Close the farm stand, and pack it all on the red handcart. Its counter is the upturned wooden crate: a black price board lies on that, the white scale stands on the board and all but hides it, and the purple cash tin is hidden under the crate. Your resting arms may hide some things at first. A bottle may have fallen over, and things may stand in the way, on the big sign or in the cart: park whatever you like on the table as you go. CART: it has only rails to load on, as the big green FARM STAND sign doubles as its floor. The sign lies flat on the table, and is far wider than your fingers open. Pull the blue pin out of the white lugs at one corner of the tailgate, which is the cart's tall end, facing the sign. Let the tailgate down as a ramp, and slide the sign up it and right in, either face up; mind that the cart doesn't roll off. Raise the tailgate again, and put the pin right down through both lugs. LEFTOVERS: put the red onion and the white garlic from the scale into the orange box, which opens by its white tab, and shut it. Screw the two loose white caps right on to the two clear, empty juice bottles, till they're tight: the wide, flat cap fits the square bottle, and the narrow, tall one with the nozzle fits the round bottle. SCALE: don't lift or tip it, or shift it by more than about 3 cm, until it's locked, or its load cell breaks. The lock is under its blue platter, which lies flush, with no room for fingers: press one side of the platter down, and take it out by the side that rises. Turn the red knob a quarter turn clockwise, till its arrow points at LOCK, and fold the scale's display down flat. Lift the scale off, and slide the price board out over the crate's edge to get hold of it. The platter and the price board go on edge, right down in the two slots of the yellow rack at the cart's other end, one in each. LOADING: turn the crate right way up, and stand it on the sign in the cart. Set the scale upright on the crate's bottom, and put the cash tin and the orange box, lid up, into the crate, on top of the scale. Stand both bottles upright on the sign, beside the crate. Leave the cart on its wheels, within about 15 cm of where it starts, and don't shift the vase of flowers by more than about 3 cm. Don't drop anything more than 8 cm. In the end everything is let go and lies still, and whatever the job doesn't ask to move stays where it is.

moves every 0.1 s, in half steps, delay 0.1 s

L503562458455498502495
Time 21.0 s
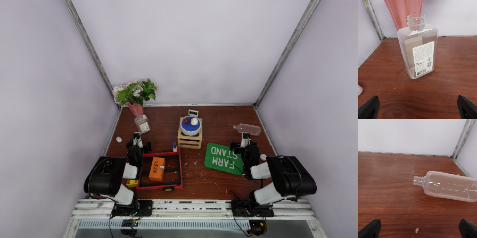C551 R591699373514531594599492488092 L433696375489525596599507509093

L506622416408494505495
L540564408399502508500
L569494415406506512500
L592444405416516515500
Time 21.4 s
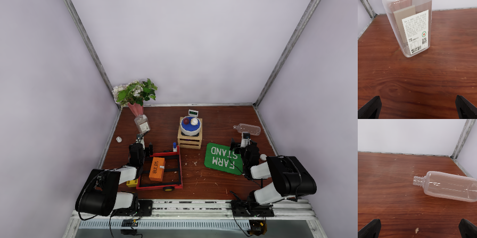C551 R591699373514531594599492488092 L440701368492553585599510503089

L602422388421522518500
L591442363426524521500
L572464348431524521500
L541496342436518519500
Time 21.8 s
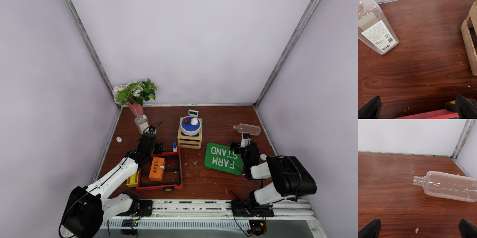C551 R591699373514531594599492488092 L462685357506571570597511480088

L514516349444512519500
L495526353444506514500
L489522356444504510500
L478518380443488503500
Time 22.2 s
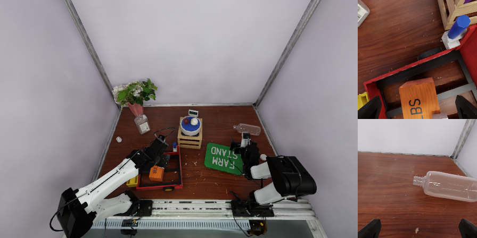C551 R591699373514531594599492488092 L467688336506588547594510468088

L470516398444474501500
L471516424454464497500
L476520441461460496500
L481516460474466497500
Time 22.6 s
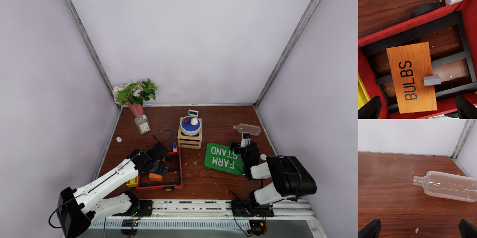C551 R591699373514531594599492488092 L464691325504596527597502478088

L490510474483474497500
L490506481489482499500
L490504485492488502500
L487504486494494503500
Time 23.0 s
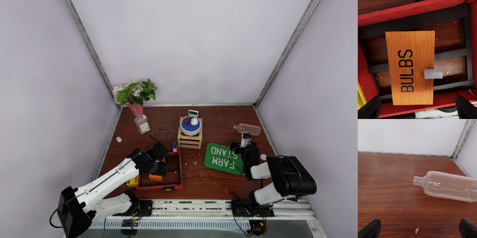C551 R591699373514531594599492488092 L465691323505597523599498488088

L486504488494496506500
L486504488494498506500
L486504488494498506500
L488504489495498504500
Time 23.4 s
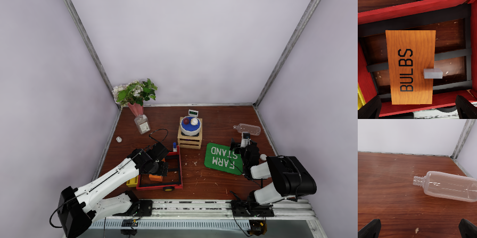C551 R591699373514531594599492488092 L464692323505597522599498489088

L491504492
L494502494
L497500498
hold
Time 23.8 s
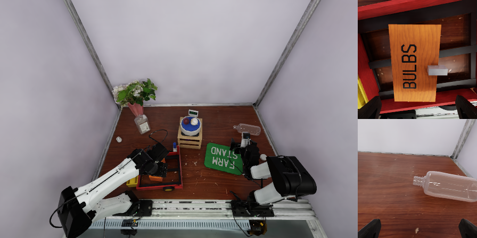C551 R591699373514531594599492488092 L463692322503598521599499489088

hold
hold
L501524510504502497500
L504548518506504494500
L503562515505504496500
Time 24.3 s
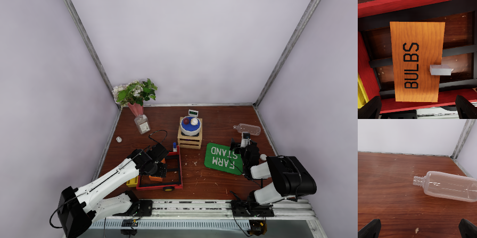C551 R591699373514531594599492488092 L461696321501598519600501491088

L507556516505504496500
L514536517505506496500
L513526514504504497500
L513514514504504497500
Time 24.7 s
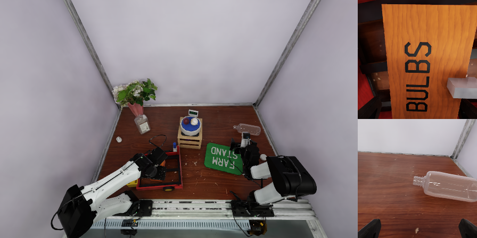C551 R591699373514531594599492488092 L461704321501598519600501490088

L510506510504504497500
L509502509
L507502508
L508502507
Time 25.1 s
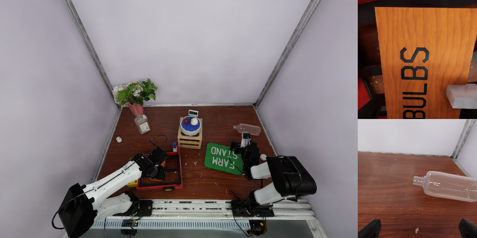C551 R591699373514531594599492488092 L461704322502598519600500490088

L506502506
L504502505
L503502504
hold
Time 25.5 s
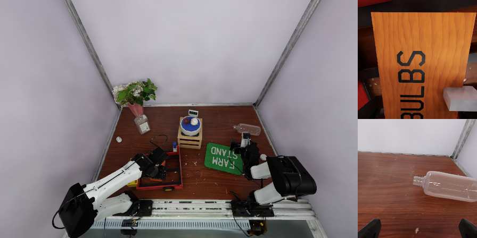C551 R591699373514531594599492488092 L462704322502598520599500489088

hold
hold
hold
L500500500500500500495
L500500500500500500495
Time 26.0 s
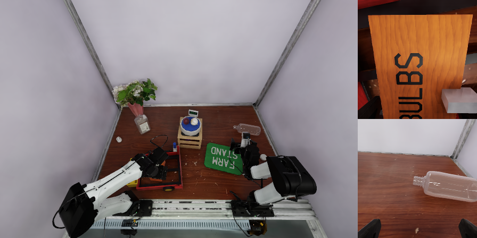C551 R591699373514531594599492488092 L462704323503598520599500488087

L500500500500500500492
L500500500500500500492
L500500500500500500492
L500500500500500500492
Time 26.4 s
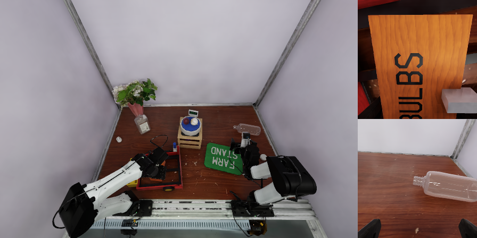C551 R591699373514531594599492488092 L462704323503598520599500488076

L500500500500500500492
L500500500500500500492
L500500500500500500492
L498500499500500500492
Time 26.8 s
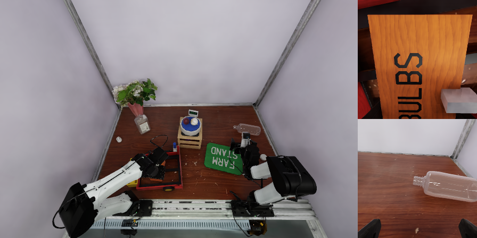C551 R591699373514531594599492488092 L462704323503598520599500488066

L498500499500500500492
L498500499500500500495
L498500499500500500495
L486488488494500506506
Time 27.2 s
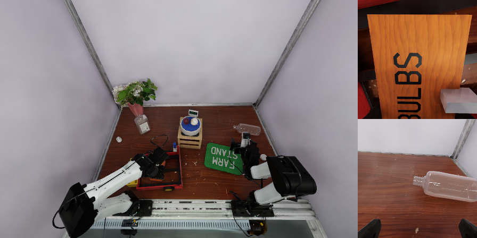C551 R591699373514531594599492488092 L462704323503598520599500488066

L473478475490502513500
L462444486493506526500
L454414497495512538500
L433386513516520550500
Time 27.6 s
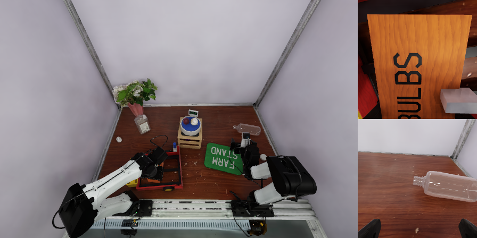C551 R591699373514531594599492488092 L459699321495599516599507486066

L407382514531528559500
L388396529531530575500
L382404555531526584500
L382424596523500577500
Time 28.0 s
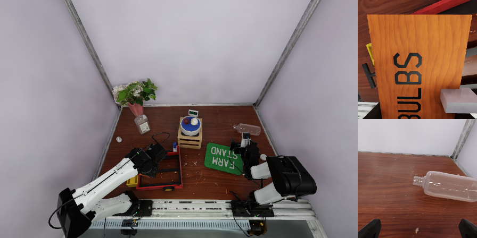C551 R591699373514531594599492488092 L448685325473591532591535476066

L378438619518478565500
L365464622515456543500
L364484619515448522500
L370516601515442490500
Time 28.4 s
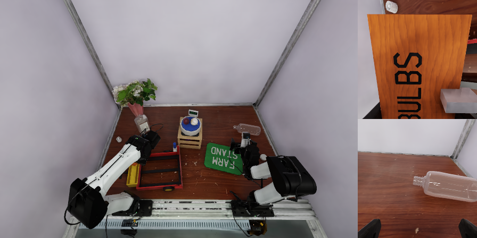C551 R591699373514531594599492488092 L426683341445581521582557496066

L383540595514440467500
L446550600525458436500
L506554616534476416500
L544554614541494415500
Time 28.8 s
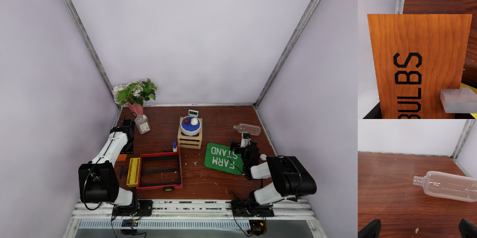C551 R591699373514531594599492488092 L409693350460591507589537527066

L556552609541500422500
L545562576530502446500
L536576546518502464500
L528570520509504480500
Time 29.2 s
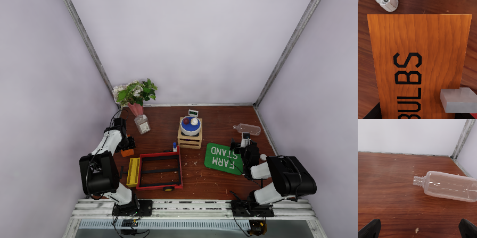C551 R591699373514531594599492488092 L415704359489598518594505533066

L516554516506502490500
L506528522507502495500
L503514523508502498500
L502510517505500498500
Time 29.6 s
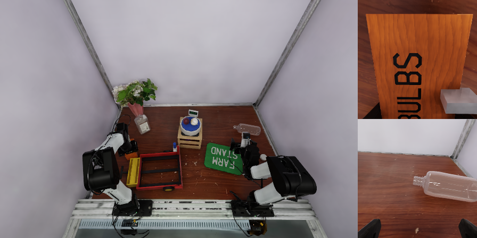C551 R591699373514531594599492488092 L417711359494598517595501532066

L502508513
L502508513
L502508513
L502508513
L502508513
L502508513
L502508513
L500508512
L500508512
L500508512
L500508512
L500508512
L500508512504500500523
L500508512504500500523
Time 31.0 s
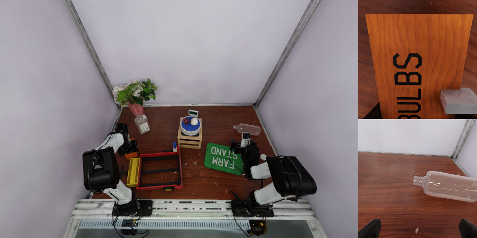C551 R591699373514531594599492488092 L416712360493598518595500532074

L502502501501500498514
L505492491497500498500
L507480479490500497500
L509470468486500497500
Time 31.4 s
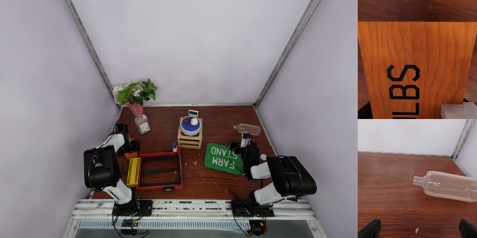C551 R591699373514531594599492488092 L416713361494598519595500532087

L519438470489510491500
L528404479495518488500
L544392470494536483500
L557396452488550480500
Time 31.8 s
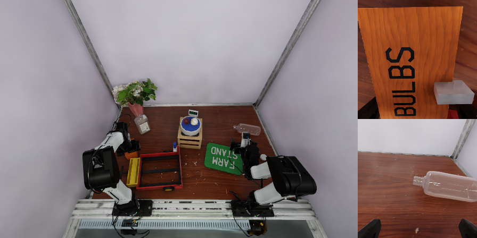C551 R591699373514531594599492488092 L419705360499599517596497526087

L581420442475568488500
L601438439463582496500
L618442458464596507500
L616448469466598515500
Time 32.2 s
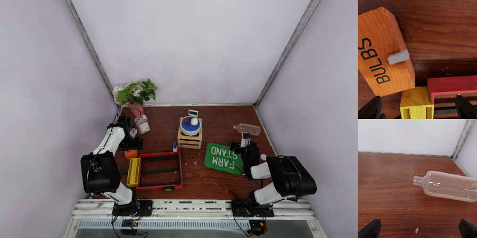C551 R591699373514531594599492488092 L433695357506600507599494489087

L613454474471600523500
L608454478477600528500
L615452482486604522500
L624452487491608516500
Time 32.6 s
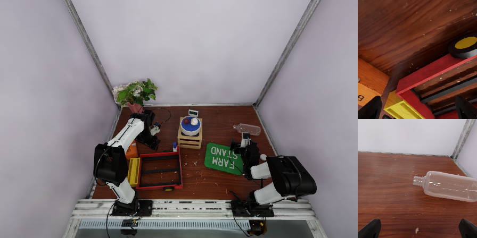C551 R591699373514531594599492488092 L457691359498600499579500439087

L626450495501606498500
L626448504506602481500
L595458503507588467500
L572470502506576460500
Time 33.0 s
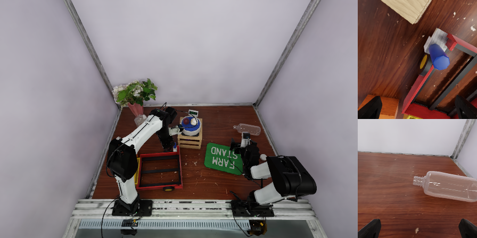C551 R591699373514531594599492488092 L479685362505600504539501408087

L554484494503564463500
L547488490502554467500
L531488485502538476500
L522486485501528482500
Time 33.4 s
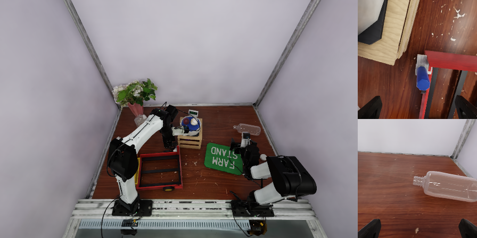C551 R591699373514531594599492488092 L486686362521598502513499401087

L511482485500518488500
L506480485498510492500
L500480484497506494500
L499480486497504496500
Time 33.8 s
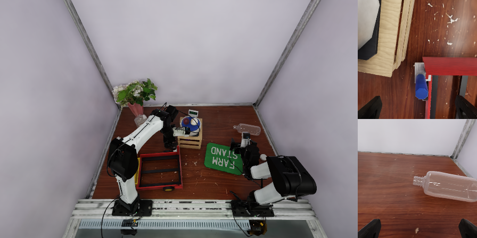C551 R591699373514531594599492488092 L488686362525597501507499400087

L497482485
L497482485
L498482487
L497482489
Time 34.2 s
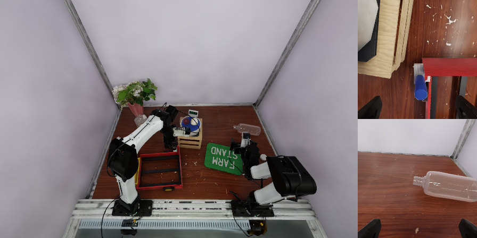C551 R591699373514531594599492488092 L488686362525597500506499400087

L496482491
L496484495
L498490499
L501496503
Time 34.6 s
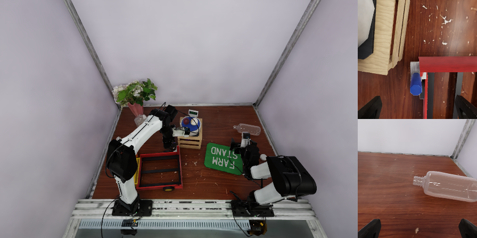C551 R591699373514531594599492488092 L488684360526597500505498400087

L503498504
hold
hold
hold
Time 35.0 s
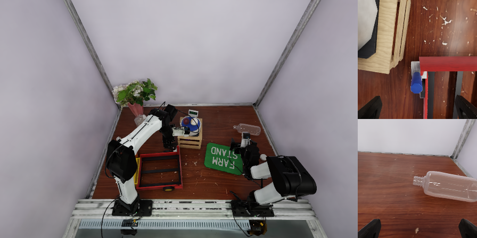C551 R591699373514531594599492488092 L488683361526596500505499400087

L500504500
L500504500
L500504500
L500504500
hold
L500504500500500500495
L500504500500500500495
L500504500500500500492
L500504500498500499492
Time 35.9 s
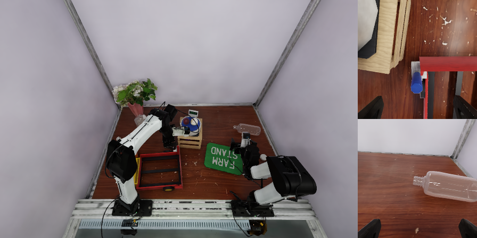C551 R591699373514531594599492488092 L488683361526596500505499400081

L500504500498500499492
L500504500497500501492
L500504500498500499492
L500504500500500500492
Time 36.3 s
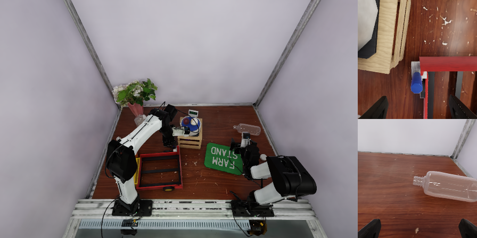C551 R591699373514531594599492488092 L488683361526596500505499400069

L500504500500500500492
L498504499499500502492
L499504497497500501492
L498504499497500501492
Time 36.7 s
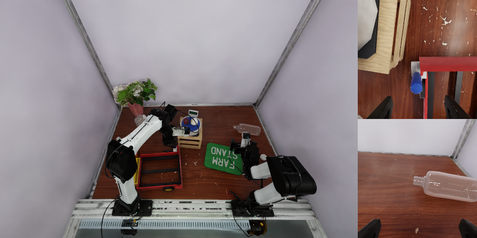C551 R591699373514531594599492488092 L488683361526596500505499400058

L500504500500500500492
L500504500500500500492
L500504500500500500492
L500500500500500500492
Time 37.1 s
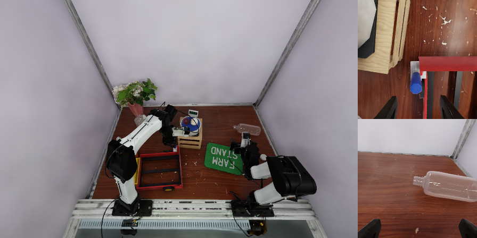C551 R591699373514531594599492488092 L488684360526596500506498400046

L500500500500500500492
L500500500500500500492
L500500500500500500493
hold
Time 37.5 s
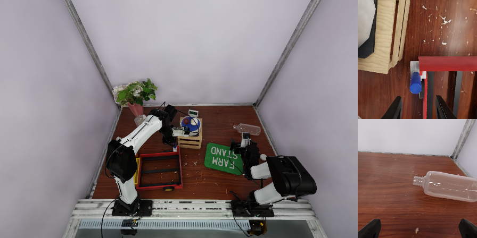C551 R591699373514531594599492488092 L488684360526596500506498400035

hold
hold
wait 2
L505522507503500499500
L508546514505500498500
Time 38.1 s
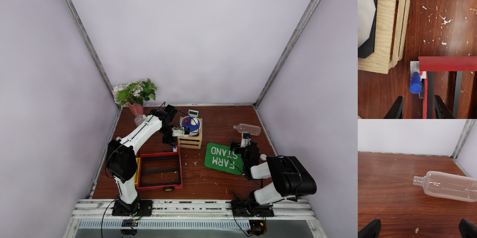C551 R591699373514531594599492488092 L488684360526596500506498400034

L509554509
L508550507503500499500
L509532508
L509522508
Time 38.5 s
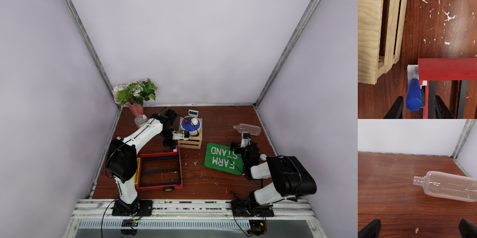C551 R591699373514531594599492488092 L488692360526596499505498400034

L507514504
L505508503
L503504502
L503502502
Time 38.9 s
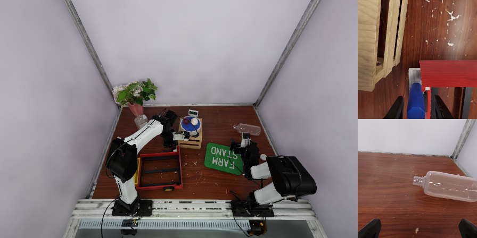C551 R591699373514531594599492488092 L488694361527596500505499400034

hold
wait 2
R500500500500500500494 L500502500499500502494
R500500500500500500494 L500502500499500502494
R500500500500500500488 L500502500499500502488
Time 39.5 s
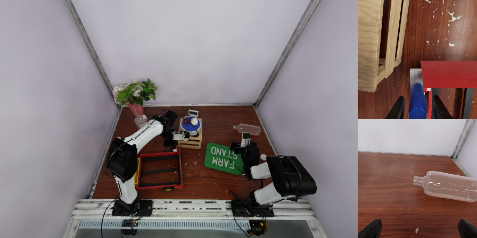C551 R591699373514531594599492488087 L488694361527596501505499400029

R500500500500500500488 L500500500499500502488
R500500500500500500488 L500498500499500502488
R500500500500500500488 L502496501502500501489
R500500500500500500488 L501496503502500501491
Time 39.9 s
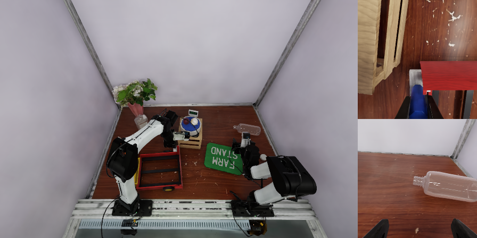C551 R591699373514531594599492488069 L488695361527596500505499400016

R500500500500500500488 L501496503502500501494
R500500500500500500488 L501496503502500501494
R500500500500500500488 L501496503500500500504
R500500500500500500488 L501496503
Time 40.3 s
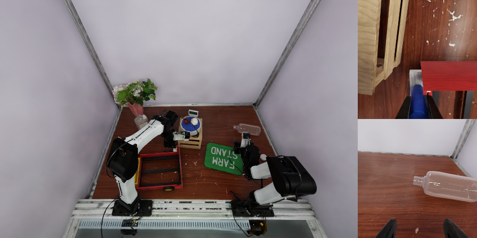C551 R591699373514531594599492488051 L488694361526597501505499400016

R500500500500500500488
R500500500500500500488
R500500500500500500488
R500500500500500500491
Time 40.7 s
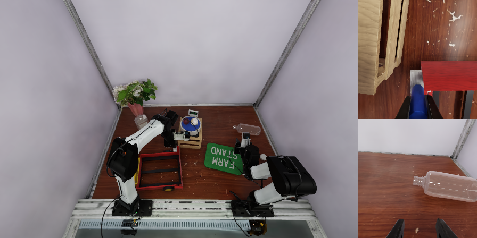C551 R591699373514531594599492488032 L489694361526597500505499400016

hold
hold
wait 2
R470534488482484508500 L496482491497500501500
R440568476463470516500 L492466482494500503500
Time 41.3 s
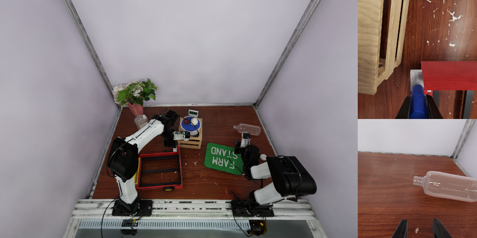C551 R591699372513532594599492489029 L488694361526597500505499400016

R400586458445454524500 L482450474491496509500
R370590445435444530500 L474444469486490513500
R352560437429438529500 L461438471486474522500
R348540428424438526500 L448434473483460530500
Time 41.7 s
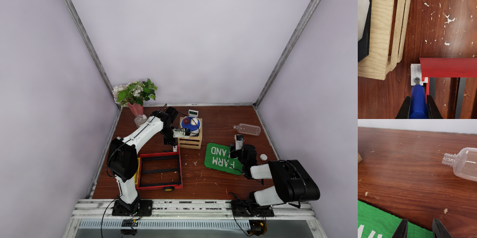C551 R575709367486554583599503515029 L487685360523597499509497400016

R349512418421440513500 L434462466480444528500
R354500404419440505500 L422494451473432524500
R363490393423440491500 L389516424474418506500
R373480387428442480500 L362508411484406488500
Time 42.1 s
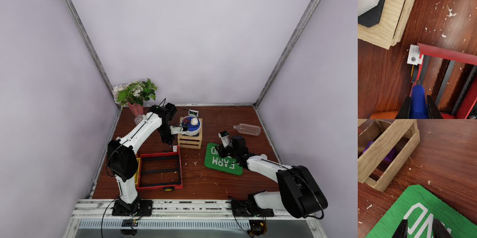C551 R549703362459573555588516544029 L478683356514599493537488408016

R381470385442440472500 L356486410506400473500
R390466385452438466500 L374474427525400464500
R404462382468438468500 L388488435535400469500
R413456385480440470500 L389504440535398478500
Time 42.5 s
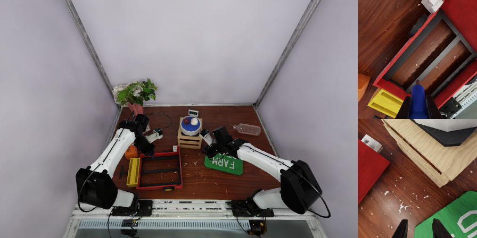C551 R525693349454584527571517569029 L452680339526596509579485441016

R427458385491442472500 L383520446527396497500
R435460395499444474500 L377526454518394513500
R447470402500448475500 L398532470505414524500
R455478408503452474500 L417536481493436528500
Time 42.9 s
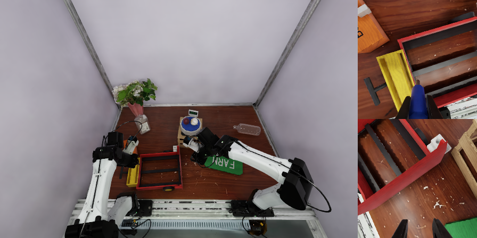C551 R510683333454588513547512588029 L433683329513594530599490489016

R462488412503454470500 L448536491492462523500
R465496411503454465500 L466538495496476516500
R466512414503454458500 L479530497499486511500
R467526415502454451500 L486518501502492508500
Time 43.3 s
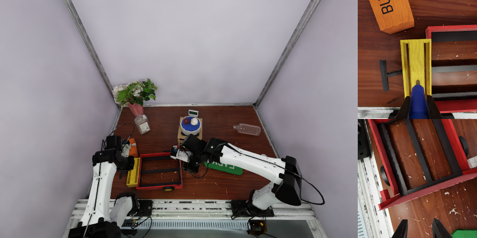C551 R499680319461592505524505597029 L428688327502597525600497503016

R471544422503458446500 L490506506505496507500
R476554429504462445500 L493506505504498505500
R484550443503468449500 L494506503504498505500
R490542453504474456500 L494506503504498505500
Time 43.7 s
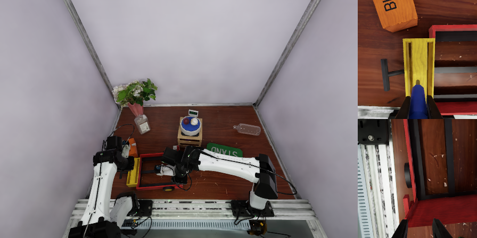C551 R488687307481598500502500600029 L428688327501597526600498504016

R502528469502482467500 L495506502
R510518478501488473500 L495502502
R519510487500492479500
R521506491500494484500
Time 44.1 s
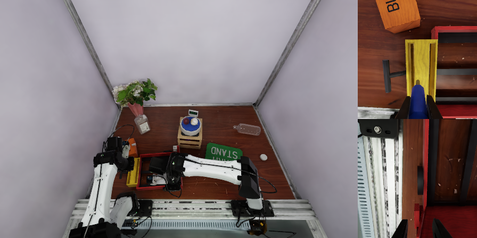C551 R485690303489599500496499600029 L427688328499596527600499505016

R523508492501496487500
R521508491501496487500
R519508490500496488500
R519508490498496487500
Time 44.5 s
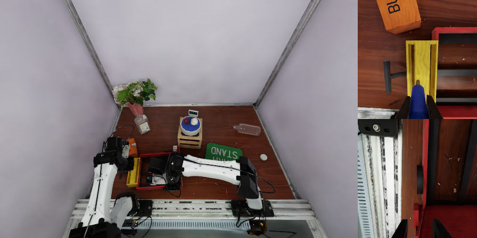C551 R485690303491600501495498600029 L427689328499596528600499505016

R517506494499498490500
R512506495499498493500
R505502498
hold
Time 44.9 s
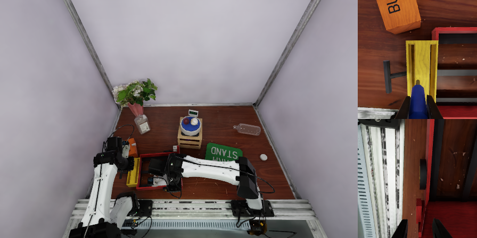C551 R488690302495600500494499600029 L427689328499596528600499505016

hold
hold
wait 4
R513520501501500478500 L503510499
R527542501504500456500 L504518497
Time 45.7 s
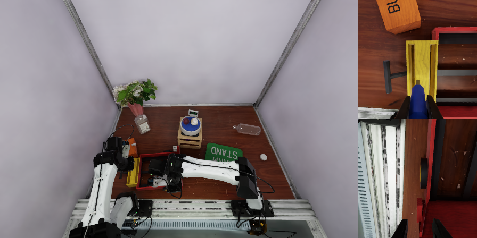C551 R488690302497600501493499600029 L427689327499596527600499505016

R528558500504500452500 L504520497
R532562495503500454500 L504516500
R530540496501502466500 L502506505
R521518500502504480500 L501504507
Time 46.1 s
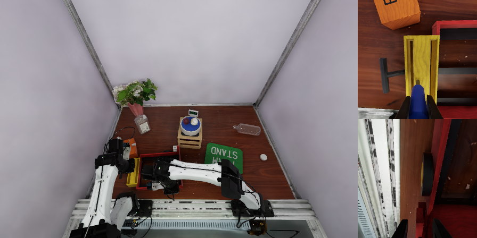C551 R488701302518598502491500600029 L427691326499596527600500505016

R516504500501504489500 L501504507
R516498500500504491500 L501504507
R514498499501504494500 L501504507
R513500498501504494500 L501504507
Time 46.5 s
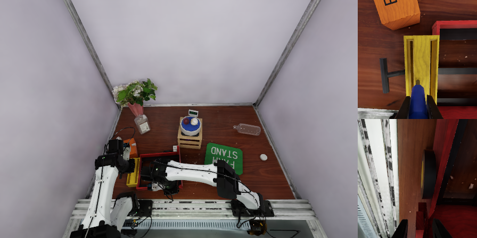C551 R489701302520598502491499600029 L427691326499596527600500505016

R514502499501504494500 L501504507
R514502499499504493500 L501504507
R513502498499502493500 L501502507
R511502497 L500502504
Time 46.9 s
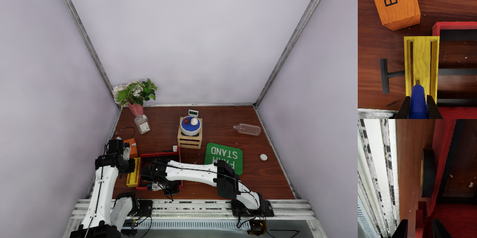C551 R490701302521598502492499600029 L427691326499596528600500505016

R505504498
hold
hold
hold
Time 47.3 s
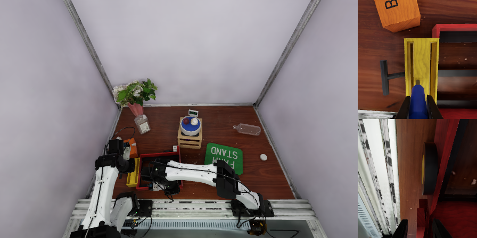C551 R491702302523597502492500600029 L427691327499596529600500505016

hold
hold
R500498500502500501495
R500498500502500501495
R500498500499500502495
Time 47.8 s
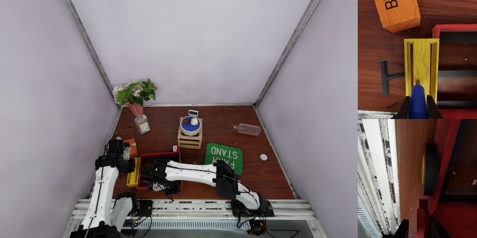C551 R491702302523597502492499600024 L427691327499596529600500505016

R500498500499500502495
R500498500499500502495
R500500500499500502495
R500500500499500502495
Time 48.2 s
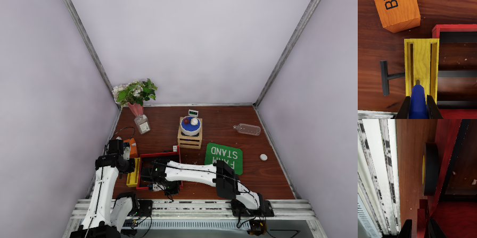C551 R491702302523597503492499600018 L427691327499596529600500505016

R500498500499500502495
R497498501501500503495
R496496503501500503495
R496496503501500503495
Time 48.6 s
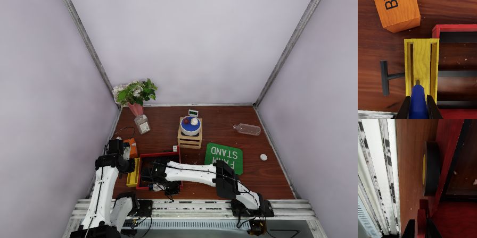C551 R491702302524597503492499600010 L427691327499596529600500505016

R497496501501500503495
R497496501499500502495
R497496501499500502495
R498496499499500502495
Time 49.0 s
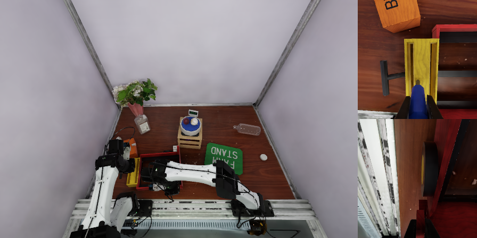C551 R491702302524597503492499600009 L427691327499596529600500505016

R491490504498500531509
R483484509496498560500
R500482509496496573500
R510480506496494573500
R517486507496492569500
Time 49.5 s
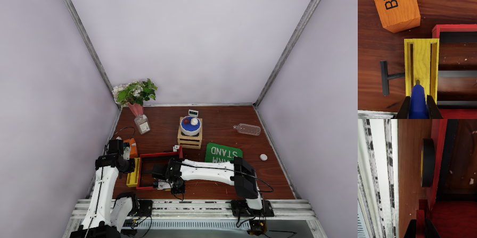C551 R495700303495600501493499600009 L427691327499596529600500505016

R523490508497492567500
R518496508499492568500
R518500508500492566500
R517512507500492564500
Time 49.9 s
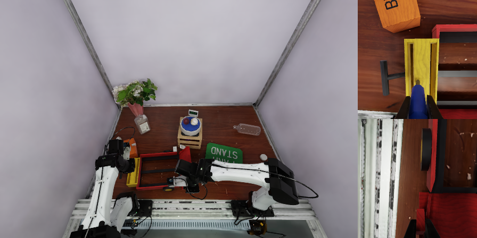C551 R504701303465594499494499600009 L427691327499596529600500505016

R518520508500494562500
R522532506501496551500
R523540504501496539500
R515534502499496527500
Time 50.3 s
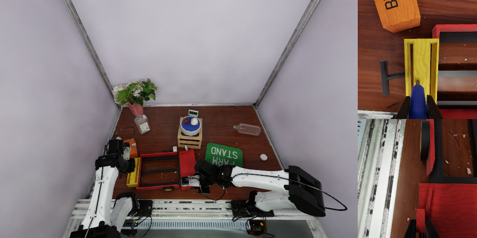C551 R512707304442582498495498600009 L427691327499596529600500505016

R512530500498496520500
R503514499500496512500
R501508498499498506500
R499504497
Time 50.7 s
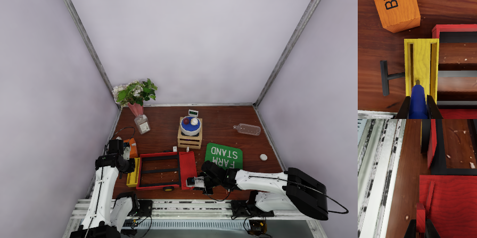C551 R514711304437577497494499600009 L427691327499596529600500505016

R499504497
R499504497
R499504497
R499504497
R499504497
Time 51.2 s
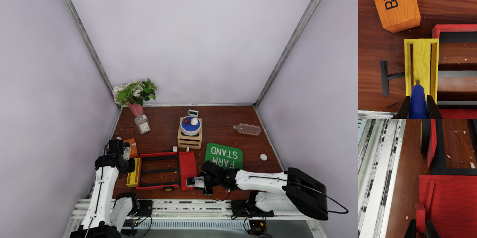C551 R514711304436577497494499600009 L427691327499596529600500505016

R499502497
hold
hold
hold
R528496500498504492540
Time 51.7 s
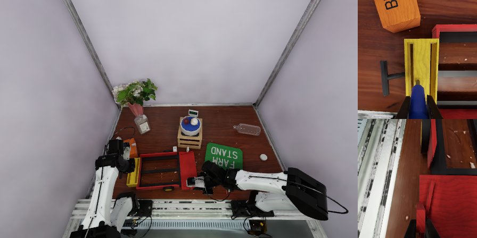C551 R514711304436577497494499600009 L427691327499596529600500505016

R556490502495510484540
R576482520497528477540
R582474537500544475540
R593484568496566470536
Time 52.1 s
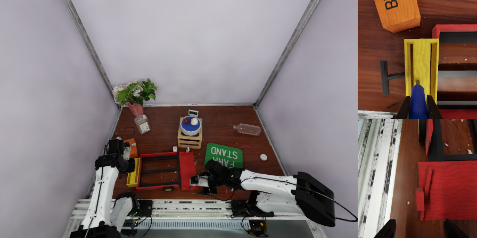C551 R522709305441581500502501600076 L427691327499596529600500505016

R600490595491584467516
R599484622486596472500
R593474628481598476500
R583470622479594481500
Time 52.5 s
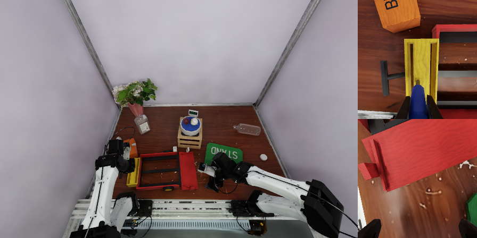C551 R536708322457589516545506589092 L427691327499596529600500505016

R575472611477588485500
R568476595475580488500
R562480585474574490500
R558486581473572492500
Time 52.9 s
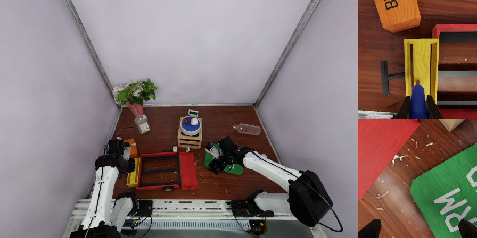C551 R546706339470594518578513561092 L427691327499596529600500505016

R557488578473570492500
R560492577474570490500
R561496575472572489500
R566502578474572485500
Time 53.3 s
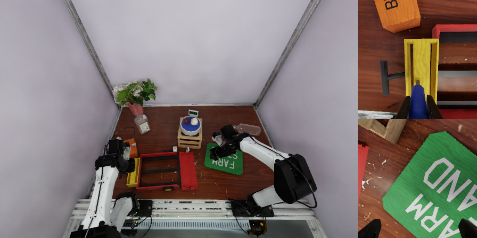C551 R554706353477597512594518530092 L427691327499596529600500505016

R571508581475572484500
R576512593483570477500
R579514604492566473500
R571512590502556469500
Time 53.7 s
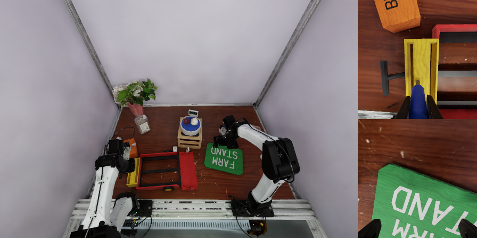C551 R563710368486599507599514496092 L427691327499596529600500505016

R566510571509546468500
R551504540509532471500
R540498531511524476500
R529492526510516483500
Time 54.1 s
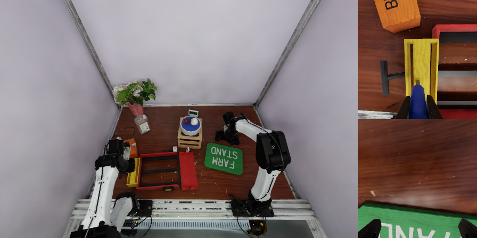C551 R569713375498600510598504480092 L427691327499596529600500505016

R522490522508512486500
R518490517506510490500
R517492514504508489500
R517490514503506490500
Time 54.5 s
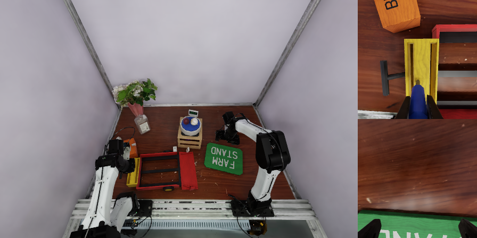C551 R570713376500599511597502477092 L427691327499596529600500505016

R515490515505506491500
R512490511504504493500
R509494505501504494500
R505496503
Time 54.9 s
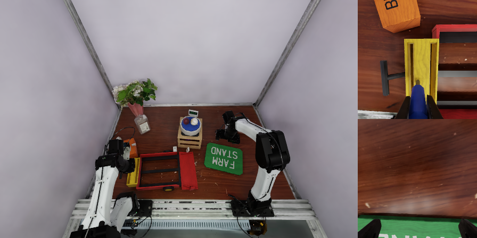C551 R572712378504599513597500475092 L427691327499596529600500505016

hold
hold
R500502496
R500502496
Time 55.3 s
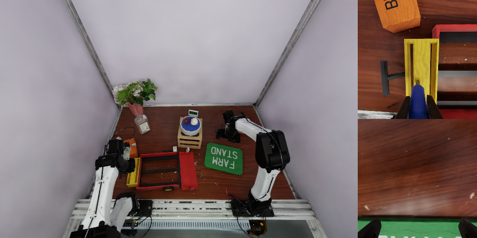C551 R572712378505599513597498474092 L427691327499596529600500505016

hold
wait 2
R496516503503500502500
R495530504
R497544498
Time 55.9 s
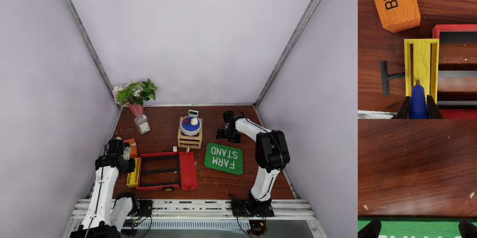C551 R572712378505599514597499474092 L427691327499596529600500505016

R497552489
R498544487499500502500
R498532492
R498518499
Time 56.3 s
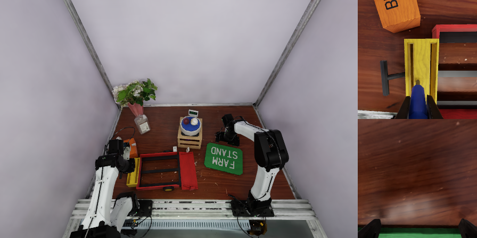C551 R572719377505599512597498474092 L427691327499596529600500505016

R497512498
R497510498
R497510496
R494508483499494502500
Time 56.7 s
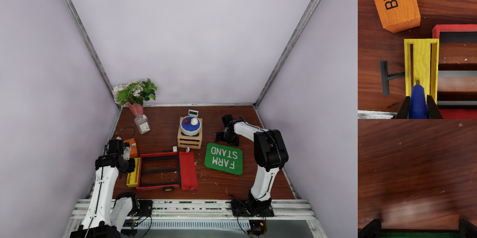C551 R572719377505599514597499474092 L427691327499596529600500505016

R487508470499486502500
R483504461499482502500
R479500452499478502500
R477498443497476501500
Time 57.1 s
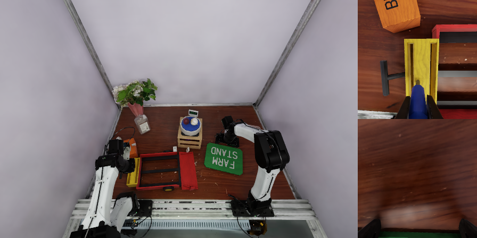C551 R572720375505599516597499477092 L427691327499596529600500505016

R476498436493474501500
R476500432491474500500
R479500431491476500500
R482502435491478500500
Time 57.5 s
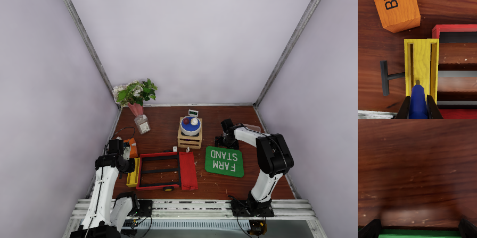C551 R569719369504598518599499485092 L427691327499596529600500505016

R486504439488480500500
R491504451488486500500
R494504458488488500500
R500492452480488498500
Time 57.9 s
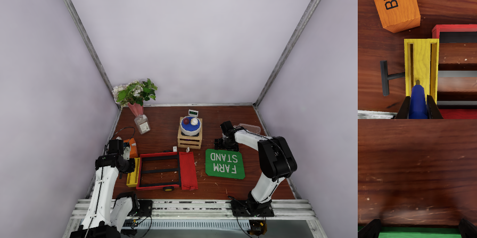C551 R568719367503598518599499489092 L427691327499596529600500505016

R506478444473486494500
R490450474484478500500
R471424511498470508500
R504418484526478524500
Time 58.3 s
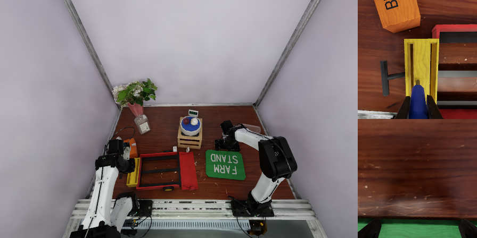C551 R568715365503599511600497495092 L427691327499596529600500505016

R544420442546488537500
R585448381556504539500
R596464377569514536500
R570490416557510525500
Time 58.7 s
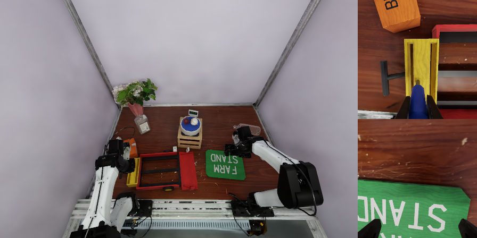C551 R582708346490594533598515489092 L427691327499596529600500505016

R552504449540504515500
R519498490525490505500
R495500497513480501500
R482494504510478499500
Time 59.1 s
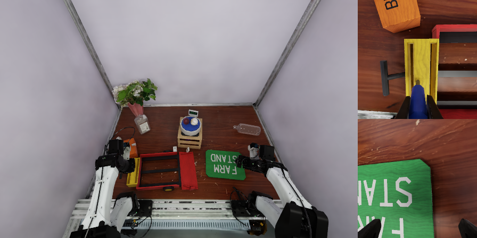C551 R590710338488589544597521485092 L427691327499596529600500505016

R484488507510484499500
R486490508509488500500
R489490508509490500500
R489490508509490500500
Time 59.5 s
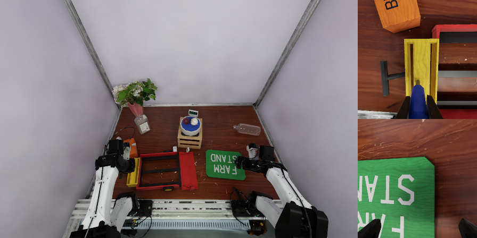C551 R589710338487589544597520488092 L427691327499596529600500505016

R489490508509492500500
R492490507509494500500
R494494506506496501500
R498498503
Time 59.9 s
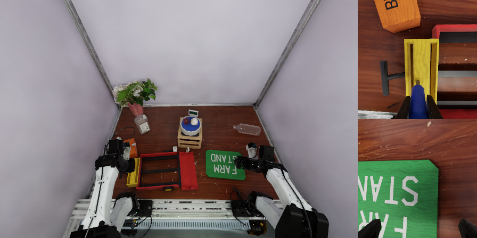C551 R588708339485587547598521492092 L427691327499596529600500505016

hold
hold
R501504498
R501504498
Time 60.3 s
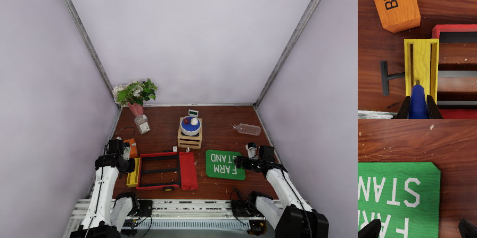C551 R588708339484586548597521493092 L427691327499596529600500505016

hold
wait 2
R496514500500504500500
R490526501500508500500
R488536500500508500500
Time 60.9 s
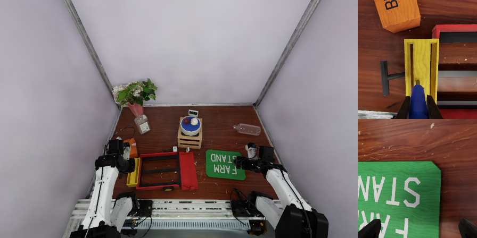C551 R586711338484587547597522494092 L427691327499596529600500505016

R494536503501510498500
R501524510504510497500
R505514512506508497500
R508502514506508497500
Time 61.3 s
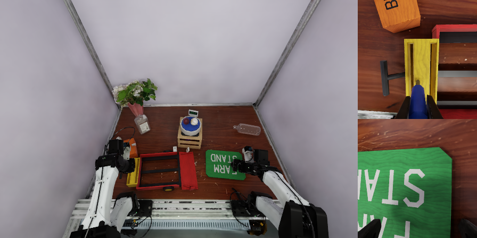C551 R585716337484587546597522492092 L427691327499596529600500505016

R508498511505506496500
R507496508502506497500
R506498506
R492498507
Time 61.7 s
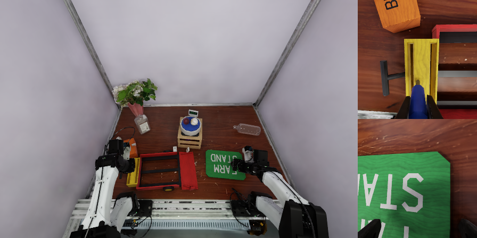C551 R585716338485587548597522491092 L427691327499596529600500505016

R477496508
R467494518501494498500
R468492528503488499500
R464490535502482501500
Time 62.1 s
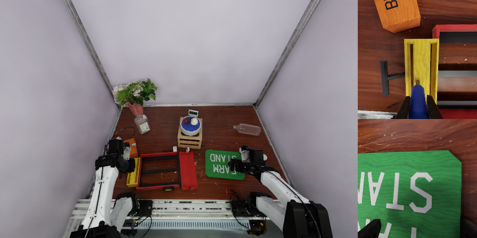C551 R580717339485587547598520495092 L427691327499596529600500505016

R458484543505476503500
R450486541505474503500
R446490531504472505500
R441490527503470504500
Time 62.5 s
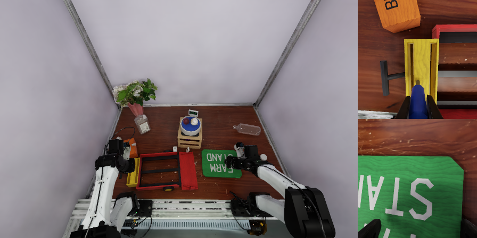C551 R575717344480587545598519505092 L427691327499596529600500505016

R441490524502470505500
R436488519502472505500
R439488514502476508500
R451488509501482507500
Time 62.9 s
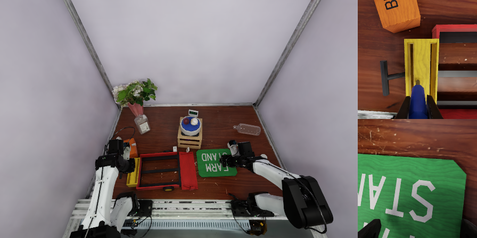C551 R567717347475587542596520517092 L427691327499596529600500505016

R459488507501488507500
R462488506501490507500
R463488504501492507500
R465486505501494507500
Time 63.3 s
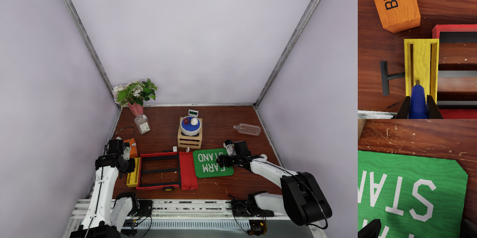C551 R563717347473587540595520522092 L427691327499596529600500505016

R468486505500496509500
R461486504501494510500
R457484503500492512500
R453484501499490513500
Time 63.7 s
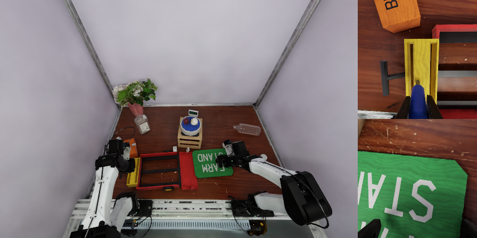C551 R563717347476588541596517520092 L427691327499596529600500505016

R455482502500490516500
R455482502500488516500
R457482503500488516500
R457482503500488516500
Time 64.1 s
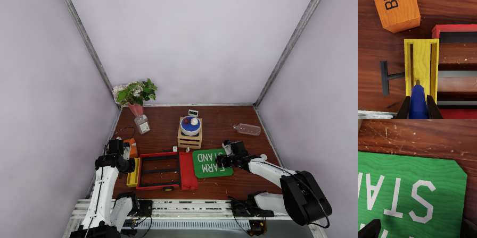C551 R562717347477588541597516519092 L427691327499596529600500505016

R457482503500488516500
R457482503499486518500
R458482502502486517500
R458482502502486517500
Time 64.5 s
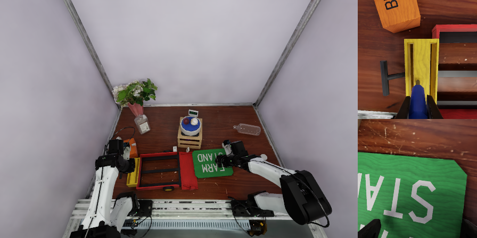C551 R562717347477589541597516519092 L427691327499596529600500505016

R458482502502486517500
R458482502502486517500
R463482504502488517500
R469484506503490515500
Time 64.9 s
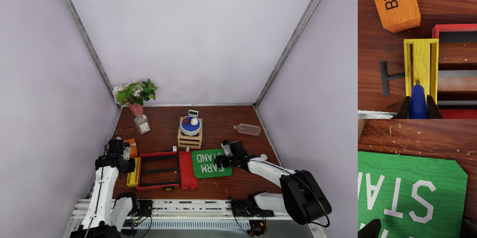C551 R561717346475588539596518521093 L427691327498596529600500505016

R474484506504492514500
R482486508504494509500
R501494507
R520504505501508494500
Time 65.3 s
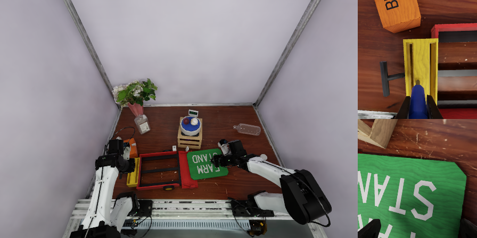C551 R554714347462584538592528528093 L427691327498596529600500505016

R526510503499508490500
R527510501499508490500
R522510501499508490500
R521510500499508490500
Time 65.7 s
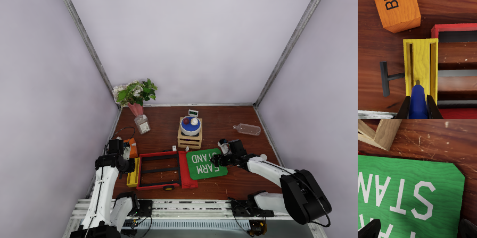C551 R554714347463585539592528527093 L427691327498596529600500505016

R517508498499506493500
R512508495498504495500
R508506493
R504506493
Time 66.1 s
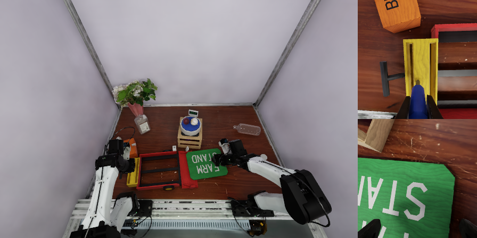C551 R556714348467585540594524526093 L427691327498596529600500505016

R502506492
R500504491
R499504493
R500504496
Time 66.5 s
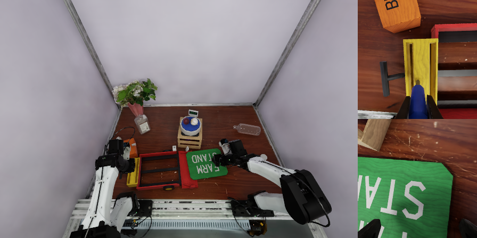C551 R556715347467586540594524525093 L427691327498596529600500505016

R499500497
hold
hold
hold
hold
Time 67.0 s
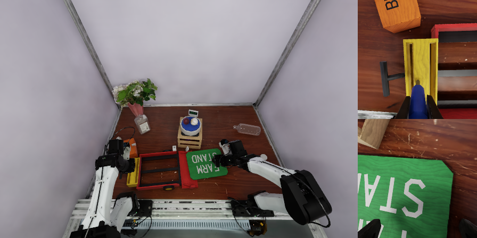C551 R557715347468586539594524525093 L427691327498596529600500505016

hold
R482500504499508502500
R464500507498518503500
R451498505500518504500
R448498507502516505500
R449494506501516507500
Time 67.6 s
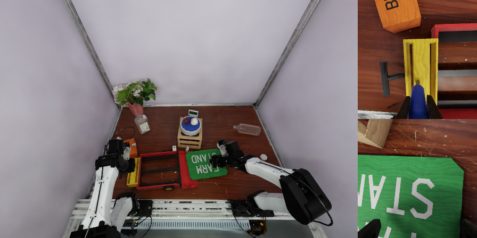C551 R552716346470587540595524520093 L427691327498596529600500505016

R447492500501512510500
R455490502501510510500
R460488505504510509500
R464488507504510509500
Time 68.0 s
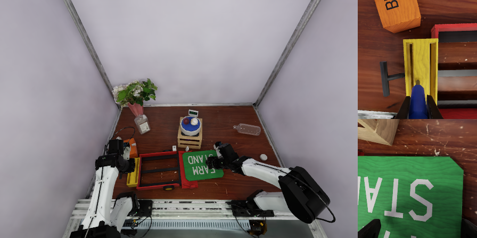C551 R547716343471587540596525515093 L427691327498596529600500505016

R463488504505508507500
R465490505505508507500
R468490507505506507500
R468490507505506507500
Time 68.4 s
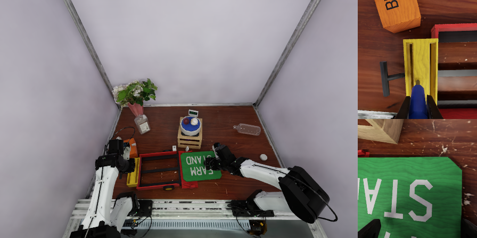C551 R543716342471587541596526512093 L427691327498596529600500505016

R468490507505506507500
R467490506505504507500
R472490509503504506500
R477490512503502506500
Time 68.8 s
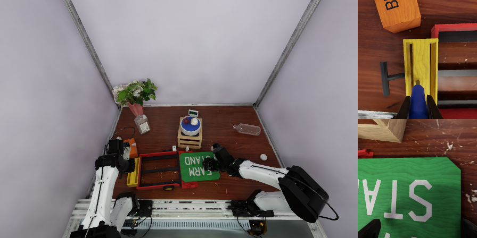C551 R542716341472586542596526510093 L427691327498596529600500505016

R480490512503502506500
R480488512503500506500
R480490512504500505500
R480490512504498505500
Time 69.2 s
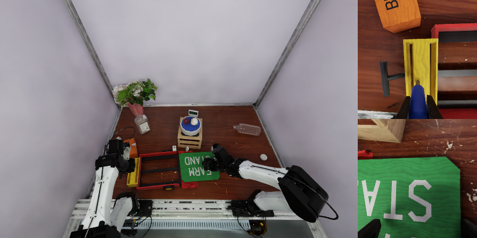C551 R542716341472586542596526509093 L427691327498596529600500505016

R481488513504498505500
R484488512503498506500
R488490509504500505500
R492492507
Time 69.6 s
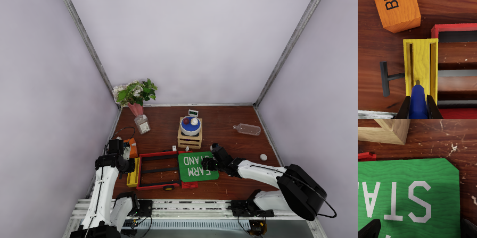C551 R540715342471585543596528510093 L427691327498596529600500505016

R495496504
hold
hold
hold
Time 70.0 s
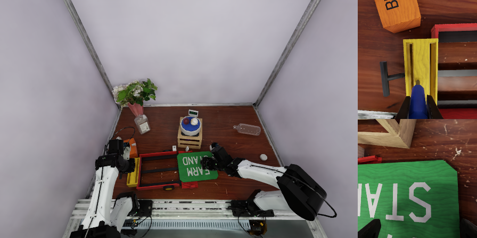C551 R539715342470585544595529510093 L427691327498596529600500505016

hold
R489496496
R474494490499498502500
R460494485
R459498484497504501500
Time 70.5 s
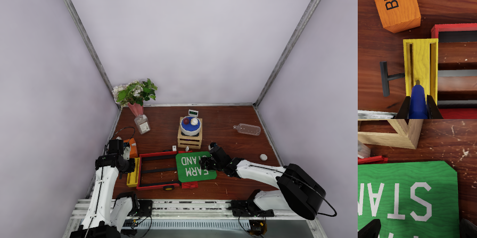C551 R534713342467584544594531513093 L427691327498596529600500505016

R461504483496508500500
R470508488497512498500
R474510490497512498500
R478512490497510498500
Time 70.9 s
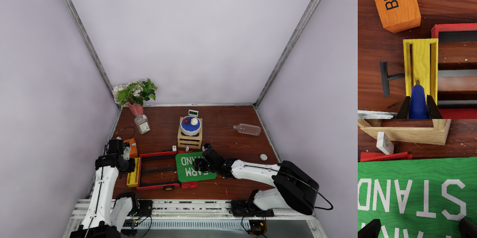C551 R525712340465583544594533512093 L427691327498596529600500505016

R487514490497508498500
R491516491495506497500
R492516489495506497500
R491516488494504499500
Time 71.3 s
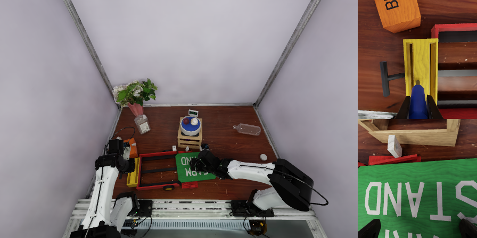C551 R521711340466582546594534510093 L427691327498596529600500505016

R492518486492502498500
R495518488492502498500
R493520487492500498500
R493520484492500498500
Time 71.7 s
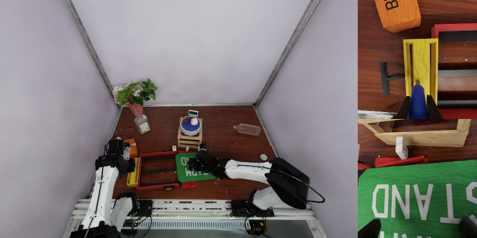C551 R518710340465581547593535509093 L427691327498596529600500505016

R497520485493500496500
R500522484491500495500
R506522485491500495500
R509524484491498495500
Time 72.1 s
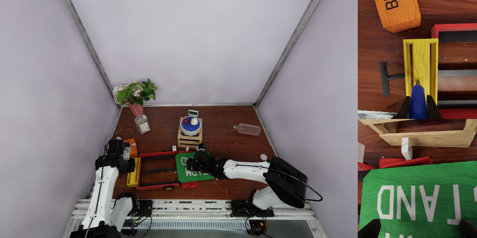C551 R517710340465581548593535509093 L427691327498596529600500505016

R512524484491498495500
R512524484491498495500
R512524484491498495500
R511522485491498495500
R511522485491498495500
R511522485491498495500
R511522485491498495500
R511522485491498495500
R511522485491498495500
R511522485491498495500
R524514477488498489500
R538508469482496483500
R534468476488490489500
R530430487496484495500
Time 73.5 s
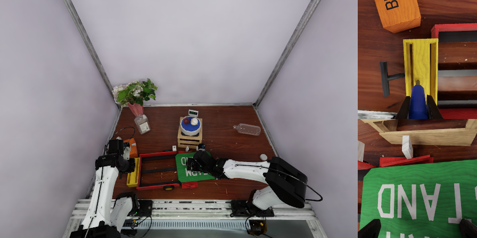C551 R517710337465584543594534510093 L427691327498596529600500505016

R569446504503488495500
R601468525510492494500
R618502523509498489500
R616526510504498484500
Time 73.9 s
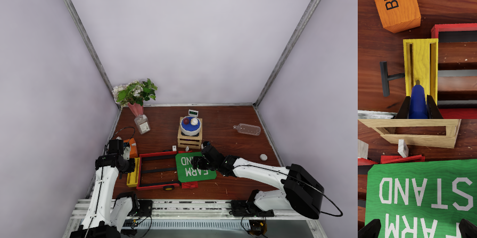C551 R530706339464584541593535510093 L427691327498596529600500505016

R578516507505496487500
R552502509508496493500
R529492509510496494500
R520488509511498497500
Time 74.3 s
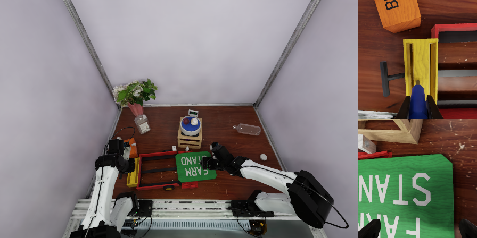C551 R539710339467586539594531510093 L427691327498596529600500505016

R513486510511498497500
R515486511511500497500
R514486512511502497500
R514484512511502497500
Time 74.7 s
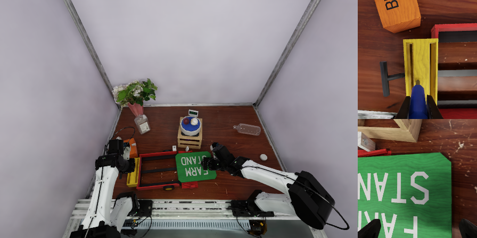C551 R539709338466586539594532512093 L427691327498596529600500505016

R512486511508502498500
R511492509506502497500
R509500505
R506502501
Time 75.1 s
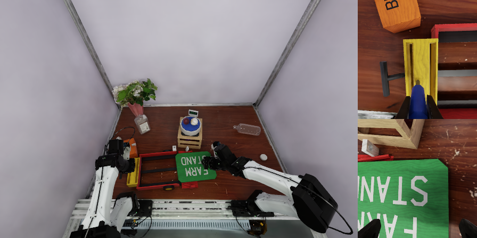C551 R540707340467584542594531513093 L427691327498596529600500505016

R504502500
hold
hold
hold
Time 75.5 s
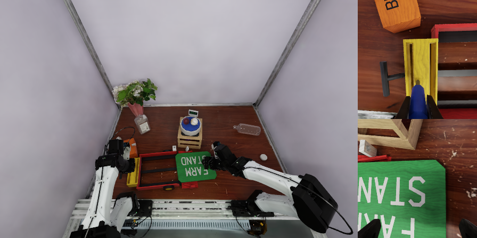C551 R540708340468584543595530513093 L427691327498596529600500505016

R500514500
R501528503
R500538504
R496538507
R491526509
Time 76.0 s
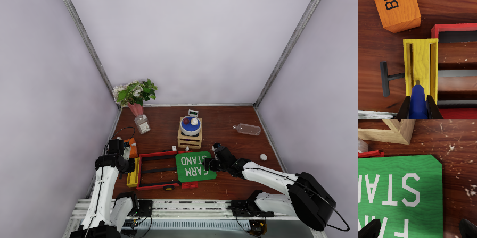C551 R542713339469586541595529511093 L427691327498596529600500505016

R487514511
R487506511
R491502509
R493502505
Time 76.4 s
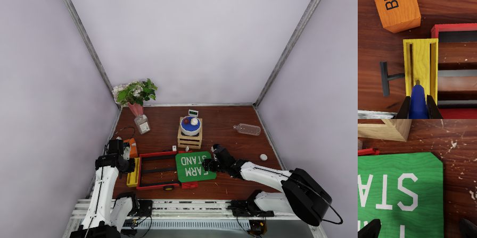C551 R541715340468585542595530512093 L427691327498596529600500505016

R494502503
R481502501
R467502498
R453498499
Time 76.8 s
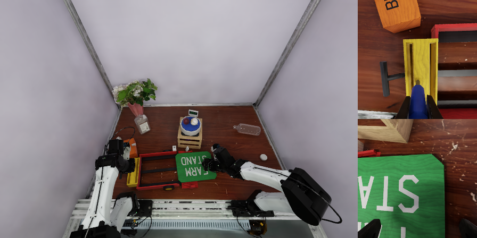C551 R540716340469585542595529512093 L427691327498596529600500505016

R442490502502498505500
R438488504501500507500
R438486504501502507500
R428486501500502512500
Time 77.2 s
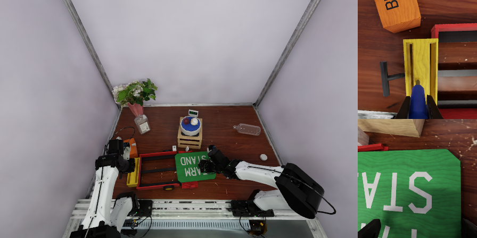C551 R534716339470586542595526514093 L427691327498596529600500505016

R428484498499504513500
R441484499499504513500
R445484499499506513500
R450484499499506513500
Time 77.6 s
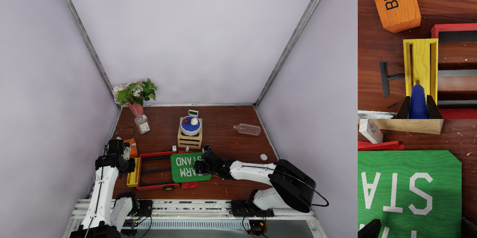C551 R528716338469585542595528513093 L427691327498596529600500505016

R448484498499506513500
R451484498499504513500
R454486500499504513500
R456486501499504513500
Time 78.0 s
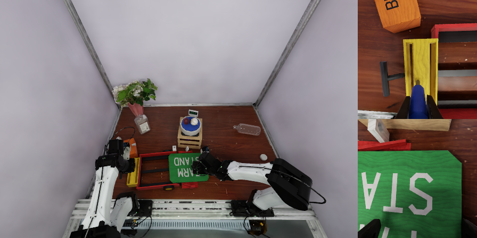C551 R525716337469585543595529511093 L427691327498596529600500505016

R454486500499504513500
R454486500499502513500
R459486500499502511500
R465486501499500511500
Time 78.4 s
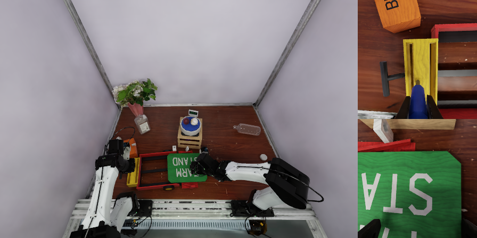C551 R523716336469585544595530509093 L427691327498596529600500505016

R468486500499500511500
R469486501499500511500
R469486501499500511500
R469486501500498509500
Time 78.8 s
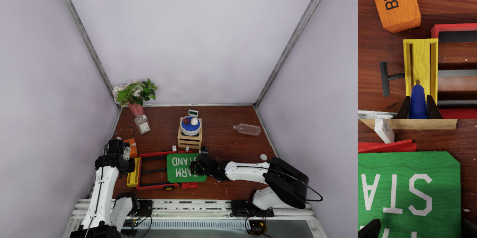C551 R522716336469584544595530508093 L427691327498596529600500505016

R472488500500498509500
R481490501501498507500
R487492502
R494494503
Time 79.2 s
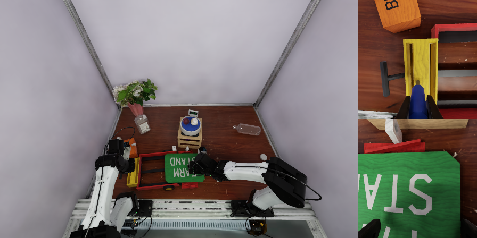C551 R519715336467584543594533509093 L427691327498596529600500505016

R495496502
R496496503
hold
hold
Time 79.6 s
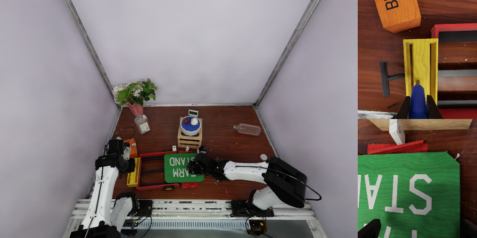C551 R519714336466583543594534509093 L427691327498596529600500505016

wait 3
R483496497500502500500
R466492495499502502500
R453492494500504500500
R454496492498506495500
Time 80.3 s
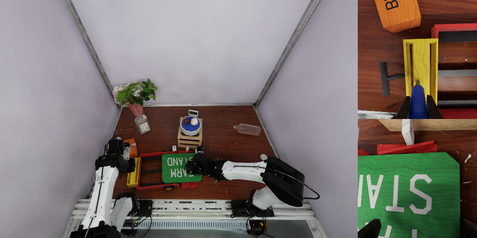C551 R512712336463582543593536511093 L427691327498596529600500505016

R461502492499506486500
R466506490498508478500
R471508491499508474500
R478512490499508469500
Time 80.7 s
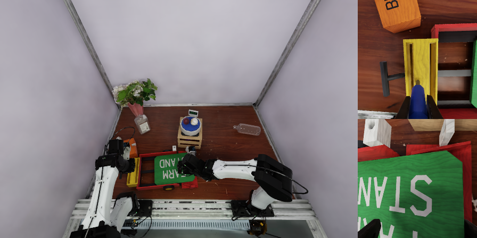C551 R501710335465583543594533511093 L427691327498596529600500505016

R485510494501508470500
R490510494501508473500
R491508495501508478500
R489506496499508481500
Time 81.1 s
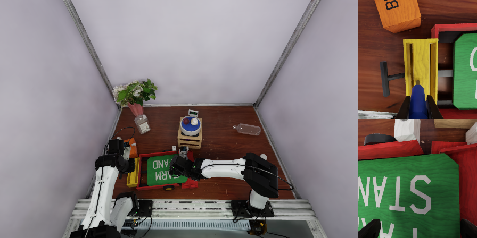C551 R492708334471585544596527511093 L427691327498596529600500505016

R489508496500508484500
R489510496500508484500
R491514495500506484500
R504520497501506482500
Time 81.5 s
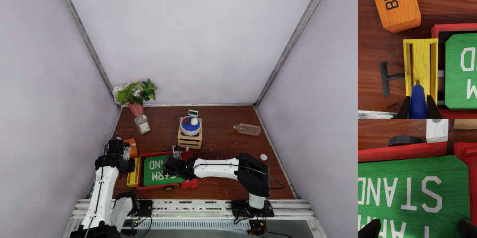C551 R483706333470585544595528511093 L427691327498596529600500505016

R519524499499508481500
R524526502499508481500
R522524501501506482500
R520524502501506482500
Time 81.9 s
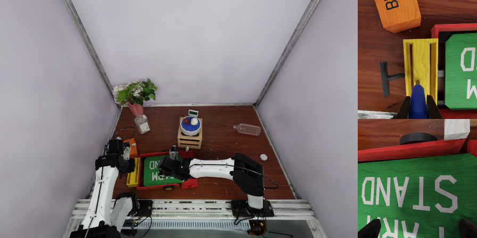C551 R480706333470585544595528510093 L427691327498596529600500505016

R521524500501506482500
R518524501501506482500
R520524502501506482500
R526524503502506480500
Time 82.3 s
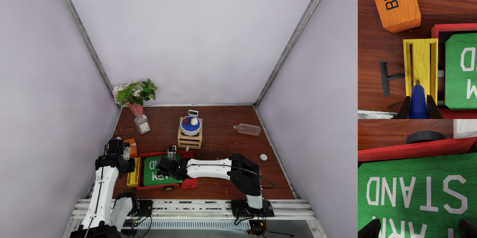C551 R477706332470585544595528510093 L427691327498596529600500505016

R532524504502506480500
R535526503502506480500
R537524504501506482500
R535526503501506482500
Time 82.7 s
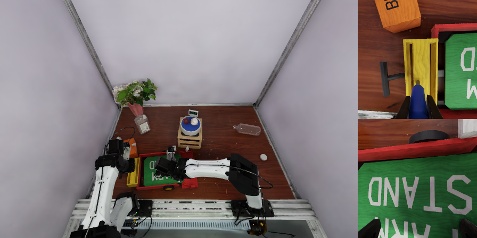C551 R477706332472585544596527509093 L427691327498596529600500505016

R530522503502504485500
R524516502501502489500
R517510503501502494500
R512510500
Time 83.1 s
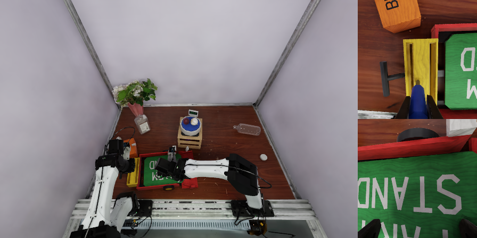C551 R480708333477586545597522508093 L427691327498596529600500505016

R510508499
R507508499
R507508499
R505508498
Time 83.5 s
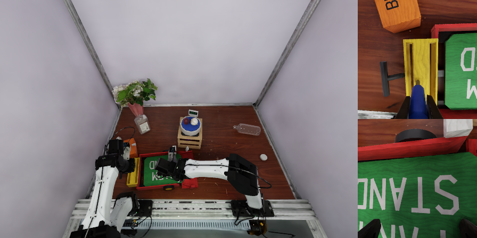C551 R480708333478586546597521508093 L427691327498596529600500505016

R506508497
R505506496
R503506495
R503506495
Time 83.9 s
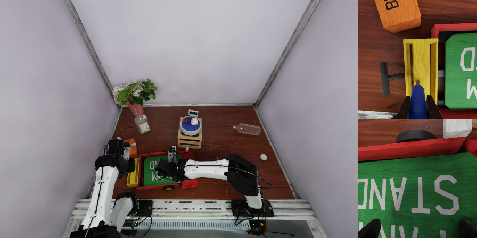C551 R480708333477585547597521508093 L427691327498596529600500505016

R503506495
R503506495
R503506495
R503506495
R503506495
R507494495
R515482494
R533482494494496499500
R552484493494496499500
R563484494496494500500
R560486495497494501500
R534496496499494502500
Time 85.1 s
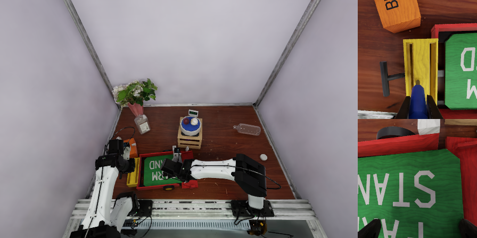C551 R491709331480587545598518508092 L427691327498596529600500505016

R509502500500494504500
R482490504502494513500
R472484505503494515500
R474482506504494514500
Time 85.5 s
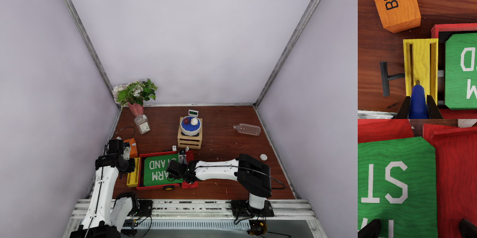C551 R495713330482588544598516508092 L427691327498596529600500505016

R478480506503494511500
R479480504502494508500
R482480504501496507500
R474478501501496507500
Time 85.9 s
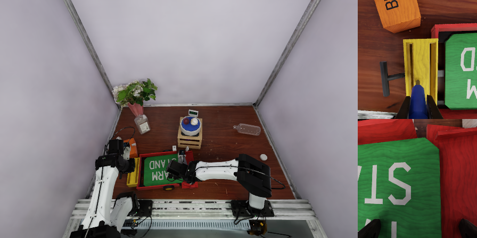C551 R494713331480588544598517509092 L427691327498596529600500505016

R463478500501496507500
R455478498501496507500
R449478501502498508500
R449482497502500505500
R453482494
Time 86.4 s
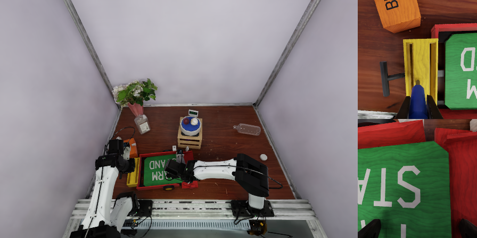C551 R490712331480587544598518509092 L427691327498596529600500505016

R460482494
R462484495501502507500
R463486496501502507500
R457484494501502507500
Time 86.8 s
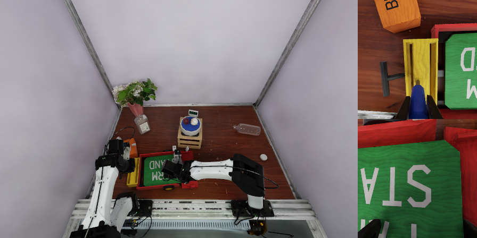C551 R489712331482588544598516509092 L427691327498596529600500505016

R457484494501502510500
R456482493500500512500
R451482493501500514500
R451482493501500514500
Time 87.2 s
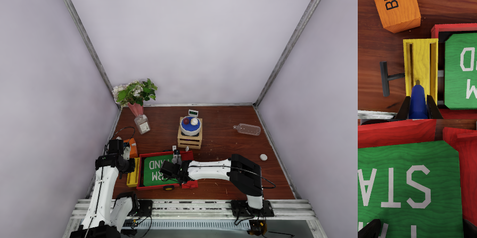C551 R488712331484588545599514507092 L427691327498596529600500505016

R452482491501500514500
R454482492500498516500
R454482492499498518500
R454482492499498518500
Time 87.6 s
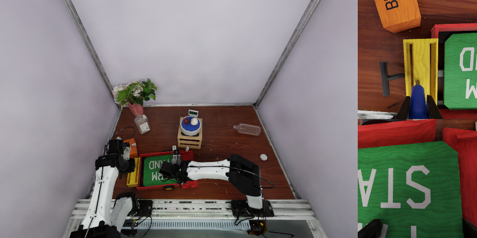C551 R488712331485588546599513507092 L427691327498596529600500505016

R454482492497498517500
R456482493498498515500
R465486497499498513500
R480494498500498509500
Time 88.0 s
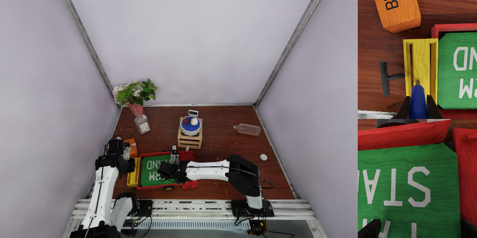C551 R483710330480587545598519507092 L427691327498596529600500505016

R495496502
R495496502
R495496502
R495496502
R495496502
R495496502
R495498502
R495496502
R497498501
R496498500
R506482497497494496494
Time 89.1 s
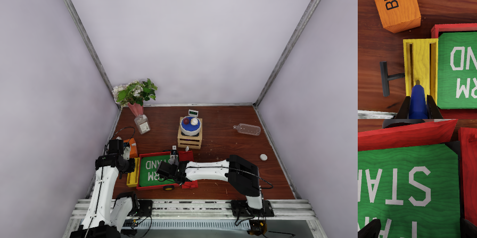C551 R483710330480587545598519507092 L427691327498596529600500505016

R518466492497490489494
R490430485498470499488
R460392482499450511488
R505394471501426523488
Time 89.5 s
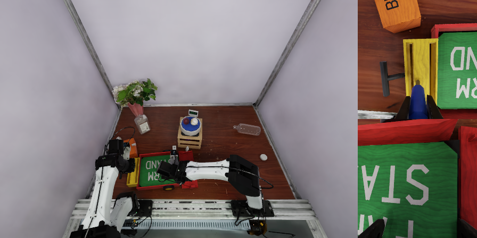C551 R485710329481589542598514515078 L427691327498596529600500505016

R550402459500408537488
R609430444511400545488
R662470444523402536488
R671522445533404514488
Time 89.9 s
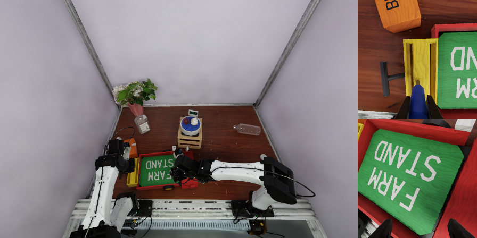C551 R499697322444578527576536554061 L427691327498596529600500505016

R652544441539404499488
R591536441544400488488
R556530442544396479488
R531524444541400475488
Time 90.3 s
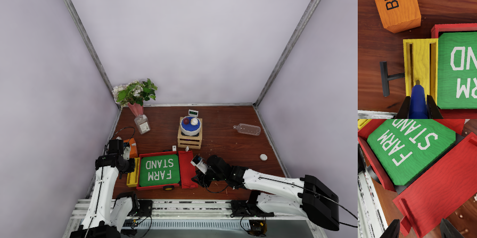C551 R515699316431570516543523587043 L427691327498596529600500505016

R530530443538408473488
R533530450530424475490
R533530457524438477494
R536530465514456478500
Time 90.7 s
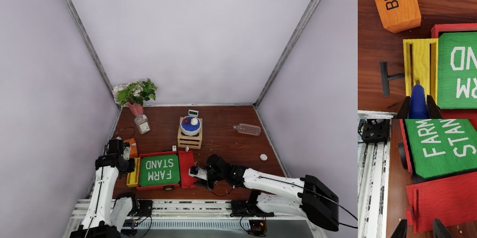C551 R515700309430571503505502600029 L427691327498596529600500505016

R535530471505470480500
R535528478499484481500
R533524482495492481500
R534524485493496480500
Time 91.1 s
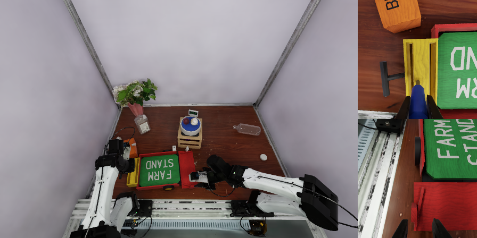C551 R515701308430571499494495600028 L427691327498596529600500505016

R533524486490498481500
R533524486490500481500
R531522485490500481500
R528522486491502483500
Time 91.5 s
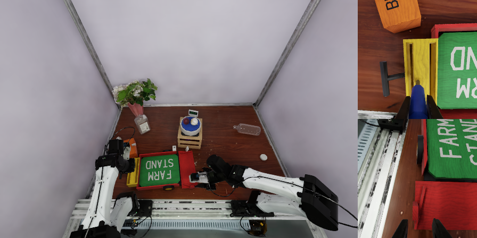C551 R516701307432573498492495600028 L427691327498596529600500505016

R525518489492502486500
R521516491492502489500
R515512494496502491500
R508506498
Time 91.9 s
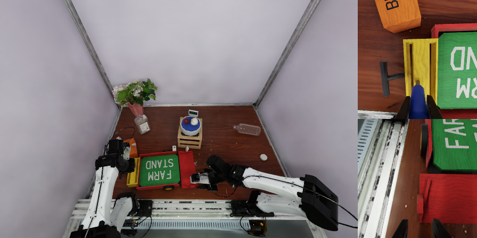C551 R519704306436576495492499600028 L427691327498596529600500505016

hold
hold
hold
hold
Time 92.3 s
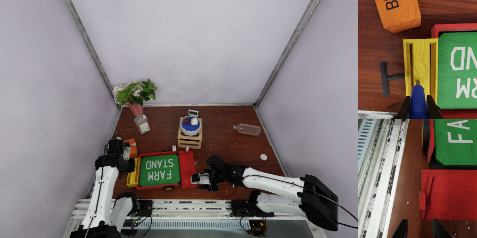C551 R519704305437577495492500600028 L427691327498596529600500505016

hold
hold
hold
R481512505503500504500
R466524511505500507500
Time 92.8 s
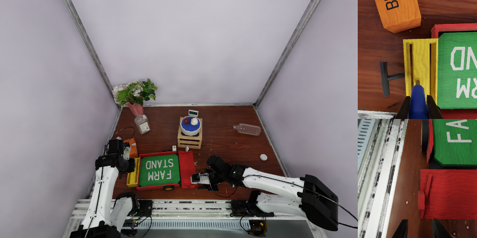C551 R519704306437577496493499600028 L427691327498596529600500505016

R464536507503500506500
R471544498499500502500
R484540491
R492534489497500498500
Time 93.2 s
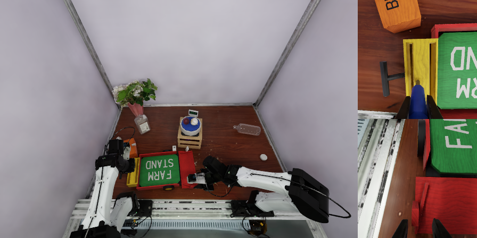C551 R514708307435576497491497600028 L427691327498596529600500505016

R500526488
R503520490
R507520488496502495500
R510522487494502494500
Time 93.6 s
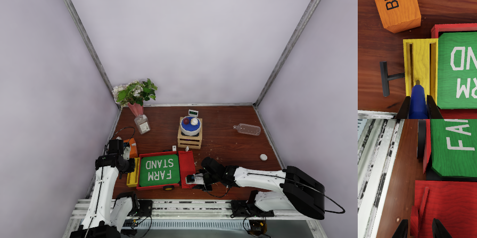C551 R512709308435576497491496600028 L427691327498596529600500505016

R510522487494500494500
R510522490494500494500
R509518489496500495500
R507512492
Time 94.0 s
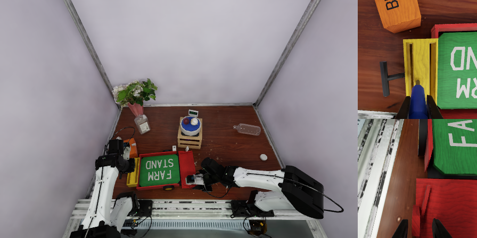C551 R513711307436577496491498600028 L427691327498596529600500505016

R503504495
hold
hold
hold
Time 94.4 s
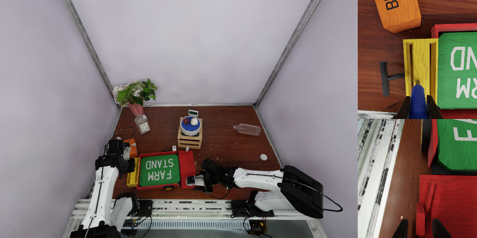C551 R514712306436577496491499600028 L427691327498596529600500505016

R500498500500500500495
R500498500500500500495
R500498500500500500495
R500498500500500500495
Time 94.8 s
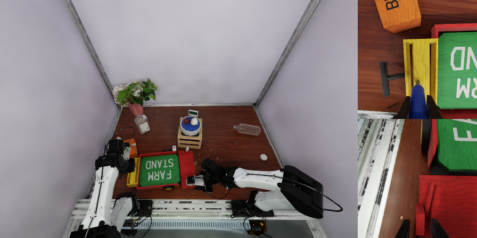C551 R514712306436577496491498600023 L427691327498596529600500505016

R500498500500500500495
R500500500500500500495
R500500500500500500495
R500500500500500500495
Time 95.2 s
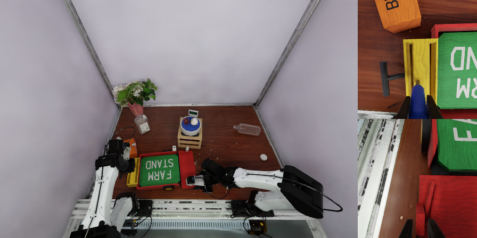C551 R514712306436577496491498600015 L427691327498596529600500505016

R500498500500500500495
R500498500500500500495
R500500500500500500495
R500498500500500500495
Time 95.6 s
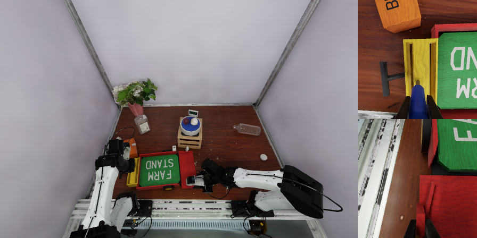C551 R514712306436577496491499600009 L427691327498596529600500505016

R499498502500500500495
R500500500500500500495
R515496497500504472509
R530492492496506445500
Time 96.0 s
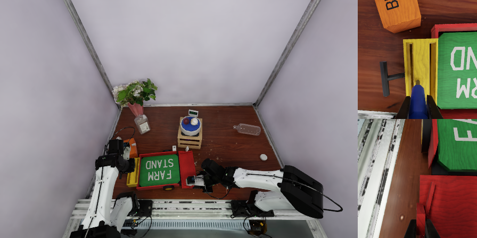C551 R514711306438578496492499600009 L427691327498596529600500505016

R520474493500506434500
R514470492500504431500
R507472492500504434500
R498468492501504436500
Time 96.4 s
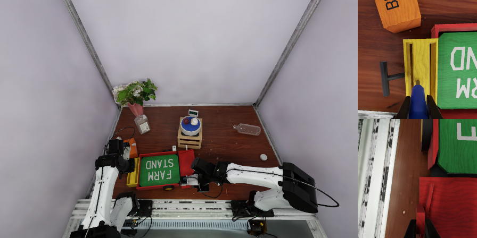C551 R511706306463593498492499600009 L427691327498596529600500505016

R489468491502504439500
R480466491500502443500
R474472490501502445500
R471478491501502445500
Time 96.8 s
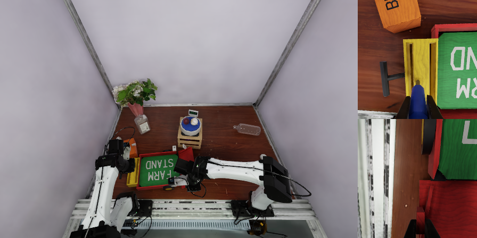C551 R505701305492600500491499600009 L427691327498596529600500505016

R461488492503500449500
R451496493503500454500
R453506494502500464500
R458514497502500471500
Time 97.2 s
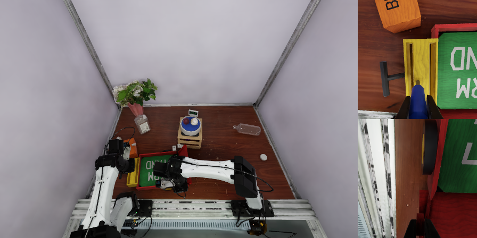C551 R494700304514599502491499600009 L427691327498596529600500505016

R470514499502500480500
R474514501502498488500
R481512501
R486510501
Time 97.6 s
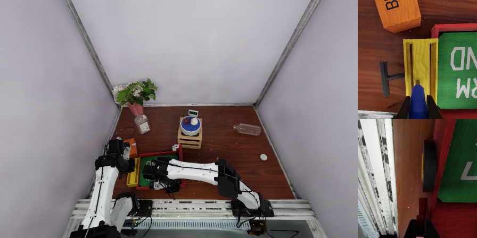C551 R491701304523597503491499600009 L427691327498596529600500505016

R487510502
R487510502
R487510502
R487510502
R487510502
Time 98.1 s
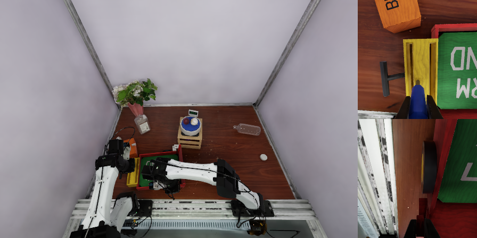C551 R491701304523597503491499600009 L427691327498596529600500505016

R489510503
R492508502
R494508503
R495506502
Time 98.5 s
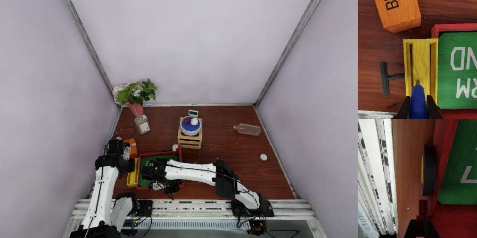C551 R490702304523597503490499600009 L427691327498596529600500505016

R496506503
R499504502
R499504502
hold
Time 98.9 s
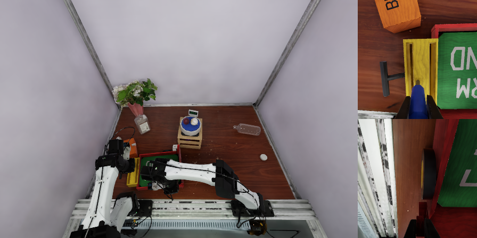C551 R489702304522598503490499600009 L427691327498596529600500505016

R503502502
R504502500
R506500501
R506500501
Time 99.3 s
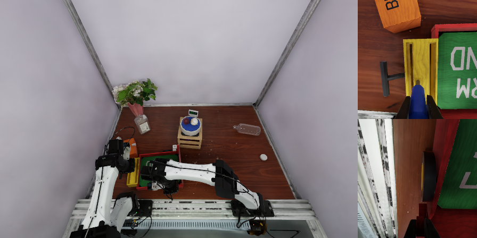C551 R489702304521598503490499599009 L427691327498596529600500505016

R506500501
R506500501
R507500499499500497519
R507500499499500497519
R510498499500502496511
R513492498
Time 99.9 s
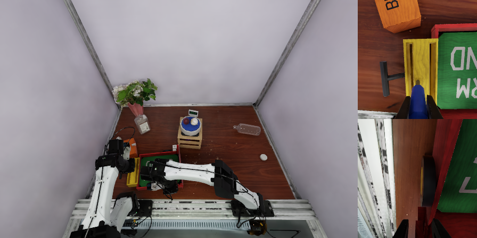C551 R488703304520598503489499599027 L427691327498596529600500505016

R513492498
R513492498
R505470498497502510500 L513488498498506495500
R498446499495502525500 L524476495499514490500
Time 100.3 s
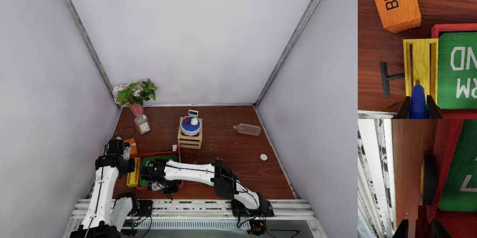C551 R489703304522598503489499599027 L427691327498596529600500505016

R512412495498502533500 L541452514509528480500
R521376496499502543500 L549430535521542475500
R539346488503500548500 L562432544528558479500
R556338478504498546500 L572446538528572483500
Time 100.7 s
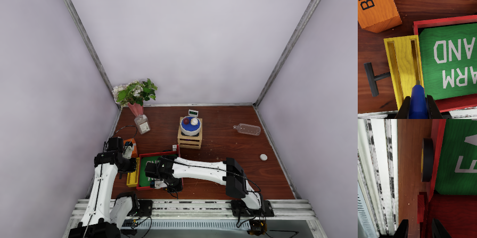C551 R494690304509599504491497600027 L434687328515595528599487490016

R555358476504496541500 L586460539507588495500
R548380479503496536500 L593464550488598505500
R535422483501496523500 L596464570478602520500
R522450485498498515500 L593474575474600529500
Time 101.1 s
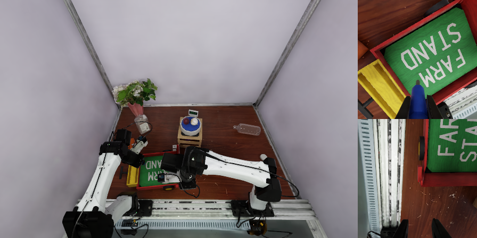C551 R503668302490599508492491599027 L450684335528596509582481447016

R510476487497498510500 L606476589488602534500
R501484489498498508500 L617466602502606533500
R499484490497498510500 L638466621526602515500
R499484490497498510500 L652470629540596495500
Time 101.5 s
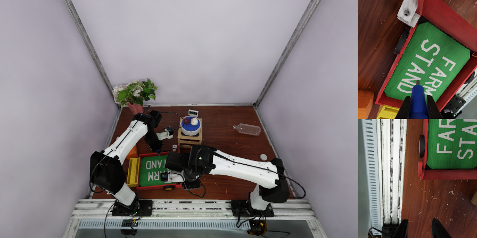C551 R504667302490599508492492599027 L474682352516598492544485411016

R498484492499498511500 L607482592540574481500
R498484492499498511500 L568494563536556472500
R497486494500498509500 L526506531523534479500
R494488494500498509500 L513506521518522485500
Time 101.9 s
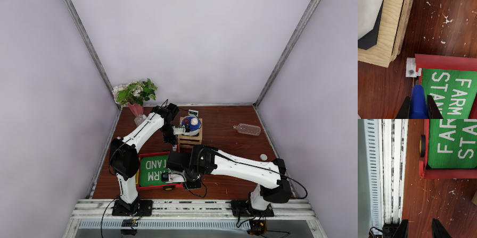C551 R505666301488599507492492599027 L487685360522597496513493401016

R493496496 L511486522519512487500
R492500498 L511476522518508489500
R495502497 L509470521517504491500
L505468519516502493500
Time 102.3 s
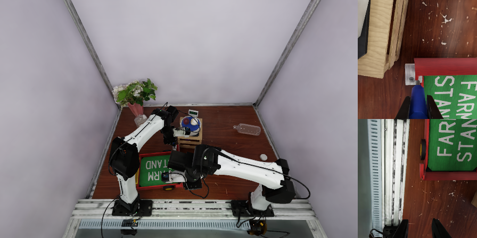C551 R504665300485599507492492599027 L488687360524597496508494401016

L505470516516502493500
L505468516516502493500
L504472514513502493500
L501484510506500497500
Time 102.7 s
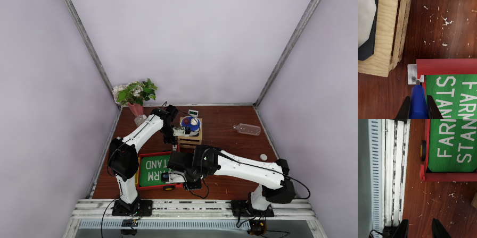C551 R504665300485599507491492599027 L488684361526596500508498400016

L502494508
L502498505
L503498506
L503502504
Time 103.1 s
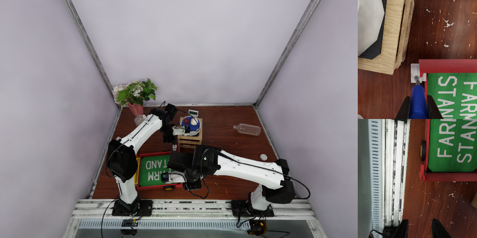C551 R504665300485599507491492599027 L489683362527596501508499400017

L501504503
L500506500
L500506500
L500506500
L498508499
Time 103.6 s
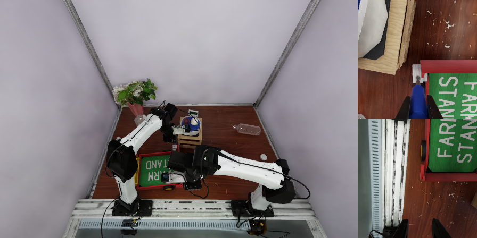C551 R504665300485599507491492599027 L489682363528596502508500400017

L498508499
L498506499
hold
hold
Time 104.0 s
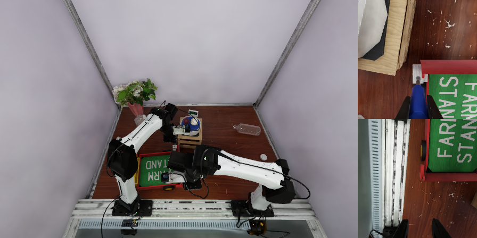C551 R504665300485599507491492599027 L489683363527596501508499400017

hold
L498508499
L497514501
L496522500
L495530497
L497530496
L499528497
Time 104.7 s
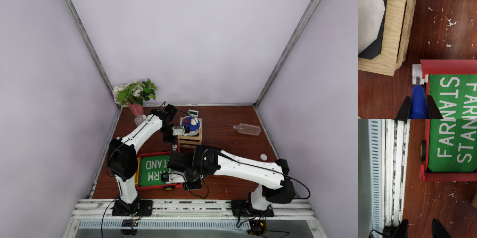C551 R504665300485599507491492599027 L488686362527596501508498400017

L500526500
L498526499
L498528499
L498528499
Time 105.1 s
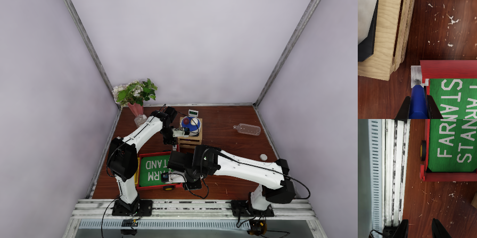C551 R504665300485599507491492599027 L488690362527596500508498400017

L500520500
L500518500
L501520498
L501524498
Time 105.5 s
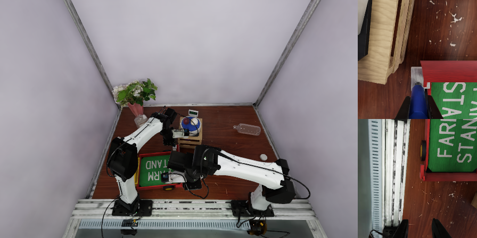C551 R504665300485599507491492599027 L488692363527596501508498400017

L501520498
L503516499
L501518498
L501516498
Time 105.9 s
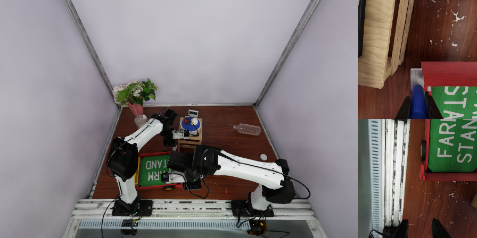C551 R504665300485599507491492599027 L488694363527596501508499400017

L501514498
L501510498
L501510498
L501508498
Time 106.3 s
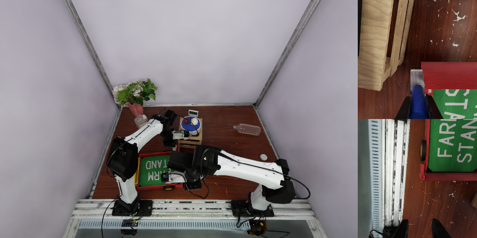C551 R504665300485599507491492599027 L487695363527596501508499400017

L501506498
L502506497
L501506498
L501506498
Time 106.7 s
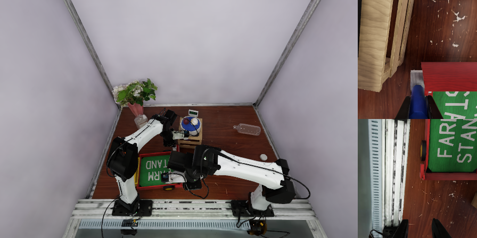C551 R504665300485599507491492599027 L488695363528596501508499400016

L501506498
L499506497
L498506499
L498506499
L498506499
L498506499
L498506499498502503534
L499506497498502503534
L497504494497500505521
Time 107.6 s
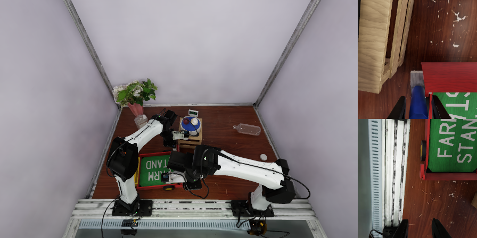C551 R504665300485599507491492599027 L488696363527596501508499400049

L494496490497500505500
L480484482492496509500
L471474474488494514500
L452446475489478524500
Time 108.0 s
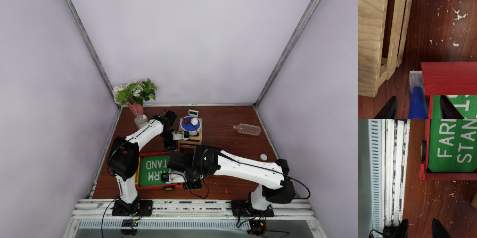C551 R504665300485599507491492599027 L487697361525597498508496400049

L438416484493464533500
L417418488498444549500
L397434483498430561500
L384460494507416566500
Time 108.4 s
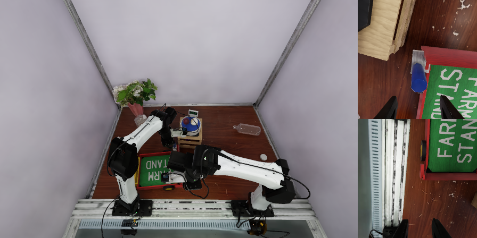C551 R504665300485599507491492599027 L479688362509600500527498404049

L381472511520408566500
L390470532538404558500
L397464545555404554500
L402452555569404545500
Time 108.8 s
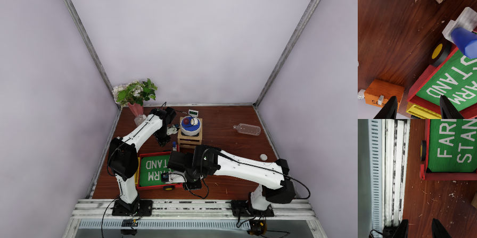C551 R504665300485599507491492599027 L465686364480597509562520424049

L406442562579406542500
L397460557585408541500
L386482548586412539500
L366522519579418540500
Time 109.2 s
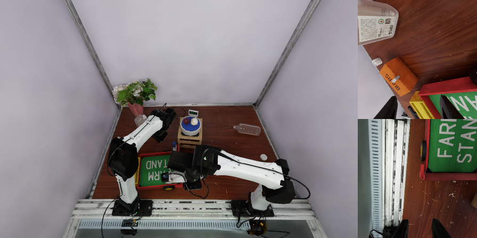C551 R504665300485599507491492599027 L453687371453585524578552465049

L357540502574424539500
L372536490566438534500
L393524490560450529500
L427502500550466521500
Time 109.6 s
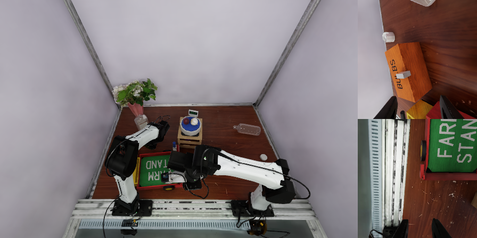C551 R504665300485599507491492599027 L433701365432570520572570501049

L447490505540476518500
L469472515532486513500
L481468514524492511500
L484466512517494510500
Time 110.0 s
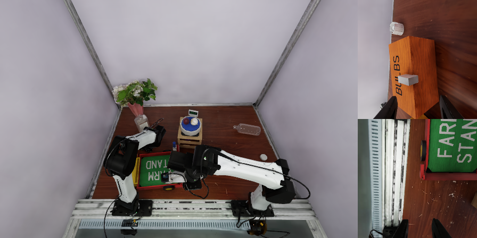C551 R504665300485599507491492599027 L428704365428565522569571515049

L484466507515494511500
L485466506513496510500
L486466504510496510500
L487470502509496508500
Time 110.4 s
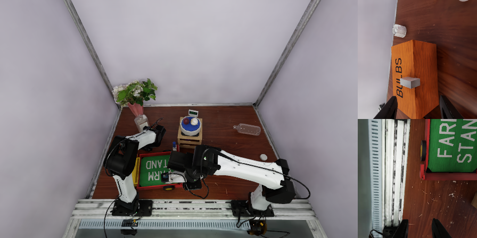C551 R504665300485599507491492599027 L427703365426563524567572518049

L490476501506498506500
L495482502
L497490501
hold
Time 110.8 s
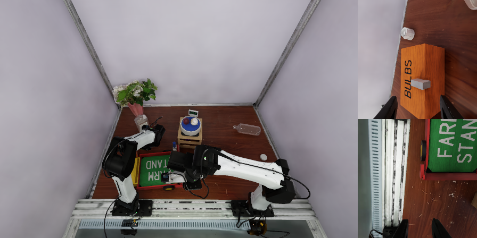C551 R504665300485599507491492599027 L426700365424560525565573521049

hold
L503498504
L503500504
hold
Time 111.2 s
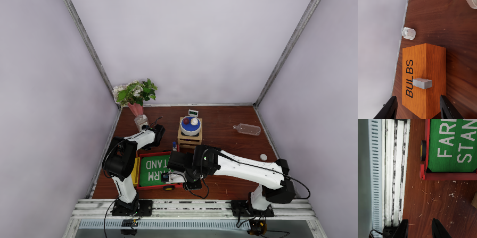C551 R504665300485599507491492599027 L426699366424560525565573521049

hold
hold
L490510506
L478518511
L470524513
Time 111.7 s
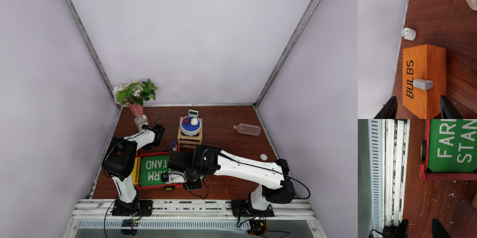C551 R504665300485599507491492599027 L424699366424560524565573522049

L474530510
L477532508
L480530507
L485516503
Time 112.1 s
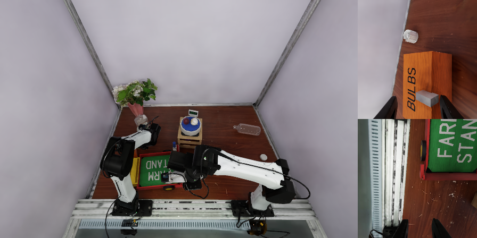C551 R504665300485599507491492599027 L420702368424560524565573523049

L493502501
L498486499
L497474496
L494464494
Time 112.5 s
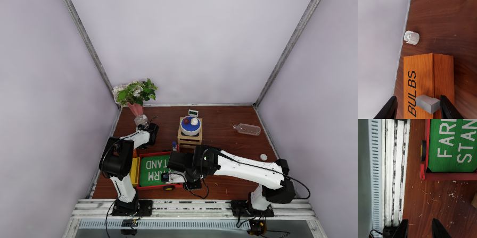C551 R504665300485599507491492599027 L418701368424560525565573522049

L491460495
L491468495
L493478496
L497490496
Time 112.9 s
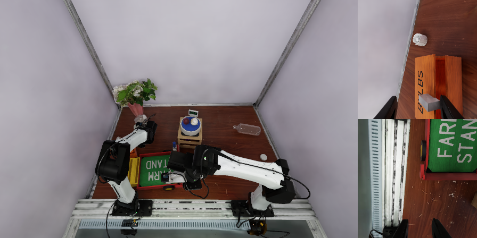C551 R504665300485599507491492599027 L417695368424560525565573522049

hold
hold
hold
hold
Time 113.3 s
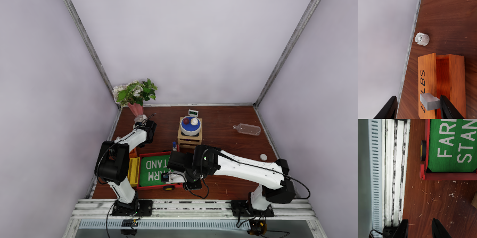C551 R504665300485599507491492599027 L417694367424560524565573521049

hold
L502502501499502497495
L502502501501502498495
L502502501501500498494
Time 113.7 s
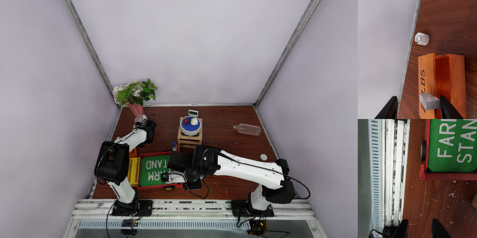C551 R504665300485599507491492599027 L417694367424561525565573520045

L502502501501500498494
L500504500501500498494
L500504500500500500494
L500502500500500500494
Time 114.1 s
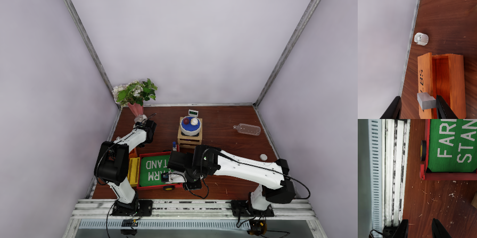C551 R504665300485599507491492599027 L417694367425561525566573520038

L500502500500500500494
L500502500500500500494
L500502500500500500494
L500502500500500500494
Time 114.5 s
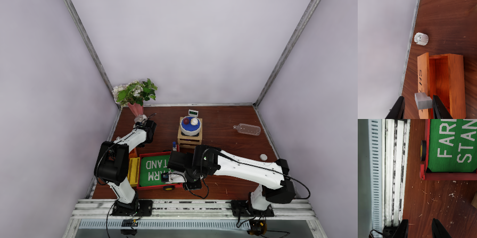C551 R504665300485599507491492599027 L417694367425561525566573520029

L498502499500500500494
L499502497499500502494
L499502497499500502494
L499502497499500502494
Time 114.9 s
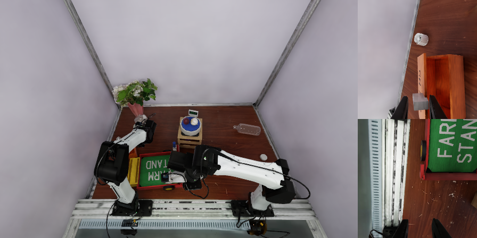C551 R504665300485599507491492599027 L417694367425561525566573520021

L499502497499500502494
L499502497499500502494
L499502497499500502494
L499502497499500502495
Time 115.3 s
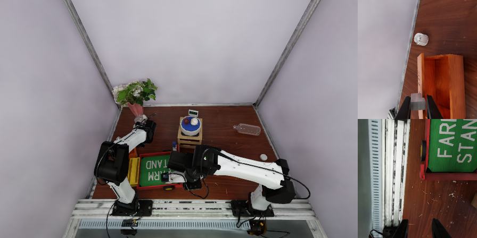C551 R504665300485599507491492599027 L417694367425561525566573520016

L499502497499500502495
L502506501502502480507
L506510506504506461500
L499502502512506438500
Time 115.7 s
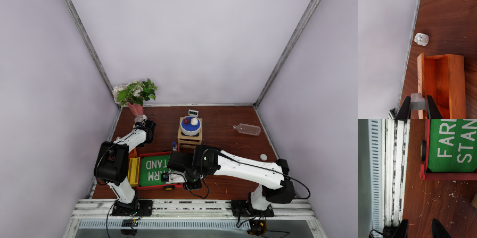C551 R504665300485599507491492599027 L416694367427563525568570521016

L498498499517508425500
L500496500521512418500
L504496500521516418500
L505498503524520417500
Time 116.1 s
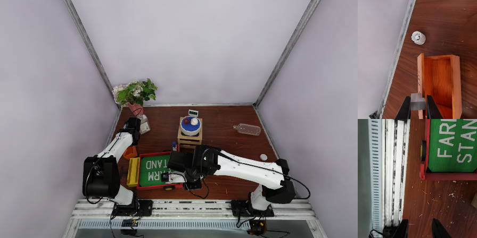C551 R504665300485599507491492599027 L409691365451581533586539532016

L508500502524522417500
L508502502525522418500
L510502503527522419500
L503506499527518423500
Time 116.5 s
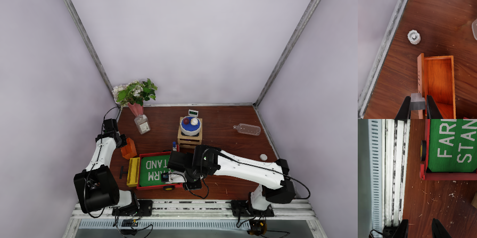C551 R504665300485599507491492599027 L401690362481588543593503536016

L497510498528514426500
L496514500522512441500
L499514502517510454500
L513506510512512470500
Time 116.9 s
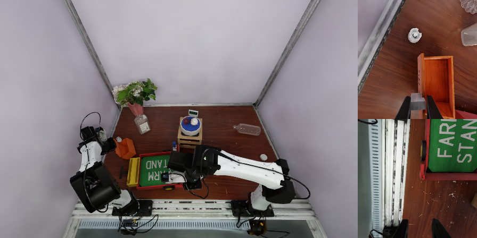C551 R504665300485599507491492599027 L394692358503585552588474539016

L526500515510516478500
L527496517507514483500
L522496514507512488500
L519494515506510490500
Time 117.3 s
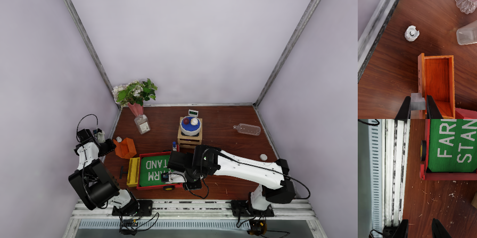C551 R504665300485599507491492599027 L395693359508584553588468536016

L517494514506510490500
L514494512505508491500
L509494509503504495500
L503494506
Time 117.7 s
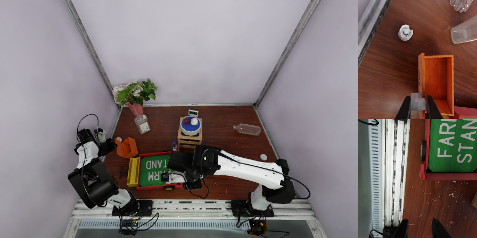C551 R504665300485599507491492599027 L397693360514583554587464532016

L500496504
L498498503
hold
hold
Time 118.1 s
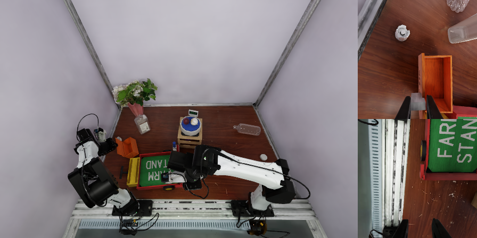C551 R504665300485599507491492599027 L398692360515582555587463532016

L497498501
L496498503
L496498500
L496500500
L496500500
L496500500
L496500500501498503536
L496498500501498503536
L505502491497502498521
L514506483494506494500
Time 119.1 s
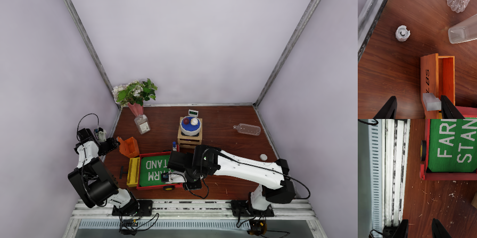C551 R504665300485599507491492599027 L398692360515583554587463532051

L515478469498514499500
L512450458503524502500
L532430463509548512500
L552420472516568520500
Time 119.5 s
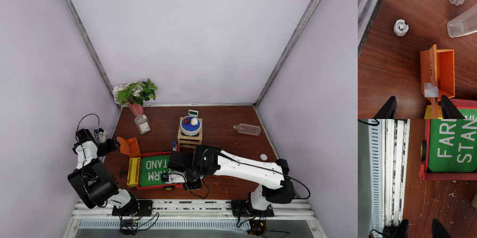C551 R504665300485599507491492599027 L398688357517583553590466526051

L596434485509588525500
L623448493499600530500
L648458503491606529500
L652464503486604529500
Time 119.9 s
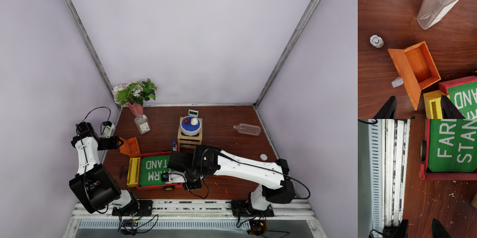C551 R504665300485599507491492599027 L414678360527584546596480479051

L656478505478596527500
L655496507468588524500
L654508508464576523500
L647510512463566525500
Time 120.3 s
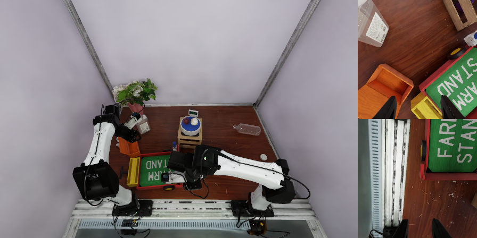C551 R504665300485599507491492599027 L442672367534591523575489434051

L645504520471552527500
L642500529479542529500
L654492548495530518500
L665486565508520507500
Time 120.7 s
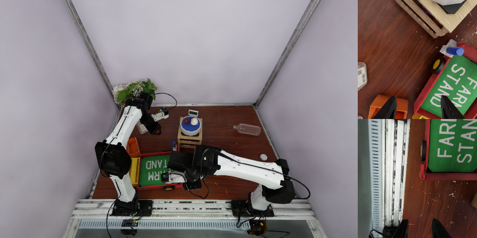C551 R504665300485599507491492599027 L471671376527596510552494415051

L660474567519512483500
L654462566524508465500
L610464546516504456500
L578466541511504451500
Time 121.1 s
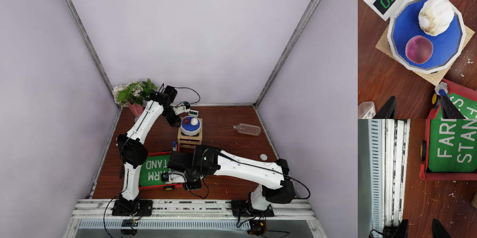C551 R504665300485599507491492599027 L497665386539590520544501410051

L547482526504502461500
L532494516499502469500
L519498506497502480500
L511494501499502486500
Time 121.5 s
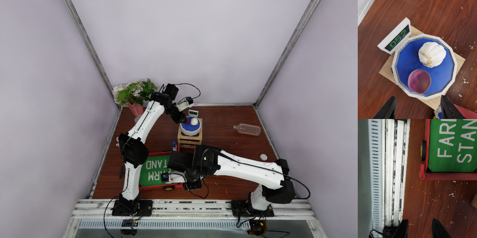C551 R504665300485599507491492599027 L503664390551583521543496410051

L505494498499502490500
L502496497498500492500
L499494497497500494500
L497494496497500494500
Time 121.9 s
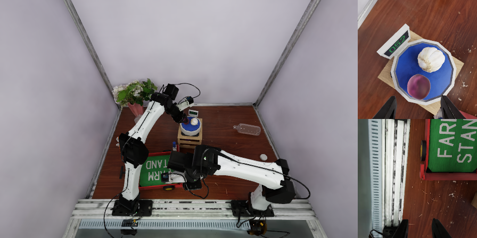C551 R504665300485599507491492599027 L504664390553582521543495410051

L497492496
L497492496
L498494495
L500492496
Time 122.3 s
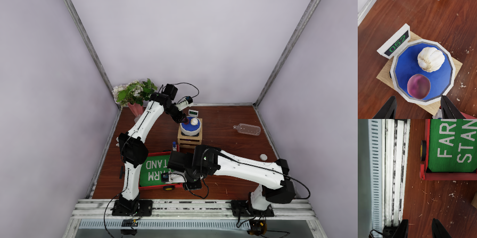C551 R504665300485599507491492599027 L503664390555581520543493410051

L499494497
L500494500
L500494500
hold
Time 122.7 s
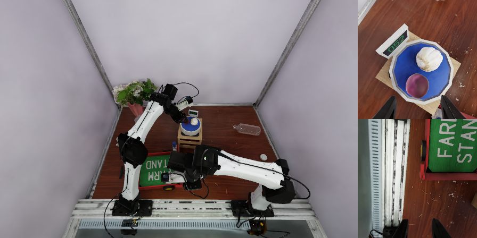C551 R504665300485599507491492599027 L503664390555581520542493410051

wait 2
L509518508504500500500
L522540514507500499500
L523556513
L521560512502500501500
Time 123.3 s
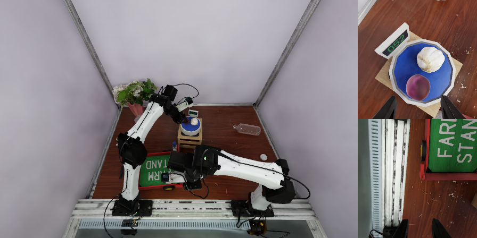C551 R504665300485599507491492599027 L504668390556581520543493410051

L517546510
L514530508
L510522506
L507512504
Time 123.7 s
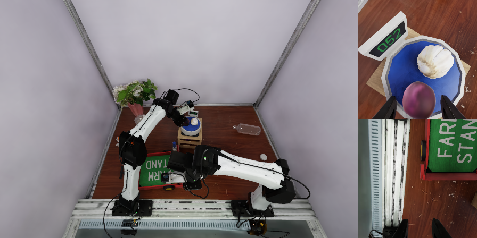C551 R504665300485599507491492599027 L506674390556581520543492410051

L505504503
L503504502
L504506500
L503506499
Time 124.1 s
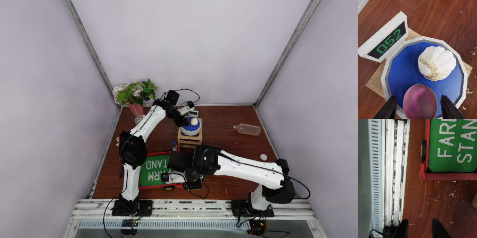C551 R504665300485599507491492599027 L506674391556580521543493410051

L503506499
L500506500
hold
hold
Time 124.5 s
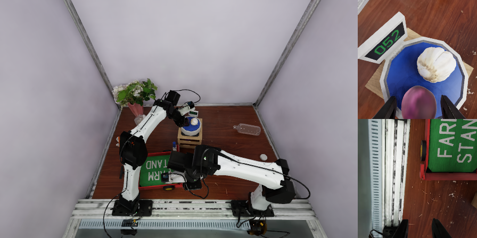C551 R504665300485599507491492599027 L506674391555580521543494410051

hold
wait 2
L500500500499500502495
L500500500499500502495
L501500498499500502494
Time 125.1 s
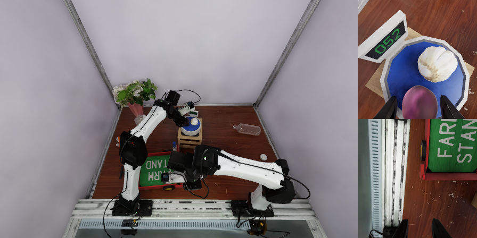C551 R504665300485599507491492599027 L506675391555581521543495410047

L501500498497500501494
L501500498497500501494
L501500498498500499494
L502502501498500499494
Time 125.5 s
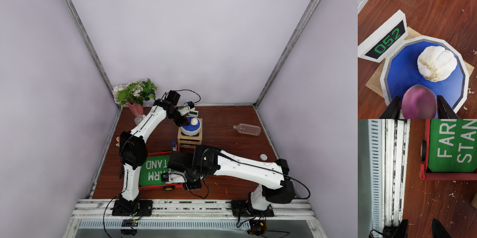C551 R504665300485599507491492599027 L506674391555581521543495410040

L500504500498500499494
L500504500497500501494
L502504501500500500494
L502504501500500500495
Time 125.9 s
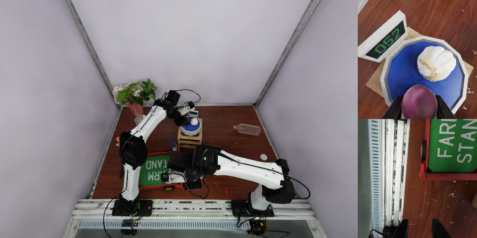C551 R504665300485599507491492599027 L506674391555581521543494410037

L502506501500500500507
L492506486492500507500
L480504470484502512500
L462476486493500524500
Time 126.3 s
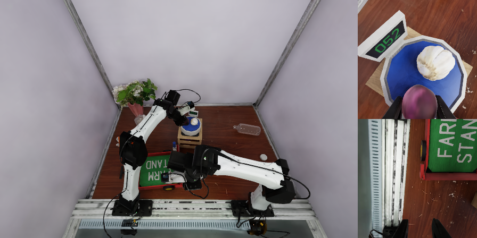C551 R504665300485599507491492599027 L506673389554582519543493410037

L446454506507498536500
L404470524518498563500
L362498526520496587500
L339524517516496606500
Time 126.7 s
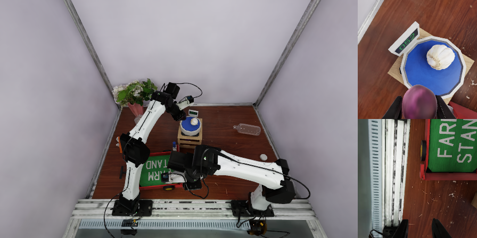C551 R504665300485599507491492599027 L498661393538587531544512411037

L333532512513498615500
L349522507510506613500
L366510505508516608500
L381524484489526585500
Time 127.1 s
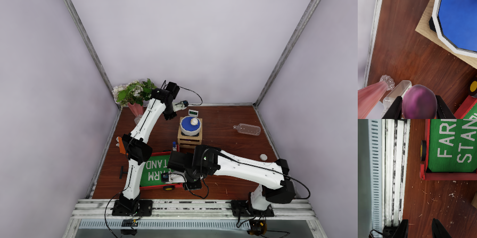C551 R504665300485599507491492599027 L478664396493592538531538413037

L385544460471532568500
L381562431455528535500
L376554414453524506500
L373542412463512479500
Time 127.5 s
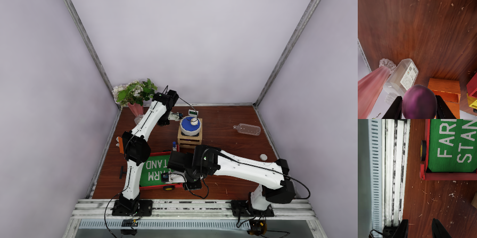C551 R504665300485599507491492599027 L462677386475595518511522403037

L383544418474506465500
L385554424483500461500
L382564429489494462500
L379566437494492469500
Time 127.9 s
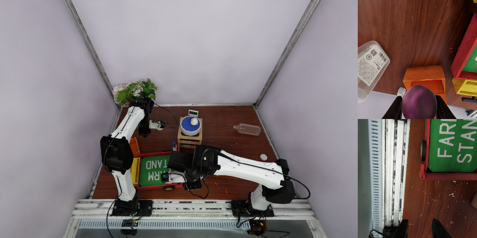C551 R504665300485599507491492599027 L438686372490599503520505402037

L380564444499490477500
L402554454500494484500
L420546462500496488500
L450528474501500494500
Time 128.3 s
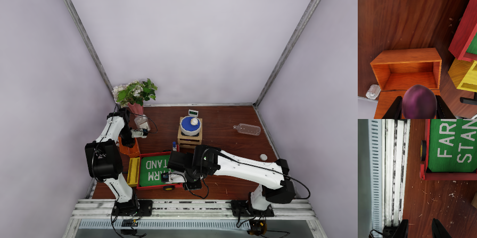C551 R504665300485599507491492599027 L418696363499600499531500405037

L471518479500502496500
L489508482
L497502485
L500500484
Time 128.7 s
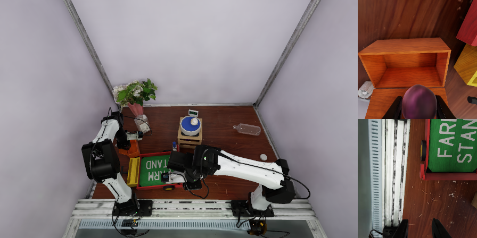C551 R504665300485599507491492599027 L415698363500600500531500405037

L500500484
L501500482
L501500482
L502498485
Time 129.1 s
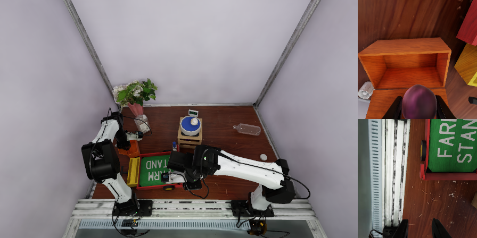C551 R504665300485599507491492599027 L415698362500600500531500405037

L501498489
L502500492
L500500491
L502500492
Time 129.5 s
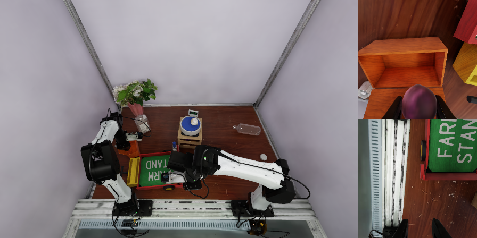C551 R504665300485599507491492599027 L415698361501600501530500405037

L501500494
L502500497
hold
hold
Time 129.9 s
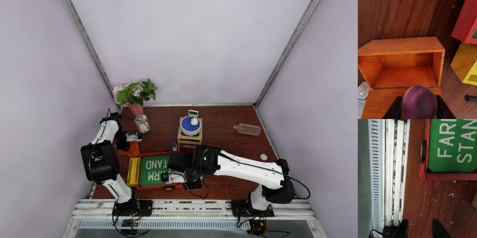C551 R504665300485599507491492599027 L415698361501600499530499405037

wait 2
L517500507500506500500
L532500513500512500500
L537498516500512500500
L533498519500512500500
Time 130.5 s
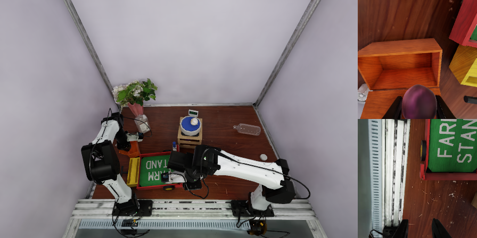C551 R504665300485599507491492599027 L418698361501600499526499404037

L519498515500506500500
L507498516
L503498515
L501500514
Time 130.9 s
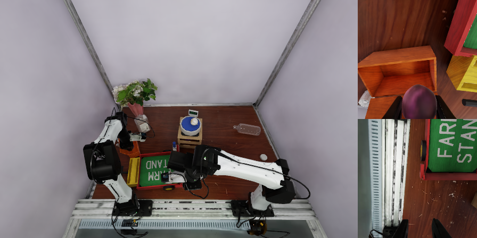C551 R504665300485599507491492599027 L420698361501600498524498403037

L501500514
L502502513
L502502513
L503506506
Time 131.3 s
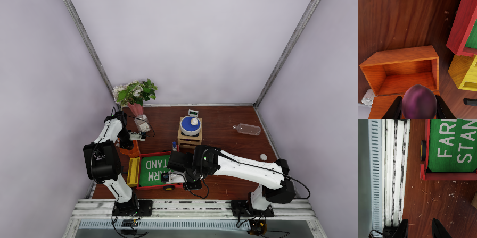C551 R504665300485599507491492599027 L420697363501600499523499403037

L500506504
hold
hold
hold
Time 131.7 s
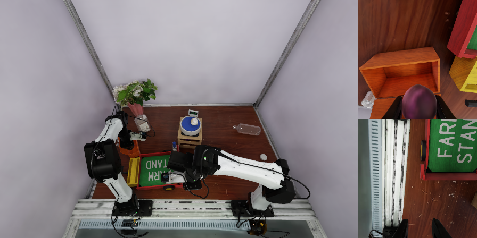C551 R504665300485599507491492599027 L420698363501600499523498403037

hold
L500514509504488500500
L500526516506476501500
L499540513506476501500
L502550505502480501500
L502550501500488500500
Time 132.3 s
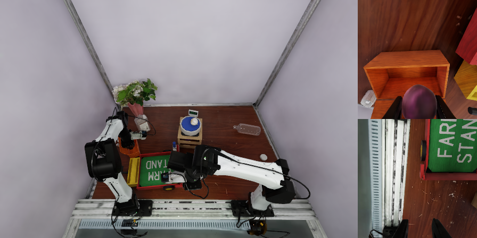C551 R504665300485599507491492599027 L420702364501600501533501405037

L501546503502494501500
L500546500500498500500
L501546494
L501540494
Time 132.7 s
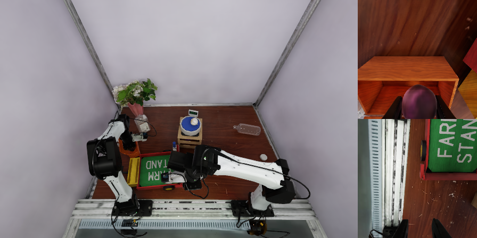C551 R504665300485599507491492599027 L420708365501600500535500406037

L502532492497500501500
L502520497
L501516494
L501512494
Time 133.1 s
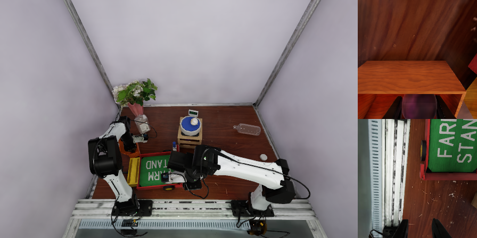C551 R504665300485599507491492599027 L420710365501600500535500406037

L502512492
L500512491
L500512491
L500508491
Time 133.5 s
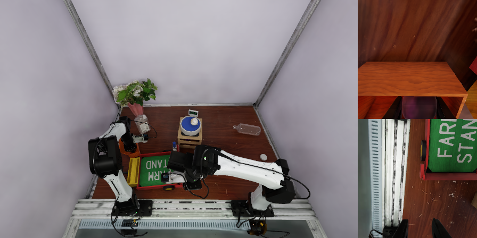C551 R504665300485599507491492599027 L420711364501600500535499406037

L500504496
hold
hold
hold
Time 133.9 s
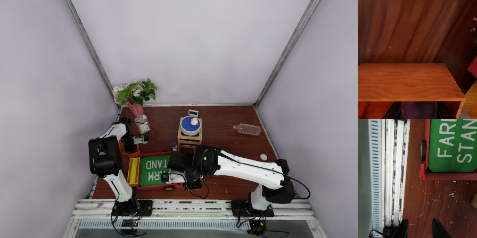C551 R504665300485599507491492599027 L421712364501600499535499406037

hold
L498500499500500500514
L500500500500500500507
hold
hold
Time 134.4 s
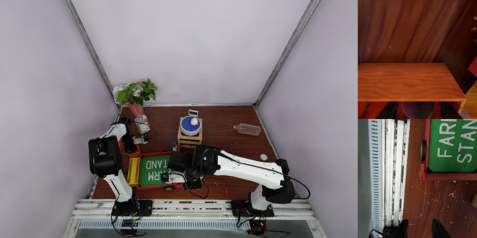C551 R504665300485599507491492599027 L420712363501600499535499406044

hold
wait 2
L502486485494500499500
L505472471488500498500
L513438482492492493500
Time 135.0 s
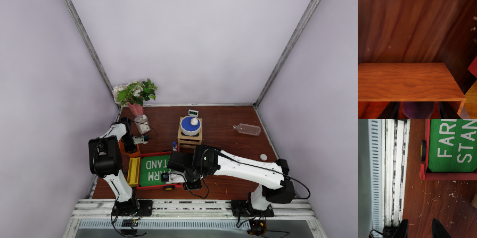C551 R504665300485599507491492599027 L421712362501600497535497406044

L519404499500482488500
L532400516507458476500
L546410517509436464500
L566430509504428461500
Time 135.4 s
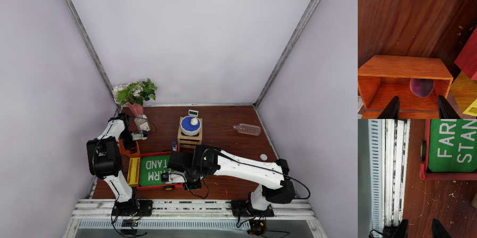C551 R504665300485599507491492599027 L423701365508600500548496412044

L579440510501426462500
L604424531510446474500
L628406549519464486500
L647392562529482493500
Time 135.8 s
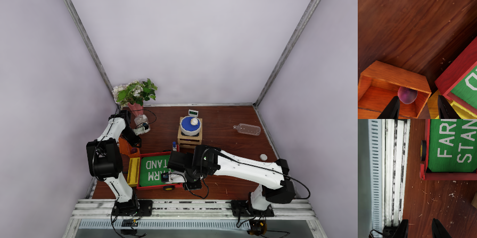C551 R504665300485599507491492599027 L437695368518598504569490428044

L647390562531488497500
L639398555533490498500
L632404551534490501500
L634414548533490498500
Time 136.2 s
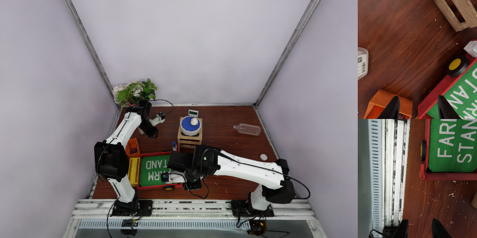C551 R504665300485599507491492599027 L463680376519596519567501426044

L637420547534488496500
L643434548530486492500
L649440549528482486500
L655446550527480476500
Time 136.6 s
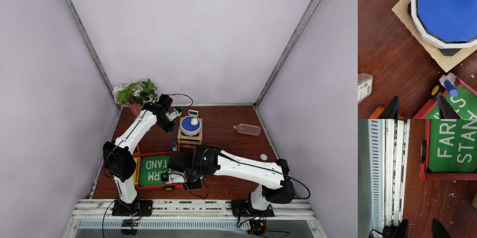C551 R504665300485599507491492599027 L488670380522592532567510426044

L658448550525476468500
L633458545518476464500
L610466546513476461500
L571474537509478468500
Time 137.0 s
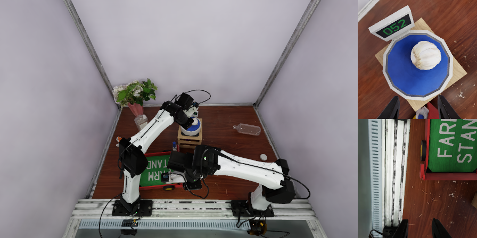C551 R504665300485599507491492599027 L511667382531586540573505431044

L547476535507482474500
L532474529508488482500
L523472524511494485500
L518474521510496490500
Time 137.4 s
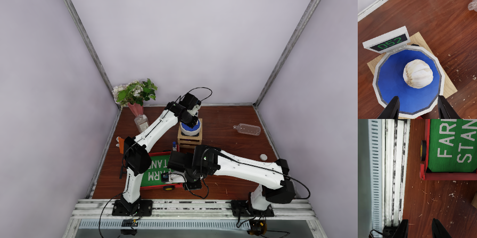C551 R504665300485599507491492599027 L514667385533584542578500437044

L515478518510498490500
L516478516509500491500
L515478515509500491500
L511482513508500493500
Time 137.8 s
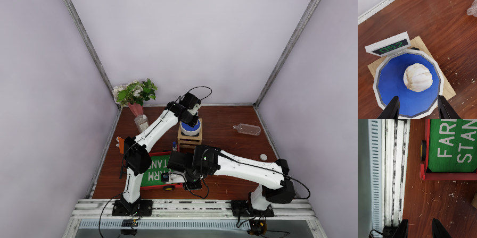C551 R504665300485599507491492599027 L515666386535583544578500438044

L509484509506500494500
L506488506
L503492504
L502496501
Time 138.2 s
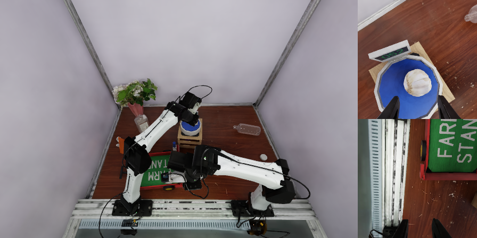C551 R504665300485599507491492599027 L516664387537581546579500438044

hold
hold
hold
L498500499499500502517
L498500499499500502517
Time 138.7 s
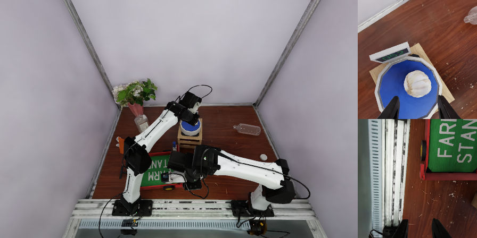C551 R504665300485599507491492599027 L517664388537581546579500438051

L498502499499500502510
L497510496
L497512496
L497512496
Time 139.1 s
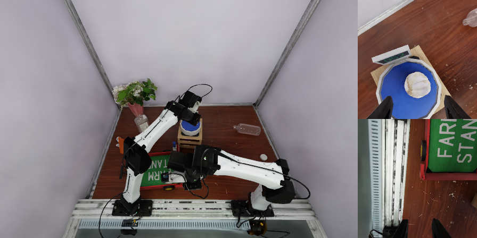C551 R504665300485599507491492599027 L517663388537580547579500438060

L503530511499500502500
L510546524503500499500
L509558525500500500500
L510560524
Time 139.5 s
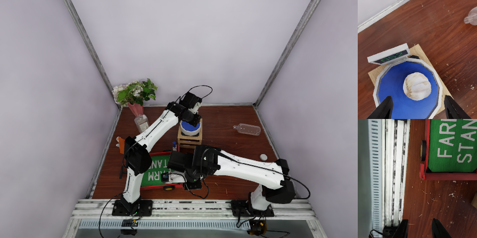C551 R504665300485599507491492599027 L517668388536581546578500438060

L508542518
L506526515503500499500
L504510514
L502502513
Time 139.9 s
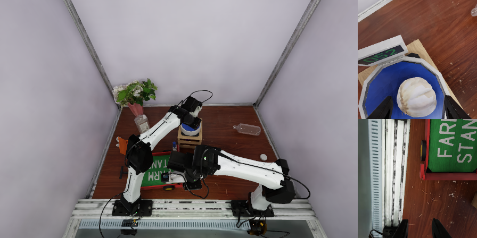C551 R504665300485599507491492599027 L518674389536582544578500438060

L501498510
L501496510
L502498508
L501498510
L501498507
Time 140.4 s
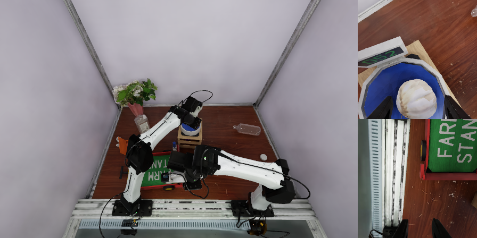C551 R504665300485599507491492599027 L519674390536582545578500438060

L500500504
L498502503
L497504501
L497504501
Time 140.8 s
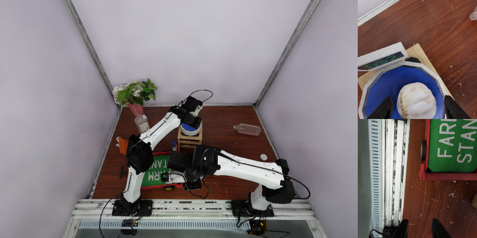C551 R504665300485599507491492599027 L519673390537581546578500438060

L496504500
L496504500
L497504501
hold
hold
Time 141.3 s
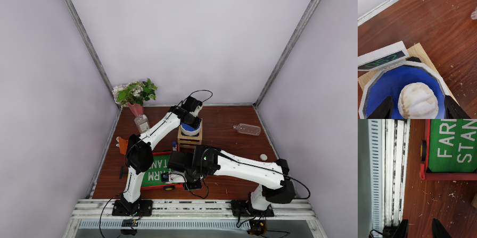C551 R504665300485599507491492599027 L519674391536581546578500438060

hold
L500500500500500500495
L500500500500500500495
L501500498500500500494
L501500498500500500494
L500500500500500500494
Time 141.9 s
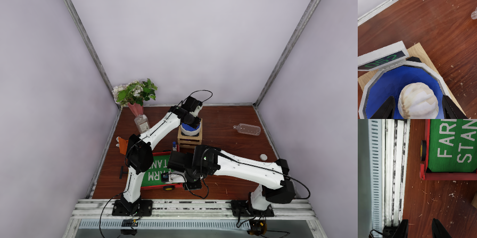C551 R504665300485599507491492599027 L519674391536581546578500438052

L501500498500500500494
L501500498500500500494
L500500500500500500494
L501500498500500500494
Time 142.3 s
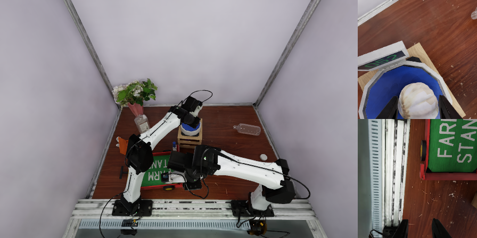C551 R504665300485599507491492599027 L519674391536581546578500438044

L501500498500500500494
L500500500500500500494
L501500498500500500494
L501500498500500500494
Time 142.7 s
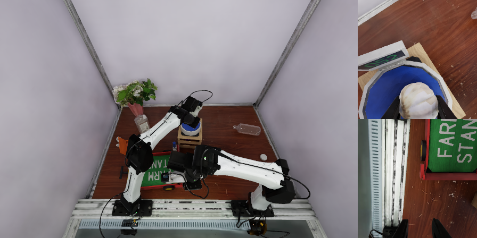C551 R504665300485599507491492599027 L519674391536581546578500438037

L501500498500500500495
L501500498500500500495
L485500485493502508507
L473500471487504515500
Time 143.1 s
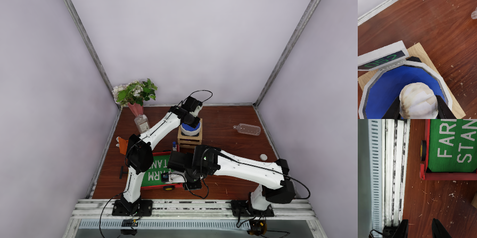C551 R504665300485599507491492599027 L519674391536581546578500438037

L457468474492512530500
L448436482500518541500
L423440486507530561500
L395466478507540582500
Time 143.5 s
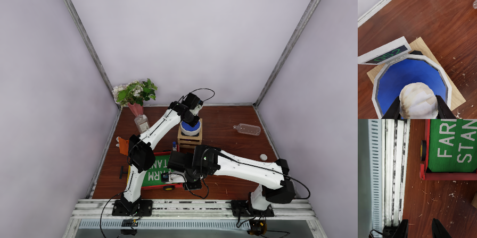C551 R504665300485599507491492599027 L515666390529585545573511432037

L378496459500550598500
L378508452496556605500
L384512453486560595500
L386510459479562582500
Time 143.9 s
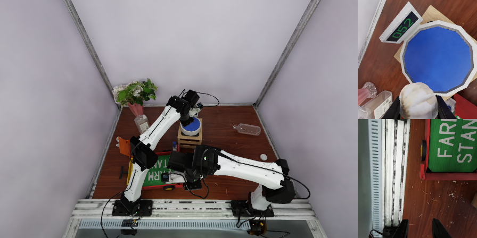C551 R504665300485599507491492599027 L500666385501591541543537417037

L371522464469552559500
L351536467460540539500
L328540468462524518500
L331518470472512496500
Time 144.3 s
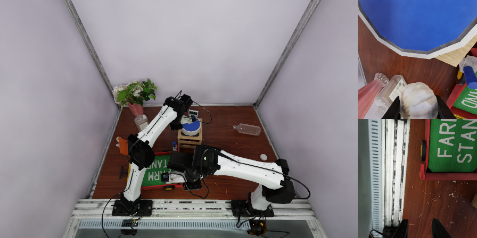C551 R504665300485599507491492599027 L479677381483596521516524404037

L344508472490504481500
L358508482506500473500
L360524488519494474500
L360534497526490478500
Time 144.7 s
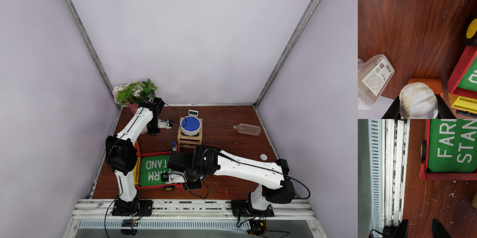C551 R504665300485599507491492599027 L450684375489599513524515404037

L365542504529486482500
L370544512531484485500
L394540514529486489500
L412532510525488491500
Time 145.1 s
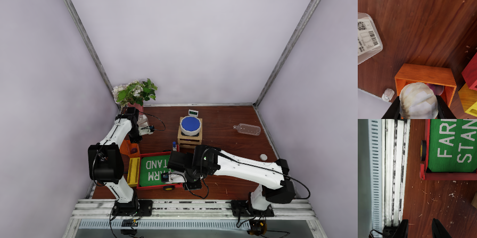C551 R504665300485599507491492599027 L425697371494598517539519410037

L444510514522494494500
L464496514518498496500
L488482514514502496500
L498480508511502497500
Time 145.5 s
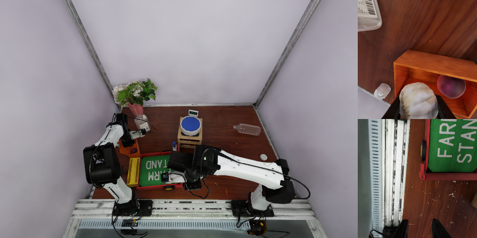C551 R504665300485599507491492599027 L416702372494597523543523413037

L504480505506502497500
L503480502506502497500
L503480499505500496500
L503480499505500496500
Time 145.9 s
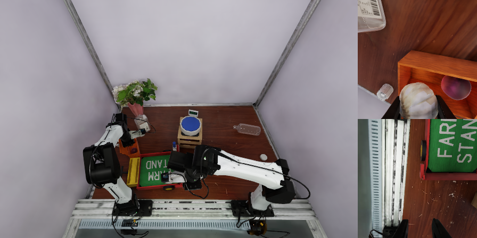C551 R504665300485599507491492599027 L417702372495597524542524413037

L503480499
L503484499
L502490497
L501496498
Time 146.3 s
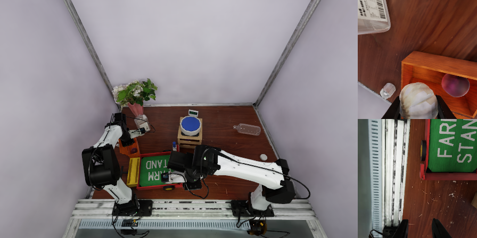C551 R504665300485599507491492599027 L417699372496596526543525413037

hold
hold
L498496503
L498496503
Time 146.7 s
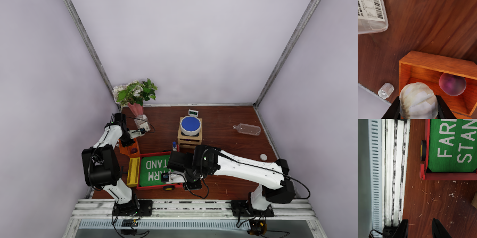C551 R504665300485599507491492599027 L417699372496597525543524413037

L498498503
hold
hold
L498520508503502502500
L498542512507502504500
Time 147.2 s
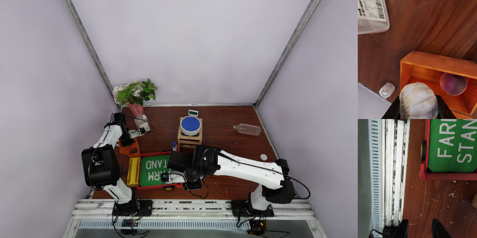C551 R504665300485599507491492599027 L417699372496596526543525413037

L497558510505502503500
L498572499
L498570499
L499570497497502501500
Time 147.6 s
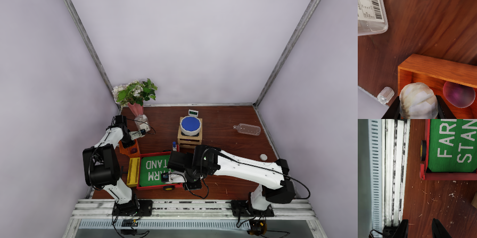C551 R504665300485599507491492599027 L417705373496596529542528414037

L499564493495502502500
L500554491493502501500
L500542491493502501500
L500536491
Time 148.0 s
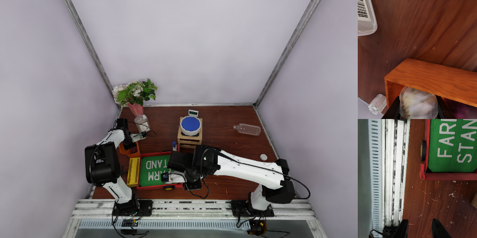C551 R504665300485599507491492599027 L417710373496596529542528413037

L500532491
L500532488
L500532488494500499500
L500530488494500499500
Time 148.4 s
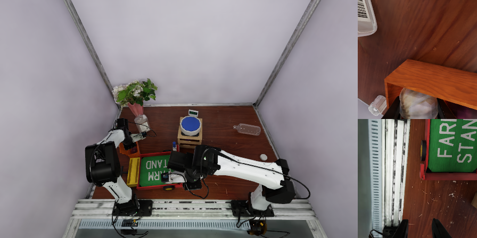C551 R504665300485599507491492599027 L417711373496596529541528413037

L501526489
L502516492
L502506497
hold
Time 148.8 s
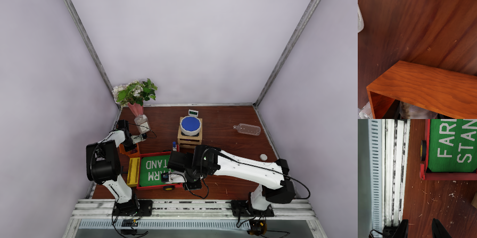C551 R504665300485599507491492599027 L417714372496596527542526413037

hold
hold
L501500498499500502514
L501500498499500502507
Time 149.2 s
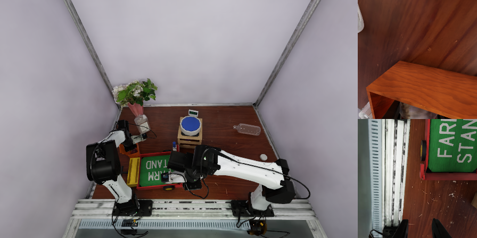C551 R504665300485599507491492599027 L417714372496596527541527413041

L503502495
L503502490
L502502492
L499502493
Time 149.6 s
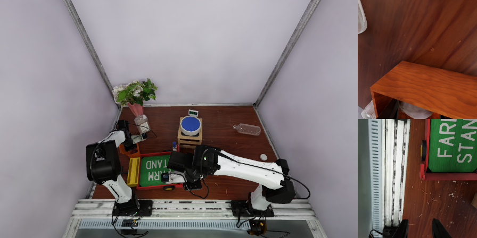C551 R504665300485599507491492599027 L416714372496596528541527413044

L498500495
L504490481492500498500
L507480467484500496500
L506446460481502496500
L507410463483502497500
L507382476488506498500
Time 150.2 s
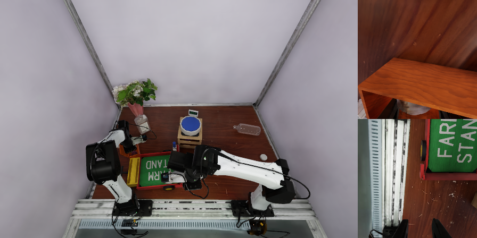C551 R504665300485599507491492599027 L418711367497599517542516411044

L507372488489510499500
L493380487497506498500
L480392482504500497500
L467408472506494497500
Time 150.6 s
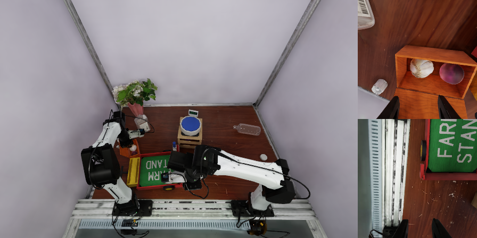C551 R504665300485599507491492599027 L417694366498599515540514409044

L457414474510492499500
L446436479505492503500
L439456477501494507500
L430484490499496511500
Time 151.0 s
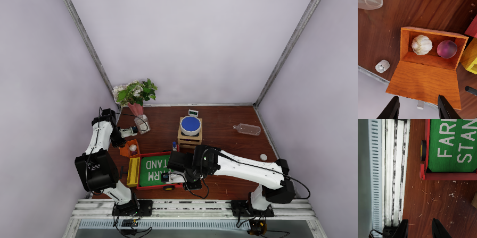C551 R504665300485599507491492599027 L408685361496599515546515412044

L421504502497498517500
L445526513498504515500
L472540521500510516500
L489538519503510511500
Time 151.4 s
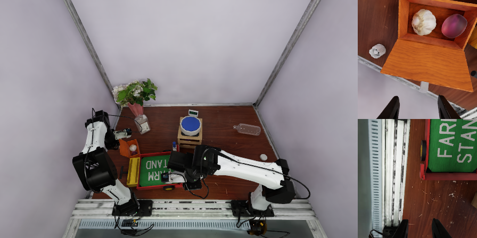C551 R504665300485599507491492599027 L400689359491599510546513412044

L493534512502508508500
L493516517506506506500
L492506518506504506500
L492500518507502504500
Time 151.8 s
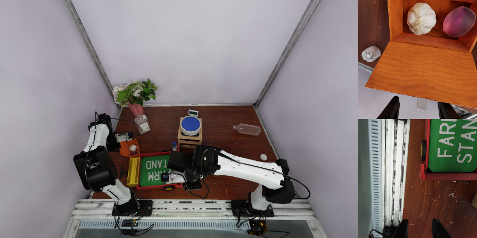C551 R504665300485599507491492599027 L400694359490599509543513411044

L493498517505502503500
L496498516505502503500
L496498516
L495498513
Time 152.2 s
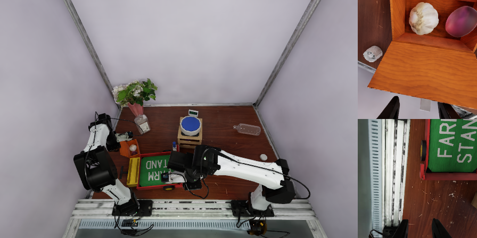C551 R504665300485599507491492599027 L400694359489599510543514411044

L497498510
L496498507
L497496505
L498498503
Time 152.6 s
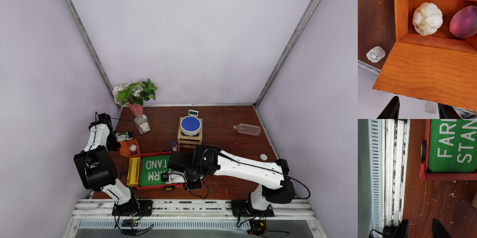C551 R504665300485599507491492599027 L400694360488599511542515411044

hold
L499496502
L499496502
hold
L499496502
hold
L517490507
L534482512
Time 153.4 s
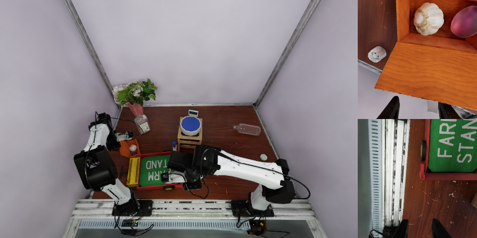C551 R504665300485599507491492599027 L400693361488599512542516411044

L550480517
L558482514
L558492512497494496500
L557500509497492496500
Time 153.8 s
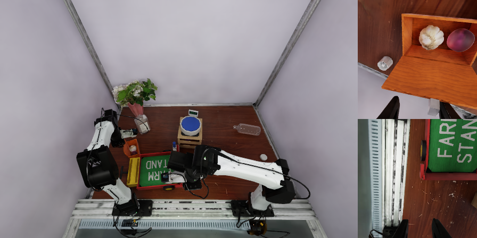C551 R504665300485599507491492599027 L408690366488598514538517409044

L552514509497490498500
L551522511497490498500
L545532509497490498500
L539538508498490499500
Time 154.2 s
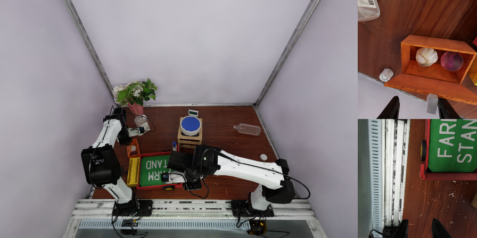C551 R504665300485599507491492599027 L418692368489599512538516409044

L523534504500492500500
L517538498498492499500
L513540498498492499500
L511540497498494499500
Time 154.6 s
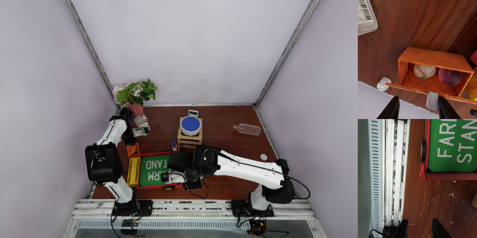C551 R504665300485599507491492599027 L421696370488598513540516410044

L512538495
L507532495
L505530496
L504530493
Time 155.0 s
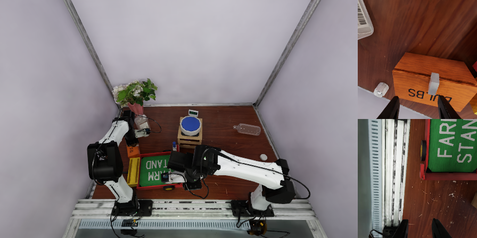C551 R504665300485599507491492599027 L423699370489598513540517410044

L504530493496494500500
L503528490496496500500
L503526490
L503524490
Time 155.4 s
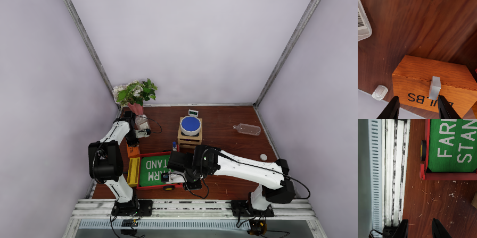C551 R504665300485599507491492599027 L423701370488598513540517410044

L503524490
L501524489
L501524489
L501524489
L503524490
L503524490
L501524489
L501524489
L501524489
L501524489
L501524489
L503524490
R502496529513520501494 L506514478491492495495
R503492557527540501494 L510502466488490493495
R501484581543560508488 L524472486497478480494
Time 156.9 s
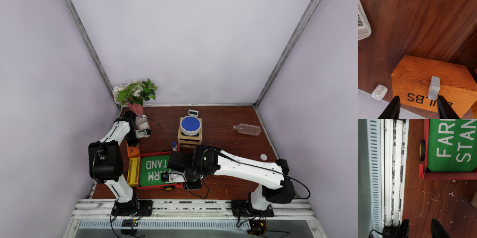C551 R504665302486598511496488599022 L423701370488599512542516410040

R497476595554572514488 L537442507508466470494
R491470594554578526490 L559438522514448451495
R486466586551578536493 L572446527517432436500
R496474613537584541495 L585466516510426425500
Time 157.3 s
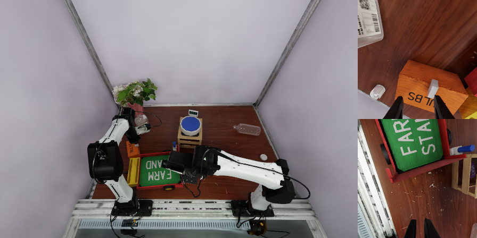C551 R504663314489592538529467590004 L429695373502599516560512421034

R508474642526590547500 L592468515505424418500
R523480671516592548500 L596460517501422413500
R533488682512590548500 L595452519496424408500
R533502674508582543500 L600436522491428406500
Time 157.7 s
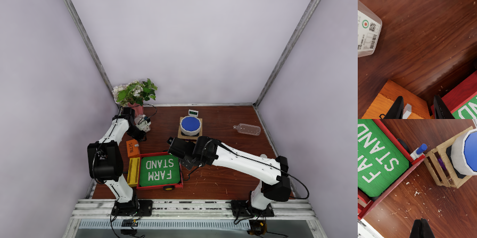C551 R507661338491586550571470564000 L441694375530593521584484449034

R529514670505574540500 L607422526489434402500
R528528667505568535500 L620406531484446402500
R528526667508564534500 L633396533482456401500
R529520661512558532500 L651396534478472408500
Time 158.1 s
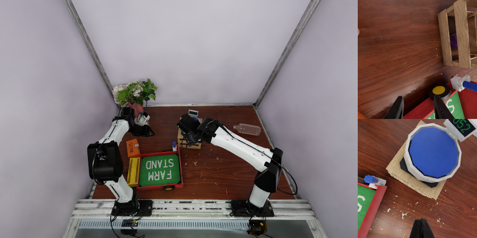C551 R516667364501585553593480531000 L456687380559576528581445479034

R532518656513554530500 L661398536476486413500
R528516635513544526500 L660410535471496422500
R523516614512536520500 L653420538468500430500
R511508582510526515500 L625432531469502441500
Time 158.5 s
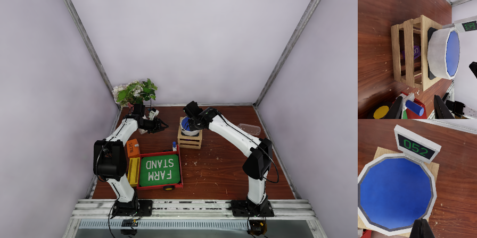C551 R524672386507583555599488505000 L480678385581554522556418493034

R502500558509518512500 L602436523471502449500
R497494535509510509500 L566442517480500461500
R496492523508508507500 L544450511488500473500
R496492519506506506500 L523460508495500481500
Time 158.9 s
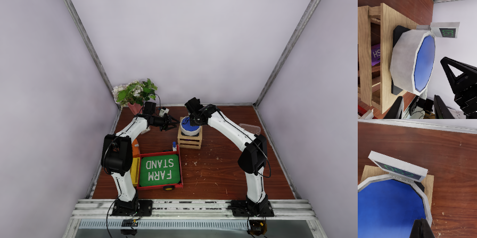C551 R525673391508583556600490500000 L494674386590541516541409506034

R495492518506504506500 L512468507501502487500
R497494517506504506500 L509474505503504490500
R496496516505504503500 L507478504504504493500
R497496514505504503500 L505478503504504493500
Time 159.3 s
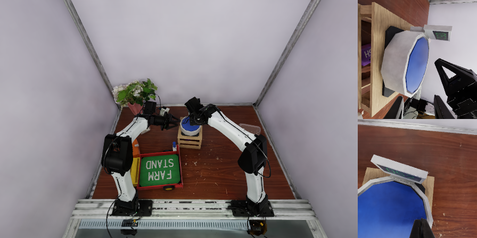C551 R524672392507582557600492499000 L494673387591539516538408509034

R499498511 L505478503504504493500
R502498505 L505480503506504494500
R504498505 L503488502
R503498502 L502494501
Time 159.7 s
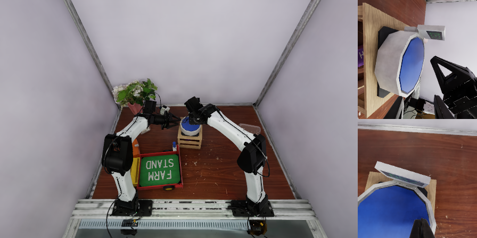C551 R523672393507581558600493498000 L495670387592536515536407507034

R504500500
hold
hold
hold
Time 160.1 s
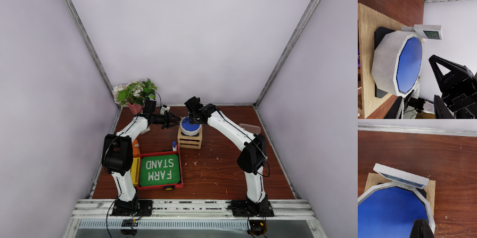C551 R524672393507581558600493497000 L495670387592536515535407506034

R501518503
R502534508502500501500
R502542505
R503538502
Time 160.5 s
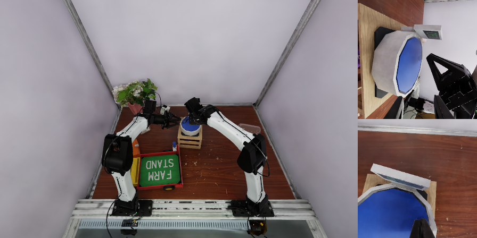C551 R524677394508581557600492497000 L495670387592536515535407506034

R501522503
R500516500501498503500
R501516494
R501514489
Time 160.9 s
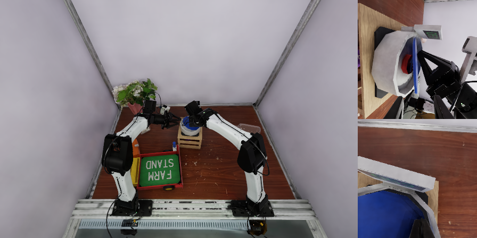C551 R524680395509580559600493495000 L495670387592536515535407506034

R502512485496496500500
R501512482493496501500
R499512481493494501500
R499512481493494501500
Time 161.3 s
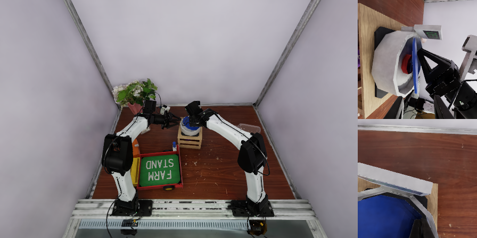C551 R525680396509579560600493495000 L495670387592536515535407506034

R499512481491494500500
R500512479491494500500
R500512479491494500500
R501510482491496500500
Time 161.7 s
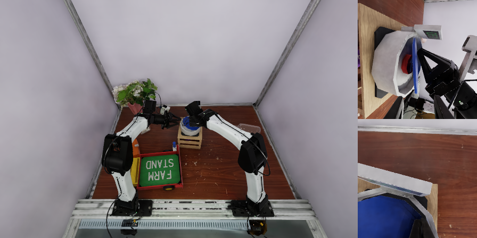C551 R525680396509579561600493495000 L495670387592536515535407506034

R499508486491496500500
R499508490494498499500
R499508490494498499500
R499508490494498499500
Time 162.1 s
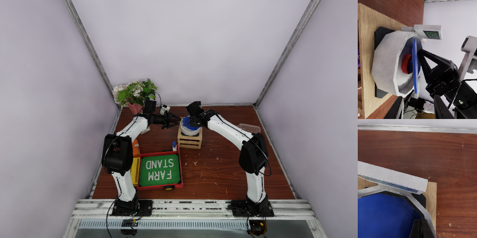C551 R525680395508580560600494495000 L495670387592536515535407506034

R499508490
R499506493
R498506495
R497506496
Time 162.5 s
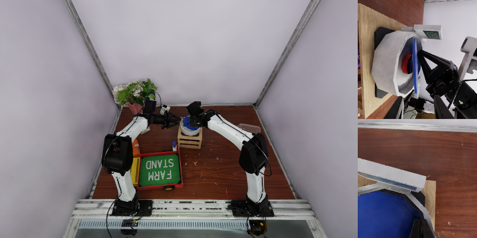C551 R526680395508580559600493495000 L495670387592536515535407506034

R497506498
R497506498
R496506500
R496506500
R496504500
R496506500
R497504501
R497504501
R497504501
R496504500
R497504501 L510502503497498498500
R497504501 L520504509496498495500
R497504501 L526508510494498494500
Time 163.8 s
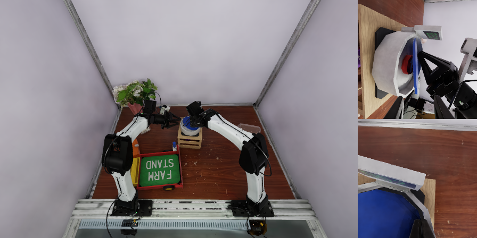C551 R526681394508581558600493495000 L496670388592535515535406506034

R497504501 L530512508493498496500
R497504501 L529510505495498497500
R497504501 L528508504
R497504501 L528508504
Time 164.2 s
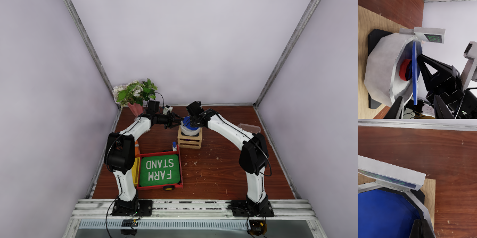C551 R526681394508581558600493495000 L500672389593534514534406507034

R497504501 L527512506
R497504501 L526514503
R497504501 L526514503
R497504501 L521510500
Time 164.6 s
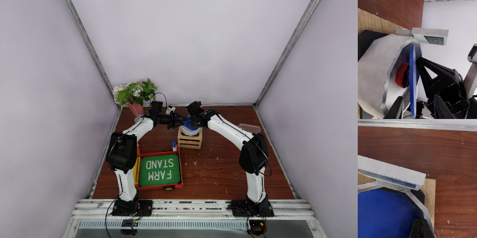C551 R526681394508581558600493495000 L504673389593534514534406507034

R497504501 L516510500
R497504501 L509510500
L504512500
L504512497
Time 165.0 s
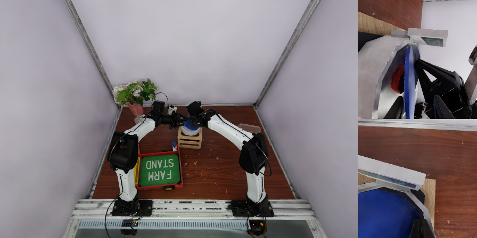C551 R526681394508581558600493495000 L506673390593534515533406507034

L502510497
L502510497
L503510495
L501510494
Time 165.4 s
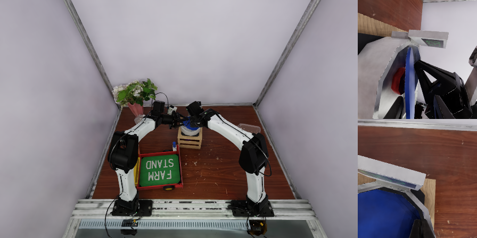C551 R526681394508581558600493495000 L506673390593534515533406507034

L500510496
L499504497
hold
hold
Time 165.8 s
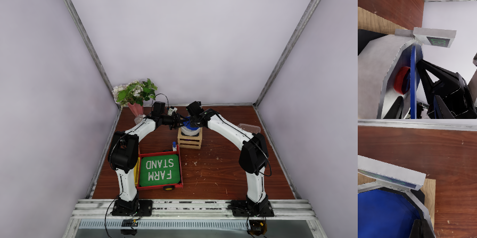C551 R526681394508581558600493495000 L506675389593534515533406509034

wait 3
L500500500500502500494
L500500500500502500494
L500500500500500500488
L500500500500500500488
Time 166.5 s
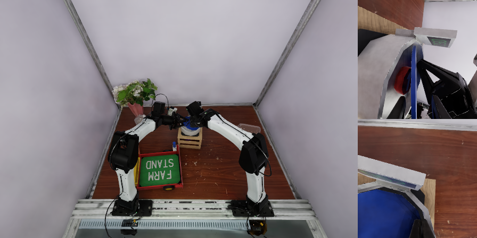C551 R526681394508581558600493495000 L506675389593534515533406509025

L500500500500502500488
L500500500500500500489
L500500500500500500491
L500498500500500500494
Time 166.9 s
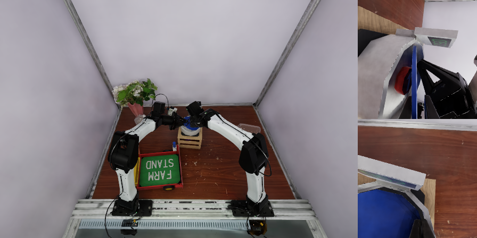C551 R526681394508581558600493495000 L506675389593535515534406510006

L500496500501502498495
L502492501
L502492501
L502492501
R504498489496500495500 L502492501503502499504
R511492476491500492500 L503492499
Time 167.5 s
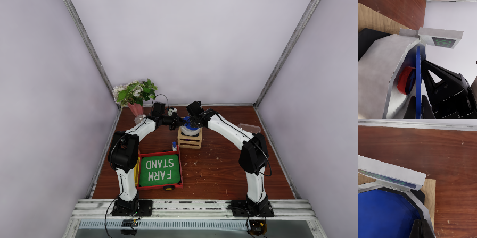C551 R526681394508581558600493495000 L506676389592535515534407510004

R504462468489492491500 L503492499
R496432461489486491500 L502492501
R480410466492468493500 L498468495505504498500
R472392480500454496500 L497444489507508499500
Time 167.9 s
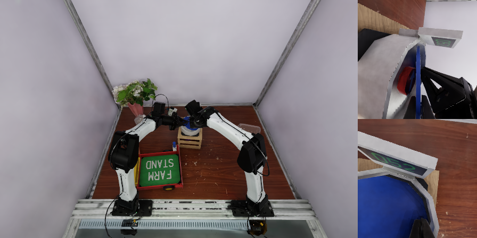C551 R522678388504587548599492506000 L506675389593535514534406510004

R471406491506436494500 L455436458518504505500
R470424497508422491500 L415434427526500507500
R452442482512406495500 L373442395533488519500
R432442473516394504500 L354446384541478525500
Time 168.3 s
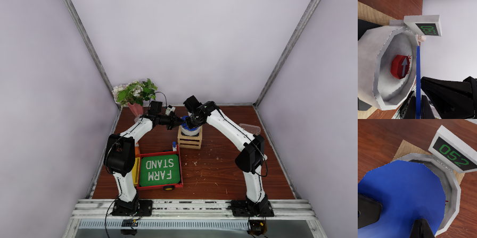C551 R513673383487591539590494544000 L497668382591537517537407502004

R456448496518394517500 L354458379544472536500
R484454521521396528500 L357470379543470542500
R537464564525414533500 L353494381534464549500
R585468603531434535500 L346522382523458557500
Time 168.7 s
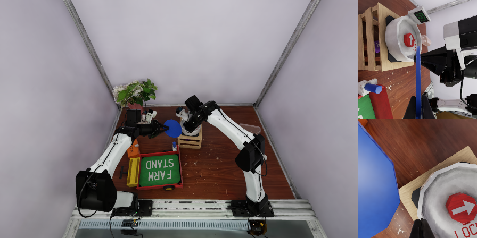C551 R508674379459589519556508583000 L474657363581543541552416485004

R568468587535448527500 L346550379510452563500
R535468552536452518500 L347566377500450569500
R501460523535460511500 L347592377482454577500
R490452513535470508500 L345614376465456583500
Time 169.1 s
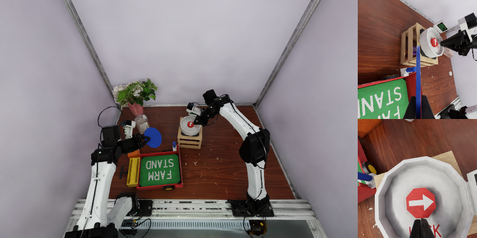C551 R517677387444582511535511593000 L450658346552556564577436494004

R503452520530486503500 L356622380446472589500
R509452525527496501500 L368616380434488589500
R512454527525502500500 L396590396438504582500
R514456528526504499500 L417556410449514575500
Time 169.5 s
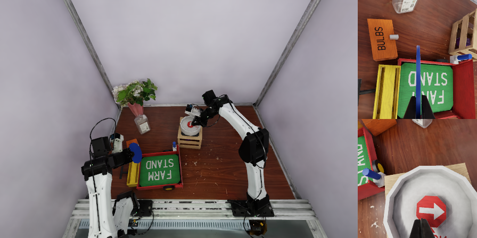C551 R515676386441580508526510596000 L432672332517584552595472514004

R516456529524506498500 L442530431465516558500
R517458528523506497500 L458518449476512544500
R517460523520506497500 L470510463483506530500
R514460517516506500500 L479506472489500519500
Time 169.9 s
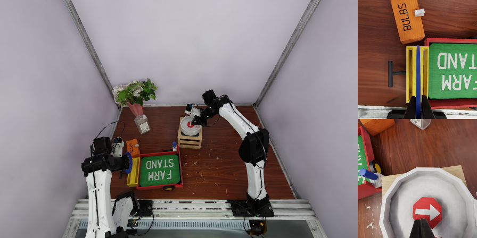C551 R516676388442580512527505596000 L426676326503592539600494507004

R509464509513504501500 L483504477494498515500
R506474506508502502500 L486502481494496510500
R503490504 L487502481495496509500
R502506501 L491504483496496507500
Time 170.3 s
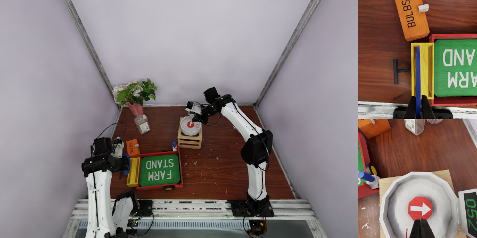C551 R516670389441579518528498596000 L425676324499593537600498507004

R500512500 L494502490497496505500
R500512500 L497502494
R500512500 L499504497
R500512500
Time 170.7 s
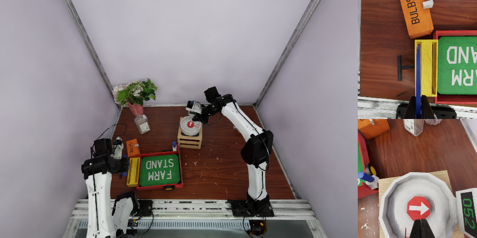C551 R517670389441579519528498596000 L424676323497593537600501507004

R498512499
R498510499
R498512499
R498510499
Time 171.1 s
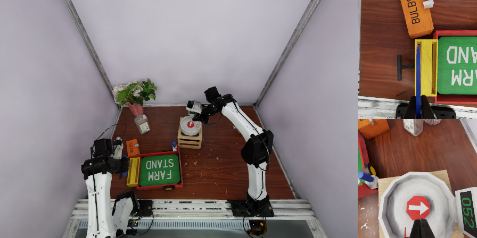C551 R517670389441579519528498596000 L424676323497593537600500508004

R499510497497500498540 L500508500507500499500
R497510496497500498540 L500514500513500501500
R499508497497500498536 L499516502513502501500
R498506499498500499515 L499506506512502500500
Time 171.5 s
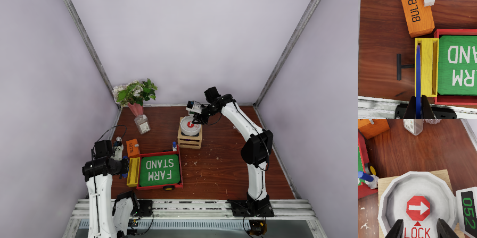C551 R517671389441579518528499596046 L424678321496592539600501509004

R498502499498500499508 L498498512509504500500
L498500515505504498500
L500502512504504500500
L500502512
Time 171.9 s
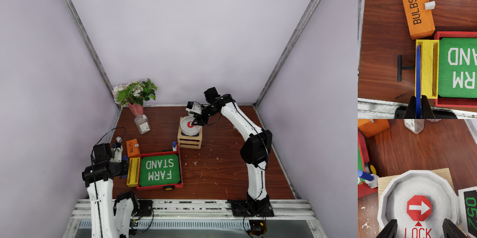C551 R517671389442579517528500596053 L424677322495590543600501510004

L500502509
L501500507
L501500503
hold
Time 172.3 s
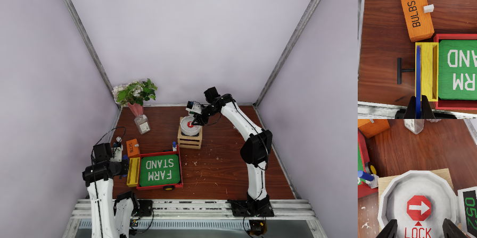C551 R517671389442579517528500596053 L424677323496590544600501508004

hold
hold
L499508502
L497514505503500499500
L497522505
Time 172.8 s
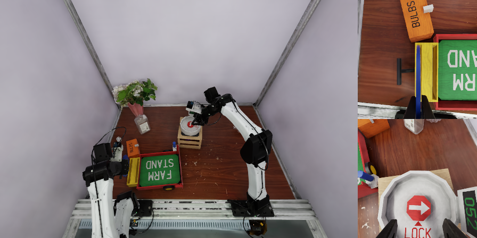C551 R517671389442579517528500596053 L424679323496590543600500508004

L498522508
L498526508505500503500
L499532506505500503500
L498538503
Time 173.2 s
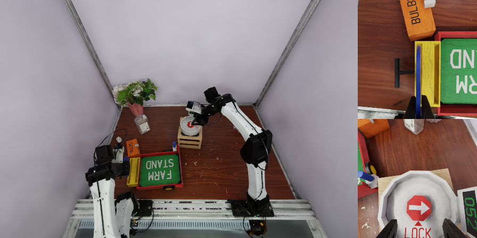C551 R517671389442579517528500596053 L424684323497590544600500508004

L497538501
L496530503502498501500
L495522504
L495514504
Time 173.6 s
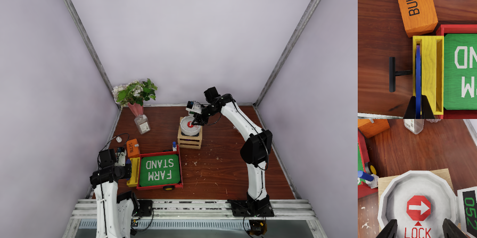C551 R517671389442579517528500596053 L424691323497590543600499508004

L498510503
L497504501
hold
hold
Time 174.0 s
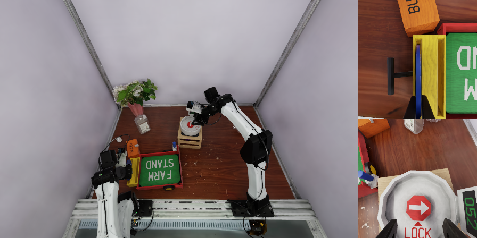C551 R517671389442579517528499596053 L424693323497590543600500508004

hold
hold
hold
hold
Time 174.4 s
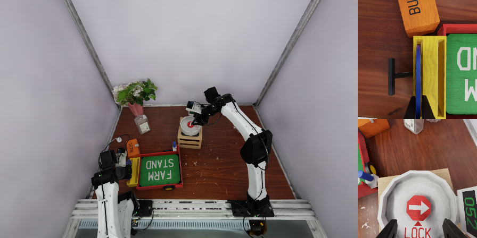C551 R517671389442579518528499596053 L424692323497590544600500508004

hold
hold
L502500497497500501515
L501502494496500500515
R488520505503500502500 L505494487492500498510
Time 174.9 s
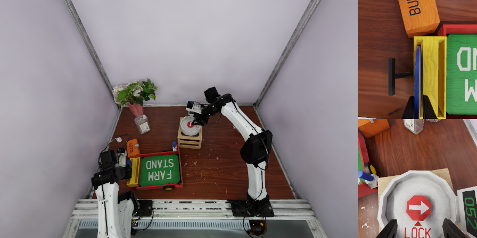C551 R517671389442579518528499596053 L424692323497590544600500508017

R475540509505500503500 L506488481490500497500
R474554506 L506462481492500498500
R474548501502500501500 L504440481
R477530501 L502434485496500500500
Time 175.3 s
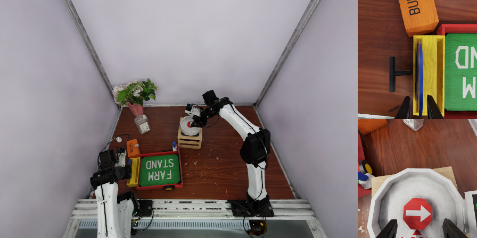C551 R515678390442580517528500596053 L424687322496589545600500508017

R483518502 L503442483496500500500
R489516499 L505464482492502498500
R493512496 L505476482493500496500
R493506496 L506490485493500496500
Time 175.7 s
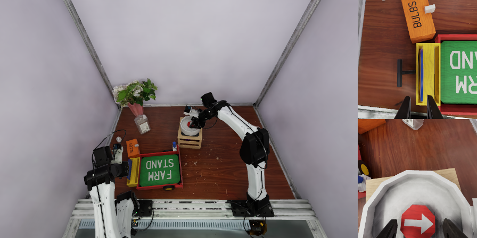C551 R514680391442579519528498596053 L423679322495588547600501508017

R492506493 L508496486493500496500
R493506492 L509496489493502496500
R493506492 L508496491495502497500
R495504493 L505496491495502497500
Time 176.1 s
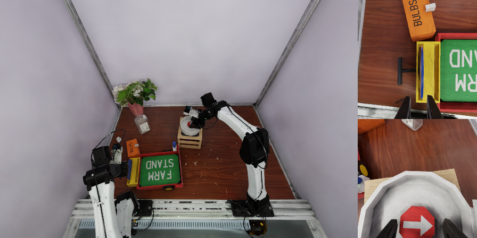C551 R513681390442579518528498596053 L423679322495589546600501509017

R497498496 L507496492495502497500
R498494499 L506496494
R500494500 L503498495
R500492500 L502500497
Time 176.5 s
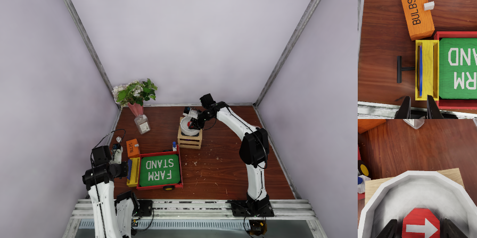C551 R513682390442579518528499596053 L424678321496590544600500508017

R501494498
R501492498
R501494498
R501492498
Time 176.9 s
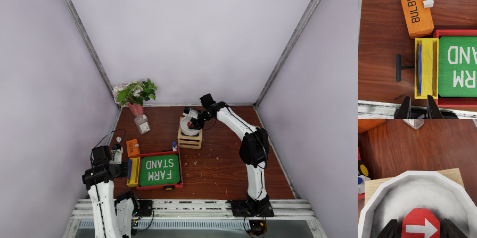C551 R513682390442579518528499596053 L424679321497590543600500508017

R501492498
R501492498
R501492498500500500491
R501494498500500500491
R501494498500500500482
R500496500500500500482
R500496500498500499482
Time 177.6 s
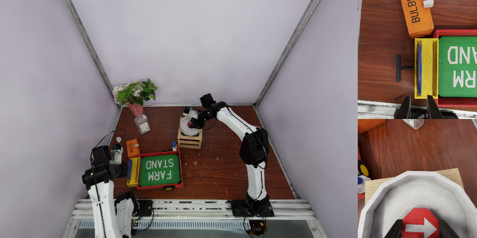C551 R513682390442579518528499596040 L424679321497590543600500508017

R500496500498500499491
R500496500500500500491
R498502512503506502491
R497508526505512503490
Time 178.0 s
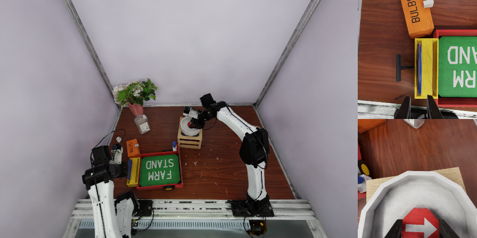C551 R513681390442580518529499596040 L424679321497590543600500508017

R501512531505530503490
R505518532505548503490
R511518525502566501490
R514520519499580502490
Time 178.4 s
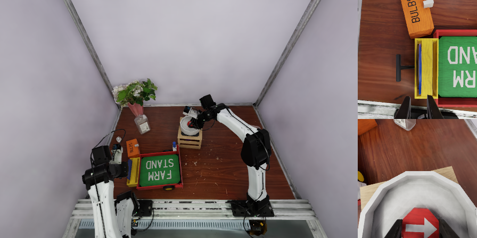C551 R513681391445578528544498590040 L424679321497590543600500508017

R517522514497586501490
R519524511496590500490
R516526504496586500490
R510526499496580500490
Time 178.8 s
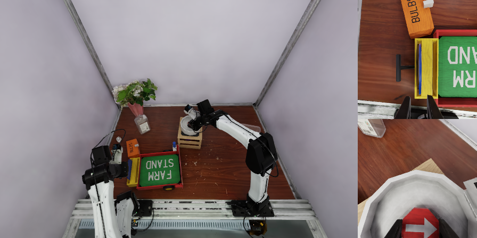C551 R513681391460578547575498566040 L424678321497590543600500508017

R507526495497562498490
R507528492495548497490
R513520498495532497490
R513510501495522497490
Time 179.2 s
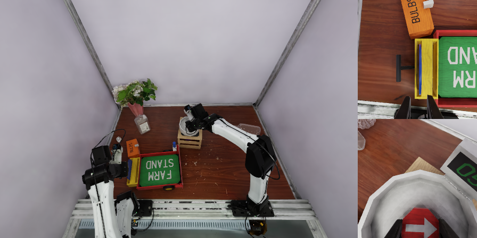C551 R511681390471578555588499547040 L424678321497590544600500508017

R512506502497514496490
R510502506497510496490
R510500510501508498490
R508500511501506498490
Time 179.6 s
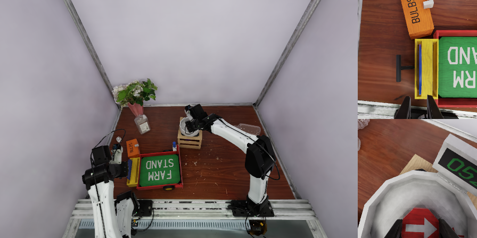C551 R512681389474580555590499544040 L424678321497590544600500508017

R505502512
R505502512
R505502512
R505502512
R505502512
R503502511
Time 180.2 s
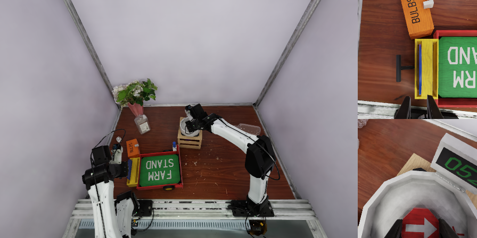C551 R513681389475580555590499543040 L424678321497590544600500508017

R501502510
R500502509
R498500508
R498500508
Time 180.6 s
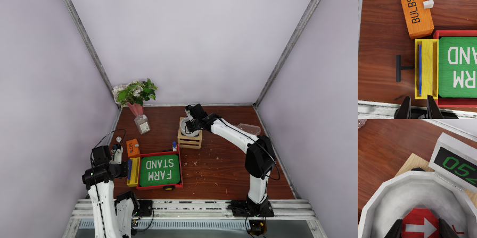C551 R513681389475580555590499543040 L424678321497590544600500508017

R496500507
R497500505
R496500503
hold
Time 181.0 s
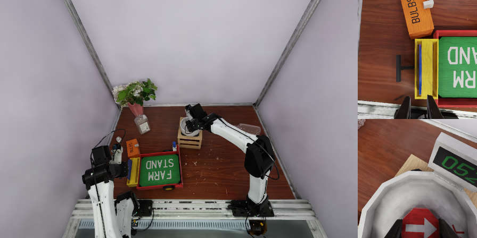C551 R513681390476580555591498542040 L424678321497590544600500508017

hold
hold
hold
hold
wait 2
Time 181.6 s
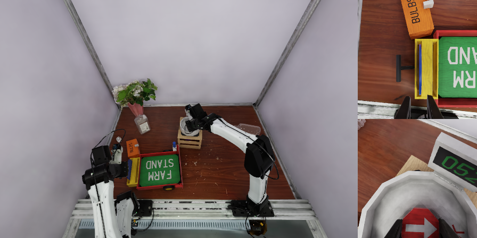C551 R513681390476579556591498542040 L424678321497590544600500508017

R500500500500500500515
R500500500500500500515
R500502500500500500511
R503506495
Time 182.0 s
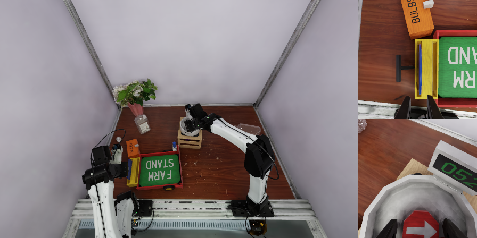C551 R512680391475578557591499542054 L424678321497590544600500508017

R504508493
R507508492
R494504478493468496500
R483498465493438496500
R490500457491408495500
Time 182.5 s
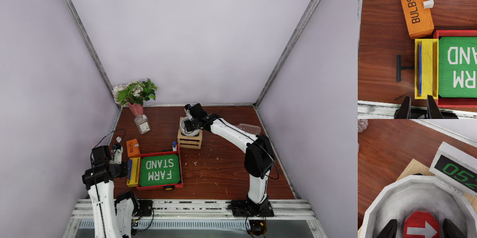C551 R511681390471579554587498550054 L424678321497590544600500508017

R500500454493390496500
R504490477497392501500
R499482497502398505500
R489496499502422505500
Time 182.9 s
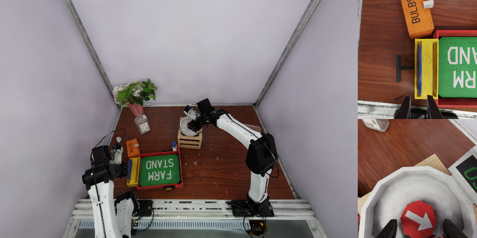C551 R514678391452580537557496582054 L424678321497590544600500508017

R485516485496442503500
R488526468490462501500
R484516468491474504500
R488510473491484504500
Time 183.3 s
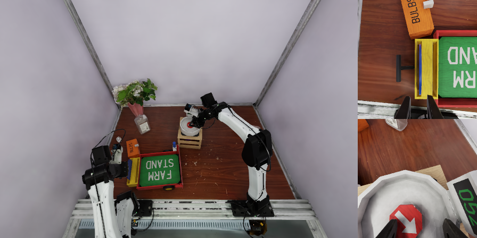C551 R514679393445579528540495592054 L424678321497590544600500508017

R490510476491488504500
R493510480492492502500
R493510480492492502500
R494510483492494502500
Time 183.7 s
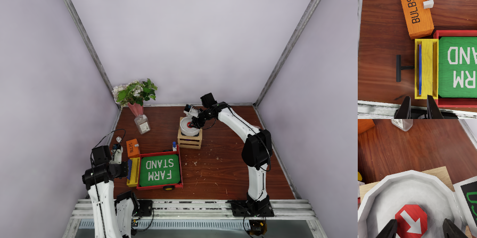C551 R514679391444579525537496593054 L424678321497590544600500508017

R495508488495496502500
R497508494
R499506497
R499506497
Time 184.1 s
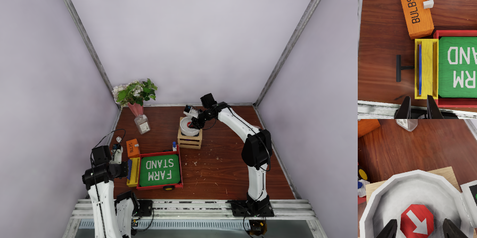C551 R513679390443579523535499594054 L424678321497590544600500508017

R499506497
R501504498
R501504498
hold
hold
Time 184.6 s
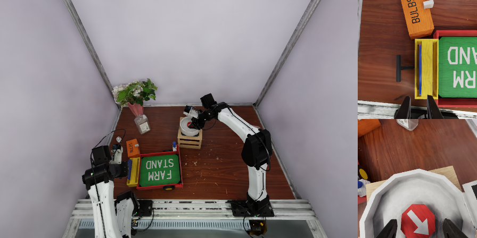C551 R513680390443579522535499594054 L424678321497590544600500508017

hold
R499498502500500500491
R499498502500500500491
R499498502502500501482
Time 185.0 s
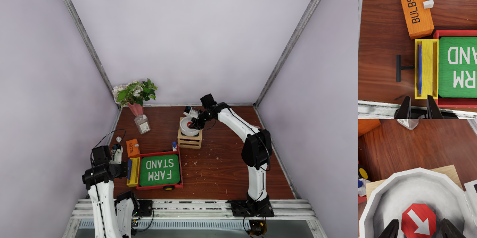C551 R513680389443579522535500594045 L424678321497590544600500508017

R499498502502500501482
R501498503502500501482
R501498503502502501491
R501498503502500501491
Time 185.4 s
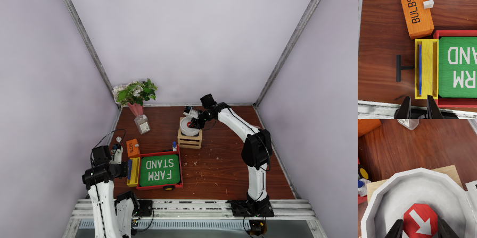C551 R513680389443579522535500594040 L424678321497590544600500508017

R499504513503508502491
R500510525506514501490
R502514529506532501490
R504520530504548500490
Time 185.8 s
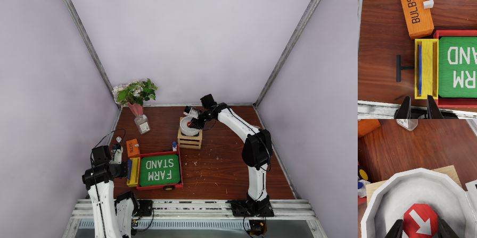C551 R513680390442578524538500592040 L424678321497590544600500508017

R509520521501566498490
R514522517500580496490
R512524511497582496490
R509524505497582496490
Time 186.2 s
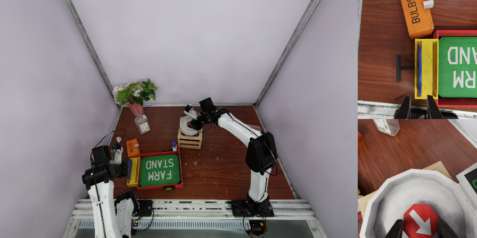C551 R513680390451578540564500577040 L424678321497590544600500508017

R504526500496566495490
R504530493495550493490
R509520496495532493490
R512512495495520493490
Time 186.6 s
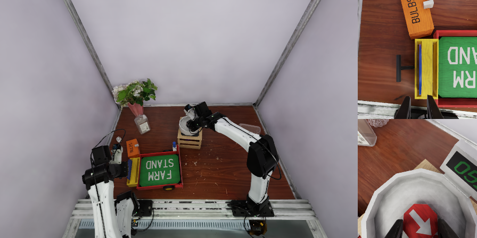C551 R511680390463577551581500559040 L424678321497590544600500508017

R514508496495514493490
R513502498495510493490
R513502498495510493490
R514502499495508493490
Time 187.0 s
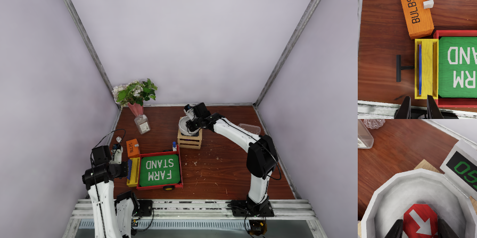C551 R511680390464577552582500557040 L424678321497590544600500508017

R514504499497508494490
R514504499497508494490
R514504499497508494490
R514504499497508494490
R514504499497506494490
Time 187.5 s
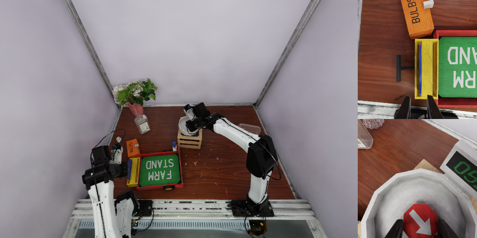C551 R511680390465578552583500556040 L424678321497590544600500508017

R513504501497506494490
R511504501497504496490
R508504502
R508506502
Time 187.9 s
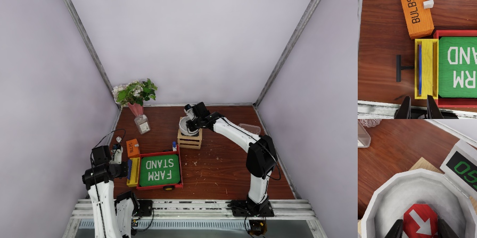C551 R512680390466579552584500555040 L424678321497590544600500508017

R505504503
R503504502
R502504501
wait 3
R503504499
R503504499
R503504499
R503504499
R508498498497512496490
R514490496496522495490
R511482492496524495490
R510474490494522494490
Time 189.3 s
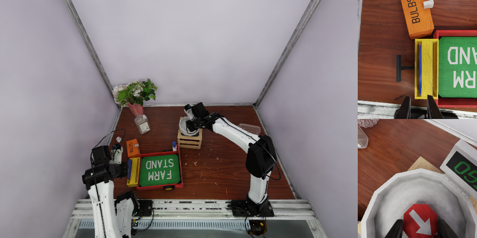C551 R512679389471580553587499550040 L424678321497590544600500508017

R506452494498514499490
R501430503502508501490
R493422508508502507490
R481414514512500511490
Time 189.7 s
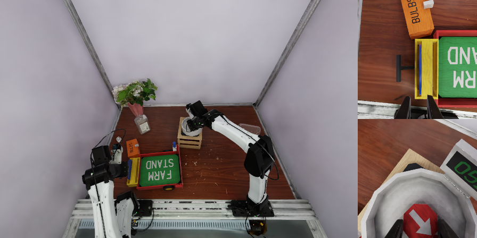C551 R516678388481585550590495543040 L424678321497590544600500508017

R475418516516498516490
R470422520519496520490
R469428519519496520490
R467430518520494522490
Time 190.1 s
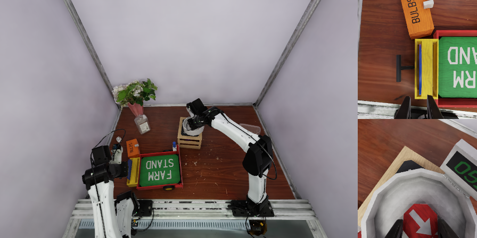C551 R517677387484586548591494542040 L424678321497590544600500508017

R466428520520494522490
R465428522521494523490
R465430522520494522490
R469436519519496520490
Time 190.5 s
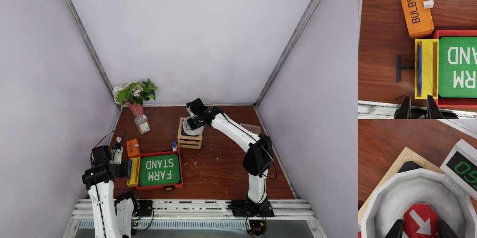C551 R516674388481584550591495542040 L424678321497590544600500508017

R477448512515496515490
R485464506510498510490
R493476501506498506490
R497482498
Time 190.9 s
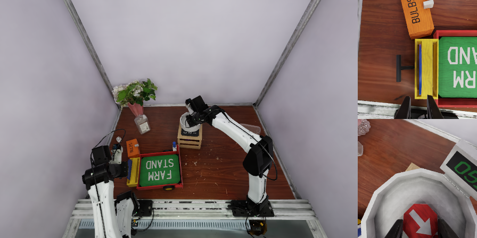C551 R513670390476580554590498543040 L424678321497590544600500508017

R499490497
R501496498
hold
hold
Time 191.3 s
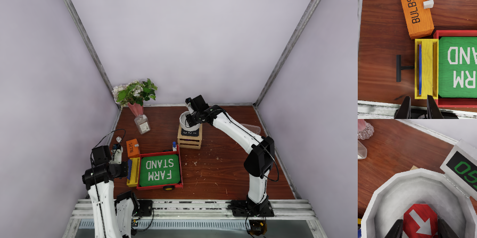C551 R513668390475580555590499544040 L424678321497590544600500508017

hold
R495478502510500506490
R489456503520502513490
R493444464524498518490
R499444424524496518490
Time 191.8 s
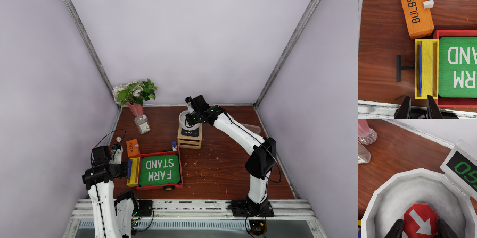C551 R511663389470574560590500544040 L424678321497590544600500508017

R509476390515492511490
R511502382508490507490
R514536389500490500490
R519562393494492494490
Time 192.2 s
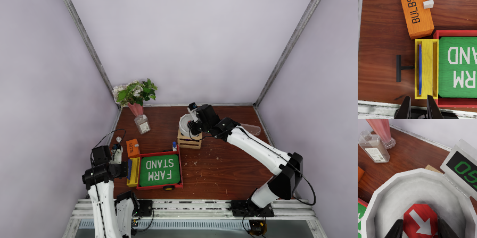C551 R513657367460568562585503552040 L424678321497590544600500508017

R521578397491492491490
R525584399491494491490
R530590407493496492490
R532592415493498492490
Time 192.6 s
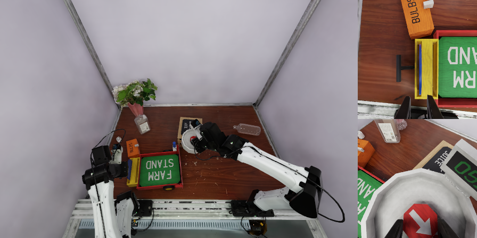C551 R517667347458572555581503558040 L424678321497590544600500508017

R530598430495500493490
R527602440497504494490
R533626457494512490490
R540644470491522483490
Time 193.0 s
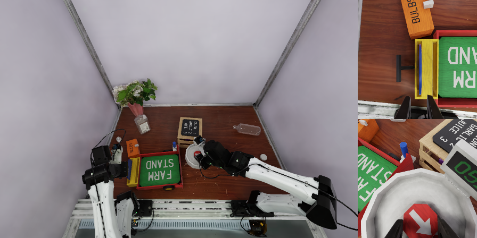C551 R521681334458575552579503561040 L424678321497590544600500508017

R533610514492534486490
R523566549494542490490
R512530557500534496490
R509514546502522497490
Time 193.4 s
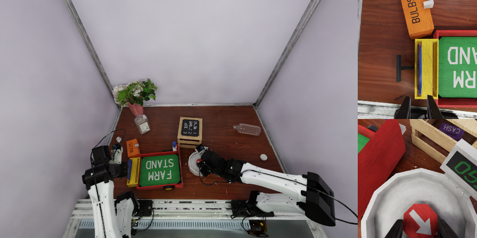C551 R524694335469579552587501550040 L424678321497590544600500508017

R505514528504510497490
R505524516503504495490
R508528511500502491490
R511534509500504488490
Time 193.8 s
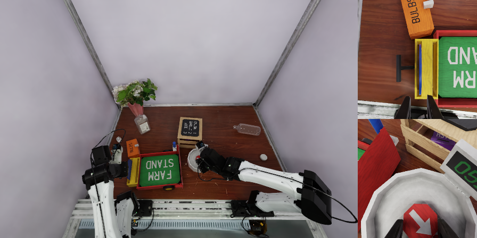C551 R523692338466576555588504548040 L424678321497590544600500508017

R515538506498504487490
R516538504496504486490
R518538505496504486490
R519538504496504486490
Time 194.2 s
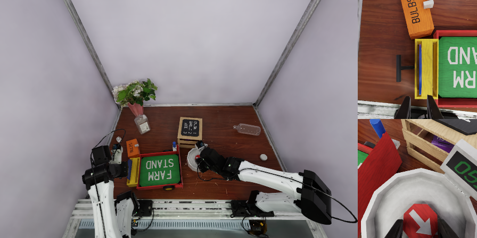C551 R522692338466576555588504548040 L424678321497590544600500508017

R517534503496504486490
R515524502499502490490
R511512501499502493490
R509506500
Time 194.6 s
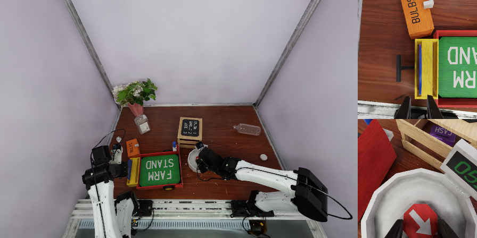C551 R524696338471579555588500547040 L424678321497590544600500508017

R504502500
hold
hold
hold
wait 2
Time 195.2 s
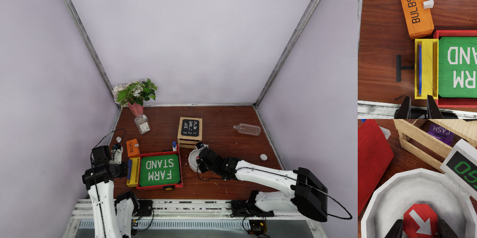C551 R525696339472579555588499547040 L424678321497590544600500508017

hold
hold
hold
hold
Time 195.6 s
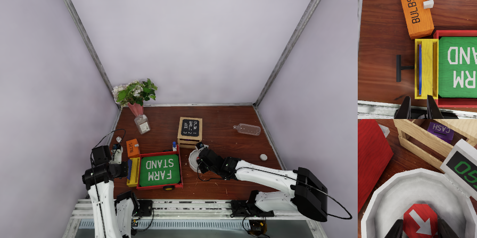C551 R525697338472579555588499547040 L424678321497590544600500508017

R491510504503498506490
R486520508506498510490
R486536508504498509490
R490542506502498508490
R493542505502500508490
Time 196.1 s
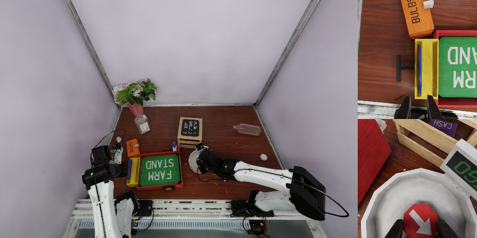C551 R525703339473579555589498546040 L424678321497590544600500508017

R494538503501502510490
R490530501501504510490
R486520501501506510490
R486514501504508509490
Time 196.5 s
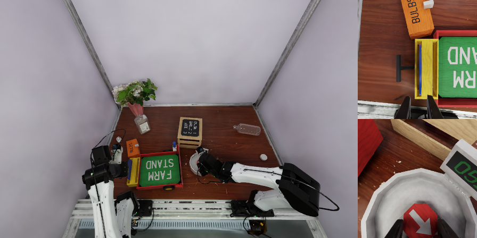C551 R526709338474580554589498546040 L424678321497590544600500508017

R489516503502510508490
R492516498502508505490
R493514496500506504490
R496510495
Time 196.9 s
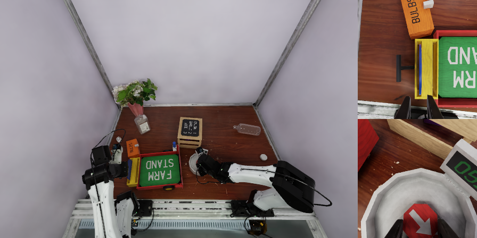C551 R525711339474579556591499542040 L424678321497590544600500508017

R498508495
R499508493
R499508493
R499508493
R500508491
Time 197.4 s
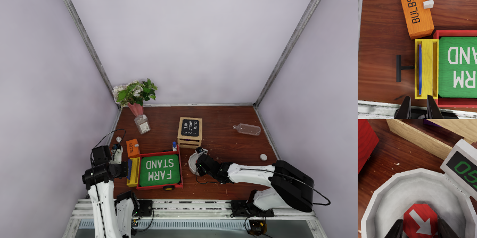C551 R525711340474578557591500542040 L424678321497590544600500508017

R499508493
R501508494
R501508494
R501508494
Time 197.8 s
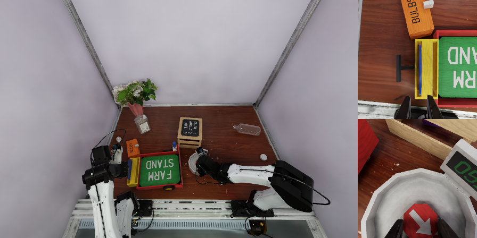C551 R525711340474578558591500541040 L424678321497590544600500508017

R501506494
R501506494
R501506494
R501506494
R501506494
R501506494
R501506494
R503506495
R503506495
R503506495498500499514
R502506497498500499509
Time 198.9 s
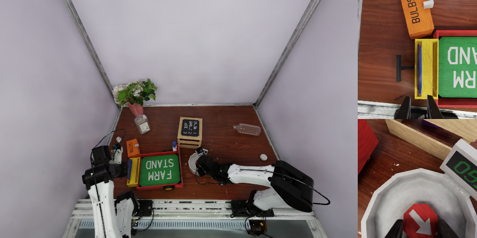C551 R525712339474577558591501541042 L424678321497590544600500508017

R502504497499498497506
R499494506
R499492506
R499492506
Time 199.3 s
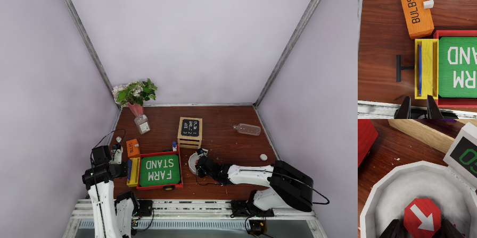C551 R525713338473579556591502541049 L424678321497590544600500508017

R499492506
R514490496498500492500
R528490486493502484500
R533456482495508488500
R530422483499514497500
R530406487501524503500
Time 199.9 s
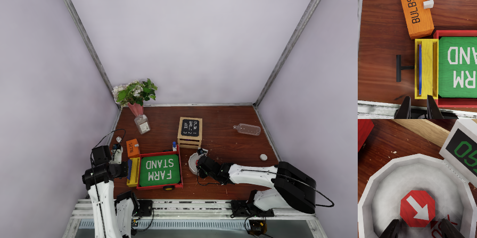C551 R528709335478582553591498541049 L424678321497590544600500508017

R533410494498532503500
R553432516487542499500
R569448536479550497500
R554460583468556500500
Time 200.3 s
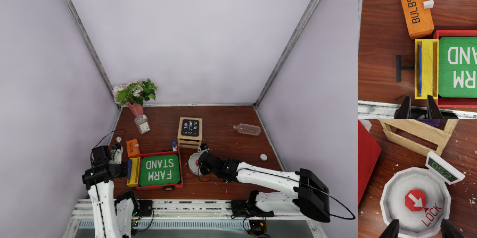C551 R531695338483582554597502526049 L424678321497590544600500508017

R528474614459556504500
R502504611457546508500
R492522587458536513500
R496524548468526512500
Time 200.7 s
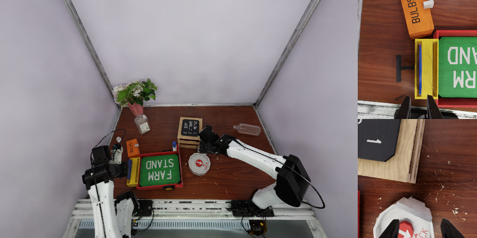C551 R534693359495591542600507497049 L424678321497590544600500508017

R496514528476518510500
R499504511486510508500
R501500503493508505500
R503498499495506504500
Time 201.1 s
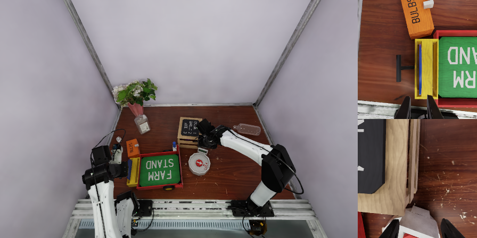C551 R533695362494594534599510491049 L424678321497590544600500508017

R503498502496506503500
R503498502
R504496505
R504498505
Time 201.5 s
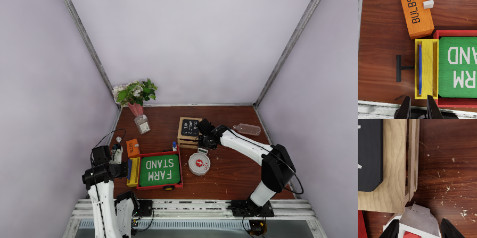C551 R533695362494594533599510489049 L424678321497590544600500508017

R503500504
hold
hold
hold
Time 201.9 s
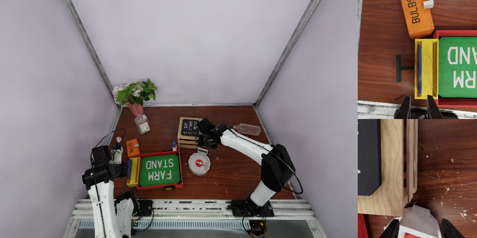C551 R533695363494594532599511488049 L424678321497590544600500508017

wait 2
R503516504
R504532505503502499500
R499538493
R496540479
R490526469
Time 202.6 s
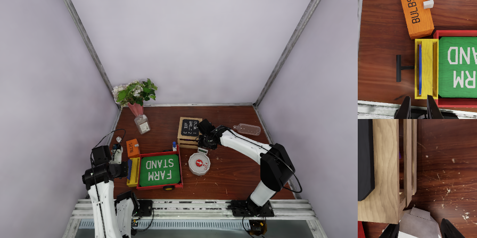C551 R534698362494595532598511486049 L424678321497590544600500508017

R485512462
R483506456
R487504454
R492506457
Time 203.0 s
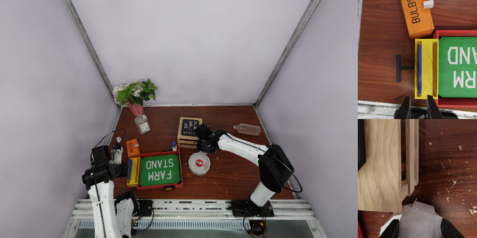C551 R530702356495595531599510487049 L424678321497590544600500508017

R495508465
R497508473
R499508481
R502508485506502501500
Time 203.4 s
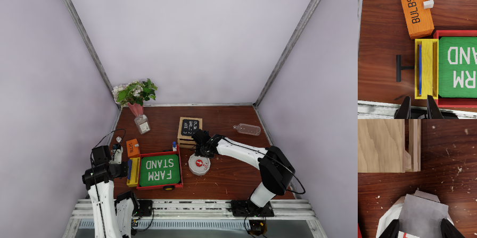C551 R529704352495595531599510487049 L424678321497590544600500508017

R501508487
R501508487
R501502489
R503502490
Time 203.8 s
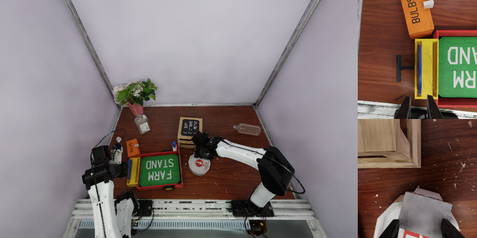C551 R528706350495595531598510486049 L424678321497590544600500508017

R503504490
R504502493
R504500493
R504498493
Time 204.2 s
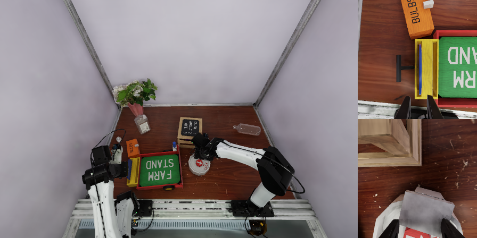C551 R528707350494595531598511486049 L424678321497590544600500508017

R506498494
R506498494
R506498494
R506498494
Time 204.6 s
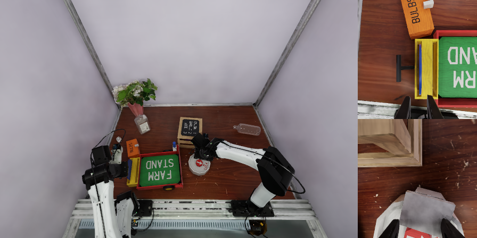C551 R528707350494594532598511486049 L424678321497590544600500508017

R505498496
R504498497
hold
hold
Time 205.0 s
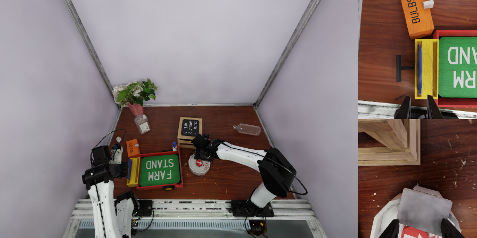C551 R529707349495594533599510486049 L424678321497590544600500508017

hold
R511490488495498493491 L522492514507492479512
R524484477489496487491 L543484529516486459512
R522452485493488484482 L557464553529474436507
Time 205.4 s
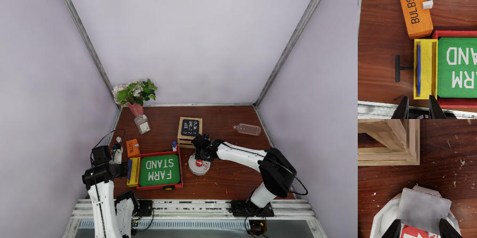C551 R530707348497595532599508486040 L426678321501589545599494510028

R511420501499478486482 L563444572538464420500
R505424503500466484482 L563416595552462412500
R510448494496456479483 L566390611564466407500
R516456509494466485486 L577386624565484405500
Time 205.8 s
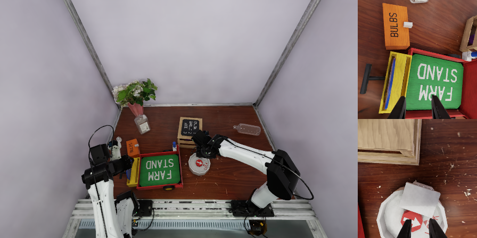C551 R530696348498595532600503497012 L434670332522574564586455523029

R512444532495478497490 L591392629559504403500
R500428564498490508495 L601434635539524402500
R496428580497496514500 L605464639522538407500
R492450592494498510500 L606496638510546416500
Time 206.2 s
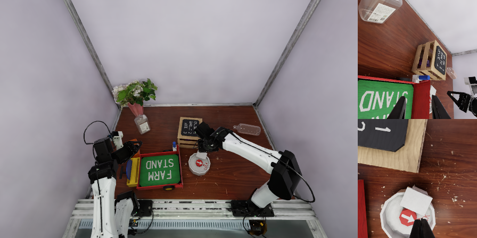C551 R531684357494593535600505503000 L447665351553545572556418511029

R494476597489498508500 L607506629508552424500
R496498610489498503500 L605510619512552433500
R496508617490498501500 L605504612518552439500
R495516607494496499500 L602514603523550446500
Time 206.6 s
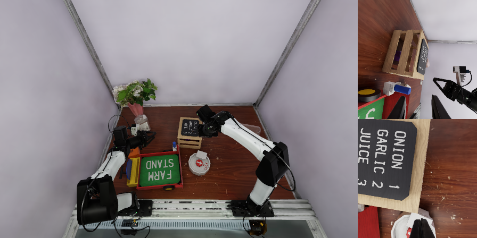C551 R531679376493594535600508498000 L463679372580528553524404514029

R495522594495496497500 L598518599525546452500
R496522564494494499500 L586510587530538462500
R497518546494496499500 L574508572531532469500
R498516524494496499500 L552494546530524480500
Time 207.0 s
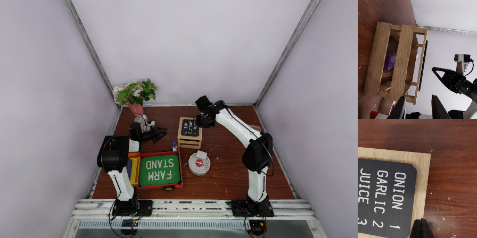C551 R531680388494593535600507498000 L478693387592510537505401512029

R498514512495496502500 L534484529526516487500
R499518506495496502500 L516476512521510491500
R499518506495496502500 L510480503515506494500
R499518506495496502500 L506490497511506497500
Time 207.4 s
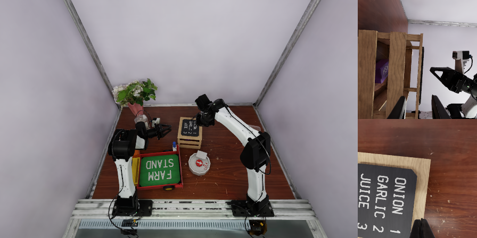C551 R531680389494593535600507498000 L481691391594501533500400504029

R499518506495496502500 L506496497507504499500
R499518506495496502500 L506498497505504498500
R497514505 L505500498504504500500
R495506504 L504500497
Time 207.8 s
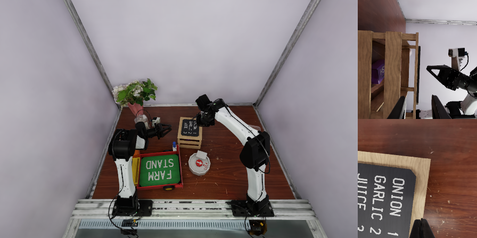C551 R531682389494594532600507499000 L482691391595500532500400502029

R496496503
R496492503
R499494502
R500496500
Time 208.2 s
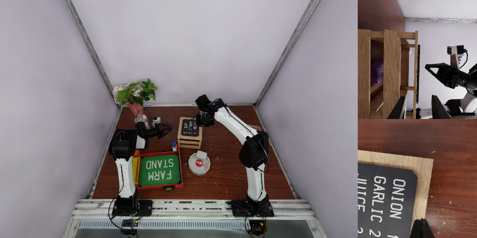C551 R530682390493594532600508500000 L482691391595500531500400502029

hold
hold
hold
R503516499 L514500508
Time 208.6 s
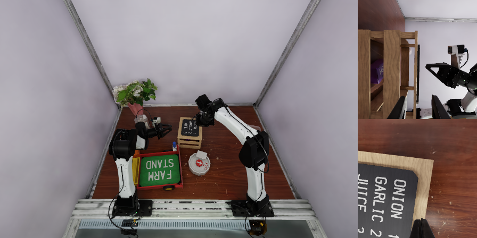C551 R530682390493594533600508500000 L482691391595500531500400501029

R504532500 L529498514
R503542499 L535500515
R503538499 L533504514
R500522504 L523508515496494500500
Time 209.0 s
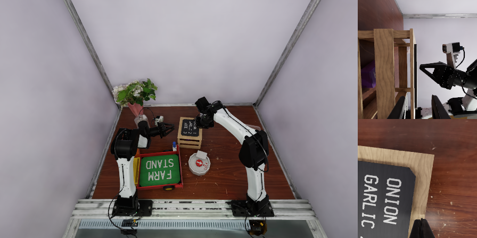C551 R531688389494595530600506500000 L488689391596499527500400498029

R499512506506500501500 L520508518494492499500
R499502506506502501500 L515508518494492499500
L512506516494494499500
R488500500 L504504514494494499500
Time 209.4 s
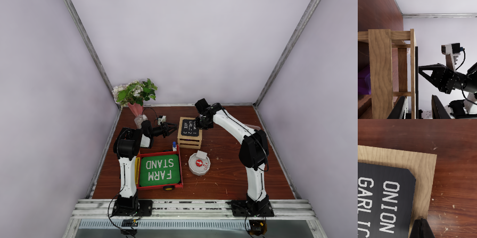C551 R530690390493595532600507500000 L491690393596499528500400498029

R476500498 L499502511494494499500
R469500501 L497504510493494501500
R459500504503500499500 L496504507493494501500
R459506504 L496504507493494501500
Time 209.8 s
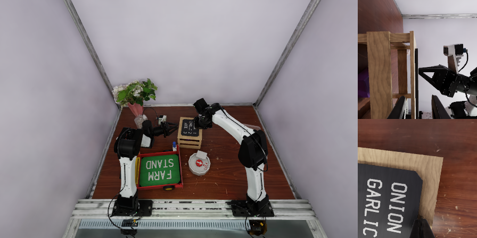C551 R526688391492594533600508501000 L491690393596499528500400498029

R462512502 L496502507494496499500
R468512500497504496500 L497502505
R470510499497506496500
R479510497497506496500
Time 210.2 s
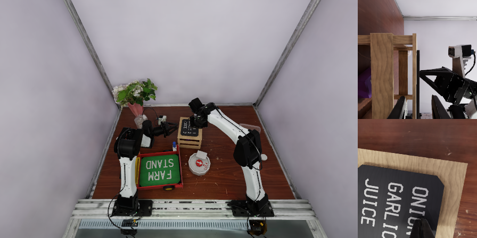C551 R520688392491594534600509502000 L491691394595500530500400500029

R481510496497504496500
R484510496497504496500
R482510499
R483512497
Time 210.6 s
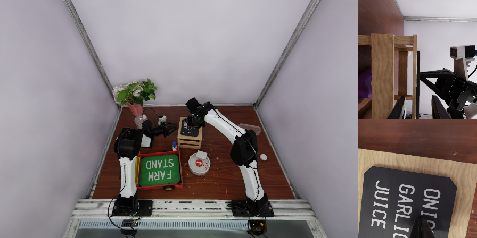C551 R517688392491594533600509501000 L491691394595500530499400501029

R483512497
R483510497
R488510498
R493512496
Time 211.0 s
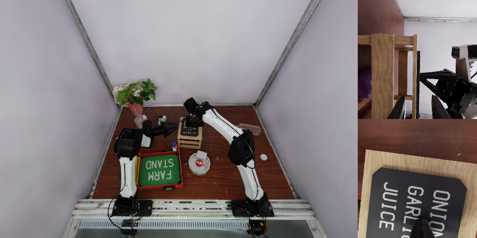C551 R515688392491594533600509501000 L491691394595500530499400501029

R498512495498504495500
R500512496
R499510497
R499510497
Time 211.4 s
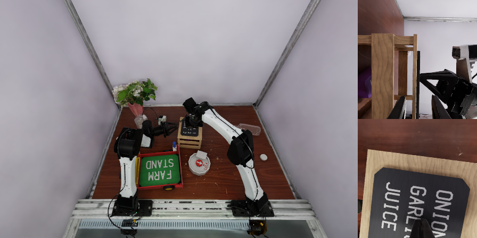C551 R515688392492594533600508501000 L491691394595500530499400501029

R499510497
R499510497
R499510497
R499510497
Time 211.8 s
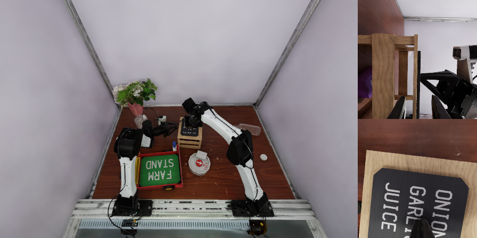C551 R515688392494594534600507500000 L491691394595500530499400501029

R499510497
R499510497
R499510497
R499510497
R499508497
R499508497
R499508497
R499508497497500501504 L500498500502500501494
R499508497 L500498500502500501494
R499508497 L500498500502500501488
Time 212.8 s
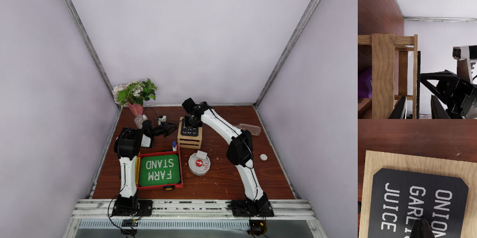C551 R515688392494594534600507499000 L491691394595500530499400501024

R499508497 L500498500502500501488
R499508497 L500498500502500501489
R499508497 L500498500500500500492
R501508498 L500498500500500500494
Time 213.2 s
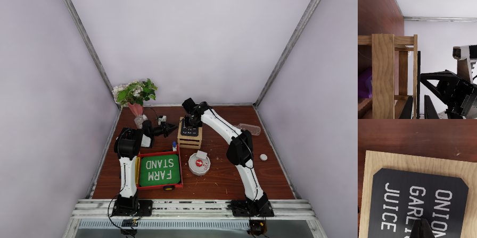C551 R515688392494594534600507499000 L491691394595500530500400501006

R501506498 L500498500500500500495
R501506498
R501508498
R501506498
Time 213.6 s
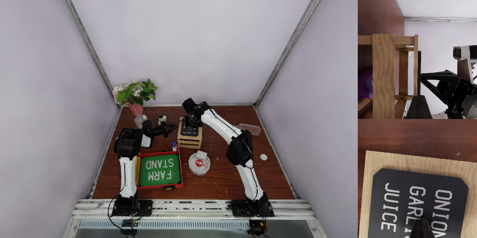C551 R515688392494594534600507499000 L491691394595500530500400501000

R501506498
R507482492498498499500
R514458487499496497500
R504420481507478499500 L492496498489492508500
R494386474512462502500 L483496497476486514500
R465382469515430506500 L454472447470476529500
R440380468518406513500 L428452400470468538500
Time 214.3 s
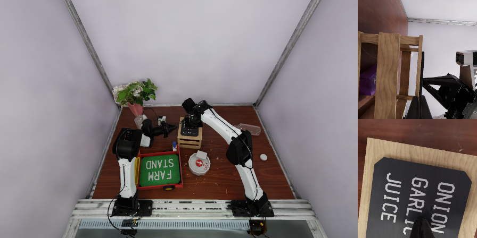C551 R514687388491596528599505512000 L490689393594508534505401509000

R431386480526392531500 L404446364476462551500
R434396486527388545500 L394454358485460560500
R473404508536394562500 L393480351488462571500
R507386532550404579500 L391508343487464580500
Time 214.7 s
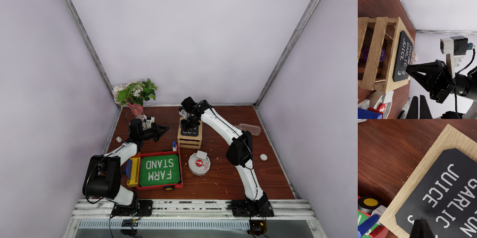C551 R504687383466593515580520557000 L476668372581526553526404509000

R550374549570416588500 L387528333486472591500
R569362562588426593500 L384540327485478600500
R573370555606432585500 L375560338474490612500
R570372551622436577500 L369572346466500618500
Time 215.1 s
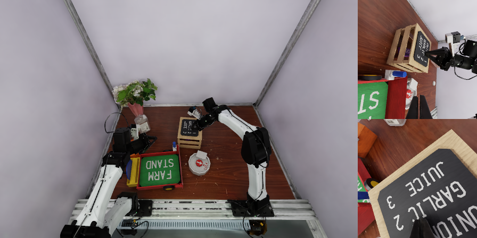C551 R520687389430570513550535579000 L460662348555552565563423509000

R569382541634442564500 L366586372453508620500
R572390536643448553500 L365596390447514619500
R566402530648454539500 L383580414453518604500
R562406528653458531500 L399560434463520590500
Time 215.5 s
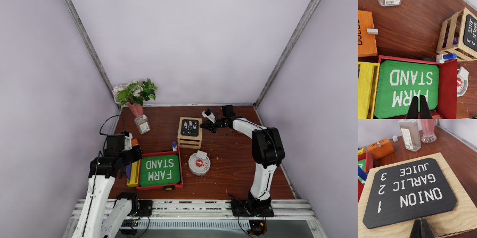C551 R532688392410539521525505597000 L443670334520583552594469514000

R551424524654462520500 L425538453475516564500
R542446519651464514500 L447522468484512544500
R530472512648466505500 L468514480490508526500
R523482508646470502500 L481510485493504517500
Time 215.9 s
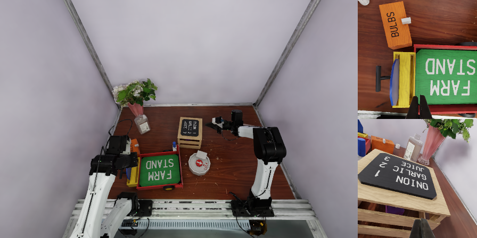C551 R540692394404517523513453587000 L435674329501590544599495509000

R516482504646474497500 L488508489495500509500
R513482501645478494500 L491508491494500506500
R510480499636484494500 L493508492495498504500
R508484498627488494500 L494508490
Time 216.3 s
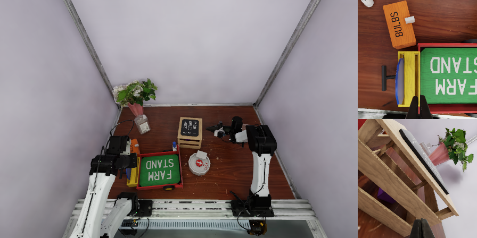C551 R541702393402505517504415552000 L434674329499590544600498507000

R508480502609492494500 L495506493
R509476509594494496500 L497506494
R509462517575498496500 L498506495
R511456522561500498500 L499504497
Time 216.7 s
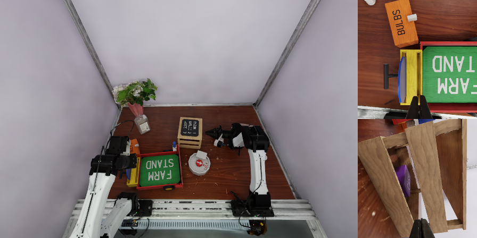C551 R540708390401501512501402518000 L433675328497591542600499508000

R512456520542502498500 L501504498
R512454523532504500500 L501504498
R511454525525506500500
R511454525523506499500
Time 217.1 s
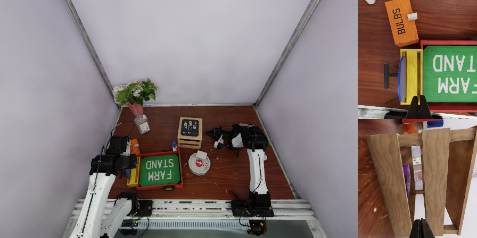C551 R540708390401500511501400509000 L433675328497591542600500508000

R511454525521506500500
R511454525521506500500
R510456524518506501500
R508460518516504500500
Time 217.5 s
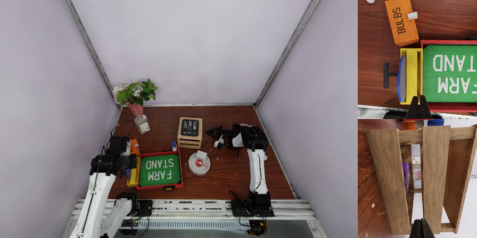C551 R541707391401500512501400505000 L433675328497591542600499508000

R503466511512504500500
R501472507509502500500
R501482507
R501496503
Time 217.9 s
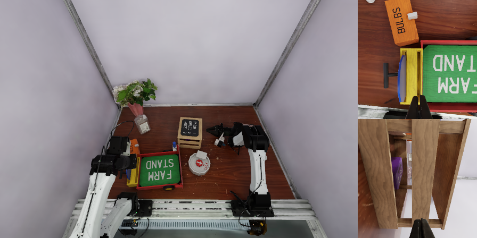C551 R542703393401499513501400498000 L433675328497591542600499508000

hold
R500504500
R500504500
R500504500
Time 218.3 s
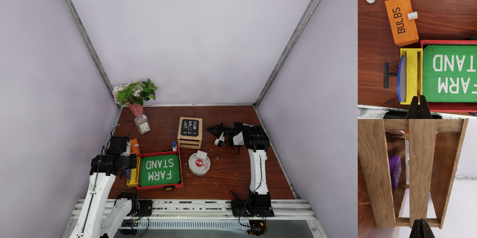C551 R542702393401499513501400498000 L433675328497591542600499508000

R500504500
R500504500
R498504499
R500504500
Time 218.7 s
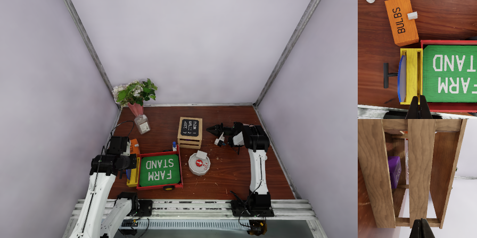C551 R542702393401499513501400499000 L433675328497591542600499508000

R500504500
R505514524473514503500 L529492518511512485530
R511524550449530506500 L557482537521526471530
R516516573424542508500 L591454567542538457520
R521502585414548507500 L612424590562548447500
R518470586413548504500 L621412611568548435500
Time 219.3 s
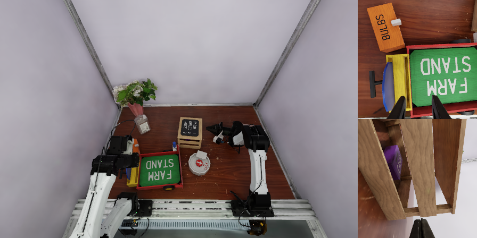C551 R543706401404502528506404527000 L442673334516585551599483496029

R513448583418548500500 L625410621568546428500
R506440567423548494500 L620438634549540417500
R498448552424548489500 L612460643530534409500
R481464521422548479500 L600482648509530402500
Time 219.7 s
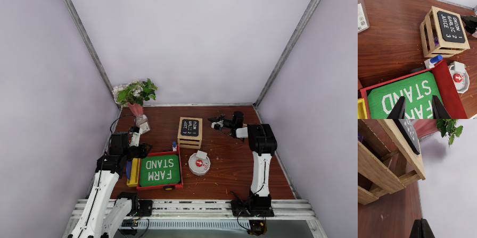C551 R546693414415517550515417554000 L459670351553561559584452475029

R469474501422548472500 L592486643500526397500
R459486468423548457500 L580482635494526396500
R452494443426548444500 L574470626493526395500
R441496405433542428500 L565480612488526404500
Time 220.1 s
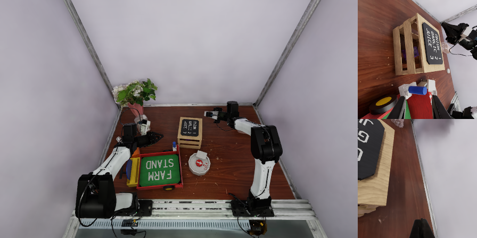C551 R538685415433547557518435574000 L471681372580537547549414484029

R435496379437536416500 L559490600483526412500
R456502363443528413500 L552496587484526427500
R481504358449522414500 L548500578489524439500
R532518382453522428500 L537490553498522455500
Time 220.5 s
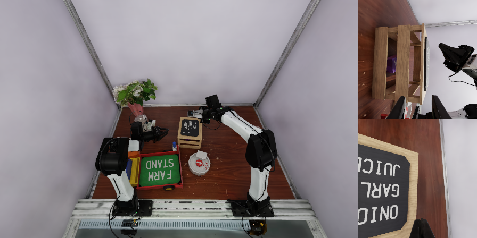C551 R521679400463579549505448586000 L478693387592513537513401504029

R563530409456522439500 L524478532506516469500
R571546443463520456500 L512460516515512481500
R555550460468514468500 L507462508518508489500
R531542469477506480500 L503474502515506494500
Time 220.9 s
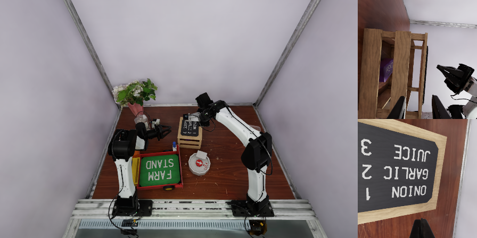C551 R527679390487591540502460592000 L481692391594502533500400506029

R515524481485502489500 L502484501511506497500
R507516488491500495500 L502490501510504499500
R499512493492498498500 L502492501509504500500
R497512494493498501500 L501496503509504500500
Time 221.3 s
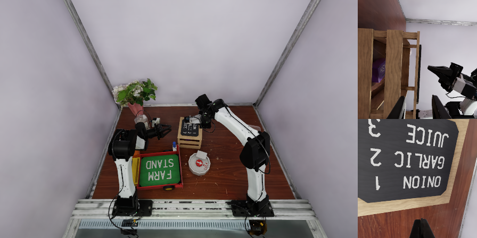C551 R530681389492593536502464593000 L481691391595500532499400503029

R496512495493498501500 L501498503506502501500
R498514495494498499500
R497510496
R497504498
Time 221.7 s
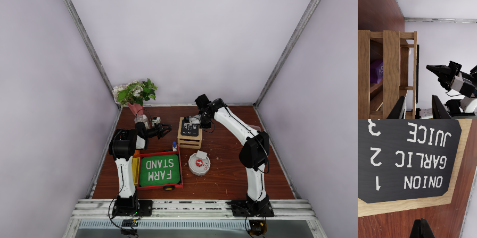C551 R530682388493594534502466594000 L482690391595500531499400501029

hold
R496498500
hold
hold
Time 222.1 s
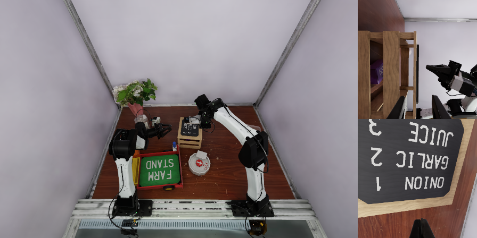C551 R529682389492594534502466594000 L482690391595500531500400500029

hold
R504516500 L514502508
R510528503 L525502512
R511532501 L527502513
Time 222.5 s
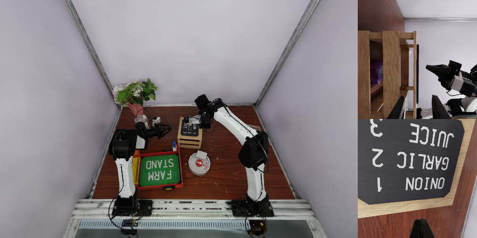C551 R530684388492594533502467594000 L483690391595499530500400499029

R510528503 L529506514
R503518504 L522510514
R501514503 L517510514496496500500
R501508503505500503500 L515508513
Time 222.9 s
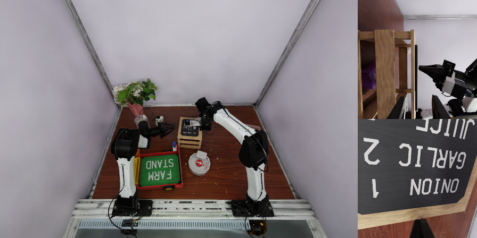C551 R531689388493595531502469595000 L487690392596499529500400499029

R499504502505500503500 L515506513
R500504500505500503500 L517506514
R500502500 L514506512
R500506500 L512506511
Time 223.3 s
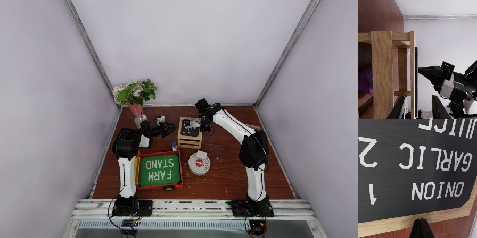C551 R531690389493594533502467595000 L490690393596499529500400499029

R500508500 L509508512496496500500
R501508498 L508506511
R501508498 L506508510
R501508498 L502508508
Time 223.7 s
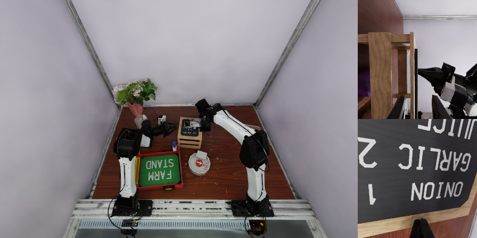C551 R531690389492594533503467594000 L491690393596499529500400499029

R501508498 L502506508
R501508498 L501506507
R501508498 L501506507
R501508498 L502506505
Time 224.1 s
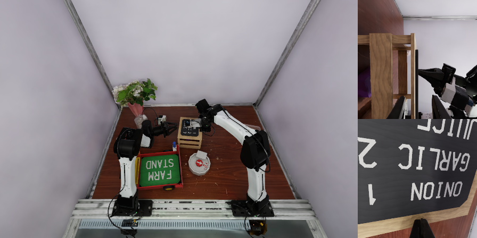C551 R531690389492593535503466594000 L491690394595500530500400499029

R501508498 L503504504
R501508498
R501508498
R501508498
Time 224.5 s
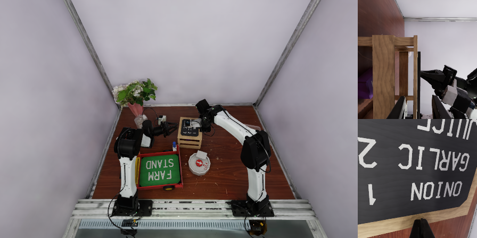C551 R531690389491593535503465594000 L491691394595500530500400500029

R501508498
R501508498
R489504499
R478502499
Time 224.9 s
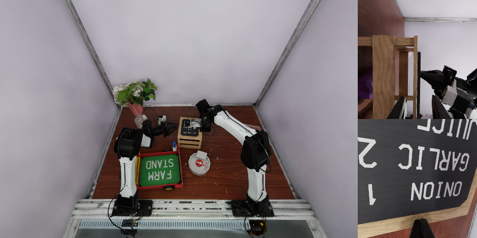C551 R531690389491593535503465594000 L491691394595500530500400501029

R467502502
R460502505
R454502504
R457502499
R455502498
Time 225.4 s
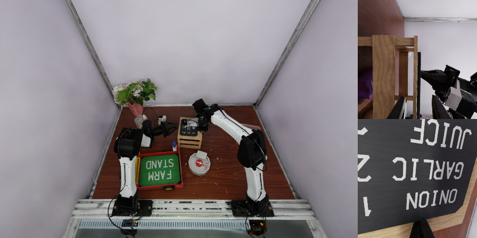C551 R525690391491593536502465593000 L491691394595500530500400501029

R459502495
R466502495
R472502493
R473502494
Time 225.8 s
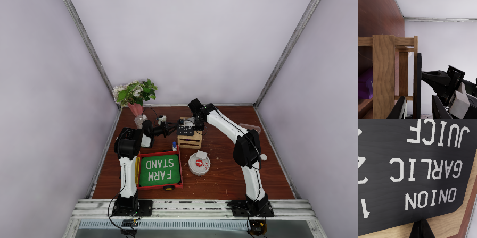C551 R521690391492593536503464593000 L491691394595500530500400501029

R473502494
R472502493
R472502493
R472502493
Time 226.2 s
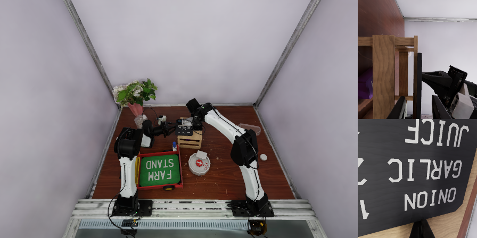C551 R518690392492593536503465593000 L491691394595500530500400501029

R477502492
R482502492
R486502492
R486502492
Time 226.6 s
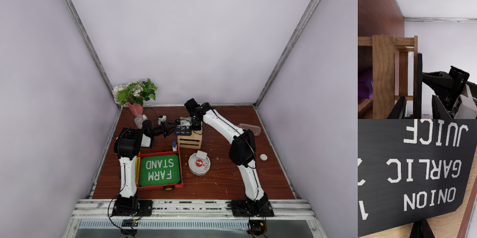C551 R517690392492593536503465593000 L491691394595500530500400501029

R486502492
R486502492
R489502491
R492502493
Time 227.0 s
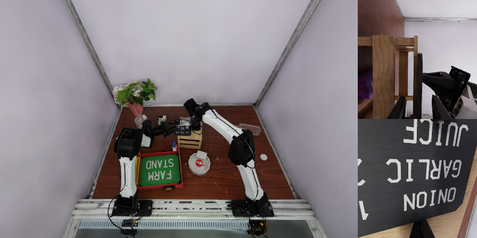C551 R516690392492593536503465593000 L491691394595500530500400501029

R497502494
R498502495
R498502495
R498502495
R498502495
R498502495
R498502495
R497502496
R499502497
R499502497
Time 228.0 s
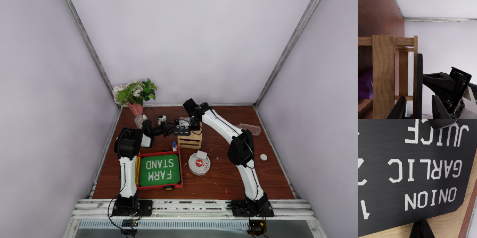C551 R515690391492593535503465594000 L491691394595500530500400501029

hold
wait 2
L498500499500500500494
L500500500500500500494
L500500500500500500488
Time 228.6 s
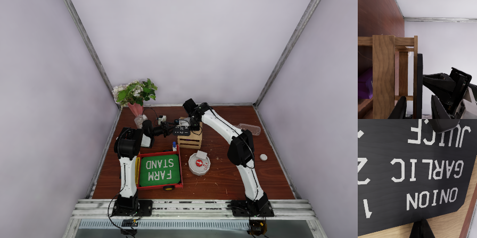C551 R515690391492593535503465594000 L491691394595500530500400501024

L501500498500500500488
L500500500500500500489
L500500500500500500492
L498500499500500500493
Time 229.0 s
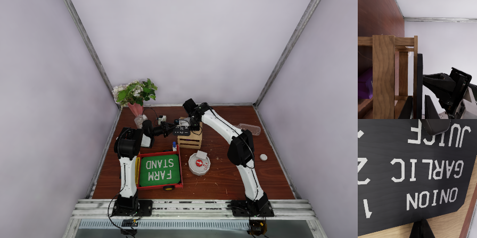C551 R515690391492593535503465594000 L491691394595500530500400501007

L500500500500500500495
L501502498500500500495
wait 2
R520482477491498492500 L498502499498500499504
R537464454480498487500
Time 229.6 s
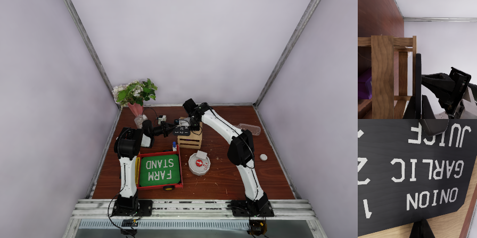C551 R515690391492594534503466594000 L491691394595500530500400500004

R491414475492484507500 L489510499482492511500
R440364510511474529500 L479518500466482520500
R388360529526452560500 L444494453454466536500
R364384522525436578500 L410474408451450550500
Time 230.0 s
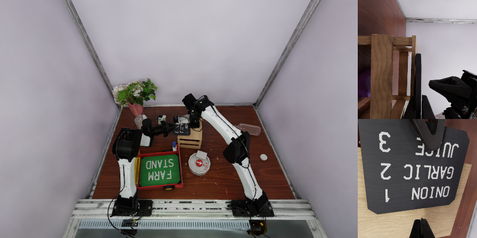C551 R507676391477592533498466594000 L490688393593507535505400507005

R416428543527432582500 L382460372456444562500
R464418592540440596500 L370456363468444569500
R555406611561456596500 L373472355474450575500
R622384614582470594500 L372492343472456578500
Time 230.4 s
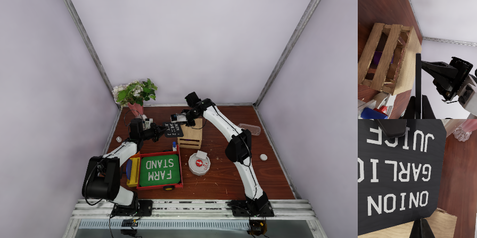C551 R502682396439577518485466593000 L473672374574536558528407522005

R639384567598474578500 L369510337473468588500
R619372537613474568500 L365522337473478597500
R588382511619472553500 L368544348468502610500
R571400496621470543500 L371564354460522620500
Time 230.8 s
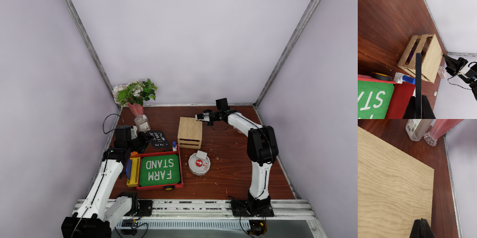C551 R528685401417547532497440580000 L455667352543563564560426532005

R564426492619474530500 L380576371456540620500
R560442488619478521500 L388570380456552615500
R547462485616482515500 L407546404465554595500
R536490481610484509500 L425526426472552578500
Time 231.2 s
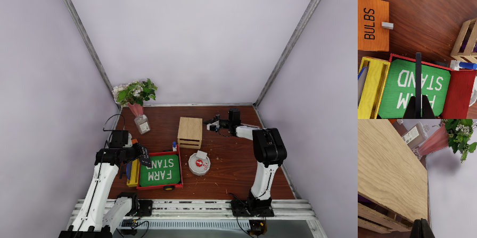C551 R537687397409520536501413549000 L440677337513589544593474526005

R523520476597486504500 L448510450480540555500
R516532472589490502500 L462502465487530539500
R513520480578494500500 L476496477493518524500
R514512487568498501500 L485494485497510514500
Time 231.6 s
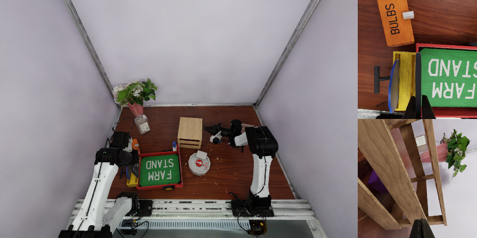C551 R538703391405507531500403523000 L434679332500593536599496511005

R515492497555502501500 L490492490500506509500
R516480504543504501500 L492492489499504506500
R515464511536506502500 L494492490
R515460513530508501500 L494492490
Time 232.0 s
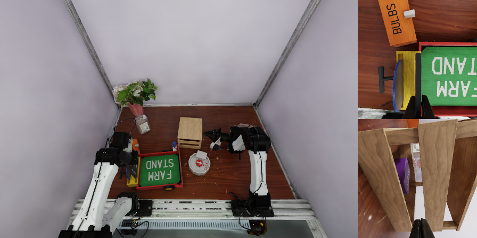C551 R539708389404502528500400509000 L434679332499594535600498508005

R514460517525508500500 L495492493
R515462518521510500500 L496492495
R515464518518510501500 L499494497
R515464518518510501500
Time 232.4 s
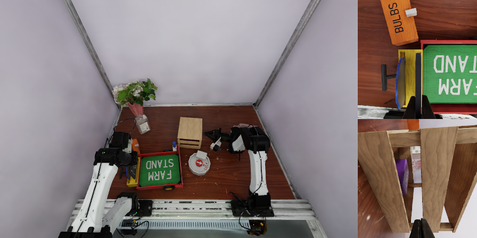C551 R539707389404501528500400506000 L433678331498594535600500508005

R514466517516508500500
R508472514513508501500
R505476512509506500500
R501478510506504501500
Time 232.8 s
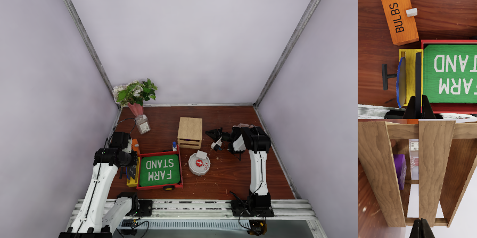C551 R540705390405500531500400501000 L433678331497594535600500508005

R501482507
R500488504
hold
hold
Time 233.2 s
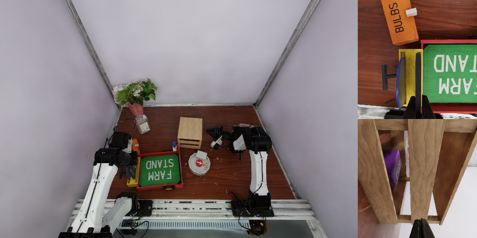C551 R540703391405499532501400498000 L433678331498594535600500508005

hold
hold
hold
hold
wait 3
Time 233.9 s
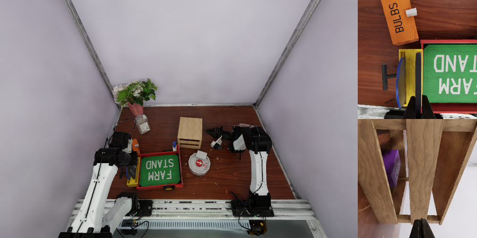C551 R540703391405499532501400499000 L433678331498594535600500508005

hold
R501502498500500500540 L497504501496498500500
R501502498500500500540 L496508500489498499500
R499502497500500500531 L497508498489498499500
R499502497500500500508 L497506496492498498500
L499506493494500499500
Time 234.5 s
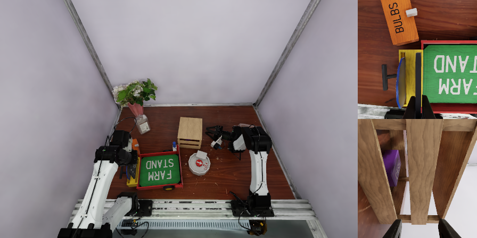C551 R540703391405499532501400499046 L433678332497595532600500508005

L499504493
L499504493
L499504493
L499504493
L500502496
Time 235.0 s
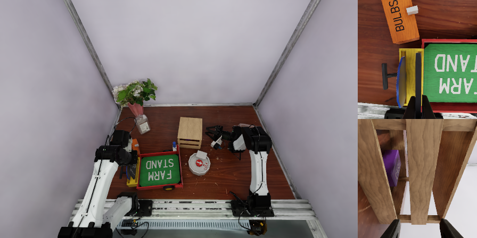C551 R540703391405499532501400499046 L433678331497595531600500509005

hold
hold
hold
L500508504502500501500
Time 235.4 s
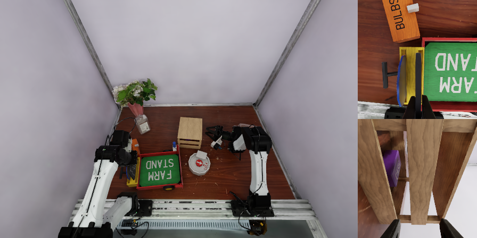C551 R540703391405499532501400499046 L433679331497595531600500509005

L501516507
L500524512504500500500
L500534512
L501542510
L501546510
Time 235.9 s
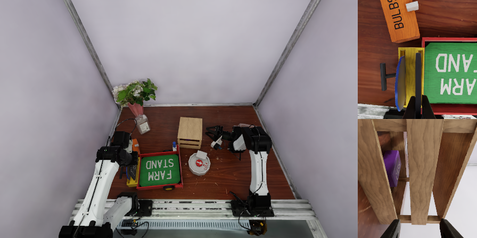C551 R540703391405499532501400499046 L433682331497595531600500509005

L501554507
L500564509
L501568510496500500500
L501574507491500500500
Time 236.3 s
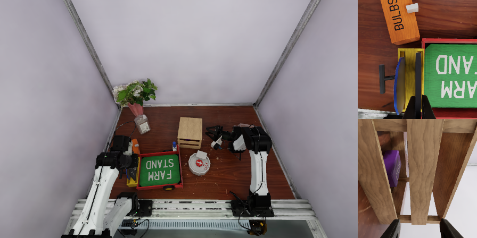C551 R540703391405499532501400499046 L433686331498594535600498508005

L498554503493500501500
L498526508
L497514505
L498510503
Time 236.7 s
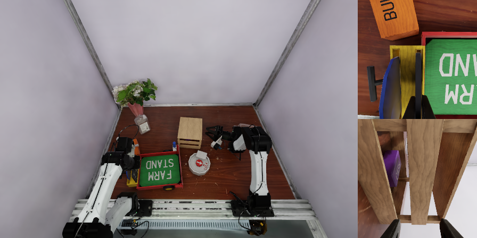C551 R540703391405499532501400499046 L433692330499595530600499508005

L498510503
L498510503
L498510503
L499510502
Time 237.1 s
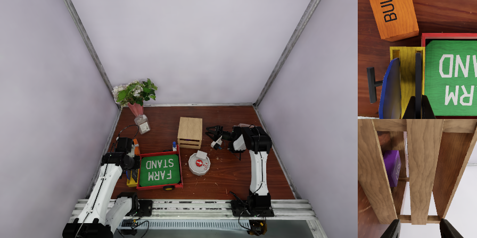C551 R540703391405499532501400499046 L433692331499595531600499508005

L499510502
L498510503
L498508503
L498506503
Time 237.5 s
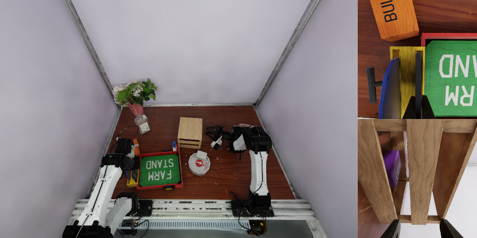C551 R540703391405499532501400499046 L433692331499595532600498508005

L499504502
hold
hold
hold
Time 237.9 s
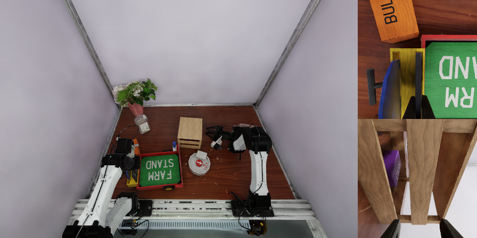C551 R540703391405499532501400499046 L433692331499594533600499508005

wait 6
L498504495495498502514
L499506490495498502514
R489502512 L500496484492498502510
R477502524498504499500 L501478478493500501500
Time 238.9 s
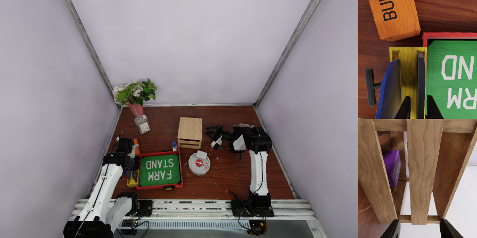C551 R540703391405499532501400499046 L433695331497596529600500509017

R469502531 L502446480
R458504529 L504422484501500498500
R454506525 L505412491
R454508520500500500500 L506420490504500497500
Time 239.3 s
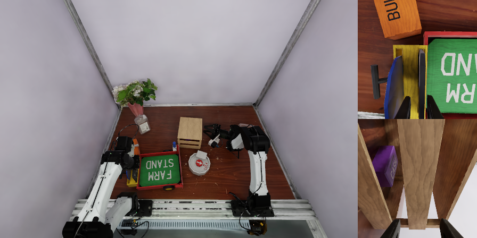C551 R535702394406499533501400499046 L432688331497595530600500509017

R463510516 L505442482
R470514513500498500500 L505456482499500497500
R482518508 L505470482
R487518507 L506476485
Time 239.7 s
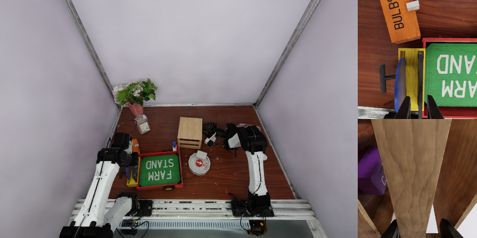C551 R531701396406498533501400498046 L432682331497595531600500509017

R491516504 L505478487
R492516502 L507478488
R492516502 L506478490
R492516502 L506478490
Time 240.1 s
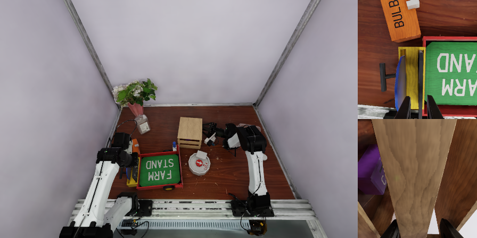C551 R531701396406498533501400498046 L432682330497595530600500508017

R492514502 L505482491
R495508502 L505490491
L504494493
L502496497
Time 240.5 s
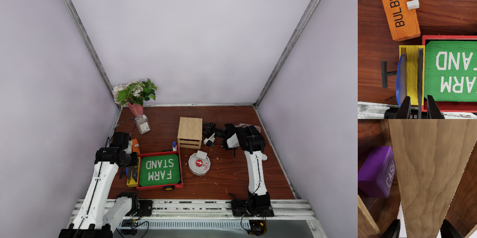C551 R530703396405499532501400499046 L433680329497595530600500509017

hold
hold
hold
hold
R502500501500500500460 L501500503502500501512
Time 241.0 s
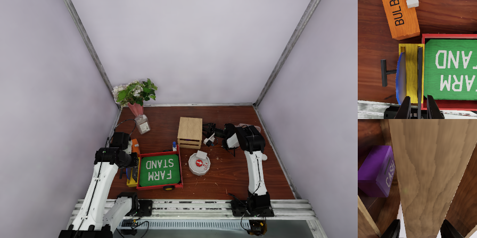C551 R530703397405499532501400499046 L433680329498595530600500509017

R500500500500500500460 L501500503502500501512
R500502500498500499472 L501500503502500501507
R501502498498500499472
R501502498498500499472
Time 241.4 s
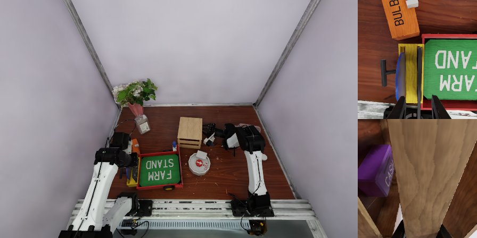C551 R530703397405499533501400499029 L433680329498595530600500509029

hold
R501488498494500499490
R501474498488500500490
R502446497471500507490
R502420497454500513490
R501404494423500528490
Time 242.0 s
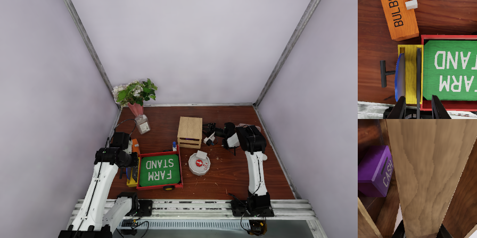C551 R530701397406502533502401510029 L433679329498595531600499509029

R500390496404500540490
R498398495388500547490
R498412495379500552490
R497432494371500554490 L507500508491502500500
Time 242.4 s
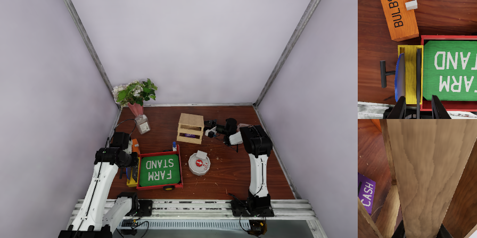C551 R530691397406502534519420557029 L433679329498595531600499509029

R497442494368500555490 L515496518484504500500
R498446492368500555490 L538484556471510502500
R498442492370500556490 L554476588461512504500
R498440492373502555490 L566476615463510509500
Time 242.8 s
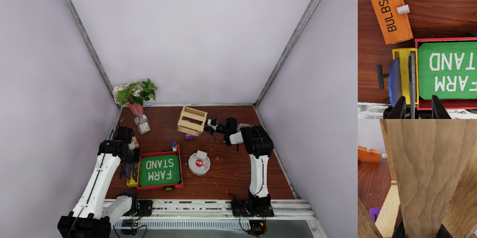C551 R530692397406504534533481593029 L439677338500598521600500502029

R498436495375502556490 L565478621467504514500
R498434495377502555490 L564480619478500520500
R497432496379500556490 L562480622485498523500
R498440495384500556490 L561496624494500527500
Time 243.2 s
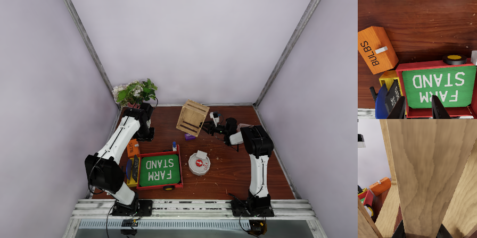C551 R530692397406506535532553579029 L454674365495599512600505496029

R498446495388500556490 L559504627502504529500
R497468496397500552490 L560512635516512529500
R497492496405500547490 L563514645527518529500
R497514496421500538490 L571510655540530527500
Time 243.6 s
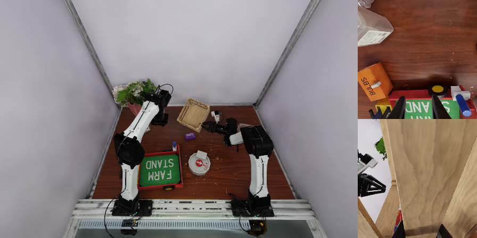C551 R531693398406505534516594531029 L469674390488596524599515492029

R498522499436500533490 L579504666551542524500
R498502499463500525490 L588490653555554512500
R499482502485500519490 L596476643556562499500
R497470501502498513490 L605474603544560479500
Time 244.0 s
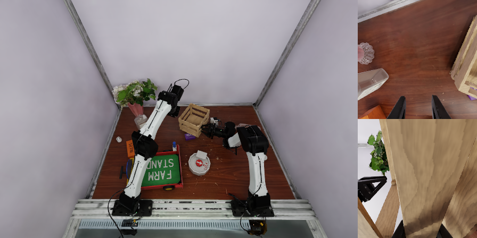C551 R531702398406506535505600494029 L484674412493587550594523474029

R497466501512498507490 L621476575534558460500
R497464501518498505490 L609500538516548456500
R497462501519496504490 L593496513508540454500
R498462499520496505490 L568476506508528461500
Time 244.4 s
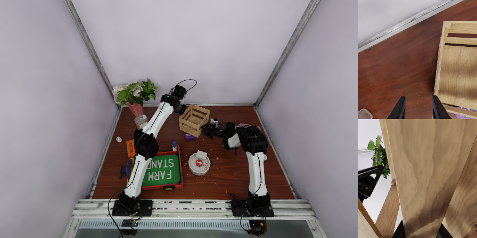C551 R531702398406506535503599490029 L498679419519582553589509455029

R498462499521496503490 L546462503510518469500
R497462501521498503490 L530456508512512479500
R497464501520498502490 L517460507510508487500
R499468502517498503490 L509466505509504491500
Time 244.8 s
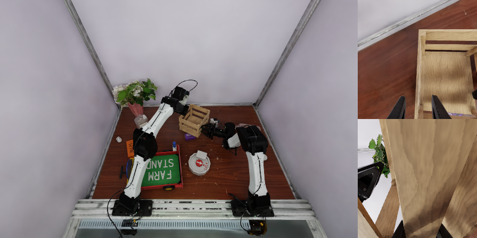C551 R531701398406504534502600493029 L504678418531579553586500449029

R499476502513498501490 L504470505508504493500
R500482500509500500490 L502470505507502495500
R500490500 L500470504507502495500
R502494501 L501472503506502497500
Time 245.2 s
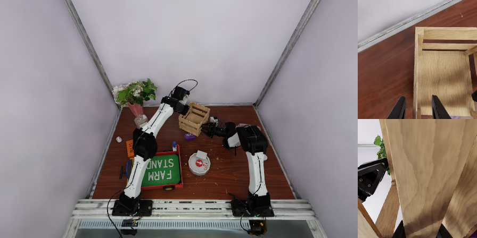C551 R531698398406502533501600498029 L504678419532579553586500449029

R500496500 L501474503506502497500
L501484503
L499496502
L499504502
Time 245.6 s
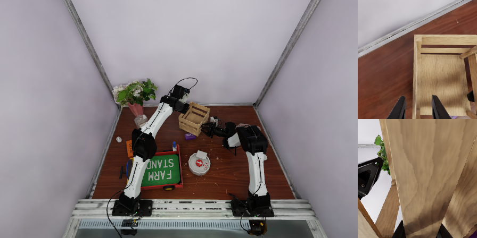C551 R531698398406502533501600498029 L505674419534576555585500448029

L497506501
L497508501
L497508501
L497508501
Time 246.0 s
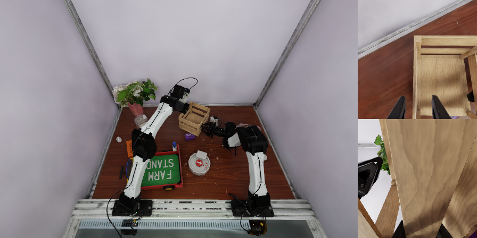C551 R531698398406502533502600499029 L505674419534576555585500448029

L497506501
L497506501
L497506501
L497506501
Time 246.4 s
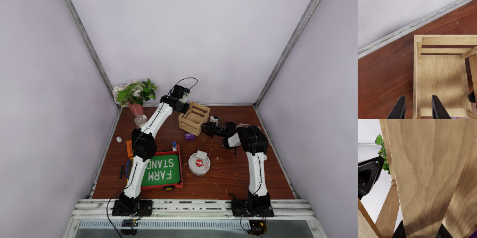C551 R530698398406502533502600499029 L505674419534576555585500448029

L500506500
L500506500
L500506500
L502516513500500500500
L503526527502500497500
L506536531
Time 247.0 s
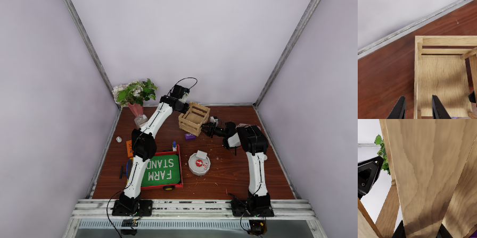C551 R530698398406502533502600499029 L504673419534576556585500448029

L506550533
L510558526
L513558519497502501500
L512552511
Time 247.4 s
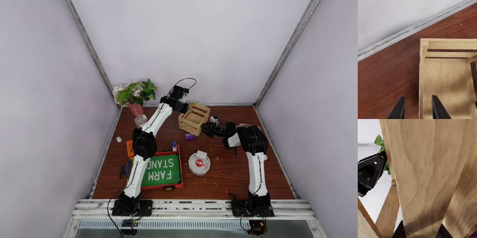C551 R530698398406502534502600499029 L504677423535575557586499448029

L509550508
L508548507495502502500
L509542505
L507538504
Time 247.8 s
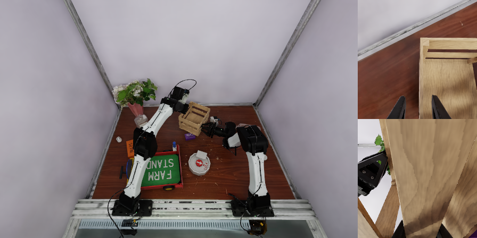C551 R530698398406502534502600499029 L505680423535575556585499448029

L507532504
L506528506
L507528504
L505526503
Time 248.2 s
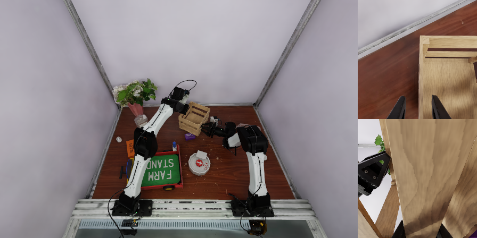C551 R530698398406502534502600499029 L505682424535576555585499448029

L503516502
L503504502
hold
hold
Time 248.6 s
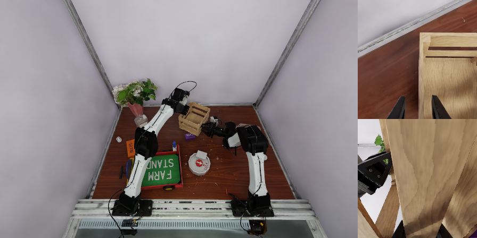C551 R530698398406502534502600499029 L505683424535576555585499447029

hold
hold
hold
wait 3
L500498500500500500471
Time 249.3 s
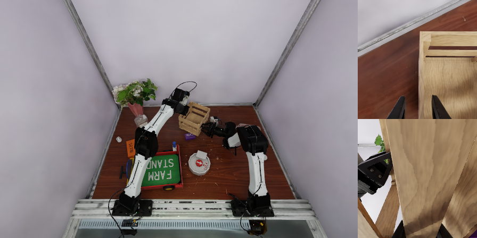C551 R530698398406502534502600499029 L505684424535576555585499447029

L499500497500500500471
L499502497499500502488
L496502500
L496502500
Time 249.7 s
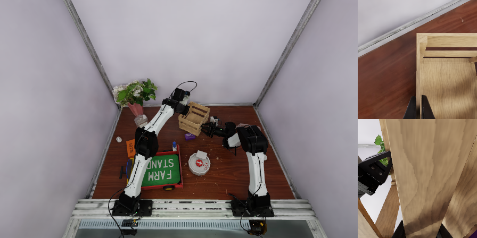C551 R530698398406502534502600499029 L506683424536576554585498447004

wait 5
R500500500500500500519
R500500500500500500519
R500500500500500500517
R502504501 L503492502
R502504501 L503490502
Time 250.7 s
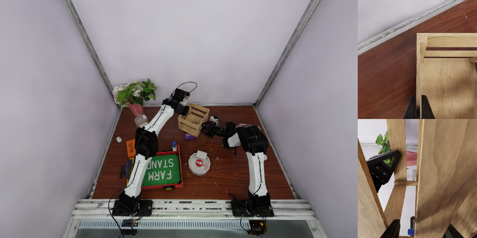C551 R530697398406501534501600500047 L505685424534577554585499447004

R502504501 L503492502
R525502489500496500500 L503492502
R546502475 L503492502
R562502471 L503492504
R573504472 L503490504
R555504480496498500500 L503490504
R536510481493498501500 L503490504
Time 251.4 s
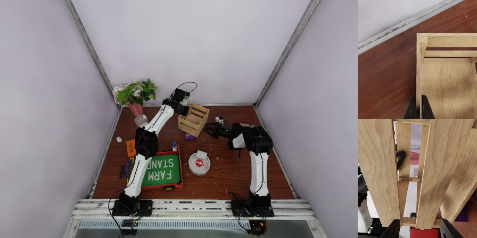C551 R542696395406500535502600503047 L505685423534577554585499447004

R516510484490496501500 L486494497495480493497
R505510487490496501500 L468498491487460490497
R501512489490496501500 L454476460484450491497
R500512491490498501500 L443446429485448494497
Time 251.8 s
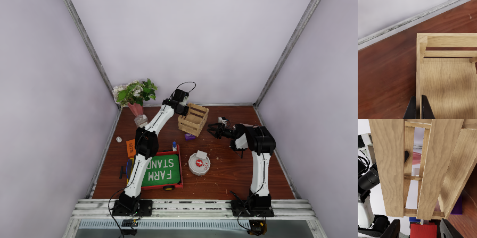C551 R543696394406500534502600504047 L503688423529579553590496458004

R499514493490498501500 L443414410491454495497
R501514494488498500500 L446376412503460495497
R500512496490500501500 L457372421511468492497
R502510497491500500500 L460396425510472494497
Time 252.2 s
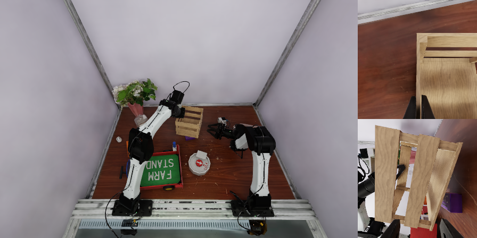C551 R543697393406501533502600502047 L495677410519582554597494475004

R501508498493500501500 L456426427505476498497
R500506500 L454446431502476501497
L454452431502478501497
L455446429504480500497
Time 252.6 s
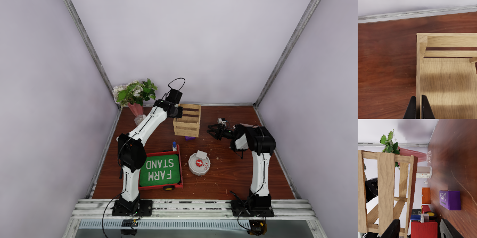C551 R543697393406502533501600499047 L490668401514581557599494484004

L454442426507480499497
L453440425508482498497
L452444427507482499497
L450452426507482499497
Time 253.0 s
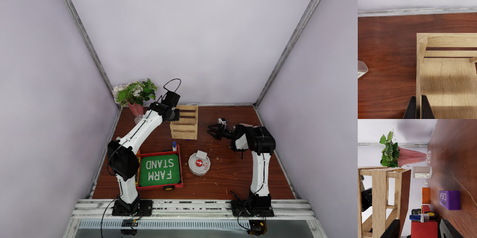C551 R543698393406502533501600499047 L484661391510580559599494491004

L450460426506482501497
L447468422505482503497
L447470422505482503497
L445472423507482504497
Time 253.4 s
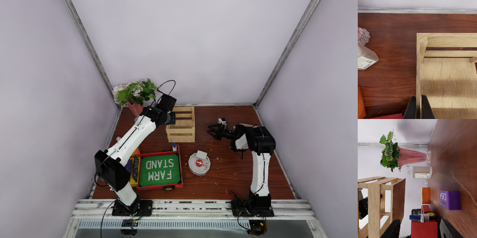C551 R543698393406502533501600499047 L478656380506579562600495496004

L443476422507482504497
L441480421507482504497
L441484421507482504497
L441488421507482504497
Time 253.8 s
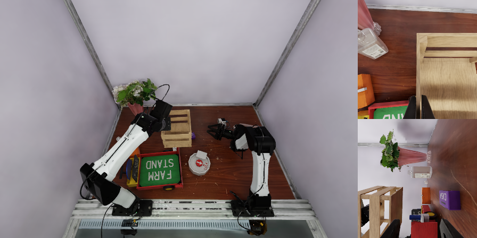C551 R543698393406502533501600499047 L472653369503577564600496501004

L444494425507484504497
L446498428507486504497
L448502437506488506497
L451504440506488506497
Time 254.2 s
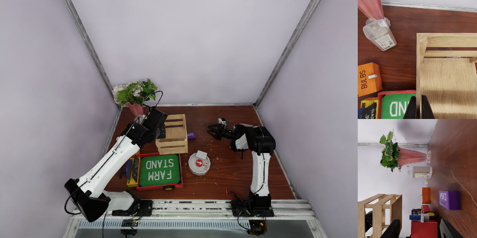C551 R543698393406502533501600499047 L466652358500575566600496504004

L453506444508488507497
L452510446508490507497
L454512447508490507497
L452512450509490505497
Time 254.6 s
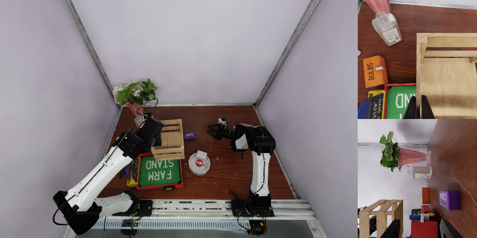C551 R543698393406502533501600499047 L462653349499574568600497505004

L454516451509490505497
L454522451509490505497
L457528453506490506497
L463532456504492505497
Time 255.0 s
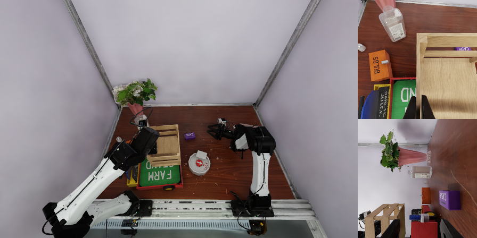C551 R543698393406502533501600499047 L457655342499572570600497505004

L467538461503490504497
L472544464501490503497
L476550468498490503497
L481554473496490503497
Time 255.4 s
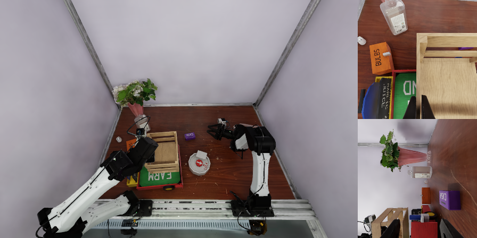C551 R543698393406502533501600499047 L456661335500573569600497504004

L481554476495490504497
L483554477495492504497
L483544481497492505497
L482536483499492506497
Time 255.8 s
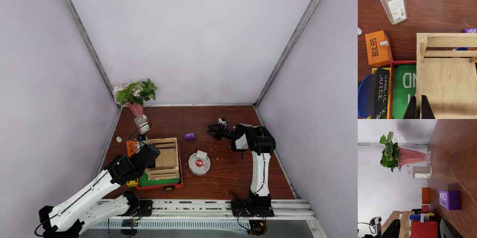C551 R543698393406502533501600499047 L456669332499576565600498505004

L483522490502492505497
L480514495503492504497
L478508499504492505497
L478508499504492505497
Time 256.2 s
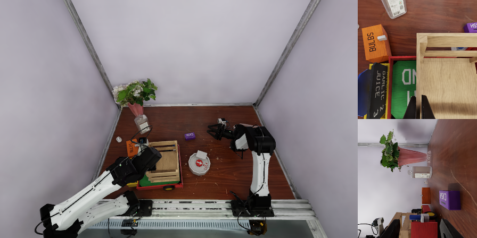C551 R543698393406502533501600499047 L456671330499577564600497504004

L480508498503494506497
L480508498503494506497
L484506500503494506497
L486502501503494504497
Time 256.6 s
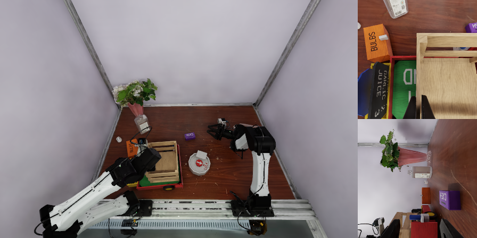C551 R543697393406502533501600499047 L455672330498576565600498506004

L491500500
L496500500
hold
hold
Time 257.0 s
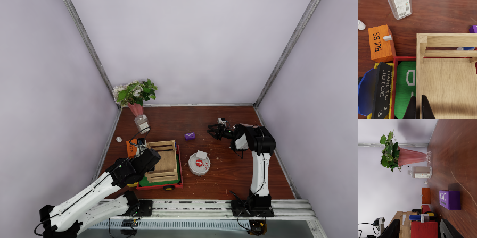C551 R543697393406502533501600499047 L454671330495576565600499508004

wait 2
L497504501499498502497
L492506502501496503497
L494506503
L495504502
L506514506504498497497
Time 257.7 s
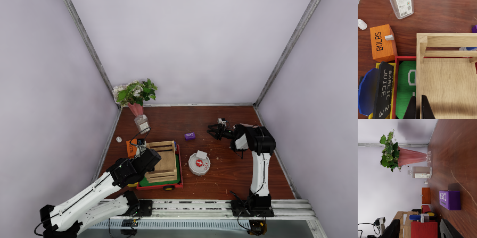C551 R543697393406502533501600499047 L453672330494576565600501509004

L515528511506498494497
L519542511504498493497
L521542512504498493497
L524534511504500493497
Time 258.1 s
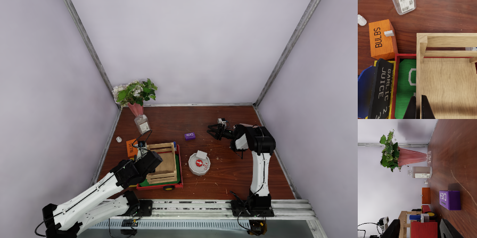C551 R543697393406502533501600499047 L453679330492576564599502511004

L525530509506500494497
L527522508505500496497
L526518507
L520510509505500496497
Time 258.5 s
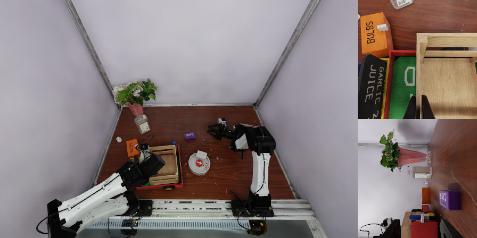C551 R543697393406502533501600499047 L455685330492576564599502510004

L512508507
L509504505
L507502504
L505502503
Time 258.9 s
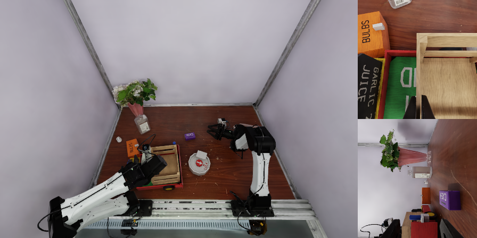C551 R543697393406502533501600499047 L456686331493576565599500511004

L505500503
L505500503
L505500503
L503500502
L503500502
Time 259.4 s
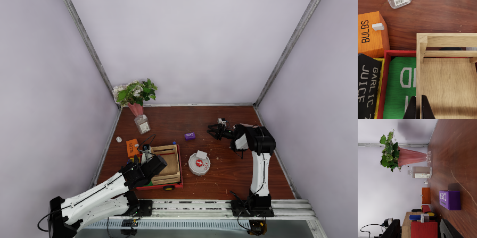C551 R543697393406502533501600499047 L456686331493575565599500511004

hold
hold
hold
hold
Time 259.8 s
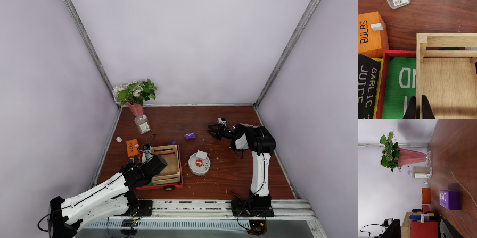C551 R543697393406502533501600499047 L457686331493575566599499511004

hold
L500500500499500502540
L500500500499500502540
L496502495496500503537
L490504490493500505513
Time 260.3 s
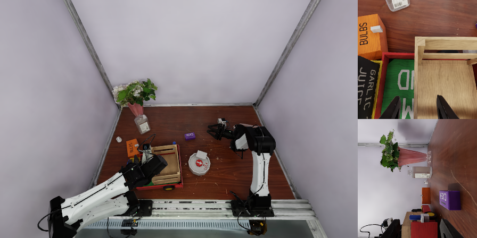C551 R543697393406502533501600499047 L457685332494574567599498511047

L482498483491498509507
L474490476489496512500
L492458477493498501500
L510430483498498492500
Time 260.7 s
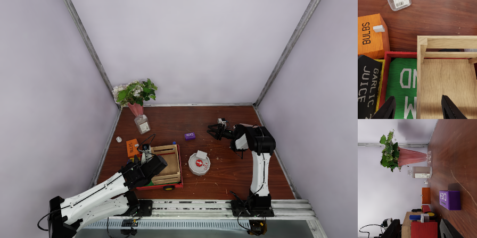C551 R543697393406502533501600499047 L457683331493575566599499511053

L538414498506494469500
L552412513510488453500
L567438515508492454500
L586458514504500456500
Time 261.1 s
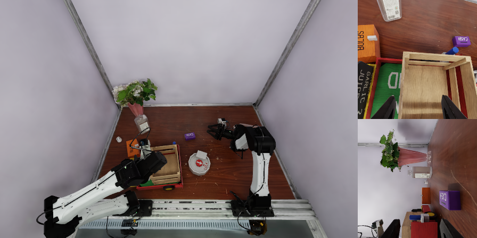C551 R543697393406502533501600499047 L464668332506569572597478513053

L614474518497508485500
L631480523493514508500
L637490529493516528500
L623504530496516539500
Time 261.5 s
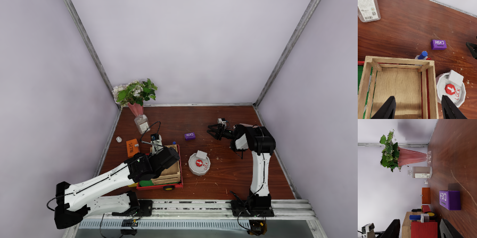C551 R543697393406502533501600499047 L485665337510570570598479507053

L603520526499516543500
L595526523497518546500
L586554518491518545500
L582574514484520541500
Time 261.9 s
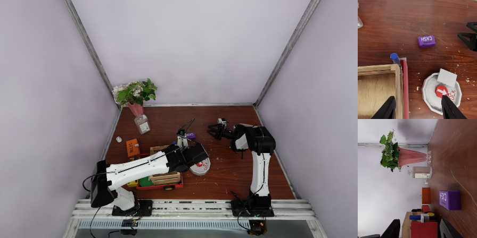C551 R543697393406502533501600499047 L506670342503572570600497499053

L574594507474524529500
L574606503464528519500
L569612488455536507500
L565616482448542498500
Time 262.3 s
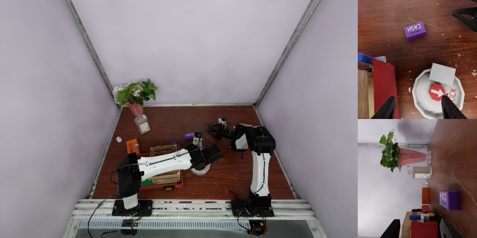C551 R543697393406502533501600499047 L518685343501579561599509487053

L547600474450542495500
L531592465454542497500
L518574464463534500500
L510556469470526499500
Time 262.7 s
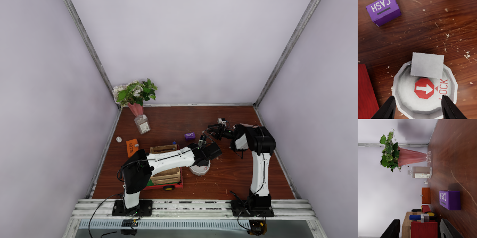C551 R543697393406502533501600499047 L523696342512589545595502469053

L506540478478518502500
L498532483482512504500
L494528485485508506500
L492528486487504507500
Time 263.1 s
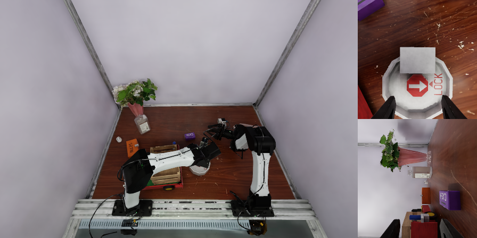C551 R543697393406502533501600499047 L525698340517590540593499464053

L491528488487504507500
L491526488488502505500
L490522490490502506500
L491516492493502505500
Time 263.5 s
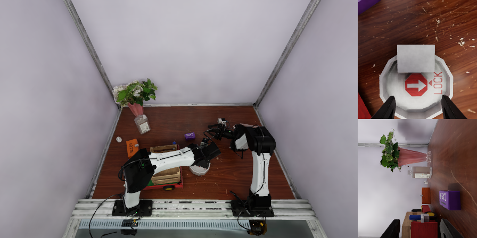C551 R543697393406502533501600499047 L525700340516591537593499463053

L491508495495502504500
L493504496
L495502497
L497502498
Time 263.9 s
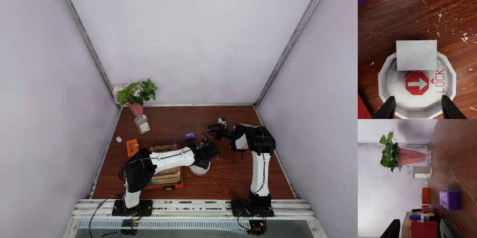C551 R543697393406502533501600499047 L524701339515592535592499462053

hold
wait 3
L504522505502498497500
L509544509503496495500
L509556512502496497500
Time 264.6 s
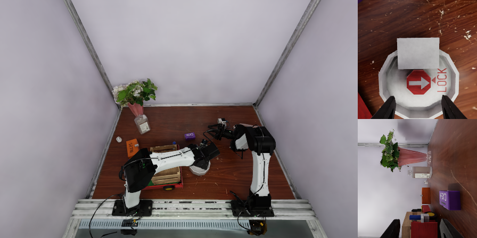C551 R543697393406502533501600499047 L523704338514593534592500462053

L512552516502496497500
L514530517504496493500
L512516516504496493500
L513502514504498493500
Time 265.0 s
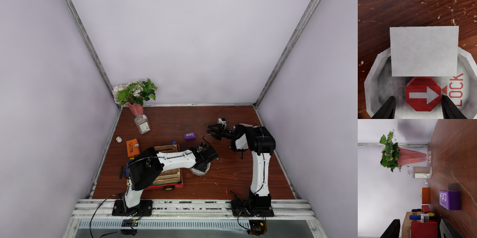C551 R543697393406502533501600499047 L523712339512594533593502463053

L514498512504498493500
L510496510503498495500
L509496508503498495500
L509496508503498495500
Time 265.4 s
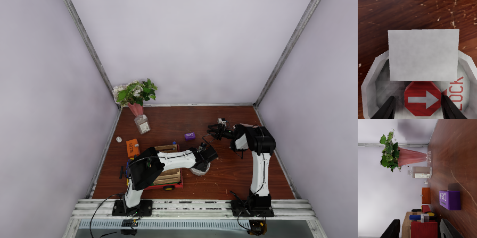C551 R543697393406502533501600499047 L523713339513593534593501463053

L509496508503498495500
L508496507
L504498505
L503498504
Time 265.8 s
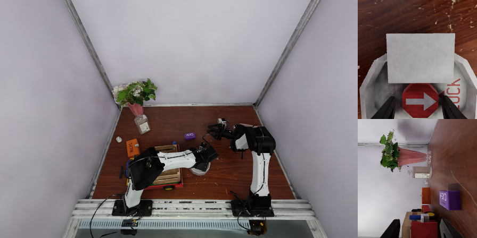C551 R543697393406502533501600499047 L524712340514593535593500463053

hold
hold
hold
L499500502500500500491
L499500502500500500491
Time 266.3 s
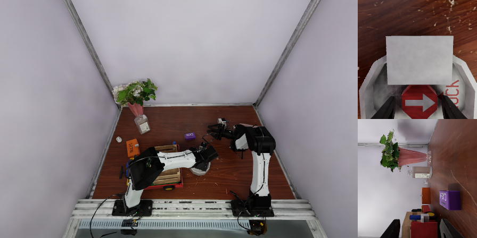C551 R543697393406502533501600499047 L524712340515593535593499463050

L499500502500500500482
L500500500500500500482
L498500499502500501482
L498500499502500501491
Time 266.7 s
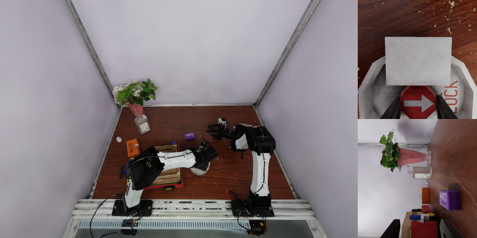C551 R543697393406502533501600499047 L524712341515593535593499463040

L498500499500500500491
L497492496498510503491
L495484493499520506490
L491474492499524506490
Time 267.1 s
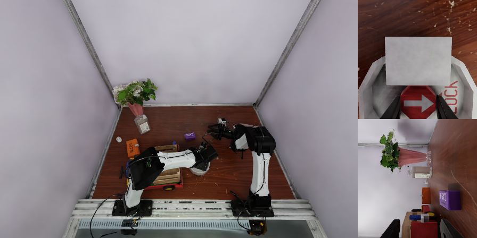C551 R543697393406502533501600499047 L525712341515592535592499462040

L484464491496524507490
L489442491498520503490
L495422493500514500490
L505414496500510496490
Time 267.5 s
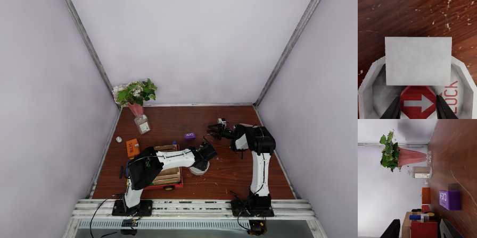C551 R543697393406502533501600499047 L522711340512594532589503455040

L517410503504506489490
L524418507506506485490
L522428506506504485490
L520438505506504485490
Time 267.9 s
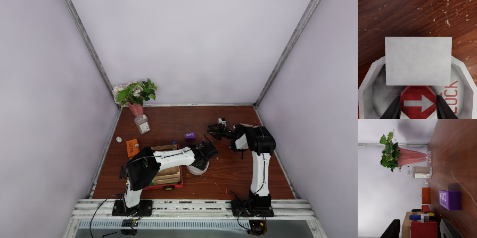C551 R543697393406502533501600499047 L522707340512594531589504454040

L520442505506504485490
L522442506506504485490
L522442506506504485490
L521446507506504485490
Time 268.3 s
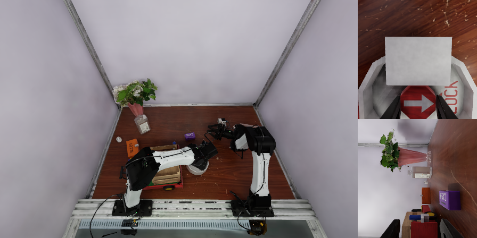C551 R543697393406502533501600499047 L522705340513594531589503454040

L516462504504504489490
L508484502
L503504499
L500510500
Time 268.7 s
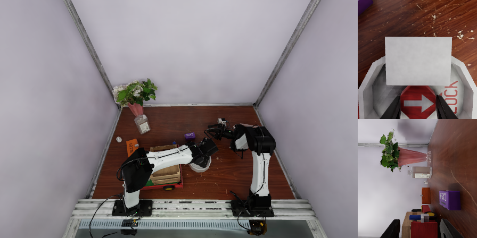C551 R543697393406502533501600499047 L524699340519592533588499452040

L500508500
L500508500
L500508500
L500508500
L500508500
L500508500
L500508500
L500508500
L489498491495500509490
L477490480491502516490
L480456478492504514490
L487428479493508508490
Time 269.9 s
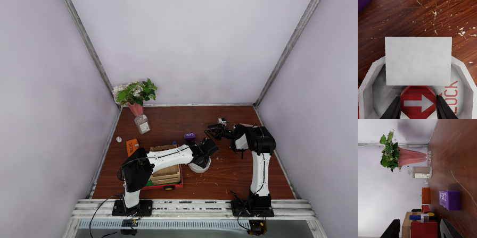C551 R543697393406502533501600499047 L523697339516594531588501452040

L488410477498510503490
L484404475500512500490
L472400468500512500490
L465390469502512497490
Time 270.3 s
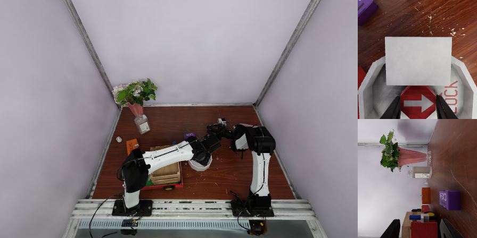C551 R543697393406502533501600499047 L523687338516594530586501448040

L455388470504512493490
L447392472506512494490
L438404472505510496490
L431410475504508497490
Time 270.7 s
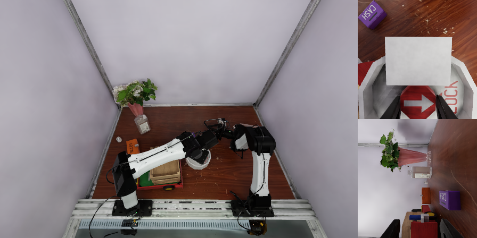C551 R543697393406502533501600499047 L518672335521592531583500444040

L422422475
L415430475501502498490
L403440477499496497490
L395450475498490499490
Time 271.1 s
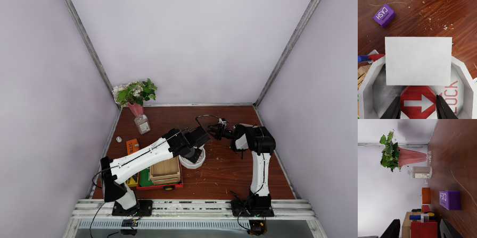C551 R543697393406502533501600499047 L508661333524591533583499444040

L381474475494478503490
L374492475490468506490
L375514482488450509490
L379524487486438508490
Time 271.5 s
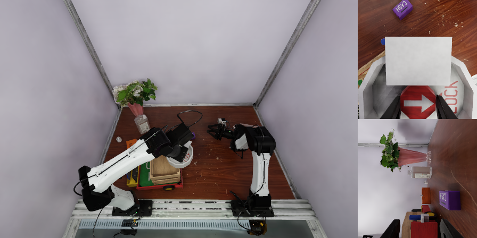C551 R543697393406502533501600499047 L491657331520592534589497455040

L396528497491428509490
L410528505495420509490
L441512511503428502490
L464498512509436496490
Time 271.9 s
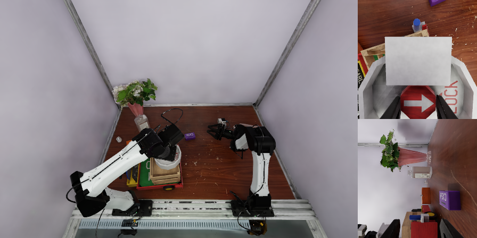C551 R543698393406502533501600499047 L480661331506594534599498488040

L473514508510452499490
L474534501508466502490
L474544497503478506490
L475536495503486506490
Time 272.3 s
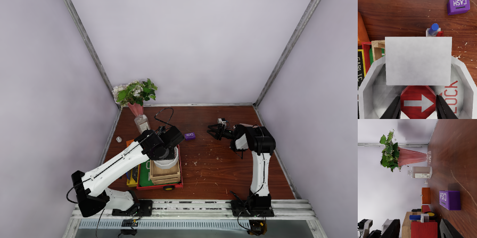C551 R543698393406502533501600499047 L477666332499594535600499506040

L482512499505492503490
L484500500508494502490
L484496500508496502490
L482496499505496503490
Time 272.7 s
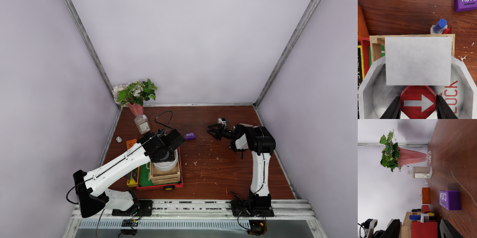C551 R543698393406502533501600499047 L477668332499593536600498509040

L483498497504496505490
L483498497504496505490
L483500497504498505490
L486500497
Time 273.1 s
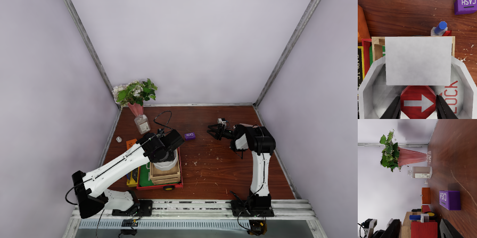C551 R543698393406502533501600499047 L476668332498593537600498510040

L492500498
L497500498
hold
hold
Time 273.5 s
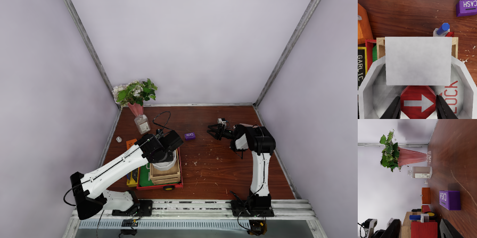C551 R543698393406502533501600499047 L475667332497592538600499510040

hold
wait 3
L505512503499498497490
L509522505
L509532508498498495490
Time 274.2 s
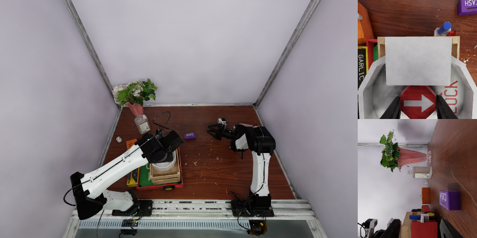C551 R543698393406502533501600499047 L474669332496593538599500510040

L511536509498496495490
L513540510499496493490
L515542511500496491490
L513548510500496491490
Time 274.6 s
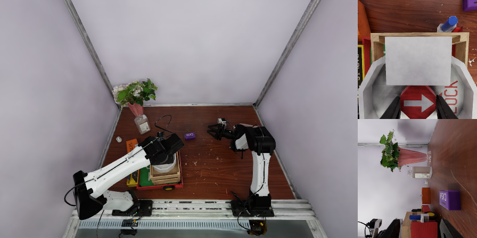C551 R543698393406502533501600499047 L475675332495593537599501510040

L513548510503494490490
L513548510503494490490
L515546511504494489490
L515544511504494489490
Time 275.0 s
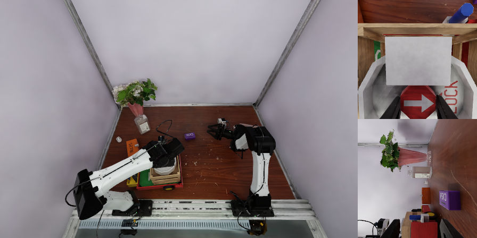C551 R543698393406502533501600499047 L475684331494593536599502512040

L515544511504494489490
L515546511503494490490
L513548510505496491490
L511548509503498495490
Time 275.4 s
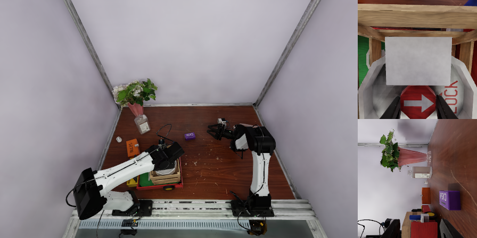C551 R543698393406502533501600499047 L475692331495593536599500514040

L508550507
L509542509500502496490
L510534510500506496490
L509528508500508496490
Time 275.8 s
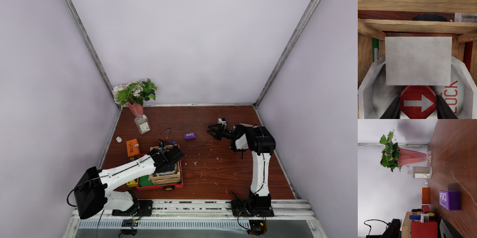C551 R543698393406502533501600499047 L474699331495593536599500514040

L508528507499510497490
L503526502498508499490
L503522502498506499490
L505516503
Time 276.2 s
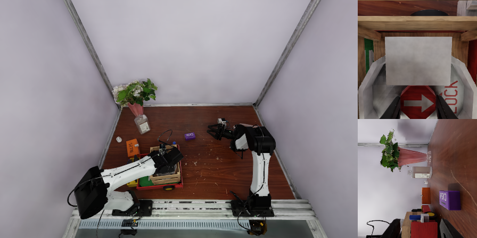C551 R543698393406502533501600499047 L474702331495593537599501511040

L505512503
L505510503
L503508502
L503508502
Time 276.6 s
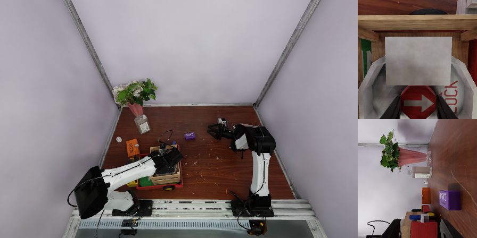C551 R543698393406502533501600499047 L475702332496593537599500510040

L503508499
L503506499
L502506497
L502506497
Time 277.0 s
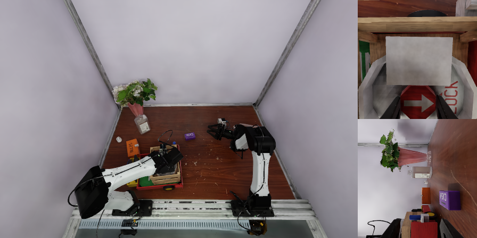C551 R543698393406502533501600499047 L475702332497593537600500510040

L500504496
L500504496
L500504496
L500504496
L500504496
L500504496
R502498501500500500540 L500504496497502501514
R500500500500500500540 L500504496497502501511
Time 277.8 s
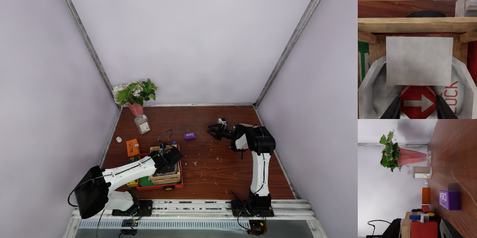C551 R543698393406502533501600499065 L475703332497593537600499510042

R500500500500500500525 L499502497498500499508
L497496501
L497496501
L497496501
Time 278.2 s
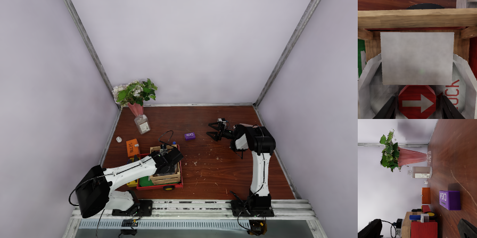C551 R543698393406502533501600499090 L475704331497594535600500509050

L497496501
L497496501
R508524523473514499500 L490474494498498503500
R518548545445528499500 L482452487495498509500
R532554573420544496500 L484430488496500507500
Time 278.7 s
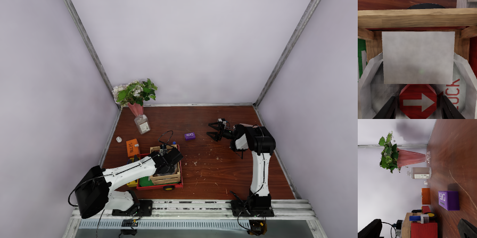C551 R544701395407505536501599489090 L474702331496594534600501509050

R543546591408556492500 L488416493497500505500
R561522608409568483500 L485412489496500507500
R573520607405574477500 L480412487494498510500
R589512598412578469500 L494390510510494503500
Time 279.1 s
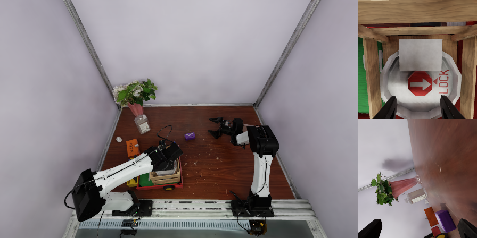C551 R551705411422529555498588452090 L474689331496594535600501509050

R602506585415582464500 L509368537525490496500
R612510549419580457500 L516382562544488488500
R613514520421576453500 L515408575555484487500
R605516481423566452500 L531438596553484486500
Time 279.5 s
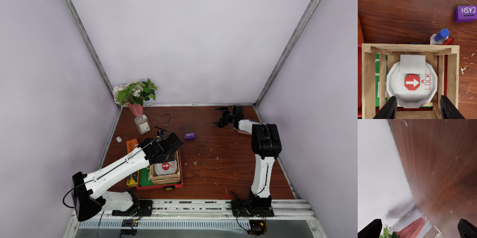C551 R566703427454561565490569428090 L476672337500588548599493513050

R594514454428558453500 L558438622552484481500
R585522426428548453500 L584456644544486483500
R577532408430542454500 L602470658539486488500
R579536395431538452500 L609504653530490496500
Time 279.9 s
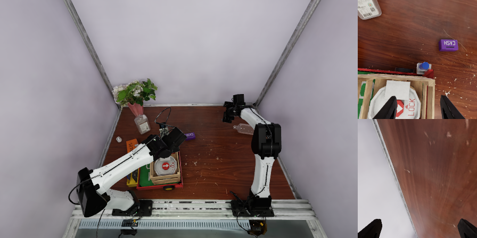C551 R579698425485582554484552416090 L486669354501578562597485518050

R582536388433536451500 L608530643522492501500
R589528390441536446500 L599562627514496508500
R596518394448534441500 L589582614509496509500
R603514402456532439500 L576600598502498513500
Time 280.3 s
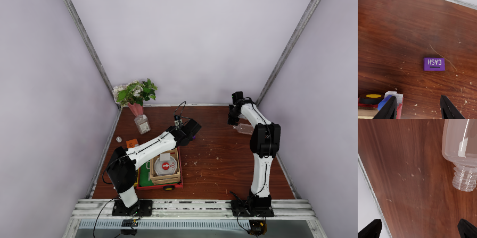C551 R591700414513594533480535408090 L502682373496577564597489520050

R607510411462530437500 L567610586498500515500
R596510423470526444500 L554598572497500514500
R587510432473522450500 L545584562498500512500
R565512442478518462500 L533552548501500507500
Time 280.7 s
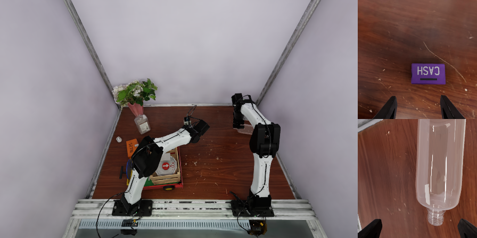C551 R602700406539590520479530407090 L511702383489580560598498520050

R549514450480514470500 L523532536
R534514460484512480500 L514512524
R527514465485508487500 L511504518
R520514468487508490500 L509502517
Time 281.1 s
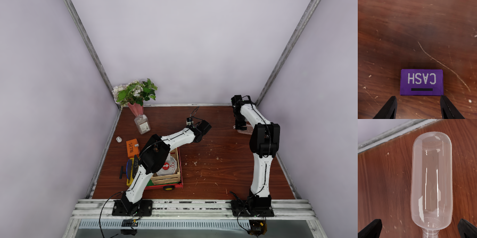C551 R606700403547587516478529407090 L513705386489580559598499520050

R518514469486506492500 L508502514
R515514469486506492500 L508502514
R512514470486506492500 L507502516
R510512474488504493500 L505502512
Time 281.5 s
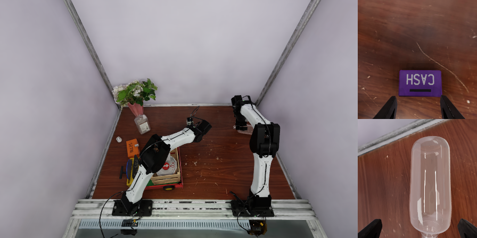C551 R607700402549586513477527407090 L514705386489580560598499520050

R508508482491504495500 L501502507
R506502490 L497500505
R502498497 L498498503
hold
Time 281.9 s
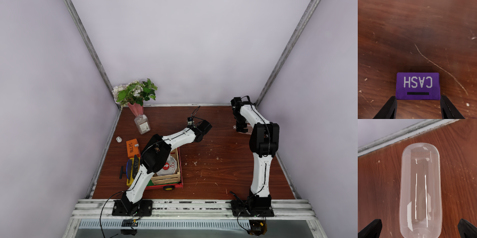C551 R609702399551585509476524406090 L514706387488579560598499520050

R498498503
R498498503
R498498503
R498498503
R498498503
R498498503
R498498503
R498498503
R498498503 L500500500500500500540
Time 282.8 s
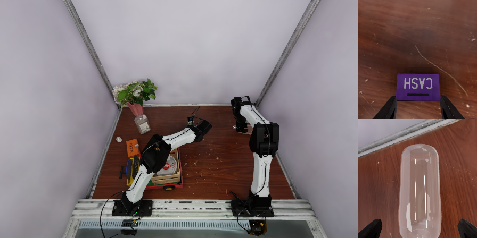C551 R609702399552585508476524406090 L514706387488579561598500520050

R498498503 L500500500500500500540
L506496506503500499521
L513494510505502496500
L507520516
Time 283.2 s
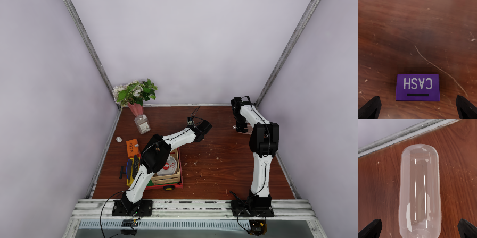C551 R609702399552585508476524406090 L514705388489578561598499520089

L498546520501502498500
L492564518498500503500
L484574512494500506500
L487560502494502506500
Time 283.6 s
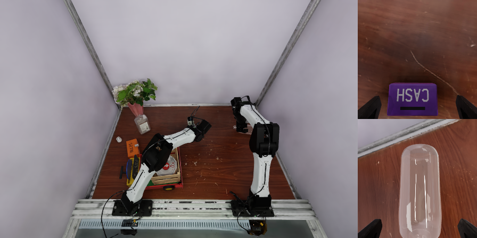C551 R609702399552585509476524406090 L514712392488578562598498520089

L492538498
L497520496
L498514495
L496514491
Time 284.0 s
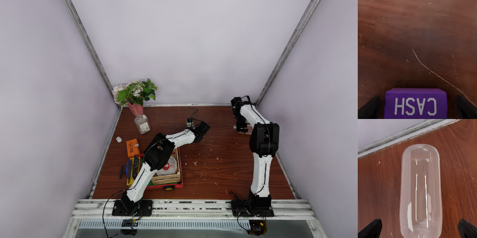C551 R609701399552585509476524406090 L514715393488577562598499520089

L494516490
L492516489
L496512491
L498506495
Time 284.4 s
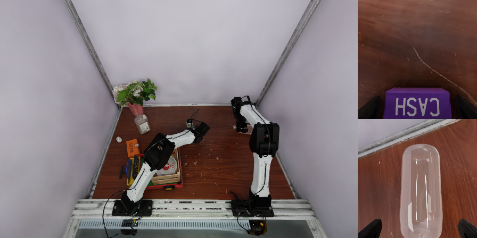C551 R609701399552585509476524406090 L513717392488578562598500520089

hold
hold
hold
hold
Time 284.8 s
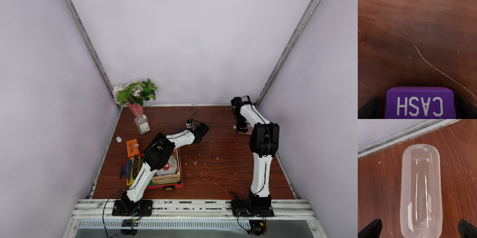C551 R609701399552585509476524406090 L513717392488578561598500519089

hold
L503496499498500499495
L502496501498500499495
L500496500500500500492
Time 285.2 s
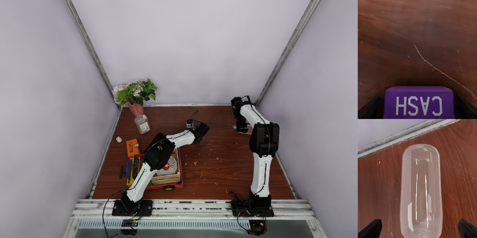C551 R609701399552585509476524406090 L513717391488579561598500519085

L500496500500500500492
L499496502500500500492
L499496502500500500492
L499496502500500500492
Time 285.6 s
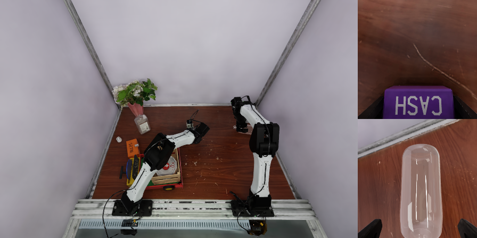C551 R609701399552585509476524406090 L513717391488579561598500519074

L500496500500500500492
L500496500500500500492
L499496502500500500492
L500496500500500500495
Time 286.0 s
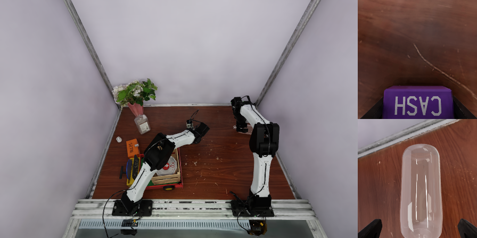C551 R609701399551585509476524406090 L513717391488579561598500519070

L500496500500500500495
L496486495498502503506
L491476491495504509500
L484434488497510510500
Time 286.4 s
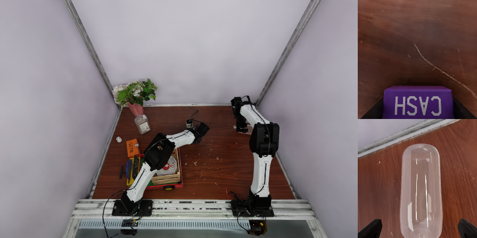C551 R609701400551585509476524406090 L512717391487579560598502518070

L480392487500514509500
L459348475506516506500
L442314465513516501500
L423314441518510496500
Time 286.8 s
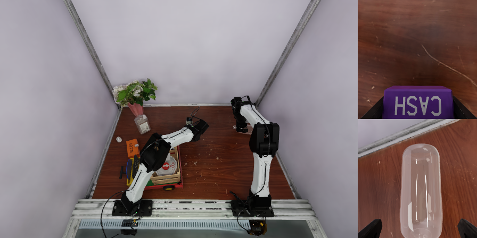C551 R609701400551585509476524406090 L507701387488580559599507511070

L417334423518504492500
L413368405517494486500
L412388395516488484500
L402416376515484481500
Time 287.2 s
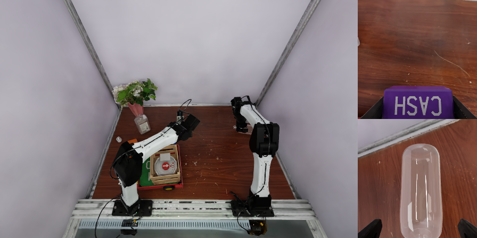C551 R609701400551585509476524406090 L493677374494576565599499511070

L397434362513482480500
L395470356506486490500
L400496364498490499500
L436514414490496510500
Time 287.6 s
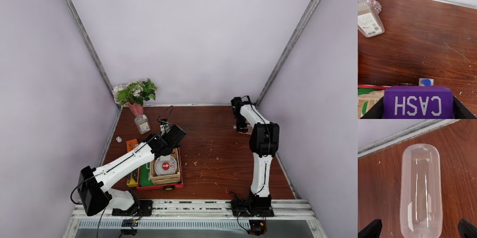C551 R609701400551585509476524406090 L477668351498574568599490514070

L468520455484502521500
L490516490488504516500
L498508499495506509500
hold
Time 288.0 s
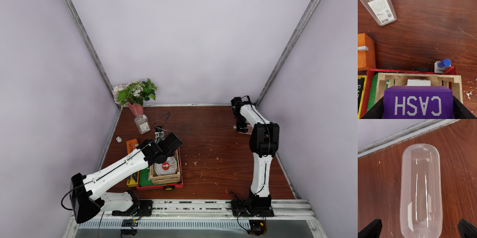C551 R609701400551585509476524406090 L473671345492579561599501513070

L503494502
L503494504
L503494504
L503494504
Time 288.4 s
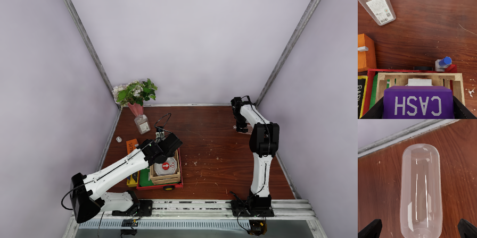C551 R609701400551585509476524406090 L473671345492579561599502511070

L503494504
L503498504
hold
hold
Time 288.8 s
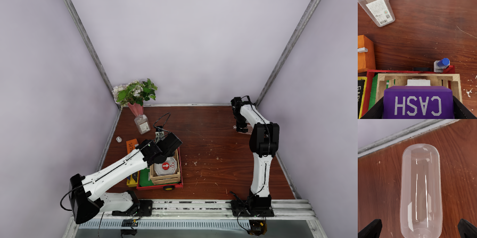C551 R609701400551585509476524406090 L473670345494578562599499511070

hold
hold
hold
hold
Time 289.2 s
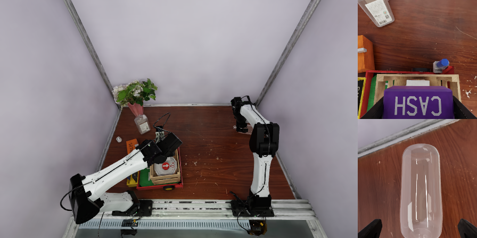C551 R609701400551585509476524406090 L473670345494578562599499511070

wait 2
L505512503501500498500
L511526509503500495500
L511544509
L511554509503500495500
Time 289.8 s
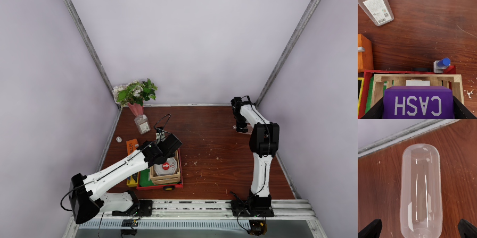C551 R609701400551585509476524406090 L474675345493578562599499511070

L511556509503500495500
L513556510506500494500
L509556508505500496500
L507560504502502497500
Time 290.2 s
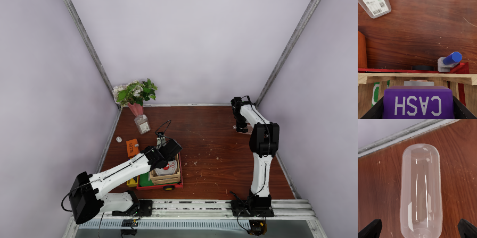C551 R609701400551585509476524406090 L473686345493578562599500511070

L507550504501502498500
L507542504
L509528505500500500500
L507524504
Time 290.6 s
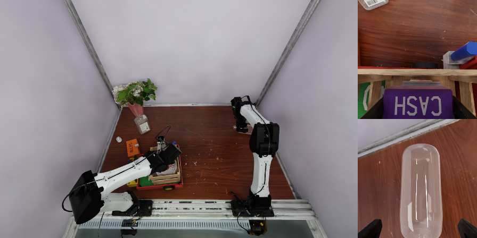C551 R609701400551585509476524406090 L473693345494578562599499511070

L505514503
L503510502
L503508502
L502508501
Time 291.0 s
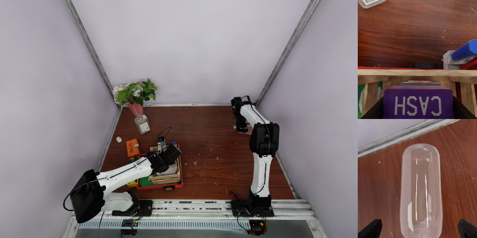C551 R609701400551585509476524406090 L473694345494578563599499511070

L502508501
L500508500
L500508500
L500504500
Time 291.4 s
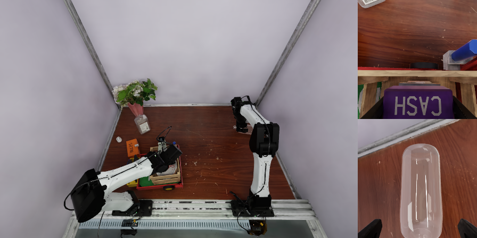C551 R609701400551585509476524406090 L473694345493578562599500511070

hold
hold
hold
L500500500500500500517
L500500500500500500517
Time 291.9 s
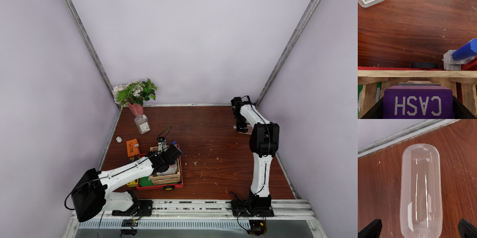C551 R609701400551585509476524406090 L473694345493578562599500511075

L500500500500500500511
hold
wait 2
L490478490494500506500
L480456482491500511500
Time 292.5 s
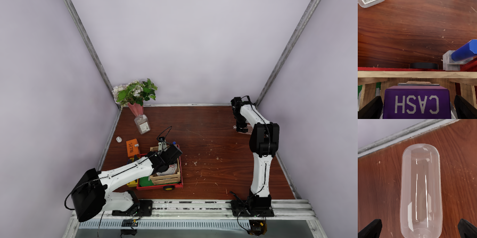C551 R609701400551585509476524406090 L473694345493578562599500511086

L477424485493498512500
L475402488497496510500
L482392495503490504500
L489388499505486498500
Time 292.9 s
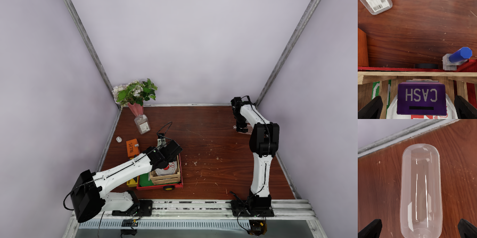C551 R609701400551585509476524406090 L472682345490579561599503512086

L446418518503464486500
L400450535501444478500
L366488535493438480500
L374498521490448481500
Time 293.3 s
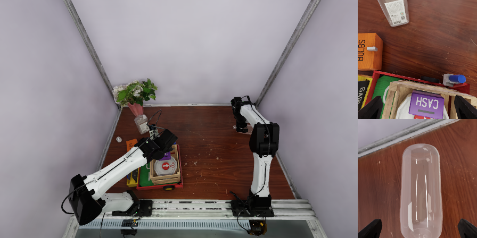C551 R609701400551585509476524406090 L459672352479578559592496538086

L398508507485466489500
L407518498478478494500
L414532490468492500500
L420542487460504503500
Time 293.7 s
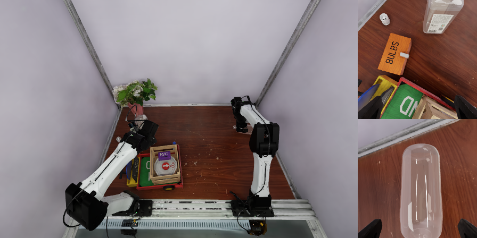C551 R609701400551585509476524406090 L440674354470582548581496558086

L433558492455518498500
L444568501452530491500
L450586511458538481500
L455602523465544473500
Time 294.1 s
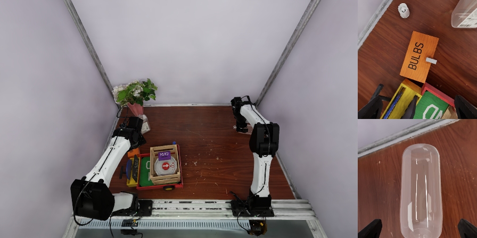C551 R609701400551585509476524406090 L425684354472592528583509556086

L478588527481548473500
L500570528495552476500
L519538524505546482500
L521520523510536487500
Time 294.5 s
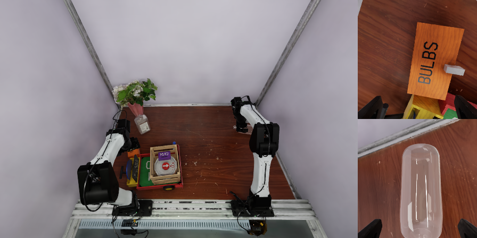C551 R609701400551585509476524406090 L420697355486597521592505540086

L517508519508522491500
L514502512505514491500
L511500509504508493500
L510502506502506492500
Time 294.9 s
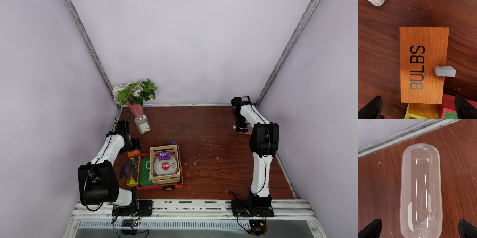C551 R609701400551585509476524406090 L420698357489596525594502533086

L511502504501506494500
L510502503501504494500
L508502502
L506502501
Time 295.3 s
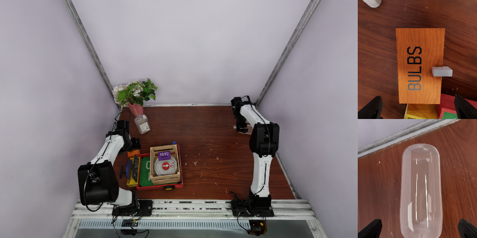C551 R609701400551585509476524406090 L421698358491596526595500531086

hold
hold
hold
hold
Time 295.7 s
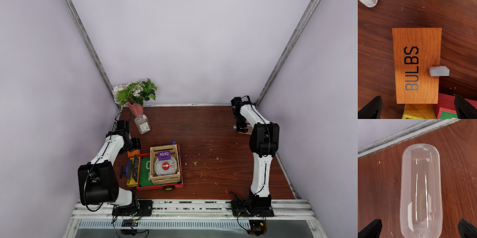C551 R609701400551585509476524406090 L422699358493596526595499531086

hold
L497522510503500502500
L494546519506500501500
L494560515
L493556512502498501500
L493532512
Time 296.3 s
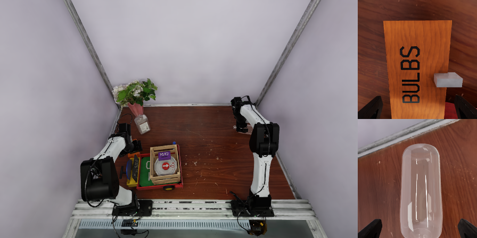C551 R609701400551585509476524406090 L422708357493597524595499531086

L495518513
L495506509
L496502507
L496498507
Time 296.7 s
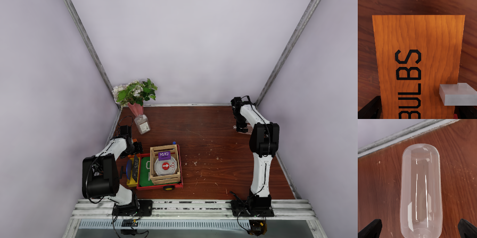C551 R609701400551585509476524406090 L421711358493596525595499531086

L497498505
L496498503
hold
hold
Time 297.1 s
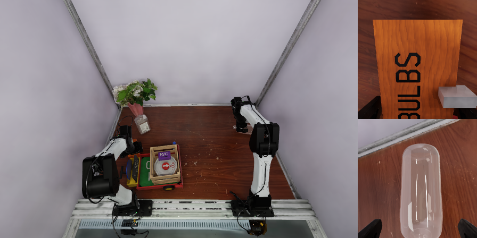C551 R609701400551585509476524406090 L421711358493596526595499531086

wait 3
L500498500497500501495
L500498500497500501495
L499498502499500502492
L499496502500500500492
L499496502500500500492
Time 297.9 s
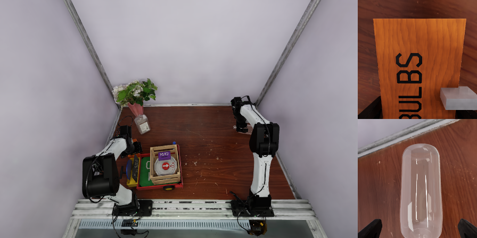C551 R609701400551585509476524406090 L421711358492596526595499531076

L499496502500500500492
L499496502500500500492
L499496502500500500492
L499498502500500500492
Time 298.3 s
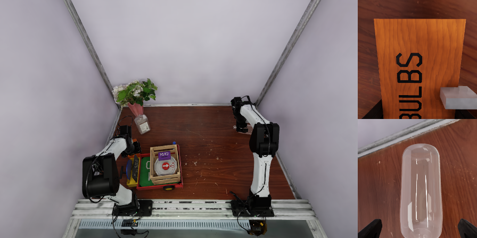C551 R609701400551585509476524406090 L421711358492596525595499531066

L499498502500500500492
L499498502500500500495
L499498502500500500495
L502490485493504501506
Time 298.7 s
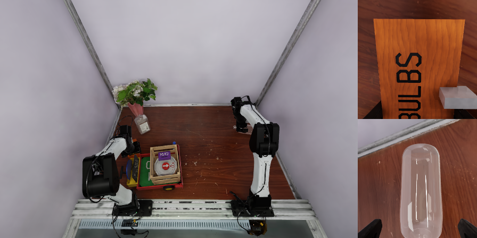C551 R609701400551585509476524406090 L421711358492597525595499531066

L502480469486508501500
L504442477486524508500
L507408488489540515500
L519364499500560521500
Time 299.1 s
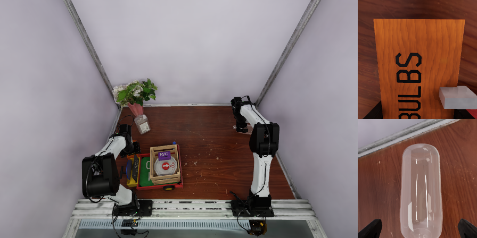C551 R609701400551585509476524406090 L421705356492598518597503525066

L531338497507572525500
L551336474509578528500
L562344455507576532500
L591368436506584531500
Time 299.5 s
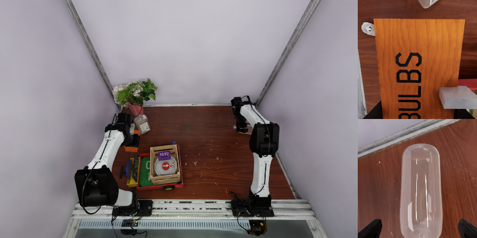C551 R609701400551585509476524406090 L428679358489594531598515489066

L611382429505592528500
L625418416496604519500
L625446408488608509500
L609480403474608501500
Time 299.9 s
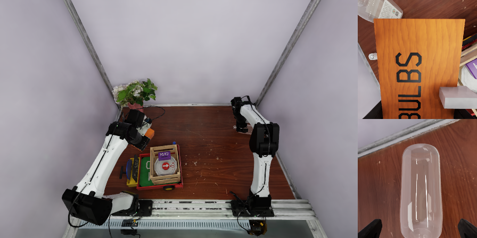C551 R609701400551585509476524406090 L448662348497593537578525443066

L602498399466606495500
L590508406464600487500
L584512412465596485500
L571518427471580482500
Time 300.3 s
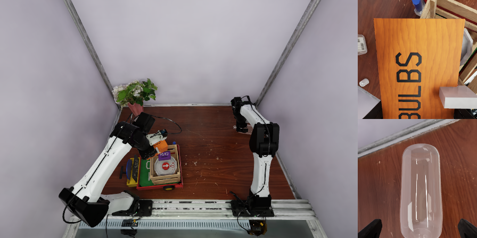C551 R609701400551585509476524406090 L462663336512598518541512409066

L559518437478568478500
L540516454486548481500
L529518461489534482500
L521512471492522486500
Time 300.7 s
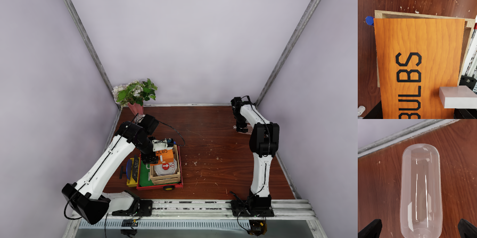C551 R609701400551585509476524406090 L467665330521598506517502401066

L517506478496514486500
L516500484498508487500
L514500483499506490500
L515500485499506490500
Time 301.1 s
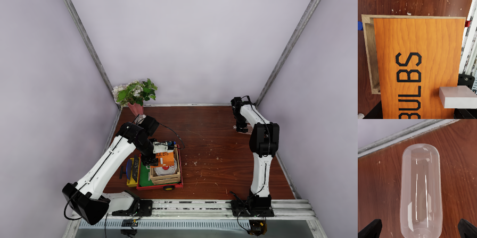C551 R609701400551585509476524406090 L468666329523597503513500401066

L514500487499506490500
L513498489498504492500
L511498492498504495500
L506500497
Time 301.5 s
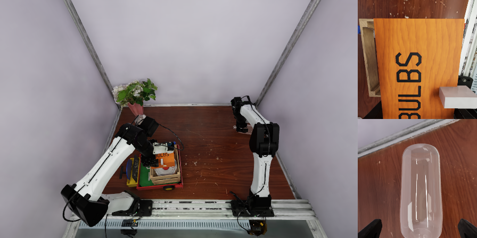C551 R609701400551585509476524406090 L469666327526597502511499401066

hold
hold
hold
hold
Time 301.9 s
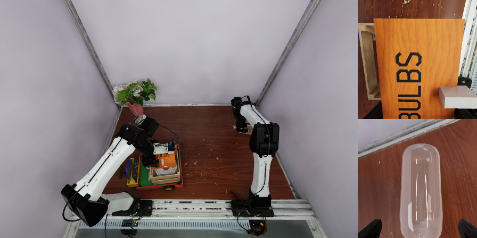C551 R609701400551585509476524406090 L469666327527596502510499401066

L505516507503498499500
L510532515506498497500
L510550515505498498500
L510554515505498498500
L509558517506498497500
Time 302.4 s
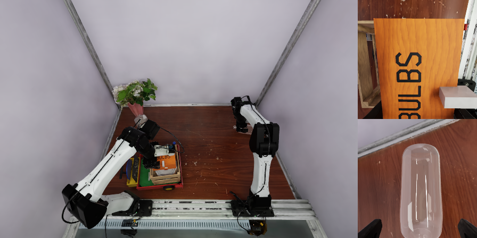C551 R609701400551585509476524406090 L470674327527596501510499400066

L506560517506498497500
L504562514505496498500
L503562511504496500500
L502550508
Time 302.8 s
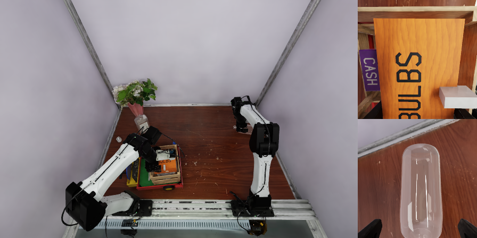C551 R609701400551585509476524406090 L470685327526596500509498400066

L500538509503496499500
L500522509
L500516509
L499508506
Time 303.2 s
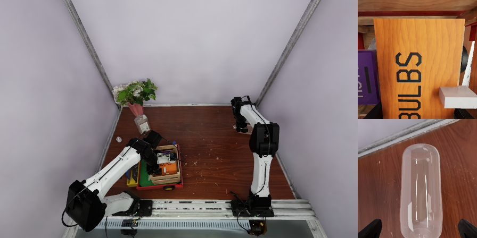C551 R609701400551585509476524406090 L470690326527596501509498400066

L499504506
L499504506
L499504506
L499504506
L499504506
L500504504
L500504504
L500502504
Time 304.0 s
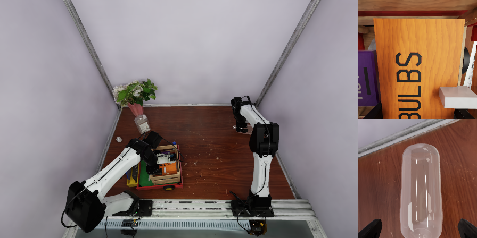C551 R609701400551585509476524406090 L470691326527596501510499401066

L500502504
L500502504
L500502504
L500502504
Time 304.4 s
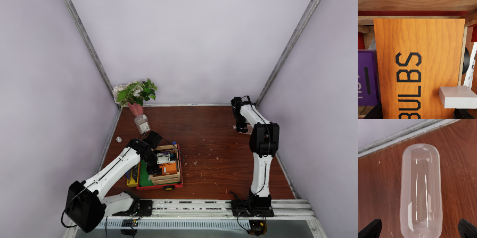C551 R609701400551585509476524406090 L470691326527596501510499401066

L500502504501500503514
L500502504501500503510
L497502501498500503505
L493500492
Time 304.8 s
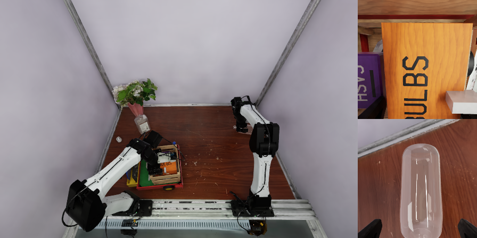C551 R609701400551585509476524406090 L471691328528596503511500401076

L493500492
L493498492
L488472480493500505500
L483446470487502507500
L482418479491496509500
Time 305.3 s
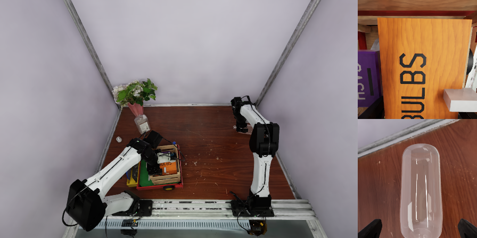C551 R609701400551585509476524406090 L470689327526597501511498401076

L483406490495490509500
L473414499500474516500
L466424504503460523500
L445450504501438526500
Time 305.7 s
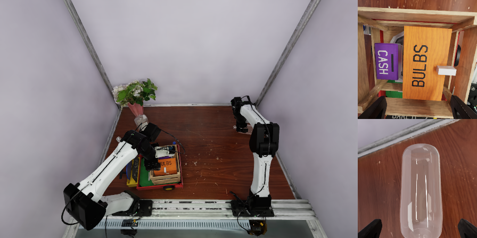C551 R609701400551585509476524406090 L468674329521597507520503402076

L432470503499424527500
L423486507494414522500
L420486515496412516500
L426488525494414510500
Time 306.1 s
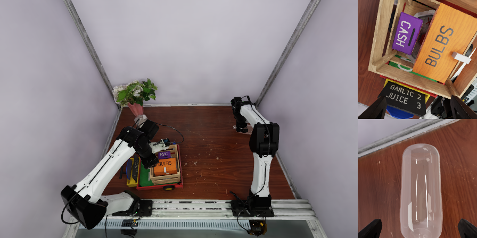C551 R609701400551585509476524406090 L458670331507599511555505417076

L433494529494418506500
L439500530494424503500
L443504532495426502500
L442506534495428502500
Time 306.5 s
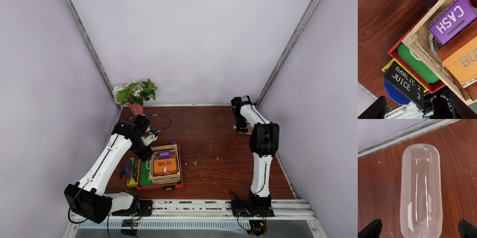C551 R609701400551585509476524406090 L447671337500600508584504446076

L442510538495430502500
L439516539495430502500
L439520544495430502500
L435526546495430502500
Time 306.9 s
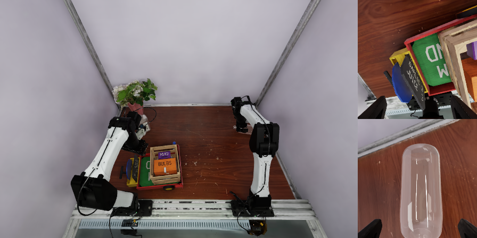C551 R609701400551585509476524406090 L437675342497600501598503480076

L433532550494430503500
L428542551495428504500
L424548554494428506500
L419558558496428507500
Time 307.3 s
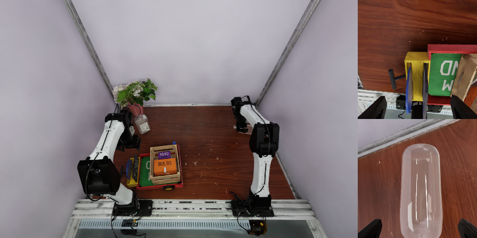C551 R609701400551585509476524406090 L426683348497600492598504517076

L415566562498428508500
L408580574506432510500
L402588585512434511500
L393586605529442514500
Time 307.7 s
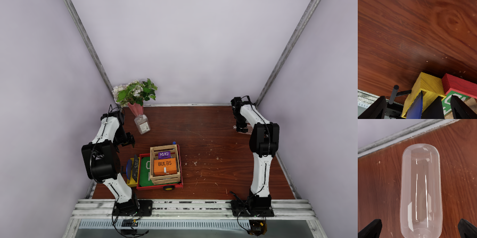C551 R609701400551585509476524406090 L412697357498599487586508550076

L385580623542450519500
L391550634555466529500
L399524638563480535500
L423500622557492537500
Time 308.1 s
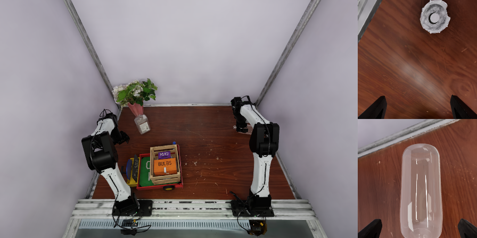C551 R609701400551585509476524406090 L397708373489599506573503568076

L441494597549498535500
L459496564534500526500
L470494545523500520500
L480488532515500513500
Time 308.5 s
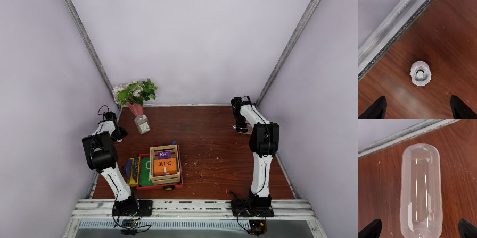C551 R609701400551585509476524406090 L391709383478595524572499569076

L487490520510500510500
L491494511505500507500
L493496508503500506500
L495496504503500506500
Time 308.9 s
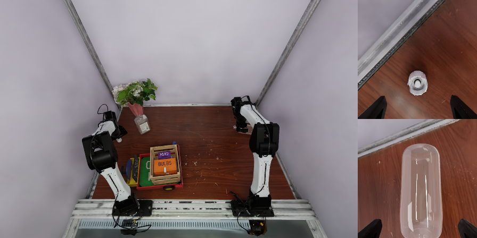C551 R609701400551585509476524406090 L390709385476593527572499569076

L495496504502502505500
L496496503
L496494503
L498496503
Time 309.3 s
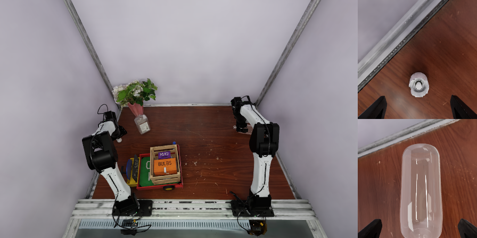C551 R609701400551585509476524406090 L389709385474593527572500570076

L499496502
L499496502
hold
hold
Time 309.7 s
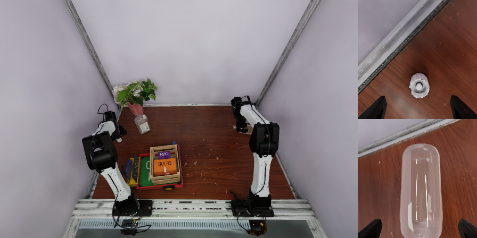C551 R609701400551585509476524406090 L389709385474593527572500569076

hold
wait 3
L500498500503498499495
L500498500503500499495
L502498501503500499492
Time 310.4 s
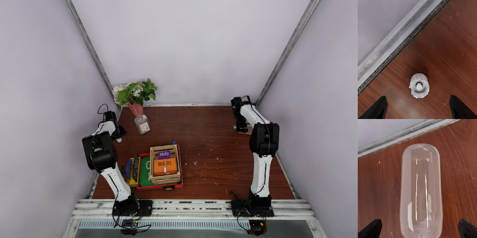C551 R609701400551585509476524406090 L389709385474593527572500569071

L502498501501500498492
L503498499500500500492
L503498499500500500492
L503498499500500500492
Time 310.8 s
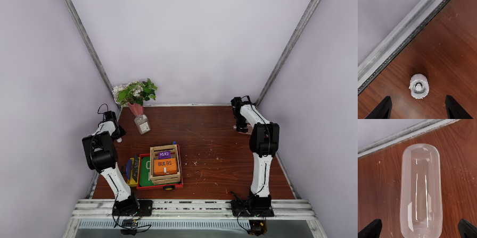C551 R609701400551585509476524406090 L389708385474593527572500569060

L501498498500498500492
L501498498500498500494
hold
hold
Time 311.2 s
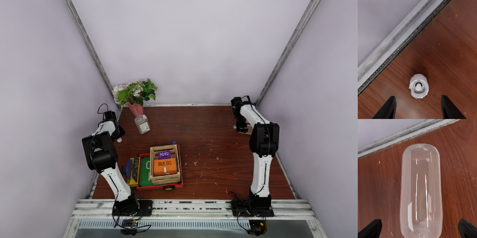C551 R609701400551585509476524406090 L389708385474592528572500569052

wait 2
R511524509503494502500 L495522504502500501500
R522548517505490503500 L490542513
R530562512503492502500 L489554512
R534554512503494502500 L489558512
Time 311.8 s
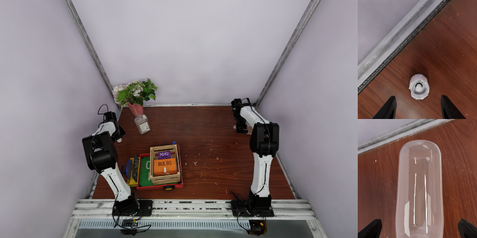C551 R611708399551586509477523405090 L388710386473592529572499569052

R524538514 L493560505497500498500
R515534511500496500500 L495554502495500497500
R505528507 L495542504
R500524504 L494534503
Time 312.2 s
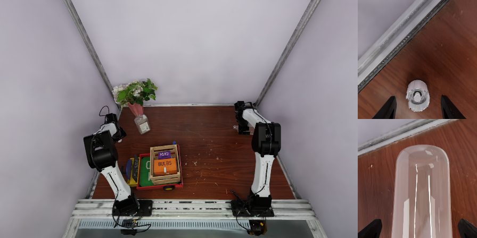C551 R614711400551585511478525406090 L388714386473592529572499569052

R501516503 L495532502
R501512503 L496532500
R501510503 L497532498
R501510503 L497532498
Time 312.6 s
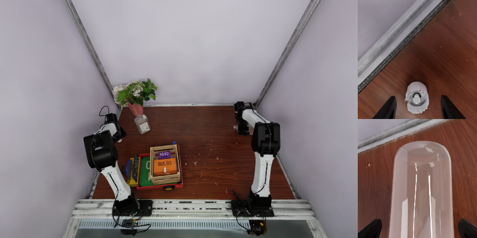C551 R614712401551585511478525406090 L388714387473592530572499569052

R499510502 L497528498
R500508500 L498516499
R500504500 L497504501
L498498503
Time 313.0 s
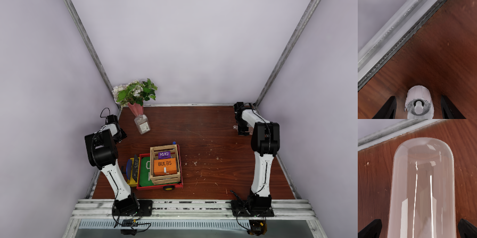C551 R614713401551585511479524405090 L388718386474593527572500570052

hold
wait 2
R499502497500500500493 L502498501500500500493
R501502498500500500493 L500498500500500500493
R501502498500500500486 L500498500500500500486
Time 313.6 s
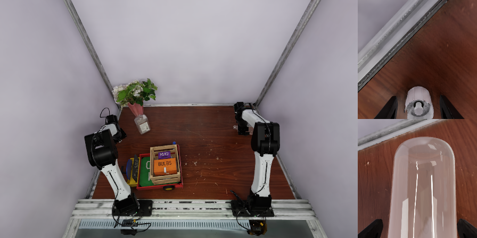C551 R614713401551586511479525405084 L388718386474592528572499570046

R501500498500500500486 L500498500500500500486
R498500499500500500486 L500498500500500500486
R498500499500500500486 L500498500500500500486
R498498499500500500486 L500498500500500500486
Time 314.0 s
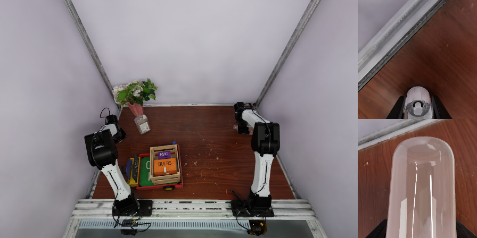C551 R615713401551586511479524405069 L388718386474593528572499570030

R500498500500500500486 L500498500500500500486
R500498500500500500486 L500498500500500500493
R500498500500500500493 L500498500500500500493
R498498499500500500493 L500498500500500500493
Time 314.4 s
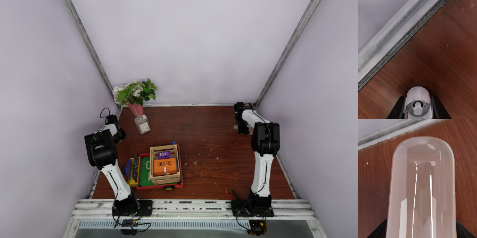C551 R615713401551586511479524405068 L388718386474593528572499570030

R489474462479496509493 L507490492497498496490
R479450424458492518490 L514482483493494492490
R465440398441488527490 L532446493506480481490
R458436391438486532490 L548410504518468471490
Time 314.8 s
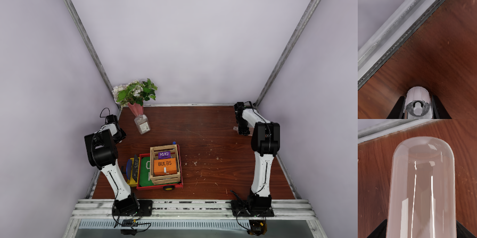C551 R612711395545589500481510402068 L389718385477594525571499571030

R441444393440484533490 L586396489526452462490
R426456392442480534490 L616394469530440455490
R409462401450476536490 L643404454521444459490
R397462410459474537490 L653422444508450465490
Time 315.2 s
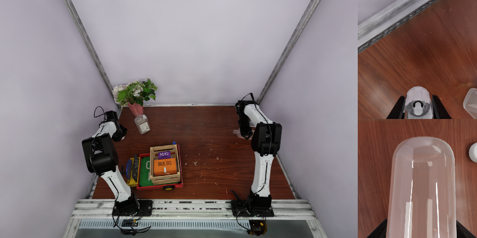C551 R605705382532593479489482402068 L402702383486593534551477583030

R386458422470472541490 L648426453502468480490
R385452424479474541490 L644426452499482493490
R383446423484474544490 L632426448498498508490
R380442423489474544490 L621424451501510519490
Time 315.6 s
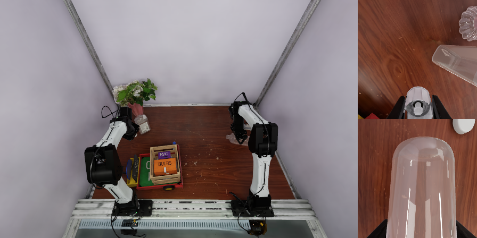C551 R588704372517594470508468405068 L429691378491593535546472585030

R374444418490472547490 L607426457504520525490
R374448411487472548490 L598426461505526528490
R374448402485470547490 L584434457504528530490
R376448398485470547490 L579440457504532530490
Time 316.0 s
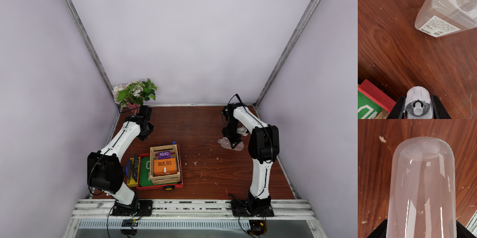C551 R569699361502594466529467410068 L450681373489592539563477574030

R384448396484472544490 L573446452503532531490
R392450398484474544490 L571448451503532531490
R400454400483476543490 L571450448501534531490
R404458400482476545490 L570454445501534531490
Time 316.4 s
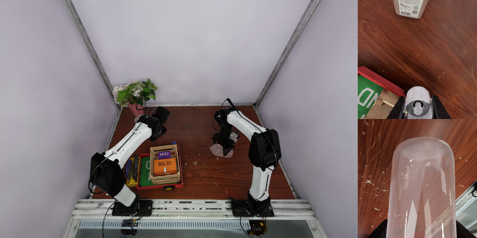C551 R553696347490591459549469418068 L466674367487590542580484558030

R402462401482478549490 L566464440498532533490
R401466403481478554490 L566474440497530535490
R399470406483482564490 L563484437497528535490
R395474409483484571490 L561486433497526535490
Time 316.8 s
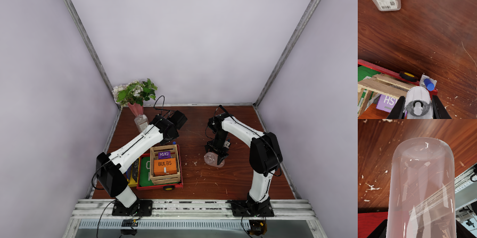C551 R539695333477582448565473429068 L482669358487588545592494539030

R396476416484488581490 L560484426500522532490
R394474424485492588490 L561482424503520531490
R407484432485496583490 L565486413503518527490
R421492437486496575490 L567490405505516524490
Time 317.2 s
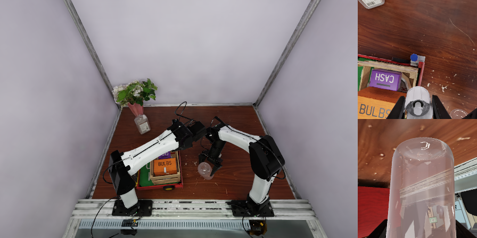C551 R527697319456564437575488435068 L498667345485587547597505522030

R444504457488498553490 L574500385499512513490
R461512476491500536490 L578508369494508503490
R473510492493502524490 L578510369487500490490
R481508494494502515490 L577512371479494481490
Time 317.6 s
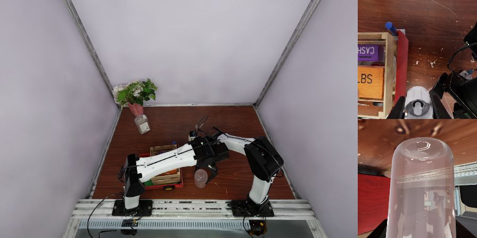C551 R522700313445551434577499436068 L515668325491588546599505510030

R489508496497500510490 L547514407481490485490
R493506496 L521518438484488491490
R495506497 L497516469491490500490
R495506497 L492512486495492502490
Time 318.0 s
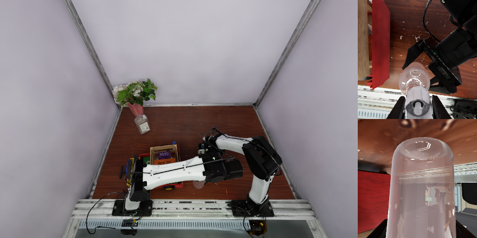C551 R521700312443549434576501435068 L523669313498592539599497512030

R495506497 L491510492497494505490
R497506498 L490510494499496506490
R497506496 L491508495499496506490
R499506497 L490508497501496507490
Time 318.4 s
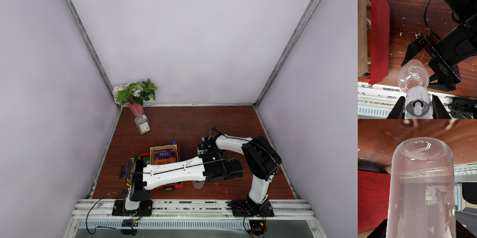C551 R521700312443548433576501435068 L523670313498593538599496514030

R499506497 L489508499501498507490
R499504497 L489504499
R499504497 L491500500
R499506497 L492500498
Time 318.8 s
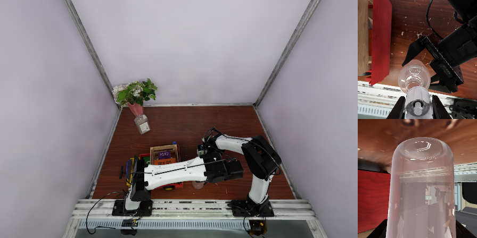C551 R520700312442547433576501435068 L522671313496593537599498515030

R501506498 L496500500
R501504498
R501504498
R501504498
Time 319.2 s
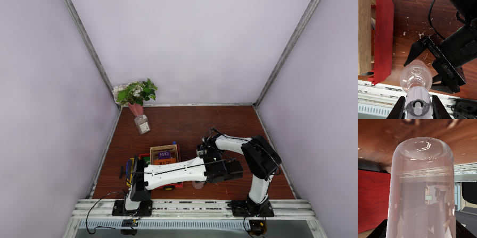C551 R520700312442547433576501435068 L521671312495593537599500515030

R503504499
R503504499
R503504499
R503504499 L501508503502492497504
R503504499 L500518504501484494500
R503504499 L503526504502484492500
R503504499 L509526505501486489500
R503504499 L518526505501500489500
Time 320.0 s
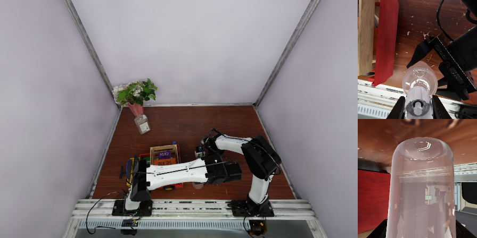C551 R520700312442547433576501435068 L520676313491592538598501520030

R503504499 L519526504498512492500
R503504499 L521522503498538492500
R503504499 L523524499497560496500
R503504499 L525522496497582498500
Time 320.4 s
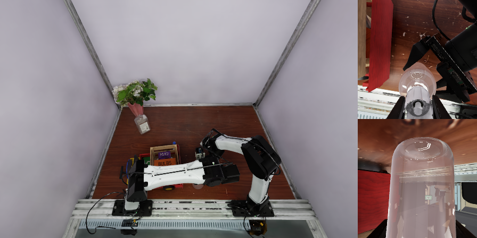C551 R520700312442547433576501435068 L521676313499591540600497508030

L526522494496596503500
L527522488496612503500
L528522483495626504500
L523520479494642503500
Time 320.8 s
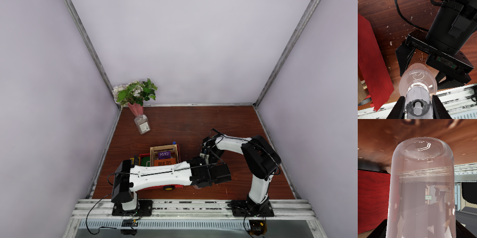C551 R520700312442547433576501435068 L521677313516591539592500461030

L516518475495656504500
L507516472495666504500
L500514468497672505500
L493514468497672505500
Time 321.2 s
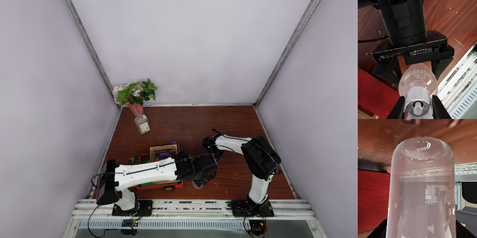C551 R520700312442547433576501435068 L521678313535592519545501410030

L485514469497672505500
L483514472497664505500
L484512475497656505500
L483510477497644505500
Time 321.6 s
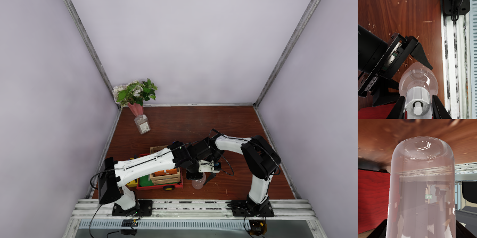C551 R520700312442546433576502435068 L521678313537592491474501403030

R503502502 L482508479498632503500
R503502502 L481508480499624502500
R503502502 L480506482499616502500
R504502500 L487506486498610499500
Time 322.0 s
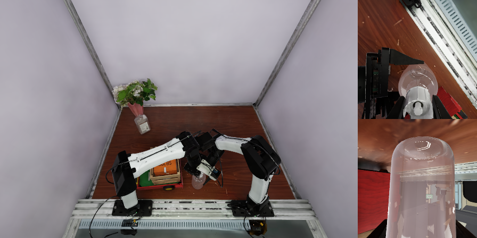C551 R520700312441546433575501434068 L521678313525593474431499428030

R504502500 L491506491499602497500
R504502500 L496504491497582496504
R504502500 L502504492497562494500
R503502502 L502504492496542495500
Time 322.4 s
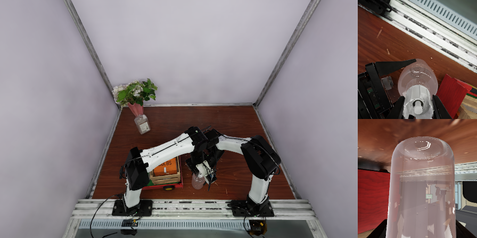C551 R520700312441546433576501435068 L521678313514594468409499458030

R503502502 L502504492496530495500
R503502502 L502504492496522495500
R503502502 L502504492496518495500
R503502502 L502504492496516495500
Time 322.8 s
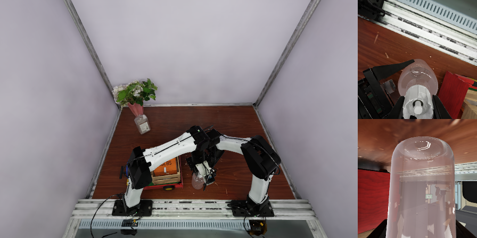C551 R520700312442546433576501435068 L521678313512594467406500465030

L502504492495514497500
L502502492495512497500
L501502494495508497500
L501502494497506498500
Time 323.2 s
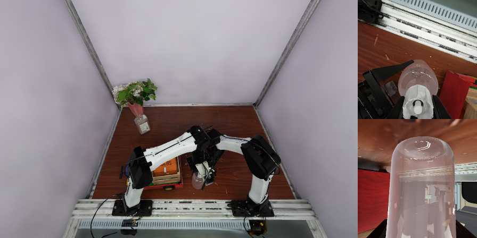C551 R520700312442546433576502436068 L521678313512593466405501469030

L501502494
L499502493
L501502494
L499502493
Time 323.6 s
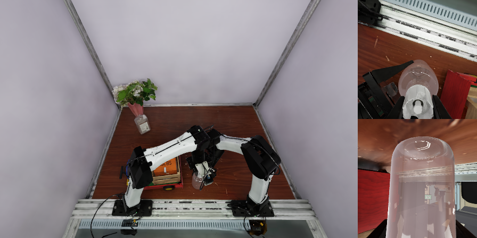C551 R520700312442546433577502436068 L521678313512593466404501471030

L498502495
L499502493
L500502496
L500502496
L500502496497498501524
L500502496497498501524
L502498497496492503515
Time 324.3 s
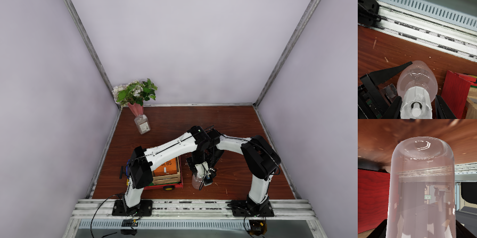C551 R520700312443547433577502436068 L520681311508592463404498474052

L505484507501488498500
L511470518505476496500
L516460525507466492500
L518460526508452491500
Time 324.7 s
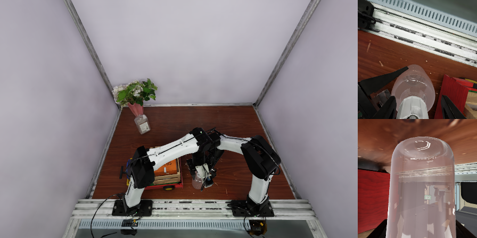C551 R520700312443547433577502436068 L521681310508592462405496469052

L514462524508444491500
L512462523509438489500
L512462523510434487500
L517464523510432487500
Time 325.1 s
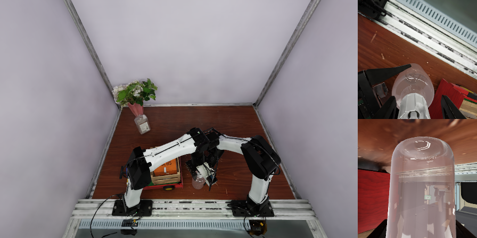C551 R520700312443547433577502436068 L521679310515592465415494448052

L519468524510430487500
L521470528512426486500
L519470531512424486500
L520468534514416487500
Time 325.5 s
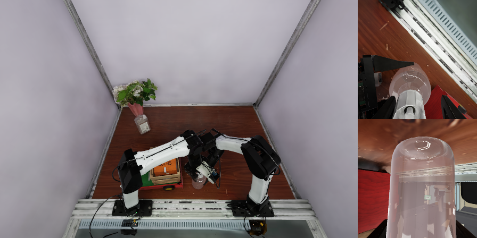C551 R520700312443547433577502436068 L520679310523593471435493425052

L522466538514410487500
L522466535515408485500
L521466532514406483500
L519472527514420483500
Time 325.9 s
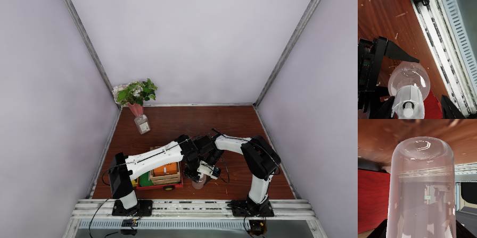C551 R520700312443547433577502436068 L519680310530594483467493406052

L518476521513434485500
L514482524512454486500
L510486524511468488500
L508482523510478487500
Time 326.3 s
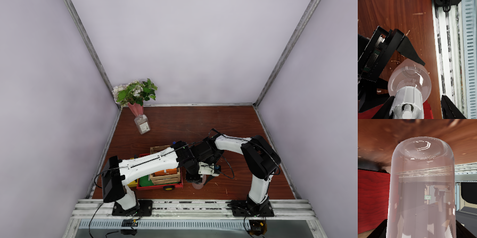C551 R520700312443547433577502436068 L519682310532594491488495401052

L512474523511484485500
L519464524513486485500
L519462524514488483500
L519462524514490483500
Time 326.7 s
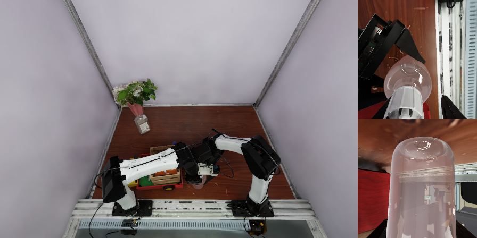C551 R520700312443547433577502436068 L518683310531595491491494401052

L519462524514490483500
L517466523512492484500
L515476518509494489500
L511488513506496494500
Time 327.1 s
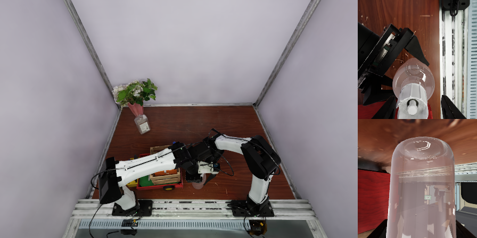C551 R520700312443547433577502436067 L520679312537593497494499400052

L507494508
L504496505
L503496502
hold
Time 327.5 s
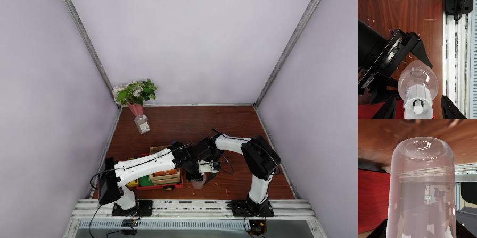C551 R520700312443547433577502436067 L521678313538593499495501400052

hold
hold
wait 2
L500502500499500502494
L503502499500500500494
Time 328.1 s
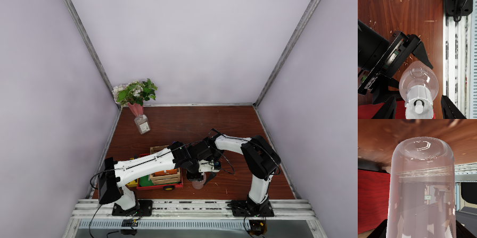C551 R520700312443547433577502436067 L521678313539592499495501400051

L502502501500500500489
L500504500499500502489
L500504500499500502489
L500504500499502502489
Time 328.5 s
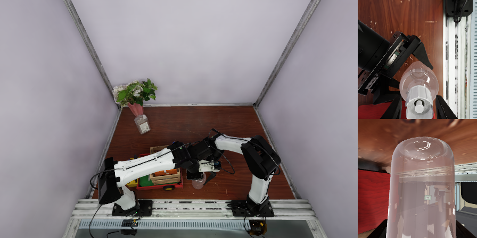C551 R520700312443547433577502436067 L521677313539592499495501400036

L496508495498546503489
L491510492500592504489
L489508487500618504489
L484510480503634502494
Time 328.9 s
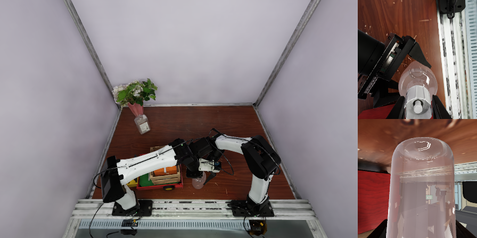C551 R520700313441547434574499433067 L521677314536593489476498403030

R498502492503494502490 L482510474504632500494
R499502490505494503490 L481510476505624498494
R498502492503494502490 L481508476500608500504
R498502492503496502490 L481508476498602499500
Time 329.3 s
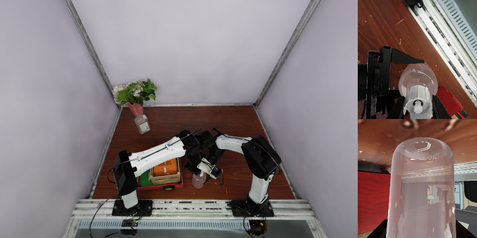C551 R520700313441547434575499433067 L521677314526593475432499426030

R498502492503496502490 L486508481498594499500
R498502492503496502490 L491508483498588499500
R498502492503496502490 L495508484497570498500
R498502492 L499508486497556498500
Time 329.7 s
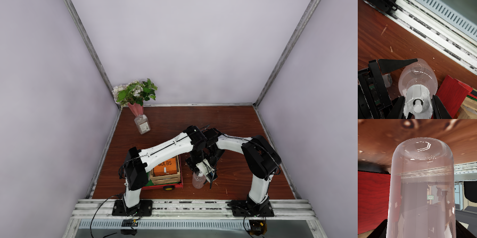C551 R520700313442547434575499434067 L521677314516594468411499454030

R498502492 L499508486497540498500
R498502492 L499508486497530498500
R498502492 L499508486497522498500
R498502492 L501508487497518498500
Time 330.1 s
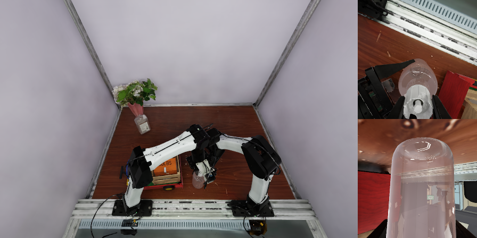C551 R520700313442547434575499434067 L521677314513593467407500463030

R498502492 L501508487497518498500
R498502492 L501508487497518498500
R498502492 L500508488497518498500
R498502492 L500506488497516498500
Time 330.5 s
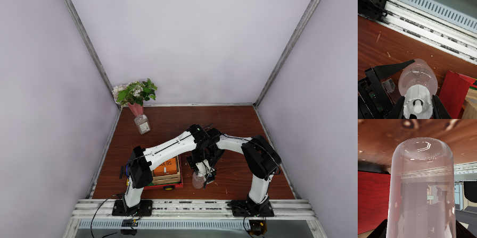C551 R520700313442547434575499434067 L521678314513593467406500465030

R498502492 L500506488496512500500
R498502492 L500506488496508500500
R498502495 L499506490
R497500494 L499506490
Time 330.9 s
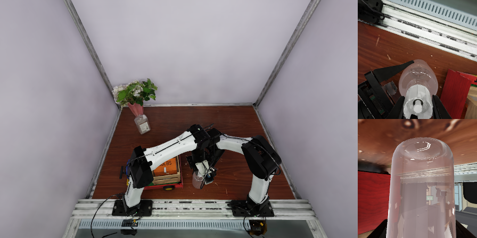C551 R521700313442548434576500434067 L521678313512593466404502471030

R497500494 L498506492
R497500494 L499506493
R498500495 L499506493496496503500
R498500495 L499506493496496503500
R497500494 L498504495
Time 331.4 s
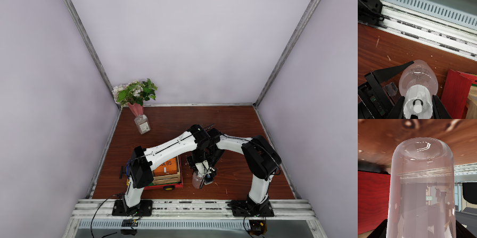C551 R521700313443548434576501435067 L522678313512593466404502472030

R497500494 L498504495
R498500495 L498504495
R498500495 L498504495
R497500494 L498506495
R497500494 L498504495
R498500495 L498504495
R498500495 L498504495
R498500495499500502522 L498504495
R497500494499500502522 L498504495
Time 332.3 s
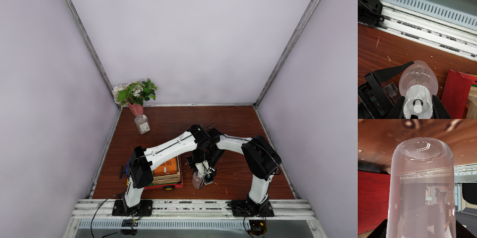C551 R521701313444550434577501436074 L522678313513593465404503472030

R502490485494498503515 L497506496497496505500
R499464474482500511500 L496506503499492506500
R512444495480502512500 L494506506499490506500
R525430516478504511500 L494506506499488506500
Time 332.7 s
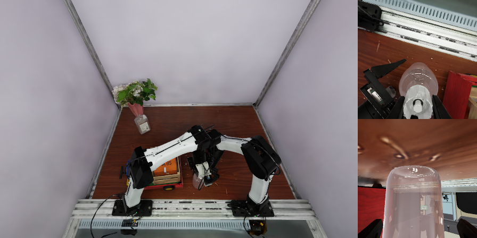C551 R525705312452557433581500441088 L522677311512592464403503475030

R544432541481506501500 L492508509501488507500
R558438551485506489500 L491508511501488507500
R579462526487496465500 L488494509501486507500
R596482501490486444500 L482482508498482508500
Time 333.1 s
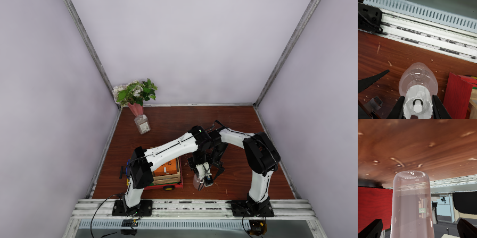C551 R535703322460564434581492442088 L522677311513592463403503475030

R600494485493482427500 L494450519502464501500
R597498483495482419500 L503416531506446494500
R602494498497506423500 L530428537507434495500
R611492507499528428500 L550450537508428498500
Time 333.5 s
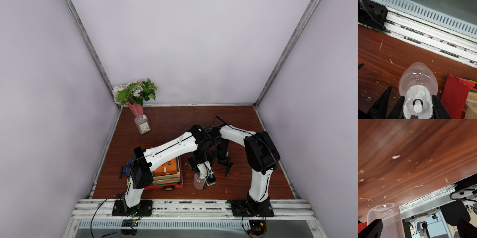C551 R552707323498577436580463453088 L525673312518592466408503461030

R621484522503564446500 L528456564511424492500
R627478530505590462500 L506450595517424486500
R624474540515604477500 L482430618523428479500
R614472550527606485500 L465406632529430473500
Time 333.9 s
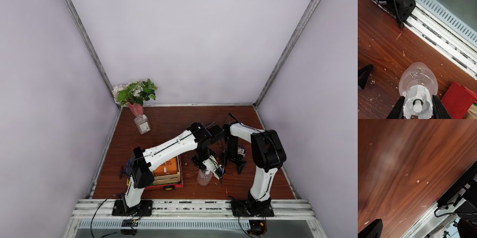C551 R577708330500580440546447429088 L528672319526593473424503436030

R616478556536604488500 L453388629532434468500
R620484560544604488500 L447384619532436468500
R631490569549594477500 L436392611530438471500
R640492577555586467500 L429398607529438473500
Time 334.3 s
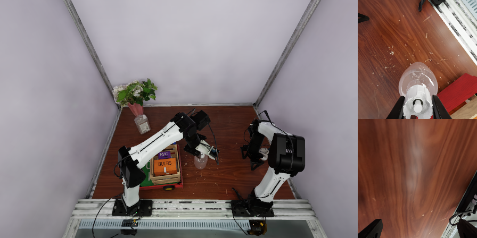C551 R603709337488591460497460408088 L521662335541591490445516418030

R630492580554566457500 L421402605530438475500
R617488582551552451500 L415402602529438477500
R585486573543536456500 L408404598528438479500
R560486561535528462500 L401408594526436478500
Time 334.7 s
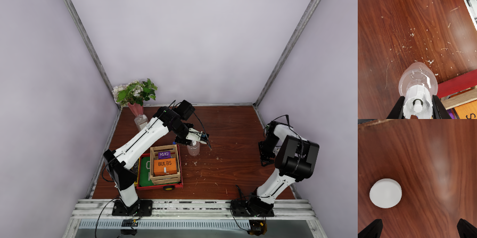C551 R624711346509597479465484408088 L510655348548588507469525408030

R533486544526520478500 L394416587524436481500
R515486531522516489500 L389420580521434482500
R499486522518510501500 L384424572519434486500
R487488515516508509500 L379432568517432486500
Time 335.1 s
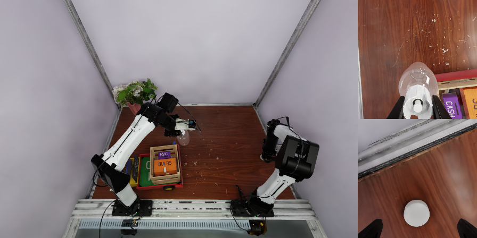C551 R631711349523596485458496409088 L495650359547585522496527404030

R479488513514506512500 L372440561516430488500
R477488512513506514500 L367448554512428491500
R475488511513504514500 L361456543509426491500
R475488511513504514500 L359464535504424493500
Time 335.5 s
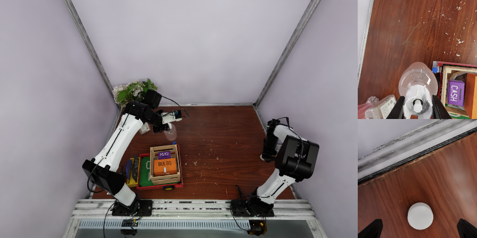C551 R632710350525596485457497410088 L478650366540586533525524406030

R475488511512504516500 L354476523498418495500
R476492510510502515500 L352484515494414494500
R478496506508500514500 L347496499488404493500
R482500504505500512500 L344502488482394492500
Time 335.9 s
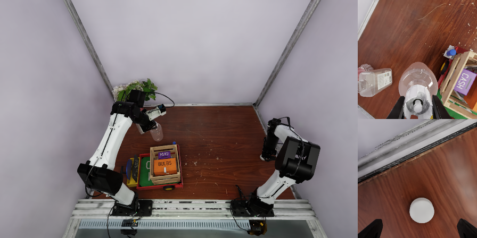C551 R630709351522597489456500410088 L457655370529589535558513420030

R488502500502500508500 L369498479484390491500
R494502499 L397492474488390493500
L446486477497408496500
L476478482504424500500
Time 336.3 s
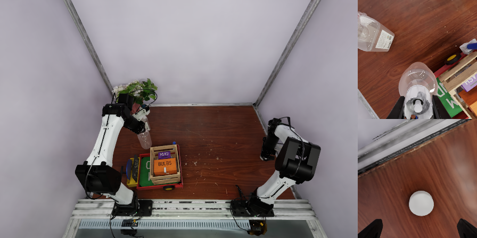C551 R628709351518598491456499410088 L443662367517594530589499454030

L487470490510444503500
L485464498514456503500
L473460503518466505500
L470460504518474505500
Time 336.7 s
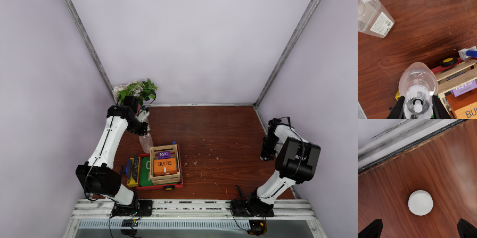C551 R628709351518598490456499410088 L446664365513595528595496469030

L469456506519480506500
L471454507521482507500
L471454507521484507500
L474454506521484507500
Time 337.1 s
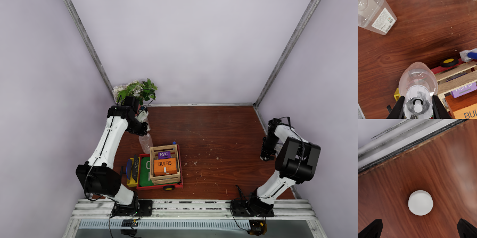C551 R628709351518598490456499410088 L445663364511595529596497472030

L475458507519488506500
L483470509514492503500
L490484510508494502500
L494492510
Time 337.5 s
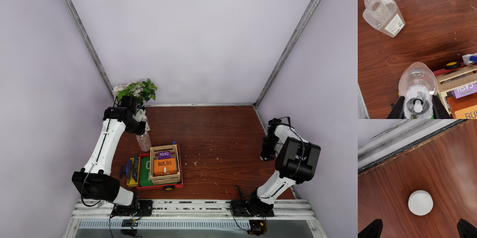C551 R628709351518598490456499410088 L443659364508593536597501476030

L496496507
L499498506
hold
hold
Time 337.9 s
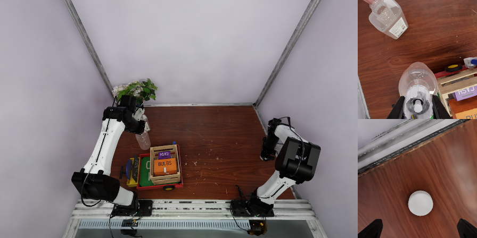C551 R629709351518598490456499410088 L443658365507592538597502477030

L502504501
L502506501
L502506501
L500504500
L500504500
hold
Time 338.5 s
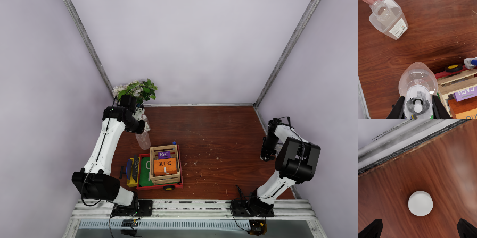C551 R629709351518598490456499410088 L443658365507593537597502478030

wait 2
R500502500500500500493 L503502479500496500500
R500502500500500500493 L503502458500490500500
R500502500500500500486 L506504432498490499500
R500502500500500500486 L507500414500492500500
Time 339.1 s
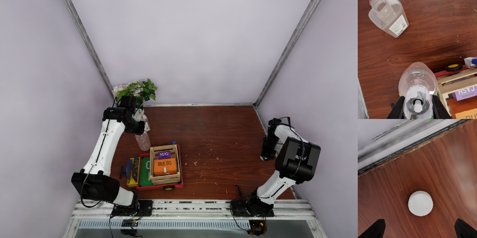C551 R629709351518598490456499410077 L443659362506593537598501480030

R500502500500500500486 L507498405
R500502500500500500489 L505502402
R500502500500500500493 L504508403495496502500
L502510407495496502500
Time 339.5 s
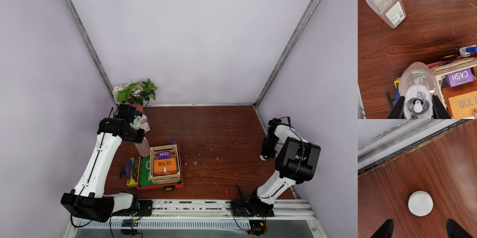C551 R629709351518598490456499410060 L444657349507592540598501481030

L501514413492496502500
L499514417492496502500
L498516421492494502500
L497518423494494503500
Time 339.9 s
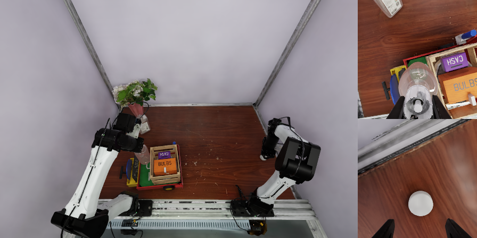C551 R629709351518598490456499410060 L446657338507592539598500482030

L495518424494494503500
L492518424493492505500
L495516428495494504500
L499516433496496503500
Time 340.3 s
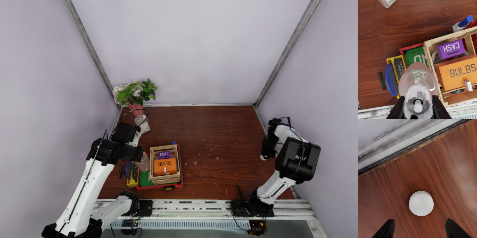C551 R629709351518598491456500410060 L447657328507591540598500482030

L498522446499498502500
L497530460499498502500
L491544472495494504500
L486552481494492506500
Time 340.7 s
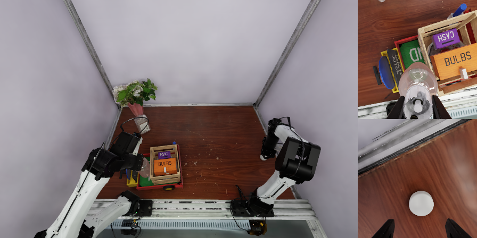C551 R629709351518598491456499410060 L448660321510591541598499480030

L486550481494490506500
L491544479497494505500
L497532477501498503500
L499526477503502502500
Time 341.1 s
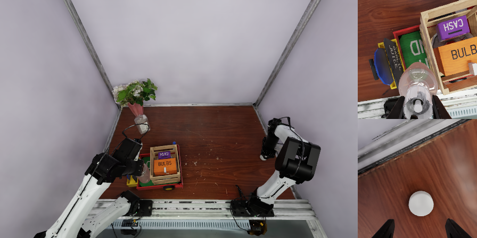C551 R629709351518598490456499410060 L447666317508592538598500481030

L497522485
L495520493
L492516498
L491512500
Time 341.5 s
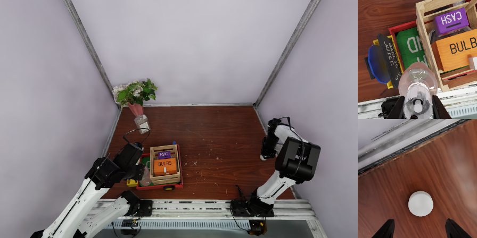C551 R629709351518598490456499410060 L448669316508592538598499480030

L494508499
L492508498
L492508498
L492508498
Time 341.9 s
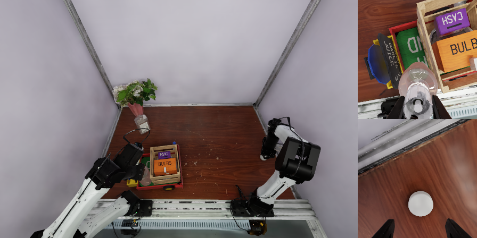C551 R629709351518598490456499410060 L448669316508592539598499481030

L494506499
L497504498
L497504498
L497504498
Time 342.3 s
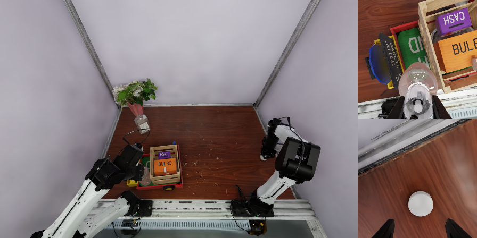C551 R629709351518598490456499410060 L447669316508591540598500481030

L497504501
L498504499
L498504499
L498504499
L498504499
L498504499
L498504499
L498504499497500501540
L498504499497500501540
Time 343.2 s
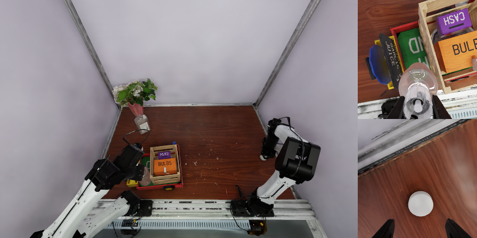C551 R629709351518598490456499410060 L447670316507591540598501481045

L501498498498500499530
L503492499501500498507
L503492499
L501492498
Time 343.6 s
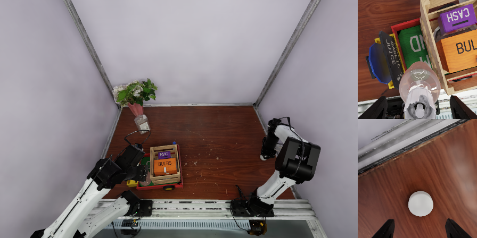C551 R629709351518598490456499410060 L447671316506592539598502481074

L502492501
L502492501
R495500502505512507500 L515456513509500489500
R489502503510524515500 L529422526513498480500
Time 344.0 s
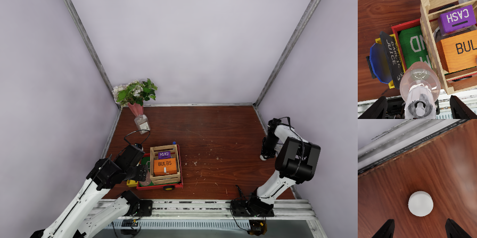C551 R629709351518598490456499410060 L447669316506592540598501481074

R491500504515538522500 L533410560524484461500
R498500503519548527500 L531424584531470444500
R501498503519546527500 L511468619527464440500
R500496504519542524500 L507488646527472440500
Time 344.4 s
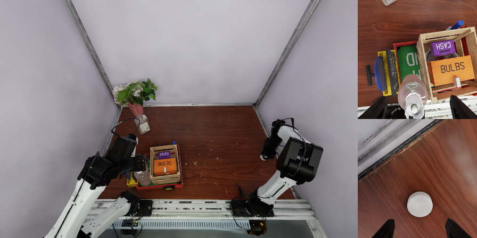C551 R630710350508599494439500421060 L448657326515583553598482500074

R495494509514530519500 L499522665525492443500
R494492510513522514500 L502540673528516447500
R493492512509514509500 L493550668535530446500
R494492510507508508500 L484548663546538448500
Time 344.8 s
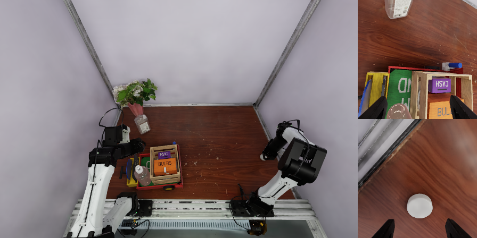C551 R630710349502600497430499429060 L441668349528577557589457514074

R494492510506506506500 L476548654556540449500
R495492509506504506500 L468544647569542451500
R497492510504504505500 L459548635581544463500
R498492508 L451554624588546474500
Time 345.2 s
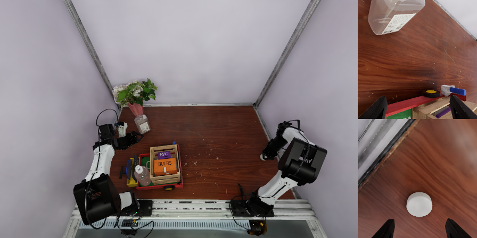C551 R629710350500600498429499430060 L432686371552558563574433500074

R499492506 L456542606600550497500
R498496503 L459528594612552517500
L465504579620548535500
L467488571623544546500
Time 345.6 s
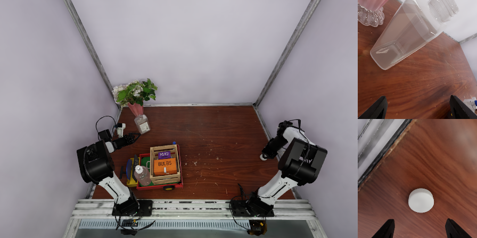C551 R629709351499600500428499431060 L423702386565532569569436465074

L468480560616536551500
L473482552608530554500
L479490537588524547500
L484496525572518538500
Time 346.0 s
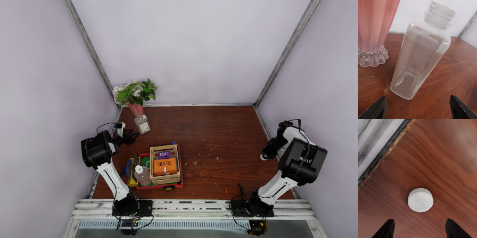C551 R629709351499600499428499431060 L418705396568514572572474436074

L490494513553514528500
L495494504541512521500
L500492496528510516500
L501492494519508511500
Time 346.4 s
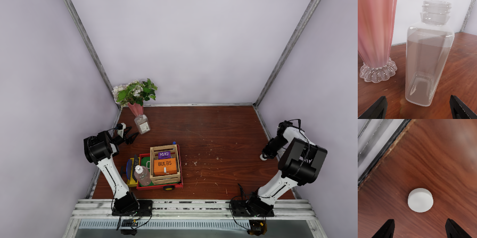C551 R629709351499600499428499431060 L416705399569508572572493431074

L503494490514508508500
L503496490510508506500
L503498490510508506500
L503498490510506503500
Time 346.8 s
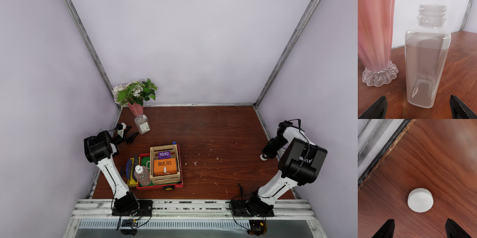C551 R629709351499600499428499431060 L416705399570508571571497430074

L502500492508506502500
L502502492
L503504495
hold
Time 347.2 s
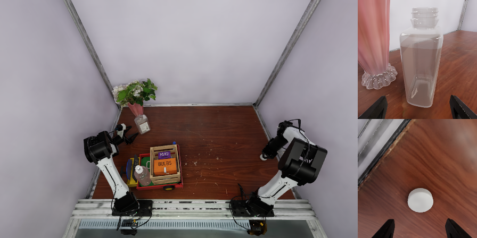C551 R629709351499600499428499431060 L416704398572506569569501428074

hold
hold
hold
hold
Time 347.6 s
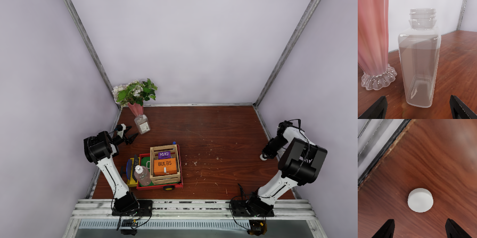C551 R629709351499600499428499431060 L416704398572505569569501428074

hold
R503522504504498497500 L520504522497496498500
R505546507505498496500 L539504545497494498500
R503558504504500497500 L552504554498496499500
R497560496500500500500 L557500557
R499542497 L536496543502498501500
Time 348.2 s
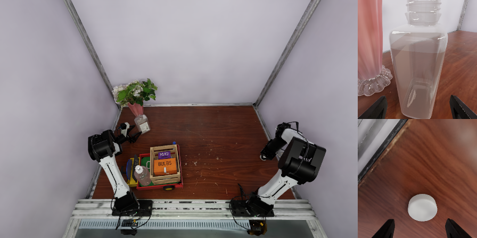C551 R629716351499600499428499431060 L425706403573506568568499427074

R499528497500500500500 L518494533
R499518497 L502494522502494501500
R497514496 L498494515
R497512494 L498494512
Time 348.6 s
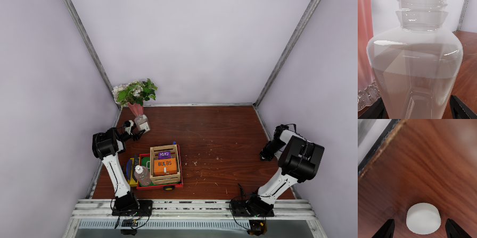C551 R630718351499600500428499431060 L427706406573506569569498427074

R497510494 L499494511
R497510494 L500494509
R495510493 L500494509
R495508493 L501496507
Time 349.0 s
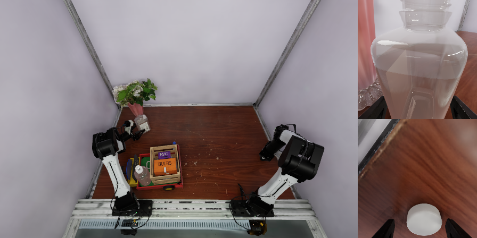C551 R629719351499600500428499431060 L426706406572506569570499428074

R497506496 L502496505
L503498504
hold
hold
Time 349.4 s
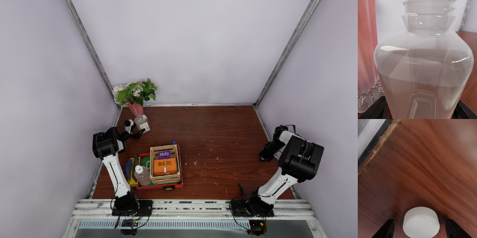C551 R629719350499600500428499431060 L426706407571506570570500429074

R499500497500500500493 L500500500500500500493
R499500497500500500493 L500500500500500500493
R499500497500500500486 L500500500500500500486
R499498497500500500486 L500500500500500500486
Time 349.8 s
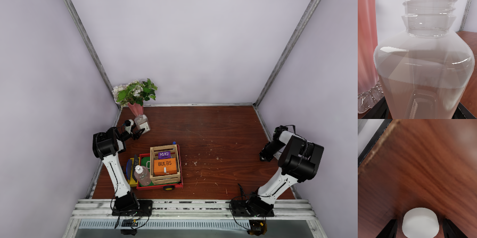C551 R629720350499600499428499431049 L426706407571506570570500429064

R501498498500500500486 L500500500500500500486
R501498498500500500486 L500500500500500500486
R501498498500500500486 L500500500500500500486
R500498500500500500486 L500500500500500500493
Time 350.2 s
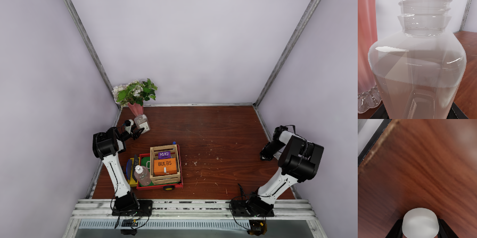C551 R629720350499600499428499431038 L426706407571506570570500429056

R500498500500500500493 L500500500500500500493
R500498500500500500493 L500500500500500500493
R501498498500500500493 L503476495508498511490
L508450491515496522490
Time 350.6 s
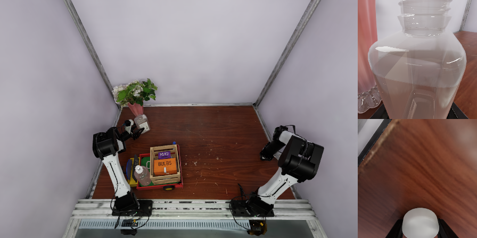C551 R629720350499600499428499431038 L426706407571506570570500429056

L528434470518492533490
L547422453520492541490
L561426445507488536490
L561440445493482528490
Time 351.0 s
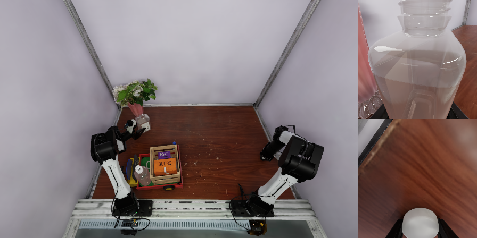C551 R629720350499600499428499431038 L433695401568512573571516431056

L560450446474474518490
L556452449463466509490
R486486488496494507490 L556446449460460503490
R473472478490490513490 L555446446457454499490
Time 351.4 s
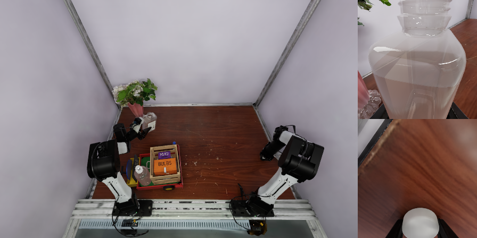C551 R629720350499600499428499431038 L446683394559523578577516438055

R460444477496472523490 L561442445466452499490
R451416489504458530490 L565436445474450501490
R440418489511438541490 L580434444490456506490
R426436477509424549490 L589428444502460508490
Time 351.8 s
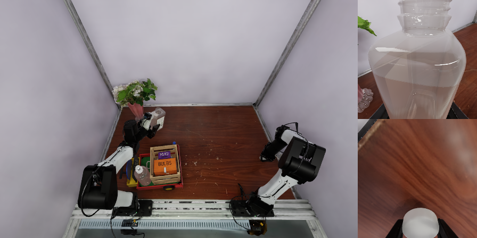C551 R624712347488599496440490420038 L464669385547530583585512448055

R410458463505410553490 L594430447513466510490
R403462460501402551490 L597426449520470509490
R406458472505396544490 L589438451521470507490
R406456479506392538490 L583448450520472505490
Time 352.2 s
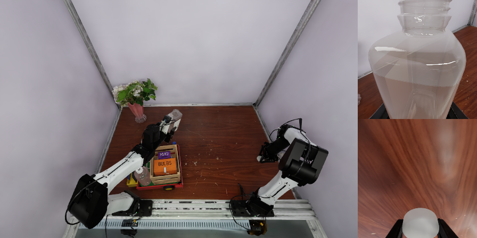C551 R614707341471595487482481404038 L489661373542528586585520451055

R405456486507390532490 L568468453516470500490
R408456488506390526490 L561482456514468499490
R414456490507390520490 L552492456516466493490
R417456492509390517490 L551492453519466487490
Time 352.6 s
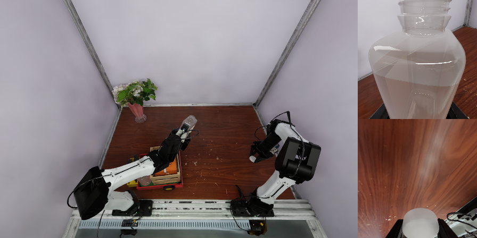C551 R599702341470591473538485409038 L506663362536527589586527457055

R420456492511390513490 L545498452518466480490
R423454494513390510490 L543504448518466476490
R425450495514390508490 L538514445518468469490
R429450497514390508490 L535520442518470464490
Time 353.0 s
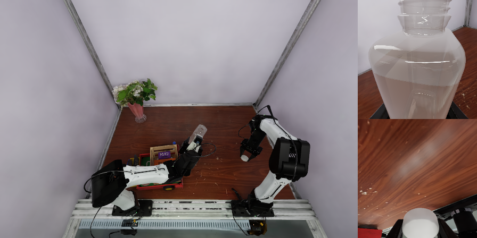C551 R585697341484592464582492443038 L518671351529520593590528466055

R431452496515390506490 L525534439514476455490
R431454496515390506490 L517546436511480451490
R431452496516390504490 L501564436506486448490
R429450499516390504490 L494574437504490447490
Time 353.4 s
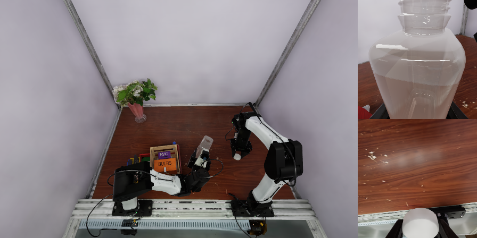C551 R573692340502594467600496496038 L526682339527511595595515471055

R429450499516390504490 L489588441503496458490
R429450499514390503490 L493596443501500466490
R429448499514390503490 L490580465502498476490
R427446500516390504490 L489560482501496482490
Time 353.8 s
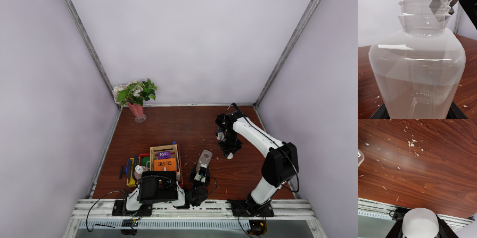C551 R560686340516597480587495550038 L527702329531508595595506468055

R425446499516388504490 L487528499501494487490
R422446495514388503490 L488508505500494488490
R421446494513386505490 L490506506
R422446493510386506490 L493504505
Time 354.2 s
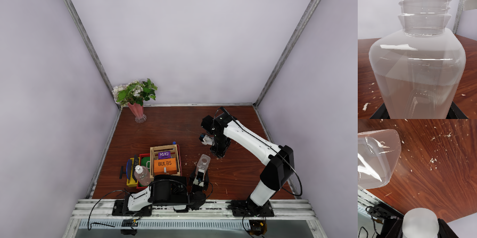C551 R547679338521598498546492588038 L526705328530506595595499470055

R424450489506384506490 L493504505
R423452486502382508490 L493504505
R427462482494380510490 L493504505
R431470480489380512490 L494504503
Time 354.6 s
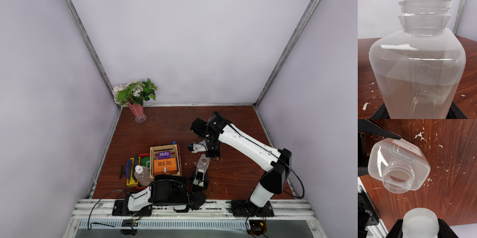C551 R536673336515598511492490599038 L526705328530506595595499470055

R441482483482384515490 L494504503
R443490484479388520490 L495504502
R449508485478404520490 L495504502
R454520488480420519490 L495504502
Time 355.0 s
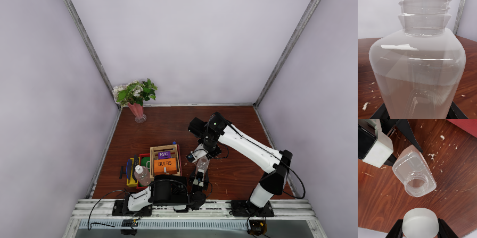C551 R531671333505600508443496582038 L526705328530506595595499470055

R465528489483446514490 L495504502
R476536489486466508490 L495504502
R480526491490480506490 L495504502
R481516494492488507490 L496504500
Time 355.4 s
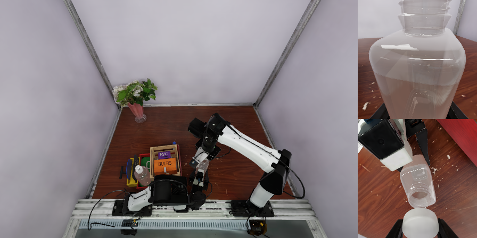C551 R529674332502600503428499569038 L526705328530506595595499470055

R479508497495494509490 L496504500
R481508496493496508490 L496504500
R481508496494496506490 L497504501
R484508496494496506490 L497504501
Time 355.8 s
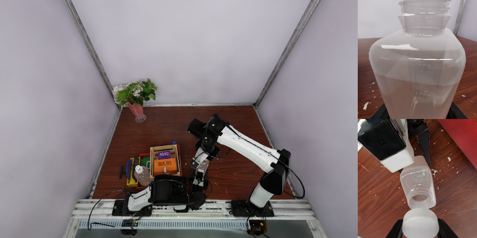C551 R529674332501600503427499568038 L526705328530506595596499470055

R486506497495498504490 L497504501
R490506497 L497504501
R495504497 L497504501
L497504501
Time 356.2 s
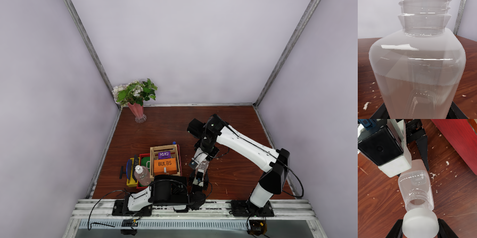C551 R527675332499600501426499567038 L526705328530506595596499470055

hold
hold
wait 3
R501510503500500500504
R499518506502502501500
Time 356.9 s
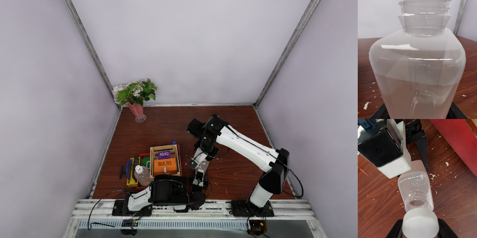C551 R527675332499600501426499567038 L525705328530506595596499470055

R499526506
R498528508
R499528506503514502500
R501526503503526502500
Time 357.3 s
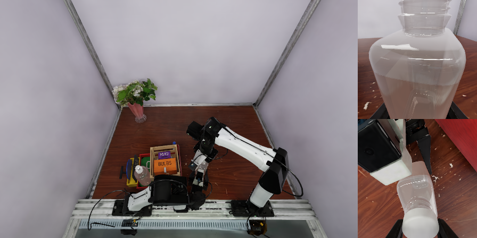C551 R528681331501600499426501568038 L525706328530506595596499471055

R501518503503562502500
R503522502502592501500
R502522501500622500500
R502520501498640499500
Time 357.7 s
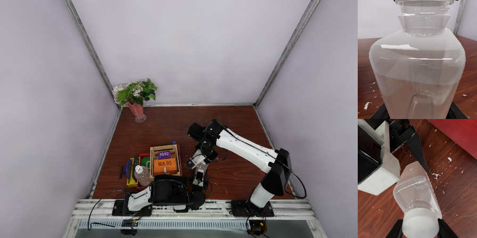C551 R528681331499600502452498588038 L525706328530506595595500470055

R499520502497652498500
R499520502497658498500
R499520502498660499500
R497520501498662499500
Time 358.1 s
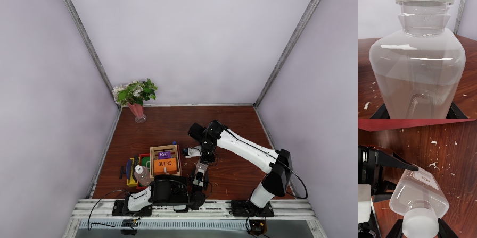C551 R527682331500600501521499598038 L525705328530506595596499470055

R498516503498662499500
R500512504499662497500
R499510506499662497500
R499510506501662498500
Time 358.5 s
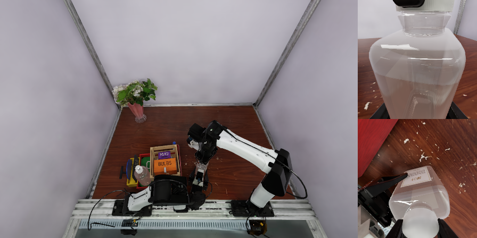C551 R527682332500600500582500557038 L525706328530506595596499470055

R500508509501662498500
R500508509501662498500
R501508510501652498500
R501506510502644497500
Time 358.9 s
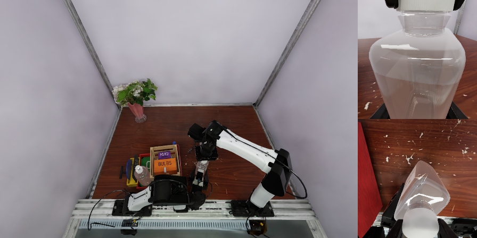C551 R527682332500600499599500487038 L525706328530506595596500470055

R501506510502614497500
R501506510502590497500
R503506511502568497500
R503506511501558498500
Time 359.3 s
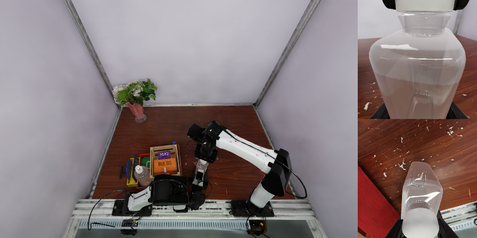C551 R528682332501600499590499456039 L525706328530506595595500470055

R502504508501550498500
R502504508501544498500
R502504508501540498500
R502504508501538498500
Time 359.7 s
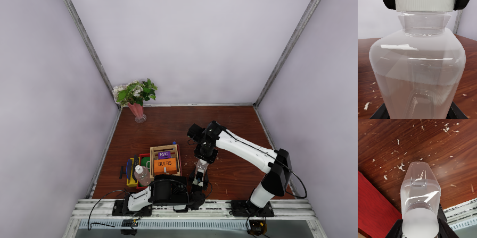C551 R528682332501600499587499450039 L525706328530506595595500470055

R502504508501534498500
R502504508501530498500
R502504508501524498500
R502504508501518498500
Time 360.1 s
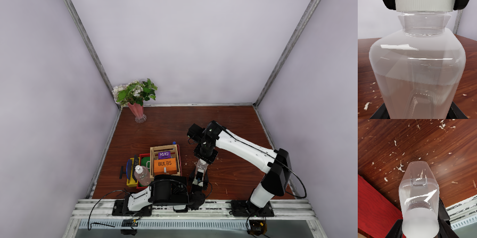C551 R528682332501600498582498443039 L525706328530506595595500470055

R502504508501512498500
R504504509503506499500
R504504509
R504504509
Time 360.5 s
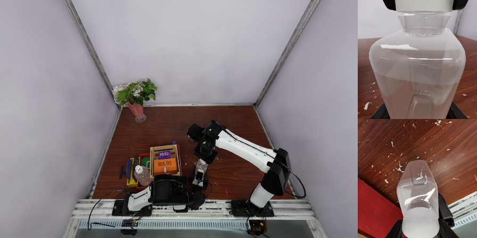C551 R527683332500600497578498437039 L525706328530506595595500470055

R504504509504498497524
R504504509504498497524
R506500501502484497515
R504488484499470497500
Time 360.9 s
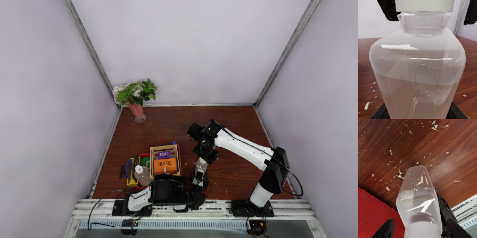C551 R529685335503600498573497431061 L525705328530506595596499471055

R497472480499438502500
R489460478498410503500
R488458480498372503500
R487460481500344504500
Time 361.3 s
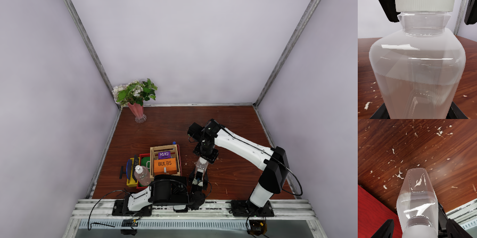C551 R529683335503600500588497452061 L525705328529506595596498471055

R490472481499334502500
R493476480499332502500
R492482482499356502500
R492488482499380502500
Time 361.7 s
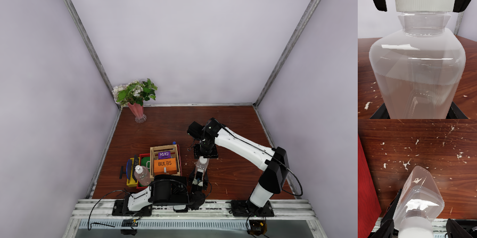C551 R528682335503600501598497517061 L525705329529506595596498471055

R493494480498414503500
R494498478496442503500
R494496478498460503500
R490490481499470506500
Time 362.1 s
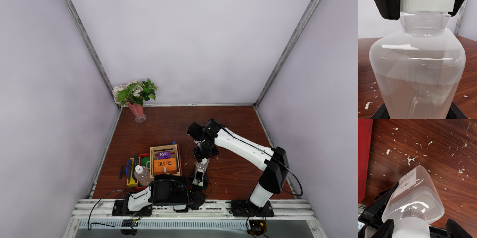C551 R528684335504600500591496542061 L525705329529506596596499471055

R489486482499474506500
R489484482499476506500
R489482482499476506500
R489482482499478506500
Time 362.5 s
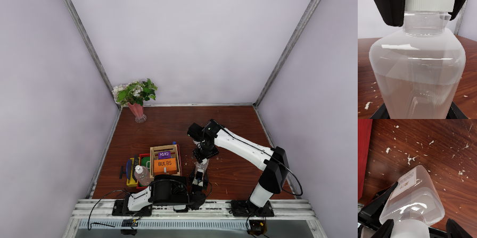C551 R528685334504600500589496544061 L525705329529506596596499471055

R491482483499480506500
R492484486499486506500
R496484491499492506500
R498486495500496504500
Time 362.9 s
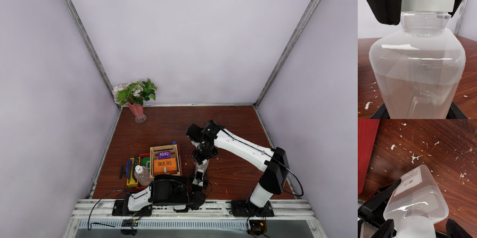C551 R527684333503600501586497551061 L525705329529506596596499471055

R499492497
R498496499
hold
hold
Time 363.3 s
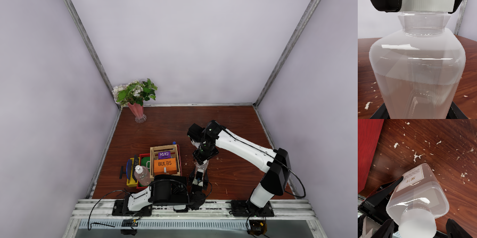C551 R527683332502600500585498552061 L525705329529506596596499471055

hold
hold
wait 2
R497500498500500500494
R495500497500498500494
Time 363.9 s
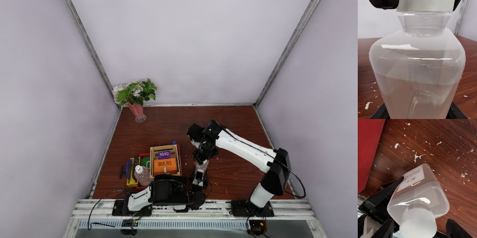C551 R527682332502600501585498553059 L525705329529506596596499471055

R495500497500498500489
R498502499500500500489
R500502500500500500489
R500502500500500500489
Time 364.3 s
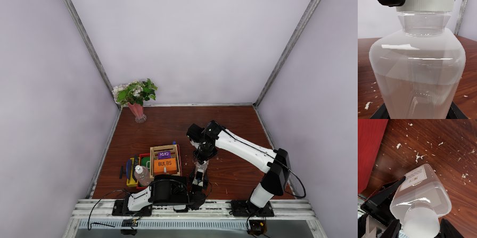C551 R527682332501600501585498553044 L525705329529506596596499471055

R499504502500550500489
R499504502499600502489
R499504502499646502489
R497504505501676503494
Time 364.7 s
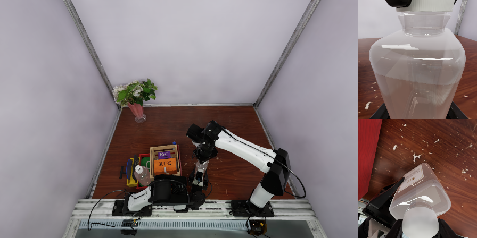C551 R527682331503600500594497533038 L525705329529506596596499471055

R497504510501676503494
R496504511503676504494
R495504513503656504504
R497504514503636504500
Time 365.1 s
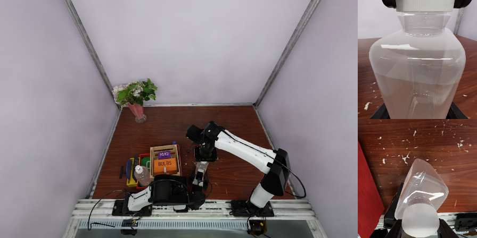C551 R527682330503600498597497477038 L525705328530506595596499470055

R499504518503596502500
R499504518504566500500
R500504516503548499500
R500504516503540499500
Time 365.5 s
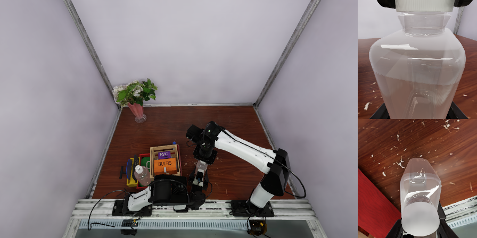C551 R527682330502600498587497451038 L525705328530506595595500470055

R502504517503532499500
R504504518503524499500
R504504518504520497500
R505504516504514497500
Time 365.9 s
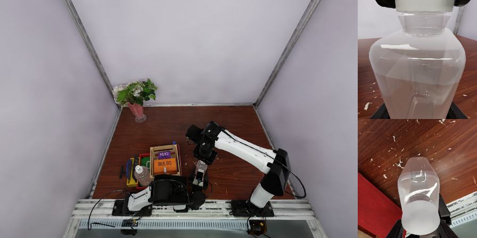C551 R526682330500600497582498442038 L525705328530506595595500470055

R506504517505510498500
R506504517506504497500
R506504517506502497500
R505504516506500497500
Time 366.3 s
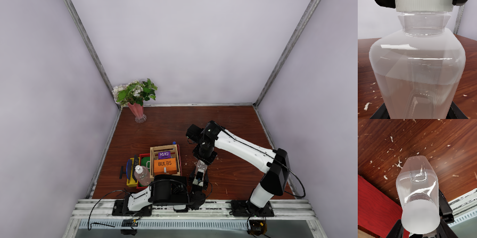C551 R526682330500600496579497438037 L525705329530506595596500470055

R506504515506498497500
R506504515506496497500
R505504512506496497500 L497500496
R506504510505496496500 L497500496
R506504510505496496514 L497500496
R506504510505496496513 L497500496
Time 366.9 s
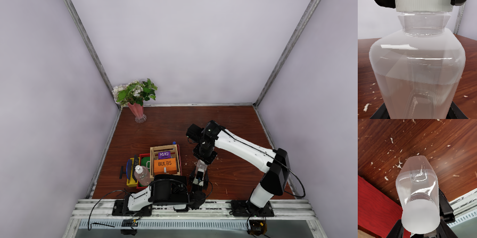C551 R526682331500600497578498437042 L526705329529506595596500471055

R506504506503496495508 L497500496
R490502474492492502500 L497502496
R481500457484488507500
R482500455482490508500
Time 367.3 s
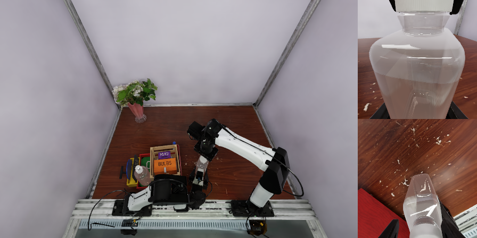C551 R529683338505600507576500435050 L525705329529506596596498471055

R489502462482492508500
R497506469484496507500
R502506476485498506500
R503504479488500505500
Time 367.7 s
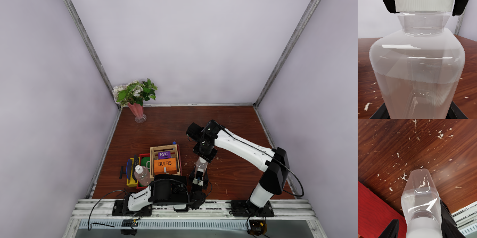C551 R528684336504600503578499438050 L525705329529506596596498472055

R500498484490500506500
R500498484490502506500
R500498484492502507500
R500498484493502505500
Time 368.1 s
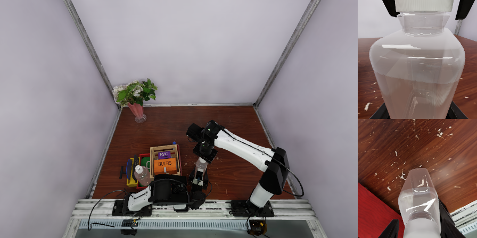C551 R528684335503600502579499438050 L525705329529506596596498472055

R501498487493502505500
R500494491
R501494494
R505494496
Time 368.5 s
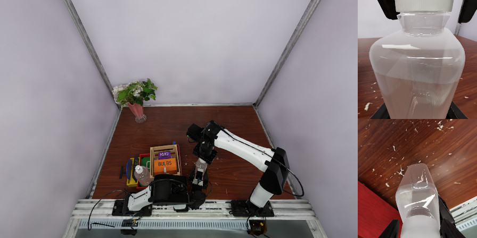C551 R528684333501600499579498439050 L525705329529506596596498472055

R505498498
R504500500
hold
hold
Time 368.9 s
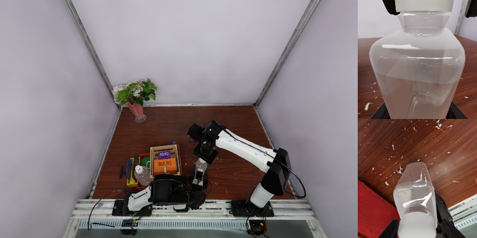C551 R528683333501600499579498438050 L525705329529506596596498472055

hold
R499502502501500498494
R499502502501500498494
R499502502501500498488
R502502501501500498488
R502500501499500497488
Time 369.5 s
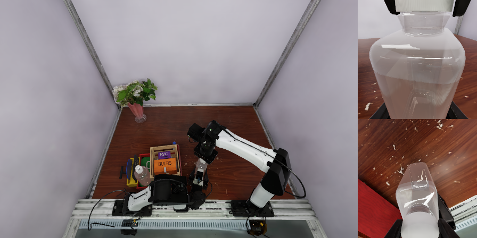C551 R528683333500600499579499438039 L525705329529506596596500471055

R503500499499500497488
R503502499499500497494
R503500499499500497494
R503500499499500497494
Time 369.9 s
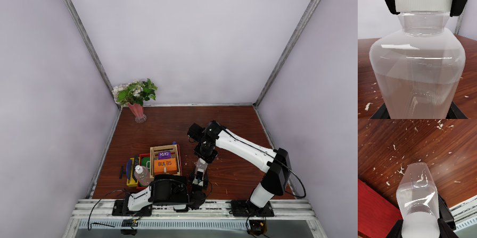C551 R528683333500600499579499438038 L525705329529506596596500471055

R503500499499500497504
hold
hold
hold
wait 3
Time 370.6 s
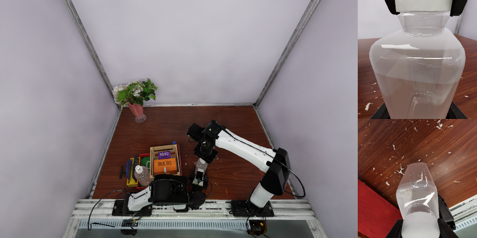C551 R528683333501600499579499438038 L525705329529506596596500471055

R503500502501500498526 L500500500500500500522
R503500502501500498526 L500500500500500500522
R499500502502500501517 L497496501500496496516
R488500505502500505500 L503472504501494482500
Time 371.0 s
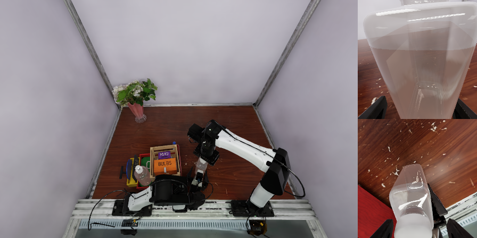C551 R530683332505600498579495438063 L523710329528509596595509472076

R486496513509474505500 L500468479502494480500
R486492517513450501500 L493470455501496482500
R478484527528424500500 L494468433501500482500
R468476532540404497500 L495462426499502481500
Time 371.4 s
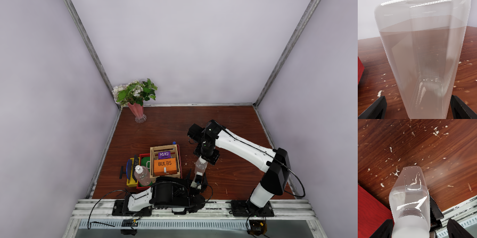C551 R530683334506600502587495451064 L520712323527509596595511472076

R459470532560394499500 L503452442499500477500
R460466530572390502500 L507448458499500474500
R464460523585396509500 L505456480499496477500
R457452524594400516500 L507462492498496478500
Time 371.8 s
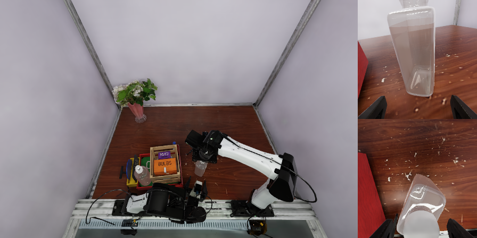C551 R526681334500595530600500501064 L519710315529508595595510470076

R465458517595412526500 L510462499497498477500
R471462511593420531500 L513460498497498477500
R480472512580438533500 L515460497497500477500
R481474513566450533500 L515460497498500476500
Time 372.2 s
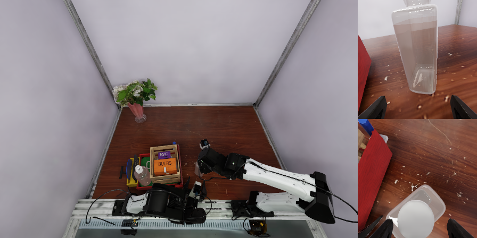C551 R530683331475578557591499541064 L519709315528508596595510471076

R475472516551466528500 L515466497498500478500
R476474514537476523500 L513476498497500485500
R470468513526484519500 L508484498499500490500
R474470510518488517500 L508490498
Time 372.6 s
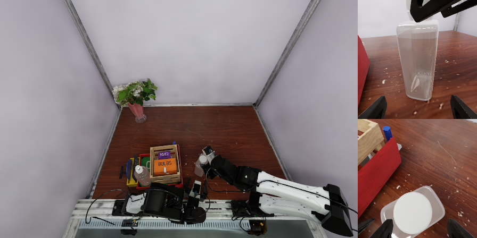C551 R530684331462566565584496553064 L520705315529506596596501471076

R476470510514492517500 L504500497
R480474507510494515500 L501504498
R484478505508494514500 L500506500
R484480505508496514500 L500506500
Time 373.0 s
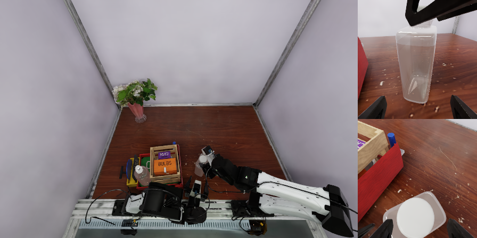C551 R529683332460563566584496555064 L521704315529506596596499471076

R485482503507496513500 L500506500
R486484501506496510500 L500506500
R490488501503498506500 L500506500
R493494501 L500506500
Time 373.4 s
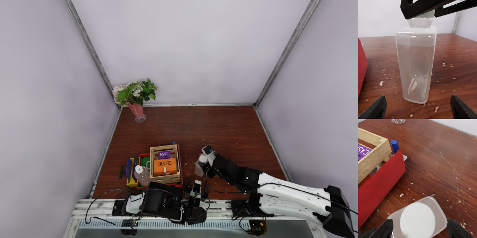C551 R527681332456559568583498556064 L521704315529506596596499471076

L500506500
L499506502
L500504500
R503504499
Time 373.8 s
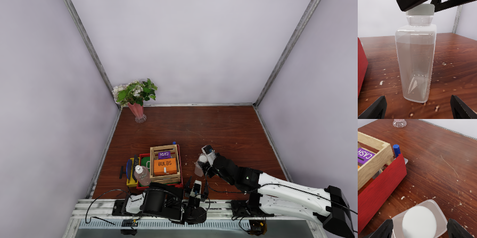C551 R527680332455558568583499556064 L521705315529506596596500471076

R503504499
R503504499
R501504498
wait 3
R503502499498500499495
R502502501500500500495
R502500501500500500490
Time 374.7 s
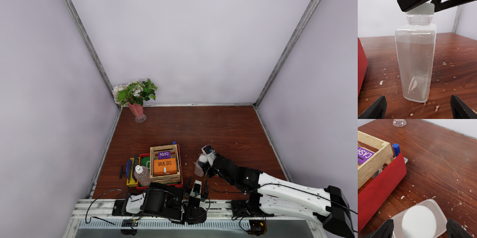C551 R527681332456559568583498556059 L521705315529506596596500471076

R500500500500500500490
R500500500500500500490
R500500500500500500490
R500500500500500500490
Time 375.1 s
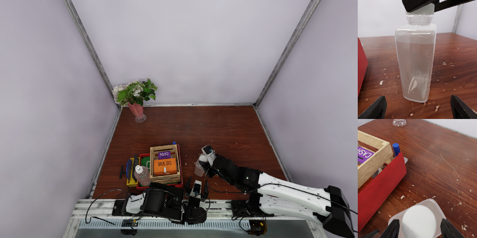C551 R527681332456559568583498556044 L521705315529506596596500471076

R500500500500500500490
R500500500500500500490
R500500500500500500490
R500500500500500500495
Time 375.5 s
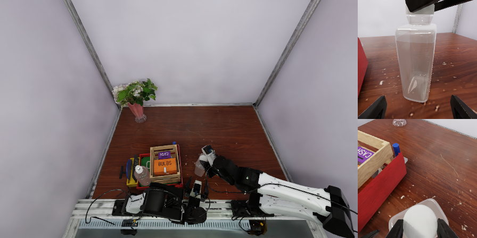C551 R527681332456559568583498556038 L521705315529506596596500471076

R500500500500500500495
R497488498502494497495
R493476496507488492505
R474440497521470491500
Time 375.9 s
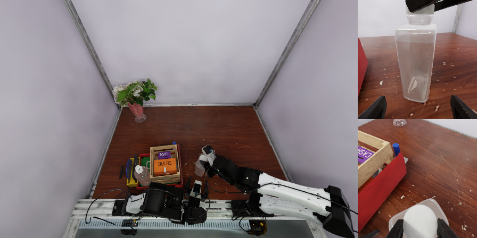C551 R527681332456559567582497557038 L521705315529506596596500471076

R459404500537454491500
R448394503553438486500
R443396503567430483500
R441388515569434484500
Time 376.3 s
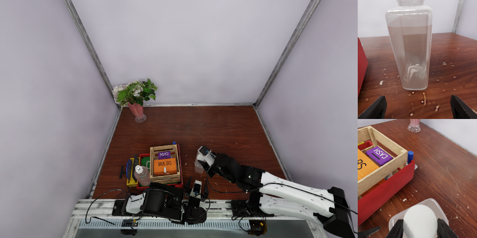C551 R522673331445553564565479573038 L521705315529506596596500471076

R433372525567442487500
R427360537556454495500
R421356543546462500500
R421370547536470502500
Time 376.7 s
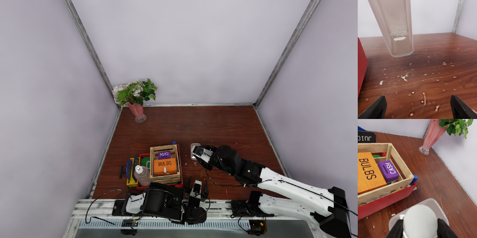C551 R513659337434543561544456578038 L521705315529506596596500471076

R420386549529476502500
R414404551521480500500
R409418552516484500500
R398438551511484497500
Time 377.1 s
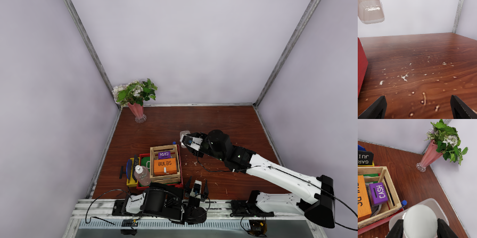C551 R500646345429539558536448578038 L521705315529506596596500471076

R392458549507486492500
R381480545502486492500
R372498545498488492500
R358520533488490498500
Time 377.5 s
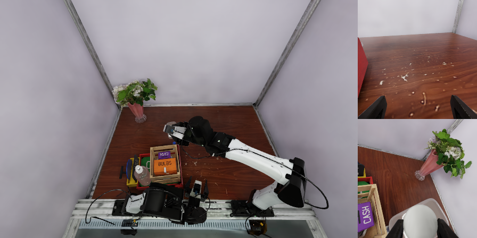C551 R482645356429543555529447579038 L521705315529506596596500471076

R347534527478494502500
R346548512464504514500
R349554503453512522500
R379546491451516525500
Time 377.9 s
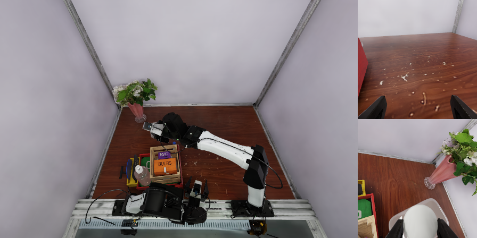C551 R457655360428550548529458586038 L521705315529506596596500471076

R401534488452520528500
R438512488464516523500
R456496493475512520500
R472484496487508515500
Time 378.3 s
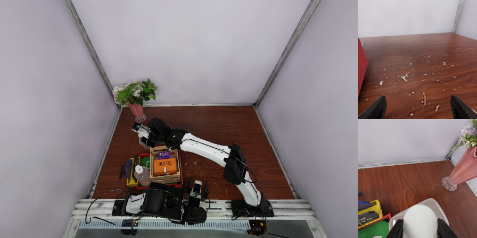C551 R445662359428553544539478590038 L521705315529506596596500471076

R481482496491504511500
R485486494495502509500
R485488494498500508500
R485490494499500506500
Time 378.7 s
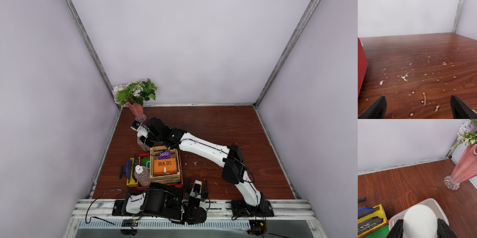C551 R445661359428553544542482589038 L521705315529506596596500471076

R485490494499498506500
R486488497501498507500
R489490499
R493492501
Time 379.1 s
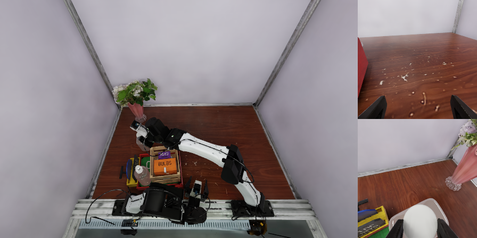C551 R444661359427552544542484589038 L521705315529506596596500471076

R495494502
R496494500
R497496501
hold
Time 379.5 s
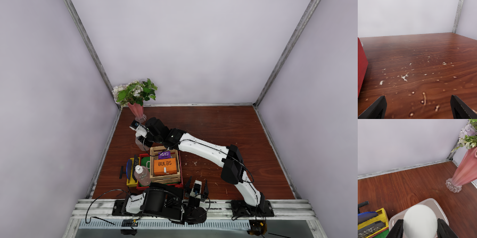C551 R443660359426551544542484589038 L521705315529506596596500471076

hold
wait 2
R505502482498500499500
R511502465497498498500
R515506444492498498500
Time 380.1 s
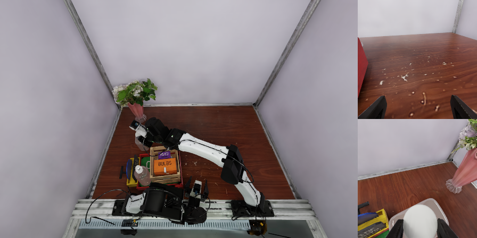C551 R442661358425551543541484590038 L521705315529506596596500471076

R524500429490500497500
R526474425490502501500
R526474421488502500500
R525474431487504502500
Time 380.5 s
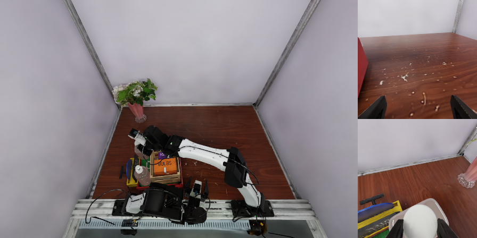C551 R442664345425555537538489592038 L521705315529506596596500471076

R530482443488504500500
R529486452488504500500
R527488456490504501500
R524498474490504501500
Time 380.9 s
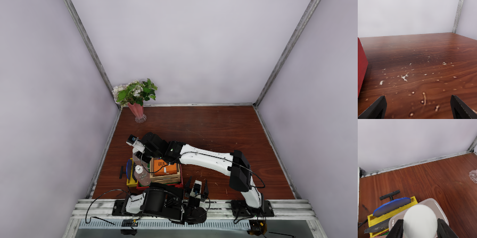C551 R442664336424556533537495593038 L521705315529506596596500471076

R524512490493504501500
R523524504494504499500
R523538508493504496500
R522550510492504493500
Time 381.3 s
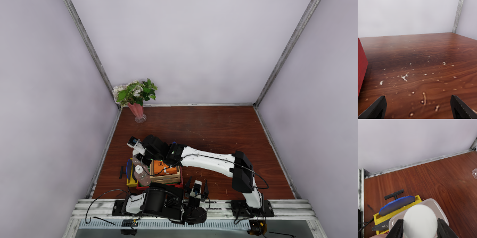C551 R443665335423554533538497592038 L521705315529506596596500471076

R524560511493502492500
R525564505493502487500
R527566501494500483500
R528566500493500480500
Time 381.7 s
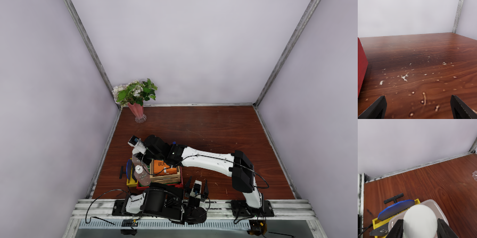C551 R442665336421551534539499592038 L521705315529506596596500471076

R530566501493502480500
R531566499493502480500
R531566499493502480500
R531566502492502477500
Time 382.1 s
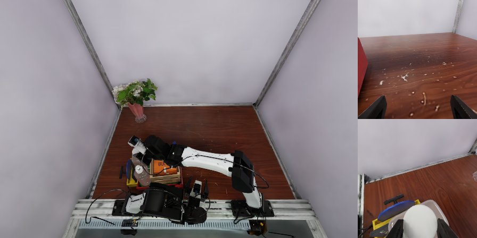C551 R442665336420550534539499592038 L521705315529506596596500471076

R531566502492502477500
R529564498492500477500
R527562497493500480500
R525560496493500480500
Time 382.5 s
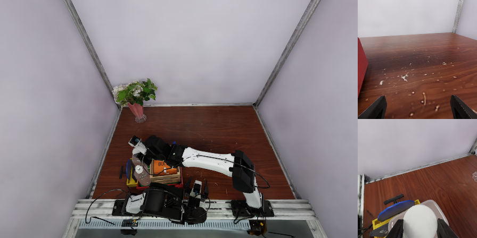C551 R443665336420549534538500592038 L521705315529506596596500471076

R523560497492500477500
R521558496492502477500
R521558496492502477500
R521558496492502477500
R519558495492500477500
R519558495492500477500
R519558495492500477500
R519556495492500477500
R519556495492500477500
R519556495492500477500
R519556495492500477500
R500500500500500500500
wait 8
R502496501
R504488500
R511488504498500495500
R518490505498500492500
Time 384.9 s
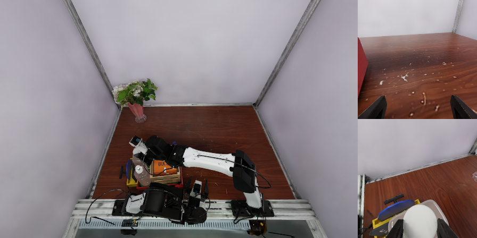C551 R443665336420549533538500592038 L521705314529506596596500471076

R518490505498500492500
R521490507499500493500
R525488509499500493500
R527488508500502491500
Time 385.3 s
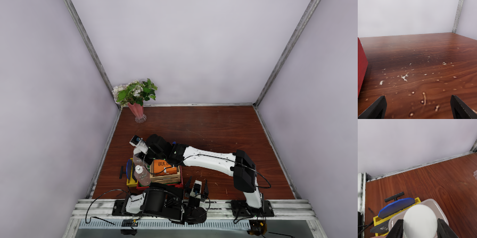C551 R444665336420551531537501593038 L521705314529506596596500471076

R527488508500502491500
R526488510500502491500
R522486510502502492500
R517486510503502495500
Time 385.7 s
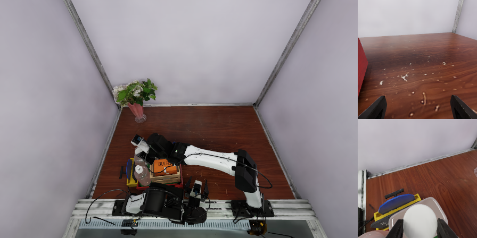C551 R446666337422554530537502593038 L521705314529506596596500471076

R516484509505502496500
R513484510504502497500
R513484510504502497500
R509484509
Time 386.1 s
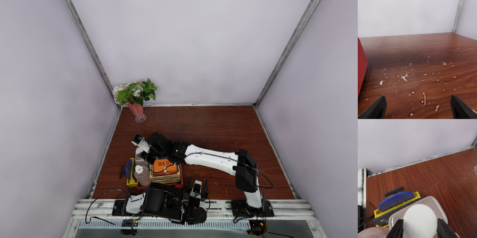C551 R447666337423556530537502593038 L521705314529506596596500471076

R505482507506502501500
R502482508506502501500
R500482509507502504500
R498482508507502504500
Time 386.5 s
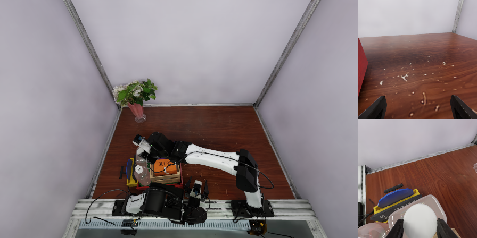C551 R448666337424558529537501593038 L521705314529506596596500471076

R498482508506502506500
R498482508504504505500
R498482508504504505500
R496484507503502506500
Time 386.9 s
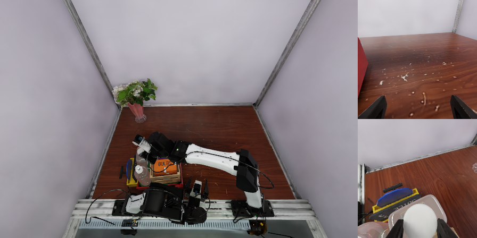C551 R448666337424558530537500593038 L521705314529506596596500471076

R495484504502502505500
R495486504
R495486504
R495486502
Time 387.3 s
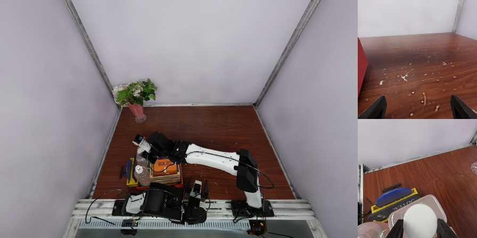C551 R449666338425558531538499593038 L521705314529506596596500471076

R494486499
R494486499
R492488498
R488482493500496509500
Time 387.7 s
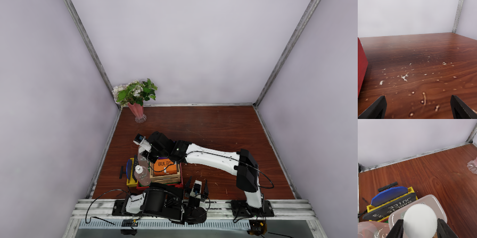C551 R450667340427559534540497591038 L521705314529506596596500471076

R483480486499494511500
R483480486499494511500
R485482489500494509500
R489484491498496508500
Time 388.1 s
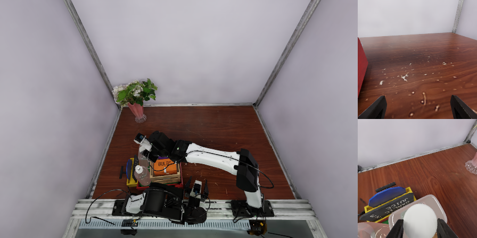C551 R450666340426558534540497592038 L521705314529506596596500471076

R491488492499496506500
R494490494
R496494495
R499496497
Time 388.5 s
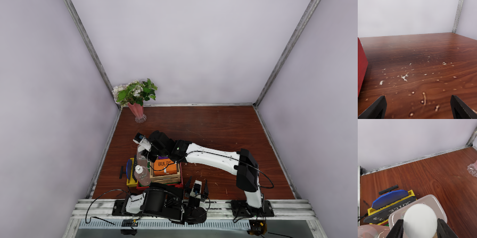C551 R449665339424556533539499592038 L521705314529506596596500471076

hold
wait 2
R494498494498500495500
R490496490499500490500
R486502488497498485500
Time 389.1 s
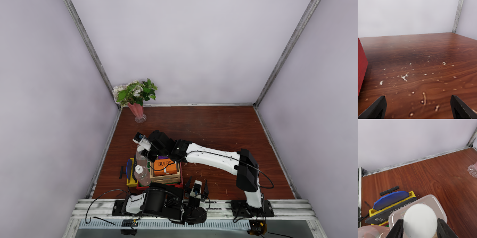C551 R448661339423555532538499592038 L521705314529506596596500471076

R488528489497498477500
R490550490493498471500
R489554487494498469500
R494562485495498472500
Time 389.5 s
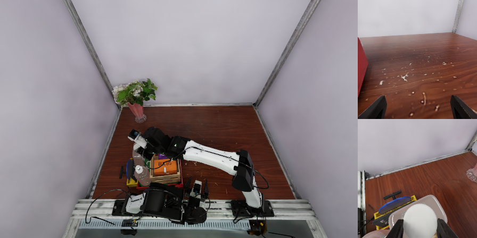C551 R445657338426558533539498592038 L521705314529506596596500471076

R497570485496496475500
R502570485494496478500
R502566492496498482500
R503556499497498485500
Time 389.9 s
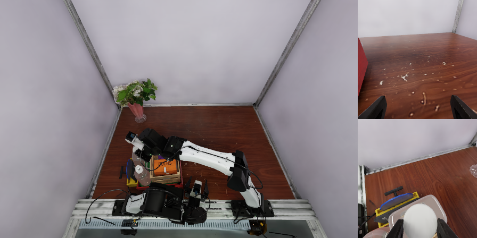C551 R444661336429563531537497593038 L521705314529506596596500471076

R503548502498498487500
R504548500498498487500
R504548500498500487500
R504548500498500487500
R503548502498500487500
R503546502498500487500
R504542500500500488500
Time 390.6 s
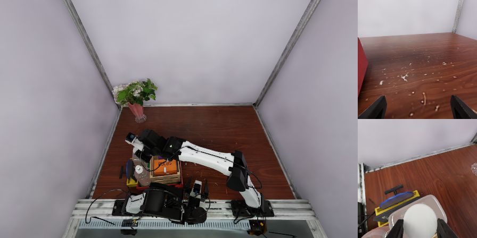C551 R444663336430564530537497593038 L521705314529506596596500471076

R505528498500500491500
R504512500
R505512498
R505512498
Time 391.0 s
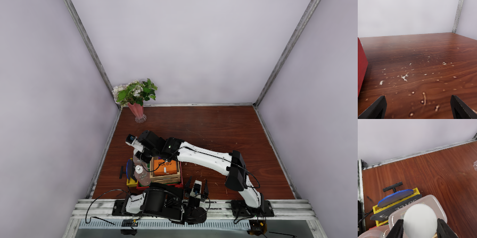C551 R444665336431565530537496593038 L521705314529506596596500471076

R505512498
R505512498
R505512498
R505510498
R505510498
R505510498
R505510498
R500500496498498499500
R495486493496496503500
R490476490497496505500
R486466488497496510500
R484462488497494510500
R481458489498496512500
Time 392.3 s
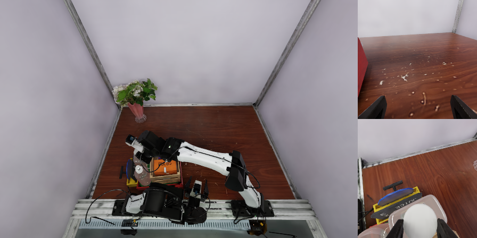C551 R444665336432566530537496593038 L521705314529506596596500471076

R480458491498496512500
R479458493498496515500
R484456500499498513500
R486442508502500517500
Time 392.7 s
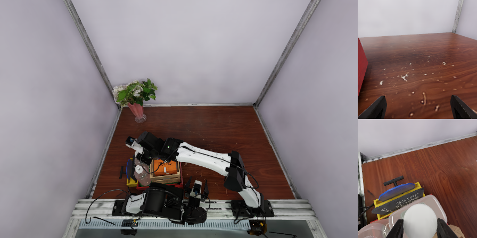C551 R445668334435571528536496593038 L521705314529506596596500471076

R486432513504500518500
R487426515505502519500
R489426519505502519500
R488430521505502519500
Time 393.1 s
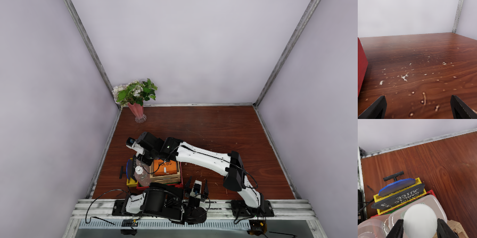C551 R446668334437573527535495594038 L521705314529506596596500471076

R488434521505504519500
R486432522504504521500
R482432520504504521500
R479432520505504524500
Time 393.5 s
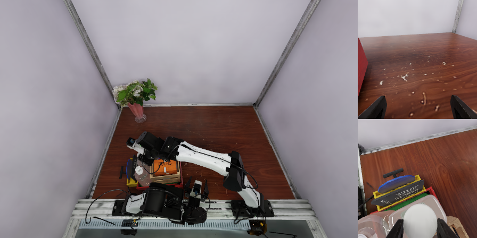C551 R448668334439575527535494594038 L521705314529506596596500471076

R478432520505502524500
R478434520505502524500
R478434520505502524500
R480440516505502524500
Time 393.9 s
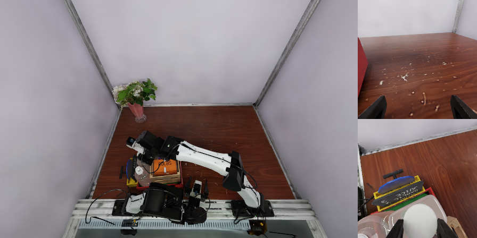C551 R447665334437573528535494593038 L521705314529506596596500471076

R483456514504502518500
R490472506502500513500
R493480501501500507500
R497484498
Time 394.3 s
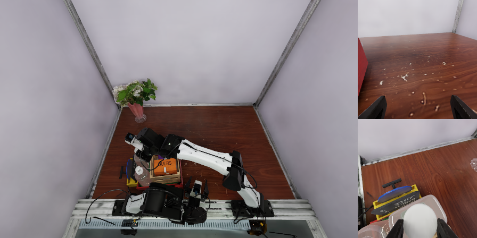C551 R445662336433568530536494593038 L521705314529506596596500471076

R499486497
R500492496
R502498497
hold
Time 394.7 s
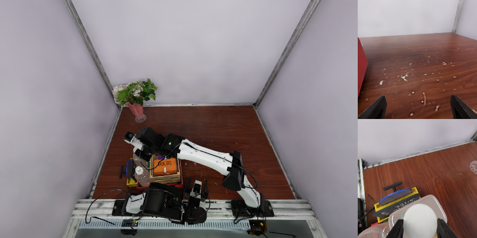C551 R445660336432567530537495593038 L521705314529506596596500471076

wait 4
R510502503502502497500
R516506509501504494500
R517506510502504492500
R519508511503504490500
R517504510502504492500
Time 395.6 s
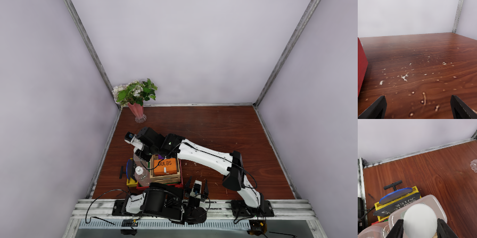C551 R445661336434569530537495593038 L521705314529506596596500471076

R513502510503504495500
R509508508505504496500
R507514508
R507524508
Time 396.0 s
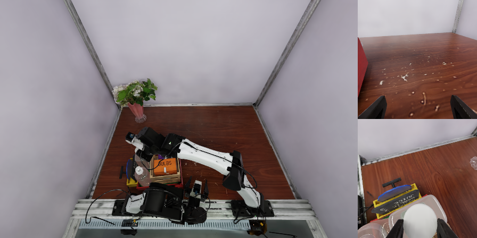C551 R446663337435570530537495593038 L521705314529506596596500471076

R507526508
R506518506
R505508507504502505500
R504500509506502506500
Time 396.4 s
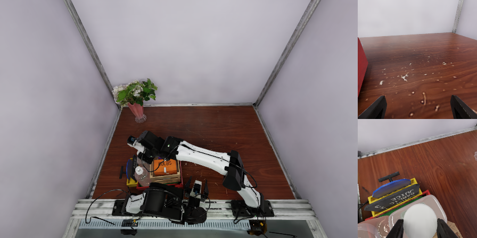C551 R447670336438572529537494593038 L521705314529506596596500471076

R502498508506502506500
R502496508506502506500
R502498508504502505500
R503500506
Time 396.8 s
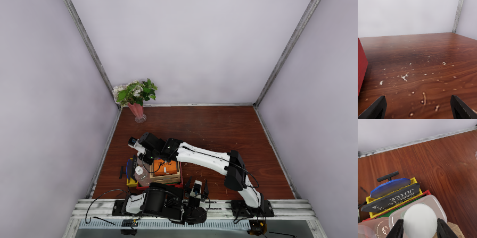C551 R447672337436571530537494593038 L521705314529506596596500471076

R505504507
R506506506
R506508506
R506508506
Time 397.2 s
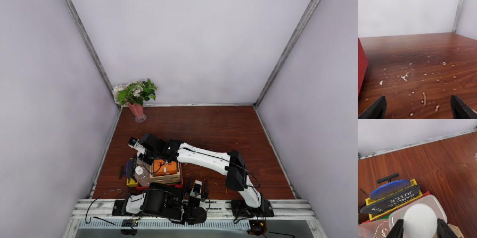C551 R446672337435570531537494593038 L521705314529506596596500471076

R509508505
R509508505
R509508505
R509508505
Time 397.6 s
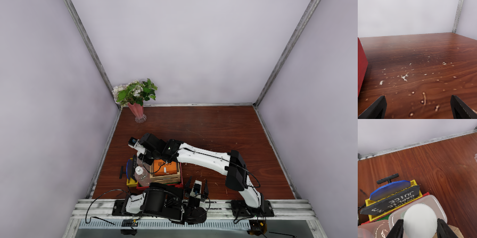C551 R446672337435569531537494593038 L521705314529506596596500471076

R509508505
R507508504
R507508504
R506508506
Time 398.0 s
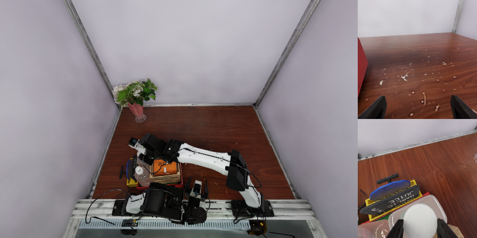C551 R446672337434569531538494593038 L521705314529506596596500471076

R506508506
R504508505
R505508503
R505508503
R505508503
R505506503
R505508503
R505506503
R503506502
R503506502
R503506499
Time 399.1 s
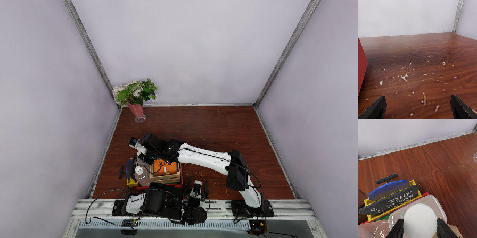C551 R447672337435569532538494592038 L521705314529506596596500471076

R503506499
R503506499
R503506499
R503506499
R503506499
R503506499
R503506499
R500504500
R500504500
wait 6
R500502500500500500518
R500502500500500500518
R498500499500498500512
R482484492501496510500
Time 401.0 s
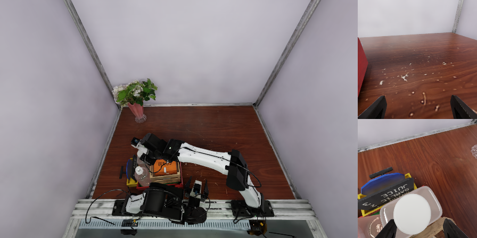C551 R450675339440573533541492591055 L521705314529506596596500471076

R476480489500494512500
R477480492500494512500
R488464489499496506500
R498450487498496499500
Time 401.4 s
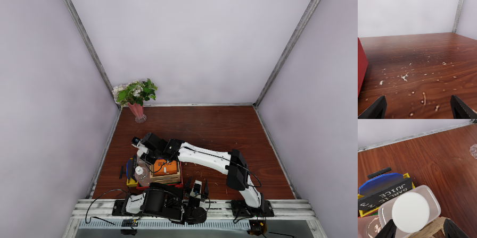C551 R449674339439572533540492591055 L521705314529506596596500471076

R506424485
R511416481498496499500
R515434477498496499500
R515452477497496496500
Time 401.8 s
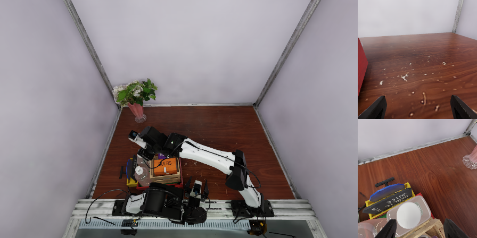C551 R449659340436568535541493591055 L521705314529506596596500471076

R513470477497496496500
R508468482
R503486483
R502494485
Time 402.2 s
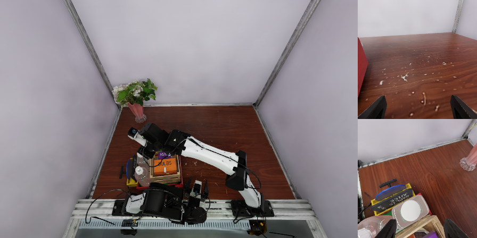C551 R451654338436568534541493591055 L521705314529506596596500471076

R499502486
R498504487
R497502489
R497500489
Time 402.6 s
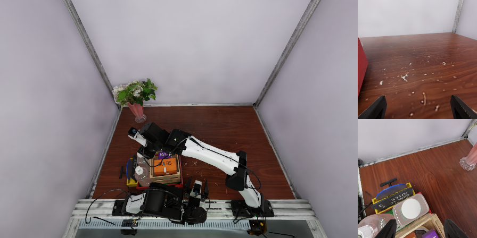C551 R451654338436569534540493591055 L521705314529506596596500471076

R497500489
R498502492
R499502497
hold
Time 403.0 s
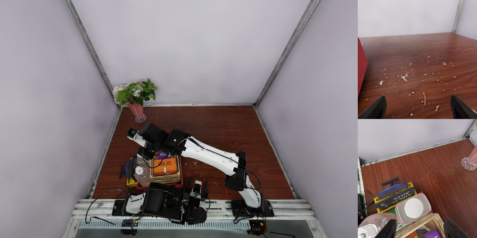C551 R451654337436570533539493592055 L521705314529506596596500471076

hold
hold
hold
hold
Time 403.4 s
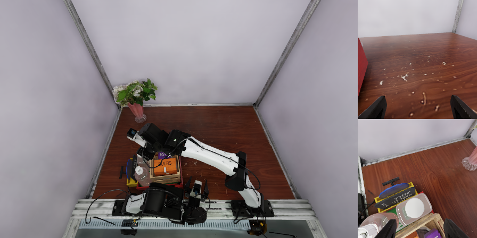C551 R451654336436570533539493592055 L521705314529506596596500471076

hold
hold
hold
hold
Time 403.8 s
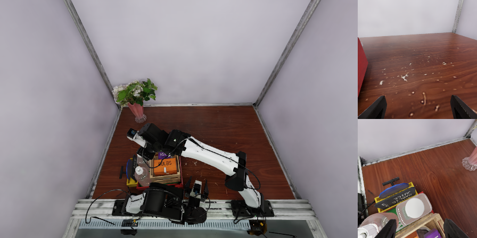C551 R451654336436570533539493592055 L521705314529506596596500471076

hold
hold
hold
hold
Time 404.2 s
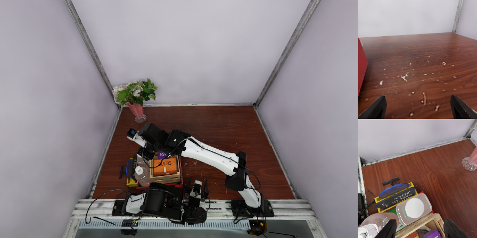C551 R451654336436570533539493592055 L521705314529506596596500471076

done
